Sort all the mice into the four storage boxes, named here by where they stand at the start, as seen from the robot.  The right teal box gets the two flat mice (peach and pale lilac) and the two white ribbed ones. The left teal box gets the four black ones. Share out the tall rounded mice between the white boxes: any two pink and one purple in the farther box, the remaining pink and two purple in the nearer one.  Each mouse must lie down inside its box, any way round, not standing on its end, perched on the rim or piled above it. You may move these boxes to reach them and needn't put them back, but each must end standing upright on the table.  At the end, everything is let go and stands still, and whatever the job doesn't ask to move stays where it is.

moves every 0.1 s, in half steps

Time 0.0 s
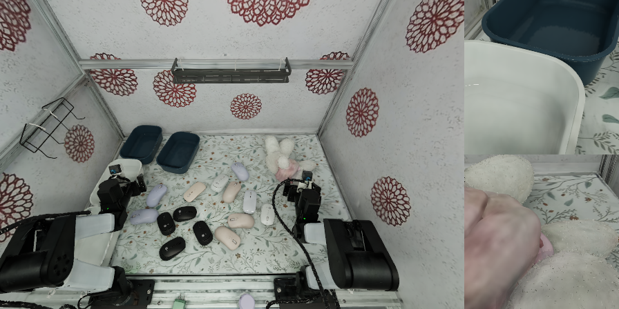C550 R571675359519527594598495482092 L389676363477537590597498525091

R500480500 L507498488493490498500
R500460500 L515496477486478495500
R498430501 L518494466480466493500
R498406507 L511492462475456490500
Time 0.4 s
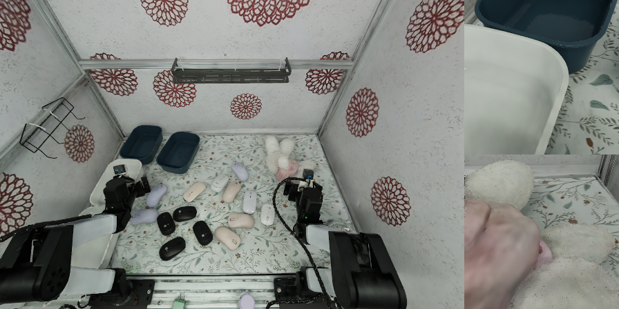C550 R571670359518527594598495482092 L395676361474543587595497530091

R485410512496496501500 L499498459472448489500
R473430514486494502500 L495508452468444488500
R452456515472486503500 L495516443465442487500
R438472517462480504500 L496516437465440487500
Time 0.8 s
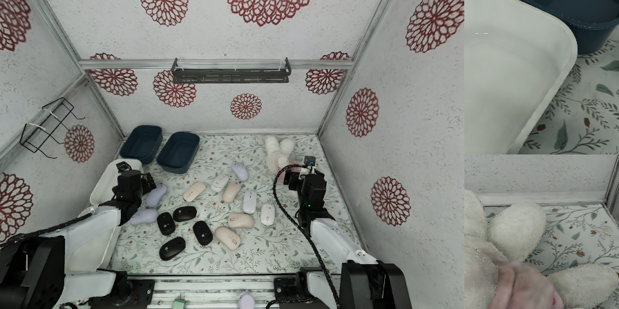C550 R566656362514530594599495487092 L399675357461555574587496549091

R430486517458478505495 L495514435469440485500
R424494516456476506495 L496518433467440484500
R417510516453474504494 L495524429467440484500
R417520516451474503500 L497522428467442484500
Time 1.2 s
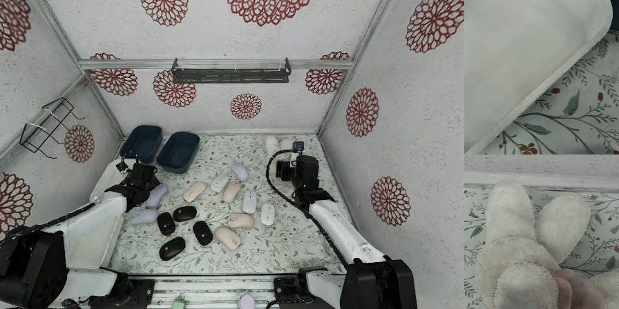C550 R555652367502547588600495500085 L402675352453568555572494569091

R417520514452474500495 L499518426469442484495
R417514514456474499500 L501512425471444483495
R417514514458474499500 L505510424473444483493
R419514513458474499500 L509510425474446480500
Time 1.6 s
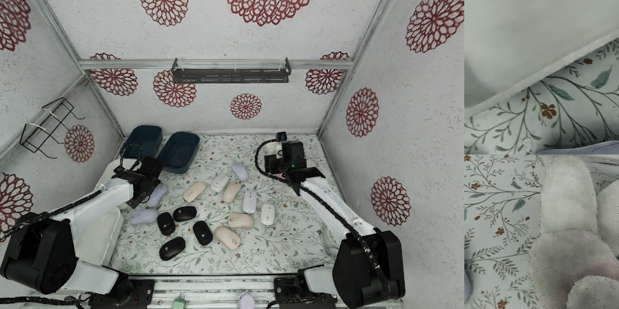C550 R542654372492564576599496514081 L405676346450578536552494585084

R421524513457472495500 L513512426473448478494
R422532511459472494500 L515512426475448476500
R427544507458470491500 L517510425476450473493
R429550505458470491500 L518508427476450473495
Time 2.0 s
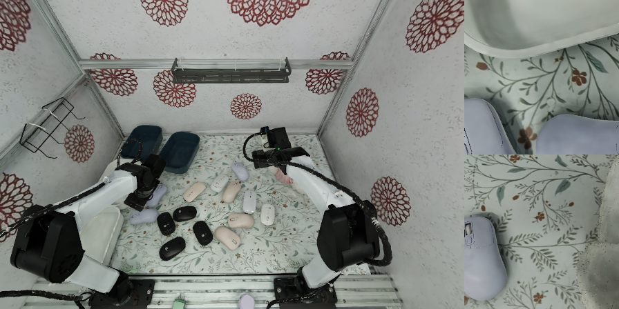C550 R530659377485578561596498527081 L408677340455587520529493595077

R435554503460470488500 L520506428478450473495
R436556503461468488500 L521508430480450472500
R444556499463470487500 L521508432481454474500
R453550496468472488500 L516506438484458477500
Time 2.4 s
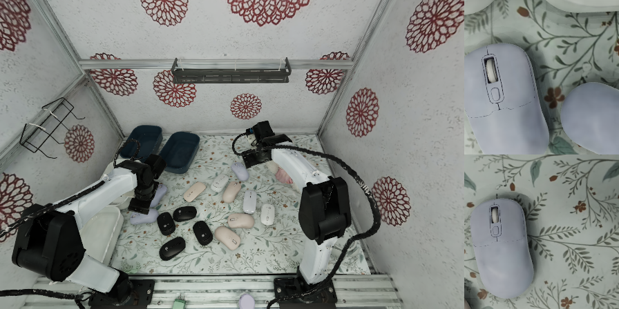C550 R521667380483588544592498540081 L413679334467594508508495600074

R462542491472476489500 L510502445485462481500
R476526486480482493500 L503498456486472487500
R478520487484484494500 L496496462488482495500
R480518489486486493500 L493492467489490499500
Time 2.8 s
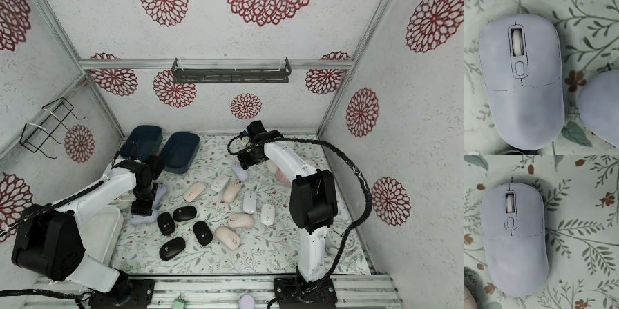C550 R518672380483593534588499547081 L415680331474596503496496600074

R478518496486486493500 L490492470488494501500
R480522495486486495500 L488492470488494503500
R483522492486488495500 L488490470488496503500
R483518490488488495500 L488490472491496505500
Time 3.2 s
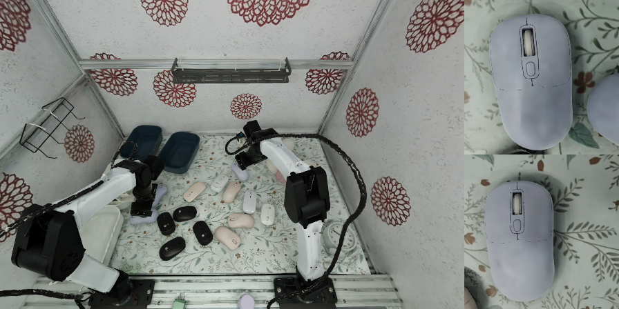C550 R516675381484595529586499550081 L415680330474597500494498600074

R481516493488488495500 L490492480493498504500
R482512494491488496500 L493494488
R485510492491492498500 L497498495
R491506490493494498500
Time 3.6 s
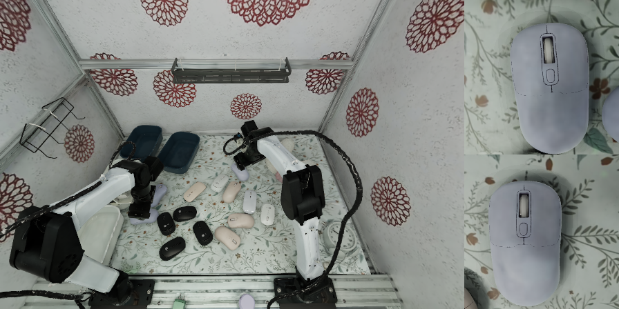C550 R515677381485596526585499553081 L414679327473596497493501600074

R491504490494494500500
R490502492496494499500 L499500504
R490502494496494499500 L499500504
R492502494 L499500504
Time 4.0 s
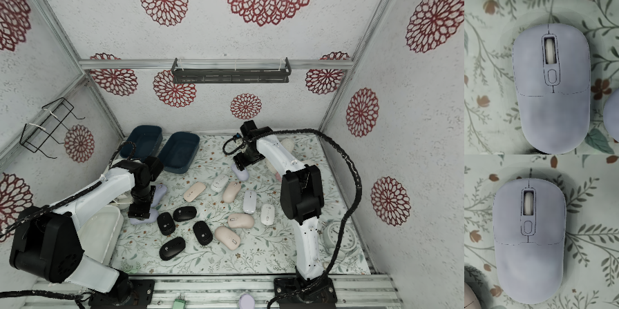C550 R514677381485596524584499554081 L414679327473596497493501600074

R495502495 L499500504
R499502496 L499500504
hold
hold
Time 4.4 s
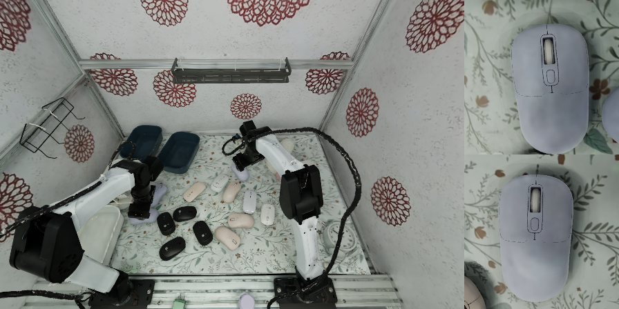C550 R514677380485596523583500555081 L414679327473596497493501600074

hold
hold
R490506511 L484510502500496500500
R481512522 L467520501500492500500
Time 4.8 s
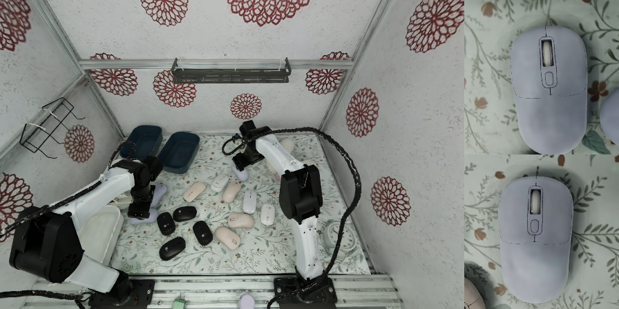C550 R513678381485596523583500555081 L413679328473596498492500600074

R473526530 L456544499500488500500
R470538529 L457566495498486501500
R479552520 L474554497499492498500
R486558516 L490534503
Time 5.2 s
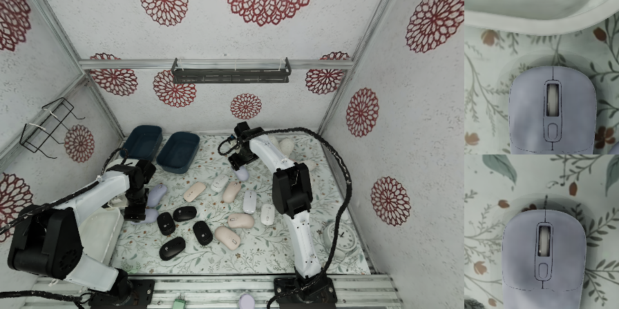C550 R509684385485596522582500557081 L406685327473596495484500599074

R493554512 L499518504
R499554511502506501500 L502516499
R502554506502506501500 L500514494
R500556506 L500514492494502500500
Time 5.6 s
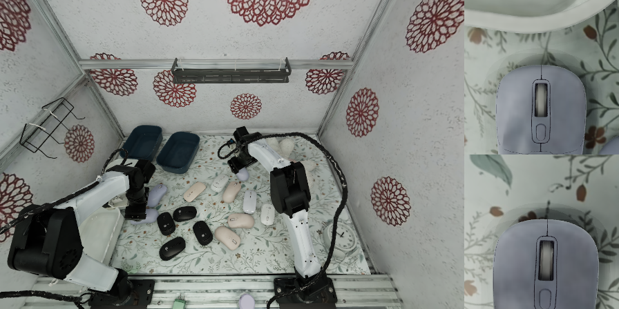C550 R508691385485596522582500557081 L407685328473596497484498599074

R500552506 L500526492
R500546508 L500538494496498499500
R500534506 L499544496
R499522504 L501542502
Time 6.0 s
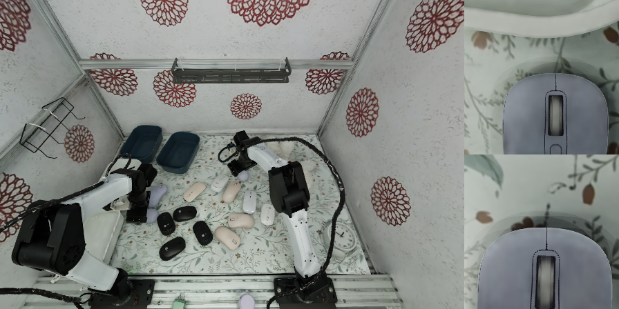C550 R508696386485596522582500557081 L406690327473596494484501599074

R501514504 L502528506
R502514499 L502524506
R503514497 L502520506
R503514497 L501522504
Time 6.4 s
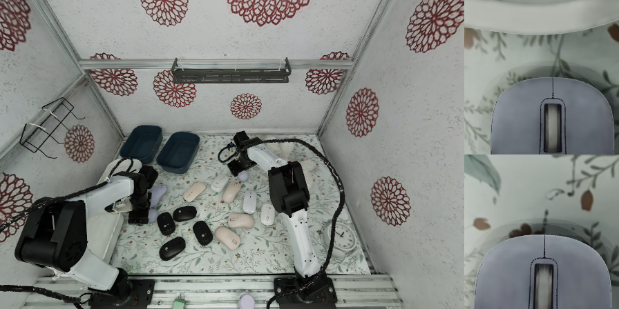C550 R508697386484596523583500556081 L406694327473596495484500599074

R503510497 L502518501
R502504501 L502518499
L502518499
L502522499
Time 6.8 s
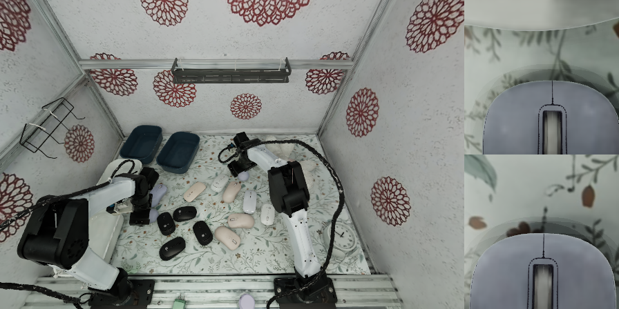C550 R508698386484596523583500555081 L406697327473596495484500599074

L502518499
L502512499
L500506500
R502500499499500498460
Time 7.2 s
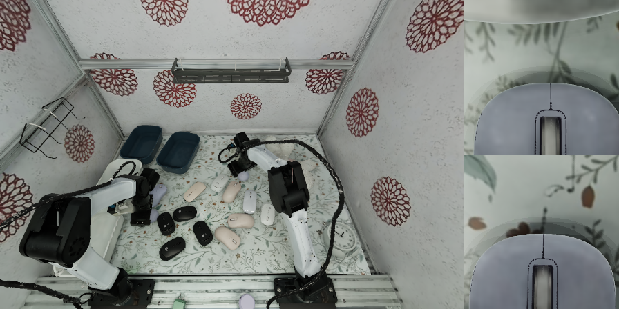C550 R508698386484596523584500555072 L406698328473596496484500599074

R500500500499500498460 L501504498
R500500500500500500479 L501504498
R499500498500500500484 L501502498
R499500498500500500484
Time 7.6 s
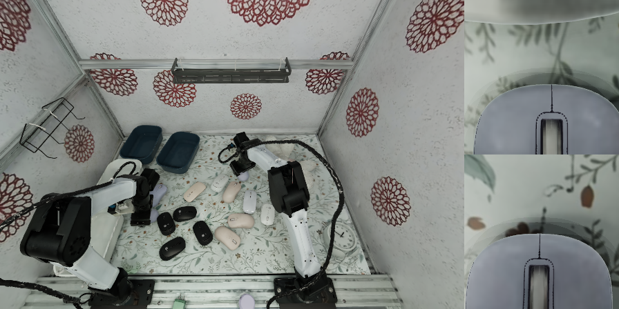C550 R508698386485596523584500555058 L406699328473596495484500599074

R499500498500500500484
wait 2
L501500498500500500467
L501500498500500500467
L500500500500500500482
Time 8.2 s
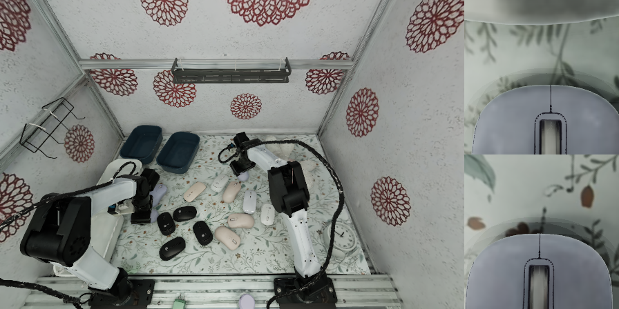C550 R508698386485596523584500555058 L406699327473596495483500599059

L500500500500500500483
L500500500500500500483
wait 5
R499480498 L500478500
R499460498 L499458498
R499432496 L501432498
R497406495 L501408502
R486390487502508501490 L499394502
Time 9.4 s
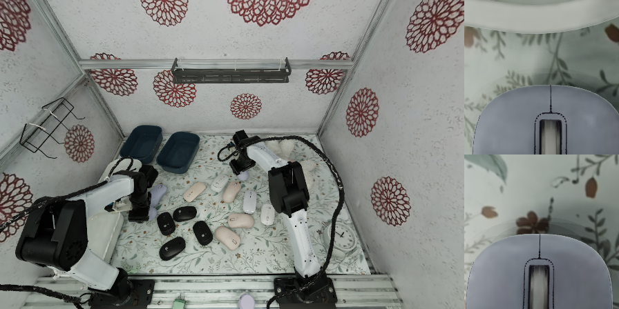C550 R508694385486597521584501555058 L406691328473596495483500599059

R477390475505518503490 L497394495
R467400453505528503490 L476410481500504500490
R460400444507534502490 L455422473502508499490
R457406441507540504490 L435440466504514499490
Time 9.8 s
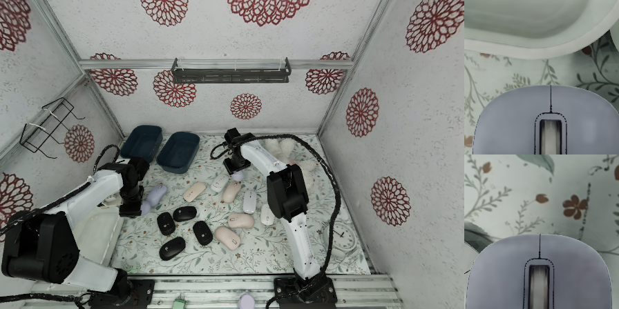C550 R501685378488597521589500546058 L402679327474596498482497598059

R462420442507544504490 L427454468506518500490
R466436441505548503490 L425472468506524500490
R467442440505550503490 L424484473506526500490
R468444442507550502490 L425488483513528501490
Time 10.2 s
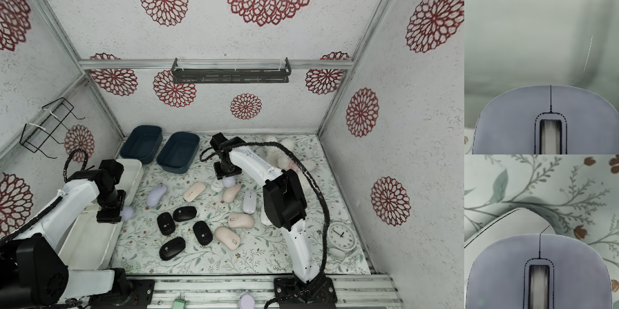C550 R492681367493597522596500529058 L389676320475597500486496599059

R467444440507550502490 L426490493516528500490
R468444442509550504490 L425490497519530501490
R468446442509550504490 L424490502519532501490
R468448442509550504490 L424494504519532501490
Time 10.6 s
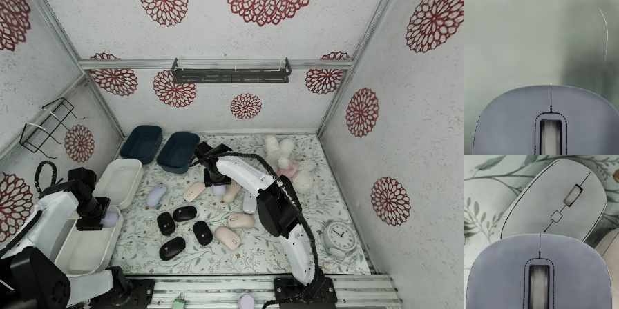C550 R483680356499597523600499509058 L377677315477597506492492599059

R468450442509550502490 L422494504521532503490
R469454446509550504490 L448492514519528503490
R466458451509548504490 L473486522516524506490
R473478462509544504490 L491480529514520507490
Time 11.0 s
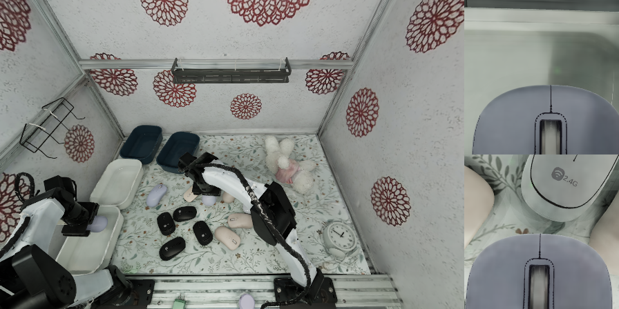C550 R477678346503597524600499492058 L369679313480598510497489599059

R477496469509540502490 L495480526512514507490
R492522486506528498490 L494482522512510507490
R502542499505520497490 L493482520512508507490
R511554510505512495490 L494482518510506508490
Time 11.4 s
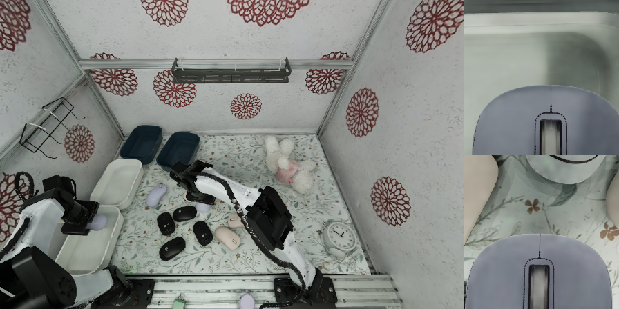C550 R473682339505597524598500478058 L369678315480597515502485599059

R509556516505508497490 L495488514507504504490
R502548522508506500490 L498494507
R498540523509504502490 L497498505
R498524523509504502490
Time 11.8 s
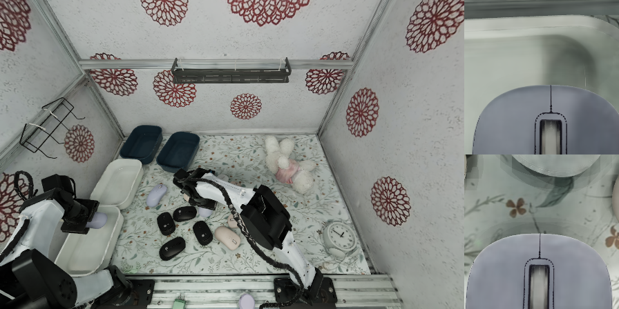C550 R474691339506597523597499476058 L369677316479596517504483598059

R500520523508504500490
R501518520508502500490
R503520518506502498490
R507516517505502497490
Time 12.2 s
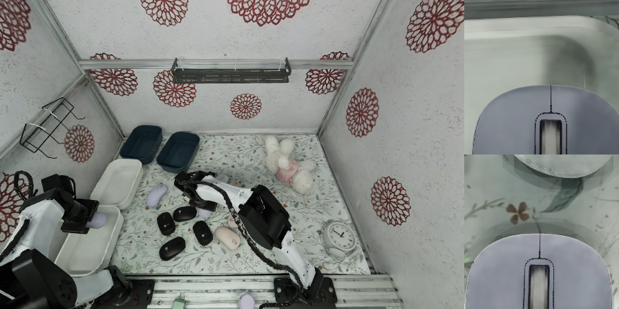C550 R473694340506597524597501476058 L369677316479596518504483598059

R505512517505502497490
R507512517505502497490
R507514517505502497490
R508516514505502497490
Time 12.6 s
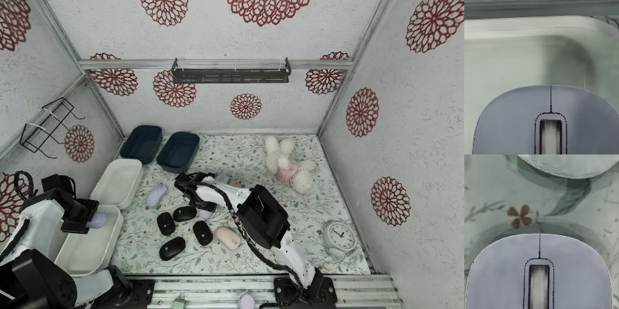C550 R473696340505597524597501476058 L369677316479596518504483598059

R508512514505502497490
R508506514505502497490
R505500517505502497490
R507498517505502497490
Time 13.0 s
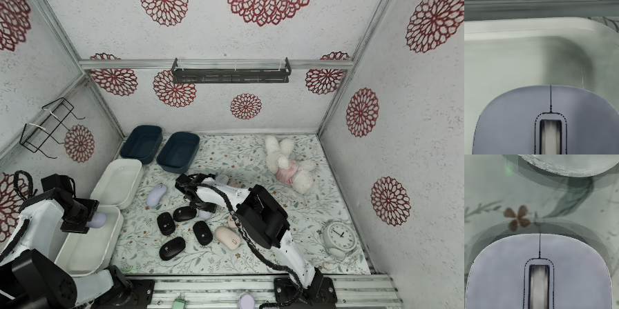C550 R473698340505597525597501476058 L369676316478596518505483598059

R506498515505502497490
R506496513
R503496510
R500496508
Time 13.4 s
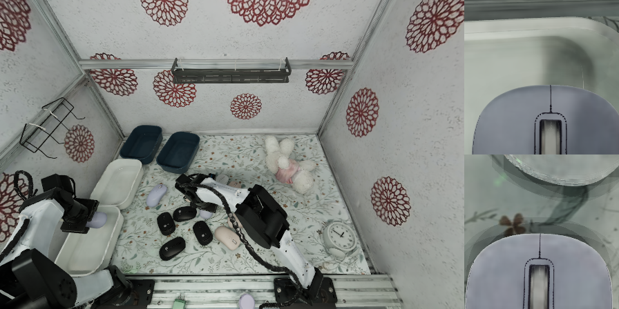C550 R474698341507596526597500475058 L369677316479596518505483598058

R500496506
R499496504
R499496502
R499496502
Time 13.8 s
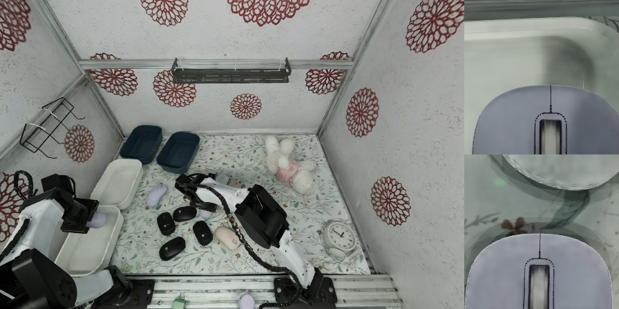C550 R473698341507596527597500475058 L369677316479596518505483598058

R501496502
hold
hold
hold
hold
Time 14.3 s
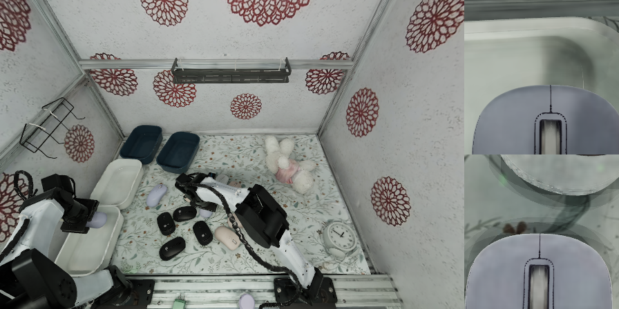C550 R473698342507596527597500475058 L369677316479596518505483598058

R499498498498500501514 L501516502
R499498498498500501514 L502530506
R499498498500500500511 L503546510
L505558509
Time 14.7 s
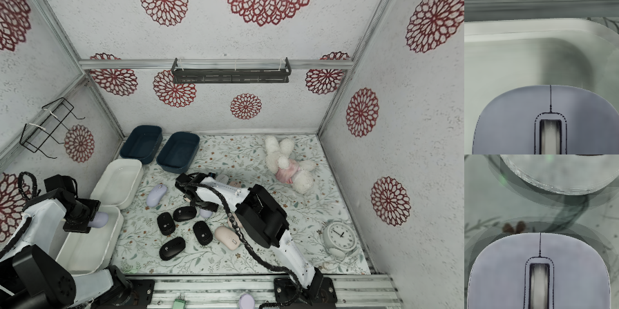C550 R473698342507596527597500475071 L369680317479596518504483598058

R499478498 L505558509
R499458498 L499554513
R503430497 L497548513
R508412498 L497548511
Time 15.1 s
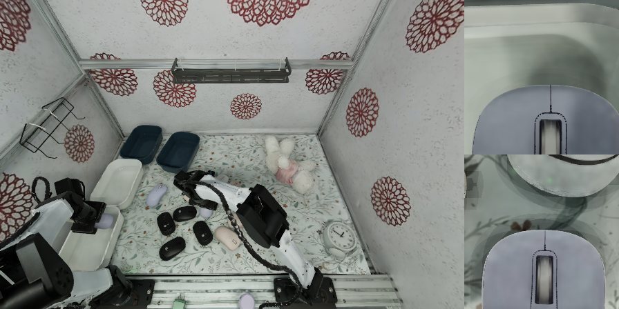C550 R473694342507596527597500475071 L369688319480596517504483598058

R529408494504500499500 L499546511
R550404495508500500500 L498544509
R571410493512502499500 L498542507
R585426494515500496500 L497540505
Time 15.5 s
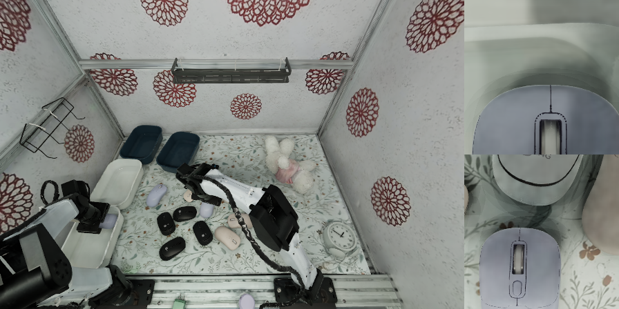C550 R477683342507596529596501474071 L369693321480596518504483598058

R592446494515500494500 L500530500
R590460497517498493500 L499520498
R585464502519498495500 L501512496
R580462505522498498500 L502512491
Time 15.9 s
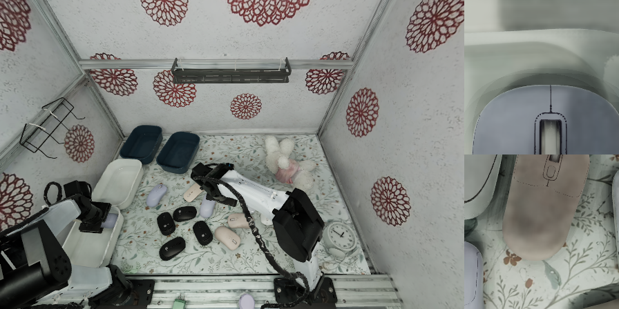C550 R495677340512593534596497472071 L369695323479596519504481598058

R579462508522498498500 L501512489
R579464510522498498500 L503512487
R581468509522498498500 L501510489
R583472507522498498500 L500506492
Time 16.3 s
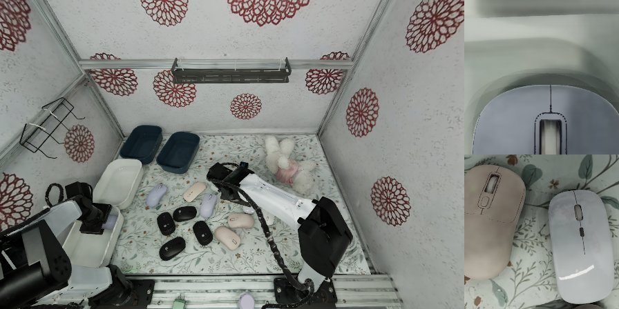C550 R509673340515590540596498470071 L369696321479596518504483598058

R583472507524496498500 L499502496
R581472507524496498500
R579472510524496498500
R577474510524496496500
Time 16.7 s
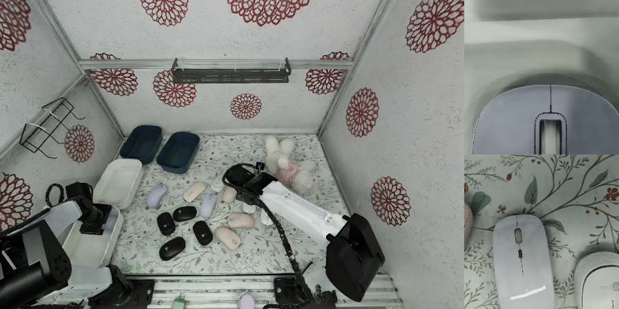C550 R523670339516587547595499469071 L369696321478596517504483598058

R579476510524496496500
R579476508522496496500
R579476508522496496500
R579476508523496494500
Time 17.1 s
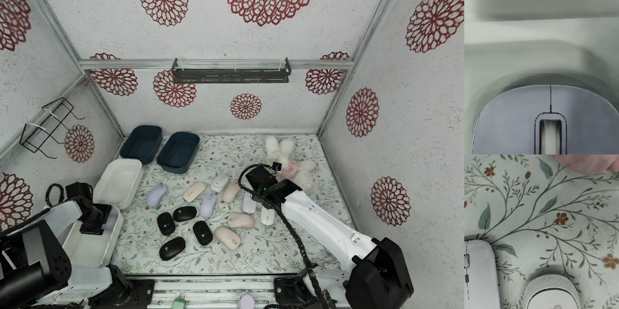C550 R537667339519582553595499468071 L369696321478596517504483598058

R579478508523494494500
R577478508521494494500
R575478509521494494500
R571478510521492494500
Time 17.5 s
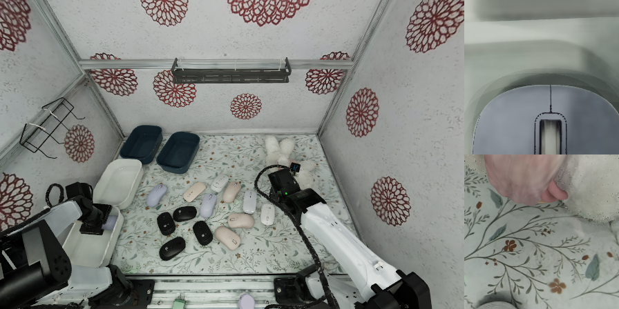C550 R551665339523578559594498465071 L369696321478596517504483598058

R569482509522490496500
R567482509522488496500
R563480512522486496500
R560478515522486496500
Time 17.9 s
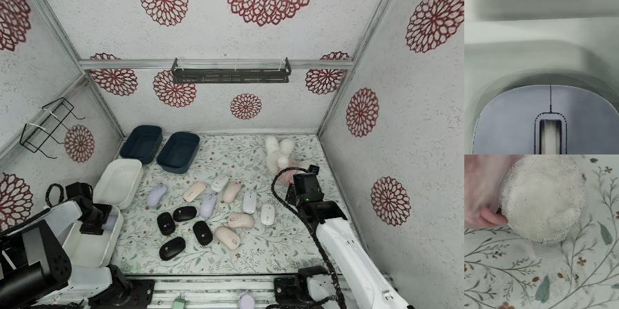C550 R568663337528572563592498462071 L369696321478596517504483598058

R560478515522484496500
R558478516524484496500
R530480519520482497500
R524478520522480496500
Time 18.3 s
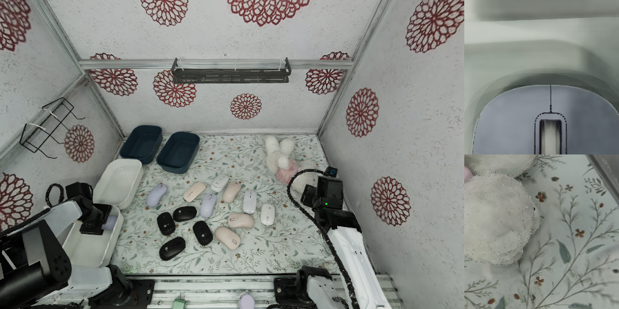C550 R580662337530568566592498461071 L369696321478596517504483598058

R522478521522482496500
R531480516522486498500
R515480519518486497500
R508478521518484497500
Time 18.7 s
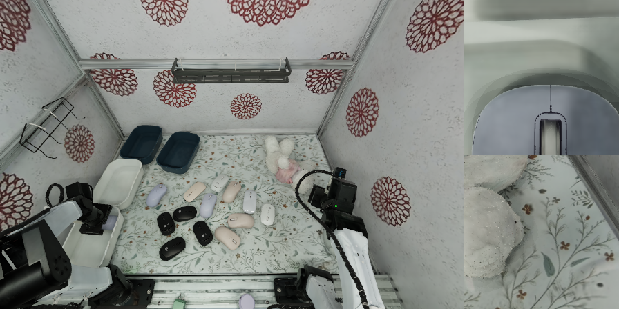C550 R586661337530566569592498461071 L369696321478596517504483598058

R507480519518486497500
R511482518518488497500
R510484516516488498500
R505486517515488496500
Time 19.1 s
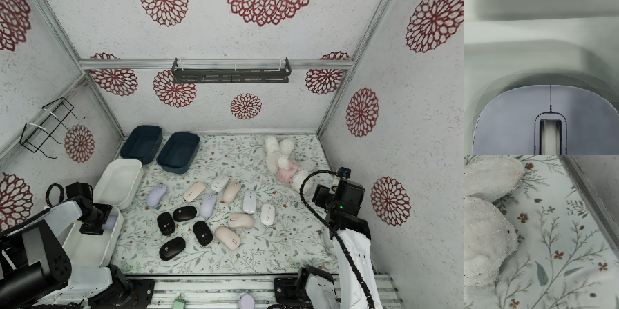C550 R589660337530563571593499462071 L369696321478596517504483598058

R505486517515488496500
R505488517514488496500
R507488517514490498500
R500490516512490499500
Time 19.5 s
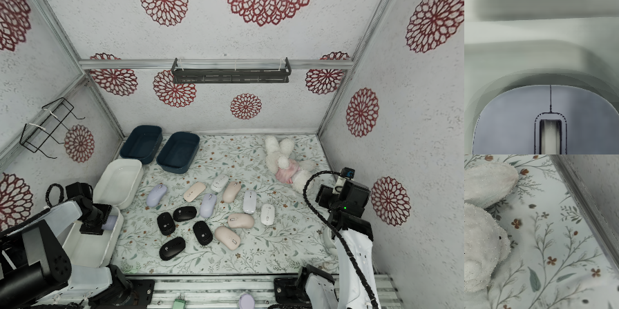C550 R592660337530562572593499462071 L369696321478596517504483598058

R494490516512490499500
R490490515512490497500
R492490515512490497500
R492490515512492497500
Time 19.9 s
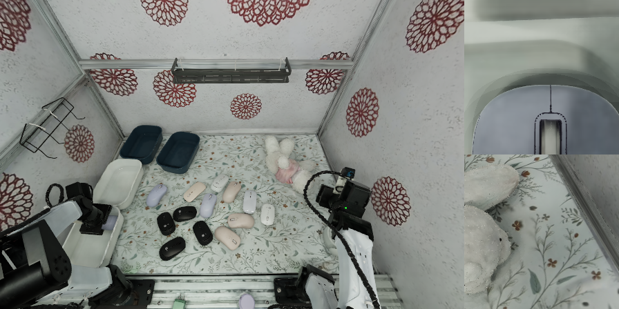C550 R592660337529562573593499463071 L369696321478596517504483598058

R492490515512492497500
R493490512510494497500
R496488509508494498500
R497488505506496498500
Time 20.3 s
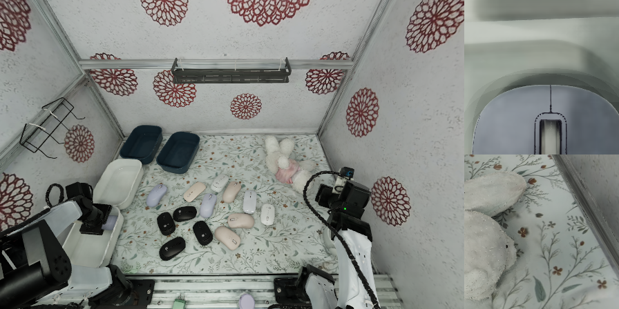C550 R591659339527559576594500466071 L369696321478596517504483598058

R499492502
hold
hold
hold
R501504498
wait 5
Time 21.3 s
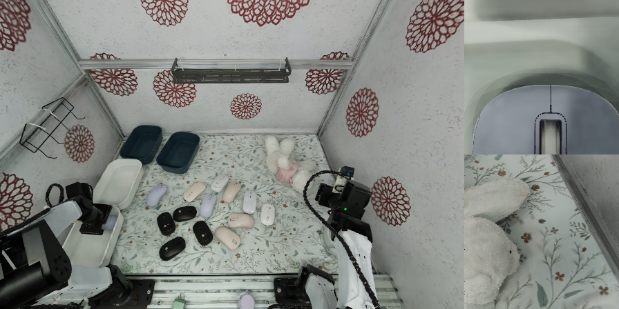C550 R591658339527557577594500467071 L369696321478596517504483598058

L501500502500500500514
L501500502500500500507
L500500500500500500505
hold
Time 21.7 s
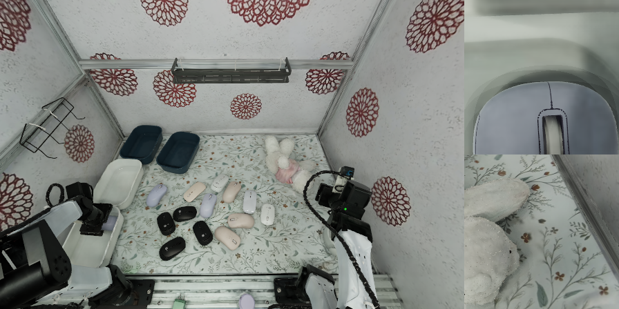C550 R591658339527557577594500467071 L369696321478596517504483598066

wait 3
L498480494
L499460490
L503434487
L503416487
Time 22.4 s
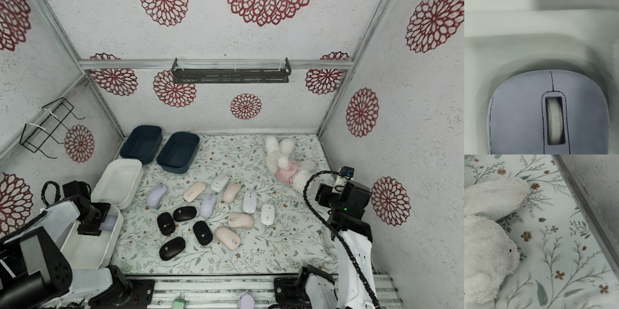C550 R591658339527558577594500467071 L369691320478596519505482598066

L521418486498510501500
L543428484494520500500
L567448486489532499500
L578458491489542499500
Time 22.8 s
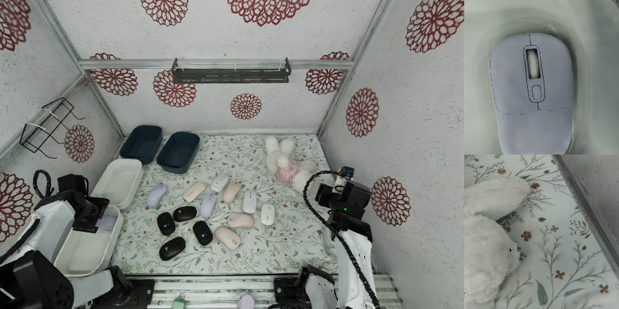C550 R591658339527558577594500467071 L376680320479595521514482597066

L582468497490544501507
L581474501492544500507
L582478505492544502510
L579480508495544503506
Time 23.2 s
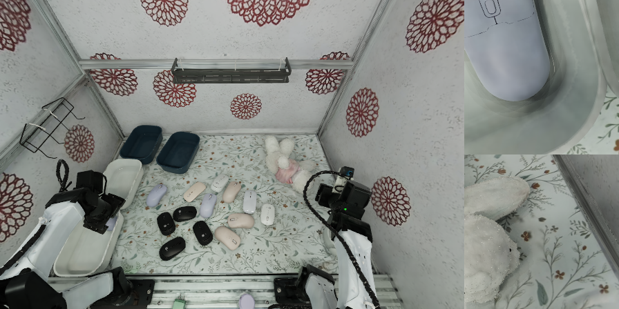C550 R591658339527558577594500467071 L390677320484596522538486591075

L577484510495544503506
L576484513497542505500
L574486515498542507500
L575488517498542507500
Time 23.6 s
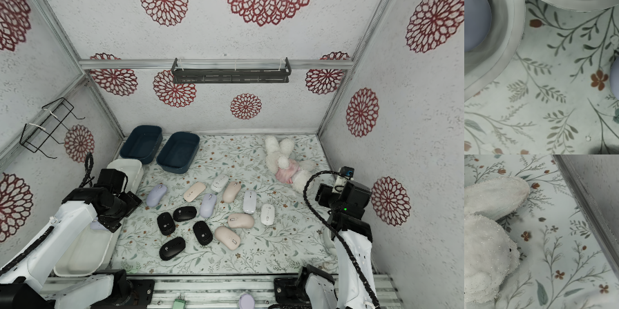C550 R591658339527558577594500467071 L404676322489597523560487579079

L574490520498540509500
L572494520498540509500
L572494522498540509500
L572494522500540508500
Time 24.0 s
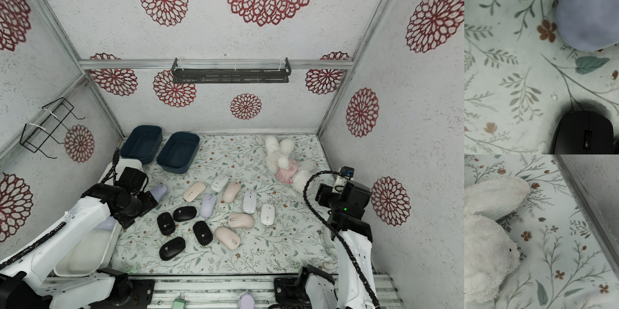C550 R591658339527558577594500467071 L418676323493597524577490564079

L575492525500542508500
L576492527502542508500
L576492529502544508500
L579494531504544507500
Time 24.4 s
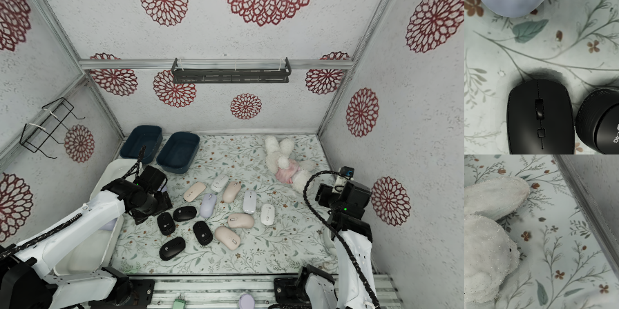C550 R591658339527558577594500467071 L431676325496597523589493544079

L581494530504544507500
L583494532506544507500
L583494532506544507500
L583496532508546506500
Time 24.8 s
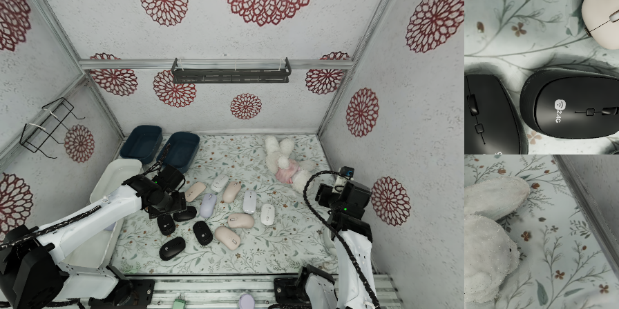C550 R591658339527558577594500467071 L444676327499597523597495522079

L584496534508546506500
L585498533508546506500
L559496528505532505500
L555496527505530505500
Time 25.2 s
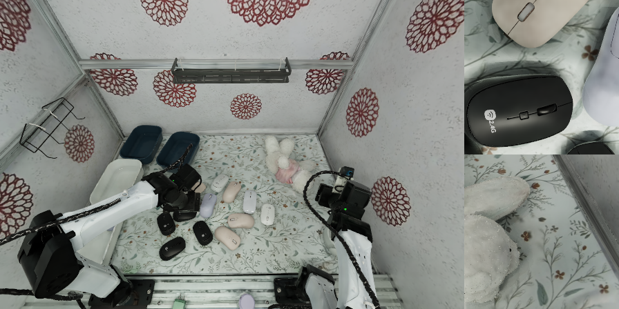C550 R591658339527558577594500467071 L456677330503597524600497502079

L549498522505530505500
L554498523505530505500
L540500516503524503500
L536500517505520503500
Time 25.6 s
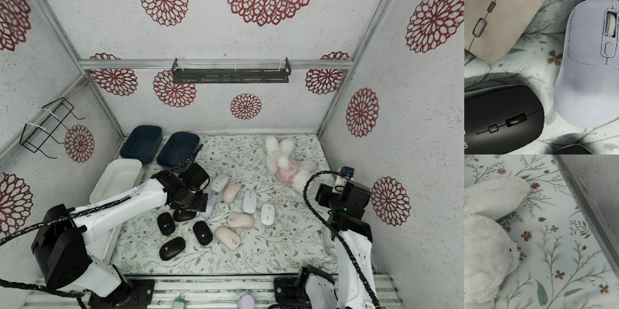C550 R591658339527558577594500467071 L462677331504597524599499490079

L531498516504518501500
L536500517504518501500
L535500515504516501500
L533500516504514501500
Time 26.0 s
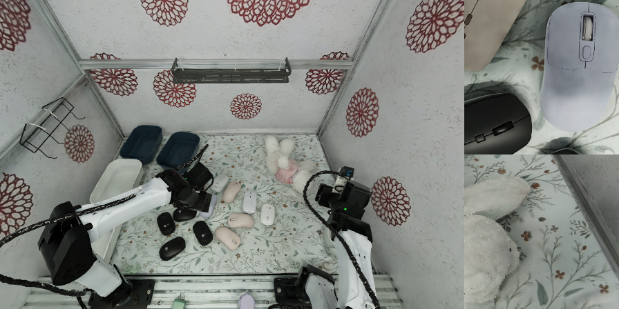C550 R591659339527558577594500467071 L465677332505597525599500483079

L531500515504514501500
L529498517504514499500
L527500516504512499500
L523500515502510499500
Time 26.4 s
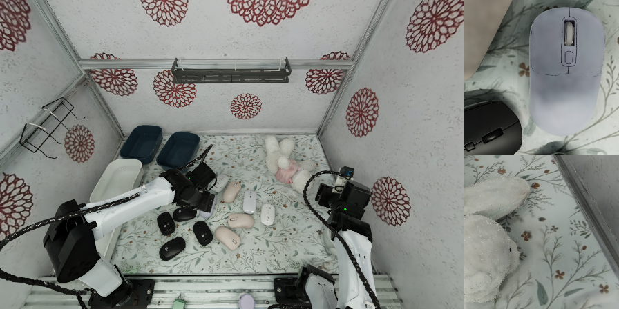C550 R591659339527558577594500467071 L468677333505597525598500478079

L520500511502508499500
L518500512502506499500
L515500508
L513500509
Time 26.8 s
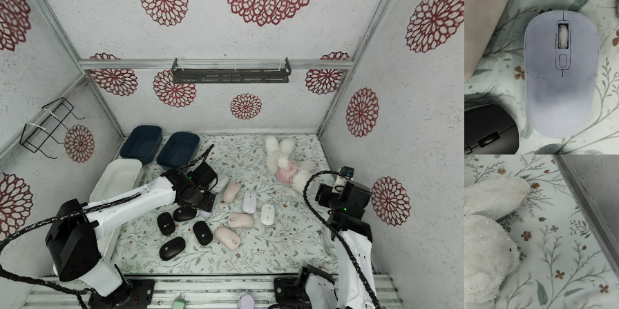C550 R591659339527558577594500467071 L469677333506597525597500477079

L513500509
L510500508
L507500504
L505500503
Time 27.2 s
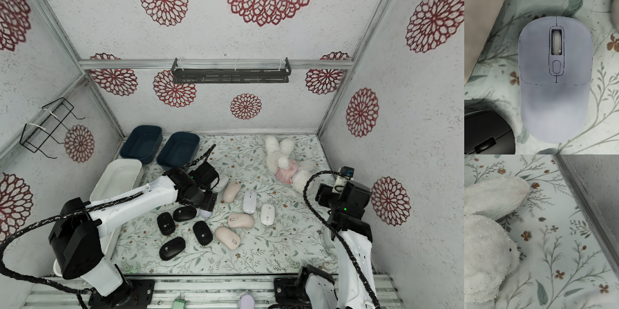C550 R591659339527558577594500467071 L470677334506597525597500475079

hold
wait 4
L506508513
L511514526
L516532537
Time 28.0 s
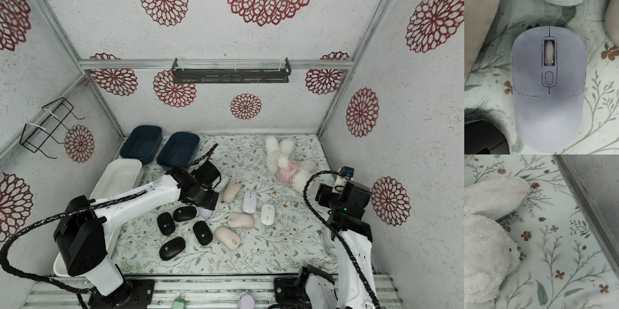C550 R591659339527558577594500467071 L472678336506596526597500474079

L517544539
L509556533
L505556526501500498500
L500540516
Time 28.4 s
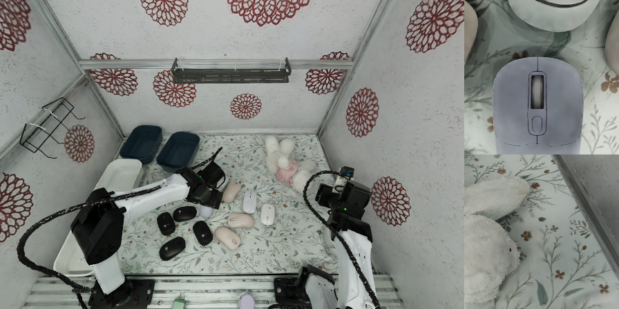C550 R591659339527558577594500467071 L475686340506596526596501474079

L496542507
L493544504
L490540501
L487540499
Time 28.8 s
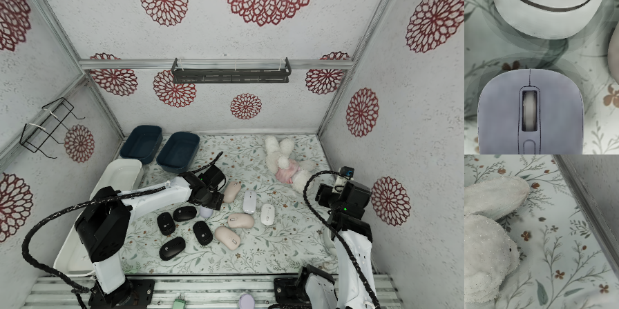C550 R591659339527558577594500467071 L475691341508596527596500473079

L487534499
L487532499
L487530497
L485530498
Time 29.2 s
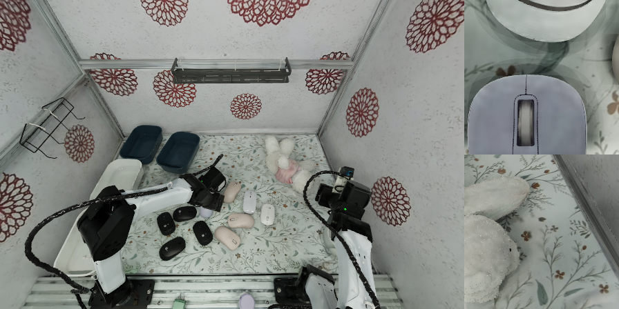C550 R591659339527558577594500467071 L476694341508596527596499473079

L484530496
L482532496
L482530494
L482526496
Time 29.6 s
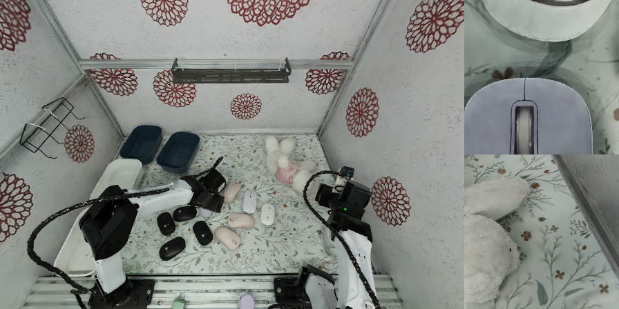C550 R591659339527558577594500467071 L476696341508596527596499473079

L484520496
L484516496
L482516494
L482516494
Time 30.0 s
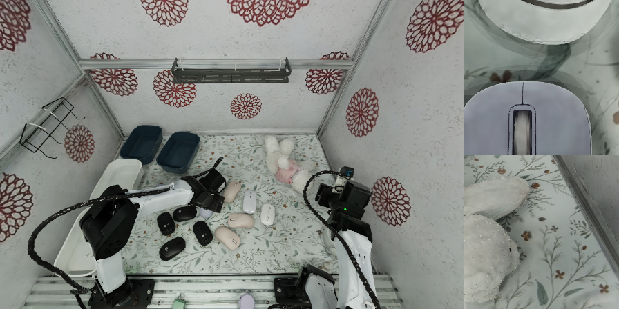C550 R591659339527558577594500467071 L476696342509596527596499473079

L482516494
L484512494
L491508496
L497504497498500501461
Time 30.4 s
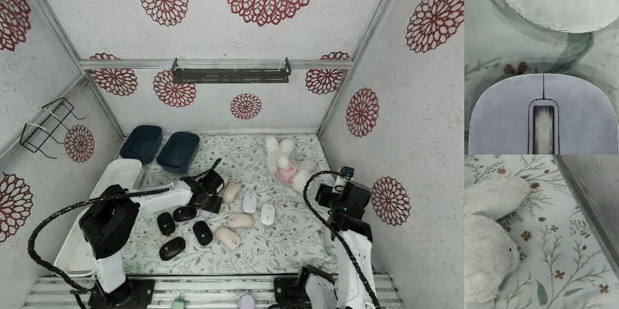C550 R591659339527558577594500467071 L474698341507596526597500474071

L499502498500500500461
L499500498500500500479
L500500500500500500483
L500500500500500500483
L499500498500500500483
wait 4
L499480498
L499458498
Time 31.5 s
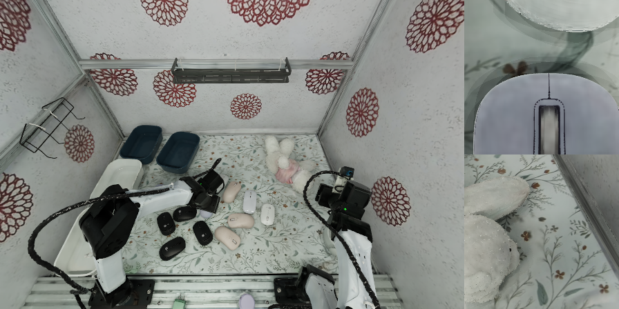C550 R591659339527558577594500467071 L474698341507596526597500474059

L498430499
L496402501
L485384512503492495490
L472376518506484492490
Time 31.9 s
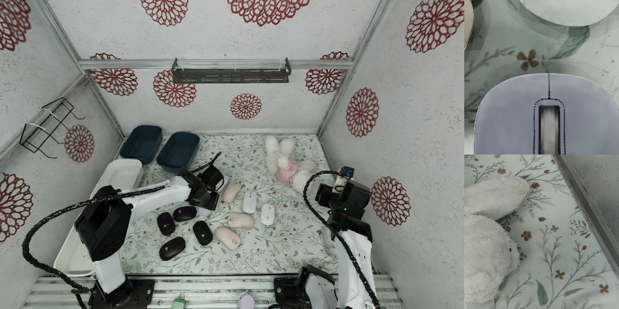C550 R591659339527558577594500467071 L472690341506597524597500475059

L448392522504472493490
L433410520501462496490
L425428520501458496490
L421434523500456494490
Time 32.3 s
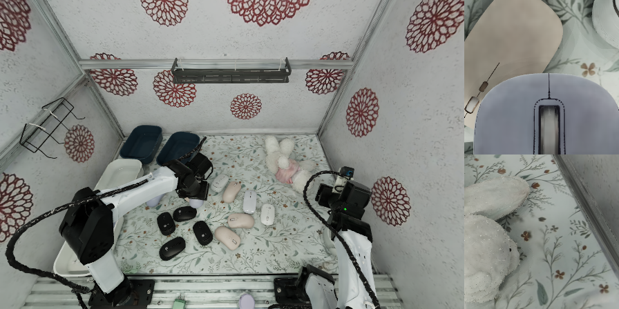C550 R591659339527558577594500467071 L462681345503597524600499492059

L420438526504454493490
L418440528506454492490
L421444529508454492490
L421448531508454492490
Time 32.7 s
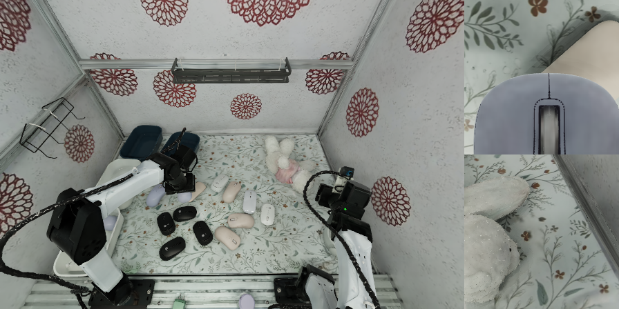C550 R591659339527558577594500467071 L448678349499597523599497515059

L421452531508454492490
L419454530509454494490
L420454532509456494490
L420452532511456493490
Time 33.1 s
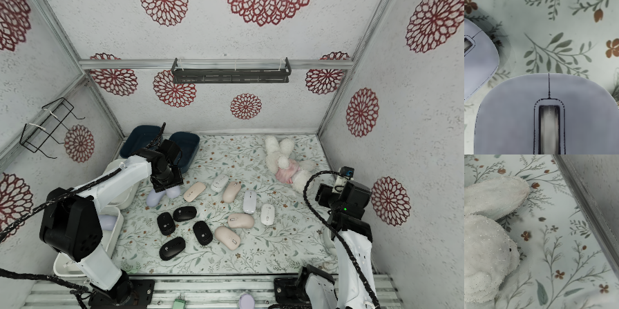C550 R591659339527558577594500467071 L435677353495598522593496537059

L420450534512456493490
L422454533512456493490
L422454535511456495490
L422456535511456495490
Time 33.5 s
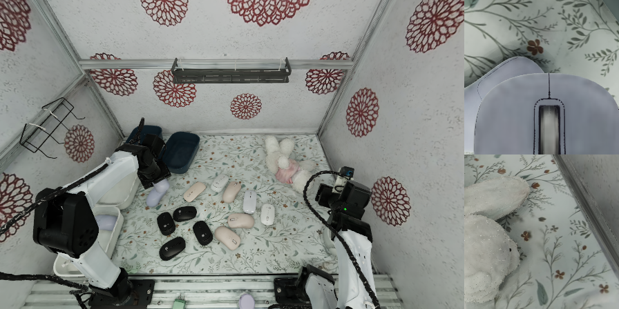C550 R591659339527558577594500467071 L423675357493597522583493555059

L421462536509454495490
L420472532507454496490
L417480531505454497490
L419482530503456497490
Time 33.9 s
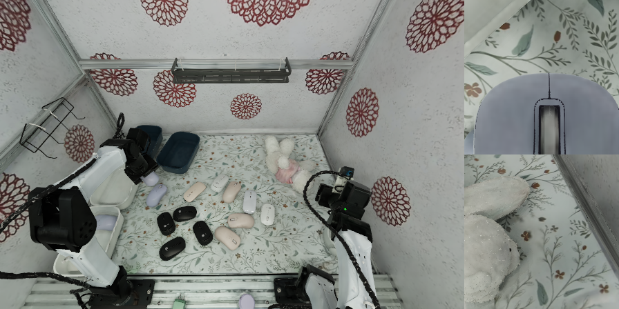C550 R591659339527558577594500467071 L408673363490597524566489574059

L418478532506456498490
L418476532506454498490
L415476531506454498490
L413478530506454498490
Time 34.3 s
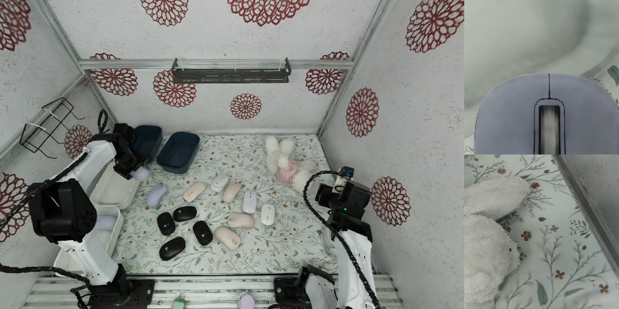C550 R591659339527558577594500467071 L395672368487597523548486586059

L413480530504454501490
L414484527504454501490
L416490527504454501490
L416494525504454501490
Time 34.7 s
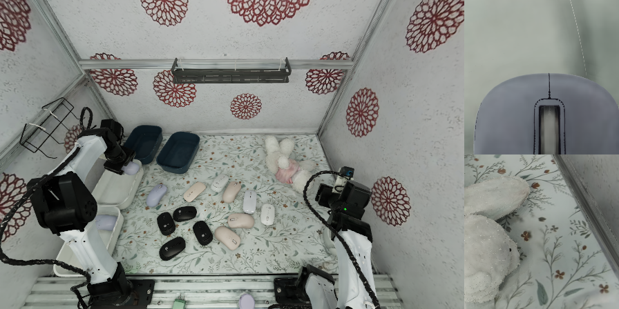C550 R591659339527558577594500467071 L384672373485596522530483594059

L427508522503460503490
L437520521503466503490
L462534521502478506490
L478540525503486505490
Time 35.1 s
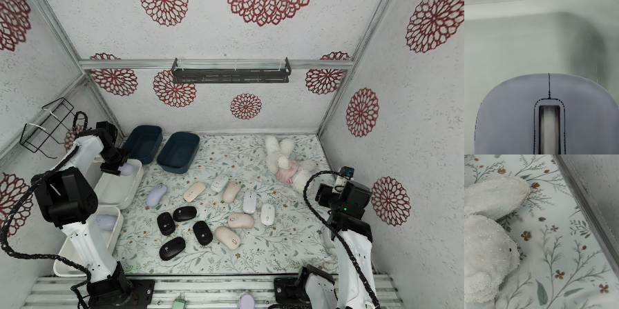C550 R591659339527558577594500467071 L375679375483597517514485598059

L485538529506492507490
L488540526506494507490
L490542525504496507490
L492540523504496507490
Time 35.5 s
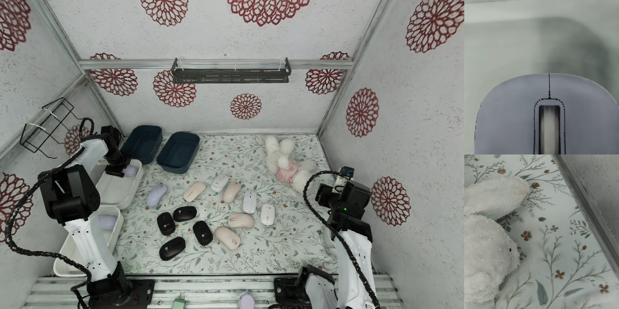C550 R591659339527558577594500467071 L374685378482597518513484598059

L493526520504496507490
L492520517503496505490
L492514517504496507490
L492516515502496506490
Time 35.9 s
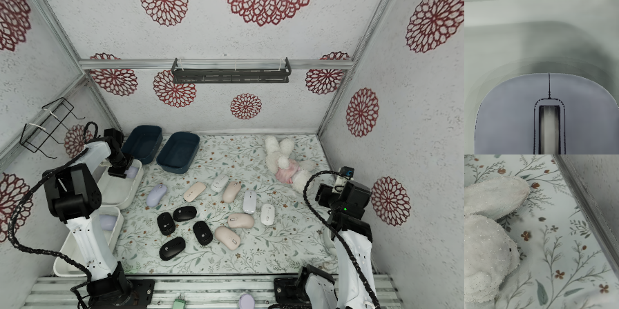C550 R591659339527558577594500467071 L373691380482596519512483598059

L495516512502496506490
L492514510500496506490
L494510510502496506490
L492510510502496506490
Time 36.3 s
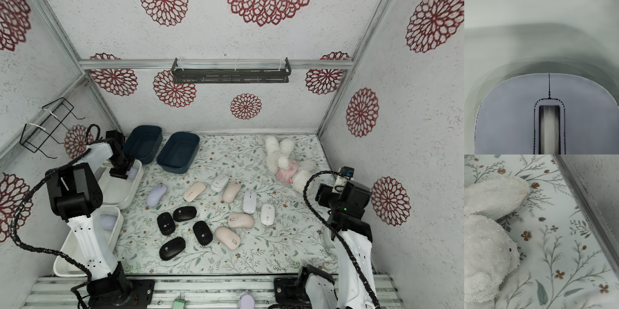C550 R591659339527558577594500467071 L373694381482596519512483598059

L492512510502496506490
L494510508500496506490
L495508505500496506490
L495502503500496506490
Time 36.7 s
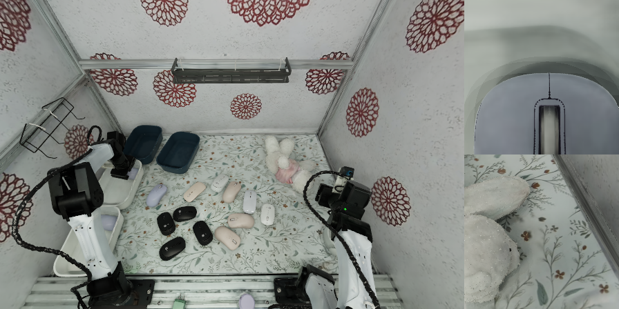C550 R591659339527558577594500467071 L373696381482596519512483598059

L495498503500498506490
L495498503
L497498503
L497498503
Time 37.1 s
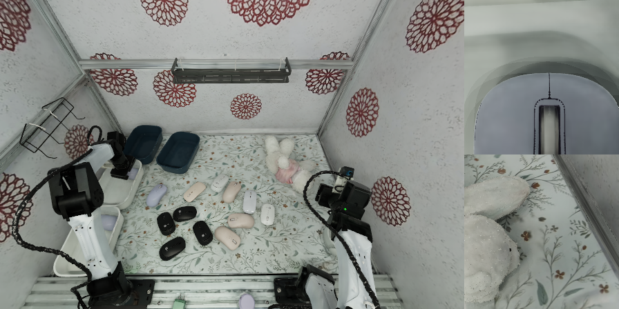C550 R591659339527558577594500467071 L373696381480596519511483598059

L499496504
L499496504
L499496504
L499494504
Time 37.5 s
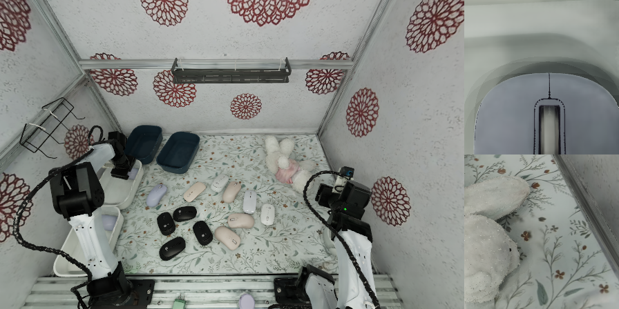C550 R591659339527558577594500467071 L372696382479596519511484598059

L501494504
L501494502
L501496502
hold
hold
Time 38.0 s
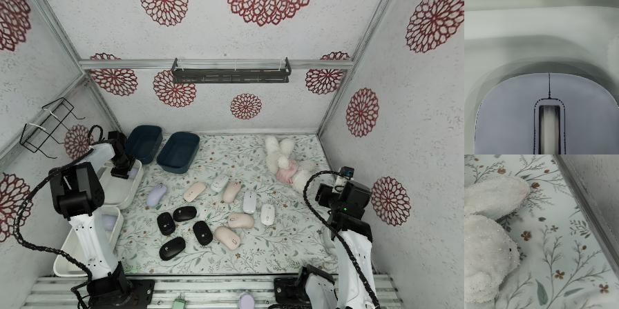C550 R591659339527558577594500467071 L372696382479596519511483598059

L500498500502500499514
L500498500502500499507
hold
hold
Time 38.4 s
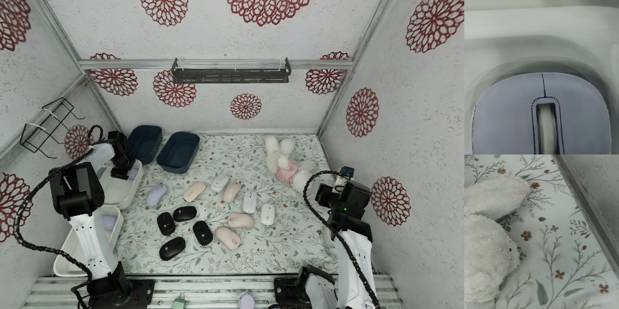C550 R591659339527558577594500467071 L372696382479596519511483598066

hold
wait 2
L502480491
L501458487
L503432481
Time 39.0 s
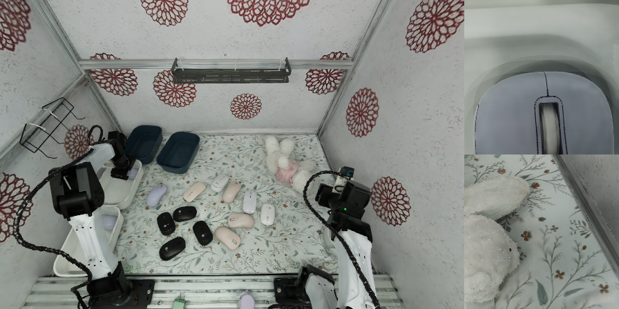C550 R591659339527558577594500467071 L372695381479596519511484598066

L504408476
L517400473502510501500
L530404471501522504500
L544426470499536504500
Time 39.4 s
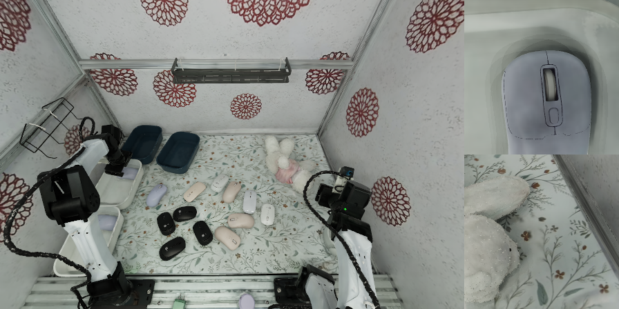C550 R591659339527558577594500467071 L374682379478595522515481597066

L557448466495548505500
L562470463491554506500
L563478466492556508500
L563478471496556509506
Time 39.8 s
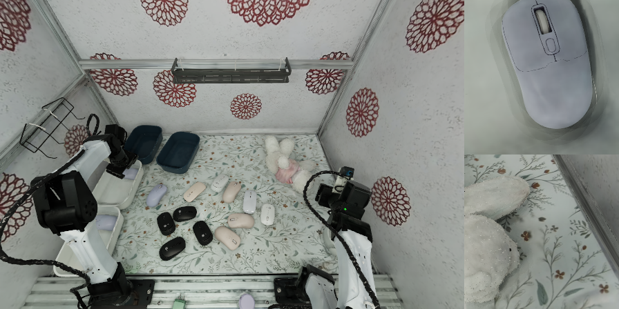C550 R591659339527558577594500467071 L382678374480595523536485592066

L564476475500558508506
L563476481505558509507
L562476485506558509500
L563480489506558509505
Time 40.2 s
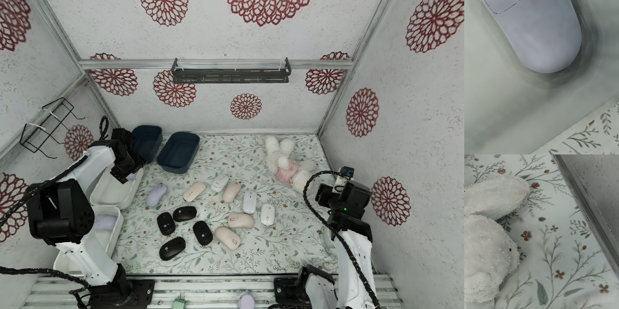C550 R591659339527558577594500467071 L393676368483595527562489577074

L563482489506558509500
L563484489508558508500
L565484489508558508500
L566484491510558508500
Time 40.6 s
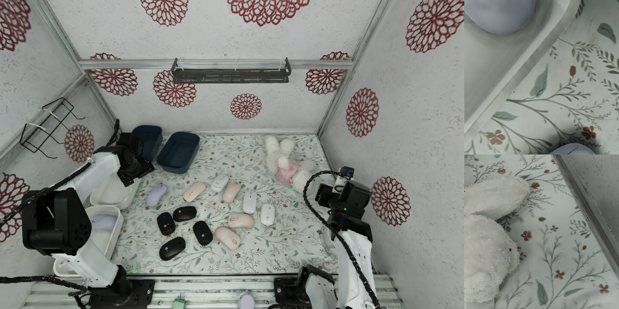C550 R591659339527558577594500467071 L403676364487594531581492557076

L566484493512558507500
L566488493512558505500
L566488493512558505500
L567486495514558505500
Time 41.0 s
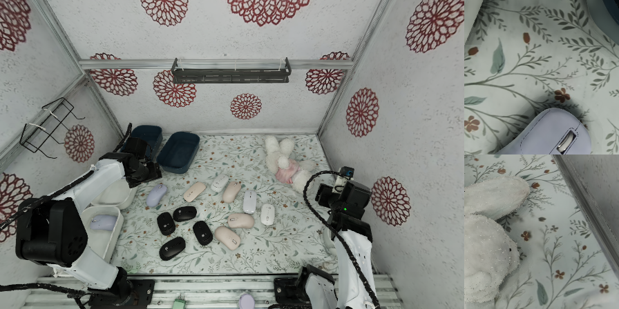C550 R591659339527558577594500467071 L413676360494593536594494533076

L568486492514558505500
L570486492515558502500
L570486492515558502500
L570488492515558502500
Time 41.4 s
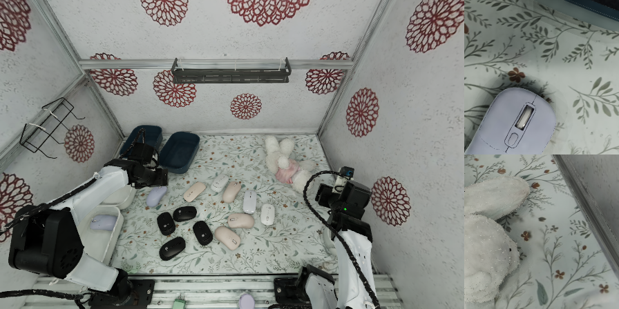C550 R591659339527558577594500467071 L422676357502592540600495507076

L573488493515558502500
L573488493515558500500
L572488491516558500500
L572488489516558498500
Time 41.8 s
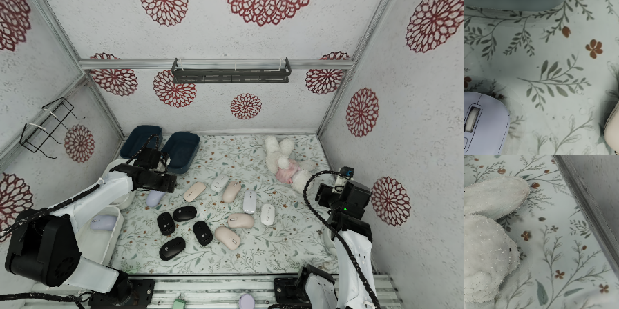C550 R591659339527558577594500467071 L432677354511590541598497480076

L574486489516558498500
L555484498515544496500
L551486499515542496500
L549486497513538494500
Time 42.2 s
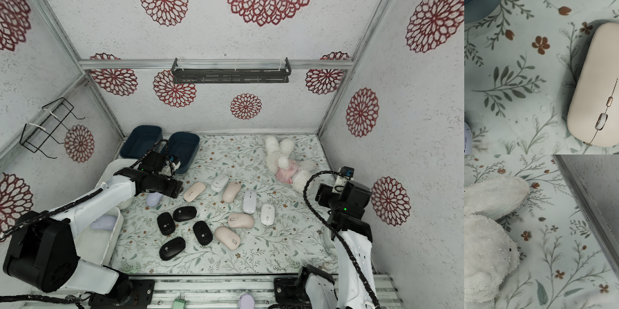C550 R591659339527558577594500467071 L439677352520589541591498460076

L550486495513538494500
L543484497511530495500
L537486498511526493500
L533486499511524493500
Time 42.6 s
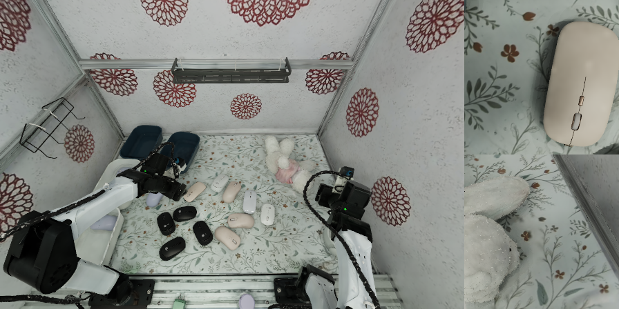C550 R591659339527558577594500467071 L444678351525588540586499449076

L533486499511524493500
L532486498509524494500
L533484499509522494500
L532486498509522494500
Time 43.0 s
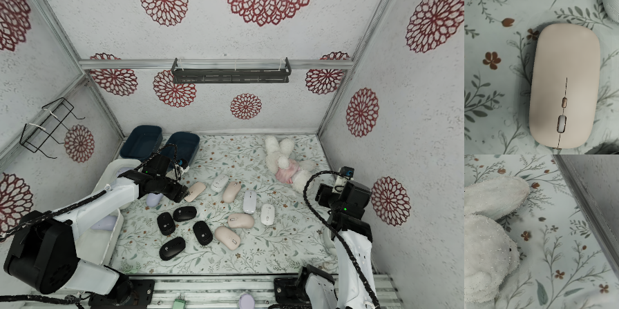C550 R591659339527558577594500467071 L446678350528588539581500442076

L531486500509520494500
L525486502509516494500
L519488503507512494500
L515488502507510494500
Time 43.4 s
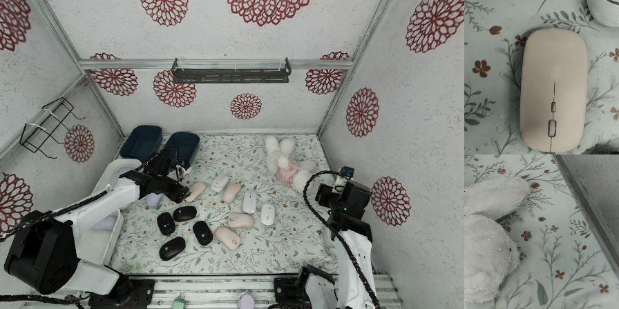C550 R591659339527558577594500467071 L448677349530587539578500438076

L515488502507508494500
L515488502506508492500
L515488502506506492500
L513488503505506495500
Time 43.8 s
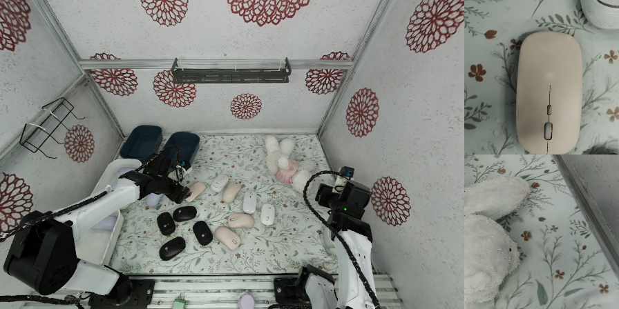C550 R591659339527558577594500467071 L449677349532586539577500436076

L509490504503504497500
L505494503
L503494503
L501496504
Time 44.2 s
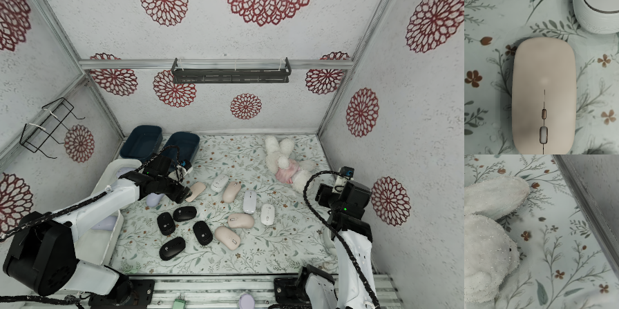C550 R591659339527558577594500467071 L450677349534586539576499435076

L501496504
L501496504
L501496504
L501496504
L499496502
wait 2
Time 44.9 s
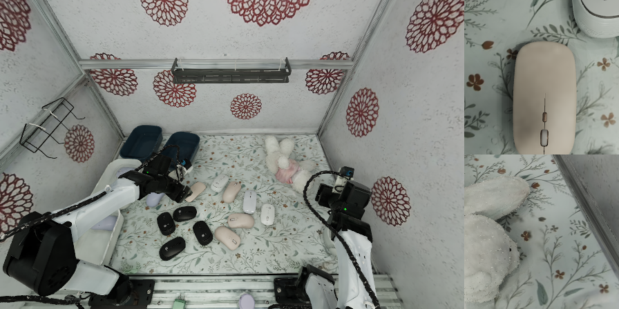C550 R591659339527558577594500467071 L450676350534585540576500435076

hold
L509508512
L519516526
L531532539
L535552545
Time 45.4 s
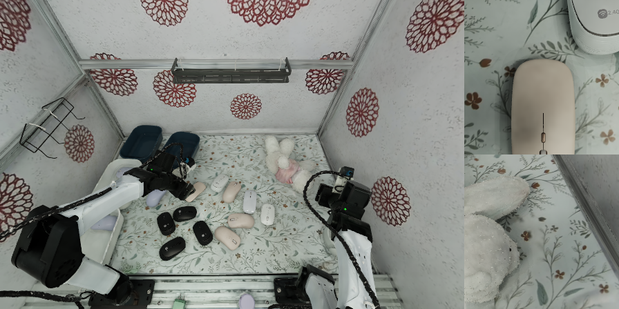C550 R591659339527558577594500467071 L453676353535585540575500434076

L527570538
L517572533
L509554525502496499500
L502550514
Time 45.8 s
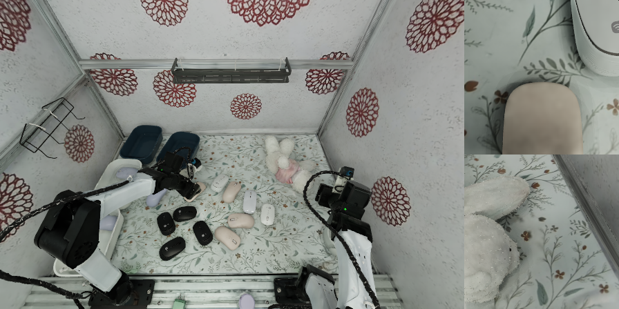C550 R591659339527558577594500467071 L457685358536585539574499433076

L497554505
L495554497
L493558496497496503500
L493554496497496503500
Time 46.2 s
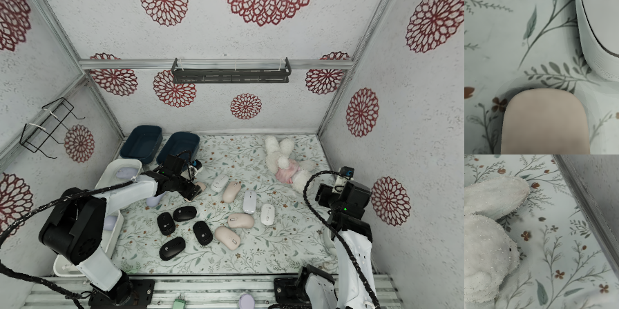C550 R591659339527558577594500467071 L458689359536584540574500433076

L493552496497496503500
L493548496495496503500
L492546494495496503500
L492546492495496503500
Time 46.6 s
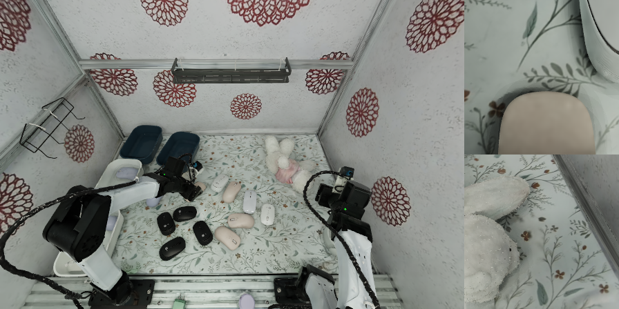C550 R591659339527558577594500467071 L458691359537584541574500433076

L491548490495496503500
L491550490495496503500
L489544490495496503500
L489538490495496503500
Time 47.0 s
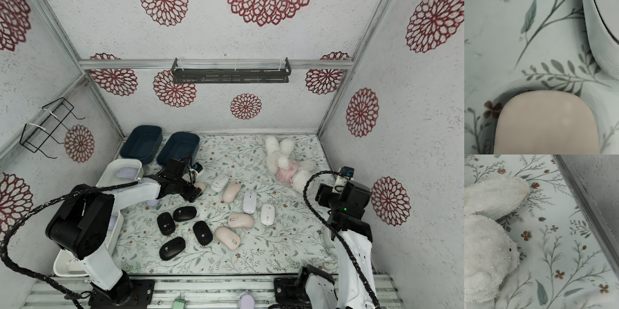C550 R591659339527558577594500467071 L458694359537584541574500433076

L489532490495496503500
L489532490493496504500
L489534489493496504500
L491530488493496504500
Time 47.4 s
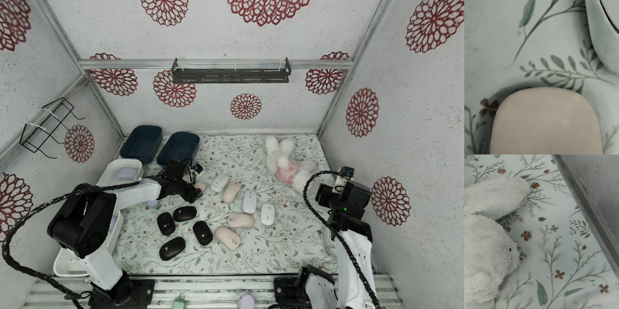C550 R591659339527558577594500467071 L458696358536584540575500433076

L494520491495496503500
L496506499
L499498502500498500465
L501498502502500499465
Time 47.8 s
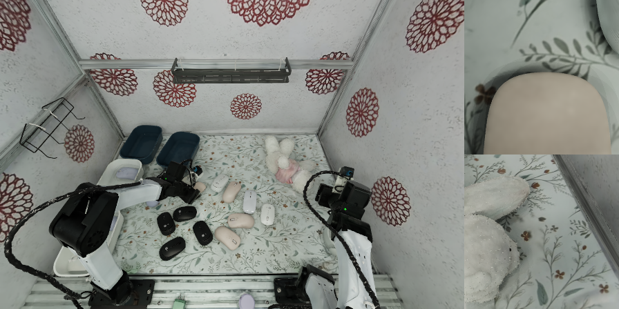C550 R591659339527558577594500467071 L457698358534585539576499435058

L501498502502500499480
L500498500500500500487
L500498500500500500487
L502498499500500500487
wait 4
L500478500
L500458500
L500430500
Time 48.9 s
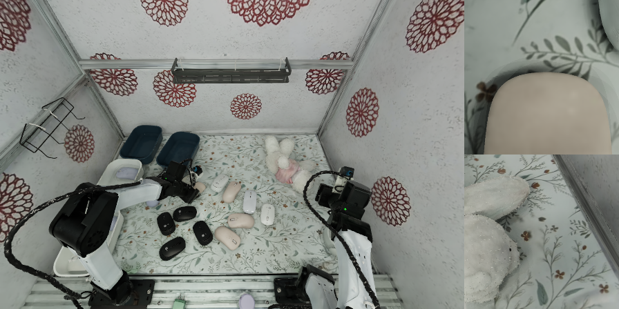C550 R591659339527558577594500467071 L457697357533586538576499435055

L499404504
L495388520506496498490
L487388530508492498490
L476410542506486500490
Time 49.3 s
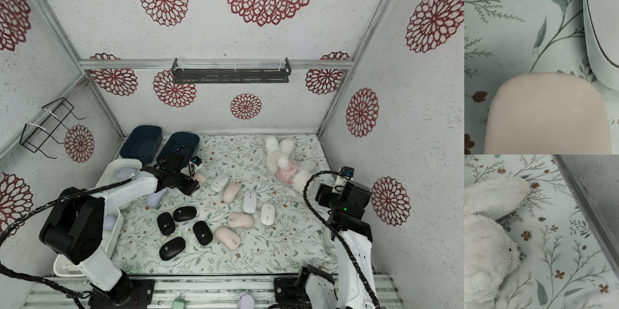C550 R591659339527558577594500467071 L458683361534585541577500436055

L465426549502480501490
L454440560503476503490
L452450569503474503490
L451470571502474506490
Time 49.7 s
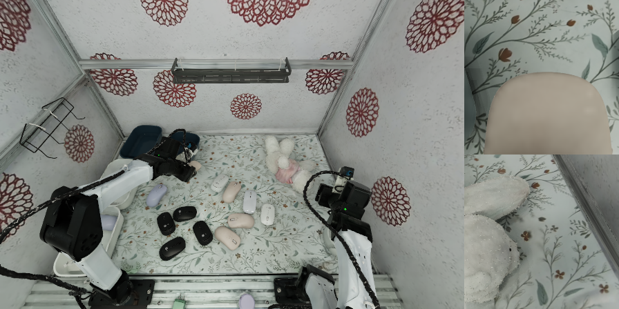C550 R591659339527558577594500467071 L453673371529583548583503444055

L451482571500474506490
L449482574502474506490
L450478577503474505490
L449478580505474505490
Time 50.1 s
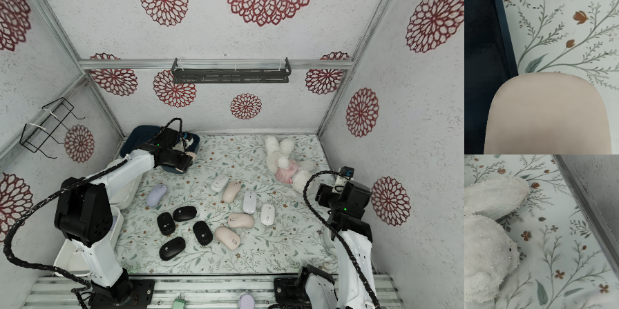C550 R591659339527558577594500467071 L448672382522583551588505453055

L449480580505474505490
L449486580503474505490
L448488578503474505490
L448490578503472505490
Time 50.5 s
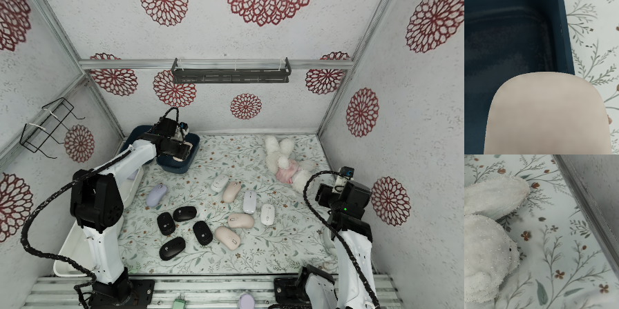C550 R591659339527558577594500467071 L442670396514582556593508465055

L446490577504472507490
L446492577502472508490
L444496577502472508490
L443504573502472506490
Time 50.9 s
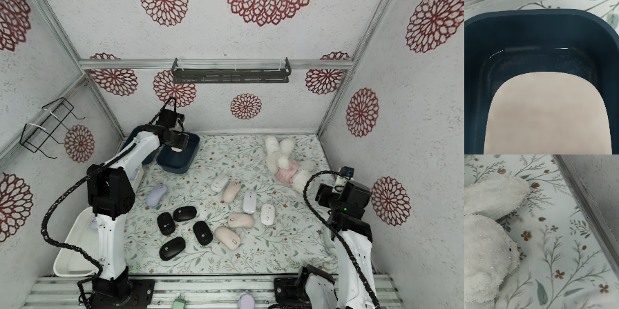C550 R591659339527558577594500467071 L437668410505580560597512477055

L443514567500472506490
L450532553498478507490
L457544541498482507490
L465556524495488505490
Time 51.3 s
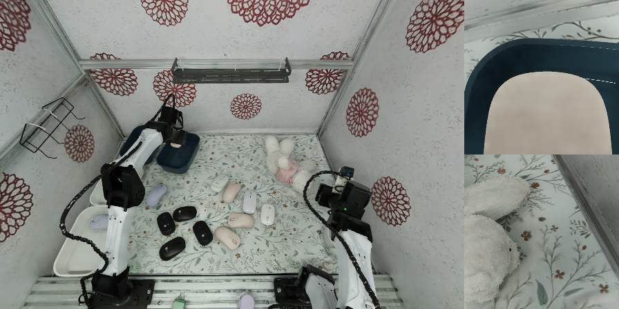C550 R591659339527558577594500467071 L432674419497580560598514486055

L471556522499492502490
L476548525501494502490
L477542531504496501490
L479546530506496500490
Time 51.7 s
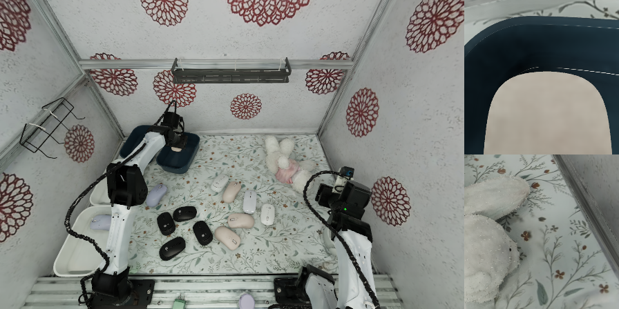C550 R591659339527558577594500467071 L430683420496582557598514487055

L481540530506496500490
L482524526509498502490
L483522523507498502490
L483522521504498501490
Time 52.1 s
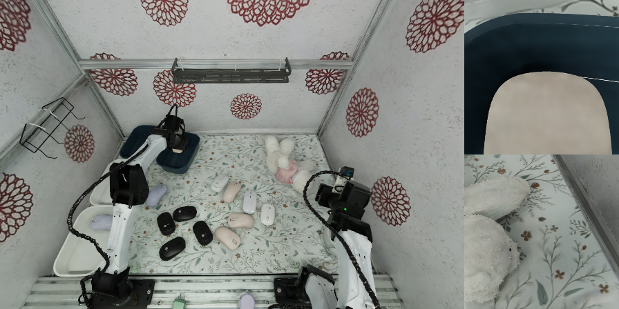C550 R591659339527558577594500467071 L430688423496581559598514487055

L482526519
L482522517
L482512519504498501490
L483504521509498502490
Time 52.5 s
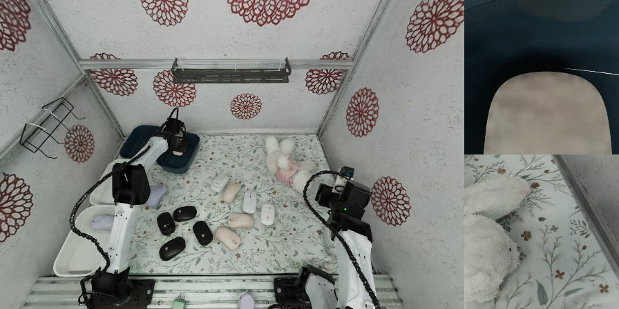C550 R591659339527558577594500467071 L429693423496582557598514488055

L486502524509498502490
L485506523509498502490
L484510519
L483506515
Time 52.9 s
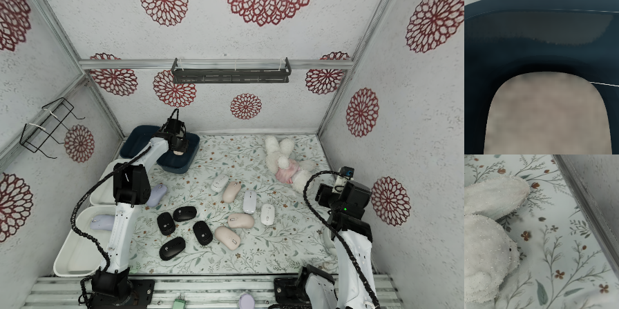C550 R591659339527558577594500467071 L430694424496581558598514488055

L483500513
L483498513
L482500511
L482500511
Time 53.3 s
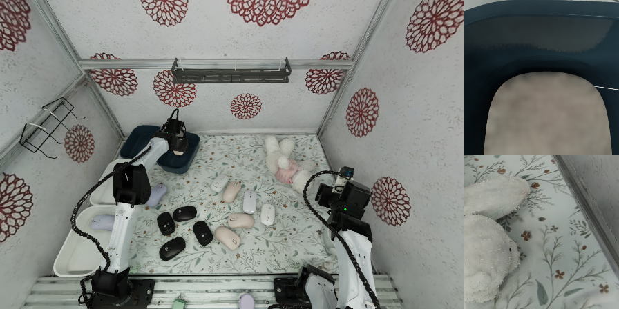C550 R591659339527558577594500467071 L429694425496580559598514488055

L484500510
L489502507
L495500503
L501494504
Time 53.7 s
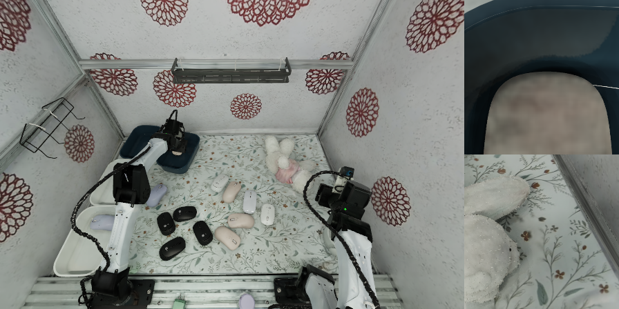C550 R591659339527558577594500467071 L427695425494581559598515489055

L503490503
L503490503
L502492501
L502492501
L502492501
L502492501
L502494501
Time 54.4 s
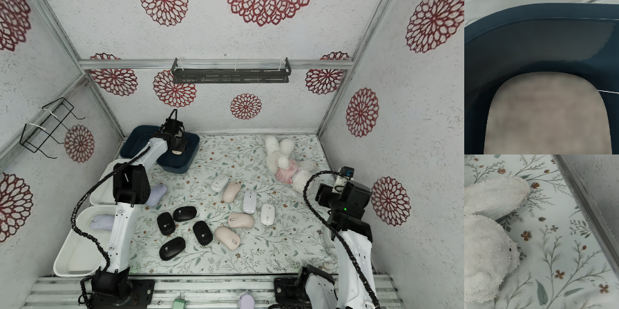C550 R591659339527558577594500467071 L427694426494580560598515489055

hold
hold
hold
L501500498498500499514
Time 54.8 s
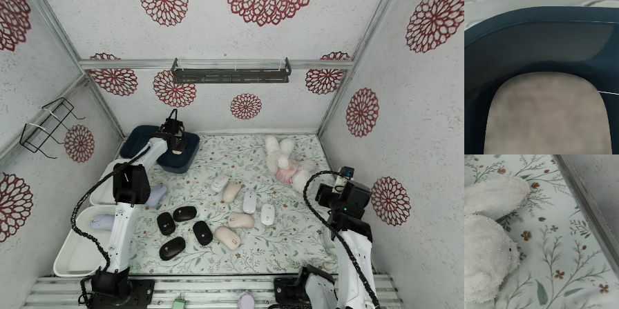C550 R591659339527558577594500467071 L427694426494580560598515489055

L501500498498500499507
L504482491
L503476481
L504458468494500500500
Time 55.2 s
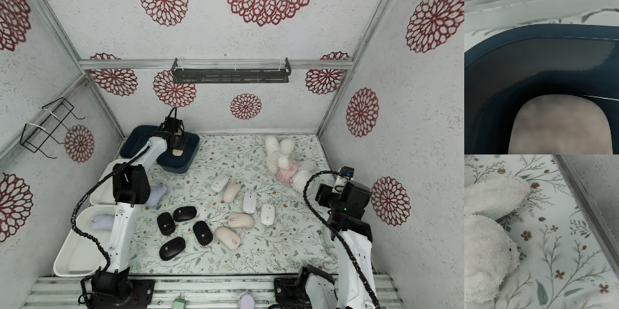C550 R591659339527558577594500467071 L427692427494579561598515489062

L505430464
L506414447498506499500
L510404437499512498500
L515416424499524496504
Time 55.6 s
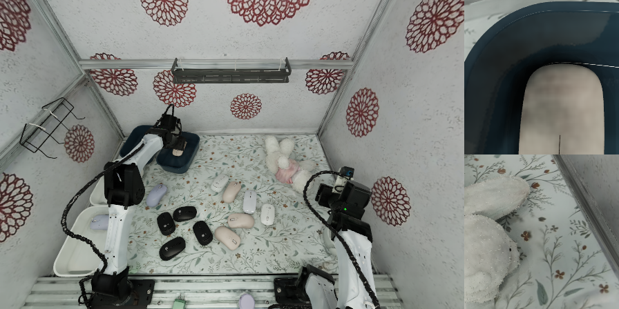C550 R591659339527558577594500467071 L426683419495581559598515487062

L521428424501532496500
L524450421498538494509
L526462420500540494507
L528470418500542494510
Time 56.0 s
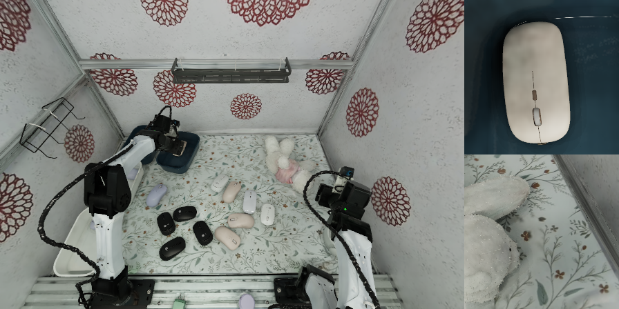C550 R591659339527558577594500467071 L429677406505583556595514472072

L527472416500542494507
L524470419502542491509
L521472418502542491506
L518476414502542491500
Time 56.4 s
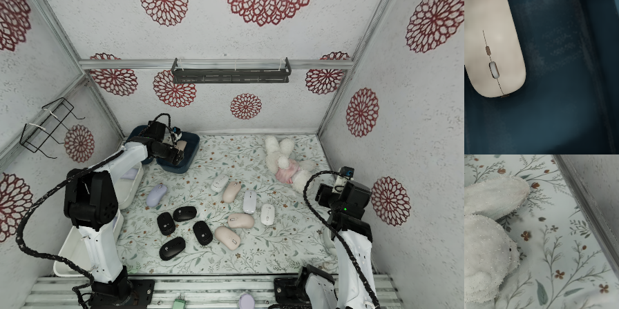C550 R591659339527558577594500467071 L432676393516584552588511454082

L518482412502542491500
L520486412500542492500
L522488411500542492500
L521490409500542492500
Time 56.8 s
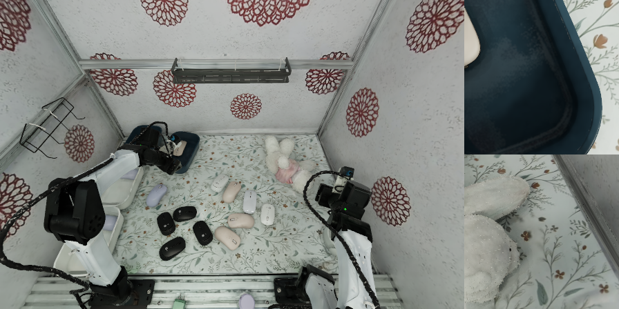C550 R591659339527558577594500467071 L433675380527584547579509439082

L520494406498542492500
L520494404496542493500
L519496402496542493500
L519502393492542494500
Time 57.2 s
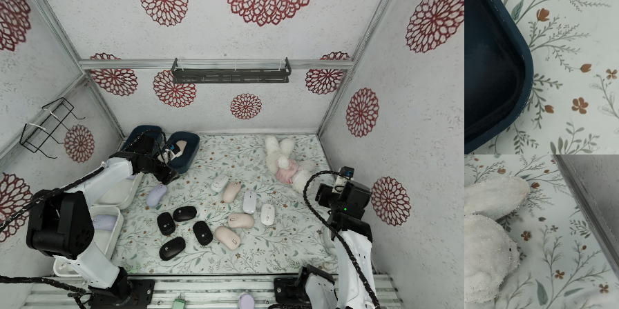C550 R591659339527558577594500467071 L435674368536584542567508426082

L518506390490542494500
L520506389490544494500
L519506387490542494500
L519508385488542493500
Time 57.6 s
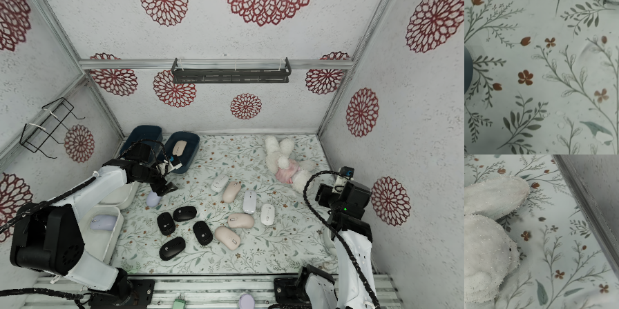C550 R591659339527558577594500467071 L437674355542584533552507415082

L518508383488542493500
L515508411488532493500
L516508413488530493500
L517508417488528493500
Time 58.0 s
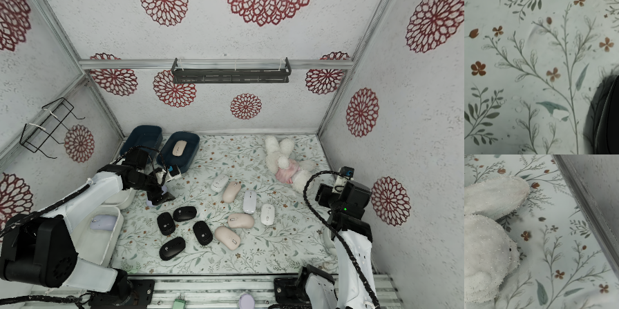C550 R591659339527558577594500467071 L438675346546585525539506408082

L516510413488528493500
L516506427488522493500
L516506436490520492500
L514506438488518493500
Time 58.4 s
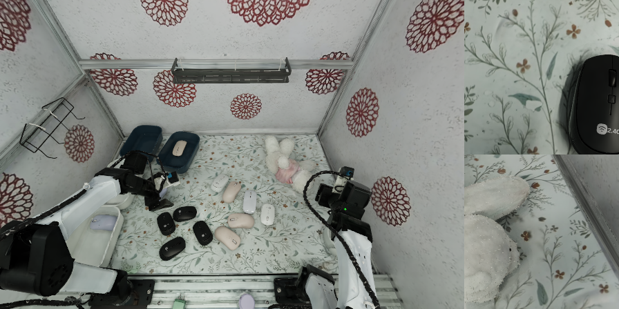C550 R591659339527558577594500467071 L438675340547586521531506405082

L514506436488516493500
L515504440487516491500
L516504442487514491500
L516506442487514491500
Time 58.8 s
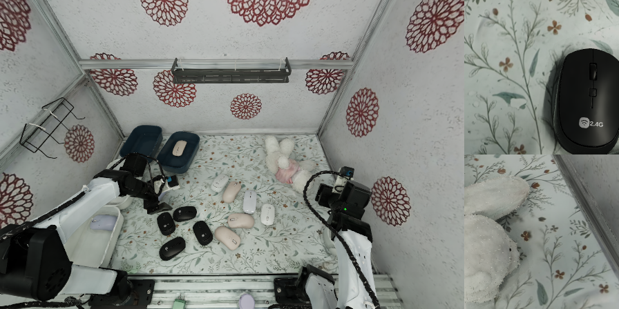C550 R591659339527558577594500467071 L438675337548586518526505404082

L516506442488514493500
L516504444490514492500
L514502451489510490500
L513504457489508490500
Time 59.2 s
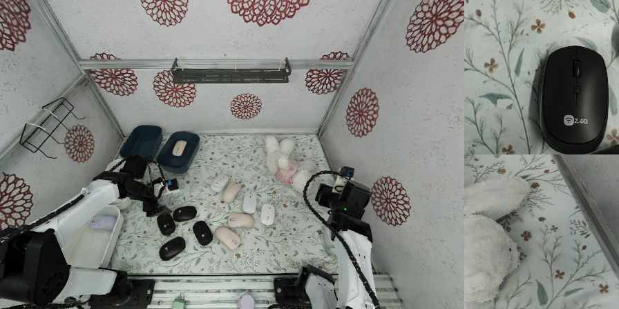C550 R591659339527558577594500467071 L439675334549586516522505403082

L512504461489506490500
L511504462487504491500
L511504464487504491500
L511504464489504490500
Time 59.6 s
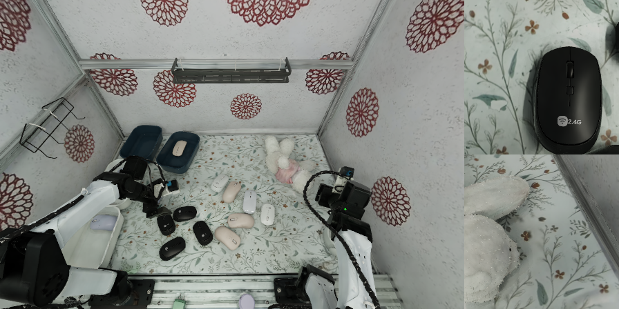C550 R591659339527558577594500467071 L439676332550586514522503402082

L508502469490504492500
L507498480495502495500
L504498491
L501500496
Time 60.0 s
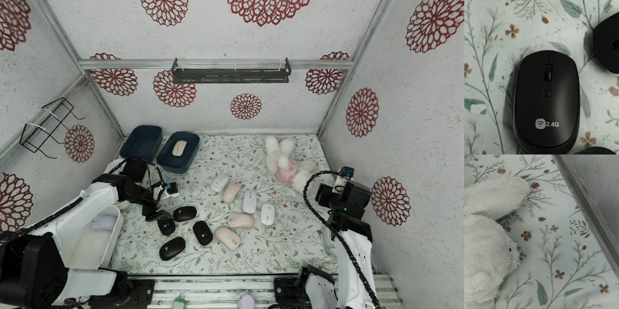C550 R591659339527558577594500467071 L440676329552584511520500402082

hold
hold
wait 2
L519508507
L535516513
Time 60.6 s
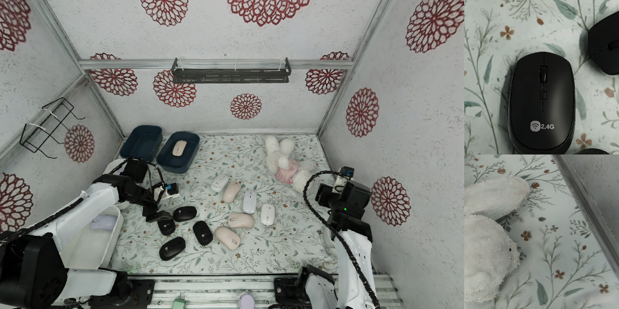C550 R591659339527558577594500467071 L442676328553584509519499402082

L548534516
L548552524
L536570526499492502500
L522572529503490503500
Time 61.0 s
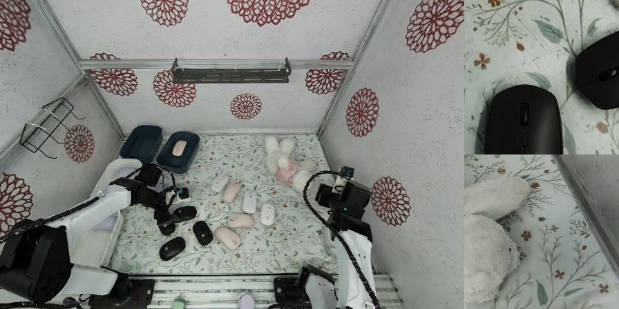C550 R591659339527558577594500467071 L450683327554584506517496401082

L508554531505490503500
L502546532507492504500
L500540531509494504500
L498536525507494504500
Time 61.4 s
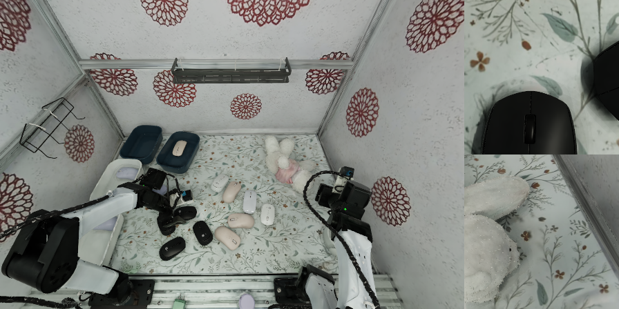C550 R591659339527558577594500467071 L451690329554584507518497402082

L497534519505494505500
L497530521505496503500
L497532519503496503500
L496528516503496503500
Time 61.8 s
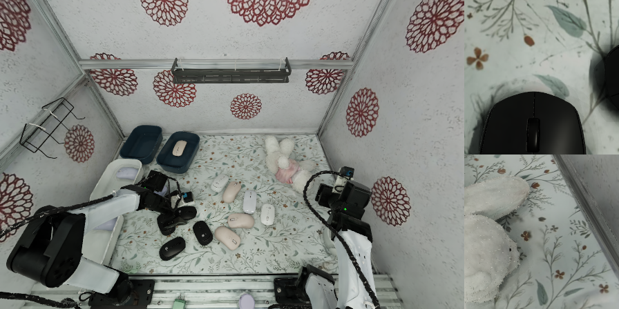C550 R591659339527558577594500467071 L451693329554584508519497402082

L493526514503496503500
L493524512503496503500
L493528512503496503500
L494528510501496504500
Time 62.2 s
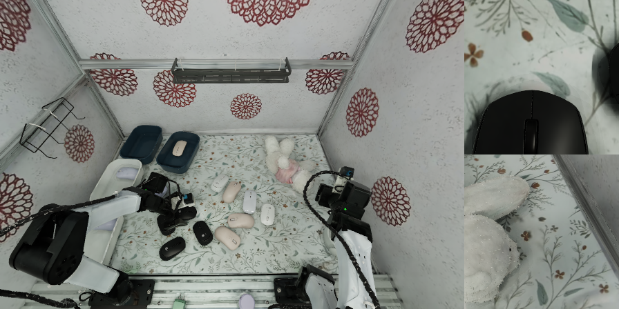C550 R591659339527558577594500467071 L451696329554584508519498402082

L495522512501496504500
L495516514503496503500
L495512514503496503500
L495512512502496506500
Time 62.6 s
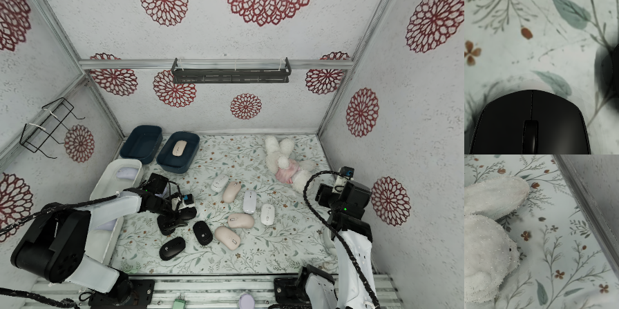C550 R591659339527558577594500467071 L451697329554584509519498402082

L493512512502496506500
L494510510
L494506510501498504460
L498502507502498501460
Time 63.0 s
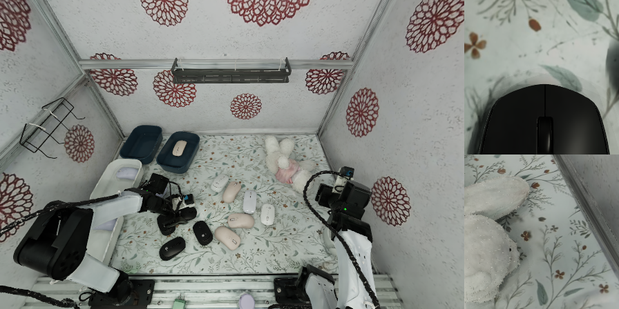C550 R591659339527558577594500467071 L450698330552585509520499402062

L499500504500500500477
L501500502500500500482
L501500502500500500482
L501500502500500500482
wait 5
L500478500
L500458500
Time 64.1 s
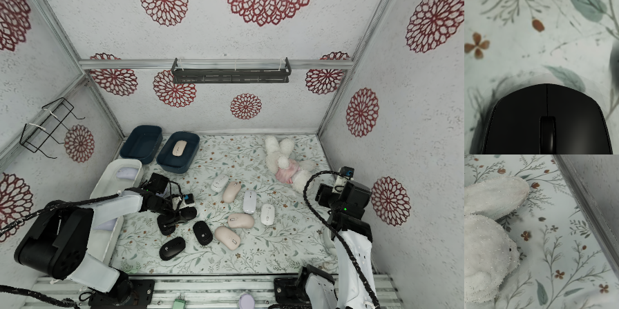C550 R591659339527558577594500467071 L450698331552585509520498402060

L498430501
L498406499
L491396505503496497490
L482400509503492497490
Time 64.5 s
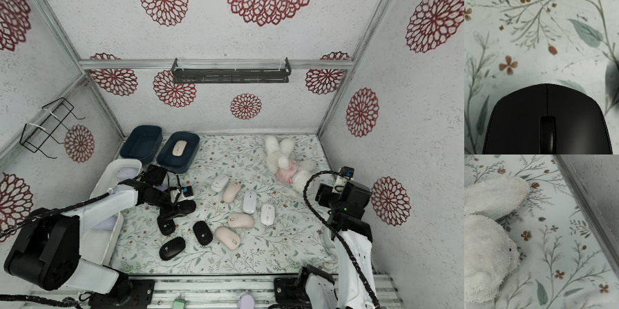C550 R591659339527558577594500467071 L450686334552585512521501402060

L468416521501484496490
L458428530500476494490
L455436541502472493490
L455440547506472492490
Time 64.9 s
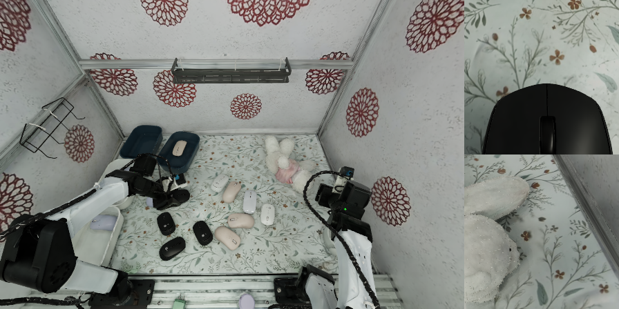C550 R591659339527558577594500467071 L444677341551584519532502405060

L453446556508472492490
L452454560510472491490
L451464565508470492490
L452472569508470492490
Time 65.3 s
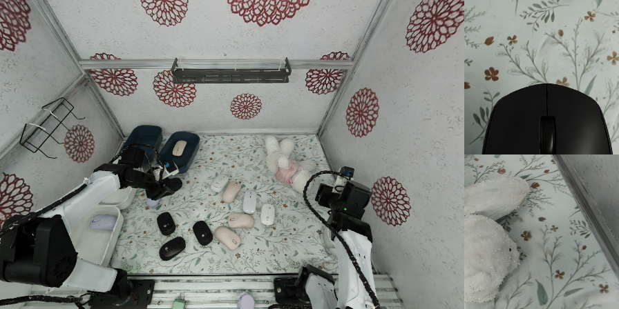C550 R591659339527558577594500467071 L436672350549582530546504412060

L452474575512470493490
L451472579514470492490
L450470584517470493490
L449470586517470495490
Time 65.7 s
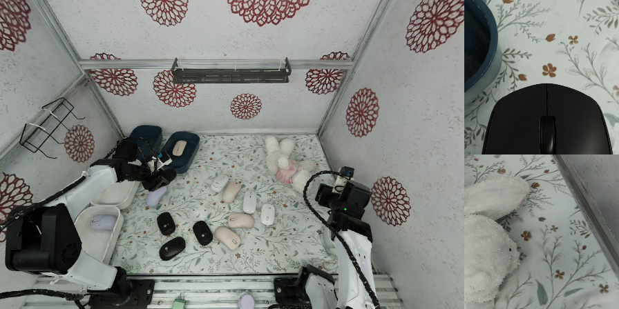C550 R591659339527558577594500467071 L429671361546580539559506420060

L447470587519470495490
L445470587520470497490
L443470588520468497490
L443468590520468497490
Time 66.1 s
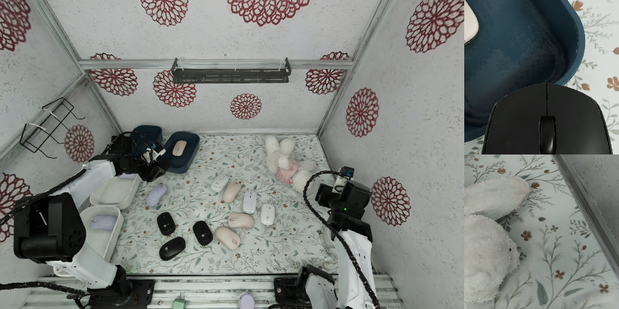C550 R591659339527558577594500467071 L421671373540577550571509430060

L443468588520468499490
L441466588520468499490
L439466589520468499490
L437466589521468501490
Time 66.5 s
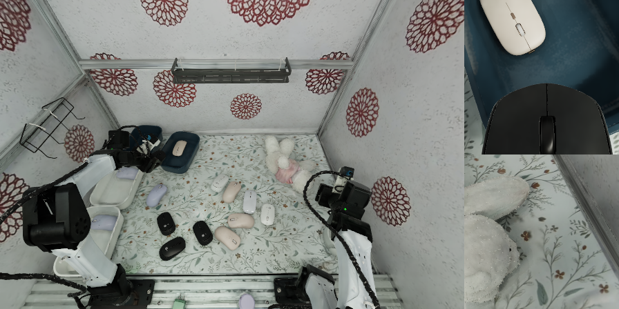C550 R591659339527558577594500467071 L413670384531575559580512441060

L437466589521468501490
L436464587521468501490
L436462587521466501490
L435462588521466503490
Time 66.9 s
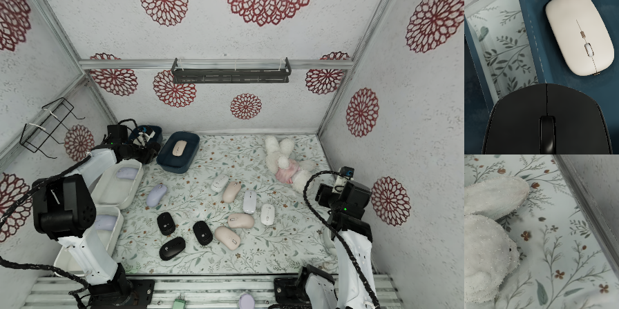C550 R591659339527558577594500467071 L405670397522572566588516455060

L434462586521466503490
L434464586521466503490
L432464585521466503490
L430462585520466505490
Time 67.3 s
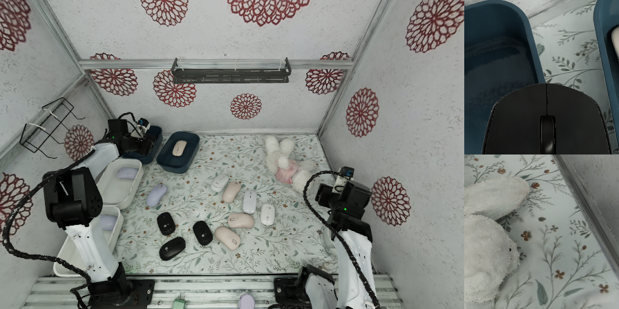C550 R591659339527558577594500467071 L397669409510568572593519469060

L429462583520466505490
L429462581520466505490
L429466577518466506490
L429472577518466506490
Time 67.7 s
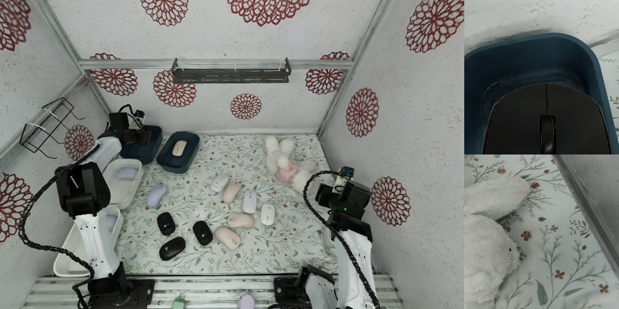C550 R591659339527558577594500467071 L389667422498563578596524484060

L430482572516466506490
L431492566512466505490
L438510554509470504490
L445524544507476504490
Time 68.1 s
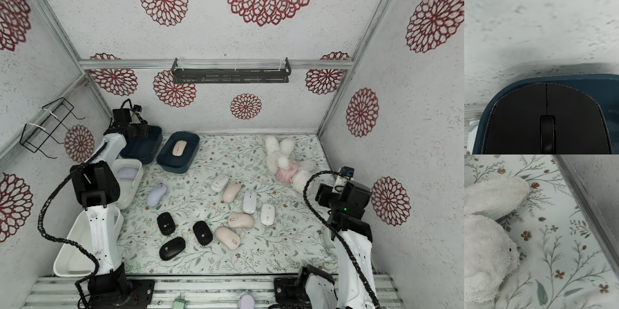C550 R591659339527558577594500467071 L381669434486559580596527498060

L458536528505482503490
L465540524505488503490
L471534522506492500490
L474522526511494501490
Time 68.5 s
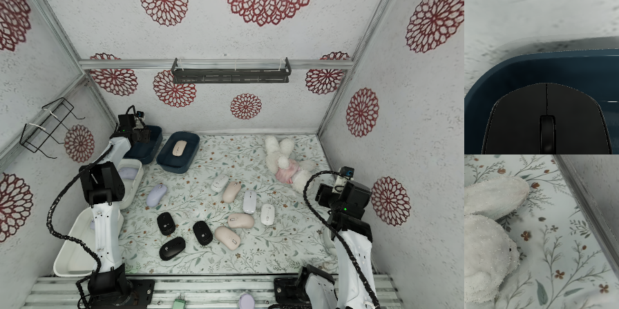C550 R591659339527558577594500467071 L379682436482562576596527500060

L474512528515494502490
L474504528515496502490
L478488527515496502490
L478486525515496502490
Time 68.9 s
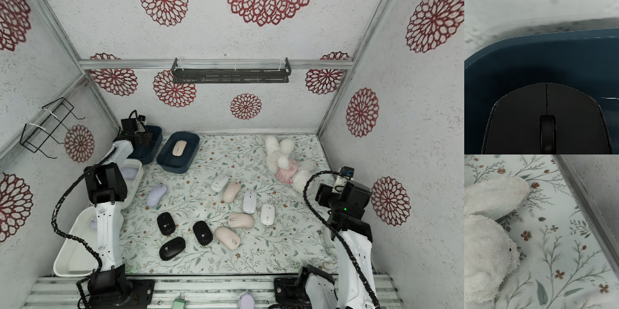C550 R591659339527558577594500467071 L377688438482562576596527501060

L479484522515496502490
L481486522515496502490
L480484520513496503490
L480484520513496503490
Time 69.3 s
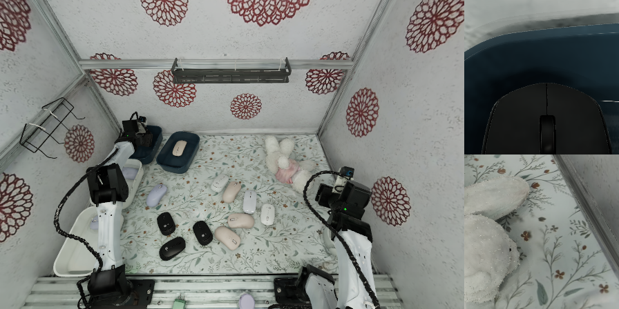C550 R591659339527558577594500467071 L377690439482562577596527501060

L480484518513496503490
L480484518513496503490
L480486518513496503490
L480482518513496503490
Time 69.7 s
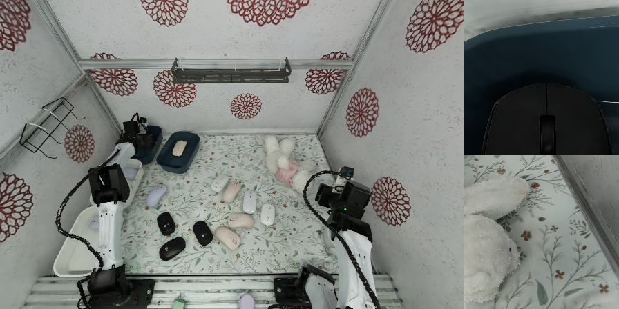C550 R591659339527558577594500467071 L377693440482561577596527501060

L481478515513496503490
L483478513511496501490
L482480511511496501490
L482478511511496501490
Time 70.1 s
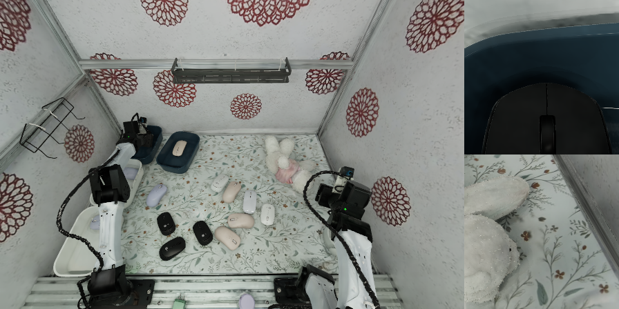C550 R591659339527558577594500467071 L377693440482560578596527502060

L482478509509496502490
L484480509509496502490
L489484507507498502490
L495488505
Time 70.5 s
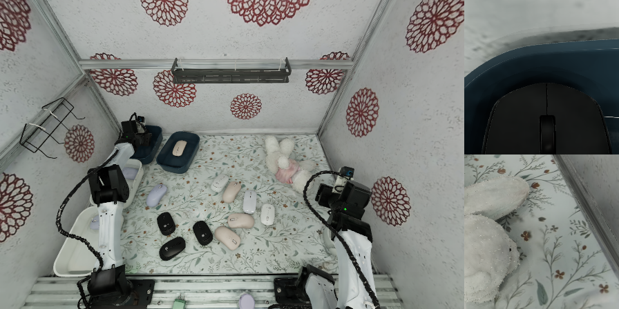C550 R591659339527558577594500467071 L374691441480558579596528504060

L501494504
L502496501
hold
hold
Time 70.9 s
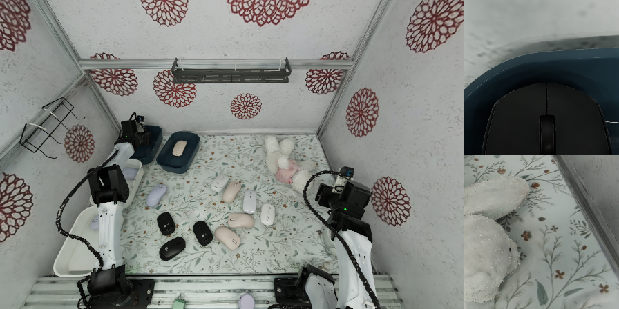C550 R591659339527558577594500467071 L374690442480557580596528504060

hold
L502500499500500500514
L502500499500500500506
hold
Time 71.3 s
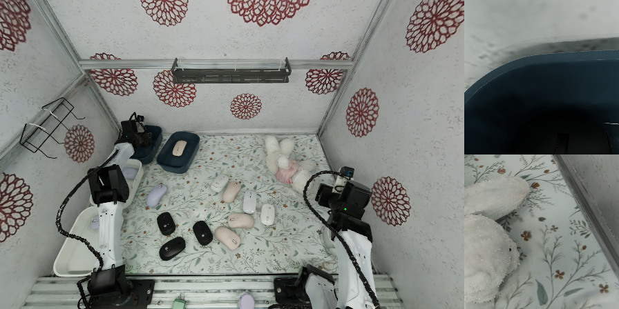C550 R591659339527558577594500467071 L374690442480556580596528505068

L504502499
L503504497
L503504497
L501504498
L504484491
L507464486
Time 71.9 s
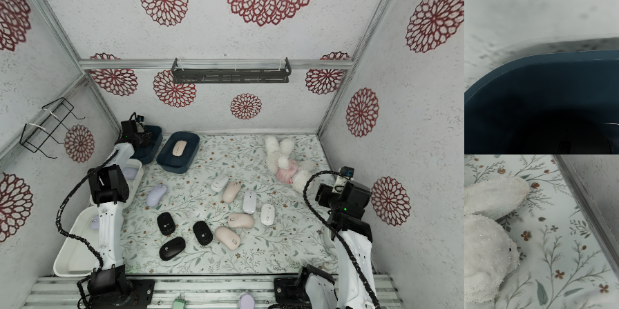C550 R591659339527558577594500467071 L374690442480557580596528505066

L508438477
L510408468
L517392454498502499500
L520384445497504497500
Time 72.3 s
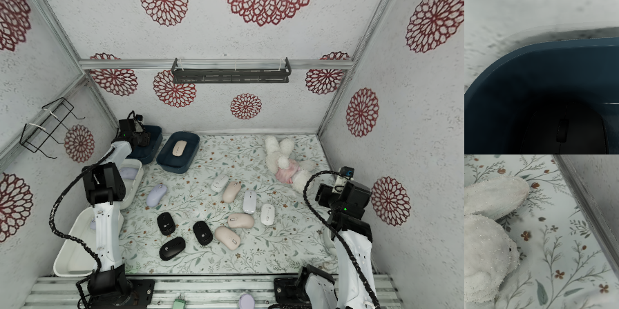C550 R591659339527558577594500467071 L375684437480559578596528504066

L529398432492506494500
L536422426490508492500
L542452416483510490508
L549470412480512489508
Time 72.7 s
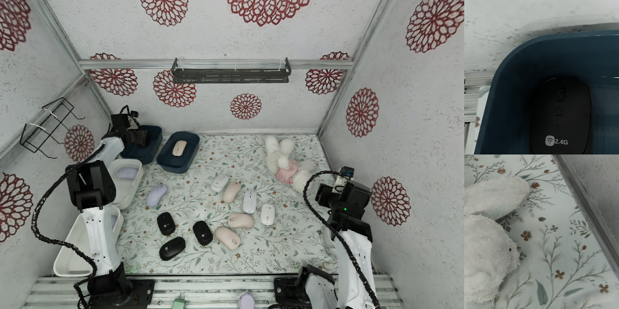C550 R591659339527558577594500467071 L377674426482564575596526501071

L551478412480512489509
L552476409482514488505
L550476410482514488506
L550476410482514488500
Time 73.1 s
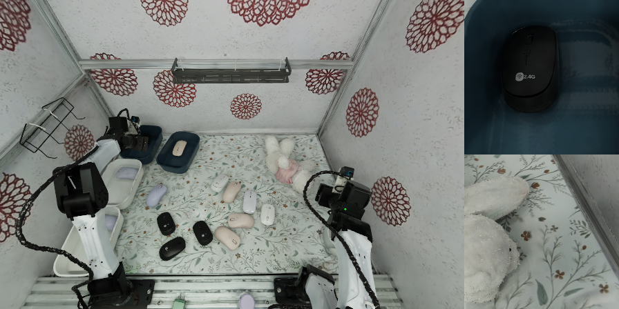C550 R591659339527558577594500467071 L383674413488572569597522495079

L550480410483514490500
L552486407481514491500
L551492406479516491500
L551492406479516491500
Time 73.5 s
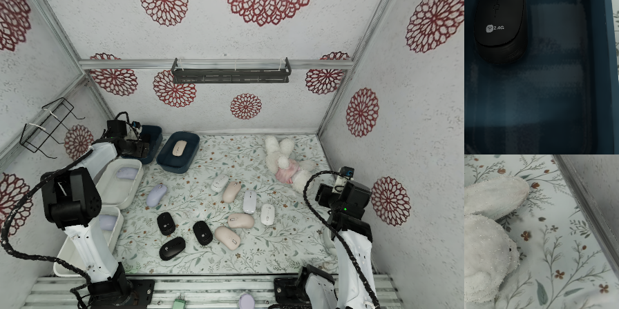C550 R591659339527558577594500467071 L388673400493578562598518489080

L548494402479516491500
L550496400479516491500
L550496400479516491500
L550498400478518494500
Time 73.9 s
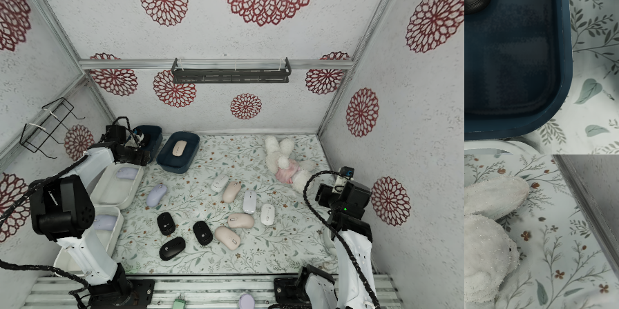C550 R591659339527558577594500467071 L394674387498583555598513483080

L550500400478518494500
L551502397476518494500
L549504396475518492500
L549504396475518492500
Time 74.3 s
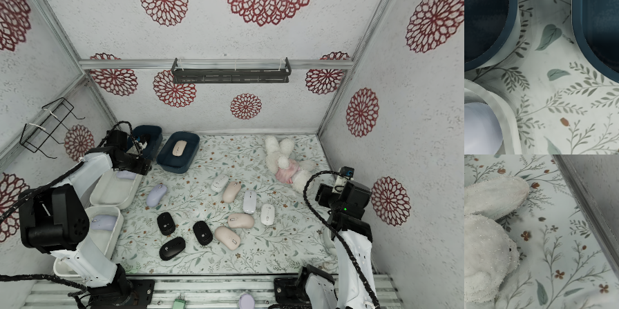C550 R591659339527558577594500467071 L399674375502588547597510476080

L548506394475518492500
L548506392474518495500
L547506396476518494500
L541506406478516494500
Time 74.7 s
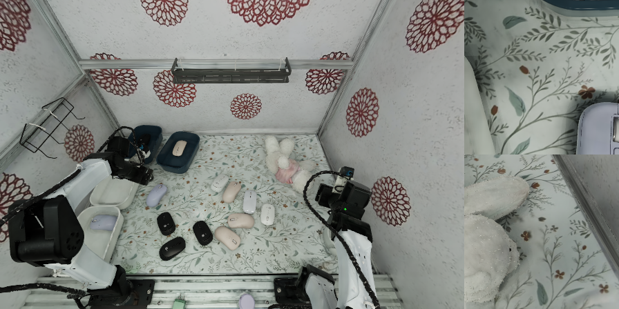C550 R591659339527558577594500467071 L405675362506592538595507469080

L535506416480514493500
L526504435482510494500
L524504442484510496500
L523502446486510495500
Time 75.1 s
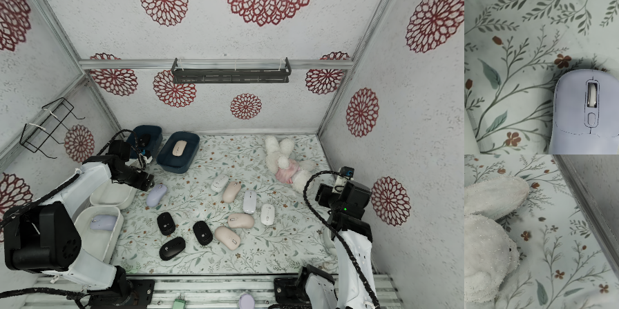C550 R591659339527558577594500467071 L407676357507594533594504467080

L524502444486510495500
L521500449488508495500
L522500451488508495500
L521500453488508495500
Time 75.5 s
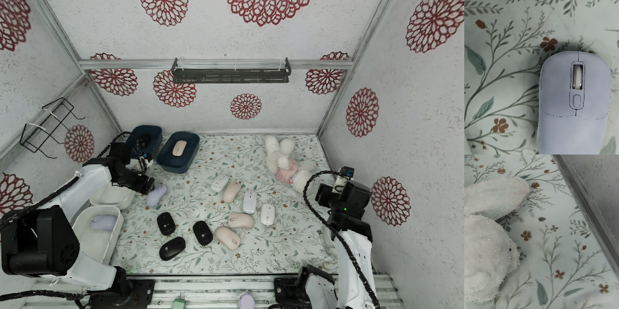C550 R591659339527558577594500467071 L409677352508595530593503464080

L521500453488508495500
L519500454488508495500
L518500458490508494500
L515498465490506494500
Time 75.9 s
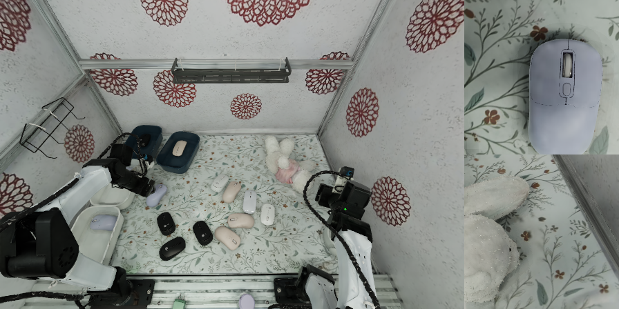C550 R591659339527558577594500467071 L409677350508596528593503463080

L514498467493506496500
L513498470493506496500
L513498472493506496500
L513498472493506496500
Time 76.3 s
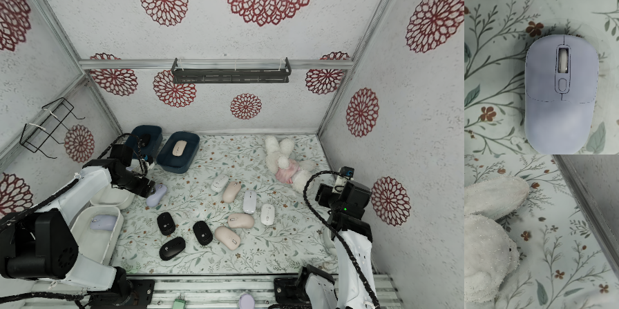C550 R591659339527558577594500467071 L410677349509596527593502463080

L512498476495504495500
L508498483495504497500
L504500491
L501502496
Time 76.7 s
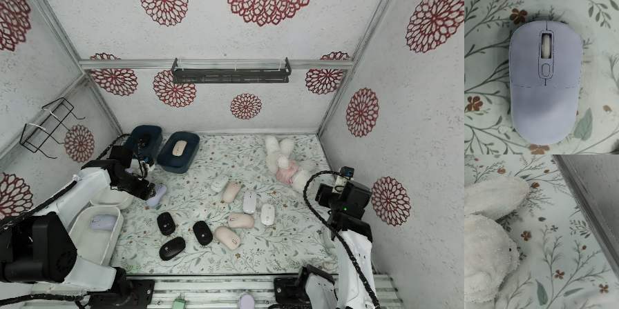C550 R591659339527558577594500467071 L411676346511596524592499461080

hold
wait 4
L504508515
L508516529
L513534540
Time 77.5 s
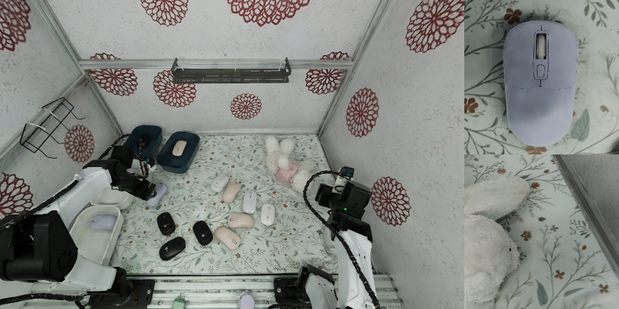C550 R591659339527558577594500467071 L412678346511597523591499460080

L513546550
L509554547504498501500
L503556543506498500500
L498542532506498500500
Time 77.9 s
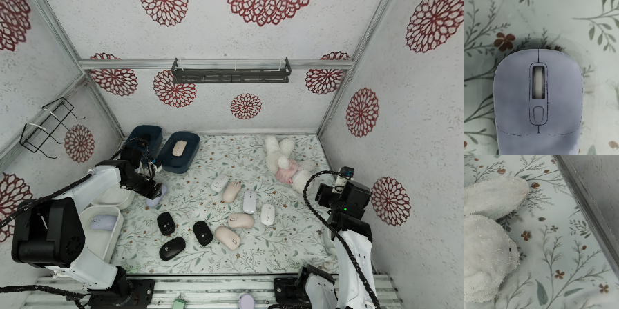C550 R591659339527558577594500467071 L414685351512597523591499458080

L497546519
L498544515
L497540511
L497538511
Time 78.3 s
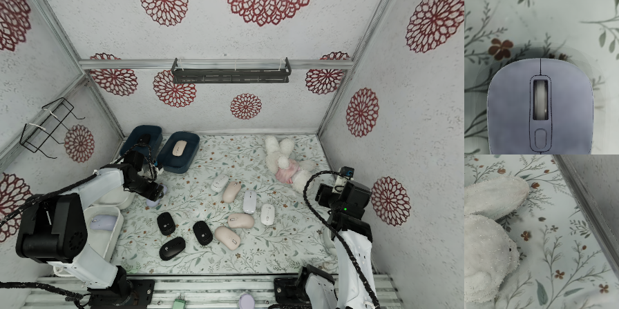C550 R591659339527558577594500467071 L414690352512596524591499458080

L497536511
L497534511
L496532507
L495530505
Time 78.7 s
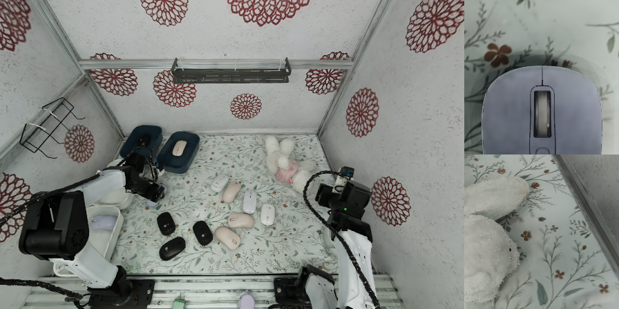C550 R591659339527558577594500467071 L414694353512596524591499458080

L497530505
L497532503
L497532503
L497526503
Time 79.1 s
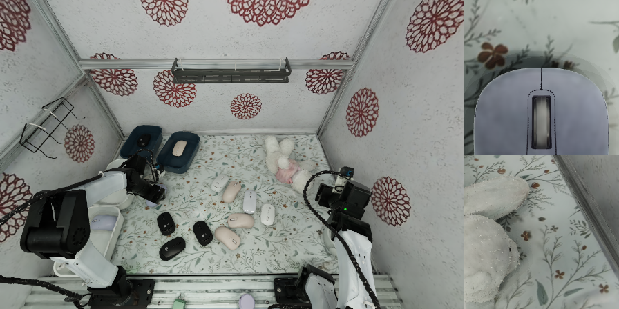C550 R591659339527558577594500467071 L414696352512596524591499458080

L495520503
L495516503
L495516503
L496516501
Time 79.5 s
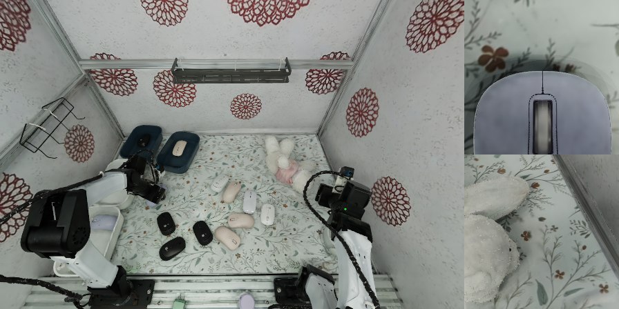C550 R591659339527558577594500467071 L414696353512596525591499458080

L496516501
L496514499
L496508501
L497502503501498502461
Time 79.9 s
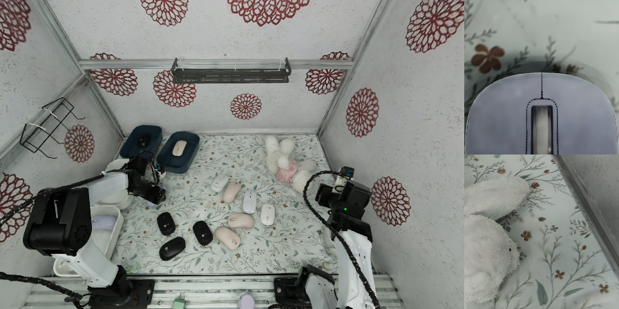C550 R591659339527558577594500467071 L414698353512596524591499458080

L499500502501498502461
L498500501501498502478
L498500501500498500483
L498500501500498500483
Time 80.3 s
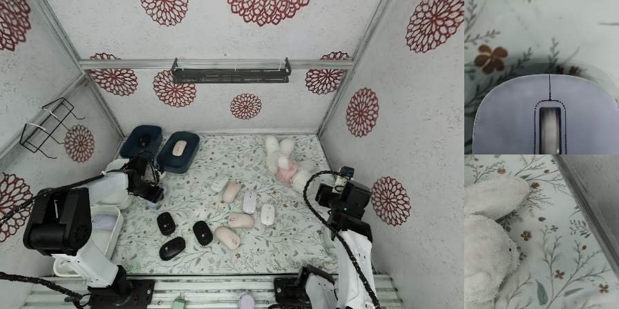C550 R591659339527558577594500467071 L414698353512596524591499459058

L500500500500500500483
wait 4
L500478500
L500458500
L497430497
L498404499
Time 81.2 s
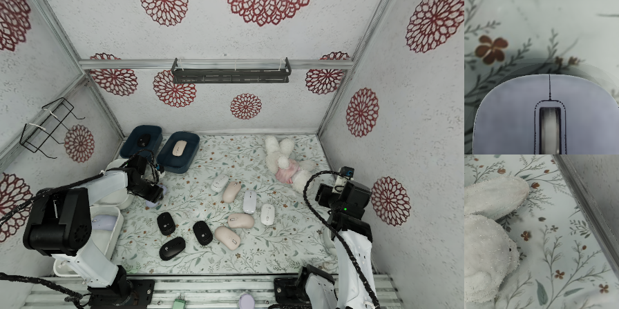C550 R591659339527558577594500467071 L414697352511597522591498459058

L492392492506490500490
L486396479506480500490
L478416463502466501490
L472432456501456502490
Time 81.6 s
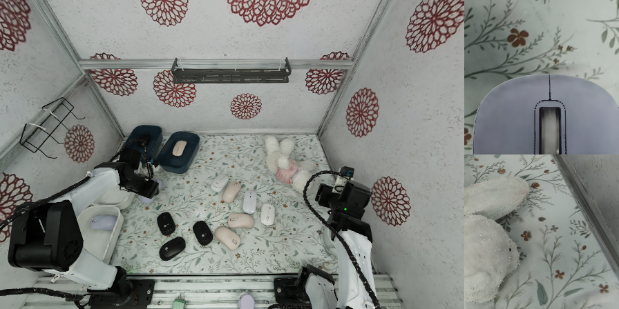C550 R591659339527558577594500467071 L413683350509596526595500467058

L464444452499448504490
L459450449499444504490
L455462442499442504490
L452468438499440504490
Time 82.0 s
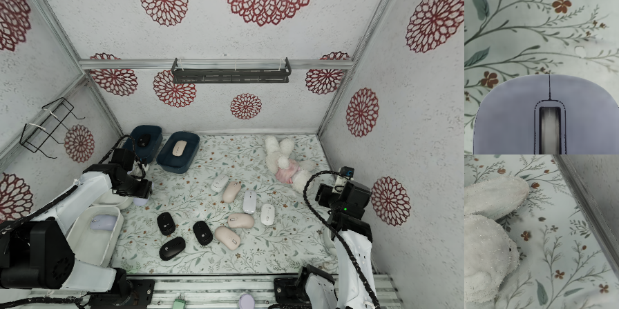C550 R591659339527558577594500467071 L408677344500596527600502492058

L452472436499440504490
L452472438499440504490
L450474439499440504490
L450478437497440505490
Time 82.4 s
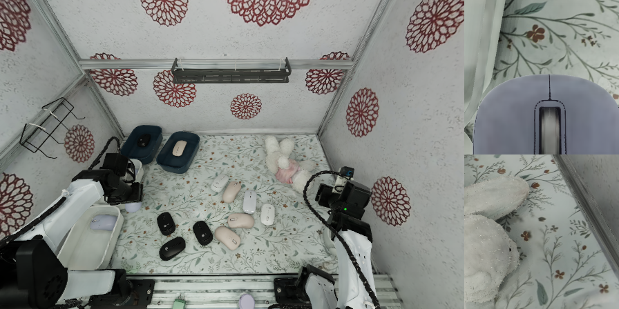C550 R591659339527558577594500467071 L402675336491596525598504519058

L451482434497440505490
L451484434498440507490
L453484432498440507490
L451484432498440507490
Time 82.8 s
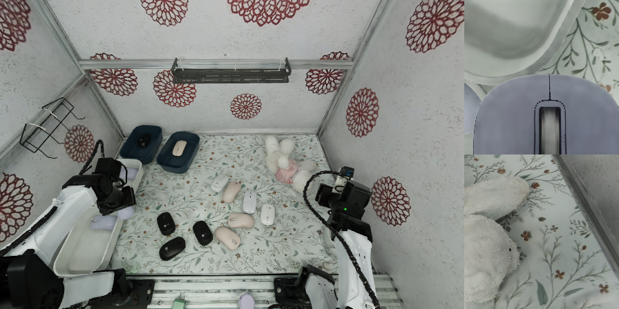C550 R591659339527558577594500467071 L396673328483596520589506546058

L451484432498440507490
L450486430496440507490
L452488430495442505490
L454488428493442506490
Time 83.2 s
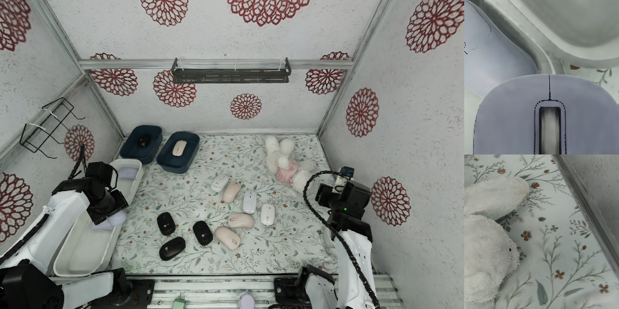C550 R591659339527558577594500467071 L389672321477596514572507569058

L456488427493442506490
L458488426493442506490
L457488425493444506490
L457490425491444506490
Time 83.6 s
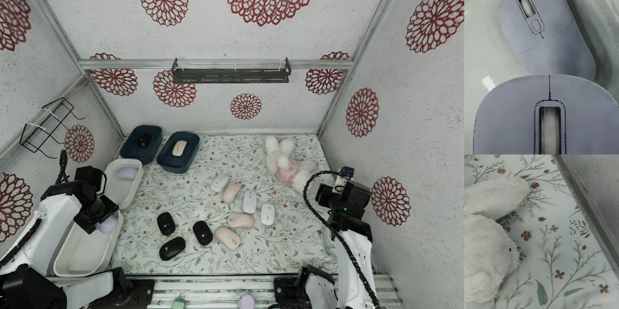C550 R591659339527558577594500467071 L383672313474596505550509586058

L459490424491444506490
L461492424491444506490
L463494423491444505490
L463494423491446505490
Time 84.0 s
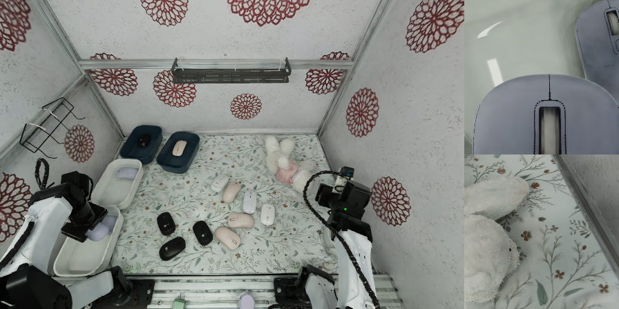C550 R591659339527558577594500467071 L377672304473596495524511596058

L465498422489446505490
L467502424489446505490
L475516428488456503490
L479530435490464503490
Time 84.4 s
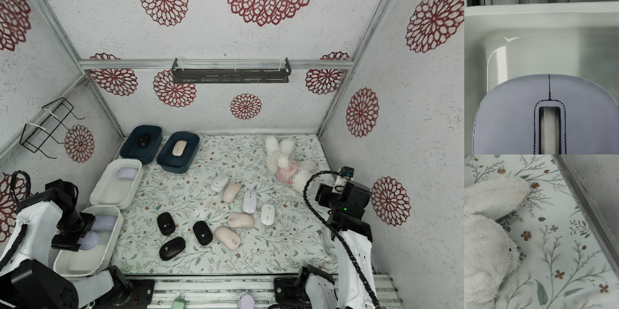C550 R591659339527558577594500467071 L371675295476596486498514599058

L488542447492478502490
L490546463495488505490
L491544475498496507490
L489542480500498508490
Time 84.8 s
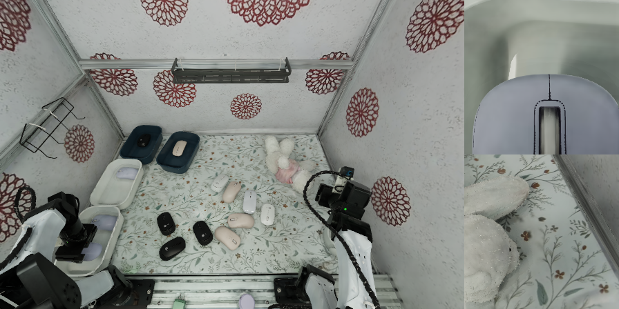C550 R591659339527558577594500467071 L372684290479596481491518598058

L487538483500500508490
L487532483500500508490
L487518489500502508490
L487514489500502508490
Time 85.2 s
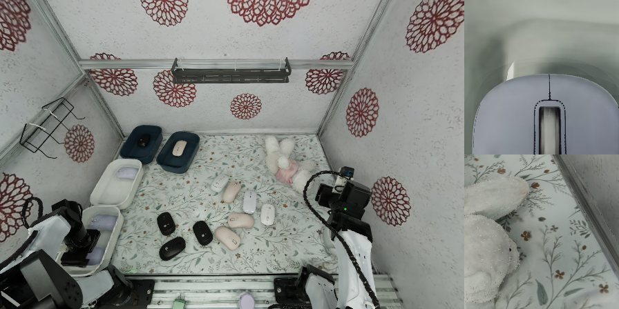C550 R591659339527558577594500467071 L371691288479596482490516598058

L489512489498502509490
L491514484498502507490
L492508486497502505490
L490506486497502505490
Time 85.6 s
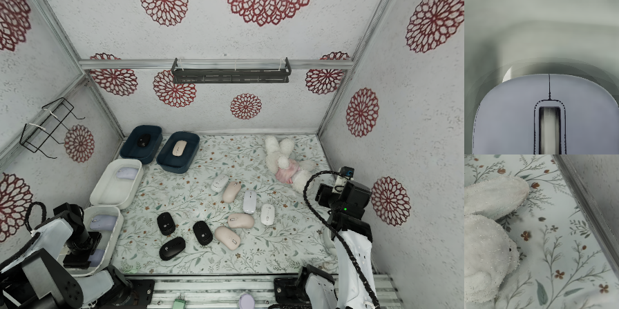C550 R591659339527558577594500467071 L371694287478596483490515598058

L491504488497502505490
L494508485495502505490
L496510485495502503490
L496506485495502503490
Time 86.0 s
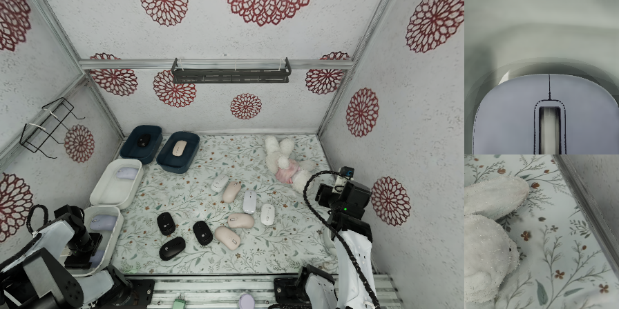C550 R591659339527558577594500467071 L371696287477596484490515598058

L494502485495500503490
L494498487495500503490
L496496486494500502490
L498496486492502502490
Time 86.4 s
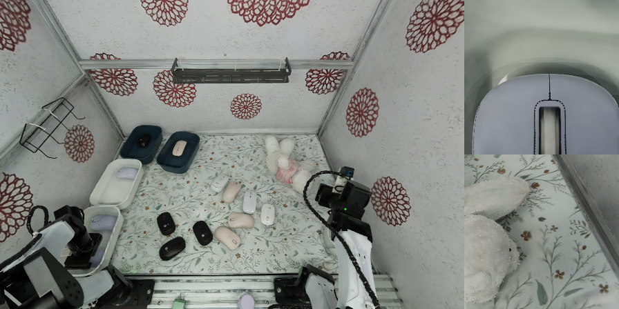C550 R591659339527558577594500467071 L370697287476596484490514599058

L498496484492502502490
L498496486494502502490
L501498487
L502498491
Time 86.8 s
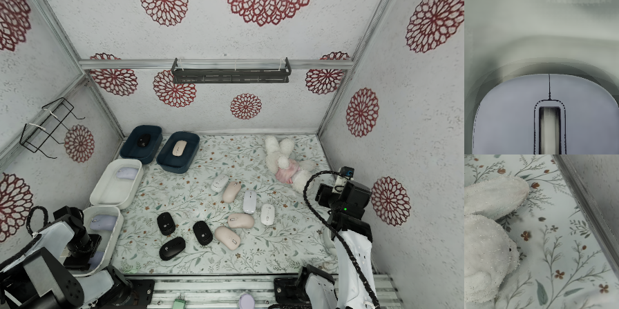C550 R591659339527558577594500467071 L370696286475595482491516598058

L502498493
L503498495
hold
hold
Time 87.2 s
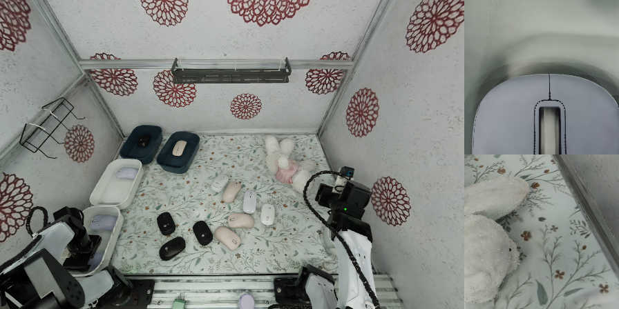C550 R591659339527558577594500467071 L370696285475595481491517598058

hold
hold
L501500502500498500514
L501500502500498500507
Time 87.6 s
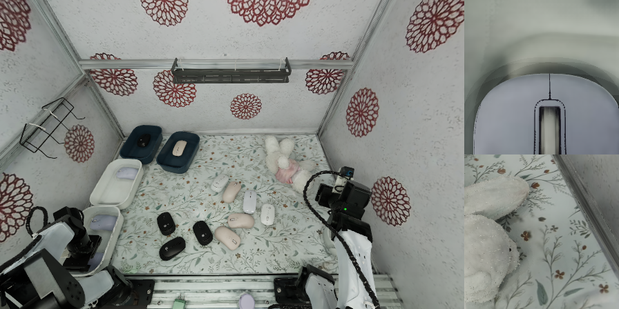C550 R591659339527558577594500467071 L370696285475595481491517598064

hold
hold
hold
hold
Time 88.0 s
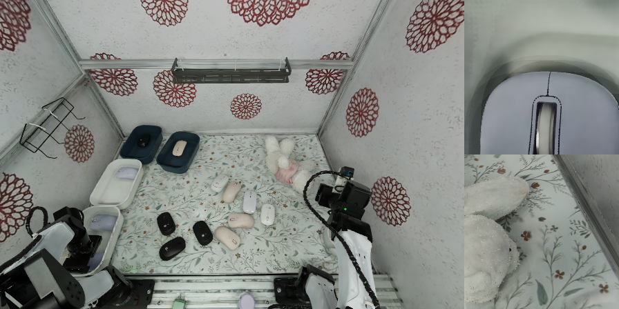C550 R591659339527558577594500467071 L370696285475595481491517598066

hold
L500480506
L499458513
L499434521
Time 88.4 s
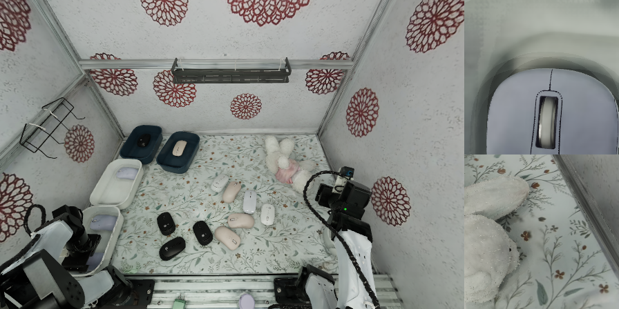C550 R591659339527558577594500467071 L370693286476595481490517598066

L502420524
L522424527501510502500
L537430529501518502500
L555444535501526504504
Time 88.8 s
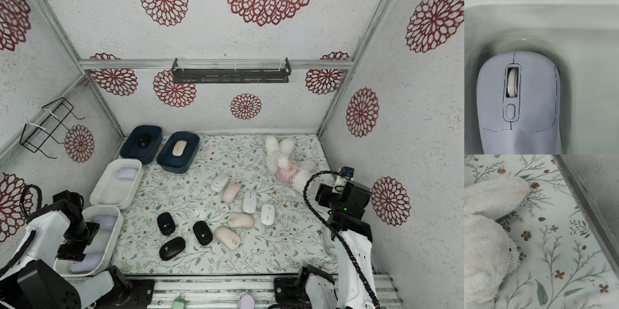C550 R591659339527558577594500467071 L373682293472595485498515599066

L557454536502528506500
L562466539504530507508
L561470542506530509506
L562476546509530510508
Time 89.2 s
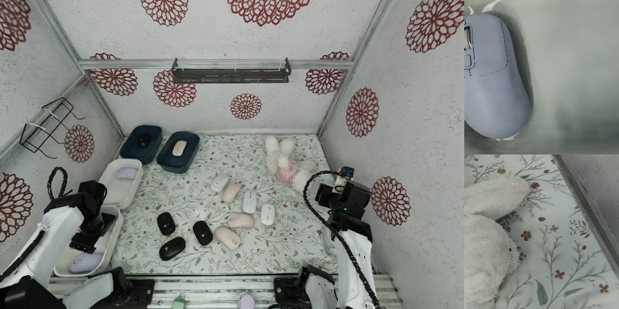C550 R591659339527558577594500467071 L382678299467594491516515598073

L561478550511530510506
L559482550511530510507
L560484552511530510500
L563488549510530508500
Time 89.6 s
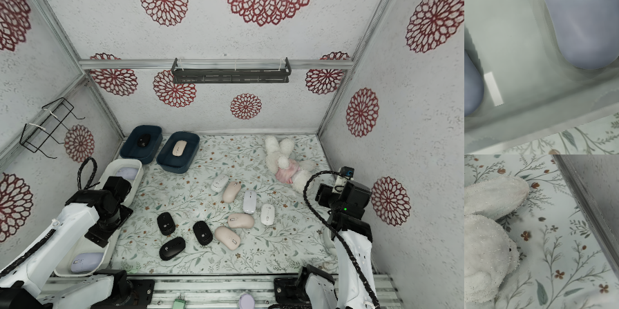C550 R591659339527558577594500467071 L394676307462592503538512592082

L566492546514532507500
L572492539516532506500
L577494533518532506500
L580496526518532504500
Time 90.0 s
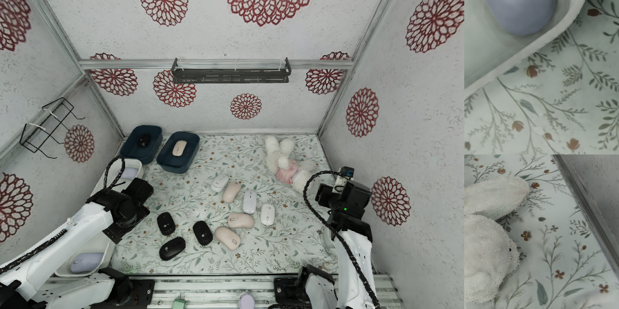C550 R591659339527558577594500467071 L407675311461591516556510582082

L580498520518530504500
L581498516518530504500
L582500513517530502500
L555500512513518501500
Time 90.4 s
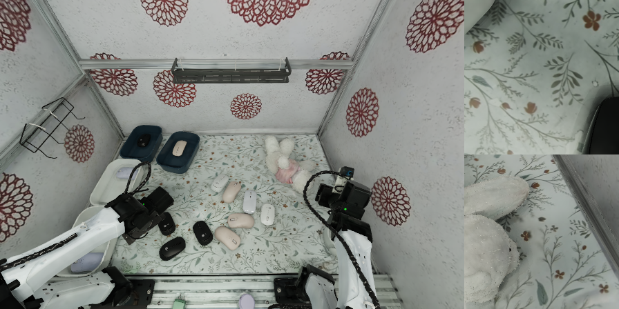C550 R591659339527558577594500467071 L420675312464589529572506570082

L549500512513516501500
L548500510512516499500
L554500508512520499500
L540498510510514497500
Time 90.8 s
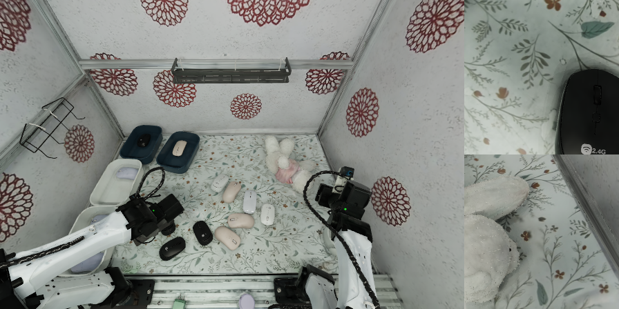C550 R591659339527558577594500467071 L427676312467587536578504562082

L532498510510510497500
L529498509510510497500
L531500508508510500500
L531500508508510500500
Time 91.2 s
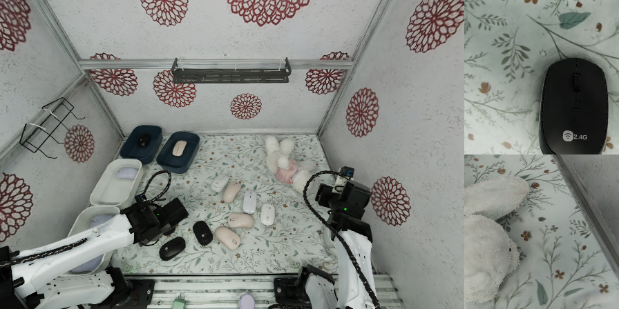C550 R591659339527558577594500467071 L431676312469586539582503558082

L527500507508508498500
L525498510508508498500
L525498508508508498500
L525498508506508498500
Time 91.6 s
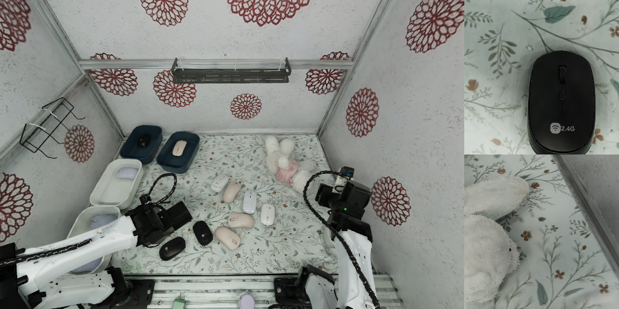C550 R591659339527558577594500467071 L434677312470586542584502554082

L519498507506506498500
L513496509505502497500
L511496510505502497500
L510496508
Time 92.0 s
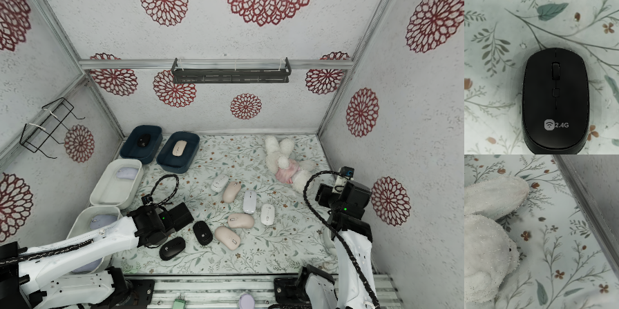C550 R591659339527558577594500467071 L435677312471585543585502553082

L508496508
L508496508
L508496506
L505496505
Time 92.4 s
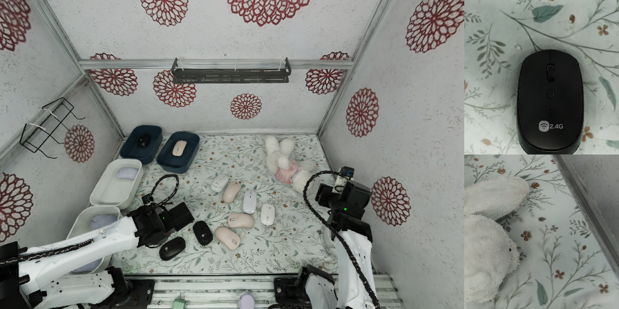C550 R591659339527558577594500467071 L436677313472585544585501553082

L505496503
L502498501
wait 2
L494506518
L488514534
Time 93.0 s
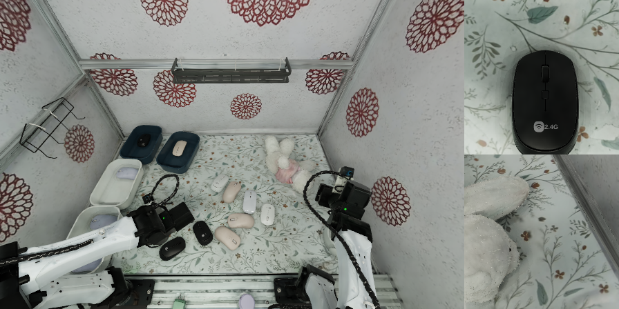C550 R591659339527558577594500467071 L436676314473585545585499553082

L481530546
L474546548
L477568537497506503500
L486574526497508503500
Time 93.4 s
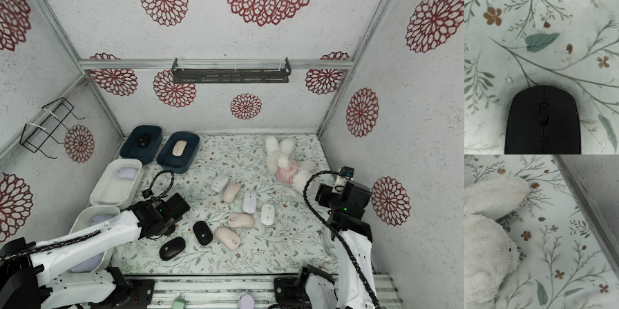C550 R591659339527558577594500467071 L432681320471584545584500554082

L498558517498508501500
L503550512499506498500
L502544508
L498540501
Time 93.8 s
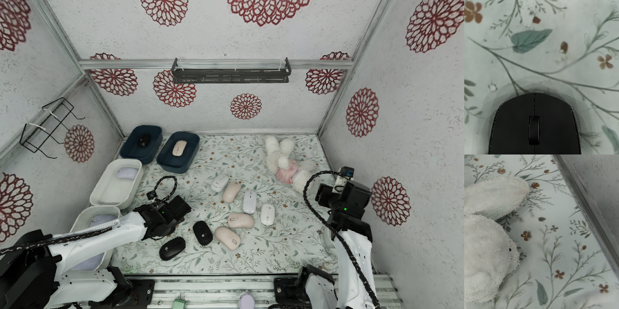C550 R591659339527558577594500467071 L433689323472584546586500551082

L495540497
L495536497
L495538497
L493532496
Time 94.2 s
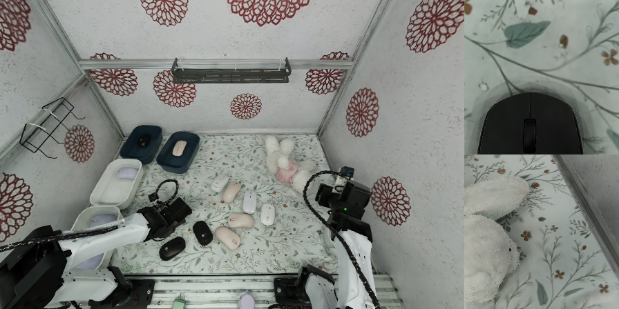C550 R591659339527558577594500467071 L433693323473584547586500551082

L492530494
L491528490
L489532489
L489532489
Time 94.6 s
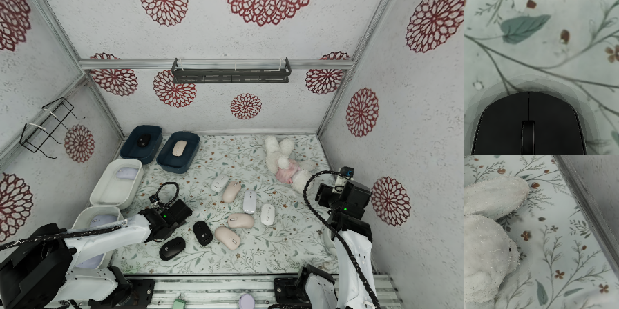C550 R591659339527558577594500467071 L433695323473584547586499551082

L491526490
L491520490
L491516490
L491516490
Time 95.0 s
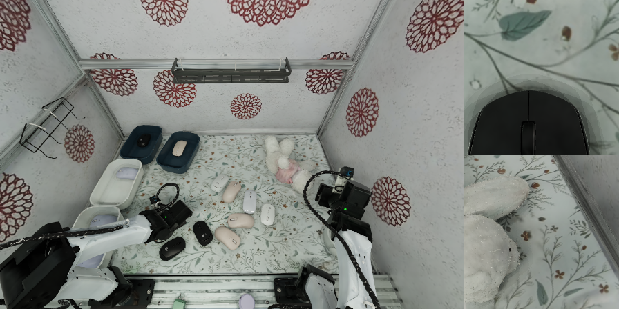C550 R591659339527558577594500467071 L433696323473584547586499551082

L491516490
L491516490
L491514490496498499460
L494508493496498499460
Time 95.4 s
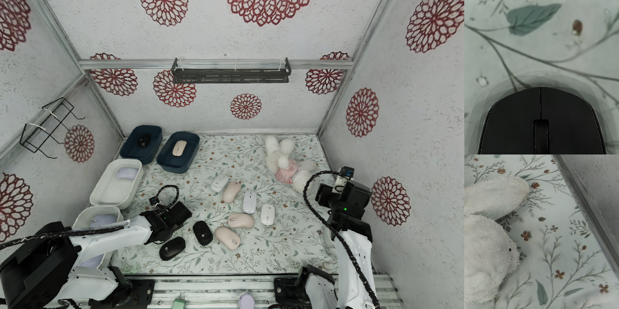C550 R591659339527558577594500467071 L432698322472584546586500551062

L497504497498498499477
L499504496498500499482
L499504496498500499482
L501504496498500499482
L501504496
L501502496
L501502496
L501502496
L501502496
L501502496
L501502496
L499502496
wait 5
L499482498
L499460498
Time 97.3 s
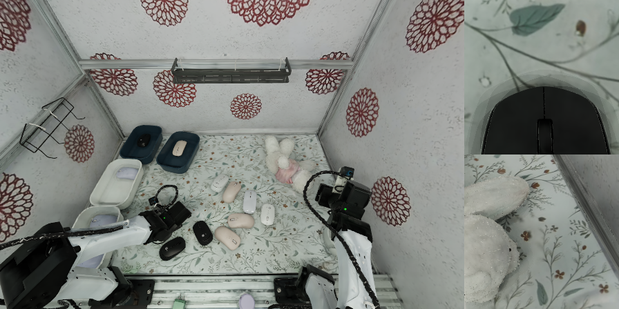C550 R591659339527558577594500467071 L431698322473584546586500552060

L498434501
L501410510
L498394530511500501490
L490392540512504505490
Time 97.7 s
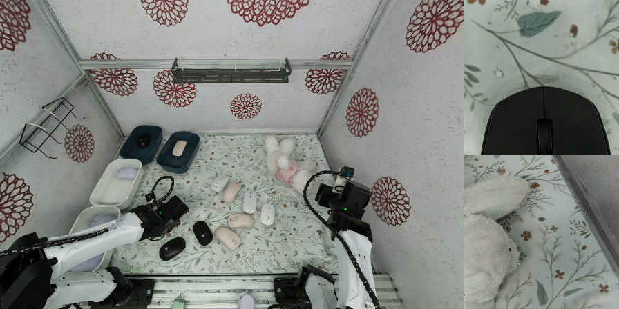C550 R591659339527558577594500467071 L432688321475587542586499551060

L477404552513510509490
L473412563515516510490
L473422576518520512490
L476424587522522511490
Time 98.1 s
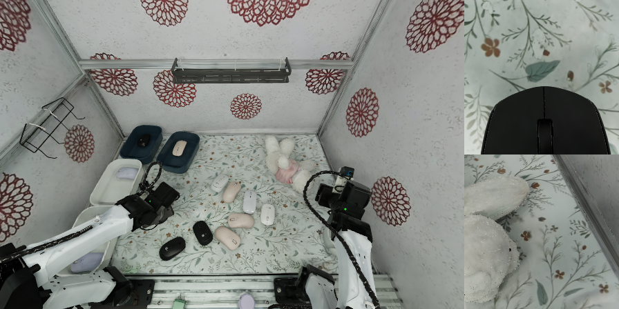C550 R591659339527558577594500467071 L427679327475586544588501548060

L479430599523524508490
L479432607527526507490
L481434615529528507490
L484438618531528506490
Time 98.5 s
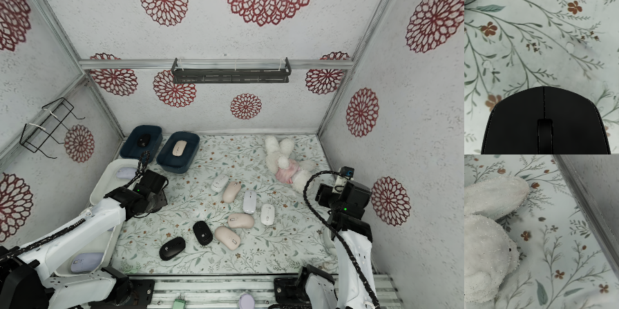C550 R591659339527558577594500467071 L421676336478585547591502541060

L485442622531528506490
L484442624533526506490
L483440629535526505490
L481440631535526505490
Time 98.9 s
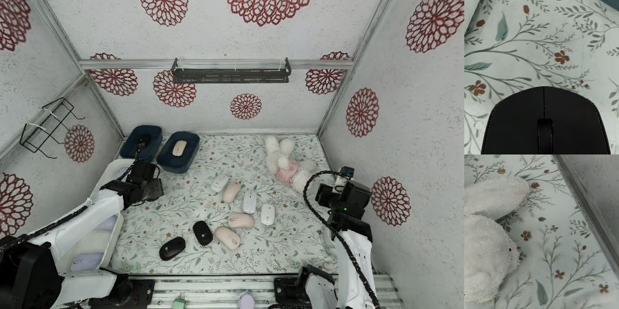C550 R591659339527558577594500467071 L416675349484583553596500529060

L479438632536526505490
L479436632536524505490
L479434630536524505490
L477432632538524504490
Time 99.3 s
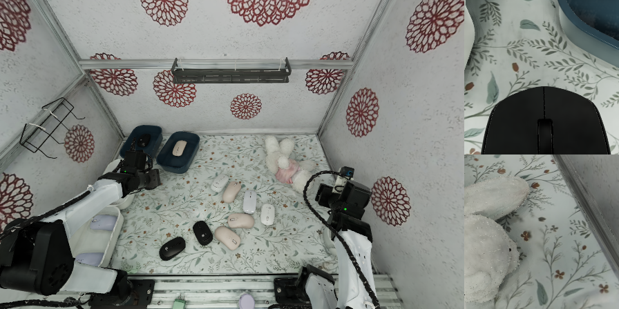C550 R591659339527558577594500467071 L412675362491581558598497519060

L475432631539524506490
L473434630537522507490
L473432630537522507490
L473432630537522507490
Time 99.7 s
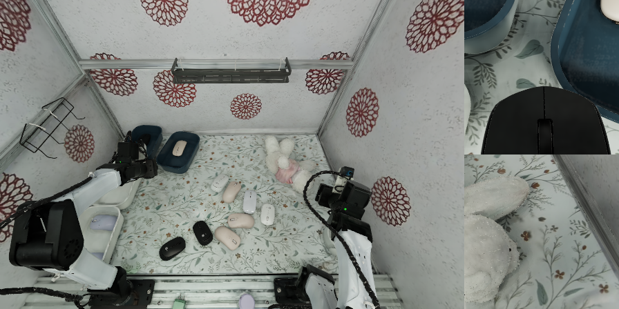C550 R591659339527558577594500467071 L407674376498577563599495509060

L470432626539522506490
L469432624537522507490
L469434624537522507490
L467432625537522507490
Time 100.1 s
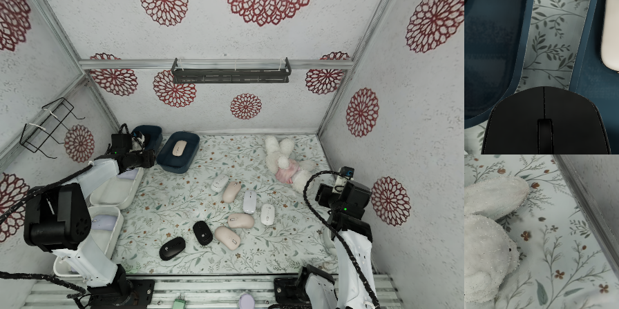C550 R591659339527558577594500467071 L402673389506573568600493499060

L469434622537522507490
L468436620535520505490
L468436618535520505490
L467438617535520505490
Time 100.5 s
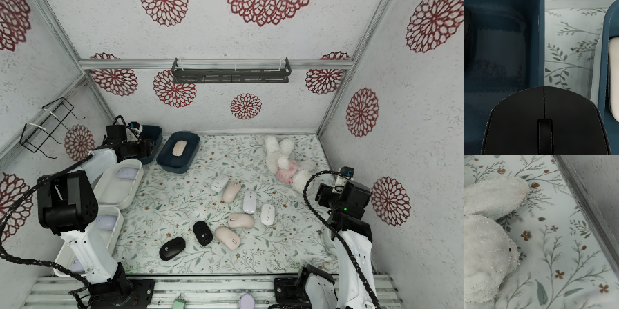C550 R591659339527558577594500467071 L398671404514567573599491490060

L465444611533520506490
L466450606529520507490
L468456604526522505490
L469460601526522505490
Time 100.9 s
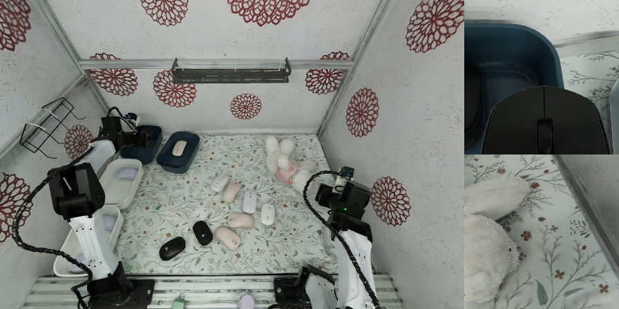C550 R591659339527558577594500467071 L392668419522561576597491480060

L472470597524520504490
L474480590524520504490
L483498575519516503490
L490514563518512504490
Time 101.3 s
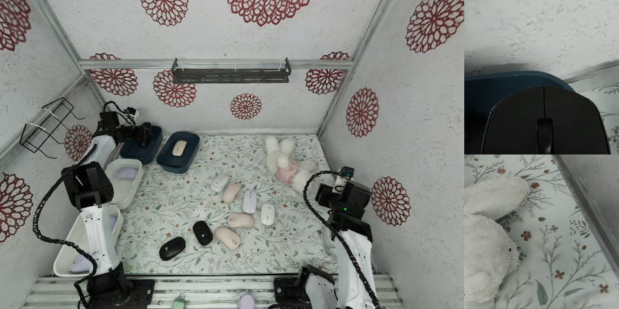C550 R591659339527558577594500467071 L388671430530556578595490471060

L498524548514508505490
L505526542514504507490
L506520540517502508490
L507514542519500509490
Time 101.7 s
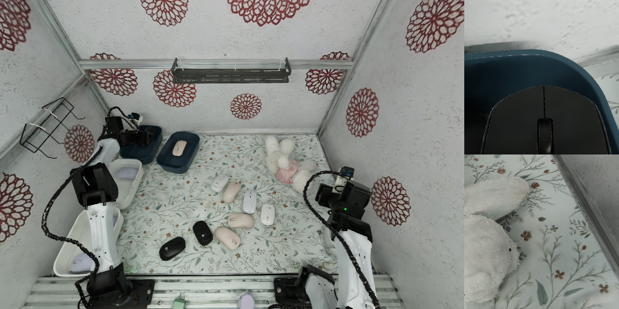C550 R591659339527558577594500467071 L388681432532558575594487469060

L506510544522500511490
L506510546521500509490
L505502542521500509490
L507496542522500511490
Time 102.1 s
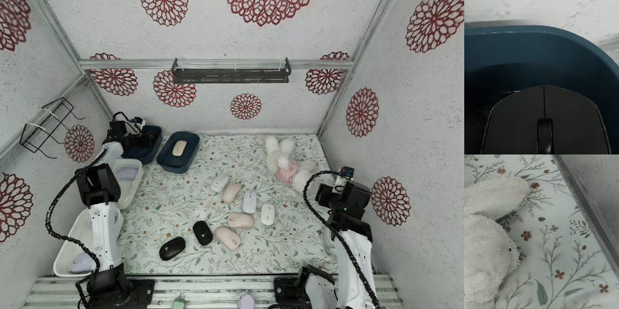C550 R591659339527558577594500467071 L389688434533558574594487469060

L506482544523498510490
L506474544525498510490
L503474543523498510490
L503476543523498510490
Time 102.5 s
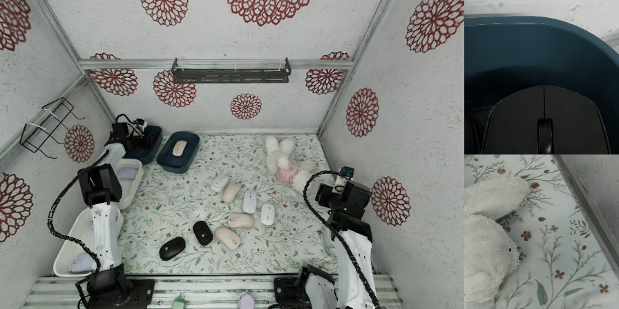C550 R591659339527558577594500467071 L390691435533558575594487468060

L501478541523498510490
L501482541522498511490
L502486539521496509490
L502486537519496509490
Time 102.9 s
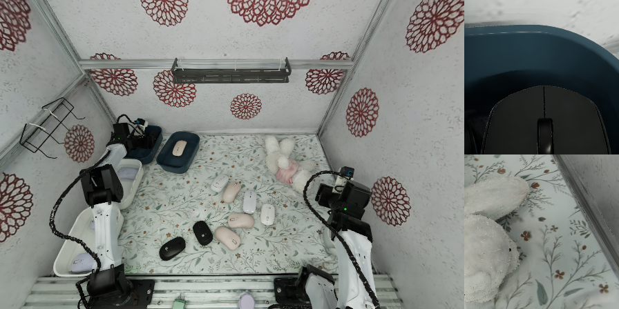C550 R591659339527558577594500467071 L390691436533556576594488468060

L501486533517496508490
L500486531517496508490
L498486530515496508490
L500486529515496508490
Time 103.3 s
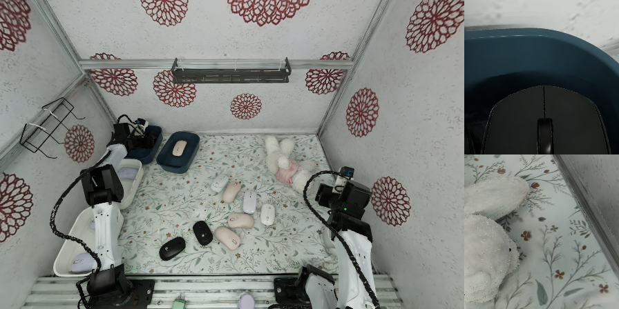C550 R591659339527558577594500467071 L390691437533556576594489467060

L500486529515496508490
L498486523514496507490
L496486518510496506490
L495484512507498504490
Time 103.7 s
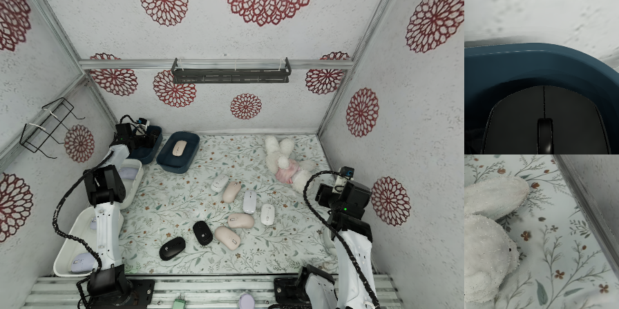C550 R591659339527558577594500467071 L391691439531554579595493468060

L494484508507498502490
L497486505
L499488502
L500492500
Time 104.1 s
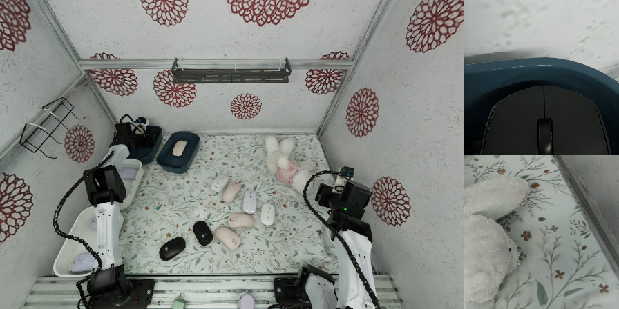C550 R591659339527558577594500467071 L390690441530551580595495469060

L501496498
L501498496
L501498496
L501496498
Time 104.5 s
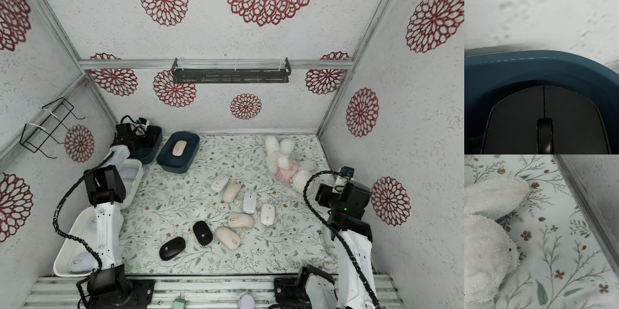C550 R591659339527558577594500467071 L390691440530552580595494469060

L500488500
L500486500
L500486500
L500486500
L500488500
L500486500
L500488500
L500488500
L500488500
L500488500500500500514
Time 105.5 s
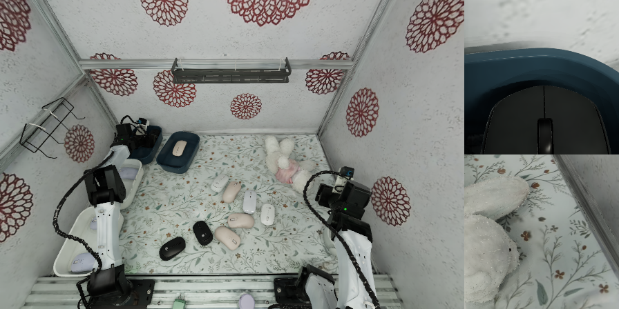C550 R591659339527558577594500467071 L390691440530552580595494469060

L500488500500500500507
L501490502
L500494500
hold
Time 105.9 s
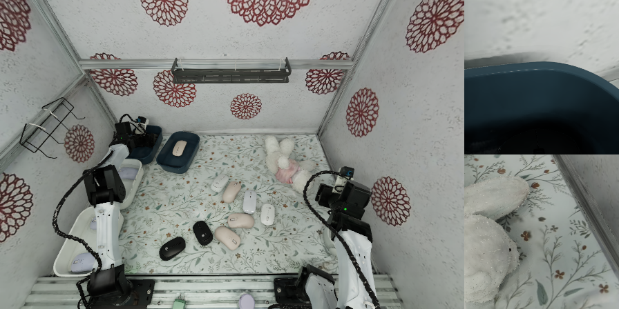C550 R591659339527558577594500467071 L390689440530551581595495469067

L499508498
L501508498
L498488494
L495466489
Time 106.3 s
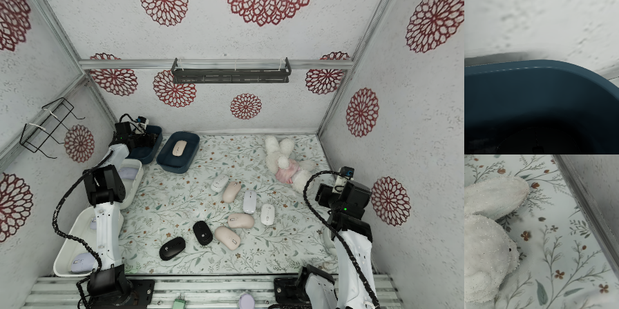C550 R591659339527558577594500467071 L390689440530552580595494469067

L492440479
L493420473
L503426458499512502500
L510444445494520502500
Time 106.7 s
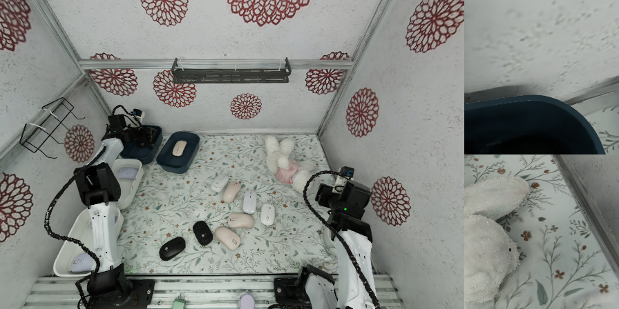C550 R591659339527558577594500467071 L391673437531550581594496467067

L523478430488530503500
L530502419483538505500
L541520414481542507508
L549522412483546507508
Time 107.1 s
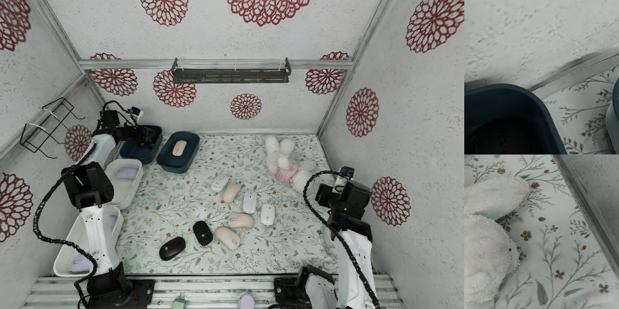C550 R591659339527558577594500467071 L395667426542555573588496452072

L554526409484548509510
L554524409486548508506
L556524408488548507506
L560528405488548507500
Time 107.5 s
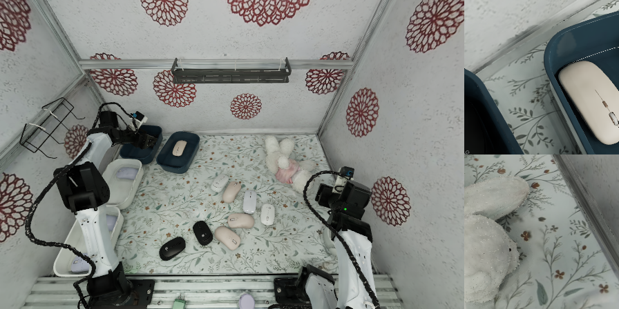C550 R591659339527558577594500467071 L401666414553560560576497436081

L562528407488550507500
L564530406488550507500
L570530405488550507500
L573532402486550508500
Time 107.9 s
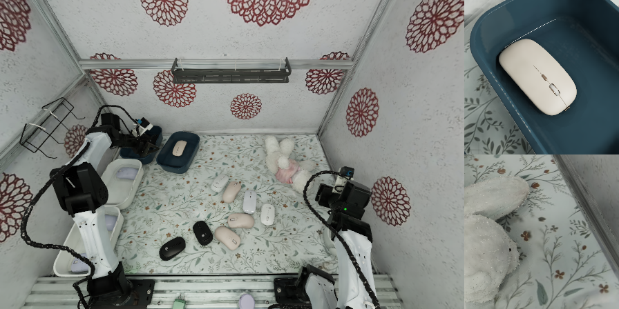C550 R591659339527558577594500467071 L409667403560565546561499421081

L569530401488550507500
L565528402488550507500
L564528400488550507500
L562528400488548507500
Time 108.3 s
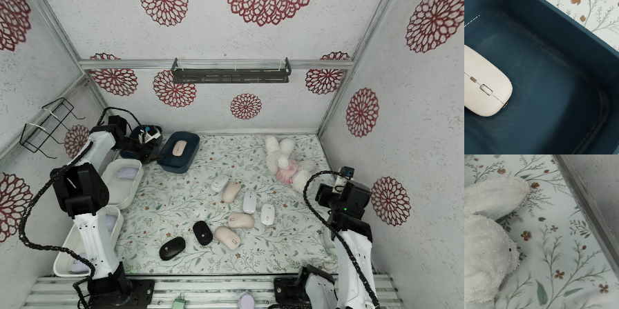C550 R591659339527558577594500467071 L418668391565570531542501409081

L564528398488548507500
L560526399488548507500
L556526400490546509500
L554528399489546511500
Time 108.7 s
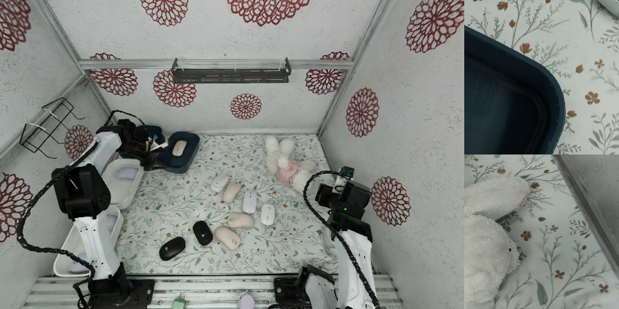C550 R591659339527558577594500467071 L427668379567573515521502402081

L551530397489546513500
L550528400489546513500
L548530400489546513500
L545530399489544513500
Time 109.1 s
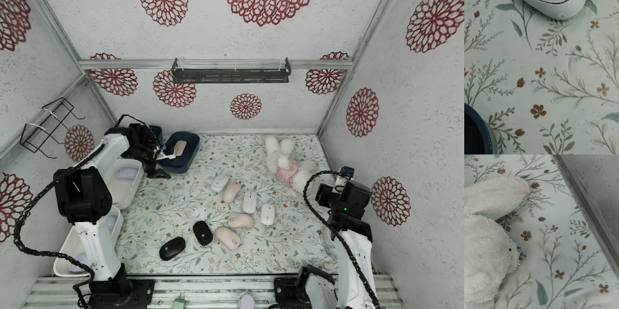C550 R591659339527558577594500467071 L436669367564577501498503400081

L545530399490544515500
L545528397490544515500
L543526399492544515500
L541526400492544515500
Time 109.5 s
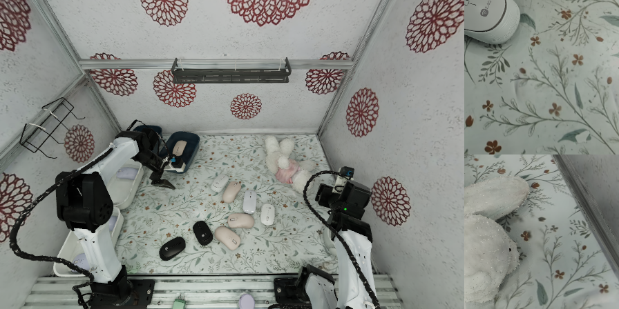C550 R591659339527558577594500467071 L445670355558581490476505403081

L538528401492542515500
L538528401492542515500
L536528401492542515500
L536526403492542517500
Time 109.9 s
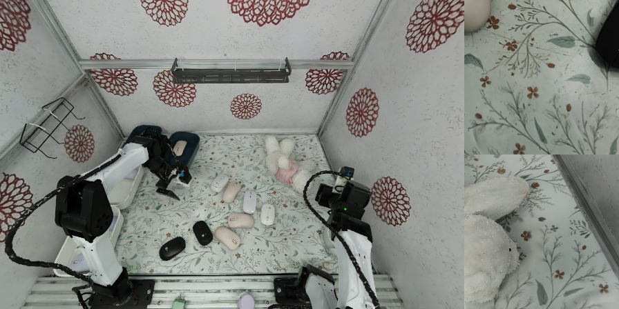C550 R591659339527558577594500467071 L453671343550585481456506410081

L536526403492542517500
L534528402492542517500
L532528402494542516500
L528528405494540516500
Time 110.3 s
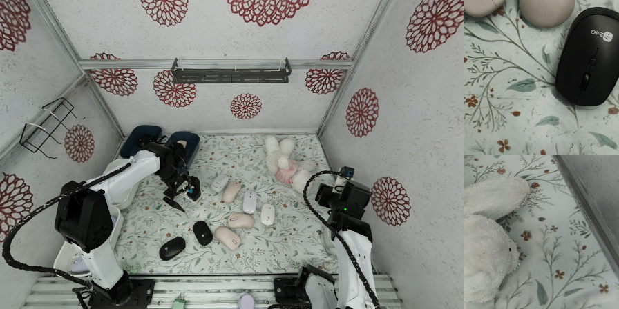C550 R591659339527558577594500467071 L462672330540588473437505422081

L513524432493528514500
L511524439495526512500
L510526444495524512500
L511526439495524514500
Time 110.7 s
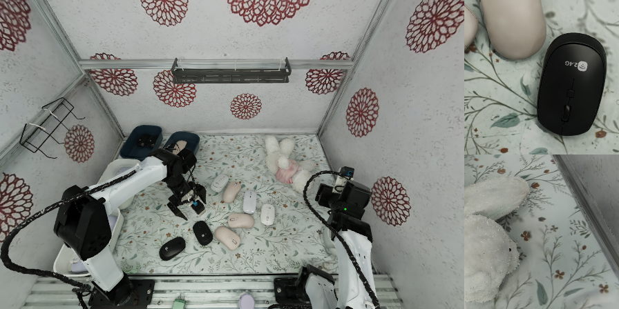C550 R591659339527558577594500467071 L466673322534590471427505432081

L505524451493518512500
L501522458492516510500
L496524464492514510500
L496524462492514510500
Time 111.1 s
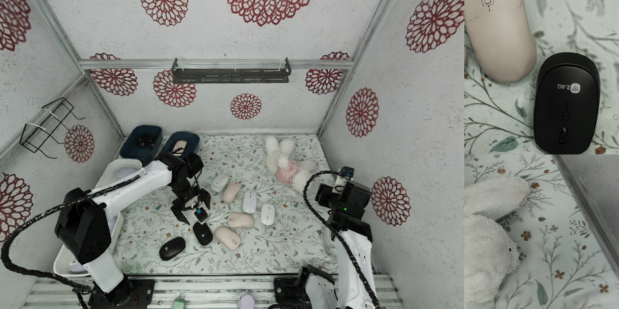C550 R591659339527558577594500467071 L469673318530591470422505438081

L498522461492514510500
L496520464492512510500
L495522466492512510500
L493522467492510510500
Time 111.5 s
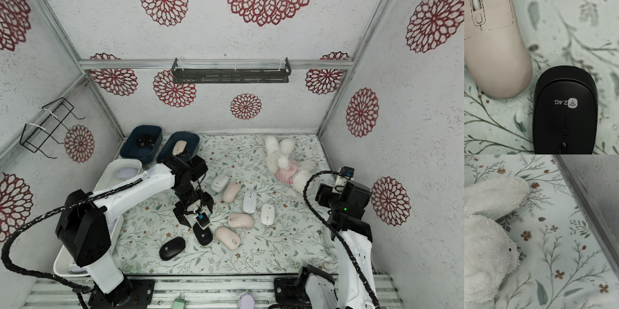C550 R591659339527558577594500467071 L471673316528591470419506442081

L493522467492510510500
L490522472492508510500
L487520476492506510500
L484520479490504511500
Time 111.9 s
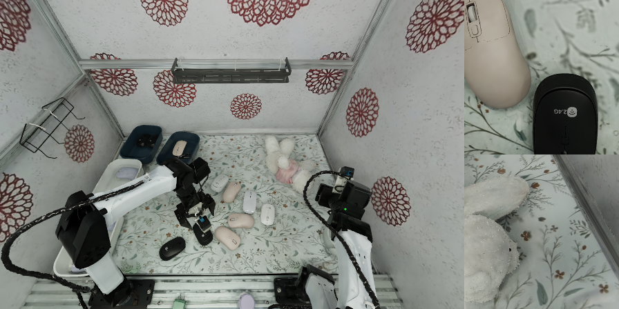C550 R591659339527558577594500467071 L472674314527592470417506444081

L482520480490504511500
L484520479490504511500
L484520479490504511500
L485518481490502509500
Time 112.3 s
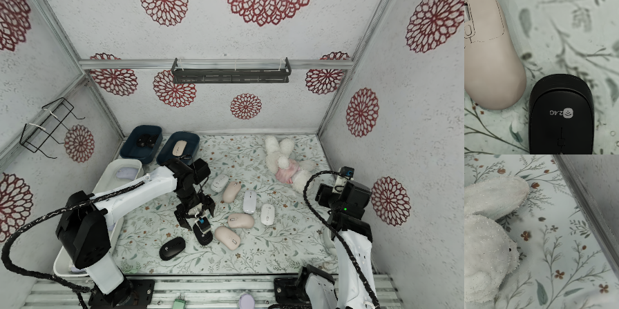C550 R591659339527558577594500467071 L472675313525592469416504445081

L486514485492502508500
L491512490493500506500
L494508493495500503500
L497508497
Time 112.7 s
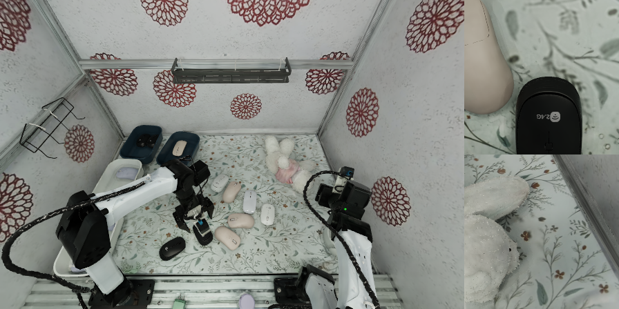C550 R591659339527558577594500467071 L471675311523592467416502446081

L498506499
L500506500
hold
hold
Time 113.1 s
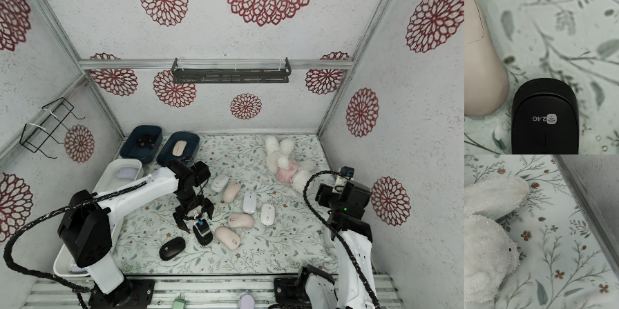C550 R591659339527558577594500467071 L470676311522591466416500446081

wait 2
L504520501
L505540503
L506564507500502500500
L511570511
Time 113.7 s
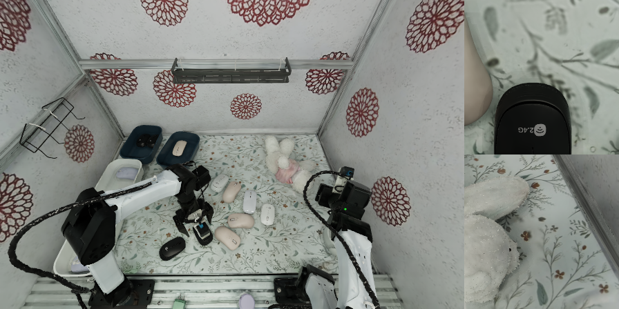C550 R591659339527558577594500467071 L469683310519591463416496446081

L514554515507502494500
L515544519508502492500
L516534521510502491500
L515528517509502494500
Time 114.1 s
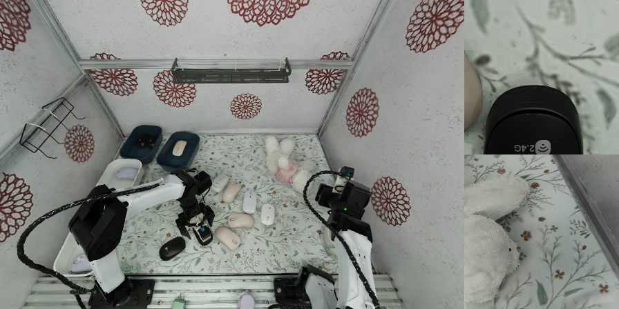C550 R591659339527558577594500467071 L469690310520591463416496447081

L512528513507502494500
L512524513507500494500
L510524514507500494500
L509518512507500496500
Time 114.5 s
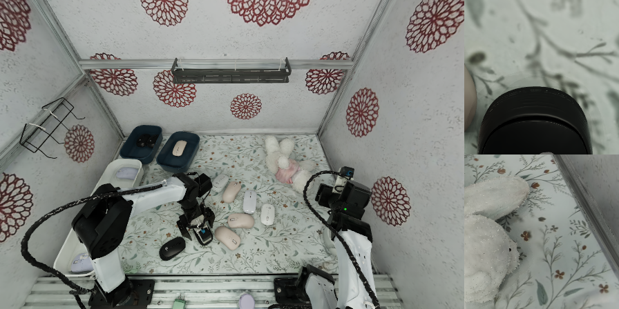C550 R591659339527558577594500467071 L470694310520591463415497447081

L509516512505500497500
L509516510505500497500
L506520509
L504520507
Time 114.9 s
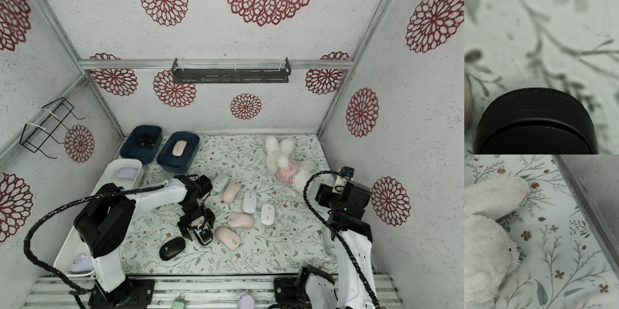C550 R591659339527558577594500467071 L469697310520591463415497447081

L506512509505500497500
L507506511505500497500
L507502512505500497500
L507502511
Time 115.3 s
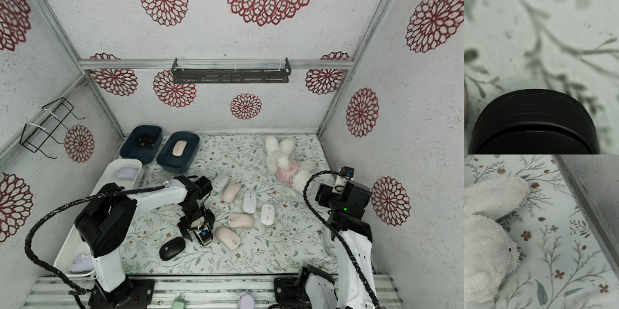C550 R591659339527558577594500467071 L470698310521591464415498447081

L507502511
L506502509
L505502509503500497460
L503500505504500499460
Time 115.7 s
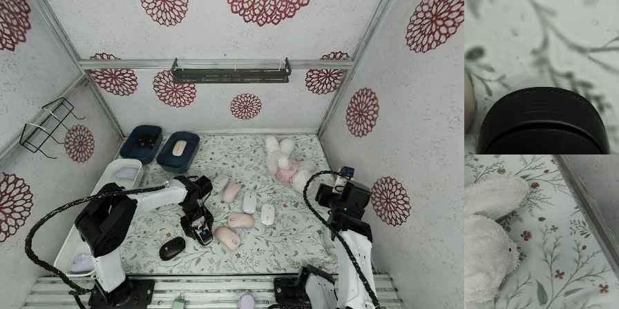C550 R591659339527558577594500467071 L470698311521591465415499447064

L503500503502500499477
L501500504502500499482
L501500504502500499482
L501500504502500499482
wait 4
L501480502
L501458502
L499432502
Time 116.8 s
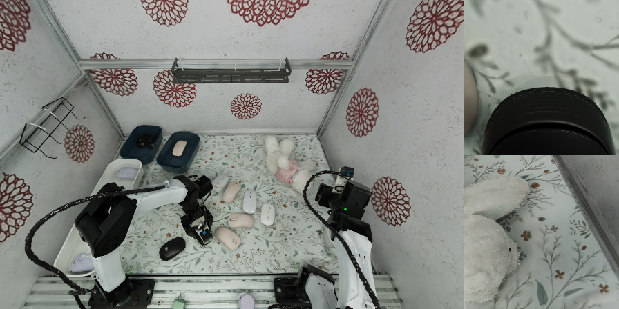C550 R591659339527558577594500467071 L471697312521591466415500447060

L496406501
L484394502498492499490
L471390506498484499490
L452404515495470497490
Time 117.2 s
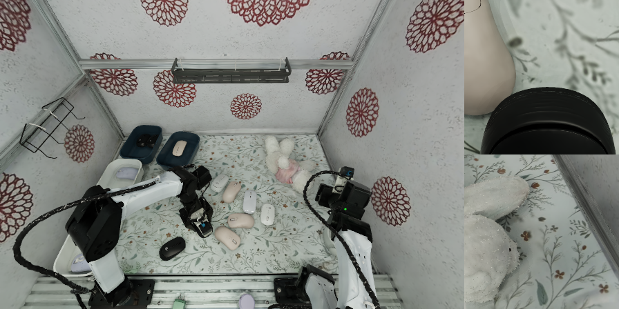C550 R591659339527558577594500467071 L470685315524592470417504445060

L443416526493460498490
L440428533495452495490
L444436538494450493490
L444442540495448491490
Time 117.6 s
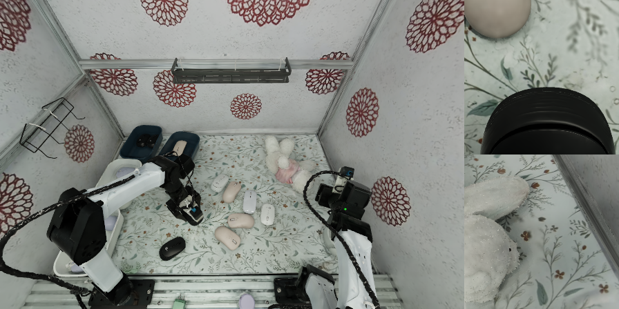C550 R591659339527558577594500467071 L460678324531592477432504427060

L447446541497448490490
L450450545499448488490
L453454548501450487490
L454458554505448486490
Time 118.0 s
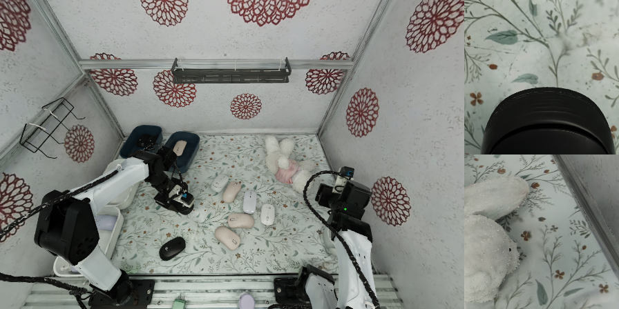C550 R591659339527558577594500467071 L450676332536592485453505412060

L456460559507448486490
L456460561508448485490
L455460564511448487490
L456460566511448487490
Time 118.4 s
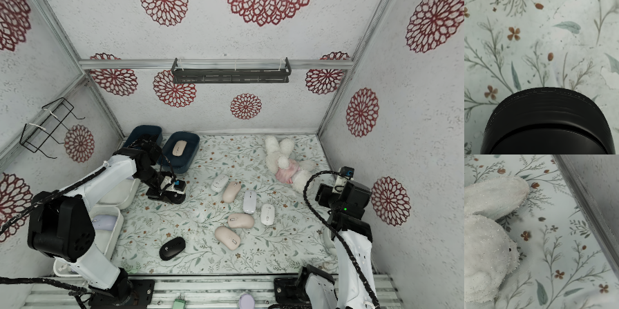C550 R591659339527558577594500467071 L440675341539592497477507403060

L454458568513448488490
L453458573515448488490
L450460576516448490490
L448460576516448491490
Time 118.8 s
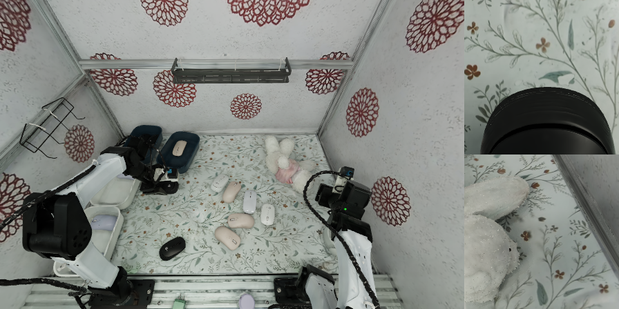C550 R591659339527558577594500467071 L432673351540591511502511401060

L447462579514448492490
L445468579513446494490
L441472580513446494490
L438478579512446497490
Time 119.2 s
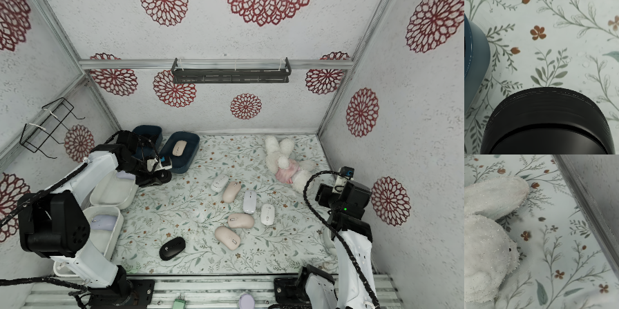C550 R591659339527558577594500467071 L423671361537590525526516405060

L436480579512444497490
L435476582512444499490
L433474584512444499490
L432474585515444500490
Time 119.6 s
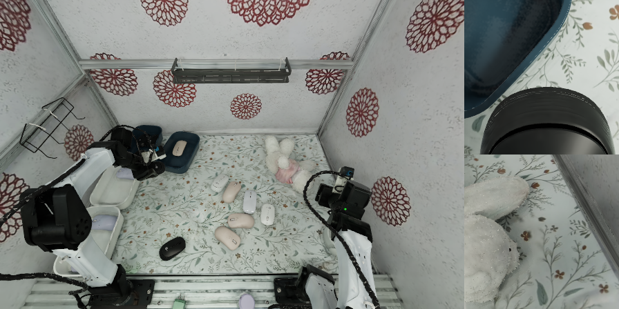C550 R591659339527558577594500467071 L414671371528589535549519415060

L431474583515444500490
L429474581515442500490
L427472584515442502490
L427472582515442502490
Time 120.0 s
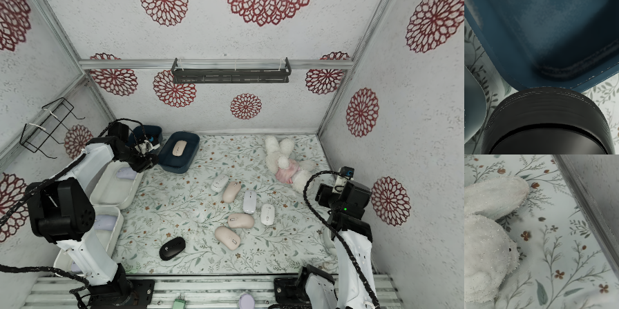C550 R591659339527558577594500467071 L405671381515589544568522431060

L425472582515442502490
L424472580513442503490
L422470579514442505490
L421472575514442505490
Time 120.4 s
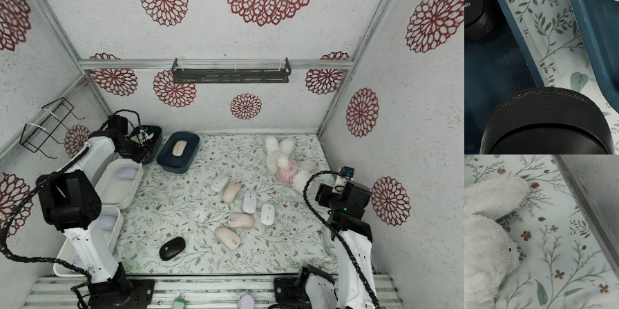C550 R591659339527558577594500467071 L395670393501587549583527451060

L421474569512442505490
L420480565509440504490
L420482563509440504490
L422492556511440503490
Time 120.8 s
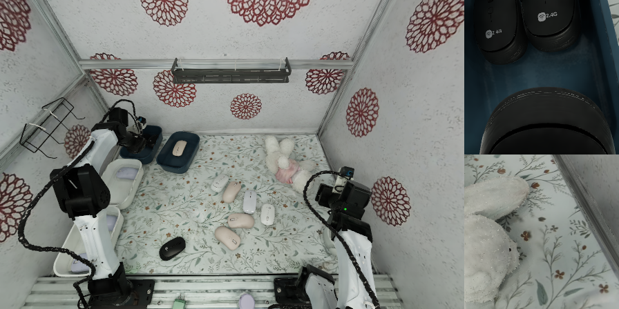C550 R591659339527558577594500467071 L385669405486585551591531474060

L422498550512442505490
L431514537505450505490
L438522533501460504490
L452536515501472502490
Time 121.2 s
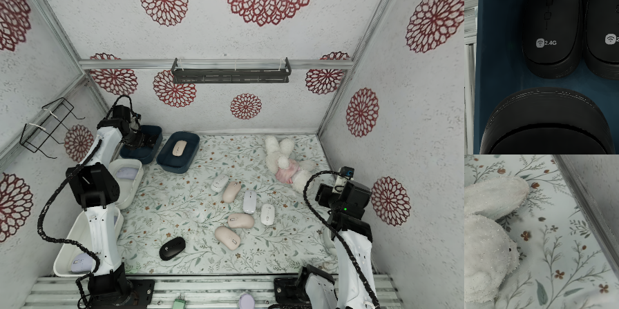C550 R591659339527558577594500467071 L378673413474583549594534493060

L461544502502480501490
L470546496500486500490
L473526507506490500490
L473506522511492503490
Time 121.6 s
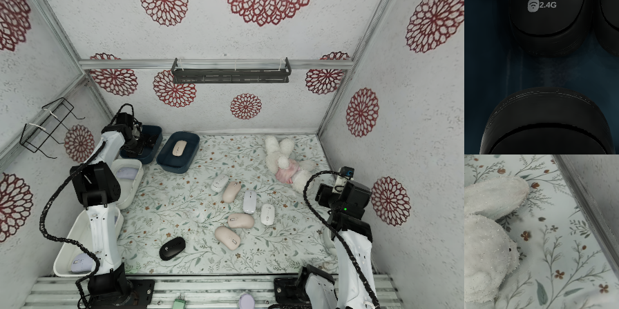C550 R591659339527558577594500467071 L375683410472586542594533495060

L474518519509492502490
L477522514504494501490
L478526510502494501490
L478522510502494501490
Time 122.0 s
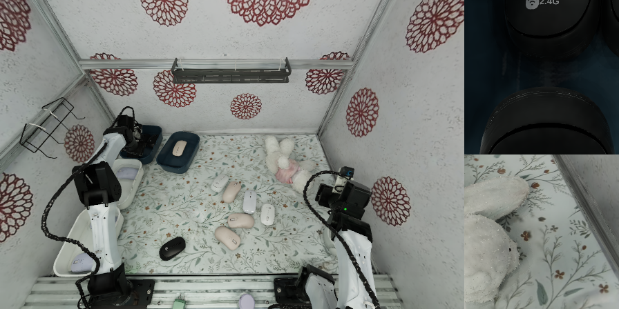C550 R591659339527558577594500467071 L374688411472587541595532495060

L480514511504494501490
L481506513504494501490
L481504513506494500490
L481500513507494502490
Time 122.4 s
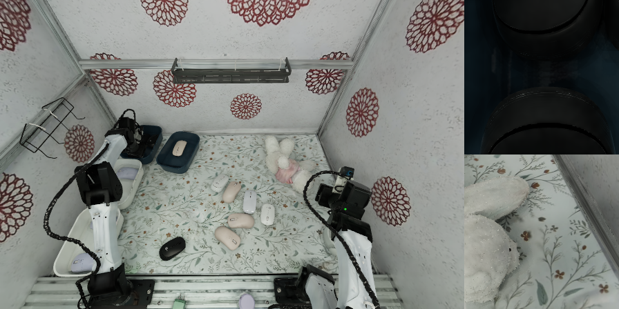C550 R591659339527558577594500467071 L374691411472588540595532495060

L482502511504496501490
L480506511504496501490
L482506511504496501490
L482498509504496501490
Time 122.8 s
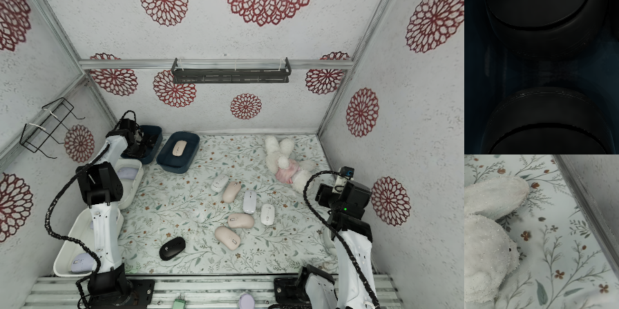C550 R591659339527558577594500467071 L373694411473588538595532495060

L484490510507496502490
L486488510507496502490
L486488510507496502490
L486488510507496502490
L486488510507496502490
L488488509506496500490
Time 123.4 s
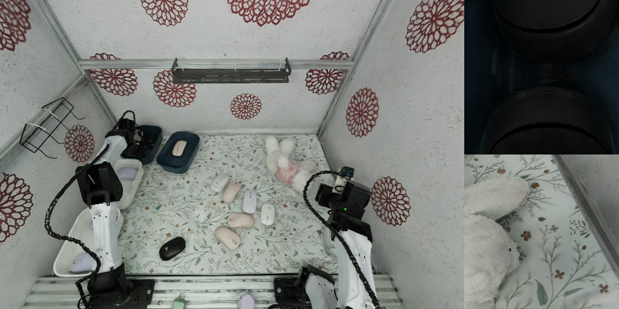C550 R591659339527558577594500467071 L372694412472588539595532496060

L492490508
L497494505
hold
L502504499
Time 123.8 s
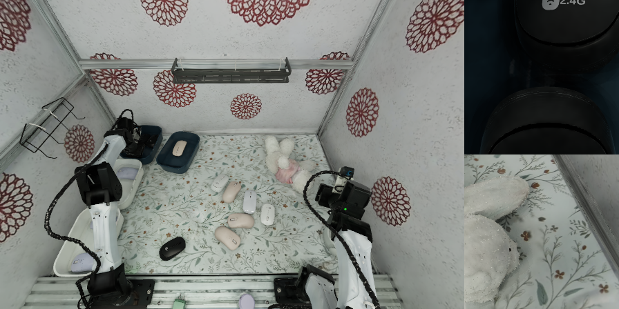C550 R591659339527558577594500467071 L371692413471587541595532498060

L501504498
L501504498
hold
hold
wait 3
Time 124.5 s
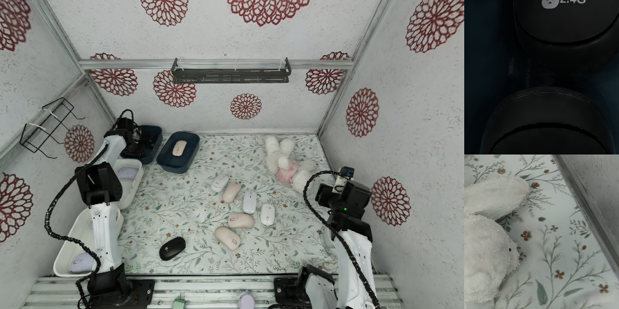C550 R591659339527558577594500467071 L371692413471587541595532498060

L502502499498502501514
L501502498498500501507
L506480498501500502500
L508460498502500501500
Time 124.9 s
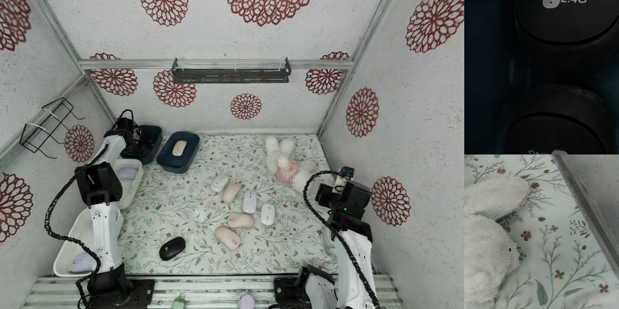C550 R591659339527558577594500467071 L371692413471587541595532498067

L512432493504502501500
L516408490507500502500
L526396472509504502500
L537380459513510501500
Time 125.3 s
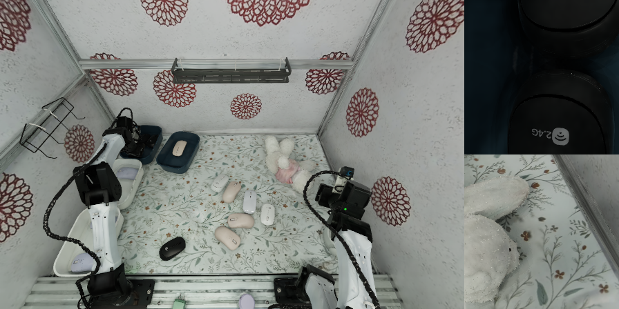C550 R591659339527558577594500467071 L371690411471587539595532498067

L547384444514516498500
L551396445515520496500
L553424444513522494508
L557446443508524492508
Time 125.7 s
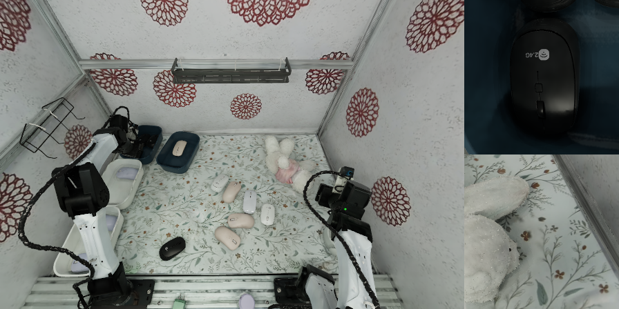C550 R591659339527558577594500467071 L378677398474587542595531493071

L560462438504526493511
L562462438504528493506
L561462434506528492506
L562460436506528492500
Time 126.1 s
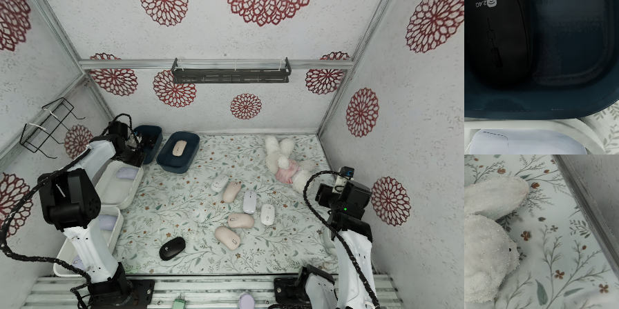C550 R591659339527558577594500467071 L385677386482589541595527483081

L561464434506528492500
L561470434506528492500
L562476430504528491500
L560478430504528491500
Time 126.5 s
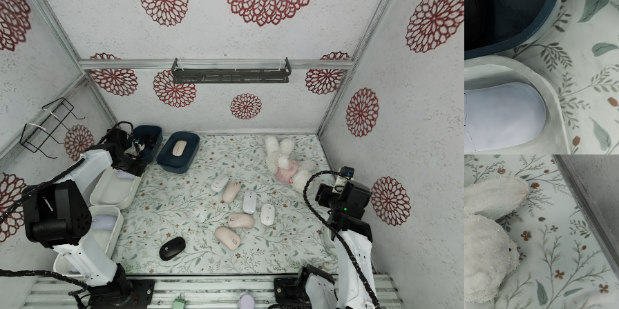C550 R591659339527558577594500467071 L392676374489591541593524473081

L560478430502528491500
L559482426502528491500
L560484424502528491500
L561488419500528492500
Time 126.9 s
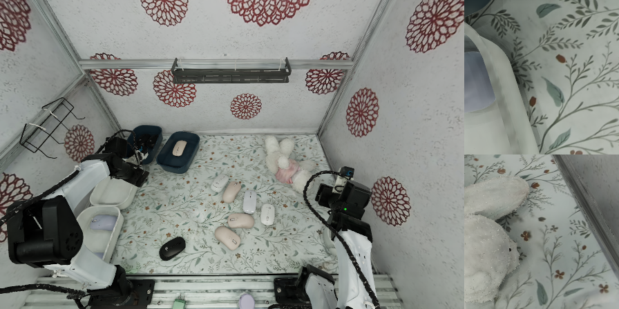C550 R591659339527558577594500467071 L398675362495592540591521464081

L562486421497528490500
L561488419497528490500
L560494414495528491500
L560498407494528491500
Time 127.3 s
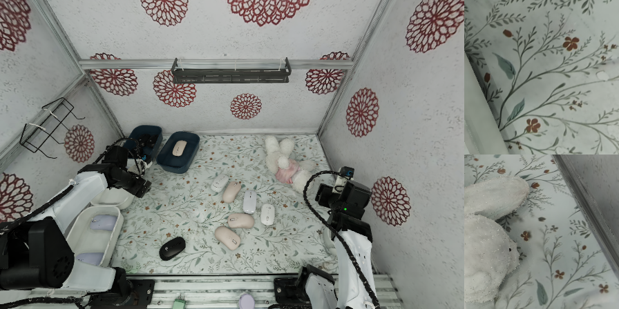C550 R591659339527558577594500467071 L406675351502592539587518454081

L560498407492528492500
L558498408492528492500
L558502406489526490500
L557504404489526490500
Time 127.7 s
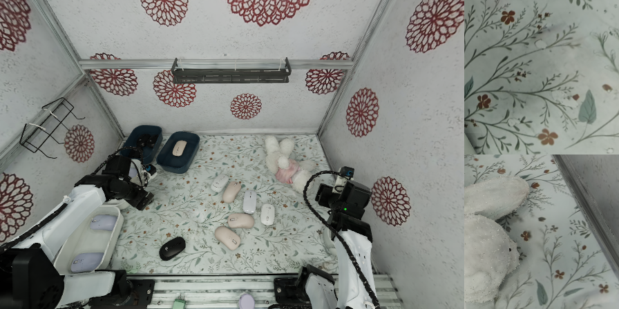C550 R591659339527558577594500467071 L413674339507593536582515444081

L557506402487526491500
L556506400487526491500
L554506401488526493500
L554508399488526493500
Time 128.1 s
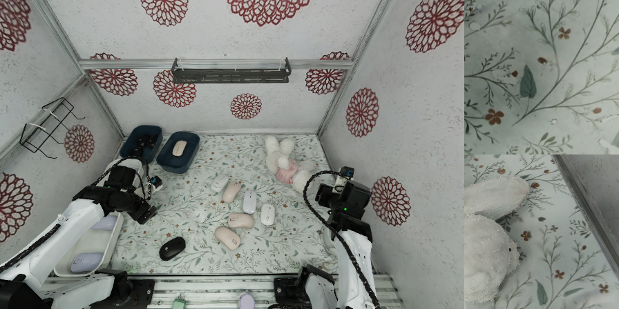C550 R591659339527558577594500467071 L420674327513594532575512435081

L551508397486524493500
L549510398485524492500
L549510398483522492500
L547512396483520492500
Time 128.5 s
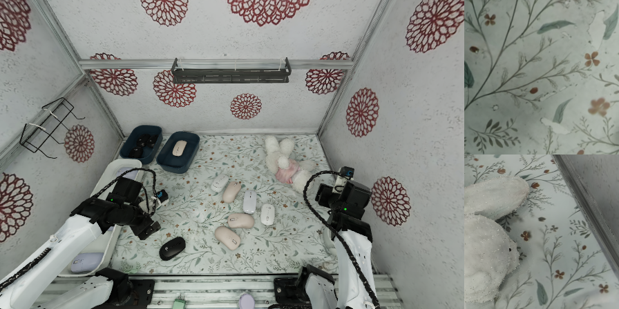C550 R591659339527558577594500467071 L428675314517595527566509425081

L544512401484518494500
L536512410484514494500
L527512422484510496500
L514512444487504497500
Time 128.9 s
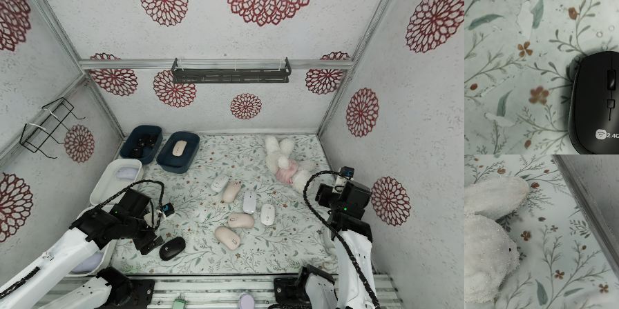C550 R591659339527558577594500467071 L434675304521595521558505419081

L509512450487502497500
L508510454489502497500
L508510454491504498500
L507508457491506498500
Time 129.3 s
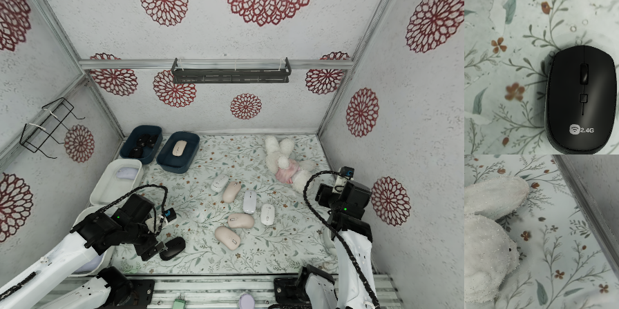C550 R591659339527558577594500467071 L436676300522596519557503418081

L504508462491504498500
L503508464492504500500
L505510464492504500500
L503510464492504500500
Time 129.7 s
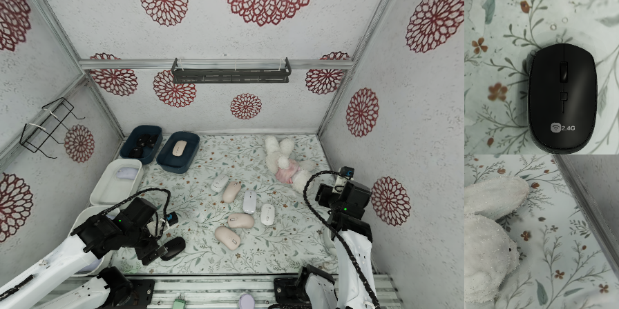C550 R591659339527558577594500467071 L438676297523596517555502416081

L498508469494502500500
L494508477
L492506479
L493508481
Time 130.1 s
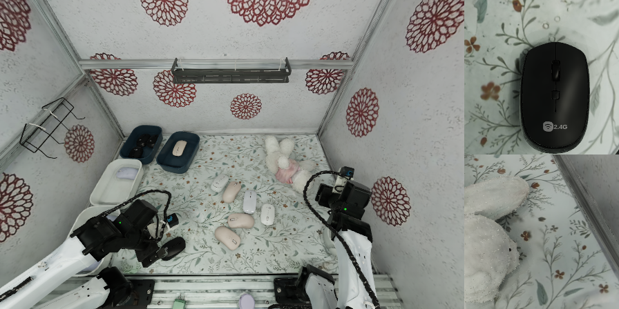C550 R591659339527558577594500467071 L438676296523596516555501416081

L493508481
L493508481
L494506485
L497502488
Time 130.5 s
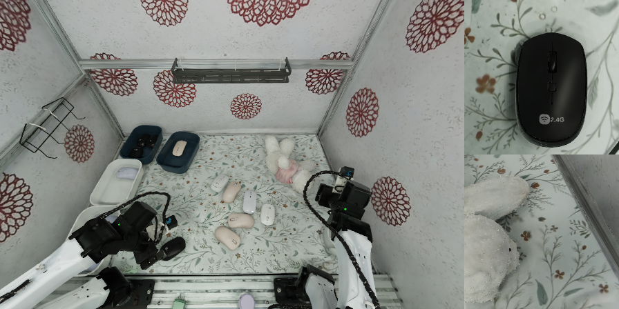C550 R591659339527558577594500467071 L437677294522596515555501416081

L500502494
L503500495
L503500497
hold
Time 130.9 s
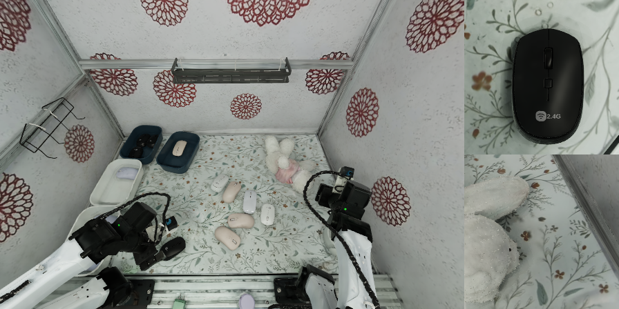C550 R591659339527558577594500467071 L437677294522596515554500416081

hold
hold
L515508510
L528518519
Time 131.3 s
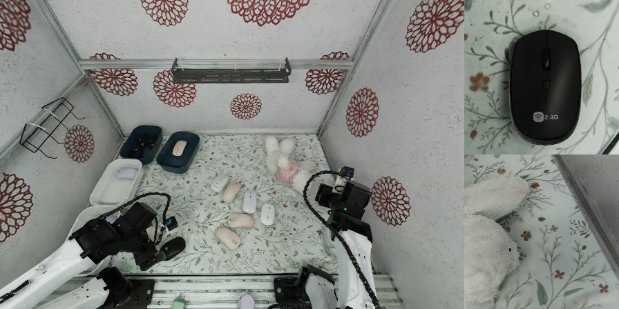C550 R591659339527558577594500467071 L438677293523596514554499416081

L538534527
L542548534502496499500
L534556532505494497500
L527554532509494495500
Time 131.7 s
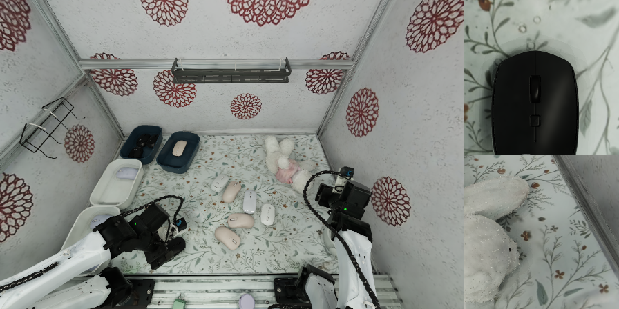C550 R591659339527558577594500467071 L442686295520597509554497416081

L520536528511494495500
L517526526513496494500
L515526525511498495500
L508524521510498497500
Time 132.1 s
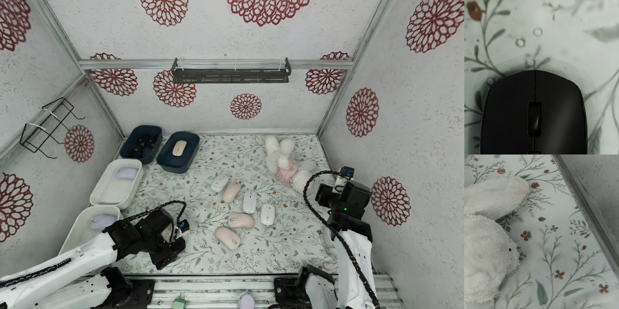C550 R591659339527558577594500467071 L444692295522597510555496417081

L505522519508498500500
L507518519508498498500
L505518519508498500500
L502516516508498500500
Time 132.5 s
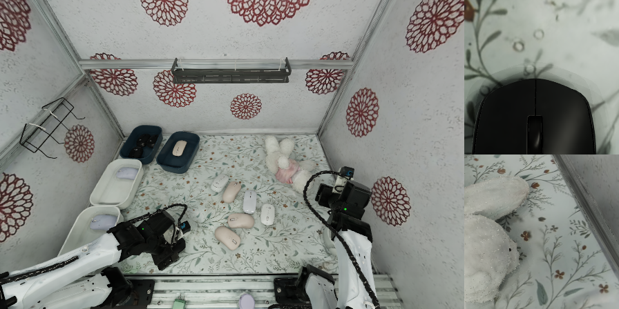C550 R591659339527558577594500467071 L444696296523597511555497417081

L502512514508498500500
L499512513508498500500
L499514511506498500500
L499514511506500500500
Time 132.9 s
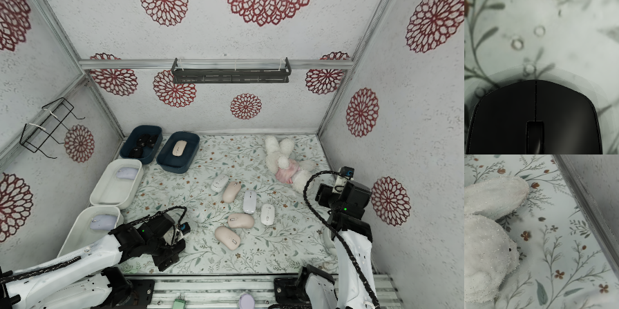C550 R591659339527558577594500467071 L444698296523597511555497417082

L499510513506500500500
L499504513506500500500
L501502512506500500500
L501500512
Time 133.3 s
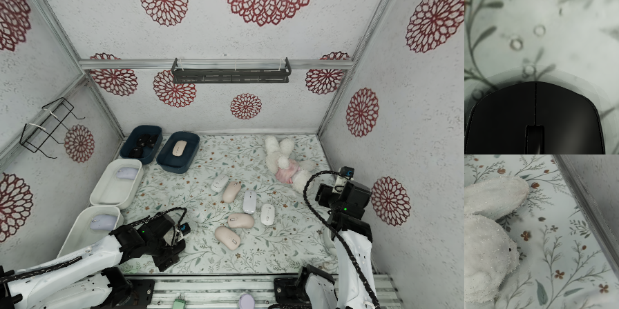C550 R591659339527558577594500467071 L444699296523597512555497417082

L501500510
L499500511
L498502509505500503460
L498502507502500501460
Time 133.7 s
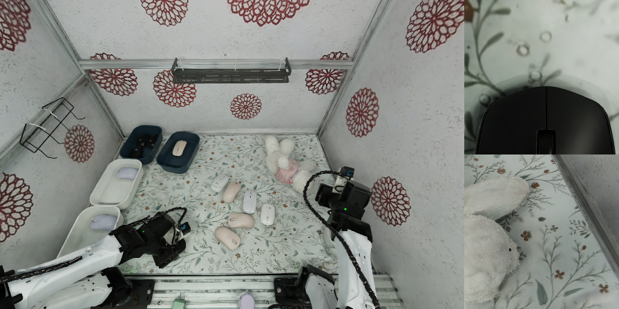C550 R591659339527558577594500467071 L444699297523596514556498417062

L499502504502500501477
L498502501501500502482
L498502501501500502482
L498502501501500502482
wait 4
L499478502
L498456501
L496430501
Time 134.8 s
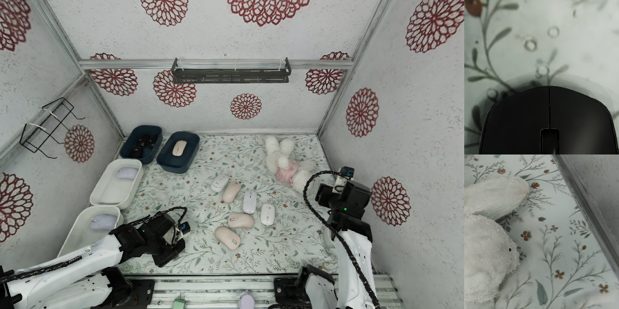C550 R591659339527558577594500467071 L443698297521597514556500417060

L501406504
L497398511500498494490
L487404514497496495490
L474418526494492493490
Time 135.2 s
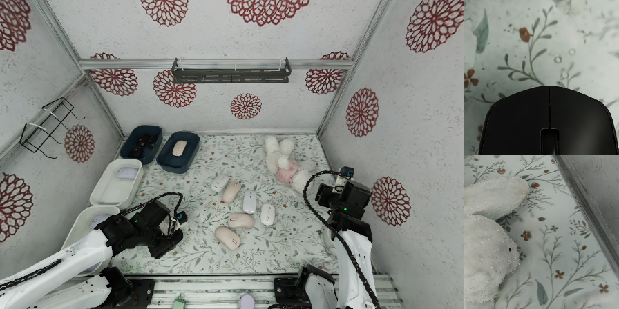C550 R591659339527558577594500467071 L442683302522596519558503419060

L470428533494492491490
L470440541493494489490
L473448547494496487490
L477454552496496485490
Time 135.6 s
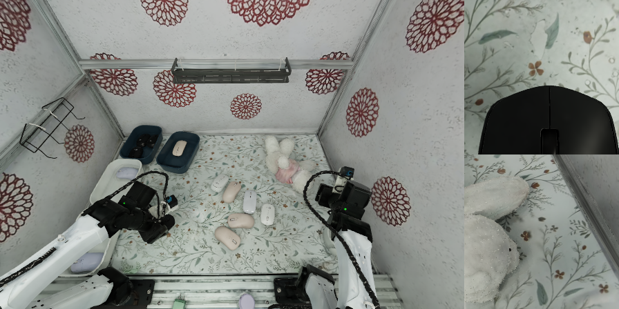C550 R591659339527558577594500467071 L435676311521596520566501425060

L479456560499496482490
L482460563501498479490
L483462567503498479490
L484464571504496478490
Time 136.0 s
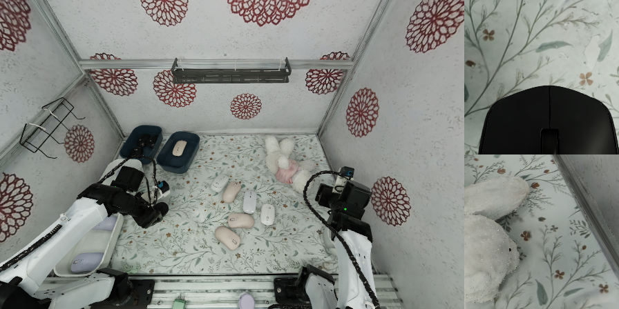C550 R591659339527558577594500467071 L428673322523595519572497430060

L483466575507496480490
L482466581509494479490
L483466585511494478490
L482466588513492478490
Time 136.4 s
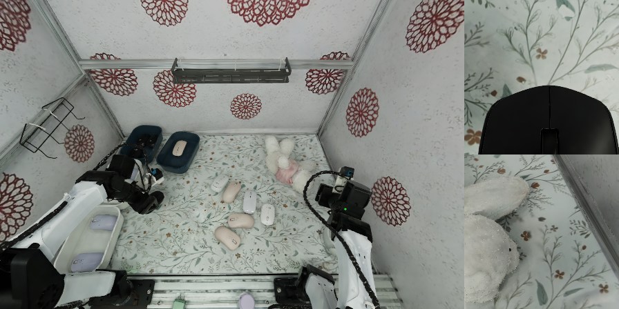C550 R591659339527558577594500467071 L422673334526594521576494436060

L482464588513492478490
L482464588513492478490
L480464588515492479490
L480464588515490479490
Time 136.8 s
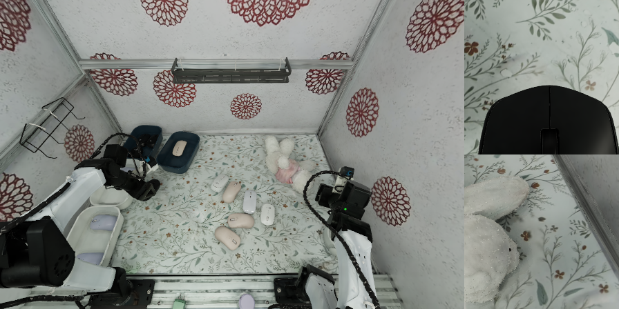C550 R591659339527558577594500467071 L417672345528593525580492441060

L478466589513490480490
L477464591513490480490
L477466591513488478490
L476466587513486478490
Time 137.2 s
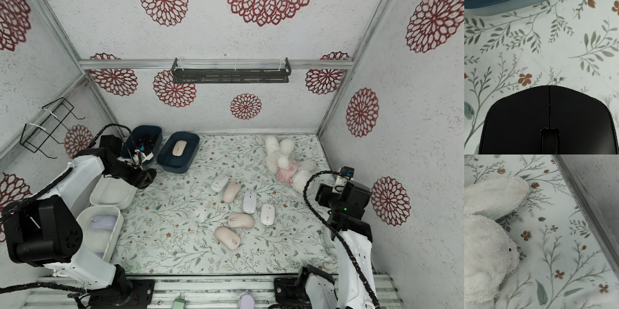C550 R591659339527558577594500467071 L409671359530591530584490447060

L476464587513486478490
L476464587513486480490
L476464589513486480490
L476466587513484478490
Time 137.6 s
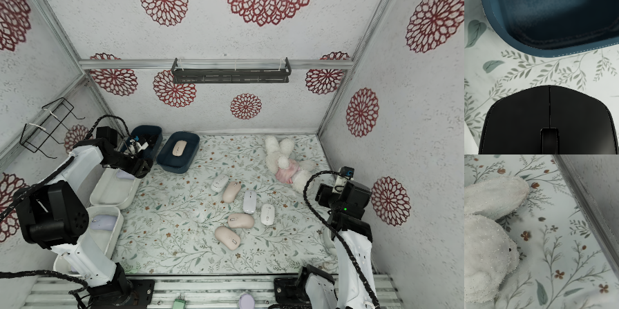C550 R591659339527558577594500467071 L403670372530588536588489453060

L474466588513484478490
L471466586513484478490
L471466586513484480490
L473466584513484478490
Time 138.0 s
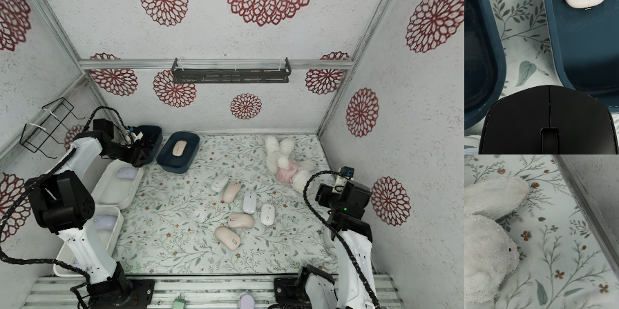C550 R591659339527558577594500467071 L397669386530585543591488461060

L474468581511486478490
L472470580511486478490
L471474578509484479490
L474480573511484478490
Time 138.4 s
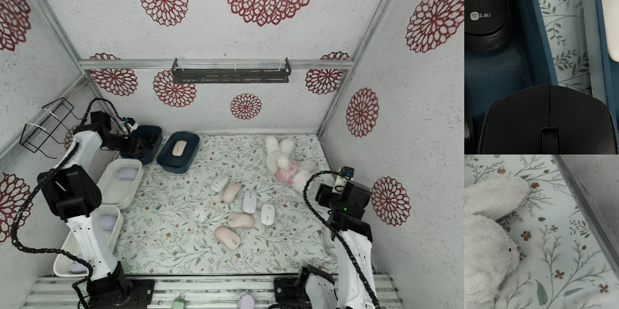C550 R591659339527558577594500467071 L390668400529582550594486468060

L475484571511486478490
L480496563511488480490
L481504561514490482490
L494520539508494483490
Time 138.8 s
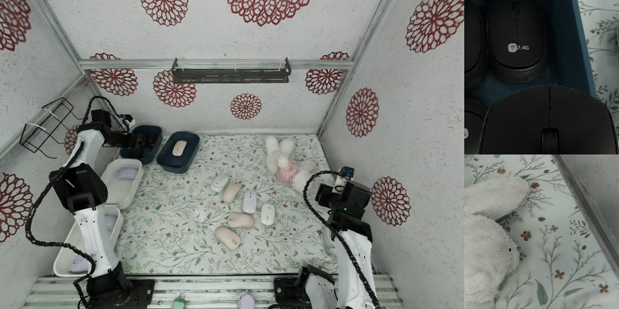C550 R591659339527558577594500467071 L385672409528580554595483475060

L503526528507498486490
L511526520503500487490
L515530517499500488490
L518540512496502486490
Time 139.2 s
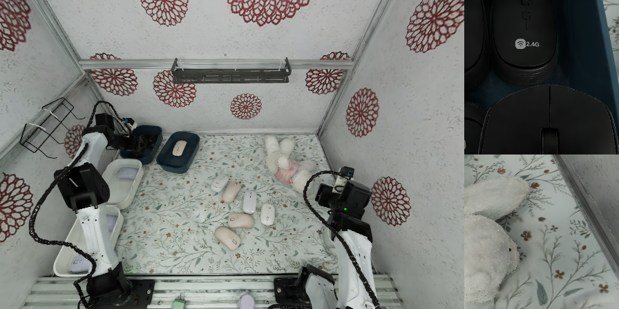C550 R591659339527558577594500467071 L385680411528581552596481477060

L518540512494502487490
L515518510499502490490
L516506512504502491490
L515496510506502490490
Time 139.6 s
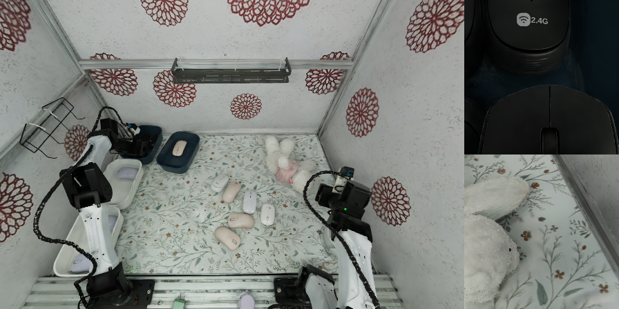C550 R591659339527558577594500467071 L385687411529582549595478479060

L518500512506502490490
L517502510504502491490
L519502509502502491490
L519506509502502491490
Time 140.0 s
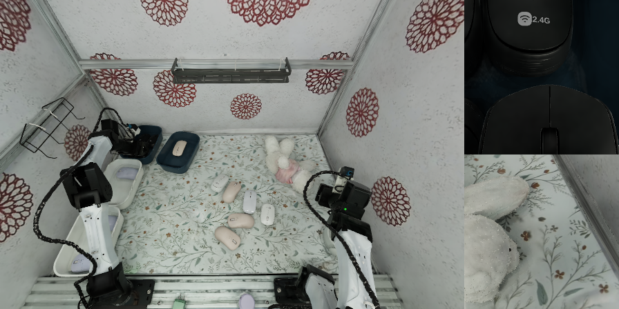C550 R591659339527558577594500467071 L385688411530582549595478479060

L519512509499502490490
L517512510497502490490
L517506508500502492490
L517496508500502492490
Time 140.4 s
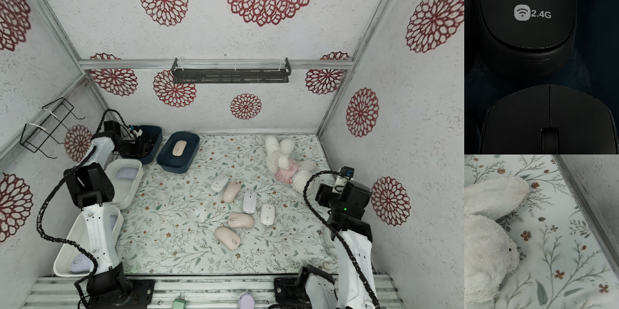C550 R591659339527558577594500467071 L386691411530583547595477479060

L513494503500502492490
L513494503500502492490
L513494503502502491490
L513492503502502491490
L513494503502502493490
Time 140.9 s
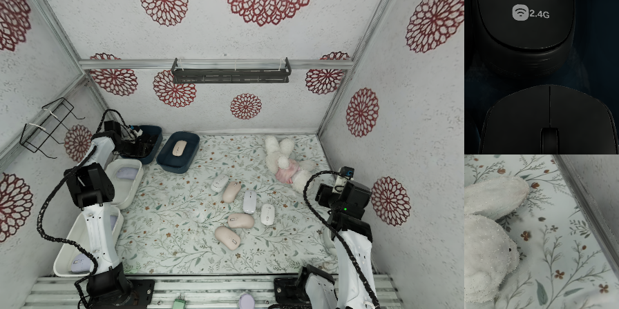C550 R591659339527558577594500467071 L386691411531583547595476479060

L511492503502502493490
L509492504
L507494502
L505494503
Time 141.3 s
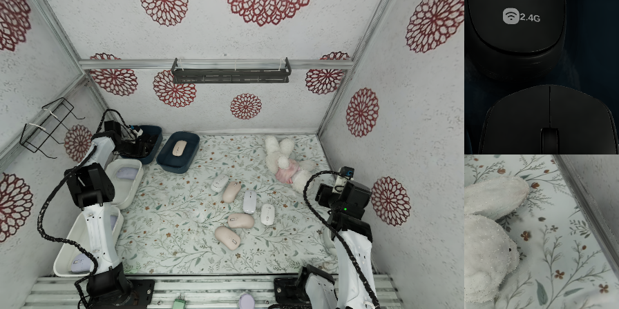C550 R591659339527558577594500467071 L387691412533582547594474479060

L502496501
L501496502
hold
hold
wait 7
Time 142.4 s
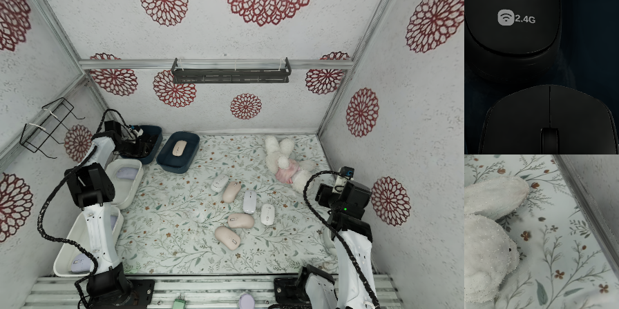C550 R591659339527558577594500467071 L388691412534582547594474478060

L498498501500500500514
L498498501500500500507
L498498501500500500505
L499506496
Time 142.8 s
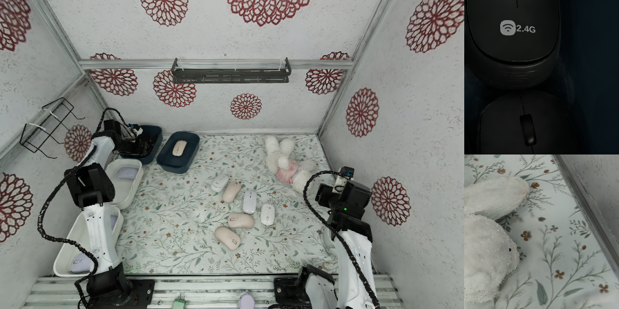C550 R591659339527558577594500467071 L388689412533581548594474478067

L501508496
L501508496
L501508496
L497486495500500500500
L495464495502500501500
L495436495507500502500
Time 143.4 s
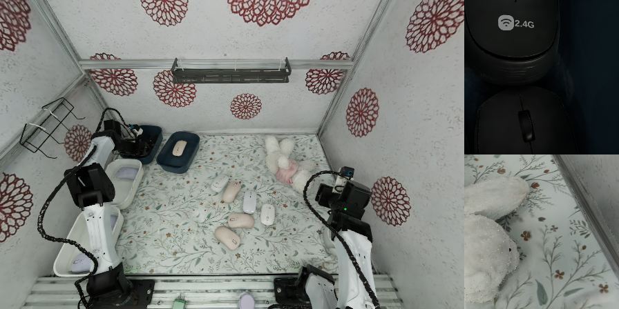C550 R591659339527558577594500467071 L388689412534581547594474478067

L495408495513500503500
L515398486516502504500
L535386476518504506500
L555392467519506507500
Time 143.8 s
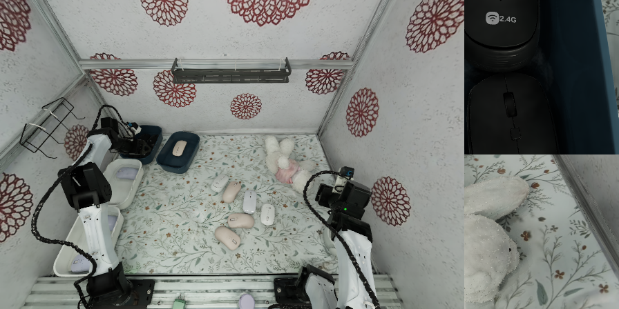C550 R591659339527558577594500467071 L390682408534581548594474477067

L569406471519508509500
L576432473515508508504
L572450475511506510500
L566464470509504510506
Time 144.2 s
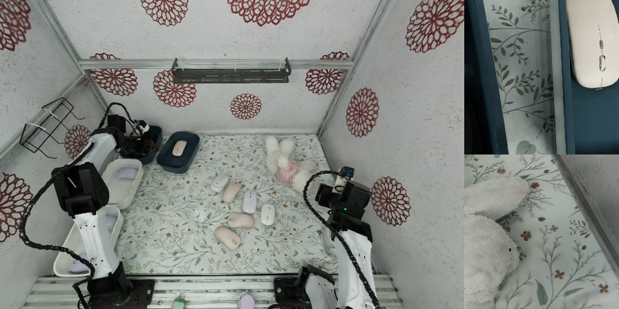C550 R591659339527558577594500467071 L402675403536580548593476471070

L563466466507504511500
L564462468509502510500
L563458473511502510500
L565462470511502510500
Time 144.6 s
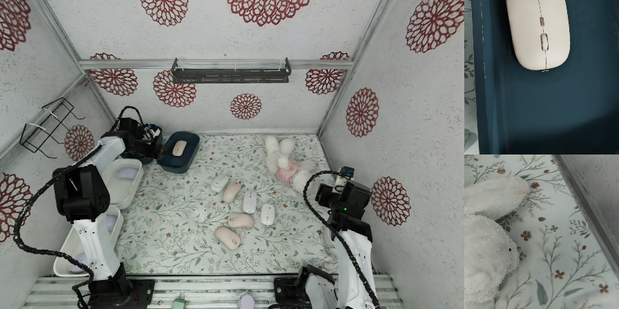C550 R591659339527558577594500467071 L415675396536582544592477467073

L564466468511502510500
L564470468509502510500
L564470468509502510500
L563470471510502508500
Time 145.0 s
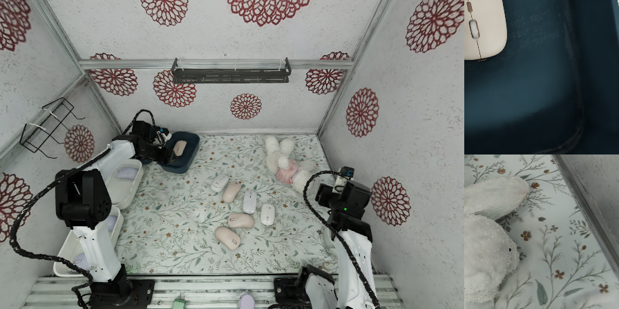C550 R591659339527558577594500467071 L429675388536584540590480462073

L562472469510500508500
L562472469510500508500
L564472468508500508500
L564474468508500508500
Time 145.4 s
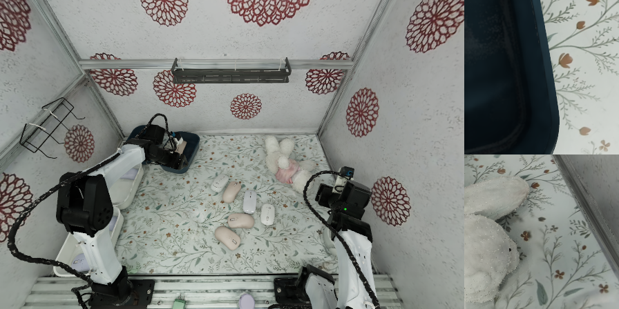C550 R591659339527558577594500467071 L442676381535585538589482457073

L564476468508500508500
L562478467508500508500
L562476469510500506500
L560476469510500506500
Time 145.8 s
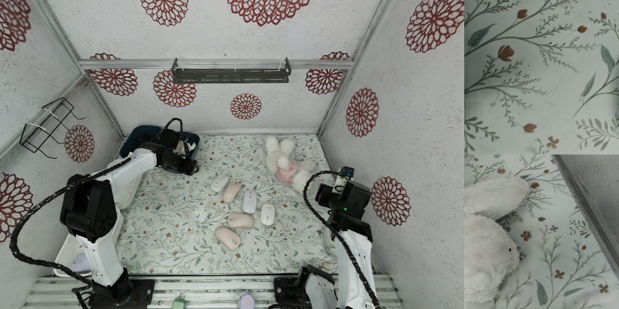C550 R591659339527558577594500467071 L455677375535587535587484453073

L562476469510498506500
L562476469510498506500
L562478467508498506500
L556478470510498506500
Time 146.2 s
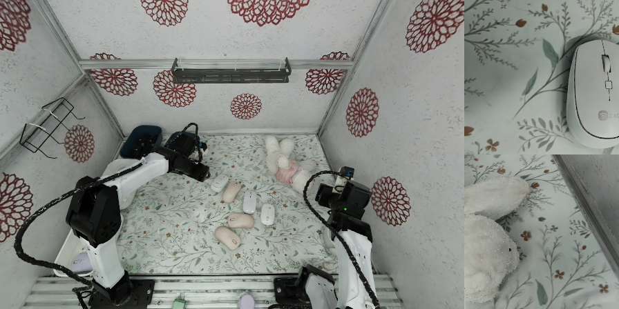C550 R591659339527558577594500467071 L468677368534588533585486449073

L546478477509498504500
L535478482507496504500
L515478494509494502500
L512478499509494504500
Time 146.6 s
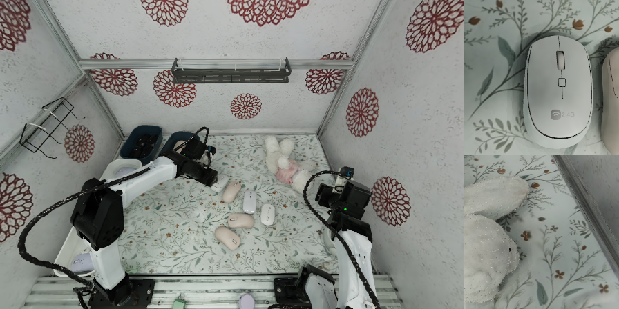C550 R591659339527558577594500467071 L475677363534589532584487448073

L510478499509494504500
L514480498509496504500
L516480498507496502500
L513480501507498502500
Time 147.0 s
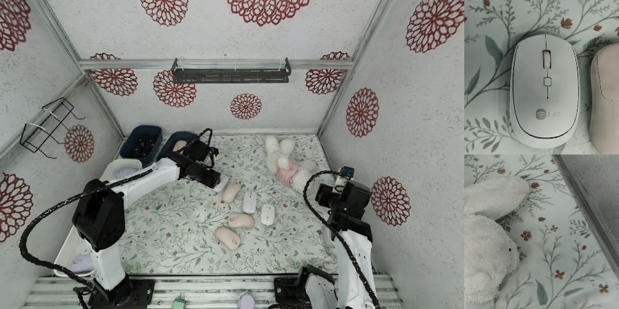C550 R591659339527558577594500467071 L478677362533589532584488447073

L509480504507496502500
L509486502507496502500
L508490500505496505500
L505490503505496505500
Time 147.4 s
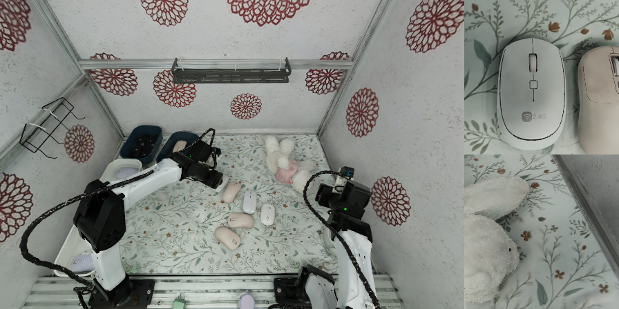C550 R591659339527558577594500467071 L480676361533588533584488447073

L500490506505496503500
L494492510505496503500
L492494510505496503500
L494494508505496503500
L494494508505496503500
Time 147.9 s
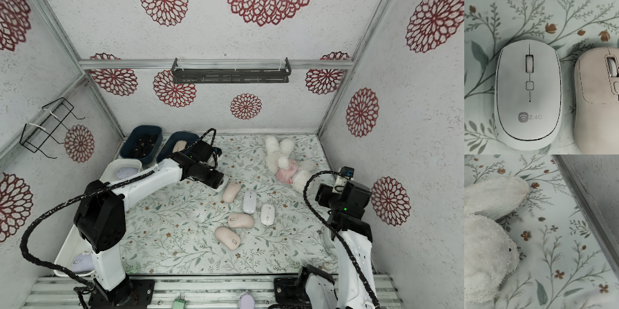C550 R591659339527558577594500467071 L481676361533588533584489447073

L496494507505496503500
L496494507
L497494505
L501494504
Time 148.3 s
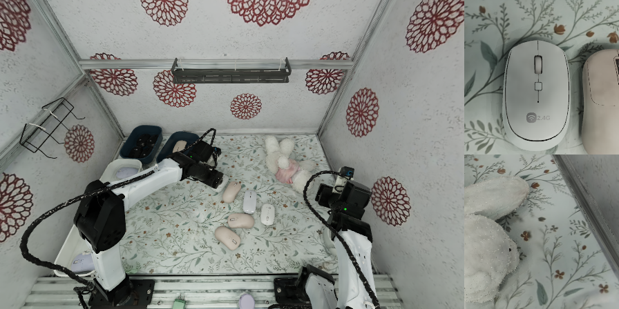C550 R591659339527558577594500467071 L480676361531589535585491448073

L501494502
L502494501
L502496501
L502496501
L502496499
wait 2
L507504512
L514510523
L521524538
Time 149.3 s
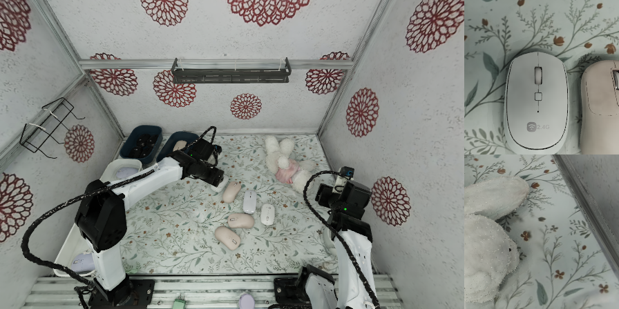C550 R591659339527558577594500467071 L481674364532587537585491448073

L522546542
L518568537495502503500
L516574529497504503500
L509552518
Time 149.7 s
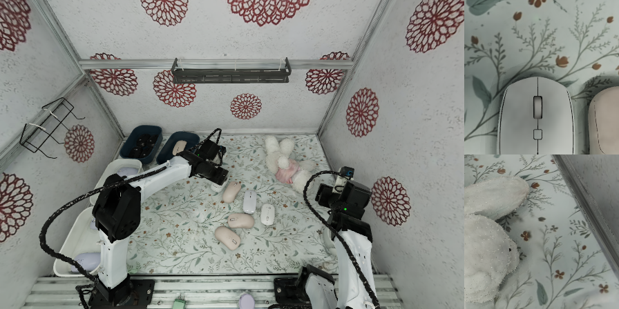C550 R591659339527558577594500467071 L485682368531588535585491448073

L504530514
L500514508
L499514504
L497516503
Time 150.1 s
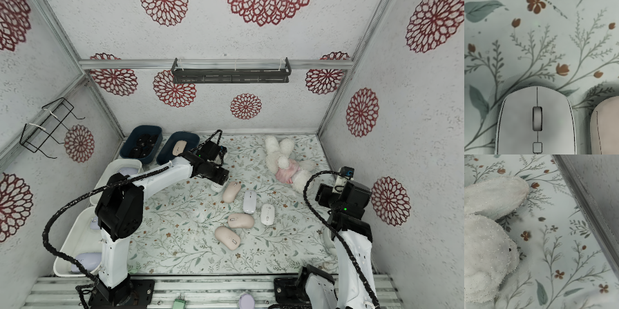C550 R591659339527558577594500467071 L486683370532587536585491448073

L496516501
L496530501
L496544501
L496554499
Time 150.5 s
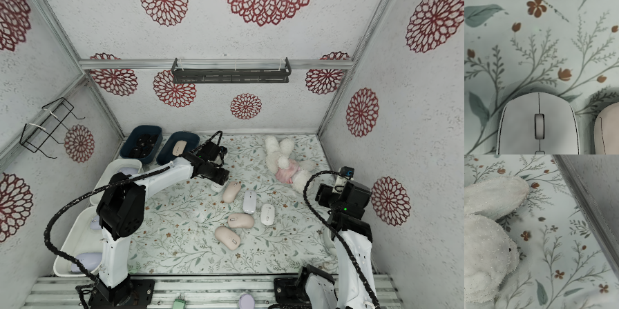C550 R591659339527558577594500467071 L486685371532587537584492447073

L495558497
L495542497
L498534499
L496528499
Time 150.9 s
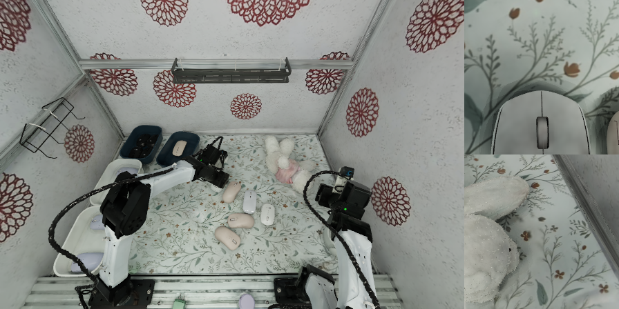C550 R591659339527558577594500467071 L486691371532588536584492447073

L495532497
L495532495
L495532495
L495532495
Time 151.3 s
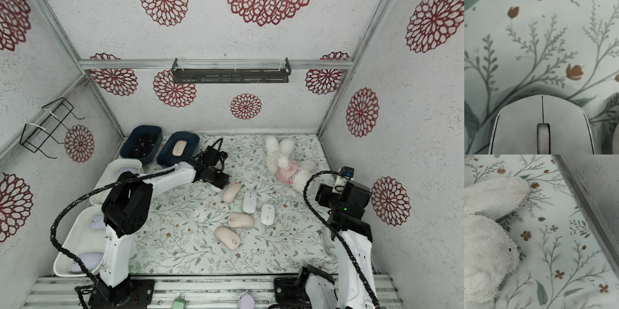C550 R591659339527558577594500467071 L486693371532587537584491447073

L492534494
L492532494
L492526494
L493518496
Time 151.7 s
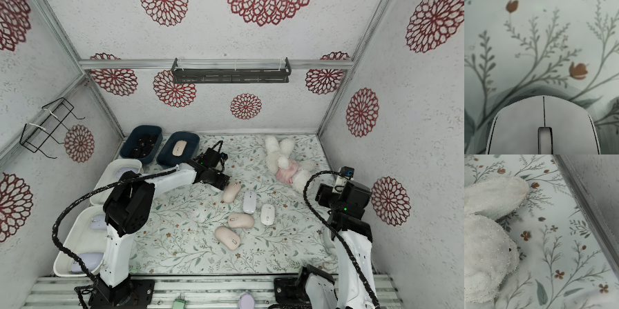C550 R591659339527558577594500467071 L486695371532587537584491447073

L492516494
L492516494
L492516492
L492514494
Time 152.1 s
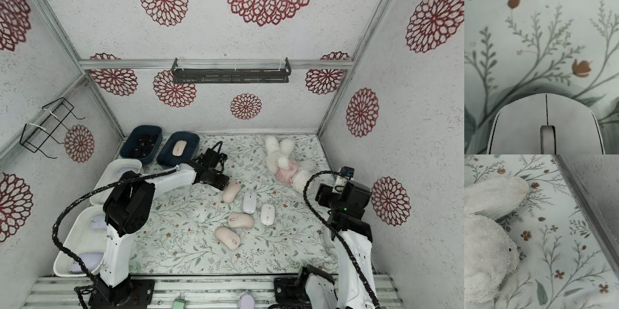C550 R591659339527558577594500467071 L486696371532588536584492447073

L497510495
L499506496
L499502498498500501468
L499502498498500501468
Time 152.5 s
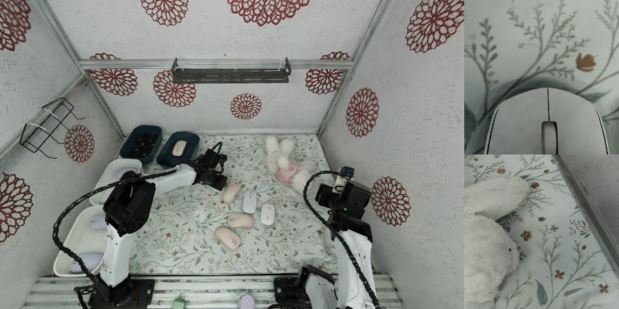C550 R591659339527558577594500467071 L485697370531588536584491447059

L499500498498500501482
L499500498498500501482
L499500498498500501482
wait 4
L499480498
L499460498
L500434500
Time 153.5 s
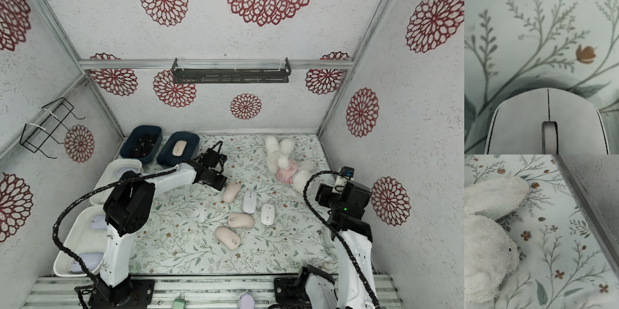C550 R591659339527558577594500467071 L484696369530590533584491447059

L502408506
L492390517507498494490
L483382523511498493490
L468382535514496492490
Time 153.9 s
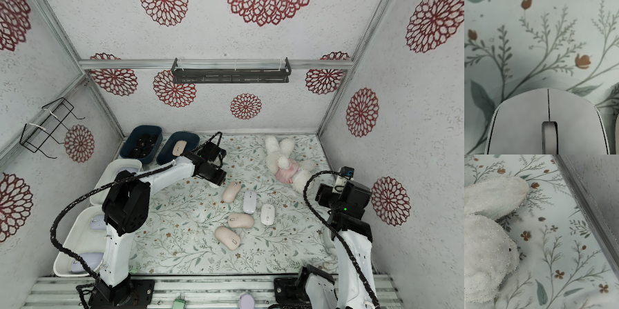C550 R591659339527558577594500467071 L483688371529590532585491448059

L460382544516496490490
L456390553518496489490
L453400556520498489490
L452410559520498489490
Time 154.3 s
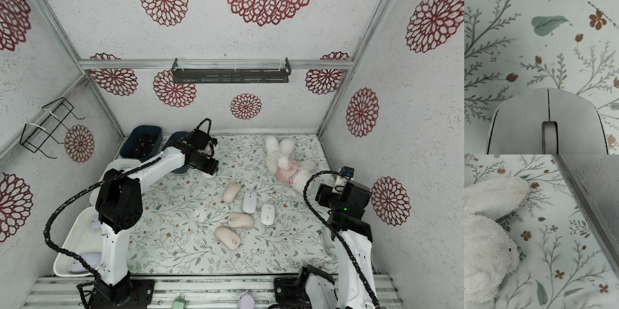C550 R591659339527558577594500467071 L474680380530589536587490452059

L453416558520498489490
L454420562520500489490
L455430564520500490490
L455444564520500490490
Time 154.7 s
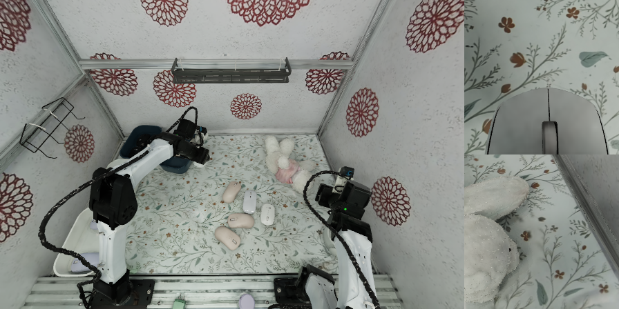C550 R591659339527558577594500467071 L465671389532585542588489454059

L455462564516500491490
L456474566514500492490
L457474570515500494490
L454472568517500493490
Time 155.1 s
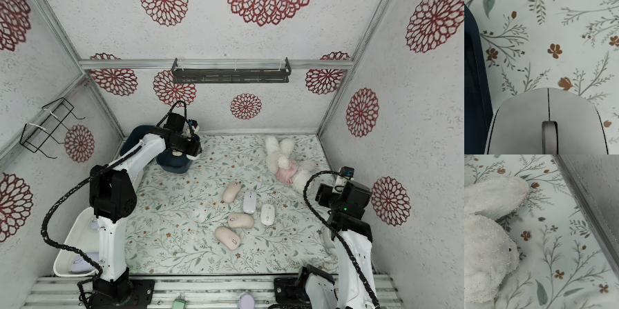C550 R591659339527558577594500467071 L455671399533582546589489457059

L456468566517500493490
L454468566517500493490
L454470568517500493490
L456478566517500493490
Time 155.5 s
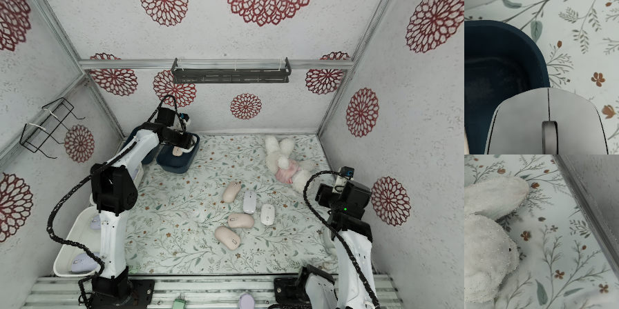C550 R591659339527558577594500467071 L446669410533579551590489459059

L459486563515500494490
L471502555513500494490
L480514551513502494490
L500524537511502495490
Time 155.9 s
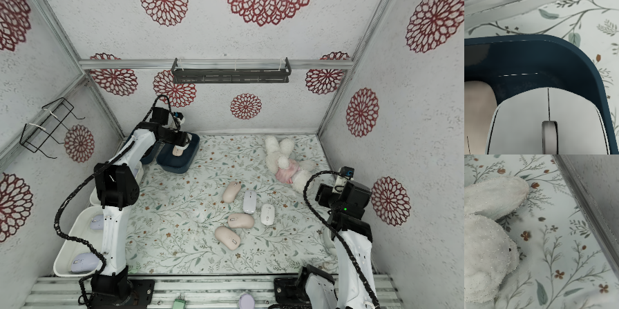C550 R591659339527558577594500467071 L439673416533578553591488461059

L514524538514504496490
L522518537515504496490
L526518536517504495490
L528520534515504496490
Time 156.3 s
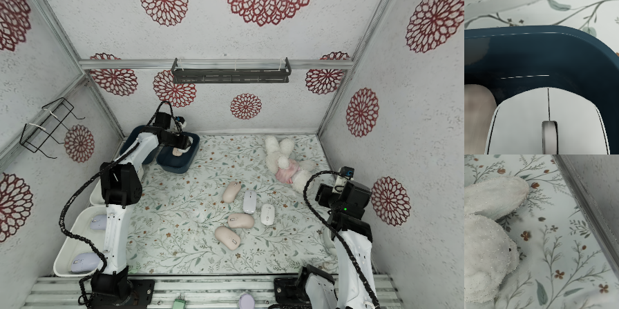C550 R591659339527558577594500467071 L439683419534578553591487461059

L525518533515502496490
L521510525514502496490
L523506523514502496490
L525502522514502496490
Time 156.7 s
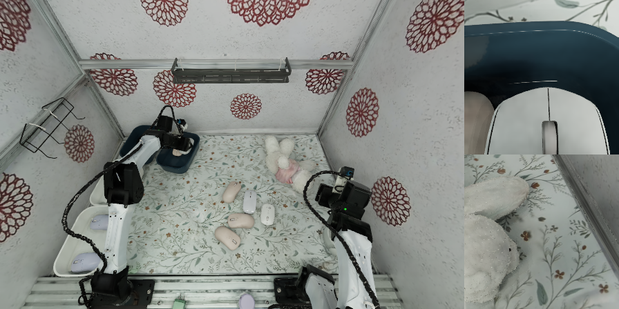C550 R591659339527558577594500467071 L440687421534577554591487461059

L527502522512502497490
L526504518512502497490
L523502517510502497490
L522500519510502497490
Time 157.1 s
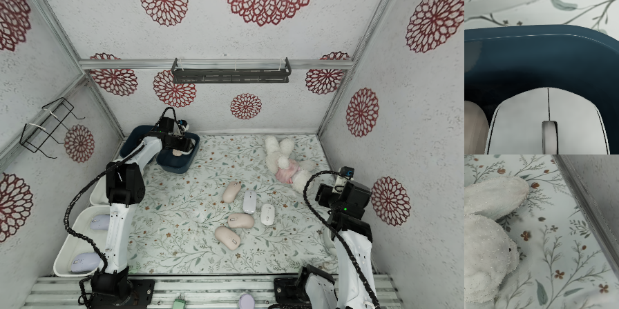C550 R591659339527558577594500467071 L441689422535577554591487460059

L519506518510500497490
L521510517510500497490
L518510514508500498490
L515512510
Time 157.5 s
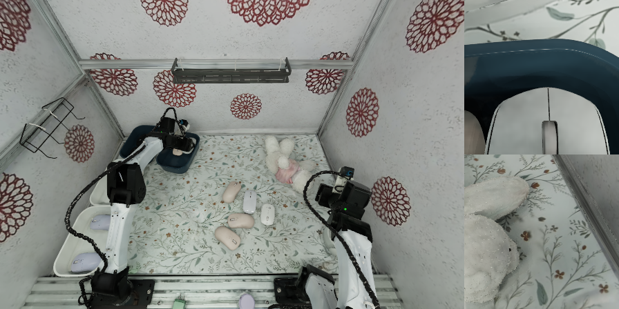C550 R591659339527558577594500467071 L442689423535575556590488459059

L513510509
L512512507
L512510507
L512510507
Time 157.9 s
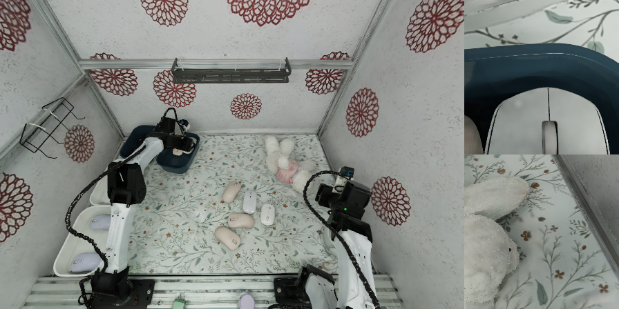C550 R591659339527558577594500467071 L443689424536574557590488459059

L510510506
L505510503
L501498504
L502484506
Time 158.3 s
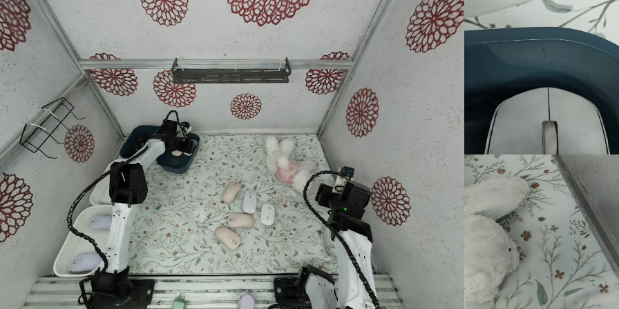C550 R591659339527558577594500467071 L443693424536575556590487459059

L500482506
L499482504
L501482504
L501484504
L501484502
L501484502
L501484502
L501486502
L501486502
L501486502
L502486501
L501486502
L501486502
L501488502
L501486502
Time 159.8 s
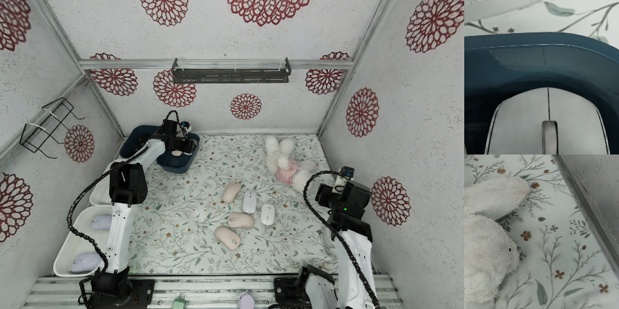C550 R591659339527558577594500467071 L443693424535575556591488459059

L501488502
L501490502
L501496502
hold
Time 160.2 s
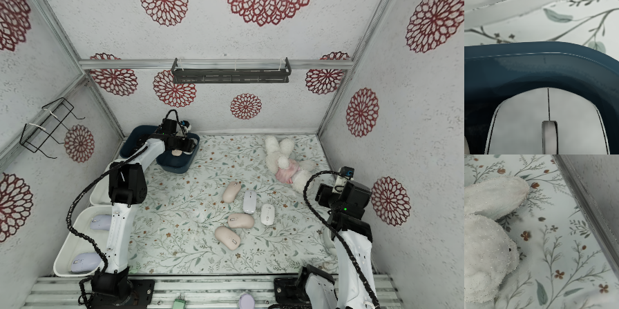C550 R591659339527558577594500467071 L443691424535574557591488459059

hold
hold
hold
hold
L499504498
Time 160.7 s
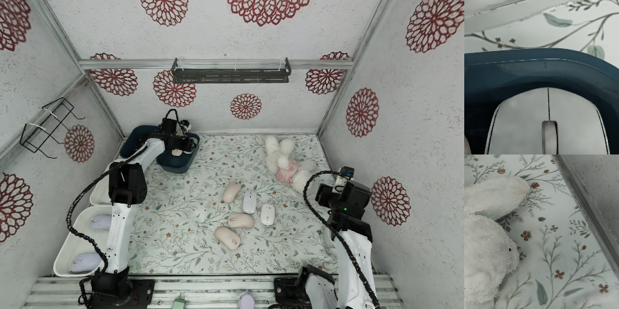C550 R591659339527558577594500467071 L443691425535574558591488459059

L501506498
L501506498
L501506498498500501514
L499506498498500501507
L499506498
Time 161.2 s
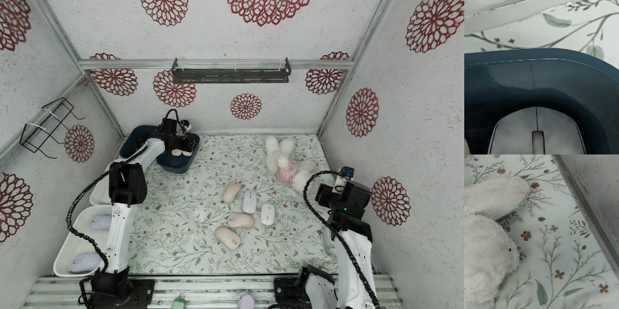C550 R591659339527558577594500467071 L443690425535574558591488459068

L499506498
L499506498
L499506498
L499506498
L496486493
L491466488
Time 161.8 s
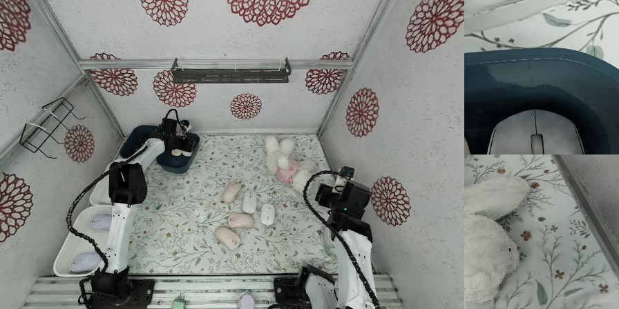C550 R591659339527558577594500467071 L443691424535574557591488459067

L489442480
L485416475
L496408462501502502500
L509418448497504503500
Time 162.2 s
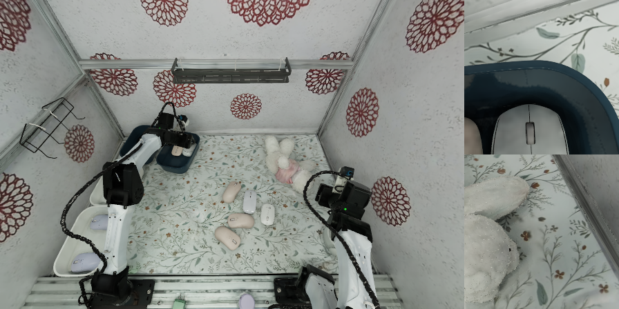C550 R591659339527558577594500467071 L443678422535573558591489459067

L523450432489504507500
L535484420484504509500
L544510416478504512507
L546518415478504512507
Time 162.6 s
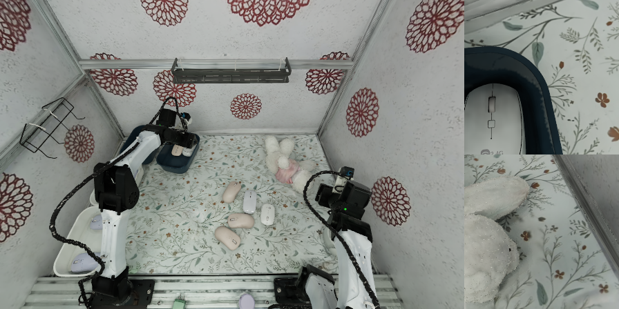C550 R591659339527558577594500467071 L450671411535576554589490456070

L539516421480502511509
L536512420482500511505
L535510422484498510506
L538510424484498510500
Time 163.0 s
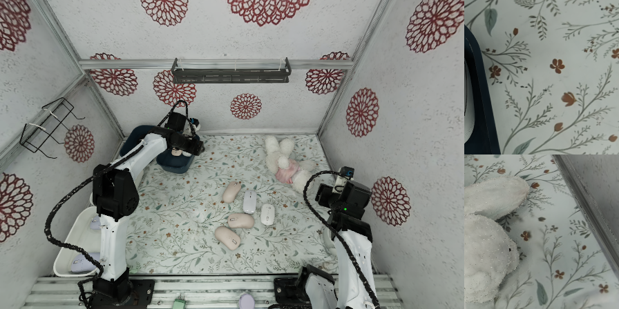C550 R591659339527558577594500467071 L457671401533581548588491454078

L540514425485498512500
L538518426485498512500
L535524422483498513500
L533524423483496513500
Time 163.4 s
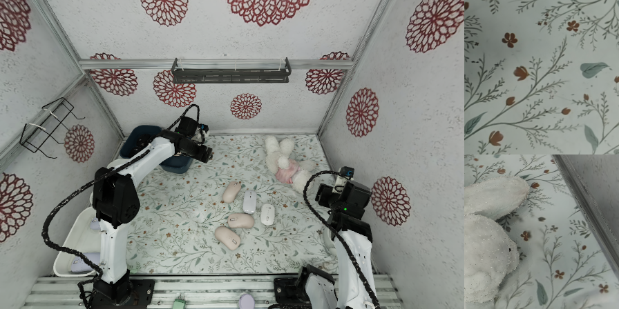C550 R591659339527558577594500467071 L468671389531585543587493452080

L534522425483496513500
L534522425483496513500
L533522423483496513500
L531524421483496515500
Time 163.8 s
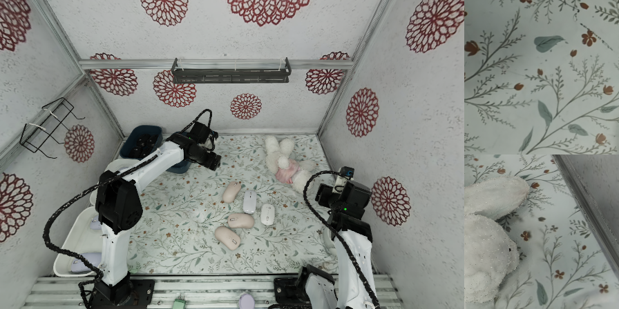C550 R591659339527558577594500467071 L477671379528588538587494450080

L531524421483496515500
L529522422483496515500
L529524422483496515500
L527522424484496517500
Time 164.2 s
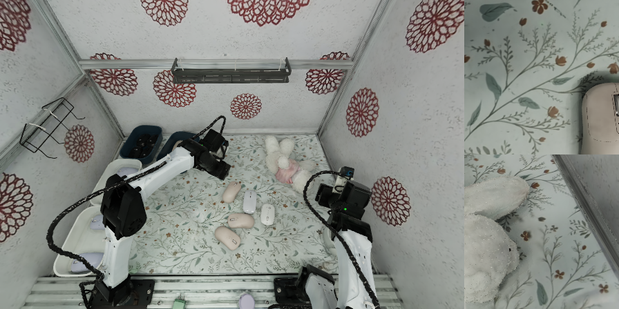C550 R591659339527558577594500467071 L486673367524592532586496449080

L511518447487494514500
L508514454489494513500
L508516461490494511500
L508518461491494513500
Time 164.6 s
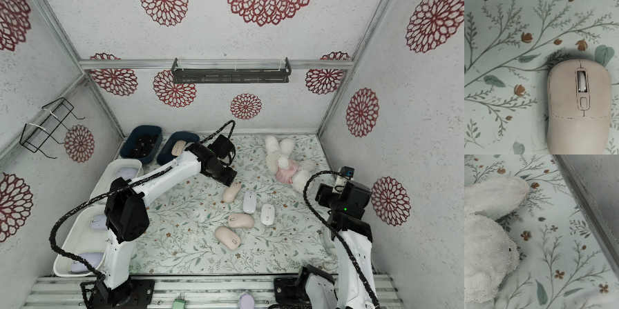C550 R591659339527558577594500467071 L491673360521593529586496448080

L500520471490494511500
L503522472490496511500
L500524477490496511500
L498530478491496513500
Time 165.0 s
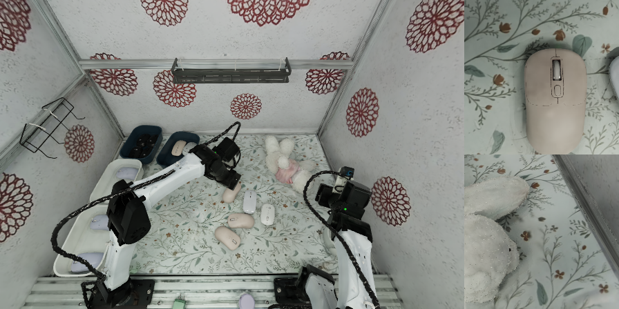C550 R591659339527558577594500467071 L494671356521594528585496448080

L497534480491496513500
L497538480489496513500
L497540480489496513500
L497542482489496513500
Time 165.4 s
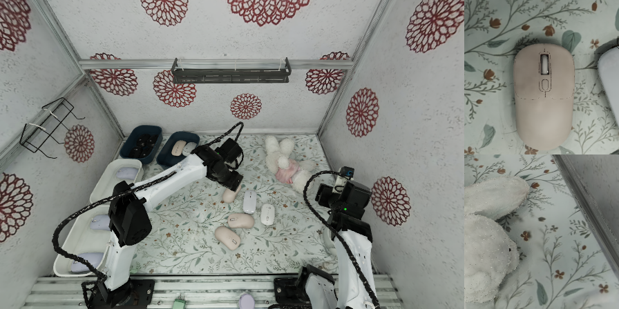C550 R591659339527558577594500467071 L496670353520594527586496448080

L495544483490496515500
L492544486492496515500
L487544491491496513500
L484542496491496513500
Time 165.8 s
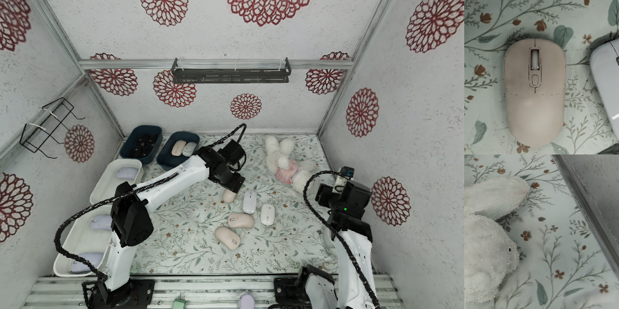C550 R591659339527558577594500467071 L497671352520594526586497448080

L482542496491496513500
L484542496491496513500
L484542496493496512500
L487536497492498510500
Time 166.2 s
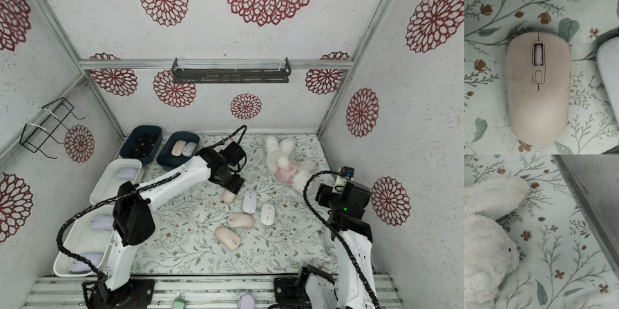C550 R591659339527558577594500467071 L497674351517596524586498449080

L489524499496498507500
L491512498
L495504497
hold
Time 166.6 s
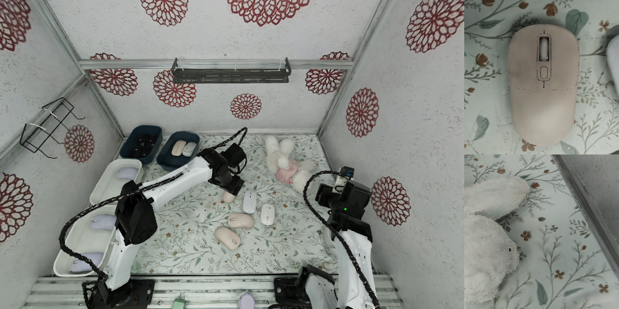C550 R591659339527558577594500467071 L496676351514596523586500450080

hold
hold
hold
hold
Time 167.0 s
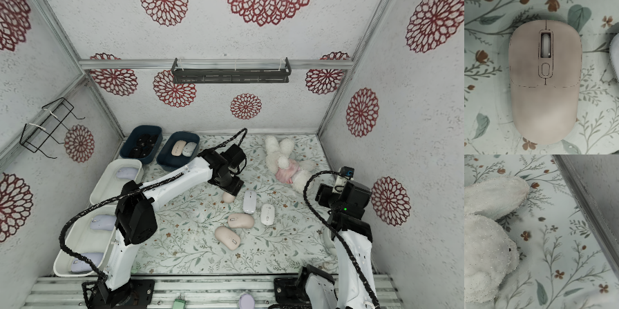C550 R591659339527558577594500467071 L495677351513596523586500450080

L502496499
L502494501
L502494501
L507502512
L513512524
L519528534
L521546540
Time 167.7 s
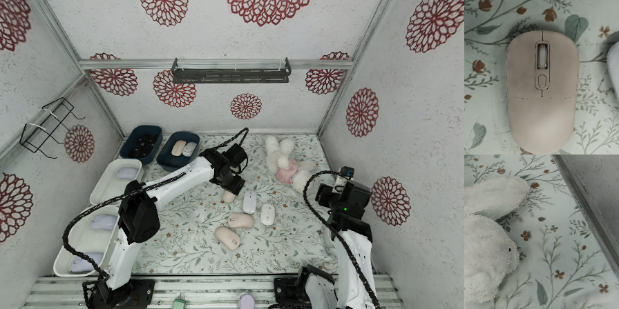C550 R591659339527558577594500467071 L497678353514596523586500450080

L516564535
L511566532
L509544527
L508544521
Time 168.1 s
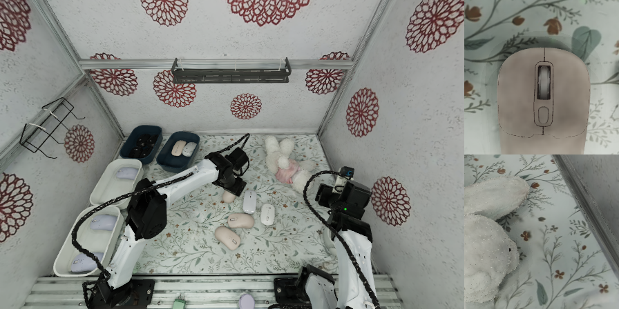C550 R591659339527558577594500467071 L499686355513597523587500450080

L505546517
L502544514
L501544512
L501540512
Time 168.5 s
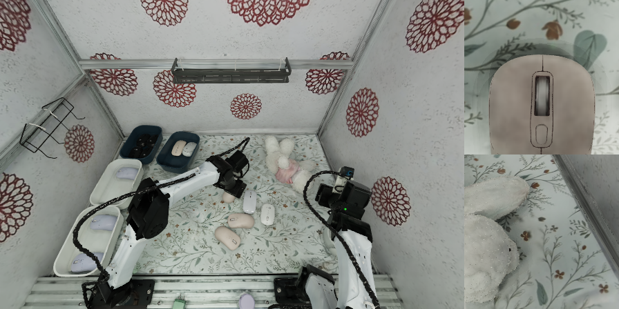C550 R591659339527558577594500467071 L499690356514596523587499450080

L501538512
L499534511
L499532511
L499532511
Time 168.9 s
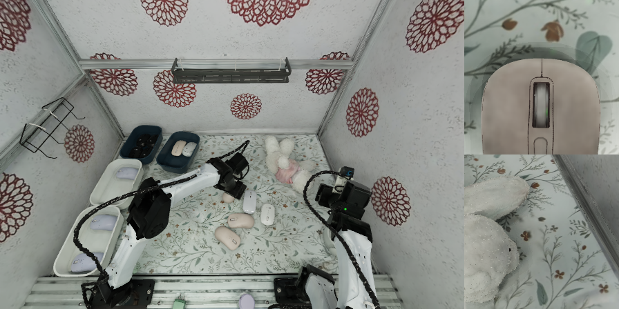C550 R591659339527558577594500467071 L499693356514596523587499450080

L499534511
L499536511
L496532509
L496526509
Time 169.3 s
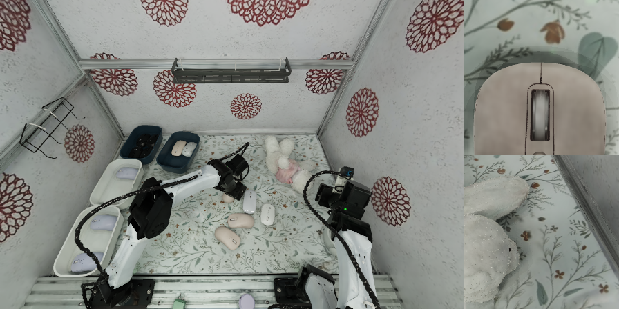C550 R591659339527558577594500467071 L499696356514596523587499450080

L496520509
L496518509
L496518509
L496518507
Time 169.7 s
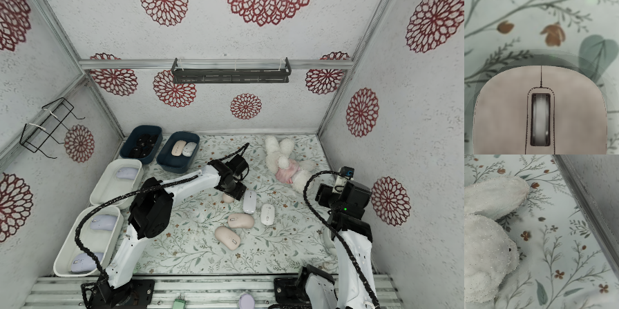C550 R591659339527558577594500467071 L499696357514596524587499450080

L495516505
L497510505
L501502502500502500461
L502500499500502500461
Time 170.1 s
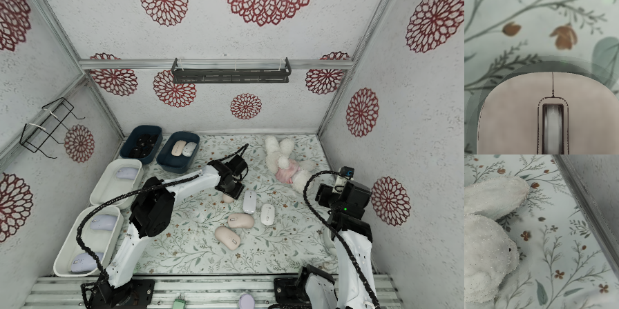C550 R591659339527558577594500467071 L499698357514596523586500450061

L502500499500500500479
L502498499500500500483
L502500499500500500483
L502498499500500500483
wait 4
L502478499
L501456498
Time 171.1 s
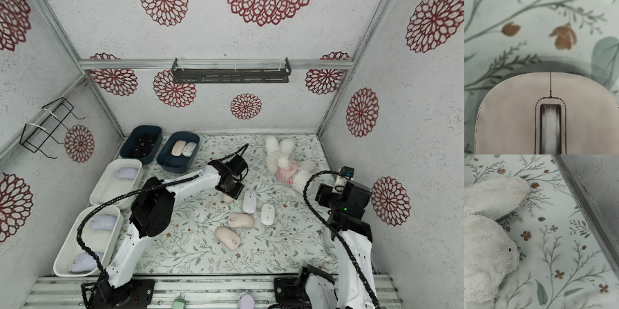C550 R591659339527558577594500467071 L499697357514596523586500450059

L498430499
L495410497
L476402494500492500490
L458400491500482500490
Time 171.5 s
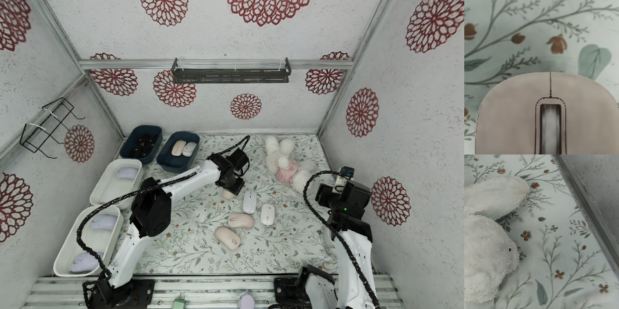C550 R591659339527558577594500467071 L499690358513597522587500450059

L433406489501470502490
L418400495504460499490
L408406498508454498490
L401420495508450500490
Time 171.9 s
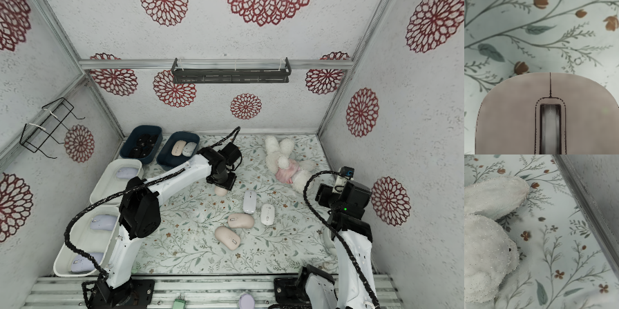C550 R591659339527558577594500467071 L488681357507597524594501465059

L399438494506448500490
L401450493505448503490
L399456494504448501490
L399456494507448502490
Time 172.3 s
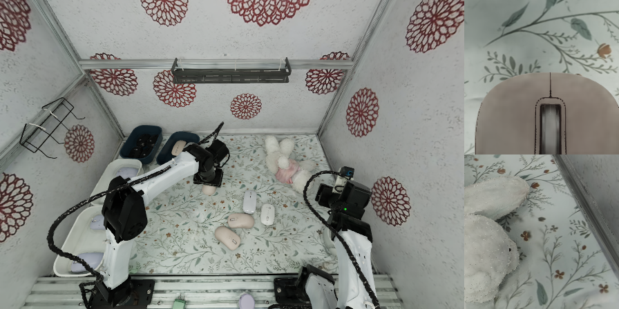C550 R591659339527558577594500467071 L474678357499597524599504488059

L398456492507450502490
L398456492509450502490
L398460492509450502490
L398464490507448502490
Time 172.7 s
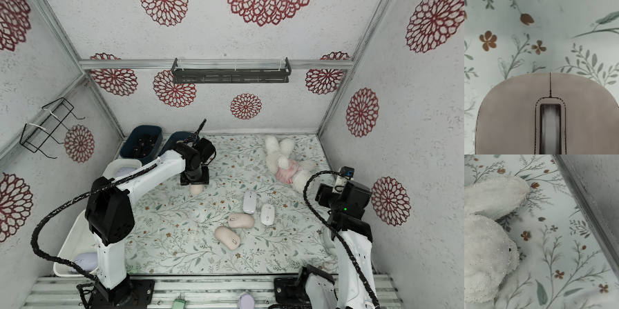C550 R591659339527558577594500467071 L460676357491597523599506512059

L398464490507450502490
L399466488505450503490
L399468486505450503490
L398468484505450505490
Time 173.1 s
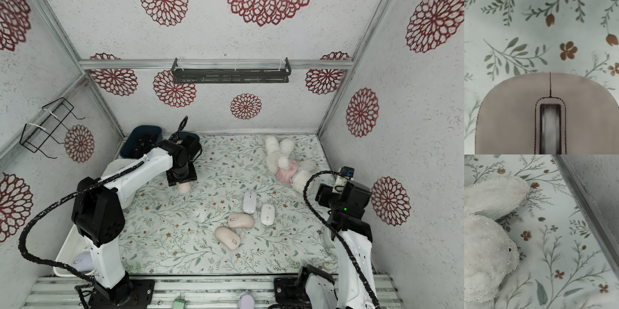C550 R591659339527558577594500467071 L446675357485597520593507535059

L398470482503450505490
L397468480503450505490
L397468480503450505490
L397470478502452506490
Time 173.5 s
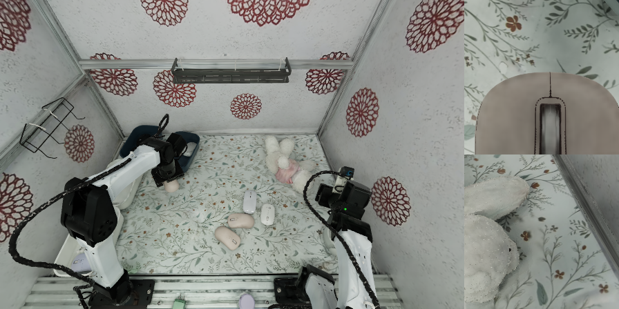C550 R591659339527558577594500467071 L431675357479597515582509556059

L399470477502452506490
L398472476502452506490
L400472473500452506490
L402470473500452506490
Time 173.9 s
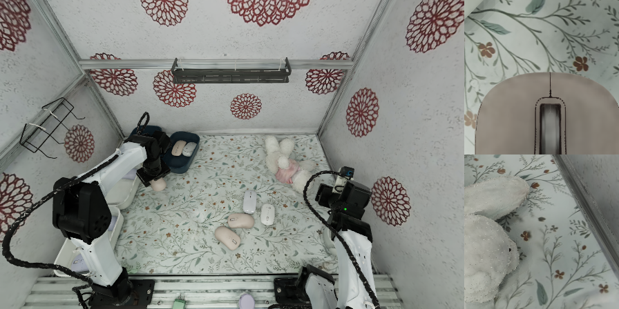C550 R591659339527558577594500467071 L417674357475597508567510574059

L402470473500452506490
L402468474500454508490
L405468478500454508490
L406470480500454506490
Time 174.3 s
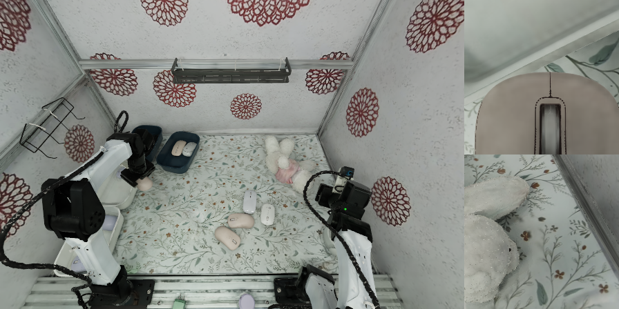C550 R591659339527558577594500467071 L402673356473596502547511587059

L407476479496454507490
L407484477493452506490
L408490475491454505490
L409492470491454505490
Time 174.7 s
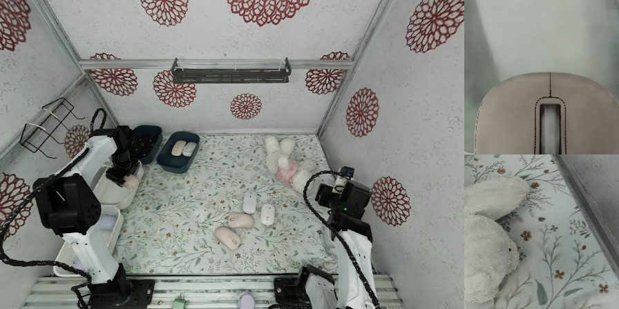C550 R591659339527558577594500467071 L387672356473596495525512596059

L413494469491454505490
L418498470491454505490
L432514471491462505490
L444526469491470505490
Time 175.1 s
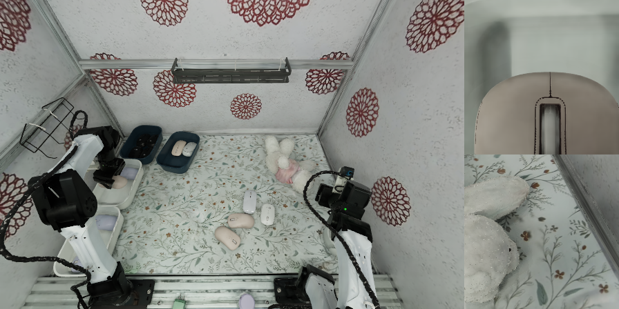C550 R591659339527558577594500467071 L375673355475596489506513599059

L466538466493482504490
L483550467493490504490
L492554469495494503490
L494546479502496506490
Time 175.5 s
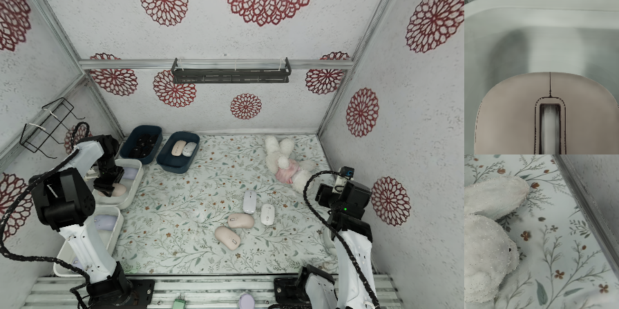C550 R591659339527558577594500467071 L372684350476595482500519598059

L491540482503496505490
L490532484504496507490
L487510491506496507490
L487506491506496507490
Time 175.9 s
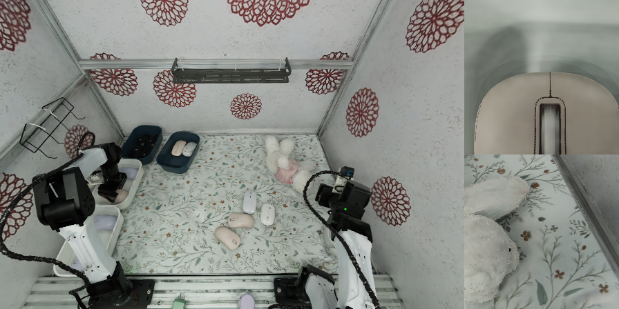C550 R591659339527558577594500467071 L372691349476596482500518598059

L489504489504496507490
L491506482502496506490
L491500484502498506490
L492496486502498506490
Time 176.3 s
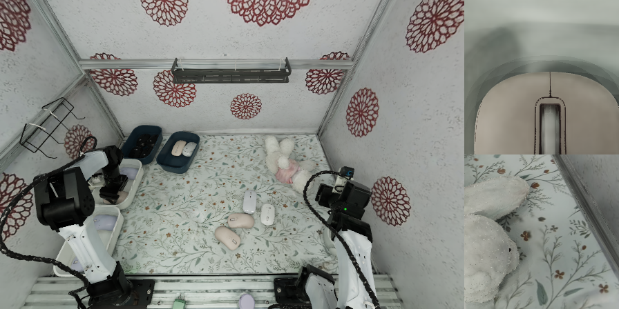C550 R591659339527558577594500467071 L372695348476596483499517598059

L491496484502498506490
L491498484502498506490
L491500482
L492500479
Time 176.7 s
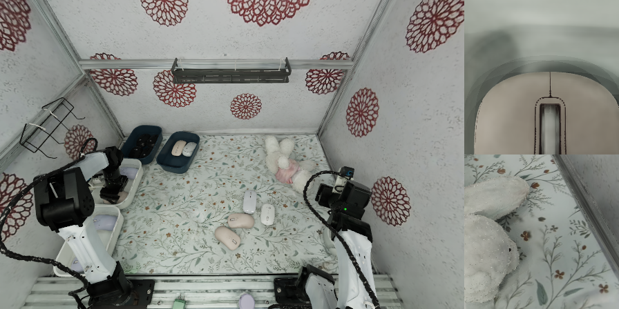C550 R591659339527558577594500467071 L371696349475596485499515599059

L496498478
L496498478
L496498478
L496498478
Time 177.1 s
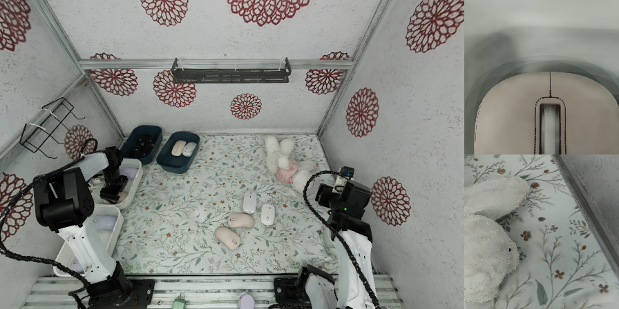C550 R591659339527558577594500467071 L371696349474596486499515599059

L496498478
L498498478494496502490
L499498480494498500490
L499498482494498500490
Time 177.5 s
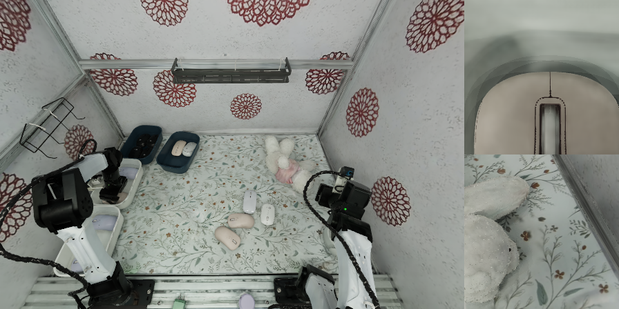C550 R591659339527558577594500467071 L371696348474596486498514599059

L500498484494498500490
L501498487494500500490
L503498489
L502498491
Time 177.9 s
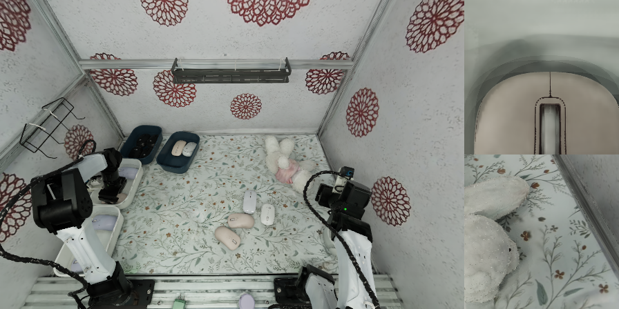C550 R591659339527558577594500467071 L371696347474595484498516599059

L503498495
L503498497
hold
L501498504
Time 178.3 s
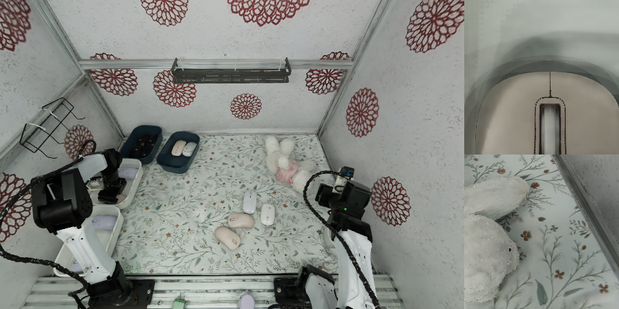C550 R591659339527558577594500467071 L371696345474595482498518598059

L500498508
L499500511
L499498511
L499498511
L499498511
L500500508
L498500509
L498498509
L500498508
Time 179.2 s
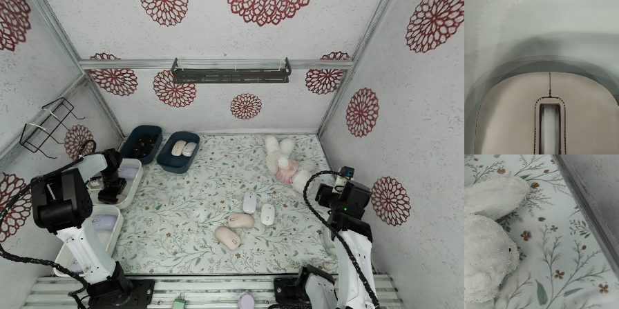C550 R591659339527558577594500467071 L371696345474595482498518598058

L500498506
L500500506
L501500504
hold
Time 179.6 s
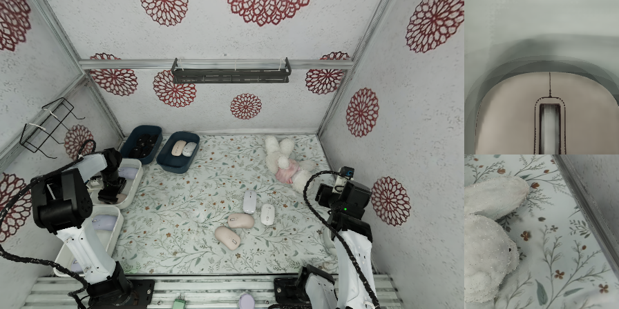C550 R591659339527558577594500467071 L371696346474595483498517599058

hold
hold
L500500500500500500514
L500500500500500500507
L500500500500500500505
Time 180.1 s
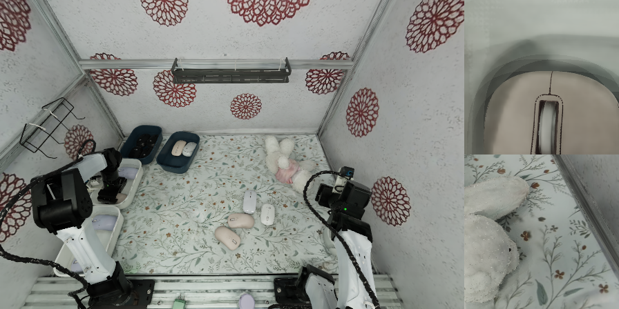C550 R591659339527558577594500467071 L371696346474595483498517599067

hold
hold
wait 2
L501480504
L502460508
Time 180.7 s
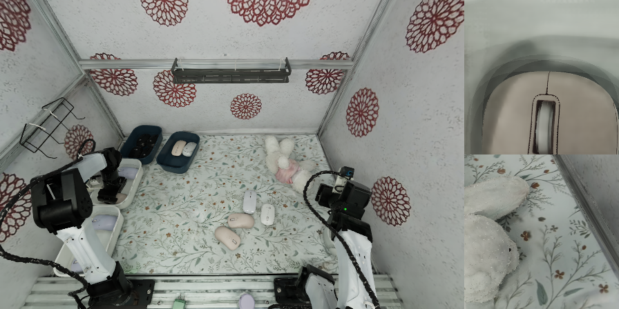C550 R591659339527558577594500467071 L370694347474595484498516599066

L505436511
L510424506
L532424498494506500500
L553430490491512498500
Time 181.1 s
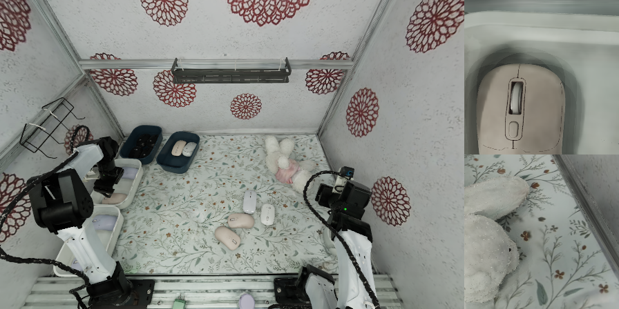C550 R591659339527558577594500467071 L371684352473595487500513599066

L575446480492520500500
L581448478496524501500
L583450478501528502504
L583458476501528502500
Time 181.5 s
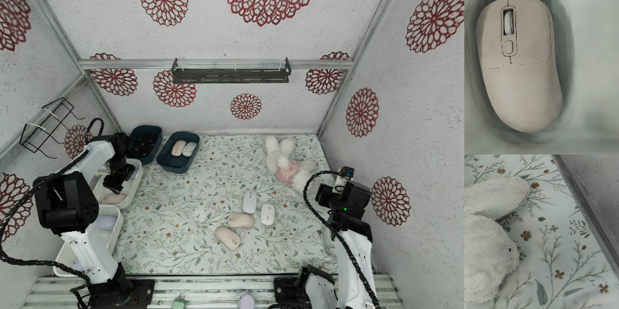C550 R591659339527558577594500467071 L383679352471595490512514598066

L582470474501528502506
L582480474499530502500
L580484474501530504500
L579484479503530503500
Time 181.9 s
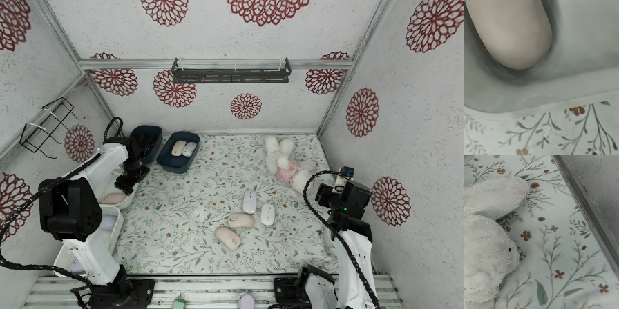C550 R591659339527558577594500467071 L399676350469595495530514594072

L578486481505530503500
L577486486507530504500
L577488488507530504500
L577488488507530502500
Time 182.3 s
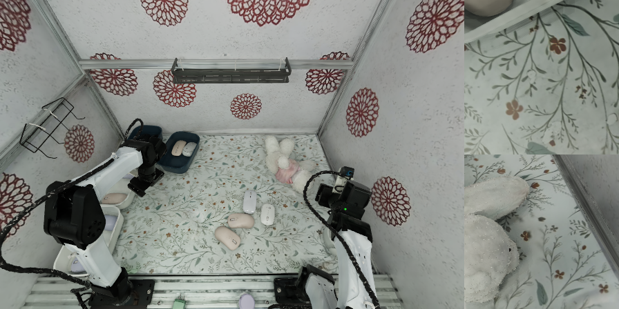C550 R591659339527558577594500467071 L414676348468595502546514588072

L576490490509528502500
L575490488509528502500
L575490488509528502500
L575488488509530502500
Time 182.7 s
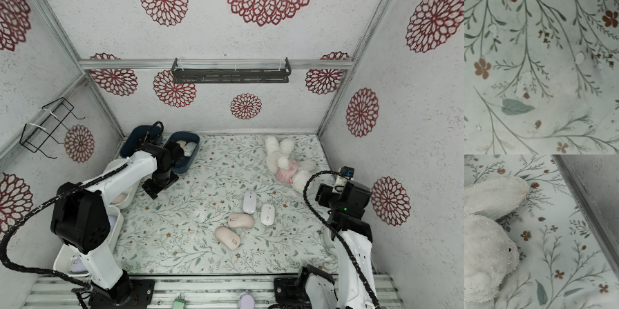C550 R591659339527558577594500467071 L428676347469595509560512579072

L576488490509530502500
L576488490508530500500
L577488492508530500500
L579488495508530500500
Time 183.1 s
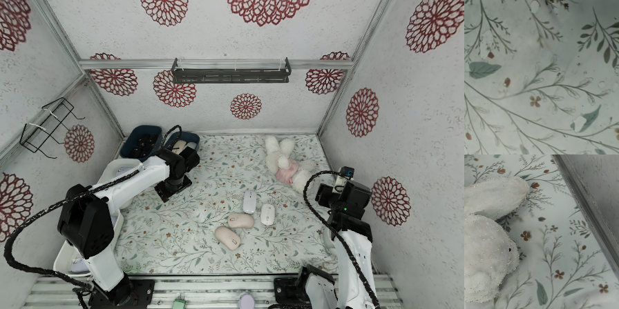C550 R591659339527558577594500467071 L441675344471594516572510568072

L583490501510530499500
L583494501508530500500
L583500501506530500500
L582502499506530500500
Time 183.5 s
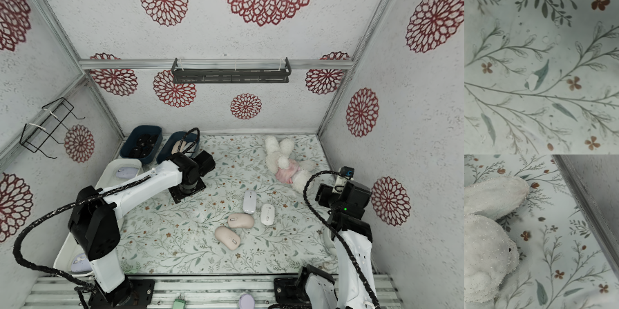C550 R591659339527558577594500467071 L455674343476594524583507556072

L583500501506530500500
L585500500506530500500
L585498500506532500500
L585500500506532500500
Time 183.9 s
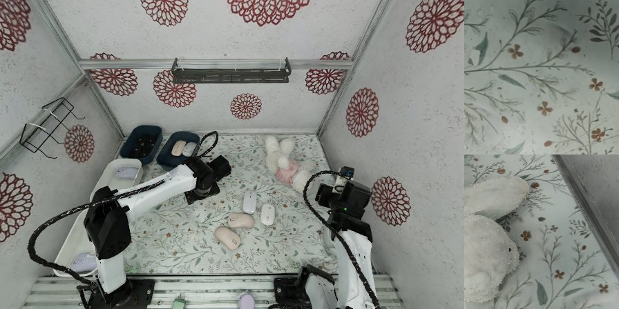C550 R591659339527558577594500467071 L469675342481594529591505542072

L584500498506532500500
L585500500508532500500
L584500498508532500500
L586500498506532498500
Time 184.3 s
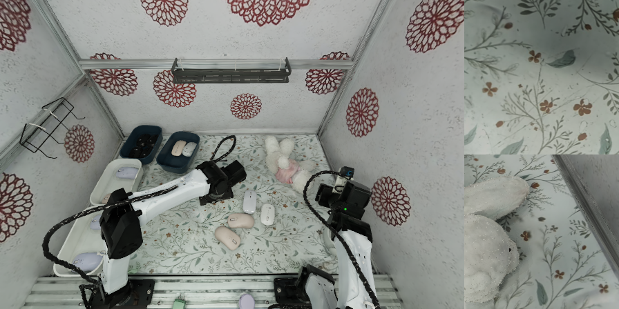C550 R591659339527558577594500467071 L483675340487593534596504526072

L587500500506532498500
L589500499506532498500
L588502497506534498500
L590504495506534498500
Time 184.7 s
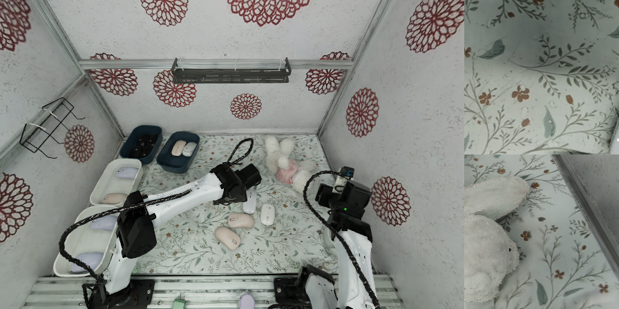C550 R591659339527558577594500467071 L497675340495592538599502511072

L559504497504524499500
L555504498502522499500
L551502499502522499500
L556502500502522499500
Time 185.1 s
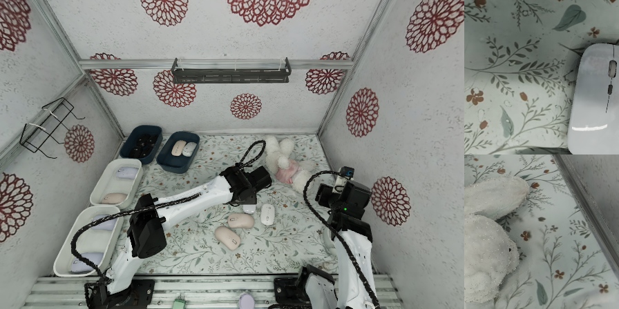C550 R591659339527558577594500467071 L507674340500591540600500500072

L536506495500516500500
L532508489498516501500
L528508490498514501500
L533506493498514501500
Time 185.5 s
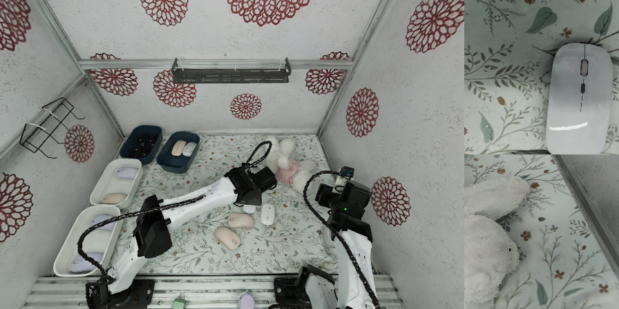C550 R591659339527558577594500467071 L511674339502591541600500494072

L529508492498512501500
L526510489496512501500
L522510490496510501500
L525508491496510499500
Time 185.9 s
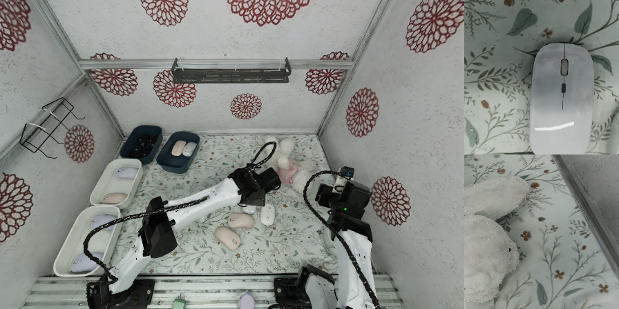C550 R591659339527558577594500467071 L515675339505591542599500489072

L523508492496510499500
L516508490496508501500
L512508491496506501500
L508508490496506501500
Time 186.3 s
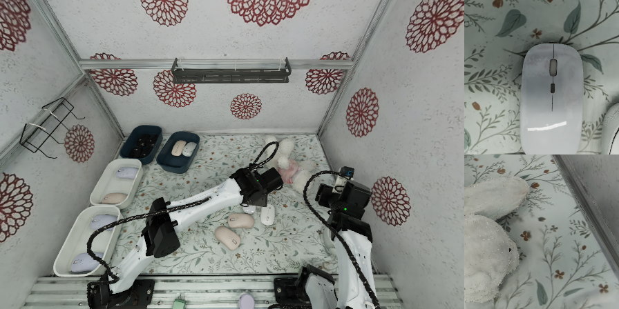C550 R591659339527558577594500467071 L517675339505591541599500487072

L506508492
L506508492
L506508492
L505508495
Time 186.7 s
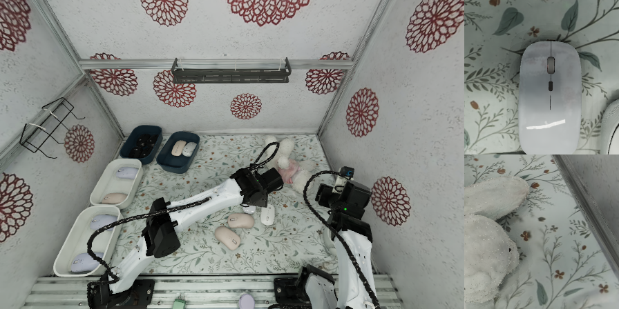C550 R591659339527558577594500467071 L517675339506591541599500486072

L505508495
L503506497
hold
hold
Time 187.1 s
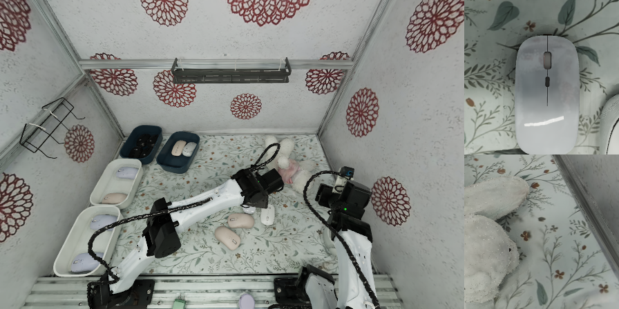C550 R591659339527558577594500467071 L518676338506592540599500485072

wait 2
L502506514
L503516528498500499500
L506532540494500500500
L504544547492500500500
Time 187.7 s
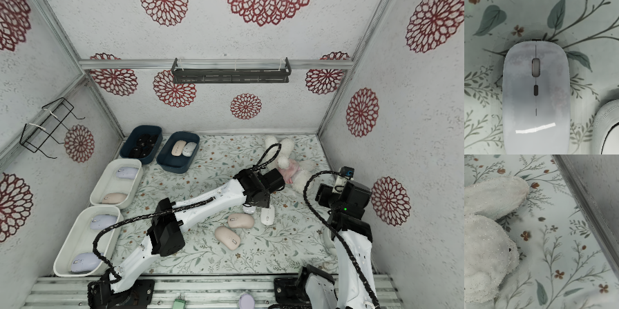C550 R591659339527558577594500467071 L520679340507592538599499483072

L497556542490500503500
L491560529488500503500
L494540516492500502500
L501532510
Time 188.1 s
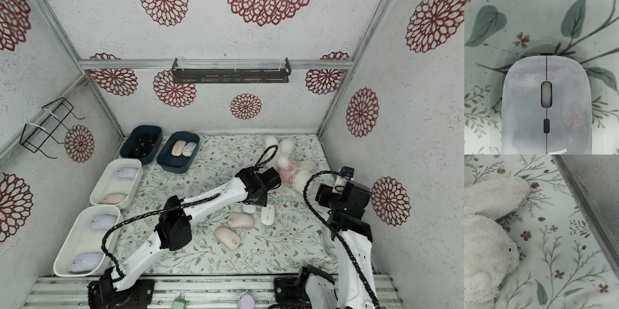C550 R591659339527558577594500467071 L519688344504594533599502484072

L501528510
L501524510
L498526509
L501518512
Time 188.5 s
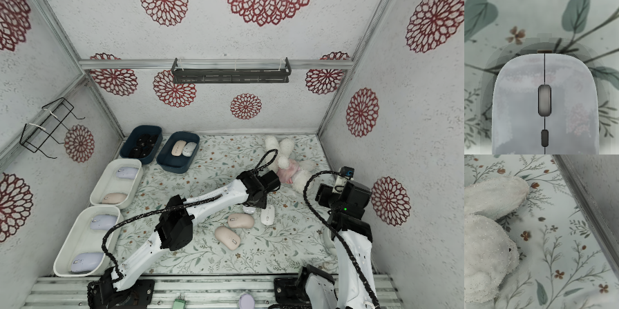C550 R591659339527558577594500467071 L519694344504595532599502483072

L501516512
L501508512
L501506512
L496512509
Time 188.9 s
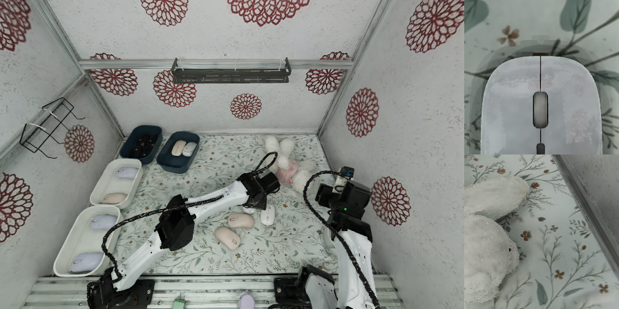C550 R591659339527558577594500467071 L519696344504594532599501483072

L496514509
L496510509
L499502511
L499496511
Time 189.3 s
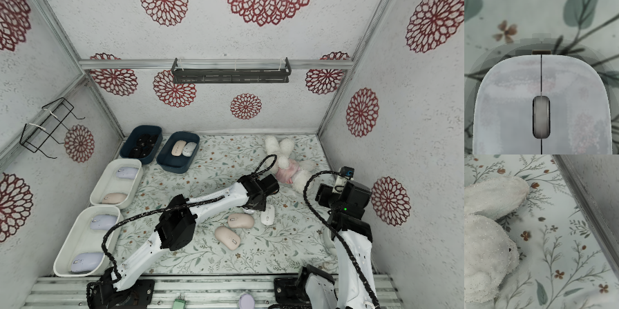C550 R591659339527558577594500467071 L519699344504595532599501483072

L496494509
L496494509
L496494509
L496492509
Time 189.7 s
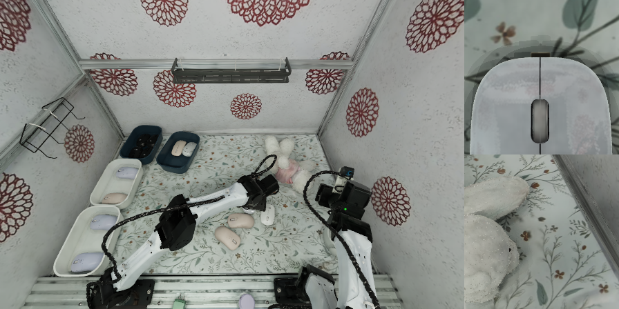C550 R591659339527558577594500467071 L519699344504594533599501483072

L496492507
L497492505
L501490502501500498469
L500490500501500498469
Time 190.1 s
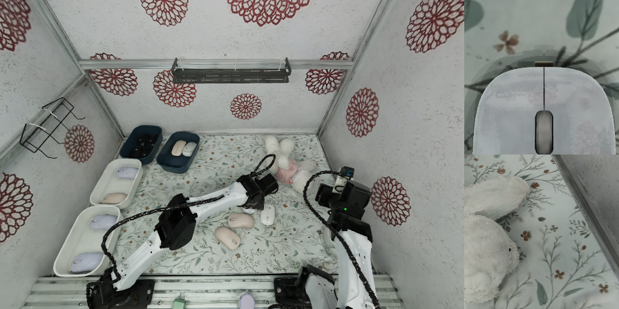C550 R591659339527558577594500467071 L519700345505594533599500484056

L498490501500500500483
L498488501500500500488
L500490500500500500488
L500490500500500500487
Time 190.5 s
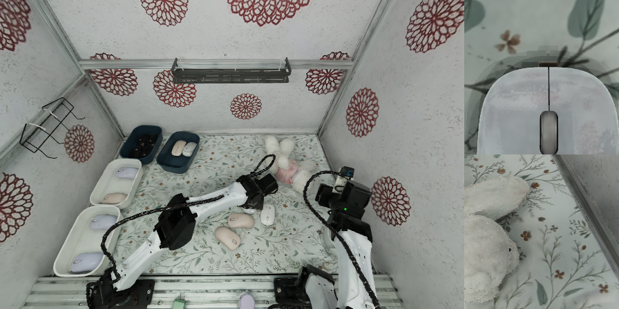C550 R591659339527558577594500467071 L519700345505594533599500484054

L500490500
L502490501
L505490503
L505492503
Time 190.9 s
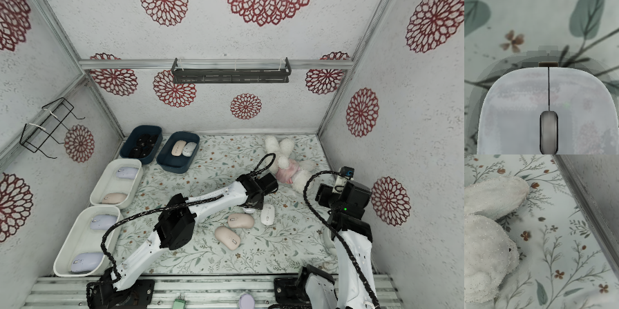C550 R591659339527558577594500467071 L519698345505594533599500484054

L502498501
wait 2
L497480497
L492460494
L487432491
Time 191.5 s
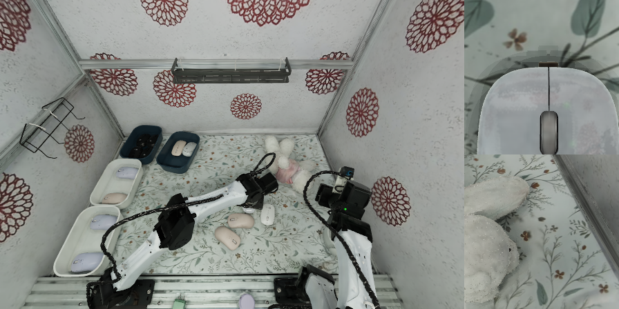C550 R591659339527558577594500467071 L518697345504595532599501484054

L487406491
L479394497
L467396501503502495490
L447418510
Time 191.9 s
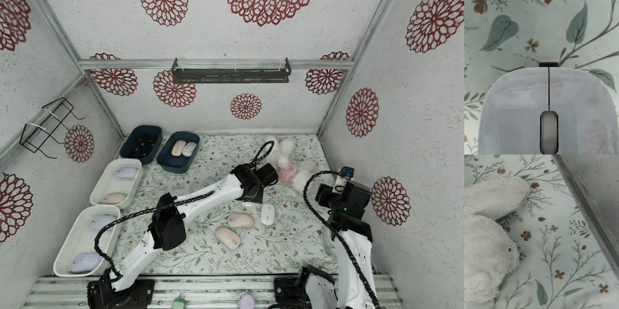C550 R591659339527558577594500467071 L516681345508594534599498483054

L435436520499504498490
L427460530499504496490
L427478536499506496490
L435484542500508492490
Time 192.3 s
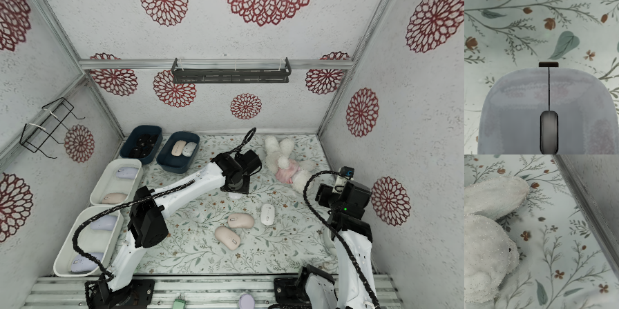C550 R591659339527558577594500467071 L502674350508594533599498484054

L446484547503510489490
L449486549505510488490
L451488548505510486490
L449492551505510486490
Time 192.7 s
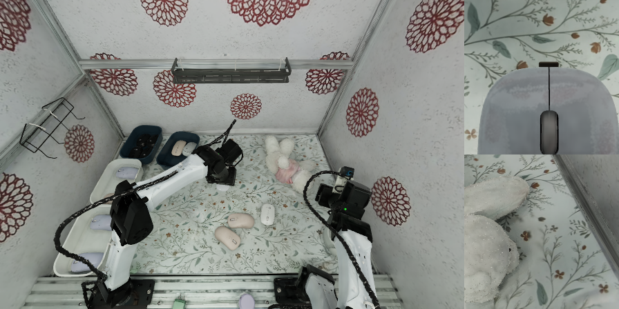C550 R591659339527558577594500467071 L490672357512594532598494483054

L450492553505512486490
L450492553507512486490
L449492551507512486490
L451492550507512486490
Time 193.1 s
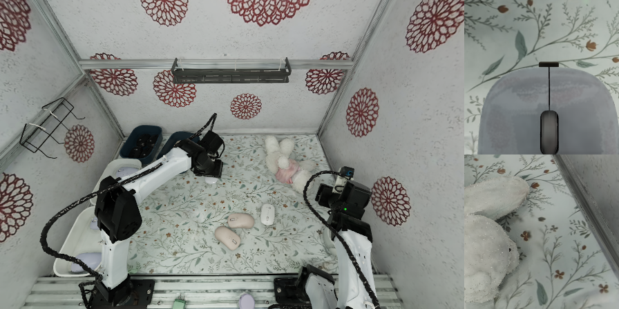C550 R591659339527558577594500467071 L478671366517593532598489482054

L452490552507512486490
L452490552507512486490
L449492551505512488490
L449494549505512488490
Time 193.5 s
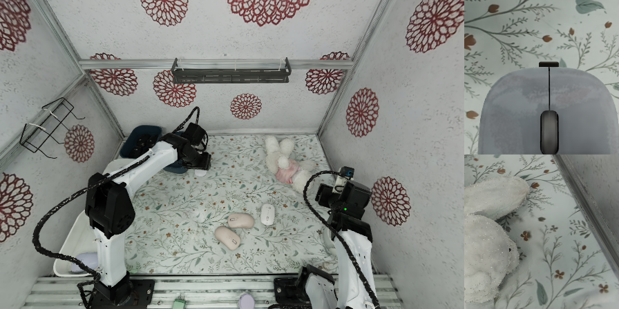C550 R591659339527558577594500467071 L468670373521592533597485480054

L449492549505512488490
L450492553505512486490
L451490557507514486490
L453494558505514486490
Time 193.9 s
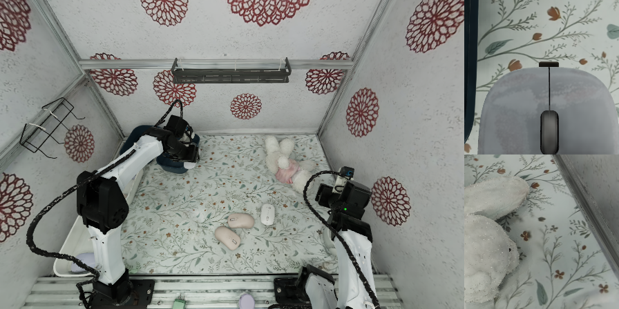C550 R591659339527558577594500467071 L455666382527589536595480478054

L452510554501514487490
L452526552497514488490
L450534546493514489490
L450536546493512489490
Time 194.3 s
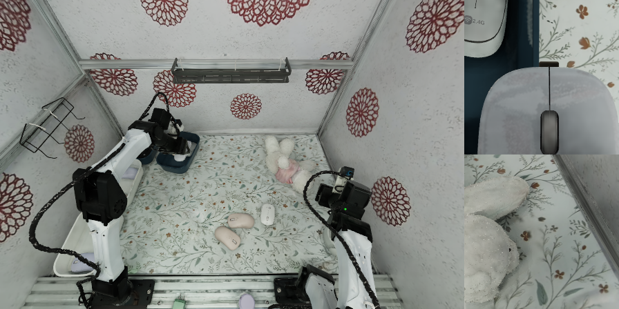C550 R591659339527558577594500467071 L443665391532587537594476476054

L454536545495512489490
L463550539495512489490
L472562534493512489490
L494578522494512491490
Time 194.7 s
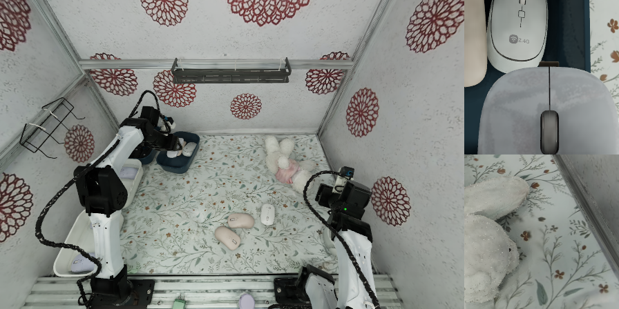C550 R591659339527558577594500467071 L434669397535587535593473475054

L512588513494510493490
L524588506497510495490
L529588507498508494490
L528582511502506493490
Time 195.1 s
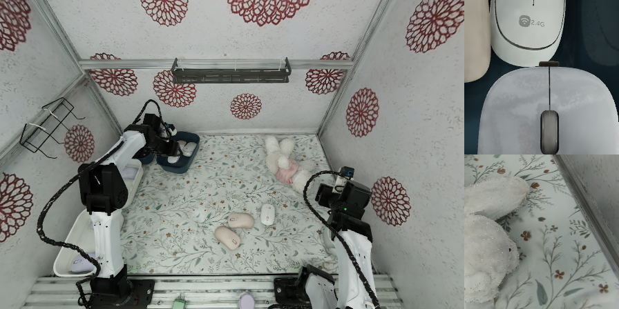C550 R591659339527558577594500467071 L433679396536588532592472474054

L527576516504504493490
L527558516505504495490
L527548516505504495490
L528548513503504495490
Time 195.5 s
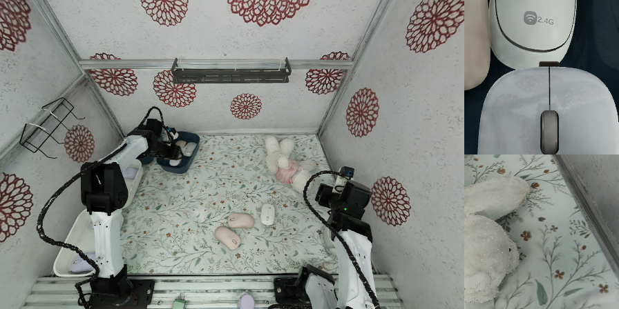C550 R591659339527558577594500467071 L434684397536587534592472473054

L527554507500504494490
L526552505498504494490
L524552504497504495490
L524552504497504495490
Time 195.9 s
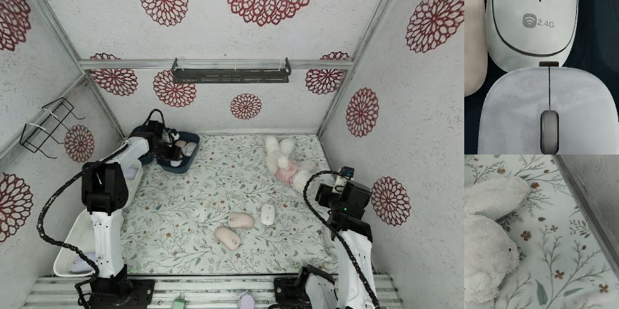C550 R591659339527558577594500467071 L434686398537586535592472473054

L525558502497504495490
L527564499495504495490
L527560499495504495490
L525552502495504495490
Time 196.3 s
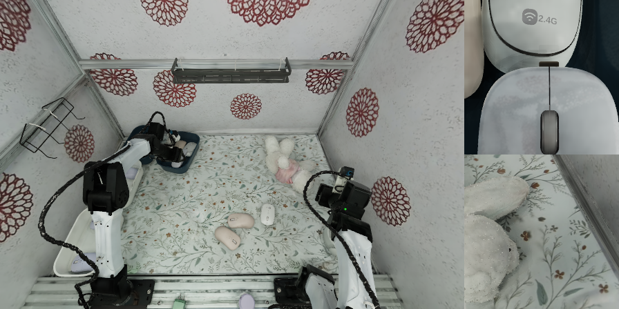C550 R591659339527558577594500467071 L435689398537586535592472472054

L523544500497502495490
L521542501497502495490
L520540499495502495490
L521536501495502495490
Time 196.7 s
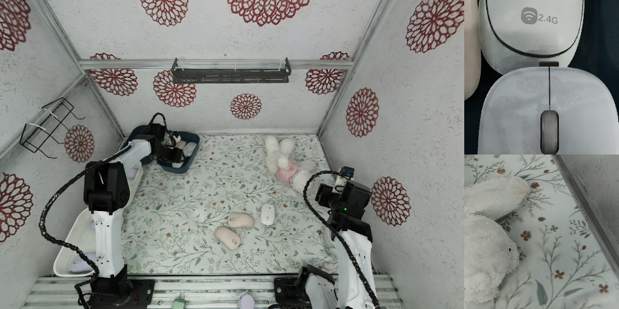C550 R591659339527558577594500467071 L435691398537586534592472472054

L518534499495502495490
L514522498
L506506500
hold
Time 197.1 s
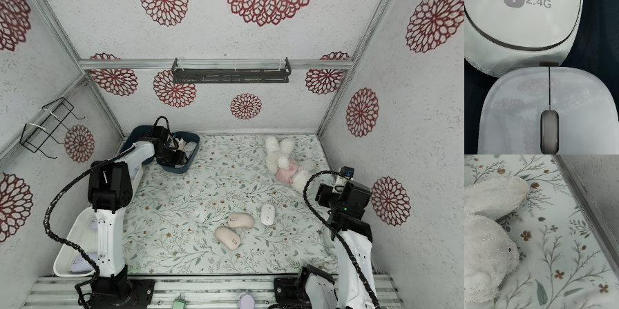C550 R591659339527558577594500467071 L438694398539586532591470472054

hold
hold
hold
L498500499500500500514
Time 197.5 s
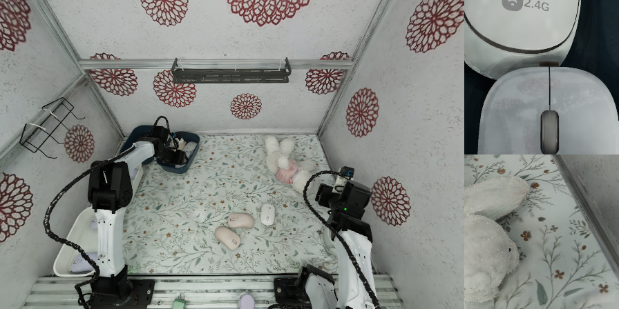C550 R591659339527558577594500467071 L438694398539586533591469472055

L498500499500500500506
hold
hold
hold
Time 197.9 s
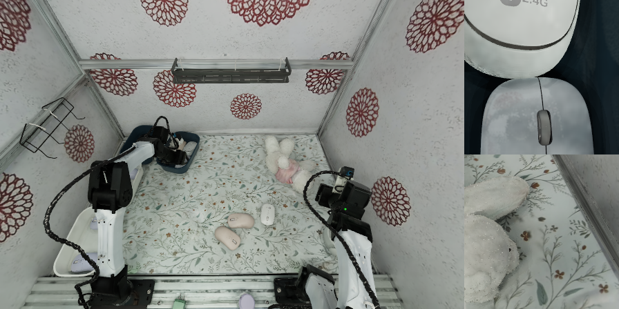C550 R591659339527558577594500467071 L438694398539586532591469472061

hold
hold
L496476499
L494454500
L492428500
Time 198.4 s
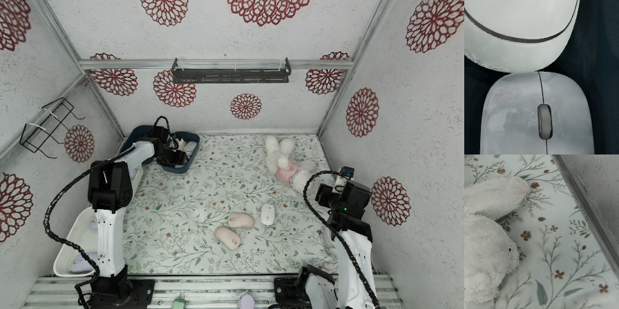C550 R591659339527558577594500467071 L438694397539587531591469472061

L490402503
L498392492502506501500
L503394474501510504500
L520412451500518506505
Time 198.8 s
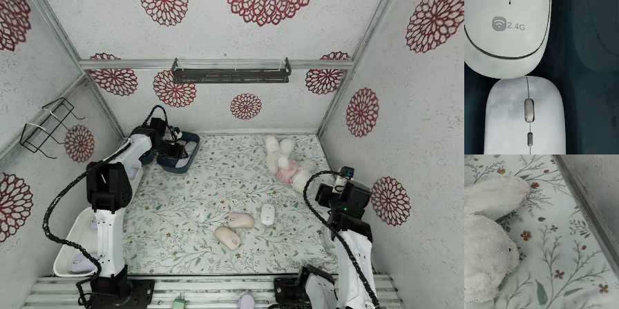C550 R591659339527558577594500467071 L438683398539587531591469471061

L536424434500528508505
L551440428503534510509
L560458422501538510506
L559474420501538512509
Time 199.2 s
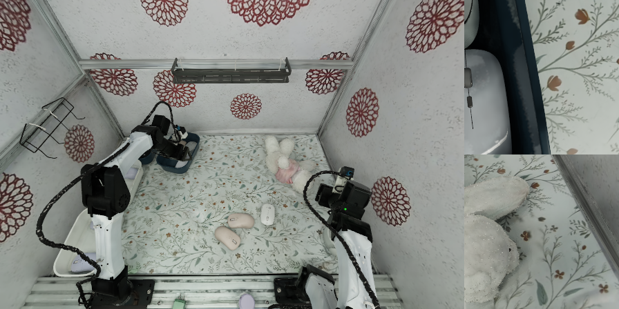C550 R591659339527558577594500467071 L446676388541588525586472457071

L554480423501536512507
L550482424503534512508
L548478431506534513505
L546478432507534512500
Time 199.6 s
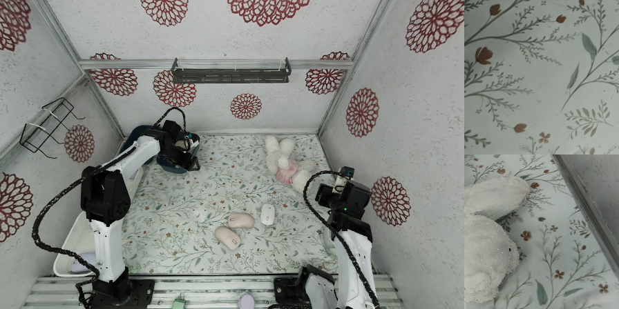C550 R591659339527558577594500467071 L456676377541590516578475443080

L546480434507534512500
L546482434507534512500
L547484436510534514500
L544484434510534514500
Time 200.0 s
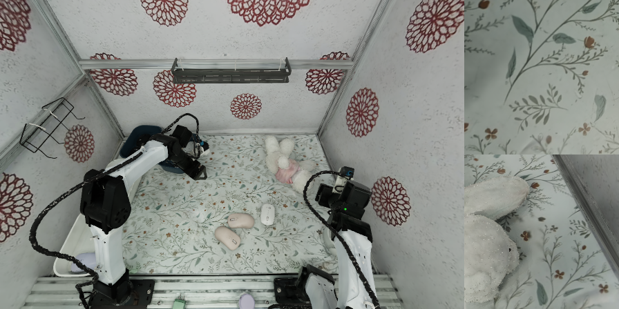C550 R591659339527558577594500467071 L465676366540591510567478429080

L544484434510534514500
L543482437509534512500
L543484437509534512500
L541486435509532512500
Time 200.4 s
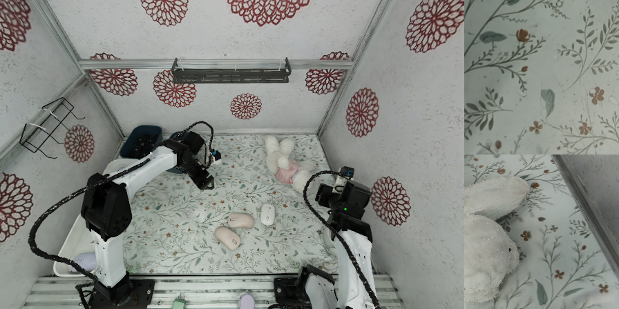C550 R591659339527558577594500467071 L475676356538592506554483418080

L540488433509532512500
L541488435511532511500
L541486437511532511500
L544486439511532511500
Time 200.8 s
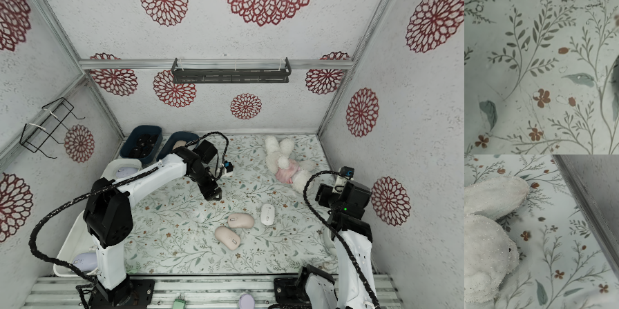C550 R591659339527558577594500467071 L484677345535594502540487409080

L542486439511532511500
L541488437511532511500
L540488440513532511500
L537488445513530509500
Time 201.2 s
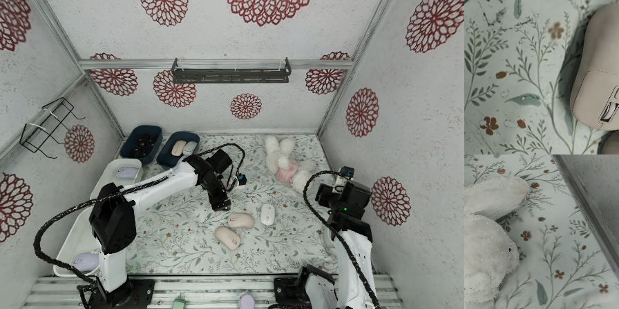C550 R591659339527558577594500467071 L494677335532595500524492403080

L529488453513526509500
L521488463510522508500
L509488479508514506500
L506488484508512506500
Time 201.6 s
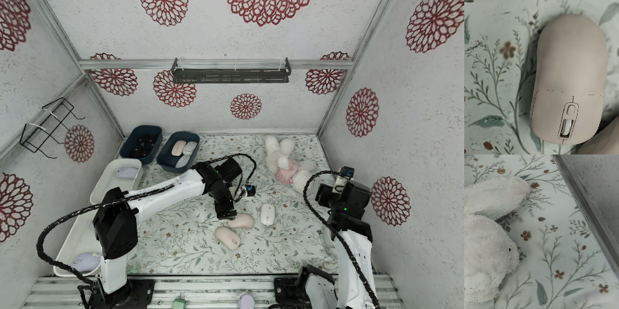C550 R591659339527558577594500467071 L499678328530595499513495401080

L507488486507510504500
L507488486507510504500
L508488485507510504500
L507490488507510504500
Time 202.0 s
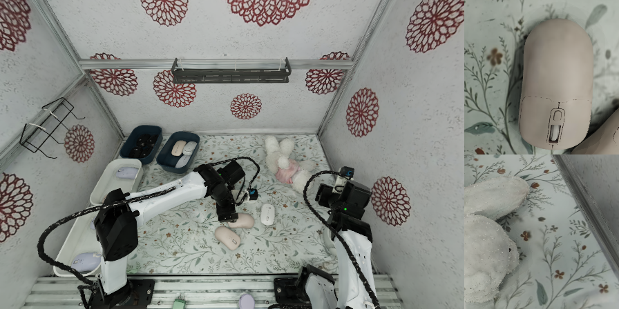C550 R591659339527558577594500467071 L501678325529596499509496400080

L506490490507508504500
L506490492507508504500
L506490492505508505500
L503490495505506505500
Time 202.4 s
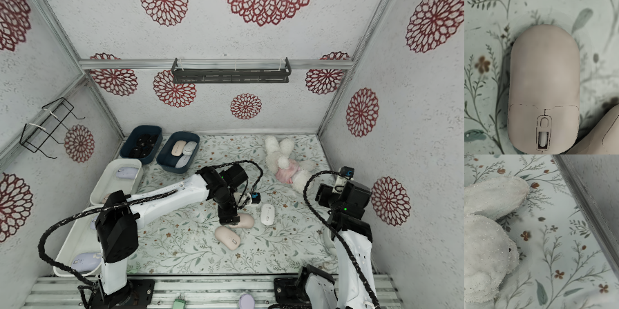C550 R591659339527558577594500467071 L502678323529596499505497400080

L500490500505504505500
L497492503505502505500
L497492505505502505500
L497492505
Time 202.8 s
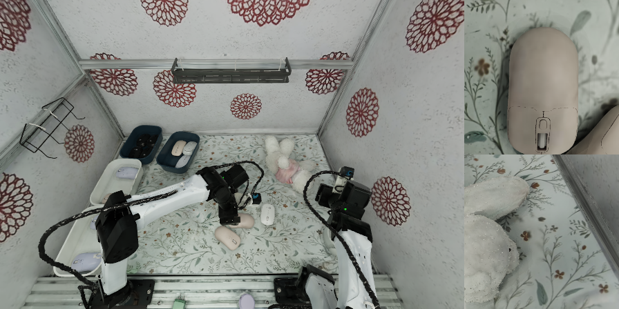C550 R591659339527558577594500467071 L502677323528596500505498400080

L497492505
L497494503
hold
hold
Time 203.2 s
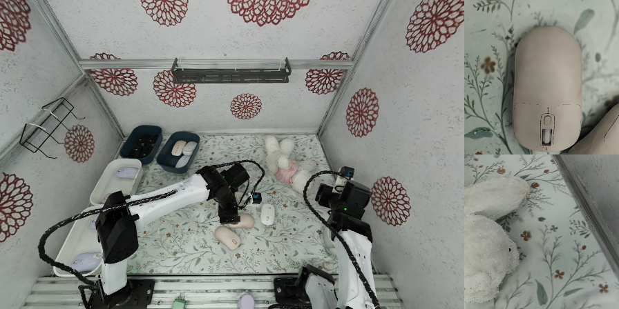C550 R591659339527558577594500467071 L502676324527596501504500400080

hold
hold
hold
hold
L515510500
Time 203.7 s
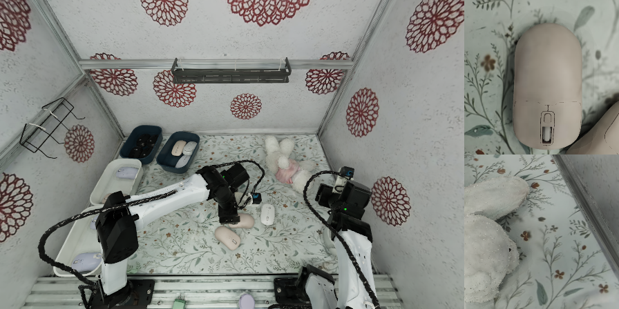C550 R591659339527558577594500467071 L502676323527596501504500400080

L527520501
L537538500
L539554500498500499500
L532564504
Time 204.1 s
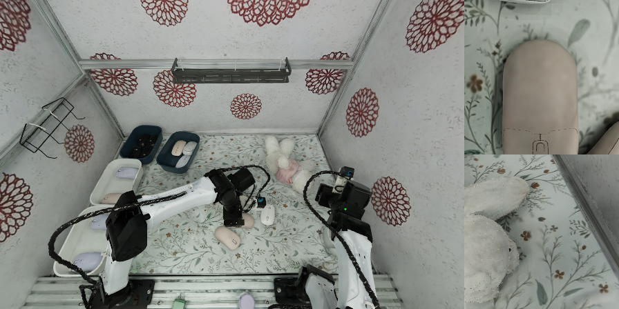C550 R591659339527558577594500467071 L506682322525597500501499400080

L525564508
L516550506
L509550502
L506546500
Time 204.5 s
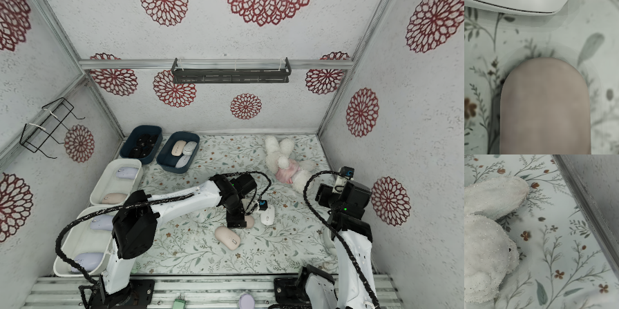C550 R591659339527558577594500467071 L508688323527596500501500400080

L504540501
L502540501
L502538501
L499538498
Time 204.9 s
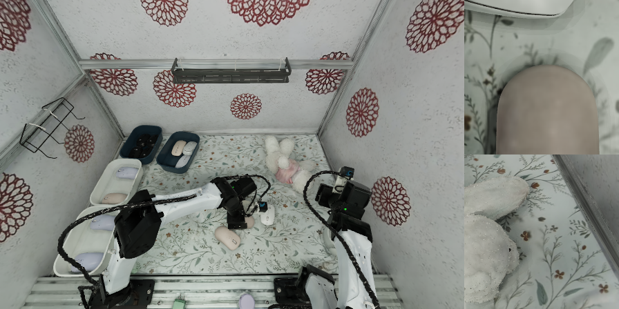C550 R591659339527558577594500467071 L509692324527596501501500400080

L498534499
L498534499
L498534499
L498536499
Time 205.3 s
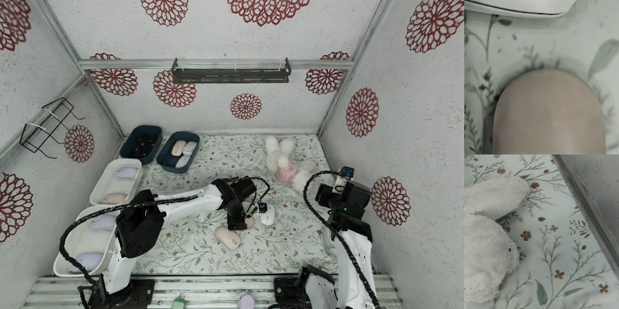C550 R591659339527558577594500467071 L509695324528596501501500400080

L497534497
L497528497
L495522497
L495518497
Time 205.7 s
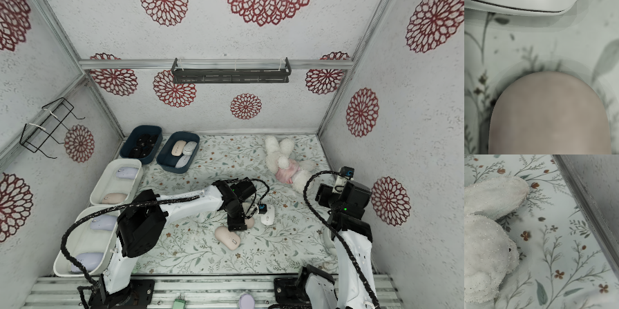C550 R591659339527558577594500467071 L509696324528596501501500400080

L495518497
L495518495
L495516497
L498510499
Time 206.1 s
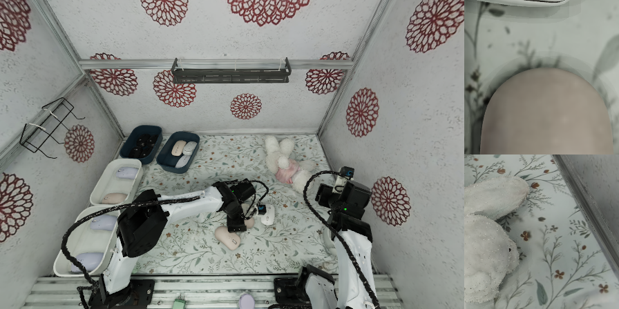C550 R591659339527558577594500467071 L509698323527596500502500400080

hold
L500500500500500500461
L500498500500500500461
L500500500500502500478
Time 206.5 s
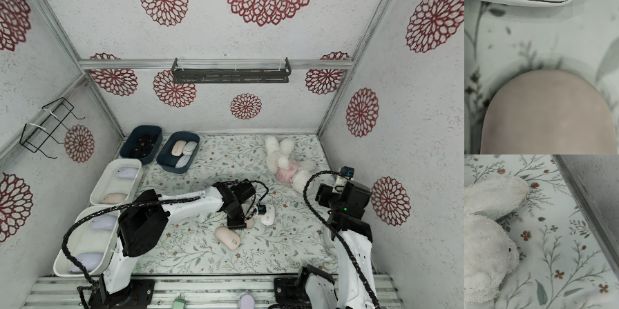C550 R591659339527558577594500467071 L509699323527596500503500400059

L499500498500502500483
L499500498500502500483
L499500498500500500483
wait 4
L499478498
L498458499
L496430499
L496402499
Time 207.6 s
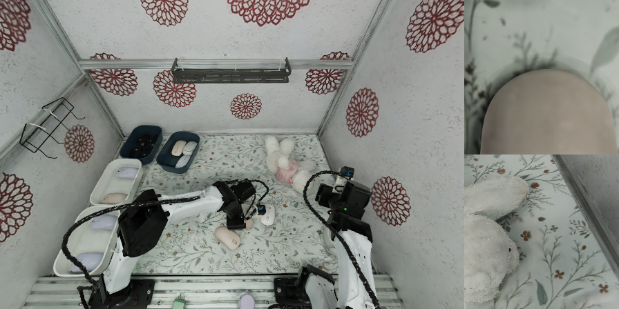C550 R591659339527558577594500467071 L508697323525597499503498400059

L484386502503490497490
L469380502505478495490
L450388499505464495490
L437404498505452495490
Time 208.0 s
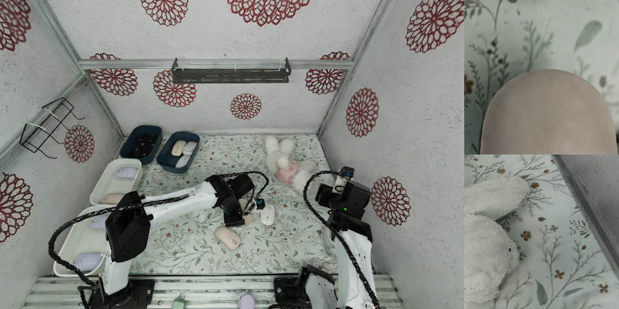C550 R591659339527558577594500467071 L505685321526596502511499401059

L423430500501444498490
L417446506502440499490
L416454510501438498490
L416454512505438497490
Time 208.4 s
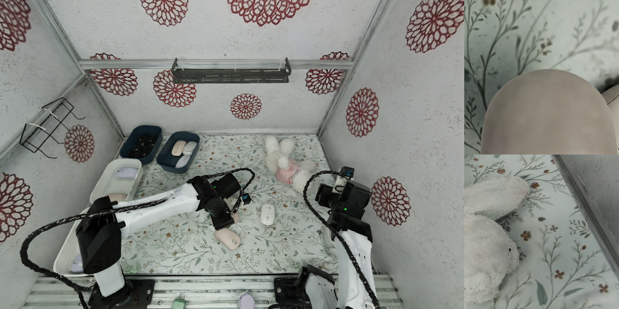C550 R591659339527558577594500467071 L493681319523597505533497406059

L418454512507438494490
L423456512509438494490
L423460514509438494490
L424464516509438494490
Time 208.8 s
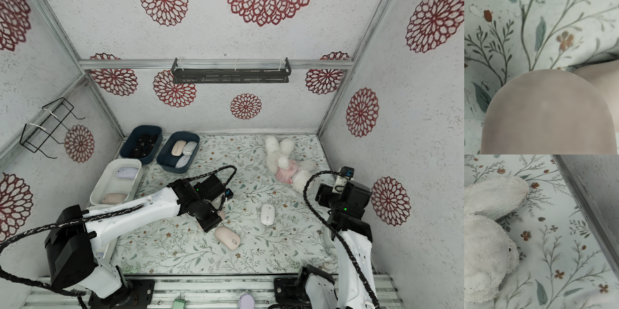C550 R591659339527558577594500467071 L479678318519598512561498421059

L422468517509438495490
L421470515509438495490
L420470511509438495490
L416472510510438497490
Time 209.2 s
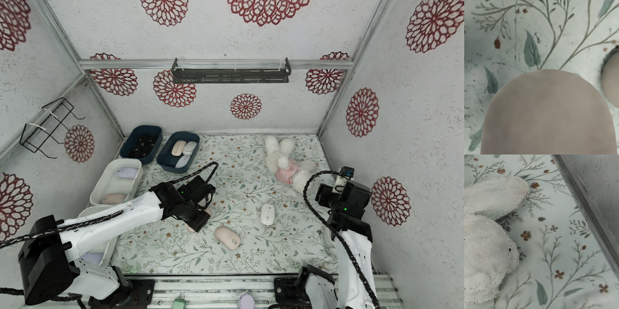C550 R591659339527558577594500467071 L467677317515597518581499441059

L413474509508438498490
L411476507508438500490
L410478503506438500490
L409478502506438500490
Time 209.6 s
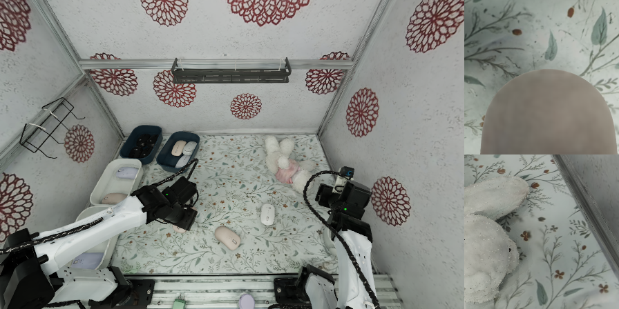C550 R591659339527558577594500467071 L455676317509597522594499466059

L407478502506438500490
L407480500507438502490
L406480498505438503490
L406482496505440503490
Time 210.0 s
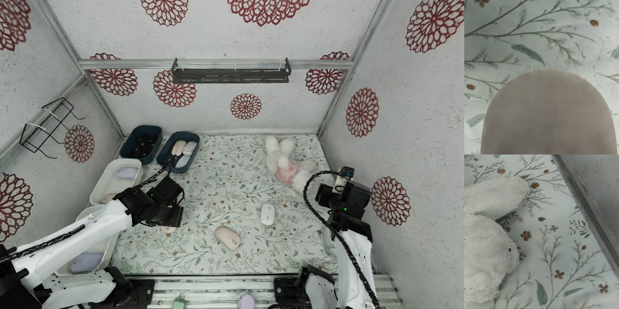C550 R591659339527558577594500467071 L443675317503597524600498494059

L403482495505440503490
L403484493505440505490
L404484490503440505490
L404484490503442505490
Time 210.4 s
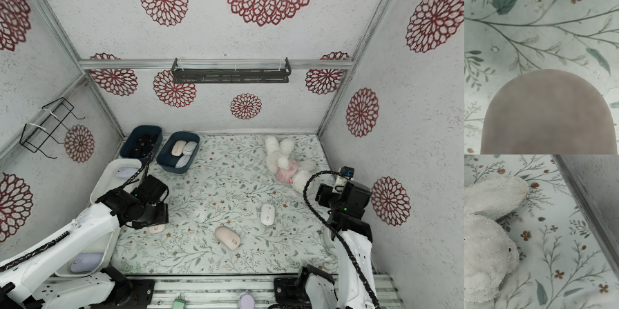C550 R591659339527558577594500467071 L430674316496597524597498524059

L404484489503442505490
L405484486504442507490
L407486484502444508490
L407486484502444508490
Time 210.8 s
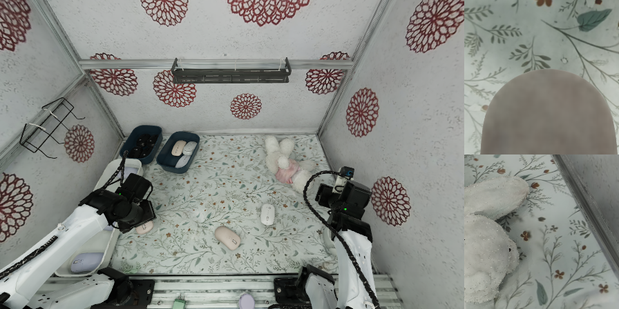C550 R591659339527558577594500467071 L417674315489597522586498550059

L406486482502444508490
L406486480502444508490
L407486479502446506490
L407486479500446506490
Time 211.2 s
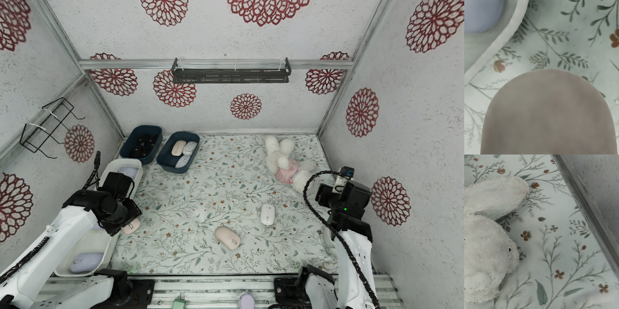C550 R591659339527558577594500467071 L404673314483597517568498573059

L411486476500446506490
L413484476500448508490
L414484473500448508490
L414482473500448508490
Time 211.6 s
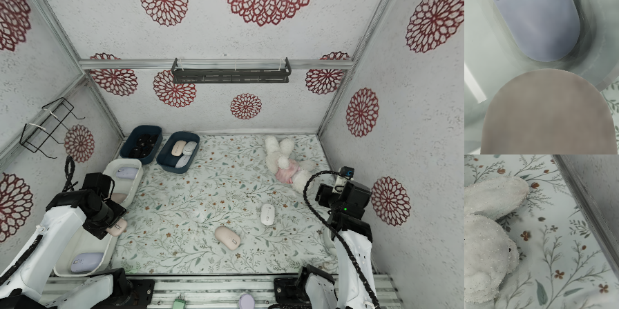C550 R591659339527558577594500467071 L391674311480597512545499589059

L414484471500446508490
L414482471500446508490
L414484473500446508490
L413486478503448510490
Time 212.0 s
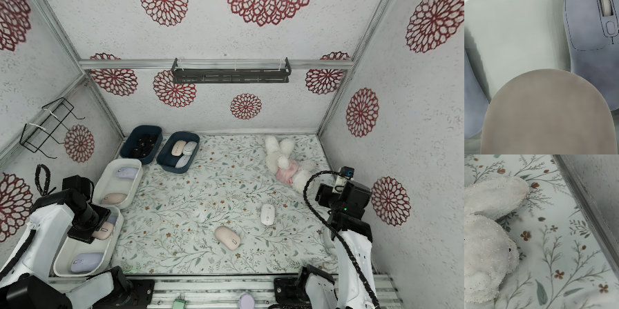C550 R591659339527558577594500467071 L380675306478598503518501598059

L423502481503454510490
L430512486503462512490
L450528493503476512490
L467542494501486510490
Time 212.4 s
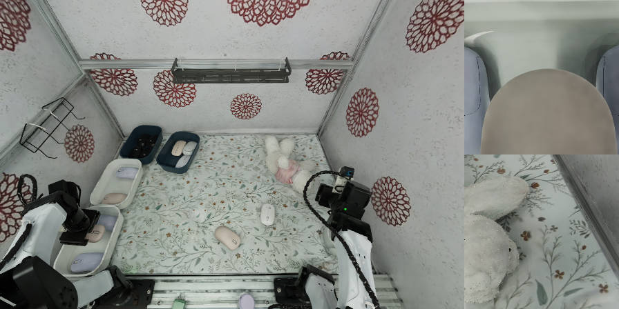C550 R591659339527558577594500467071 L372680304478597499501501600059

L479548497500492508490
L478544502503494510490
L476538504503494512490
L478534504503496512490
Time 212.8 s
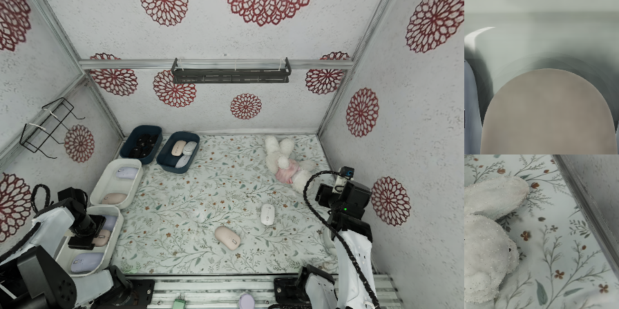C550 R591659339527558577594500467071 L372690303478598498500502600059

L476518504503496512490
L478514504503496512490
L478510504503496512490
L479512499501496510490
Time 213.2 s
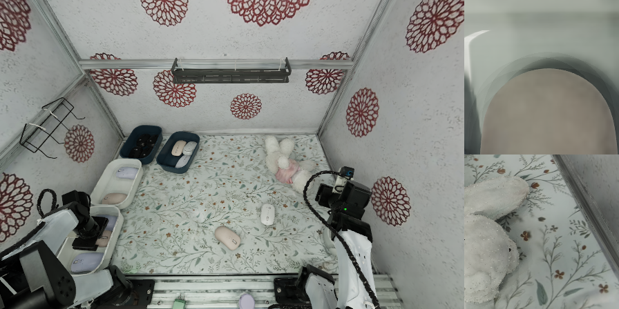C550 R591659339527558577594500467071 L372694304477597500500500600059

L481508497500496508490
L481506497500496508490
L481504497498496509490
L482508496498496509490
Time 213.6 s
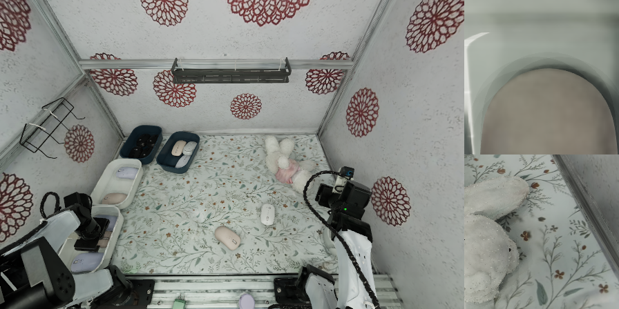C550 R591659339527558577594500467071 L371697304477597500499500600059

L484508496498496509490
L484504496498496509490
L488502493497496505490
L492502492
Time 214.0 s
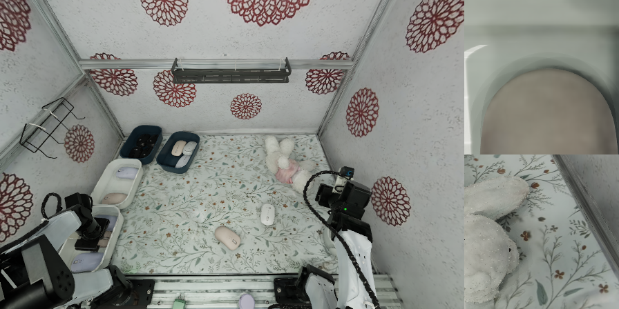C550 R591659339527558577594500467071 L370698304475597501499499600059

L494500491
L494500491
L494500491
L494500491
L496500493
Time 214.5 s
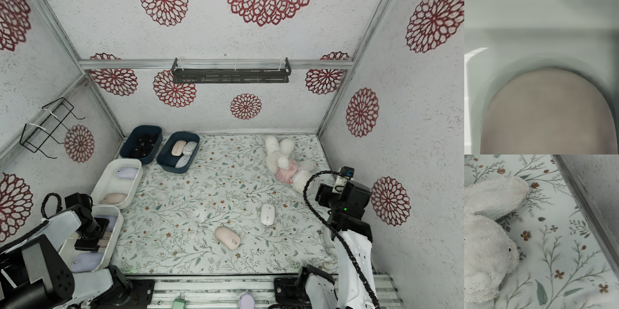C550 R591659339527558577594500467071 L370698304474597501499499600059

L496500493
L498500492
L498500492
L498500494
L501500496
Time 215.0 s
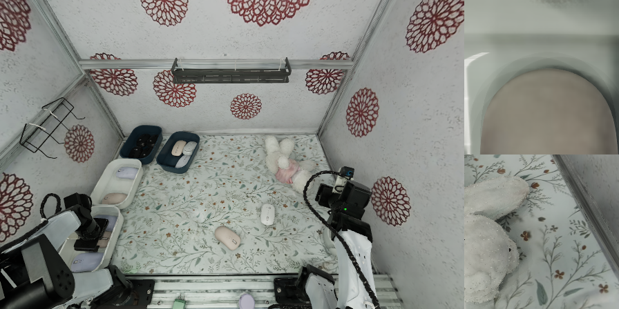C550 R591659339527558577594500467071 L369698304474597500498499600059

L501500496
L501500496498500501514
L501500496498500501507
L501500496
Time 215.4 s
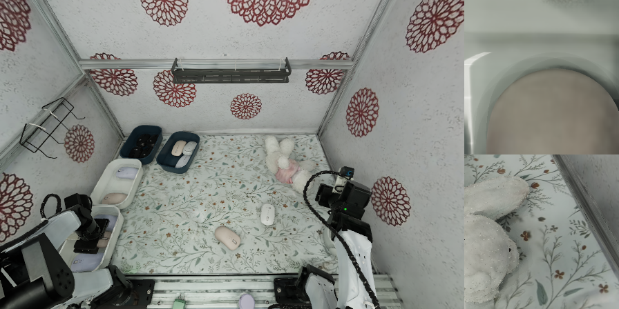C550 R591659339527558577594500467071 L370698303474597499498501600067

hold
L499496502
L499496502
L499496502
L499476502
L499454502
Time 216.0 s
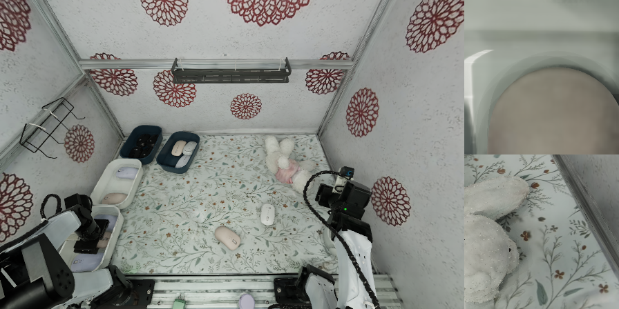C550 R591659339527558577594500467071 L370697303474597498497502600066

L501428504
L501410510
L522414511501508502500
L544424509499514502500
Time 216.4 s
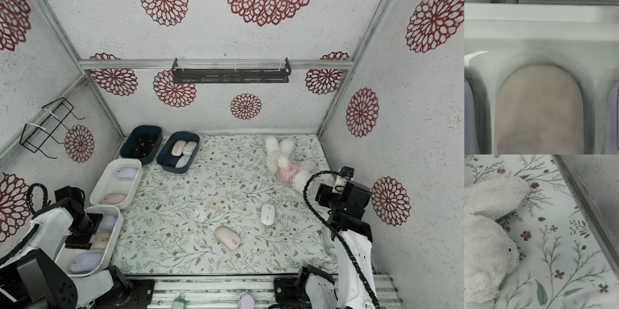C550 R591659339527558577594500467071 L370685304472596501499499600066

L567442511497520503500
L575452511497522503500
L578462514499520504509
L577468517502520506509
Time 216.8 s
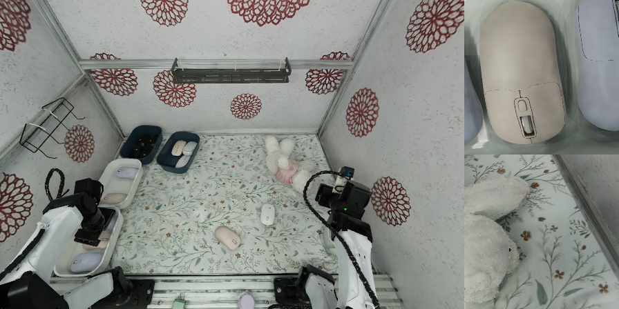C550 R591659339527558577594500467071 L383679307471596503515501599071

L576474521504518507511
L575474523504518507506
L575478525506516507506
L575480525506516507500
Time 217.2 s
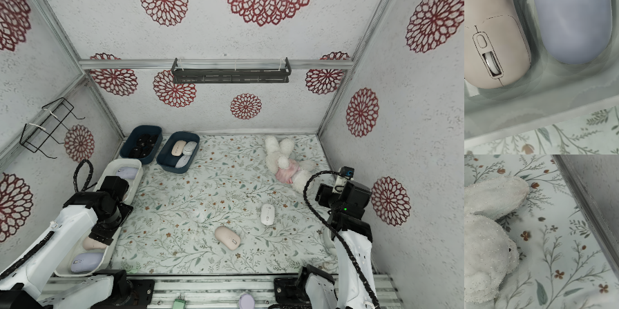C550 R591659339527558577594500467071 L396677310468594509530501595080

L577486523504516507500
L578488521504518507500
L579488518506518507500
L581490516507518504500
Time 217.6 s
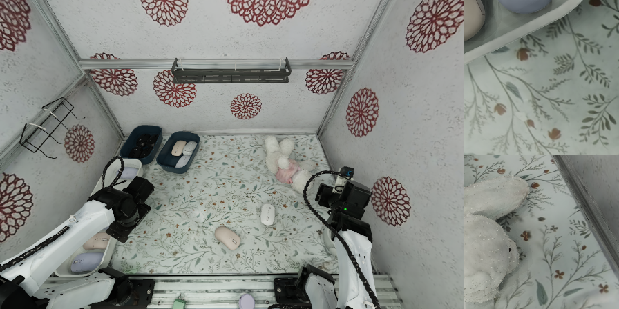C550 R591659339527558577594500467071 L410676312467593514543502590081

L580490514507518504500
L580490514505518505500
L583490515506518507500
L585490515508518506500
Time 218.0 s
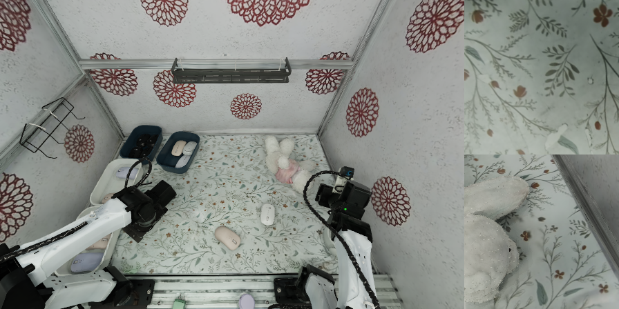C550 R591659339527558577594500467071 L421676314466592520554502584081

L584490513507520504500
L584490511507520504500
L584490513507520504500
L586492512507522504500
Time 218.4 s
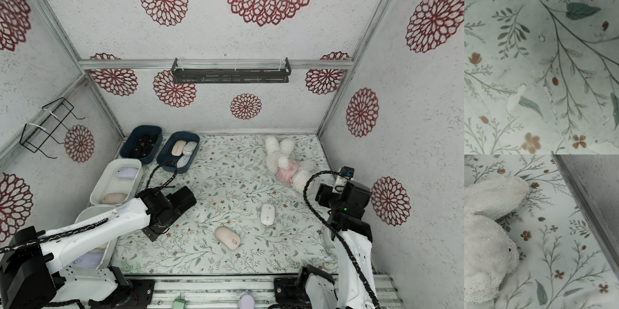C550 R591659339527558577594500467071 L437676315467590527566501575081

L586492510507522504500
L587492510507524504500
L590492511507524504500
L590492513507526504500
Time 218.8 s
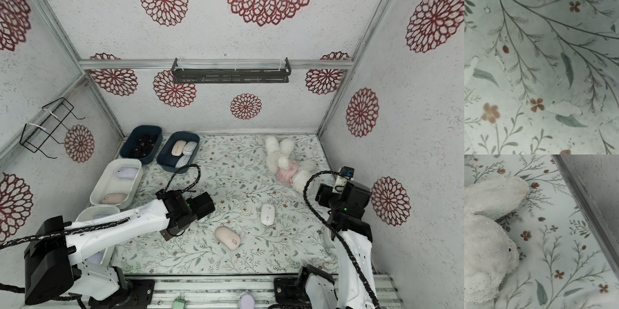C550 R591659339527558577594500467071 L451676316469589534575501566081

L590494511507526504500
L590494511507526504500
L592494511507528504500
L594494510507530504500
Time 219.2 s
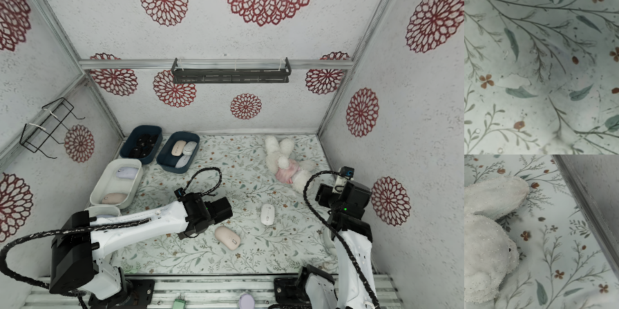C550 R591659339527558577594500467071 L464675317472587540583501556081

L594494510507530504500
L596496510507530504500
L596496510509532504500
L597498507509532504500
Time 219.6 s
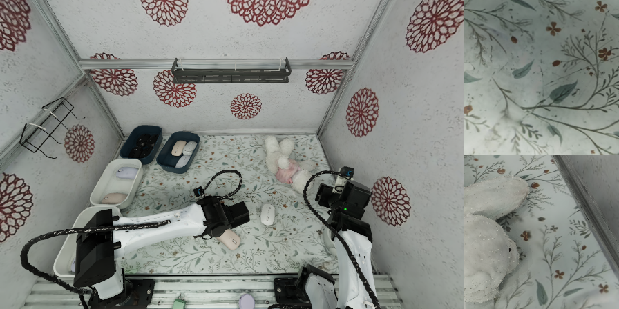C550 R591659339527558577594500467071 L478675318477585547590501544081

L597498507509532502500
L600496509509532502500
L600498509509532502500
L600498509509532504500
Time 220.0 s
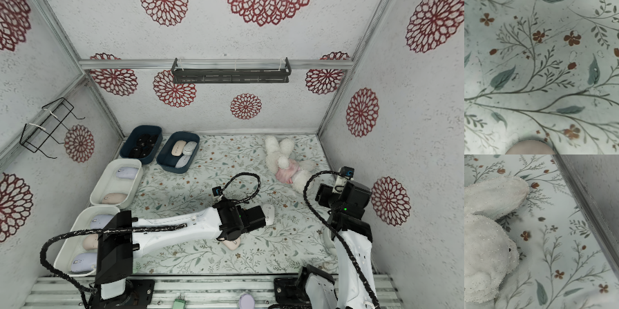C550 R591659339527558577594500467071 L492675319484584552595499530081

L601500506509534504500
L600500504509534504500
L600500504509534504500
L600500504509534502500
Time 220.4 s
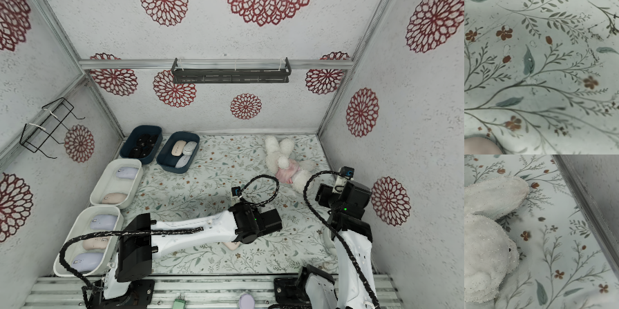C550 R591659339527558577594500467071 L506675320491582557599499516081

L600500504509534502500
L600502504509534502500
L598502503509532502500
L587502501509530502500
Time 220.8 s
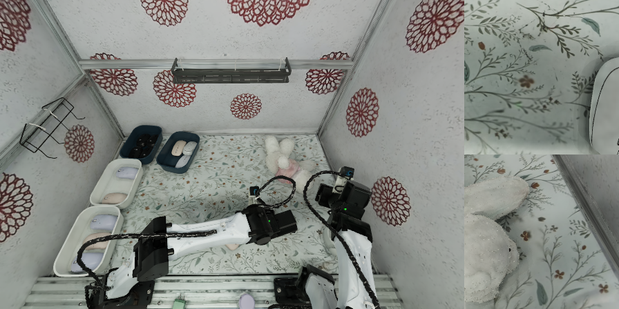C550 R591659339527558577594500467071 L520675321500580560600499502081

L574504499509526502500
L551504499507518502500
L547502498506516500500
L543502499506514500500
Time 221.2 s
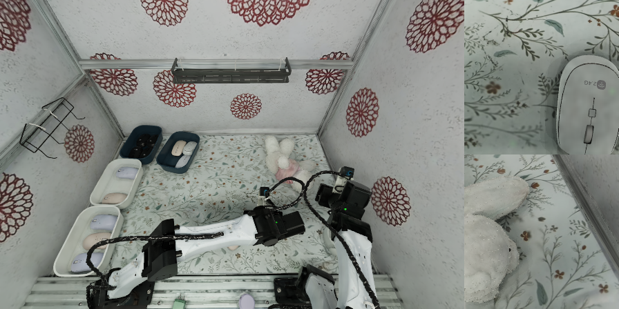C550 R591659339527558577594500467071 L526675321504579562600500494081

L543504497504514501500
L543506497504512501500
L538508496504512501500
L534508495504512501500
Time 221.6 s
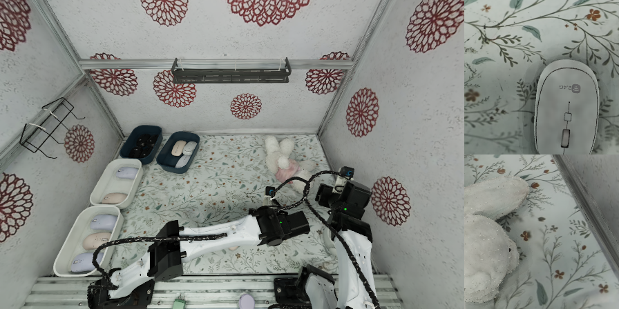C550 R591659339527558577594500467071 L531675321507578562599499490081

L531508494503512503500
L534506495504512501500
L529506494504510501500
L519510493502508501500
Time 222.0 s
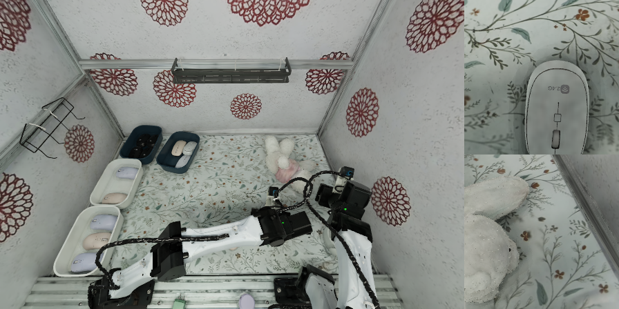C550 R591659339527558577594500467071 L533675321509577563599500487081

L517508495
L517508495
L517510495
L517508493
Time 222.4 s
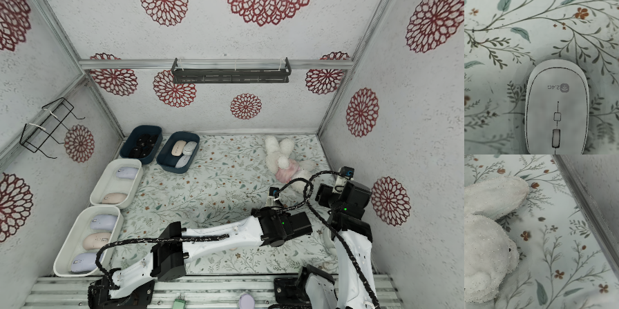C550 R591659339527558577594500467071 L533675321508577563599501486081

L515508496
L512504497
L508498500
L505496503
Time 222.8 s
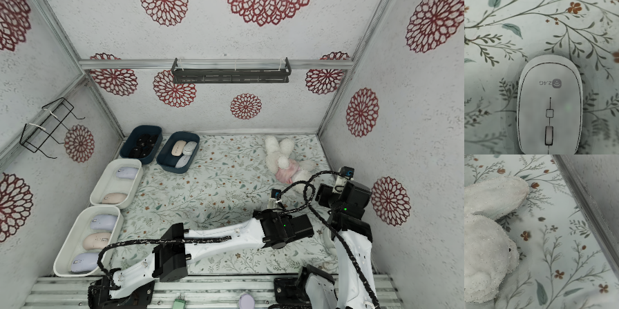C550 R591659339527558577594500467071 L534676320509577563599501484081

L502496501
hold
hold
hold
L503506520
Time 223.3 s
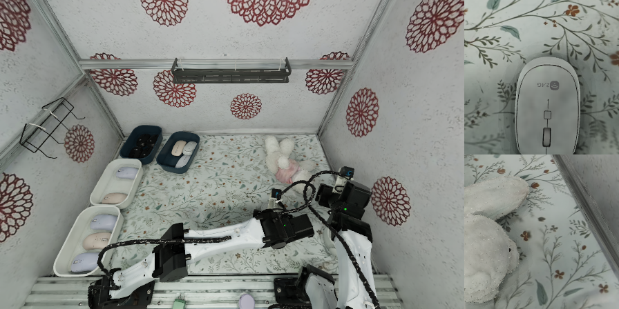C550 R591659339527558577594500467071 L535676320510577563599500484081

L508514537496502499500
L514530552495504497500
L510546570493506496500
L508566562489508499500
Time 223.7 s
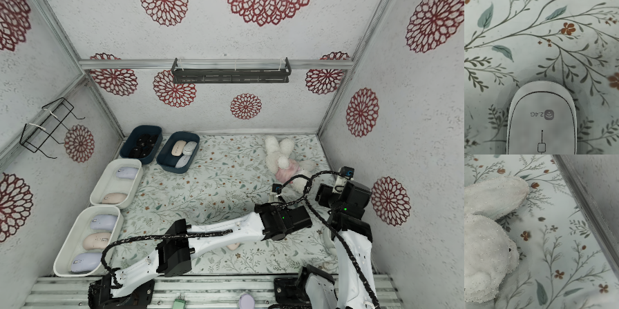C550 R591659339527558577594500467071 L537678328512576563599499483081

L511576543486510502500
L513570517486510504500
L513568501487508506500
L509552495488506503500
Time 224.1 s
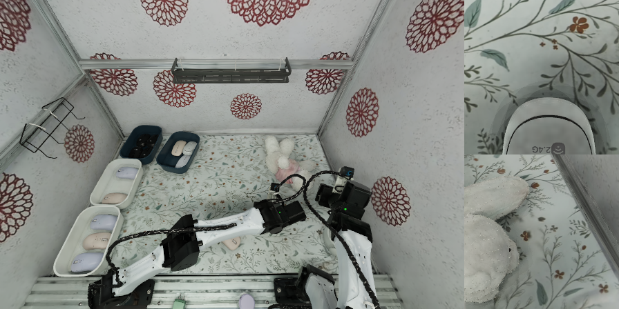C550 R591659339527558577594500467071 L537689332510579560598502481081

L508532498491504498500
L506526498493504498500
L504528499493502498500
L499536498492502500500
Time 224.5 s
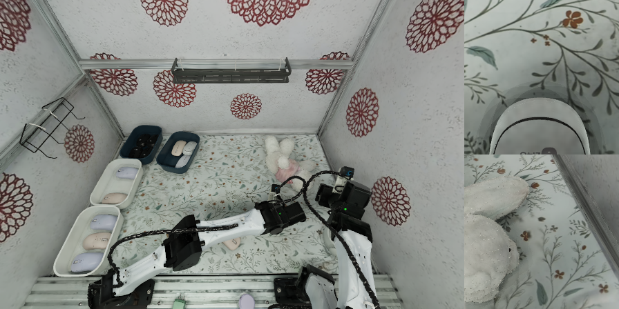C550 R591659339527558577594500467071 L538691333512579560598501480081

L497536497492502500500
L495540497492502502500
L495542497492502502500
L497538497492502500500
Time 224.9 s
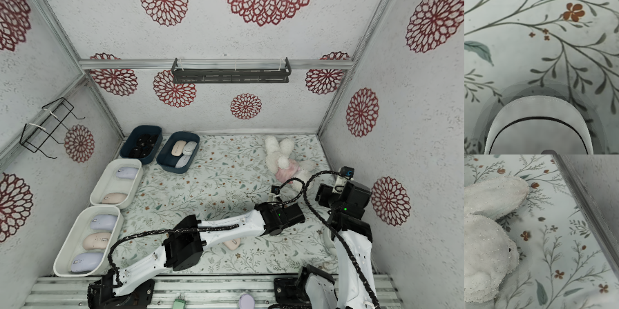C550 R591659339527558577594500467071 L538693333512579560598501480081

L497538497492502500500
L495534497492500502500
L497526497492500502500
L495524497492500502500
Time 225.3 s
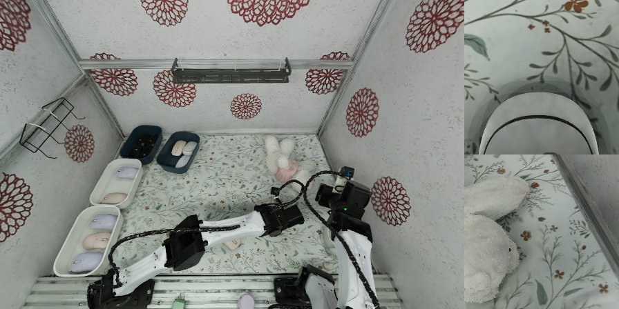C550 R591659339527558577594500467071 L538696332511580560598501479081

L498518499494500500500
L498510499494500500500
L498510499494500500500
L498510499494500500500
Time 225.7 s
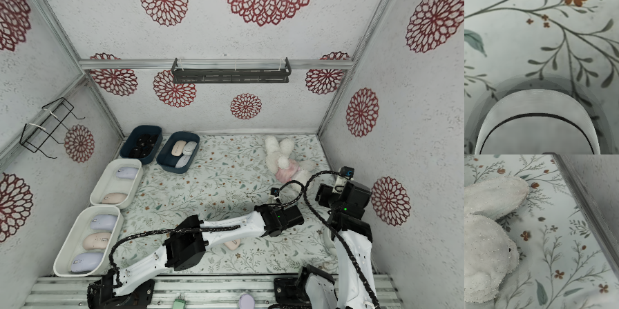C550 R591659339527558577594500467071 L538697332512580559598501479081

L498508499
L496506501496500499460
L496506501498500501460
L496504499498500501477
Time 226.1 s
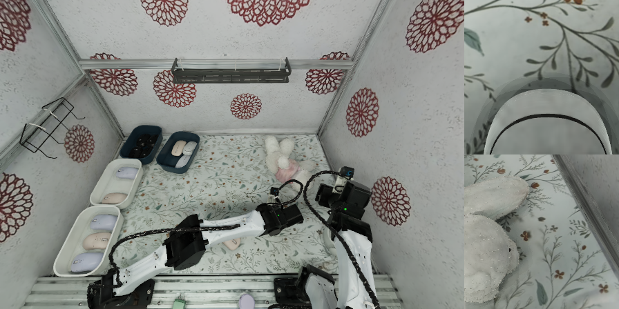C550 R591659339527558577594500467071 L538697332512581557598500479059

L496504499499500502482
L496504499499500502482
L496504499499500502482
L496504499
L496504499
L498504499
L498504499
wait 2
L498482499
L498460499
L496434499501500498490
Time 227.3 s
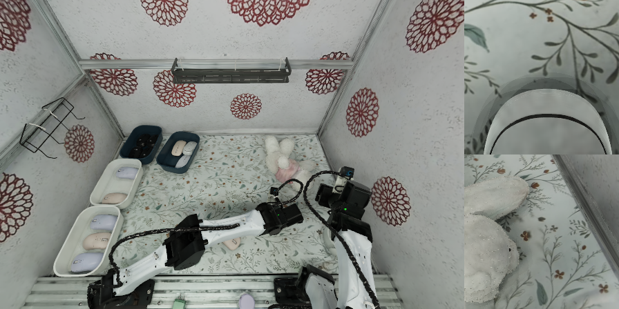C550 R591659339527558577594500467071 L537697332511582556598502479059

L499408502506500490490
L492392510509500487490
L484370517510500485490
L470356529510500489490
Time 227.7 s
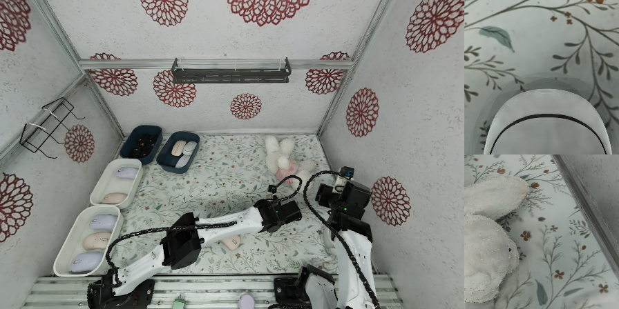C550 R591659339527558577594500467071 L534694332509583555598503479059

L460356538506500492490
L447378543502500499490
L439396543501502504490
L434406540501504504490
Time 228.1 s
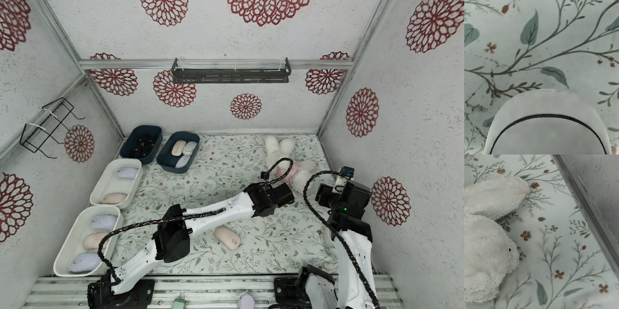C550 R591659339527558577594500467071 L525683340505585553598506482059

L434408538502504499490
L433414537503504497490
L436420540505504497490
L439428541507506496490
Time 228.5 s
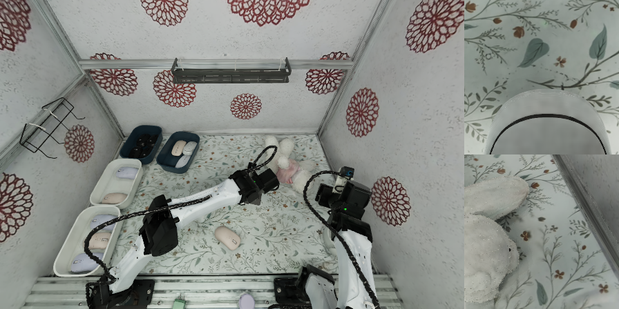C550 R591659339527558577594500467071 L511678346499587549598510482059

L442434545509506495490
L444436546509506494490
L447432549510506491490
L447432551510506491490
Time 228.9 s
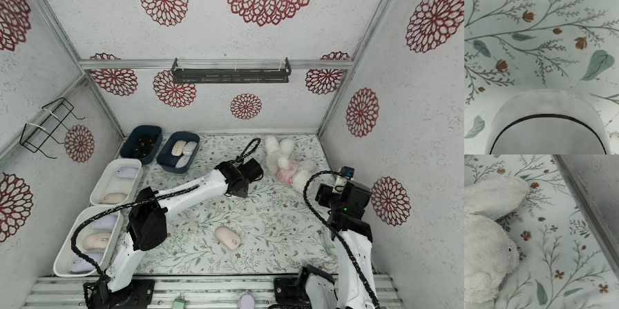C550 R591659339527558577594500467071 L499678353496589545597514482059

L447434551511506493490
L447434551512506493490
L447438549511506495490
L445438550511506495490
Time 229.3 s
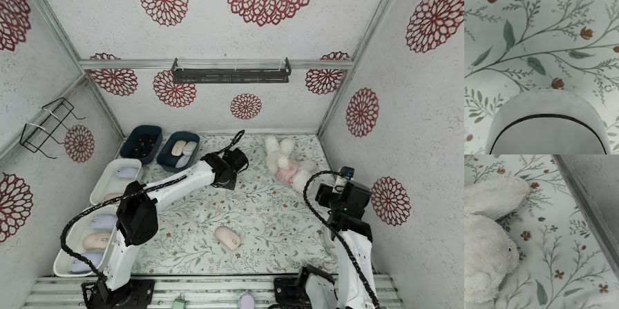C550 R591659339527558577594500467071 L487677360494590543597515483059

L446436552513506494490
L443438550513506494490
L443436550514506496490
L444436552514506496490
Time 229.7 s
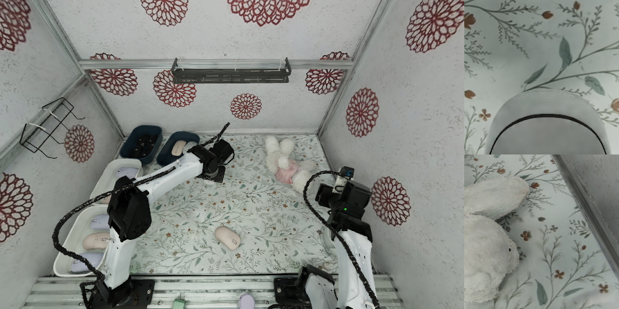C550 R591659339527558577594500467071 L475676367491591541597517483059

L444436552512506497490
L441438551512506497490
L441436551512506499490
L444434552514508498490
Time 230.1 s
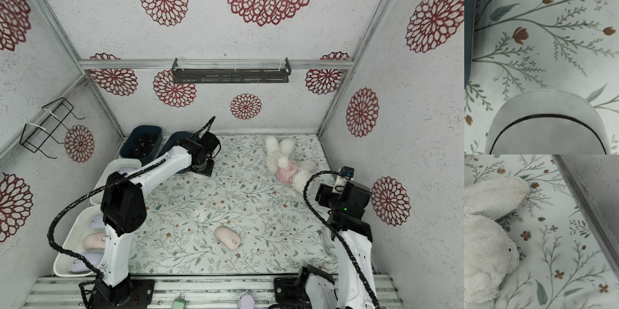C550 R591659339527558577594500467071 L463676374489592538597519483059

L444432554514508498490
L444432554514506498490
L443436557513506501490
L440444555511506503490
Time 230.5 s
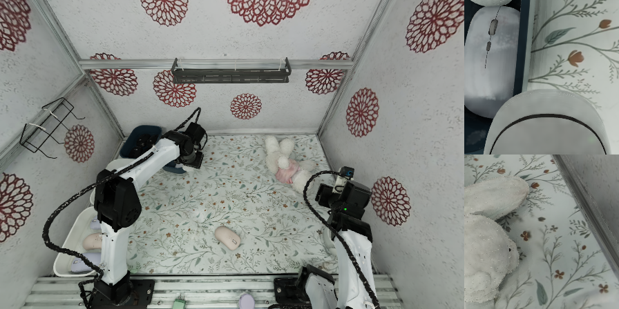C550 R591659339527558577594500467071 L451672381488591539597519484059

L440456553507506504490
L440470553505506505490
L439478551503506505490
L437478552504506507490
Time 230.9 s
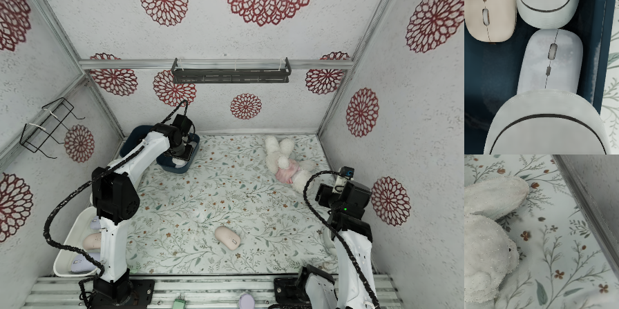C550 R591659339527558577594500467071 L439671389486591538597521484059

L437476552504506507490
L439478551504506507490
L441484549504506507490
L451502542503506505490
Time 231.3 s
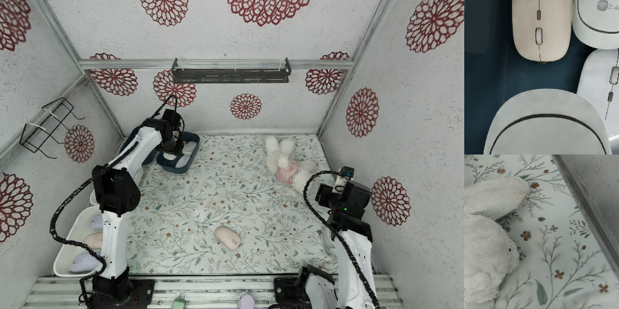C550 R591659339527558577594500467071 L428672396483592536596523485059

L460514536505506505490
L478526527507506504490
L493532527511506501490
L503534526513506501490
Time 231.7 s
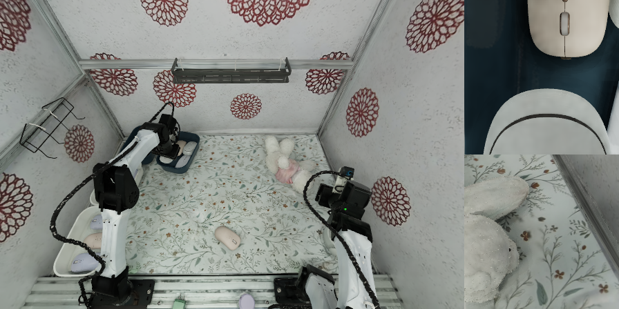C550 R591659339527558577594500467071 L422681396482593531595525482059

L504524532516504500490
L502516537520504499490
L499512535518502499490
L500500531518502499490
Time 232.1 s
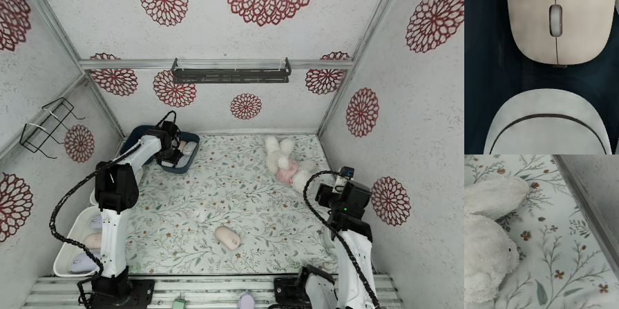C550 R591659339527558577594500467071 L421689397482593532595525482059

L502494531516502500490
L503496528516502500490
L503494528515502500490
L503494526515502500490
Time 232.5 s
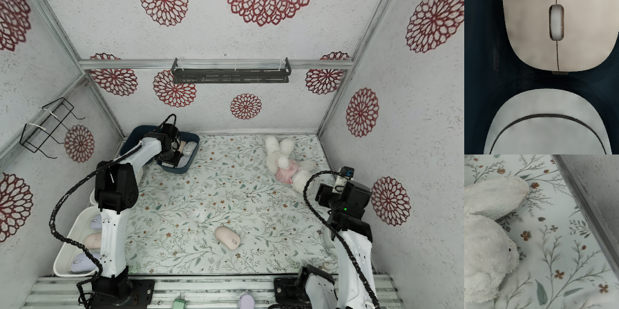C550 R591659339527558577594500467071 L421692397482593533595525482059

L503492526515502500490
L502496524513502501490
L502498522513502501490
L501504518510502499490
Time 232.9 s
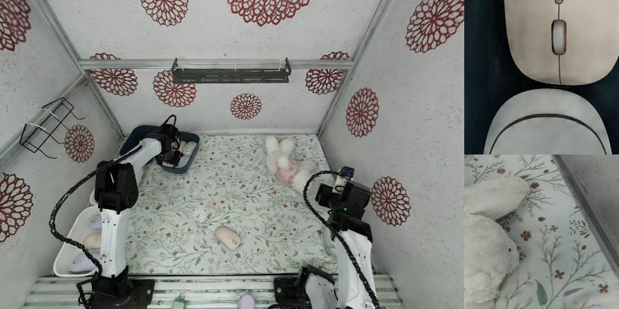C550 R591659339527558577594500467071 L421693399483592536595525483059

L500504516508502500490
L501504510
L502502506
L502504506
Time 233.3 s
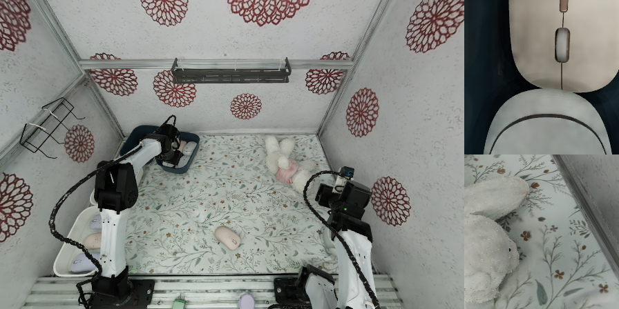C550 R591659339527558577594500467071 L421693400483591538596525483059

L502504506
L501504504
L501502504
L501502504
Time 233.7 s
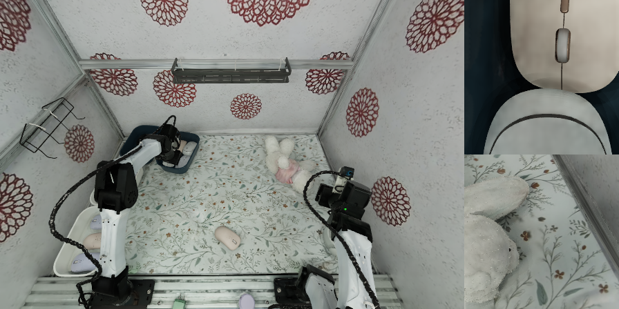C550 R591659339527558577594500467071 L421693401483591538596525484059

hold
hold
L502502501501502502514
L502502499501502502507
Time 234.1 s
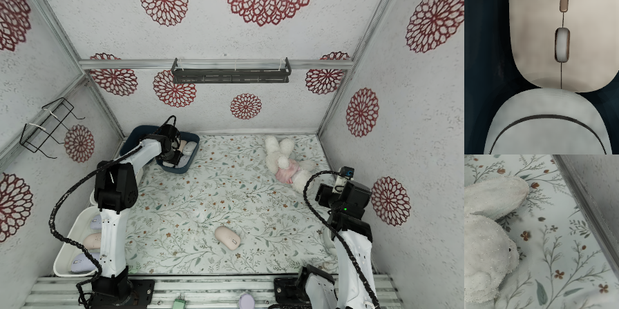C550 R591659339527558577594500467071 L421694400483591538595525483065

L500502500501502502505
L503494505
L504490507
L504490507
L502490508
L506470507
L508450506
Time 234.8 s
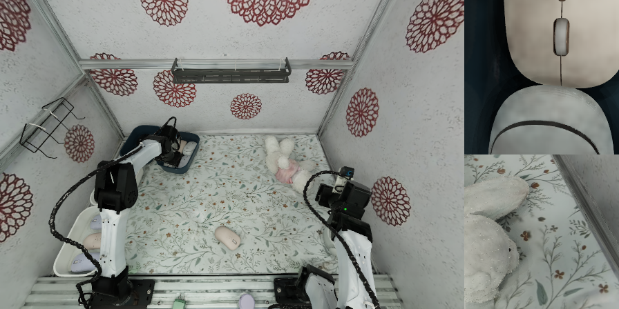C550 R591659339527558577594500467071 L421694400483591538595525482067

L513424501
L512410493
L523412471498510499500
L535412453498520499500
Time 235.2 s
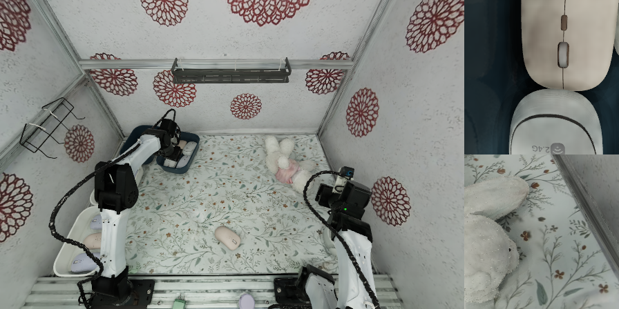C550 R591659339527558577594500467071 L422686400484591538595525480067

L547418438497532497500
L556416429498542494500
L561426428500548492507
L561440428500552492507
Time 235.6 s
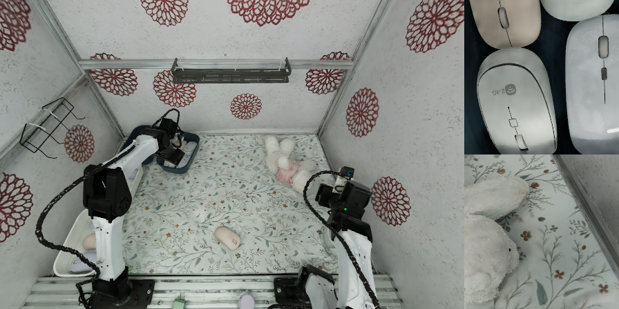C550 R591659339527558577594500467071 L429679390492593537590523462070

L563454427500554492509
L566458430502554491505
L569460434504554491506
L569458434504554491500
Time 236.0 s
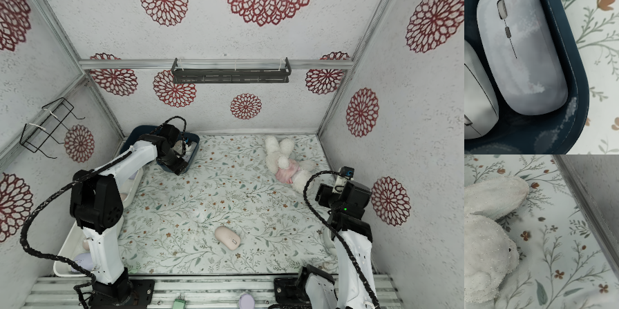C550 R591659339527558577594500467071 L438678378503594533578519440079

L567460434504554491500
L567464432503554489500
L566468430501554489500
L565470427501554489500
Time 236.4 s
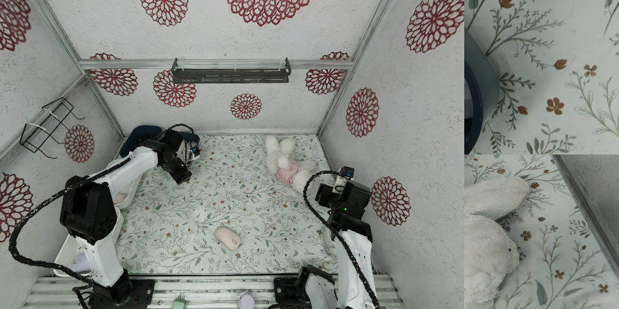C550 R591659339527558577594500467071 L446677368513595528560515422080

L567472426500556492500
L564472423500556492500
L564472423498554492500
L561476417496554493500
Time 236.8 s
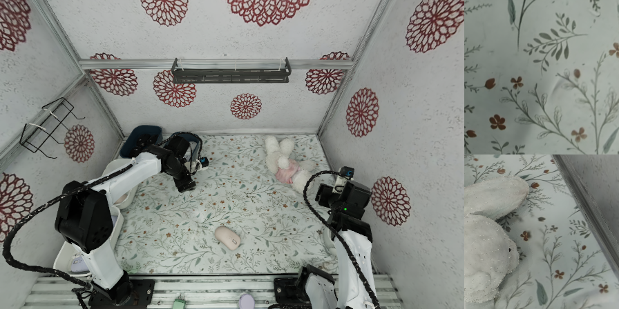C550 R591659339527558577594500467071 L456677358521595522538513408080

L560478414494554493500
L557480410494554493500
L556480408492554494500
L554478409493552496500
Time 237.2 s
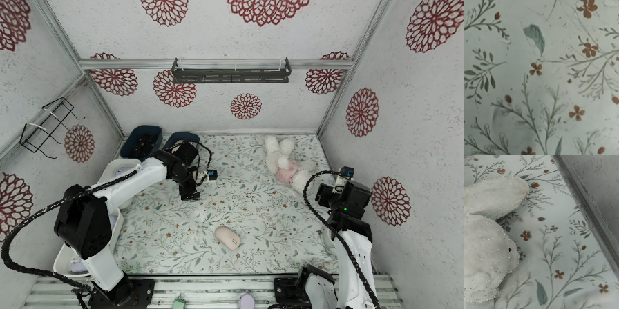C550 R591659339527558577594500467071 L465677347526596513513510401080

L554478409493552496500
L552480407493552496500
L549482406491552496500
L547482407491552498500
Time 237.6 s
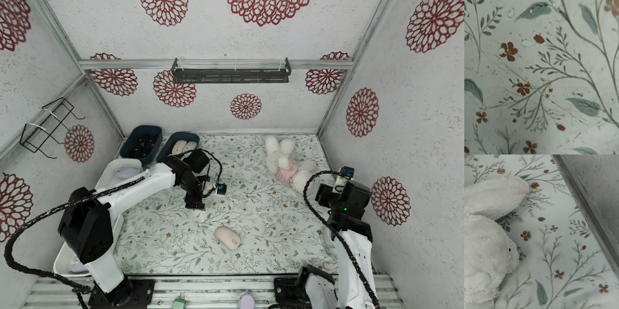C550 R591659339527558577594500467071 L473678338527596505490508401080

L547482407489552499500
L547484407489552499500
L532482433491538498500
L530484442491534498500
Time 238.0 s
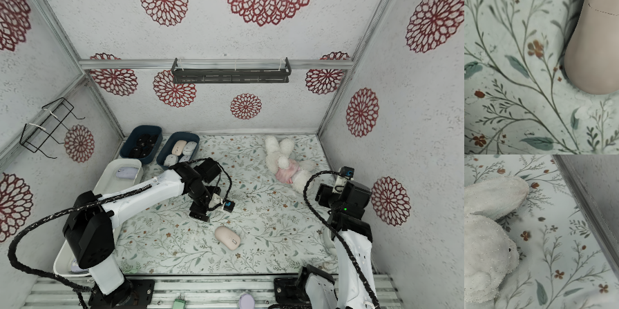C550 R591659339527558577594500467071 L481677325526596495464505407080

L529488445491532498500
L529490445490530501500
L522492451490524501500
L520490457489520499500
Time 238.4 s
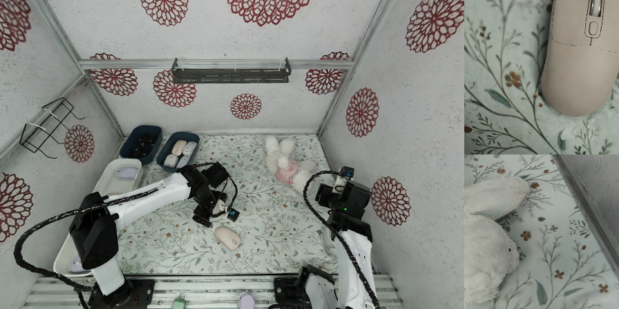C550 R591659339527558577594500467071 L485678319524597491451504413080

L514490461491518498500
L513488463492516500500
L513488465492516500500
L513488463492514500500
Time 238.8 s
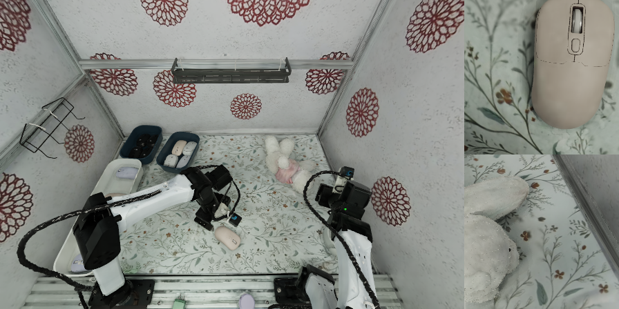C550 R591659339527558577594500467071 L487678317523597489445503416080

L510490466492514500500
L510490466490512501500
L510490468490512501500
L507490473492510500500
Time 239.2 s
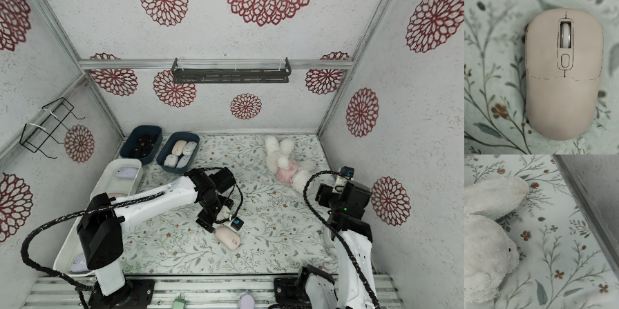C550 R591659339527558577594500467071 L489678315521597487441502419080

L502488475491506498500
L499488480491504498500
L499488480491502498500
L499488480491502498500
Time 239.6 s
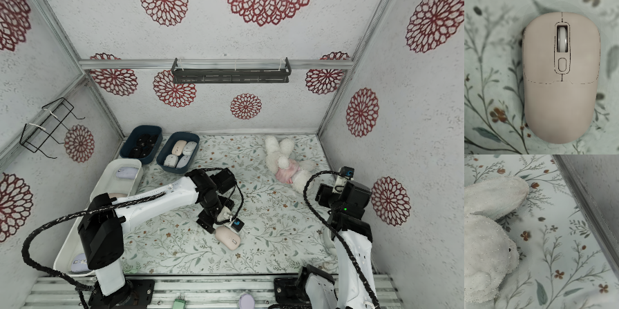C550 R591659339527558577594500467071 L489678314521597487440502420080

L499488480491502498500
L498488484494502500500
L499488488
L500488494
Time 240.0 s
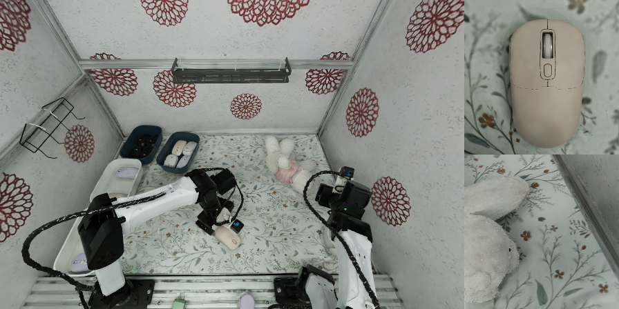C550 R591659339527558577594500467071 L489678312520596483439499420080

L501490498
L500492500
L501494502
L501494502
L501494502
L501494502
L501496502
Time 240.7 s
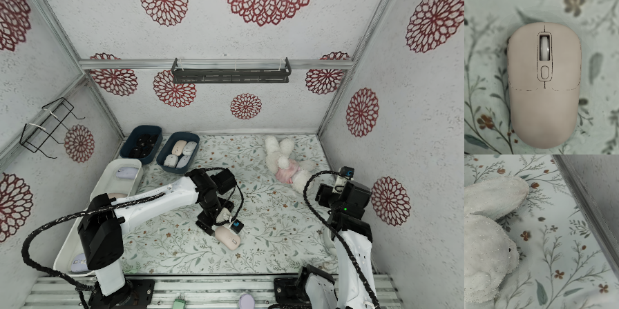C550 R591659339527558577594500467071 L489677311521596483439499421080

L501496502
hold
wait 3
L513510494
L524520487
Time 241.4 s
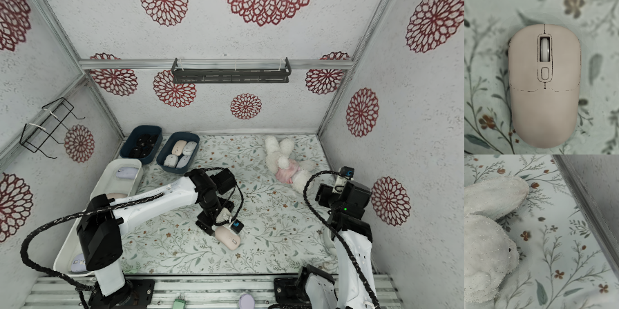C550 R591659339527558577594500467071 L490677311521596483438500421080

L532538481
L532556481
L522580488497494503500
L511592495495494505500
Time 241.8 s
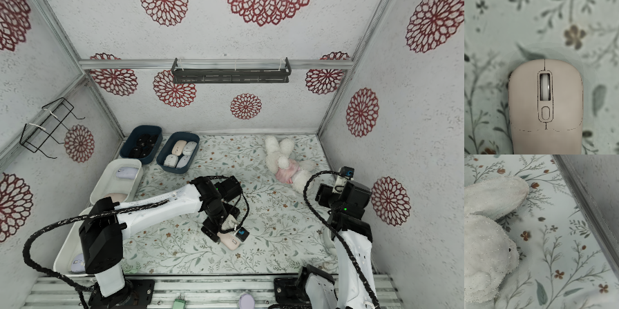C550 R591659339527558577594500467071 L495681307523596484437502423080

L507582502495494505500
L505574503497494505500
L503566505499494502500
L499558504497494505500
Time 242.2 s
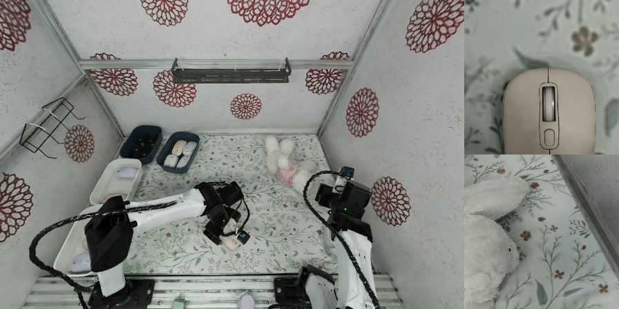C550 R591659339527558577594500467071 L496687307524596484437502422080

L497560503497494505500
L497558503496496507500
L494558500496496507500
L492552500496496507500
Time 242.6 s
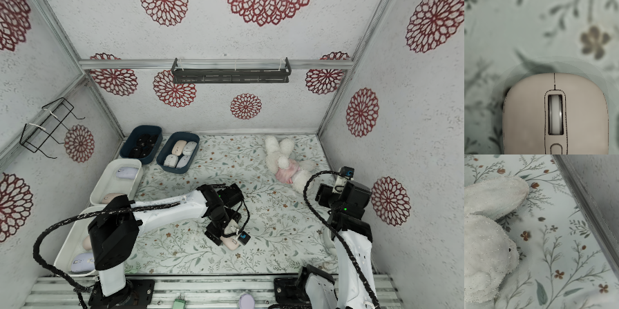C550 R591659339527558577594500467071 L496691308524596484437503422080

L491552498496496507500
L489552499496496507500
L489554499496496507500
L487554497496496507500
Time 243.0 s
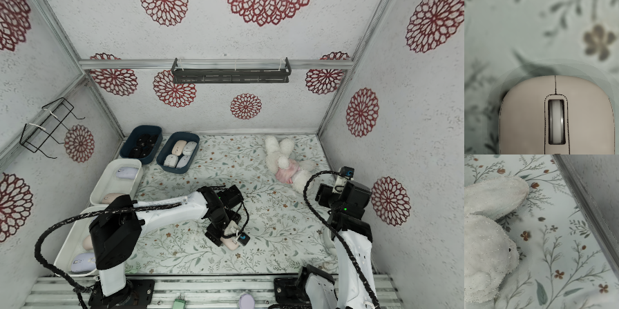C550 R591659339527558577594500467071 L496693308525596484437503422080

L489548497496496507500
L491542496496496507500
L491538498496496507500
L489538499494496510500
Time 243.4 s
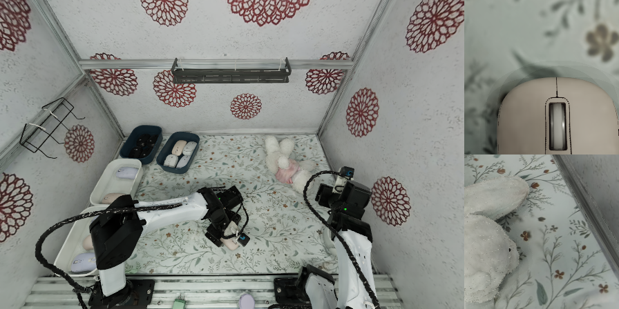C550 R591659339527558577594500467071 L496694308525596485437504422080

L487538497494496510500
L487536497494496510500
L489528497496496507500
L493518498497496505500
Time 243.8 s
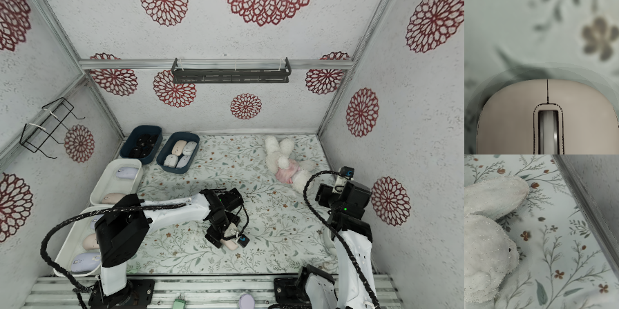C550 R591659339527558577594500467071 L495698307522596482438500421080

L496508499501498502461
L499504502501498502461
L499502502501500502479
L498500501501500502483
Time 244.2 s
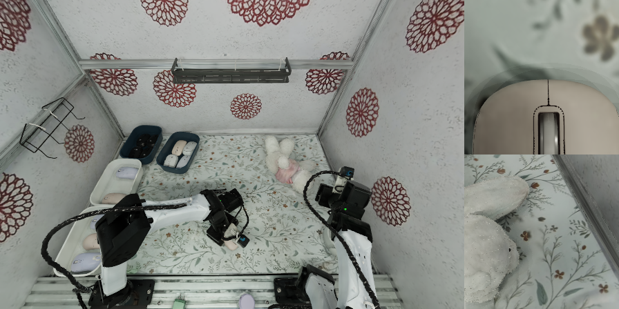C550 R591659339527558577594500467071 L495699307522596482439499421059

L498502501501500502483
L498502501501500502483
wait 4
L498480501
L498458501
L490422503500498500490
L489388505
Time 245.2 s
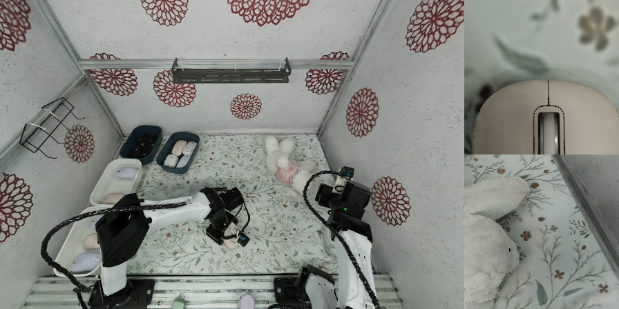C550 R591659339527558577594500467071 L494696307518597483439497421059

L477386508500482494490
L466392513502466491490
L453412519500452492490
L447432520498446494490
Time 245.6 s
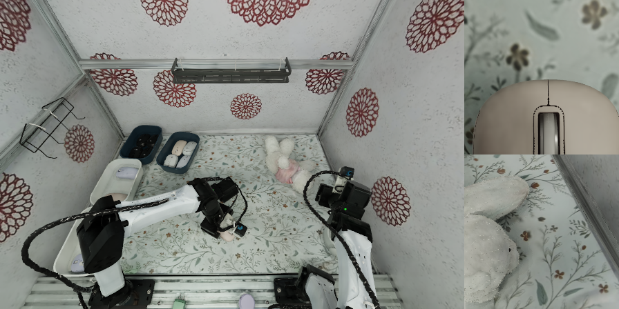C550 R591659339527558577594500467071 L490683310522597487452499412059

L443450519497444497490
L443456519499444496490
L444458521500444494490
L445458525502444491490
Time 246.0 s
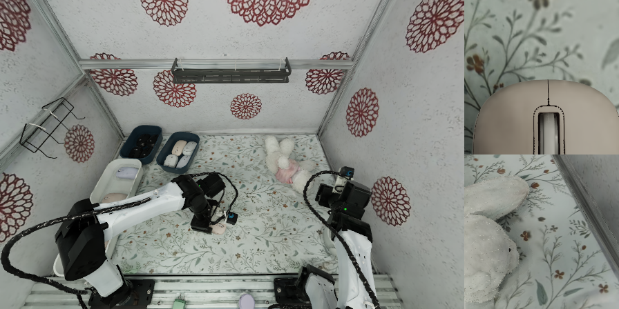C550 R591659339527558577594500467071 L480680313522597492478497403059

L448460529504444491490
L451462532506444490490
L451466532506444490490
L451466534508444490490
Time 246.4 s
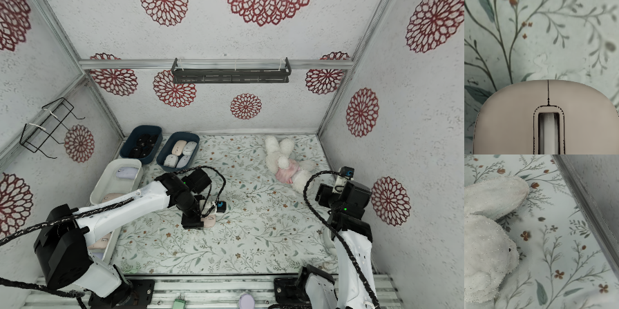C550 R591659339527558577594500467071 L470678317522598498506496400059

L452468536508444490490
L452470536508444490490
L452472536510444489490
L452472536510444489490
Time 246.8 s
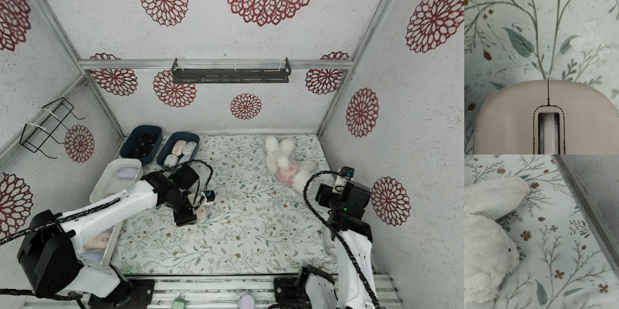C550 R591659339527558577594500467071 L461677321520598504534497406059

L452472536510444489490
L450472538510444489490
L450474538510444491490
L448474537510444491490
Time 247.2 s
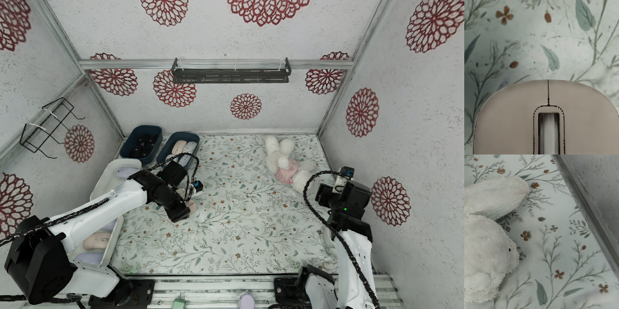C550 R591659339527558577594500467071 L452677326518598510559498419059

L450474536512446491490
L448474537512446493490
L448474537512446493490
L448474537512444493490
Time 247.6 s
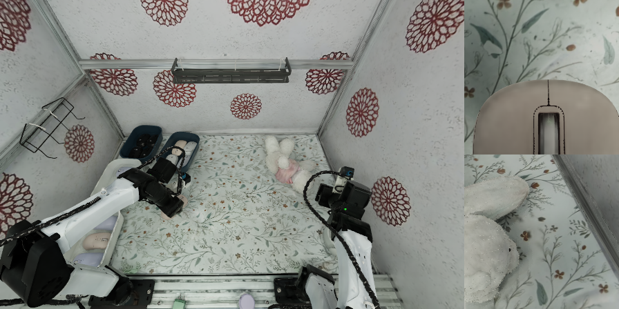C550 R591659339527558577594500467071 L443676330514598515579499438059

L446474537512444493490
L444474538513444494490
L444474538513444494490
L444472538515444494490
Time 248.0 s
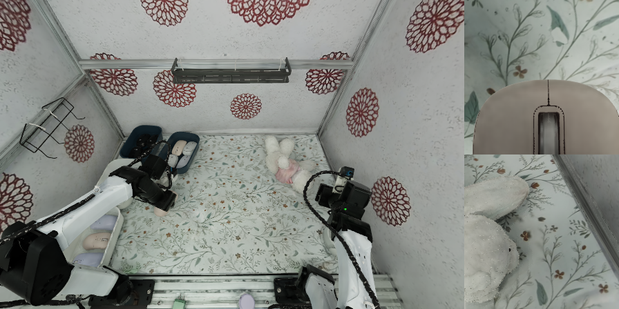C550 R591659339527558577594500467071 L434676334508598518593499463059

L444472540515444496490
L443470542515444496490
L443470544515444496490
L442470547515444496490
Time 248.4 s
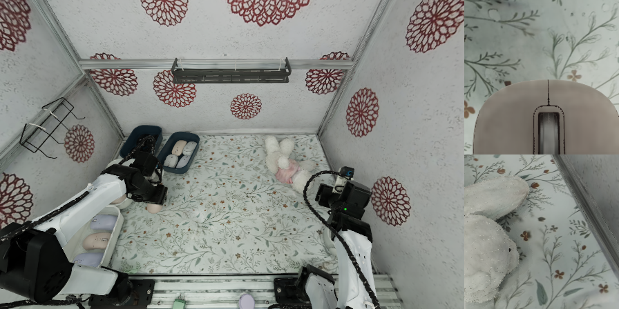C550 R591659339527558577594500467071 L425676337502598521600500490059

L443472549514444498490
L442474547512444499490
L442474545512444499490
L439474541512444499490
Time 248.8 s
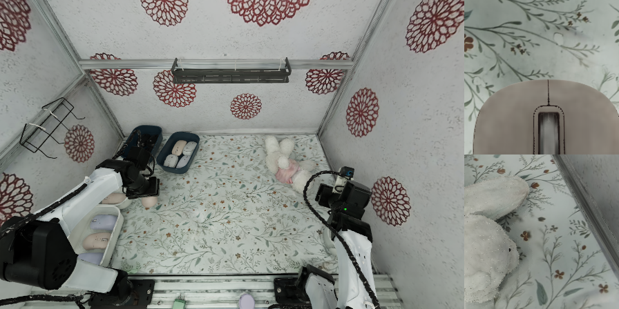C550 R591659339527558577594500467071 L416675343495597522598501518059

L438474539510444499490
L436474538511442501490
L436476538511442501490
L435476534509442502490
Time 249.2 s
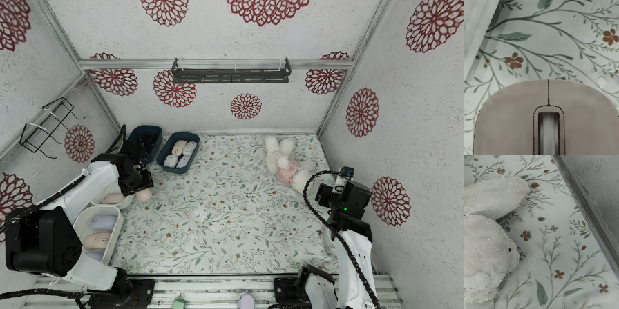C550 R591659339527558577594500467071 L407675348489597521590501544059

L435476534509442502490
L434476532509444502490
L434476530509444502490
L433476528507442502490
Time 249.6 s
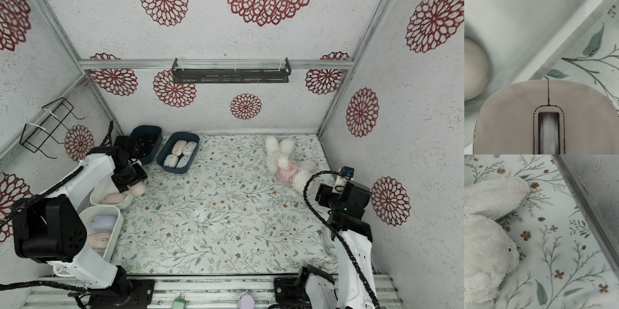C550 R591659339527558577594500467071 L398674353483597517574501567059

L433476528507442502490
L433478526507442504490
L434480524505442505490
L431480522505442505490
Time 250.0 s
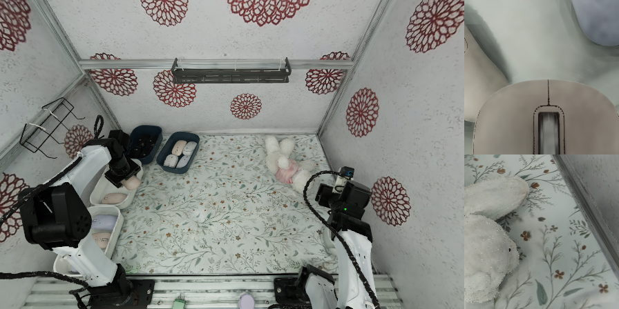C550 R591659339527558577594500467071 L390674357479597513555501583058

L431482522505442503490
L430484519505442503490
L432488518503442503490
L436492515503442503490
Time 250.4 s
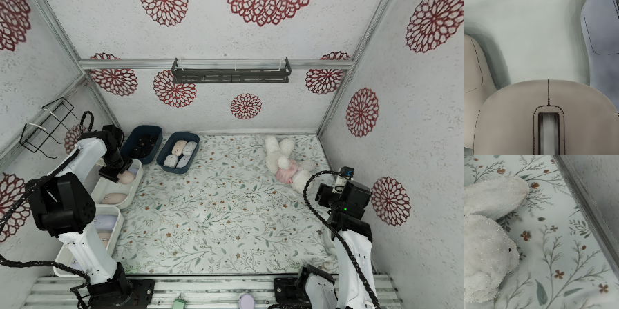C550 R591659339527558577594500467071 L379674363476597507526500596058

L442506514501448504490
L446518508501456504490
L461530502501470504490
L475538498502482506490
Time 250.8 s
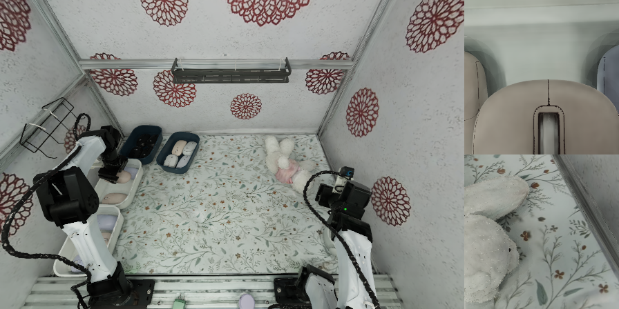C550 R591659339527558577594500467071 L373680365475597500507502600058

L484540500503490505490
L488546501505496505490
L487546506505498505490
L486542510506498507490
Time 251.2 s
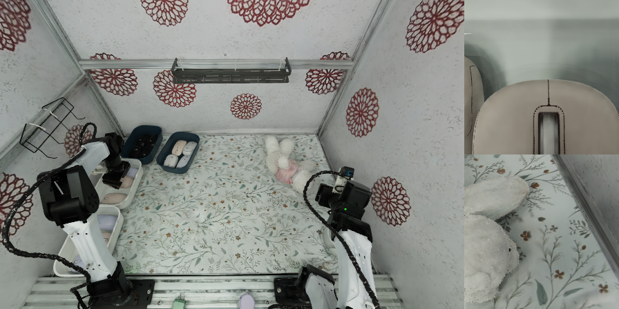C550 R591659339527558577594500467071 L373689364476597498505503600058

L485524512508498506490
L484520510508498506490
L486514508507498504490
L487516506505498505490
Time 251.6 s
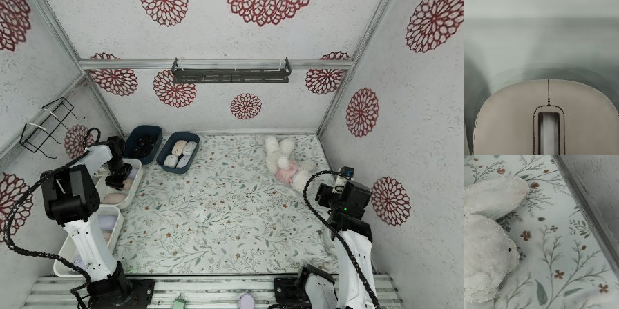C550 R591659339527558577594500467071 L373693365475597500505501600058

L486512504503498505490
L486512504503498505490
L486510502
L486512502
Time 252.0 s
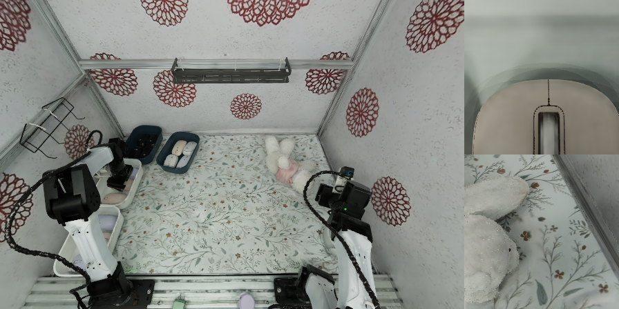C550 R591659339527558577594500467071 L373696365475597500505501600058

L488512501
L488510501
L487502499
L489502499
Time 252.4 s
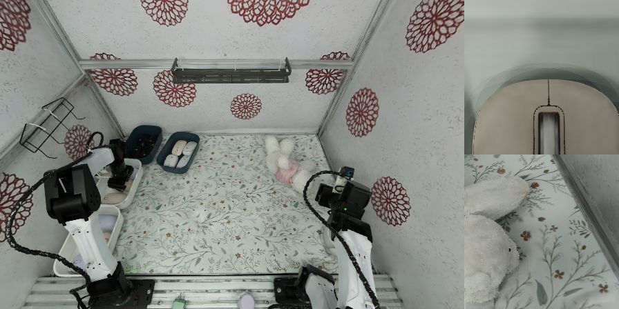C550 R591659339527558577594500467071 L373697365474597501505500600058

L491502496
L491502496
L491502496
L493500496
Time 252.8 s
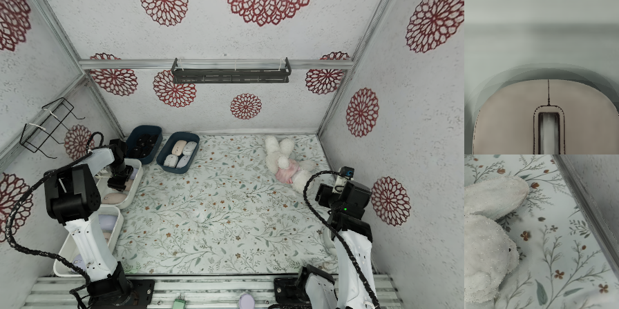C550 R591659339527558577594500467071 L372697366473596502504499600058

L495500495
L495500495
L495500495
L497500495
L497500495
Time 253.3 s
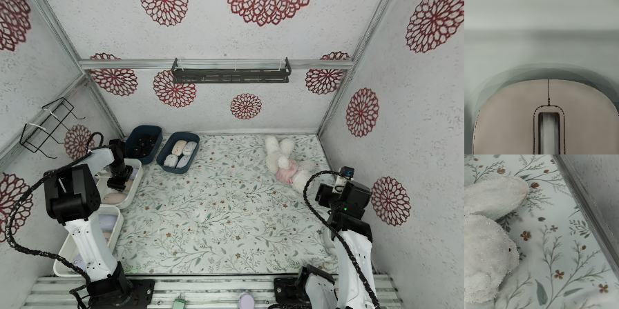C550 R591659339527558577594500467071 L371697366472596502504499600058

L499500496
L501500496
L501500496498500499514
L501500496499500498507
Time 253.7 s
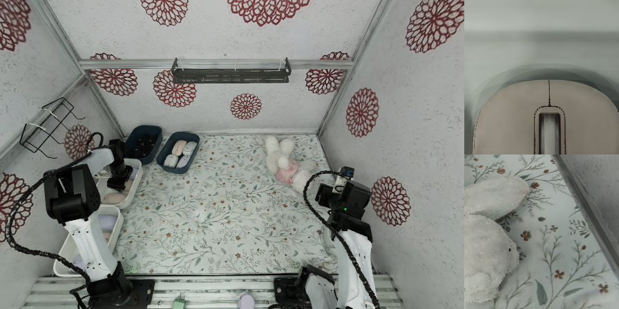C550 R591659339527558577594500467071 L371698365472596501504500600064

L501500496499500498505
L503496503
L506492509
L506492509
L506492509
L506472507
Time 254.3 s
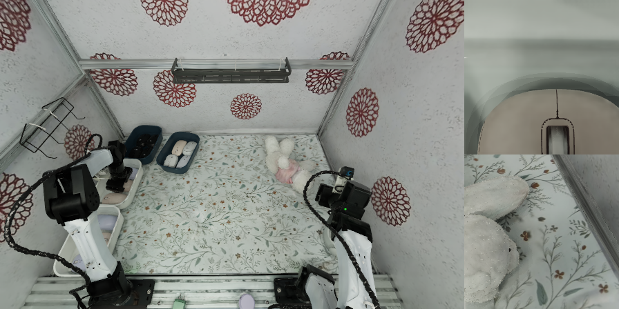C550 R591659339527558577594500467071 L371698364473596500503501600066

L503452505
L503426505
L504406501
L523400492502512501500
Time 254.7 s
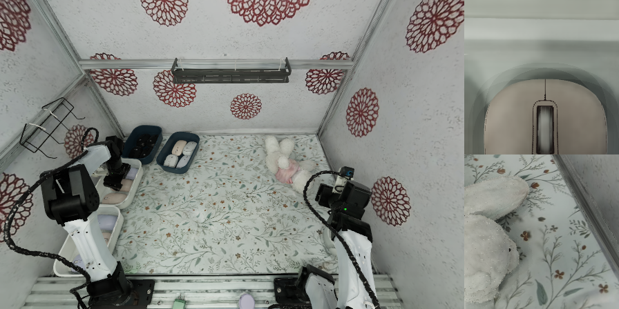C550 R591659339527558577594500467071 L371691365473596500503501600066

L539400483502522501500
L558416476500536500500
L570430475500546500500
L575450470498552501507
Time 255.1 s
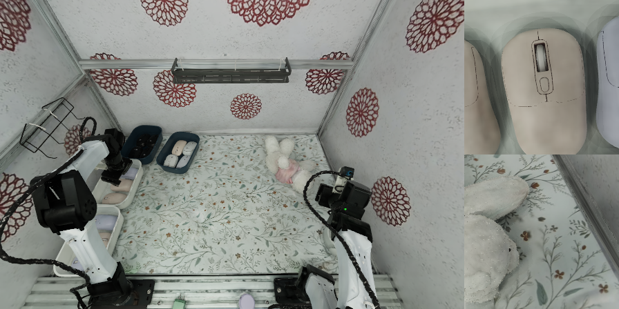C550 R591659339527558577594500467071 L379679363474596506519499598067

L578462467496554501507
L577468471498556501509
L578470475500556500505
L577472477502556499506
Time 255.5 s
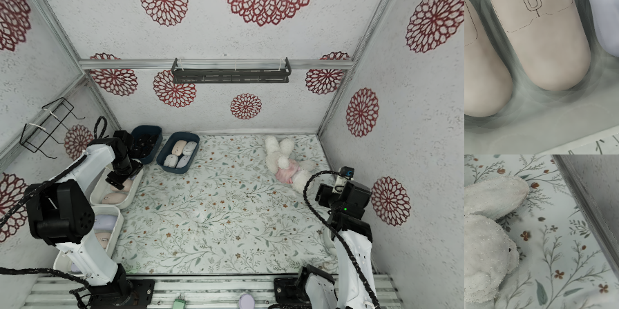C550 R591659339527558577594500467071 L390676357476597509542502591076

L578472481504556499500
L578476483506556500500
L581478485506556500500
L581480485506554500500
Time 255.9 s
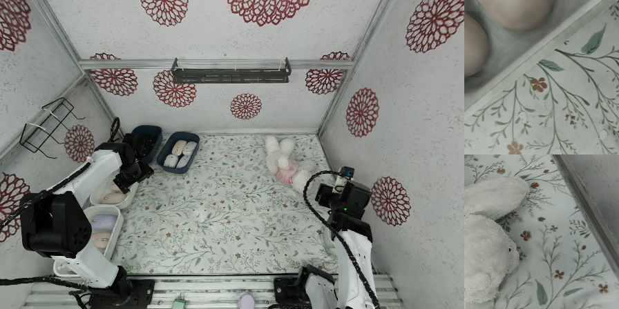C550 R591659339527558577594500467071 L403673353480597514565502576079

L581480487506554498500
L579482485506554498500
L580482483508554498500
L580482483508554498500
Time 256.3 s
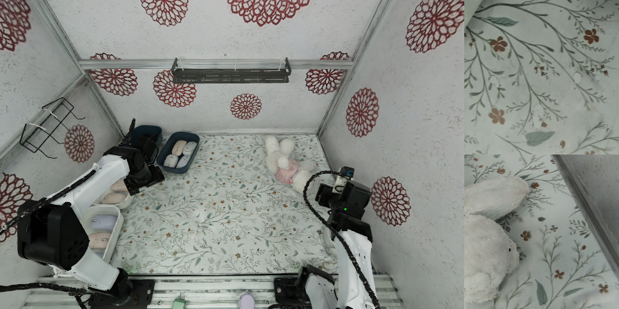C550 R591659339527558577594500467071 L417671348486597519585502552079

L583482484508554498500
L583482484506554498500
L582484482506554498500
L582484480505554497500
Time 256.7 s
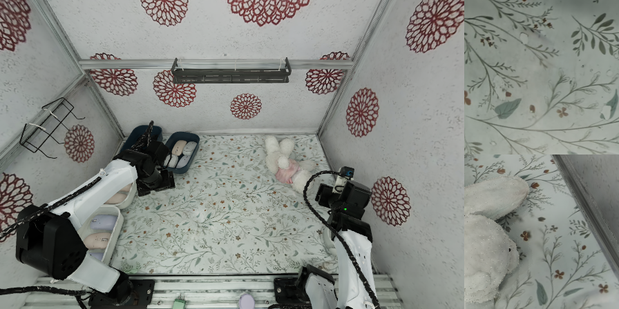C550 R591659339527558577594500467071 L430670344492597522596502527079

L581484478505554497500
L581484478505554497500
L583484478505554497500
L558486486505538497500
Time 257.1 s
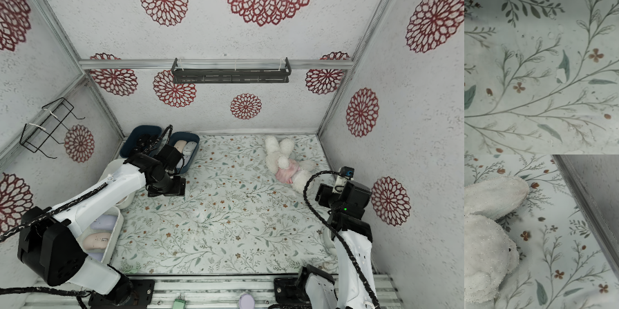C550 R591659339527558577594500467071 L441669340497597522600502504079

L553484490505536497500
L552484492507534496500
L554482494507534496500
L545482498507526494500
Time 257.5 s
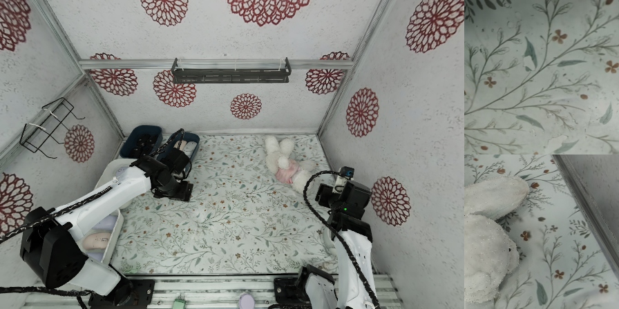C550 R591659339527558577594500467071 L449669337501598521599502485079

L538482504507522494500
L535484505507520494500
L536484505507518494500
L536486503507518494500
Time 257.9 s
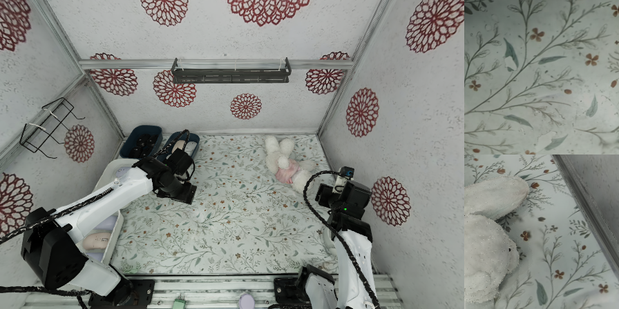C550 R591659339527558577594500467071 L452668336504598522597501477079

L535488505507516496500
L533488506505516497500
L533488508505516497500
L531490506505514495500
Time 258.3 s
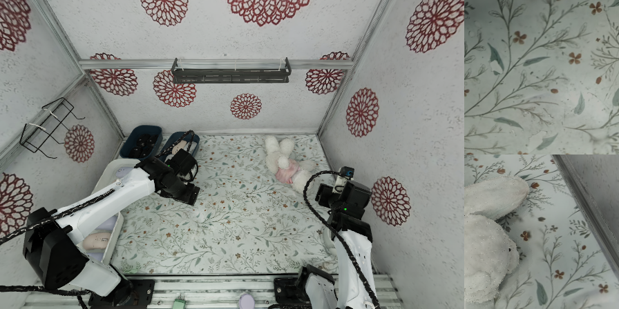C550 R591659339527558577594500467071 L455668335506597522595501470079

L524494506505510495500
L519496507503506497500
L515496508503504497500
L515494508503504497500
L515494508505504497500
L515494508505504497500
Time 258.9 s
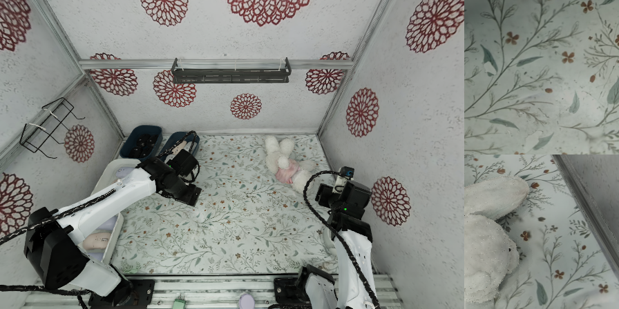C550 R591659339527558577594500467071 L456668334507597522595501468079

L513494509503504497500
L509494510
L506496509
L503500503
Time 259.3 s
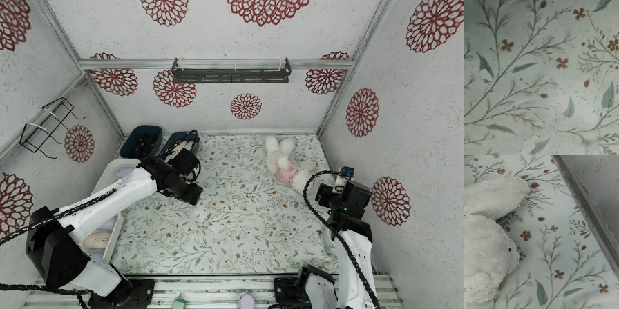C550 R591659339527558577594500467071 L458667335508597523594500467079

hold
hold
hold
hold
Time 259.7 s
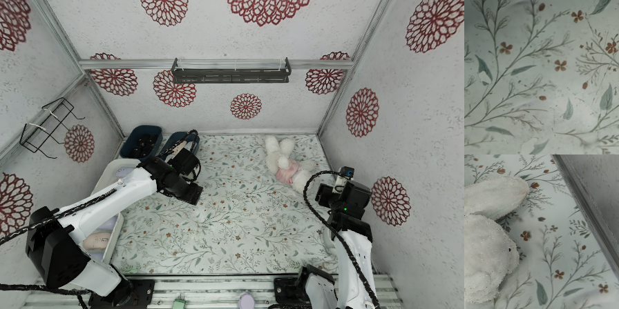C550 R591659339527558577594500467071 L458667336508597523594500466079

hold
hold
hold
hold
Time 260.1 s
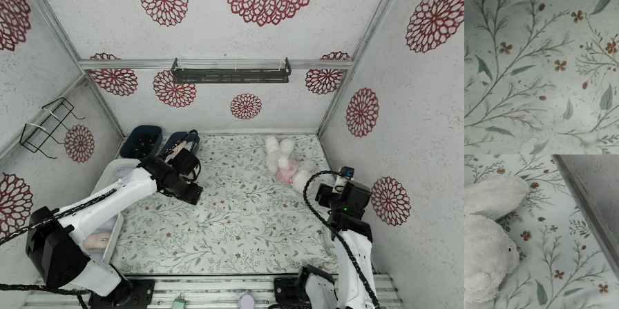C550 R591659339527558577594500467071 L458667336508597523594500466079

hold
hold
hold
hold
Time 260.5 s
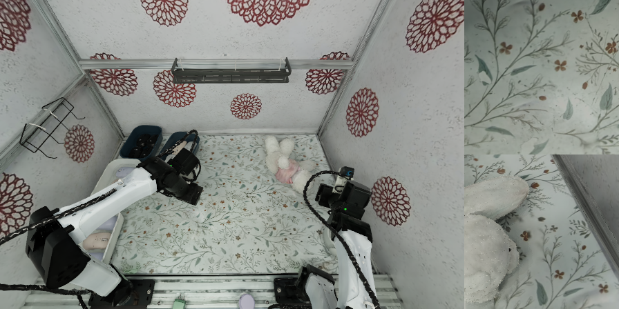C550 R591659339527558577594500467071 L458667336508597523594500466079

hold
hold
hold
hold
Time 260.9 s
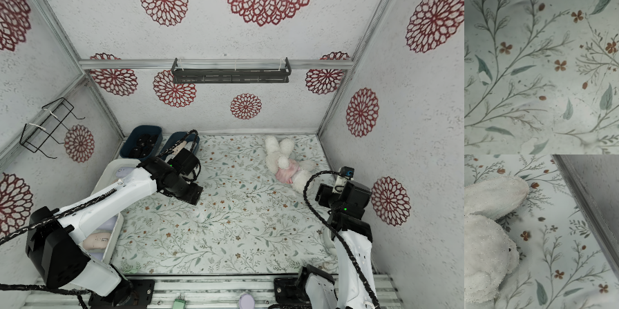C550 R591659339527558577594500467071 L458667336508597523594500466079

done
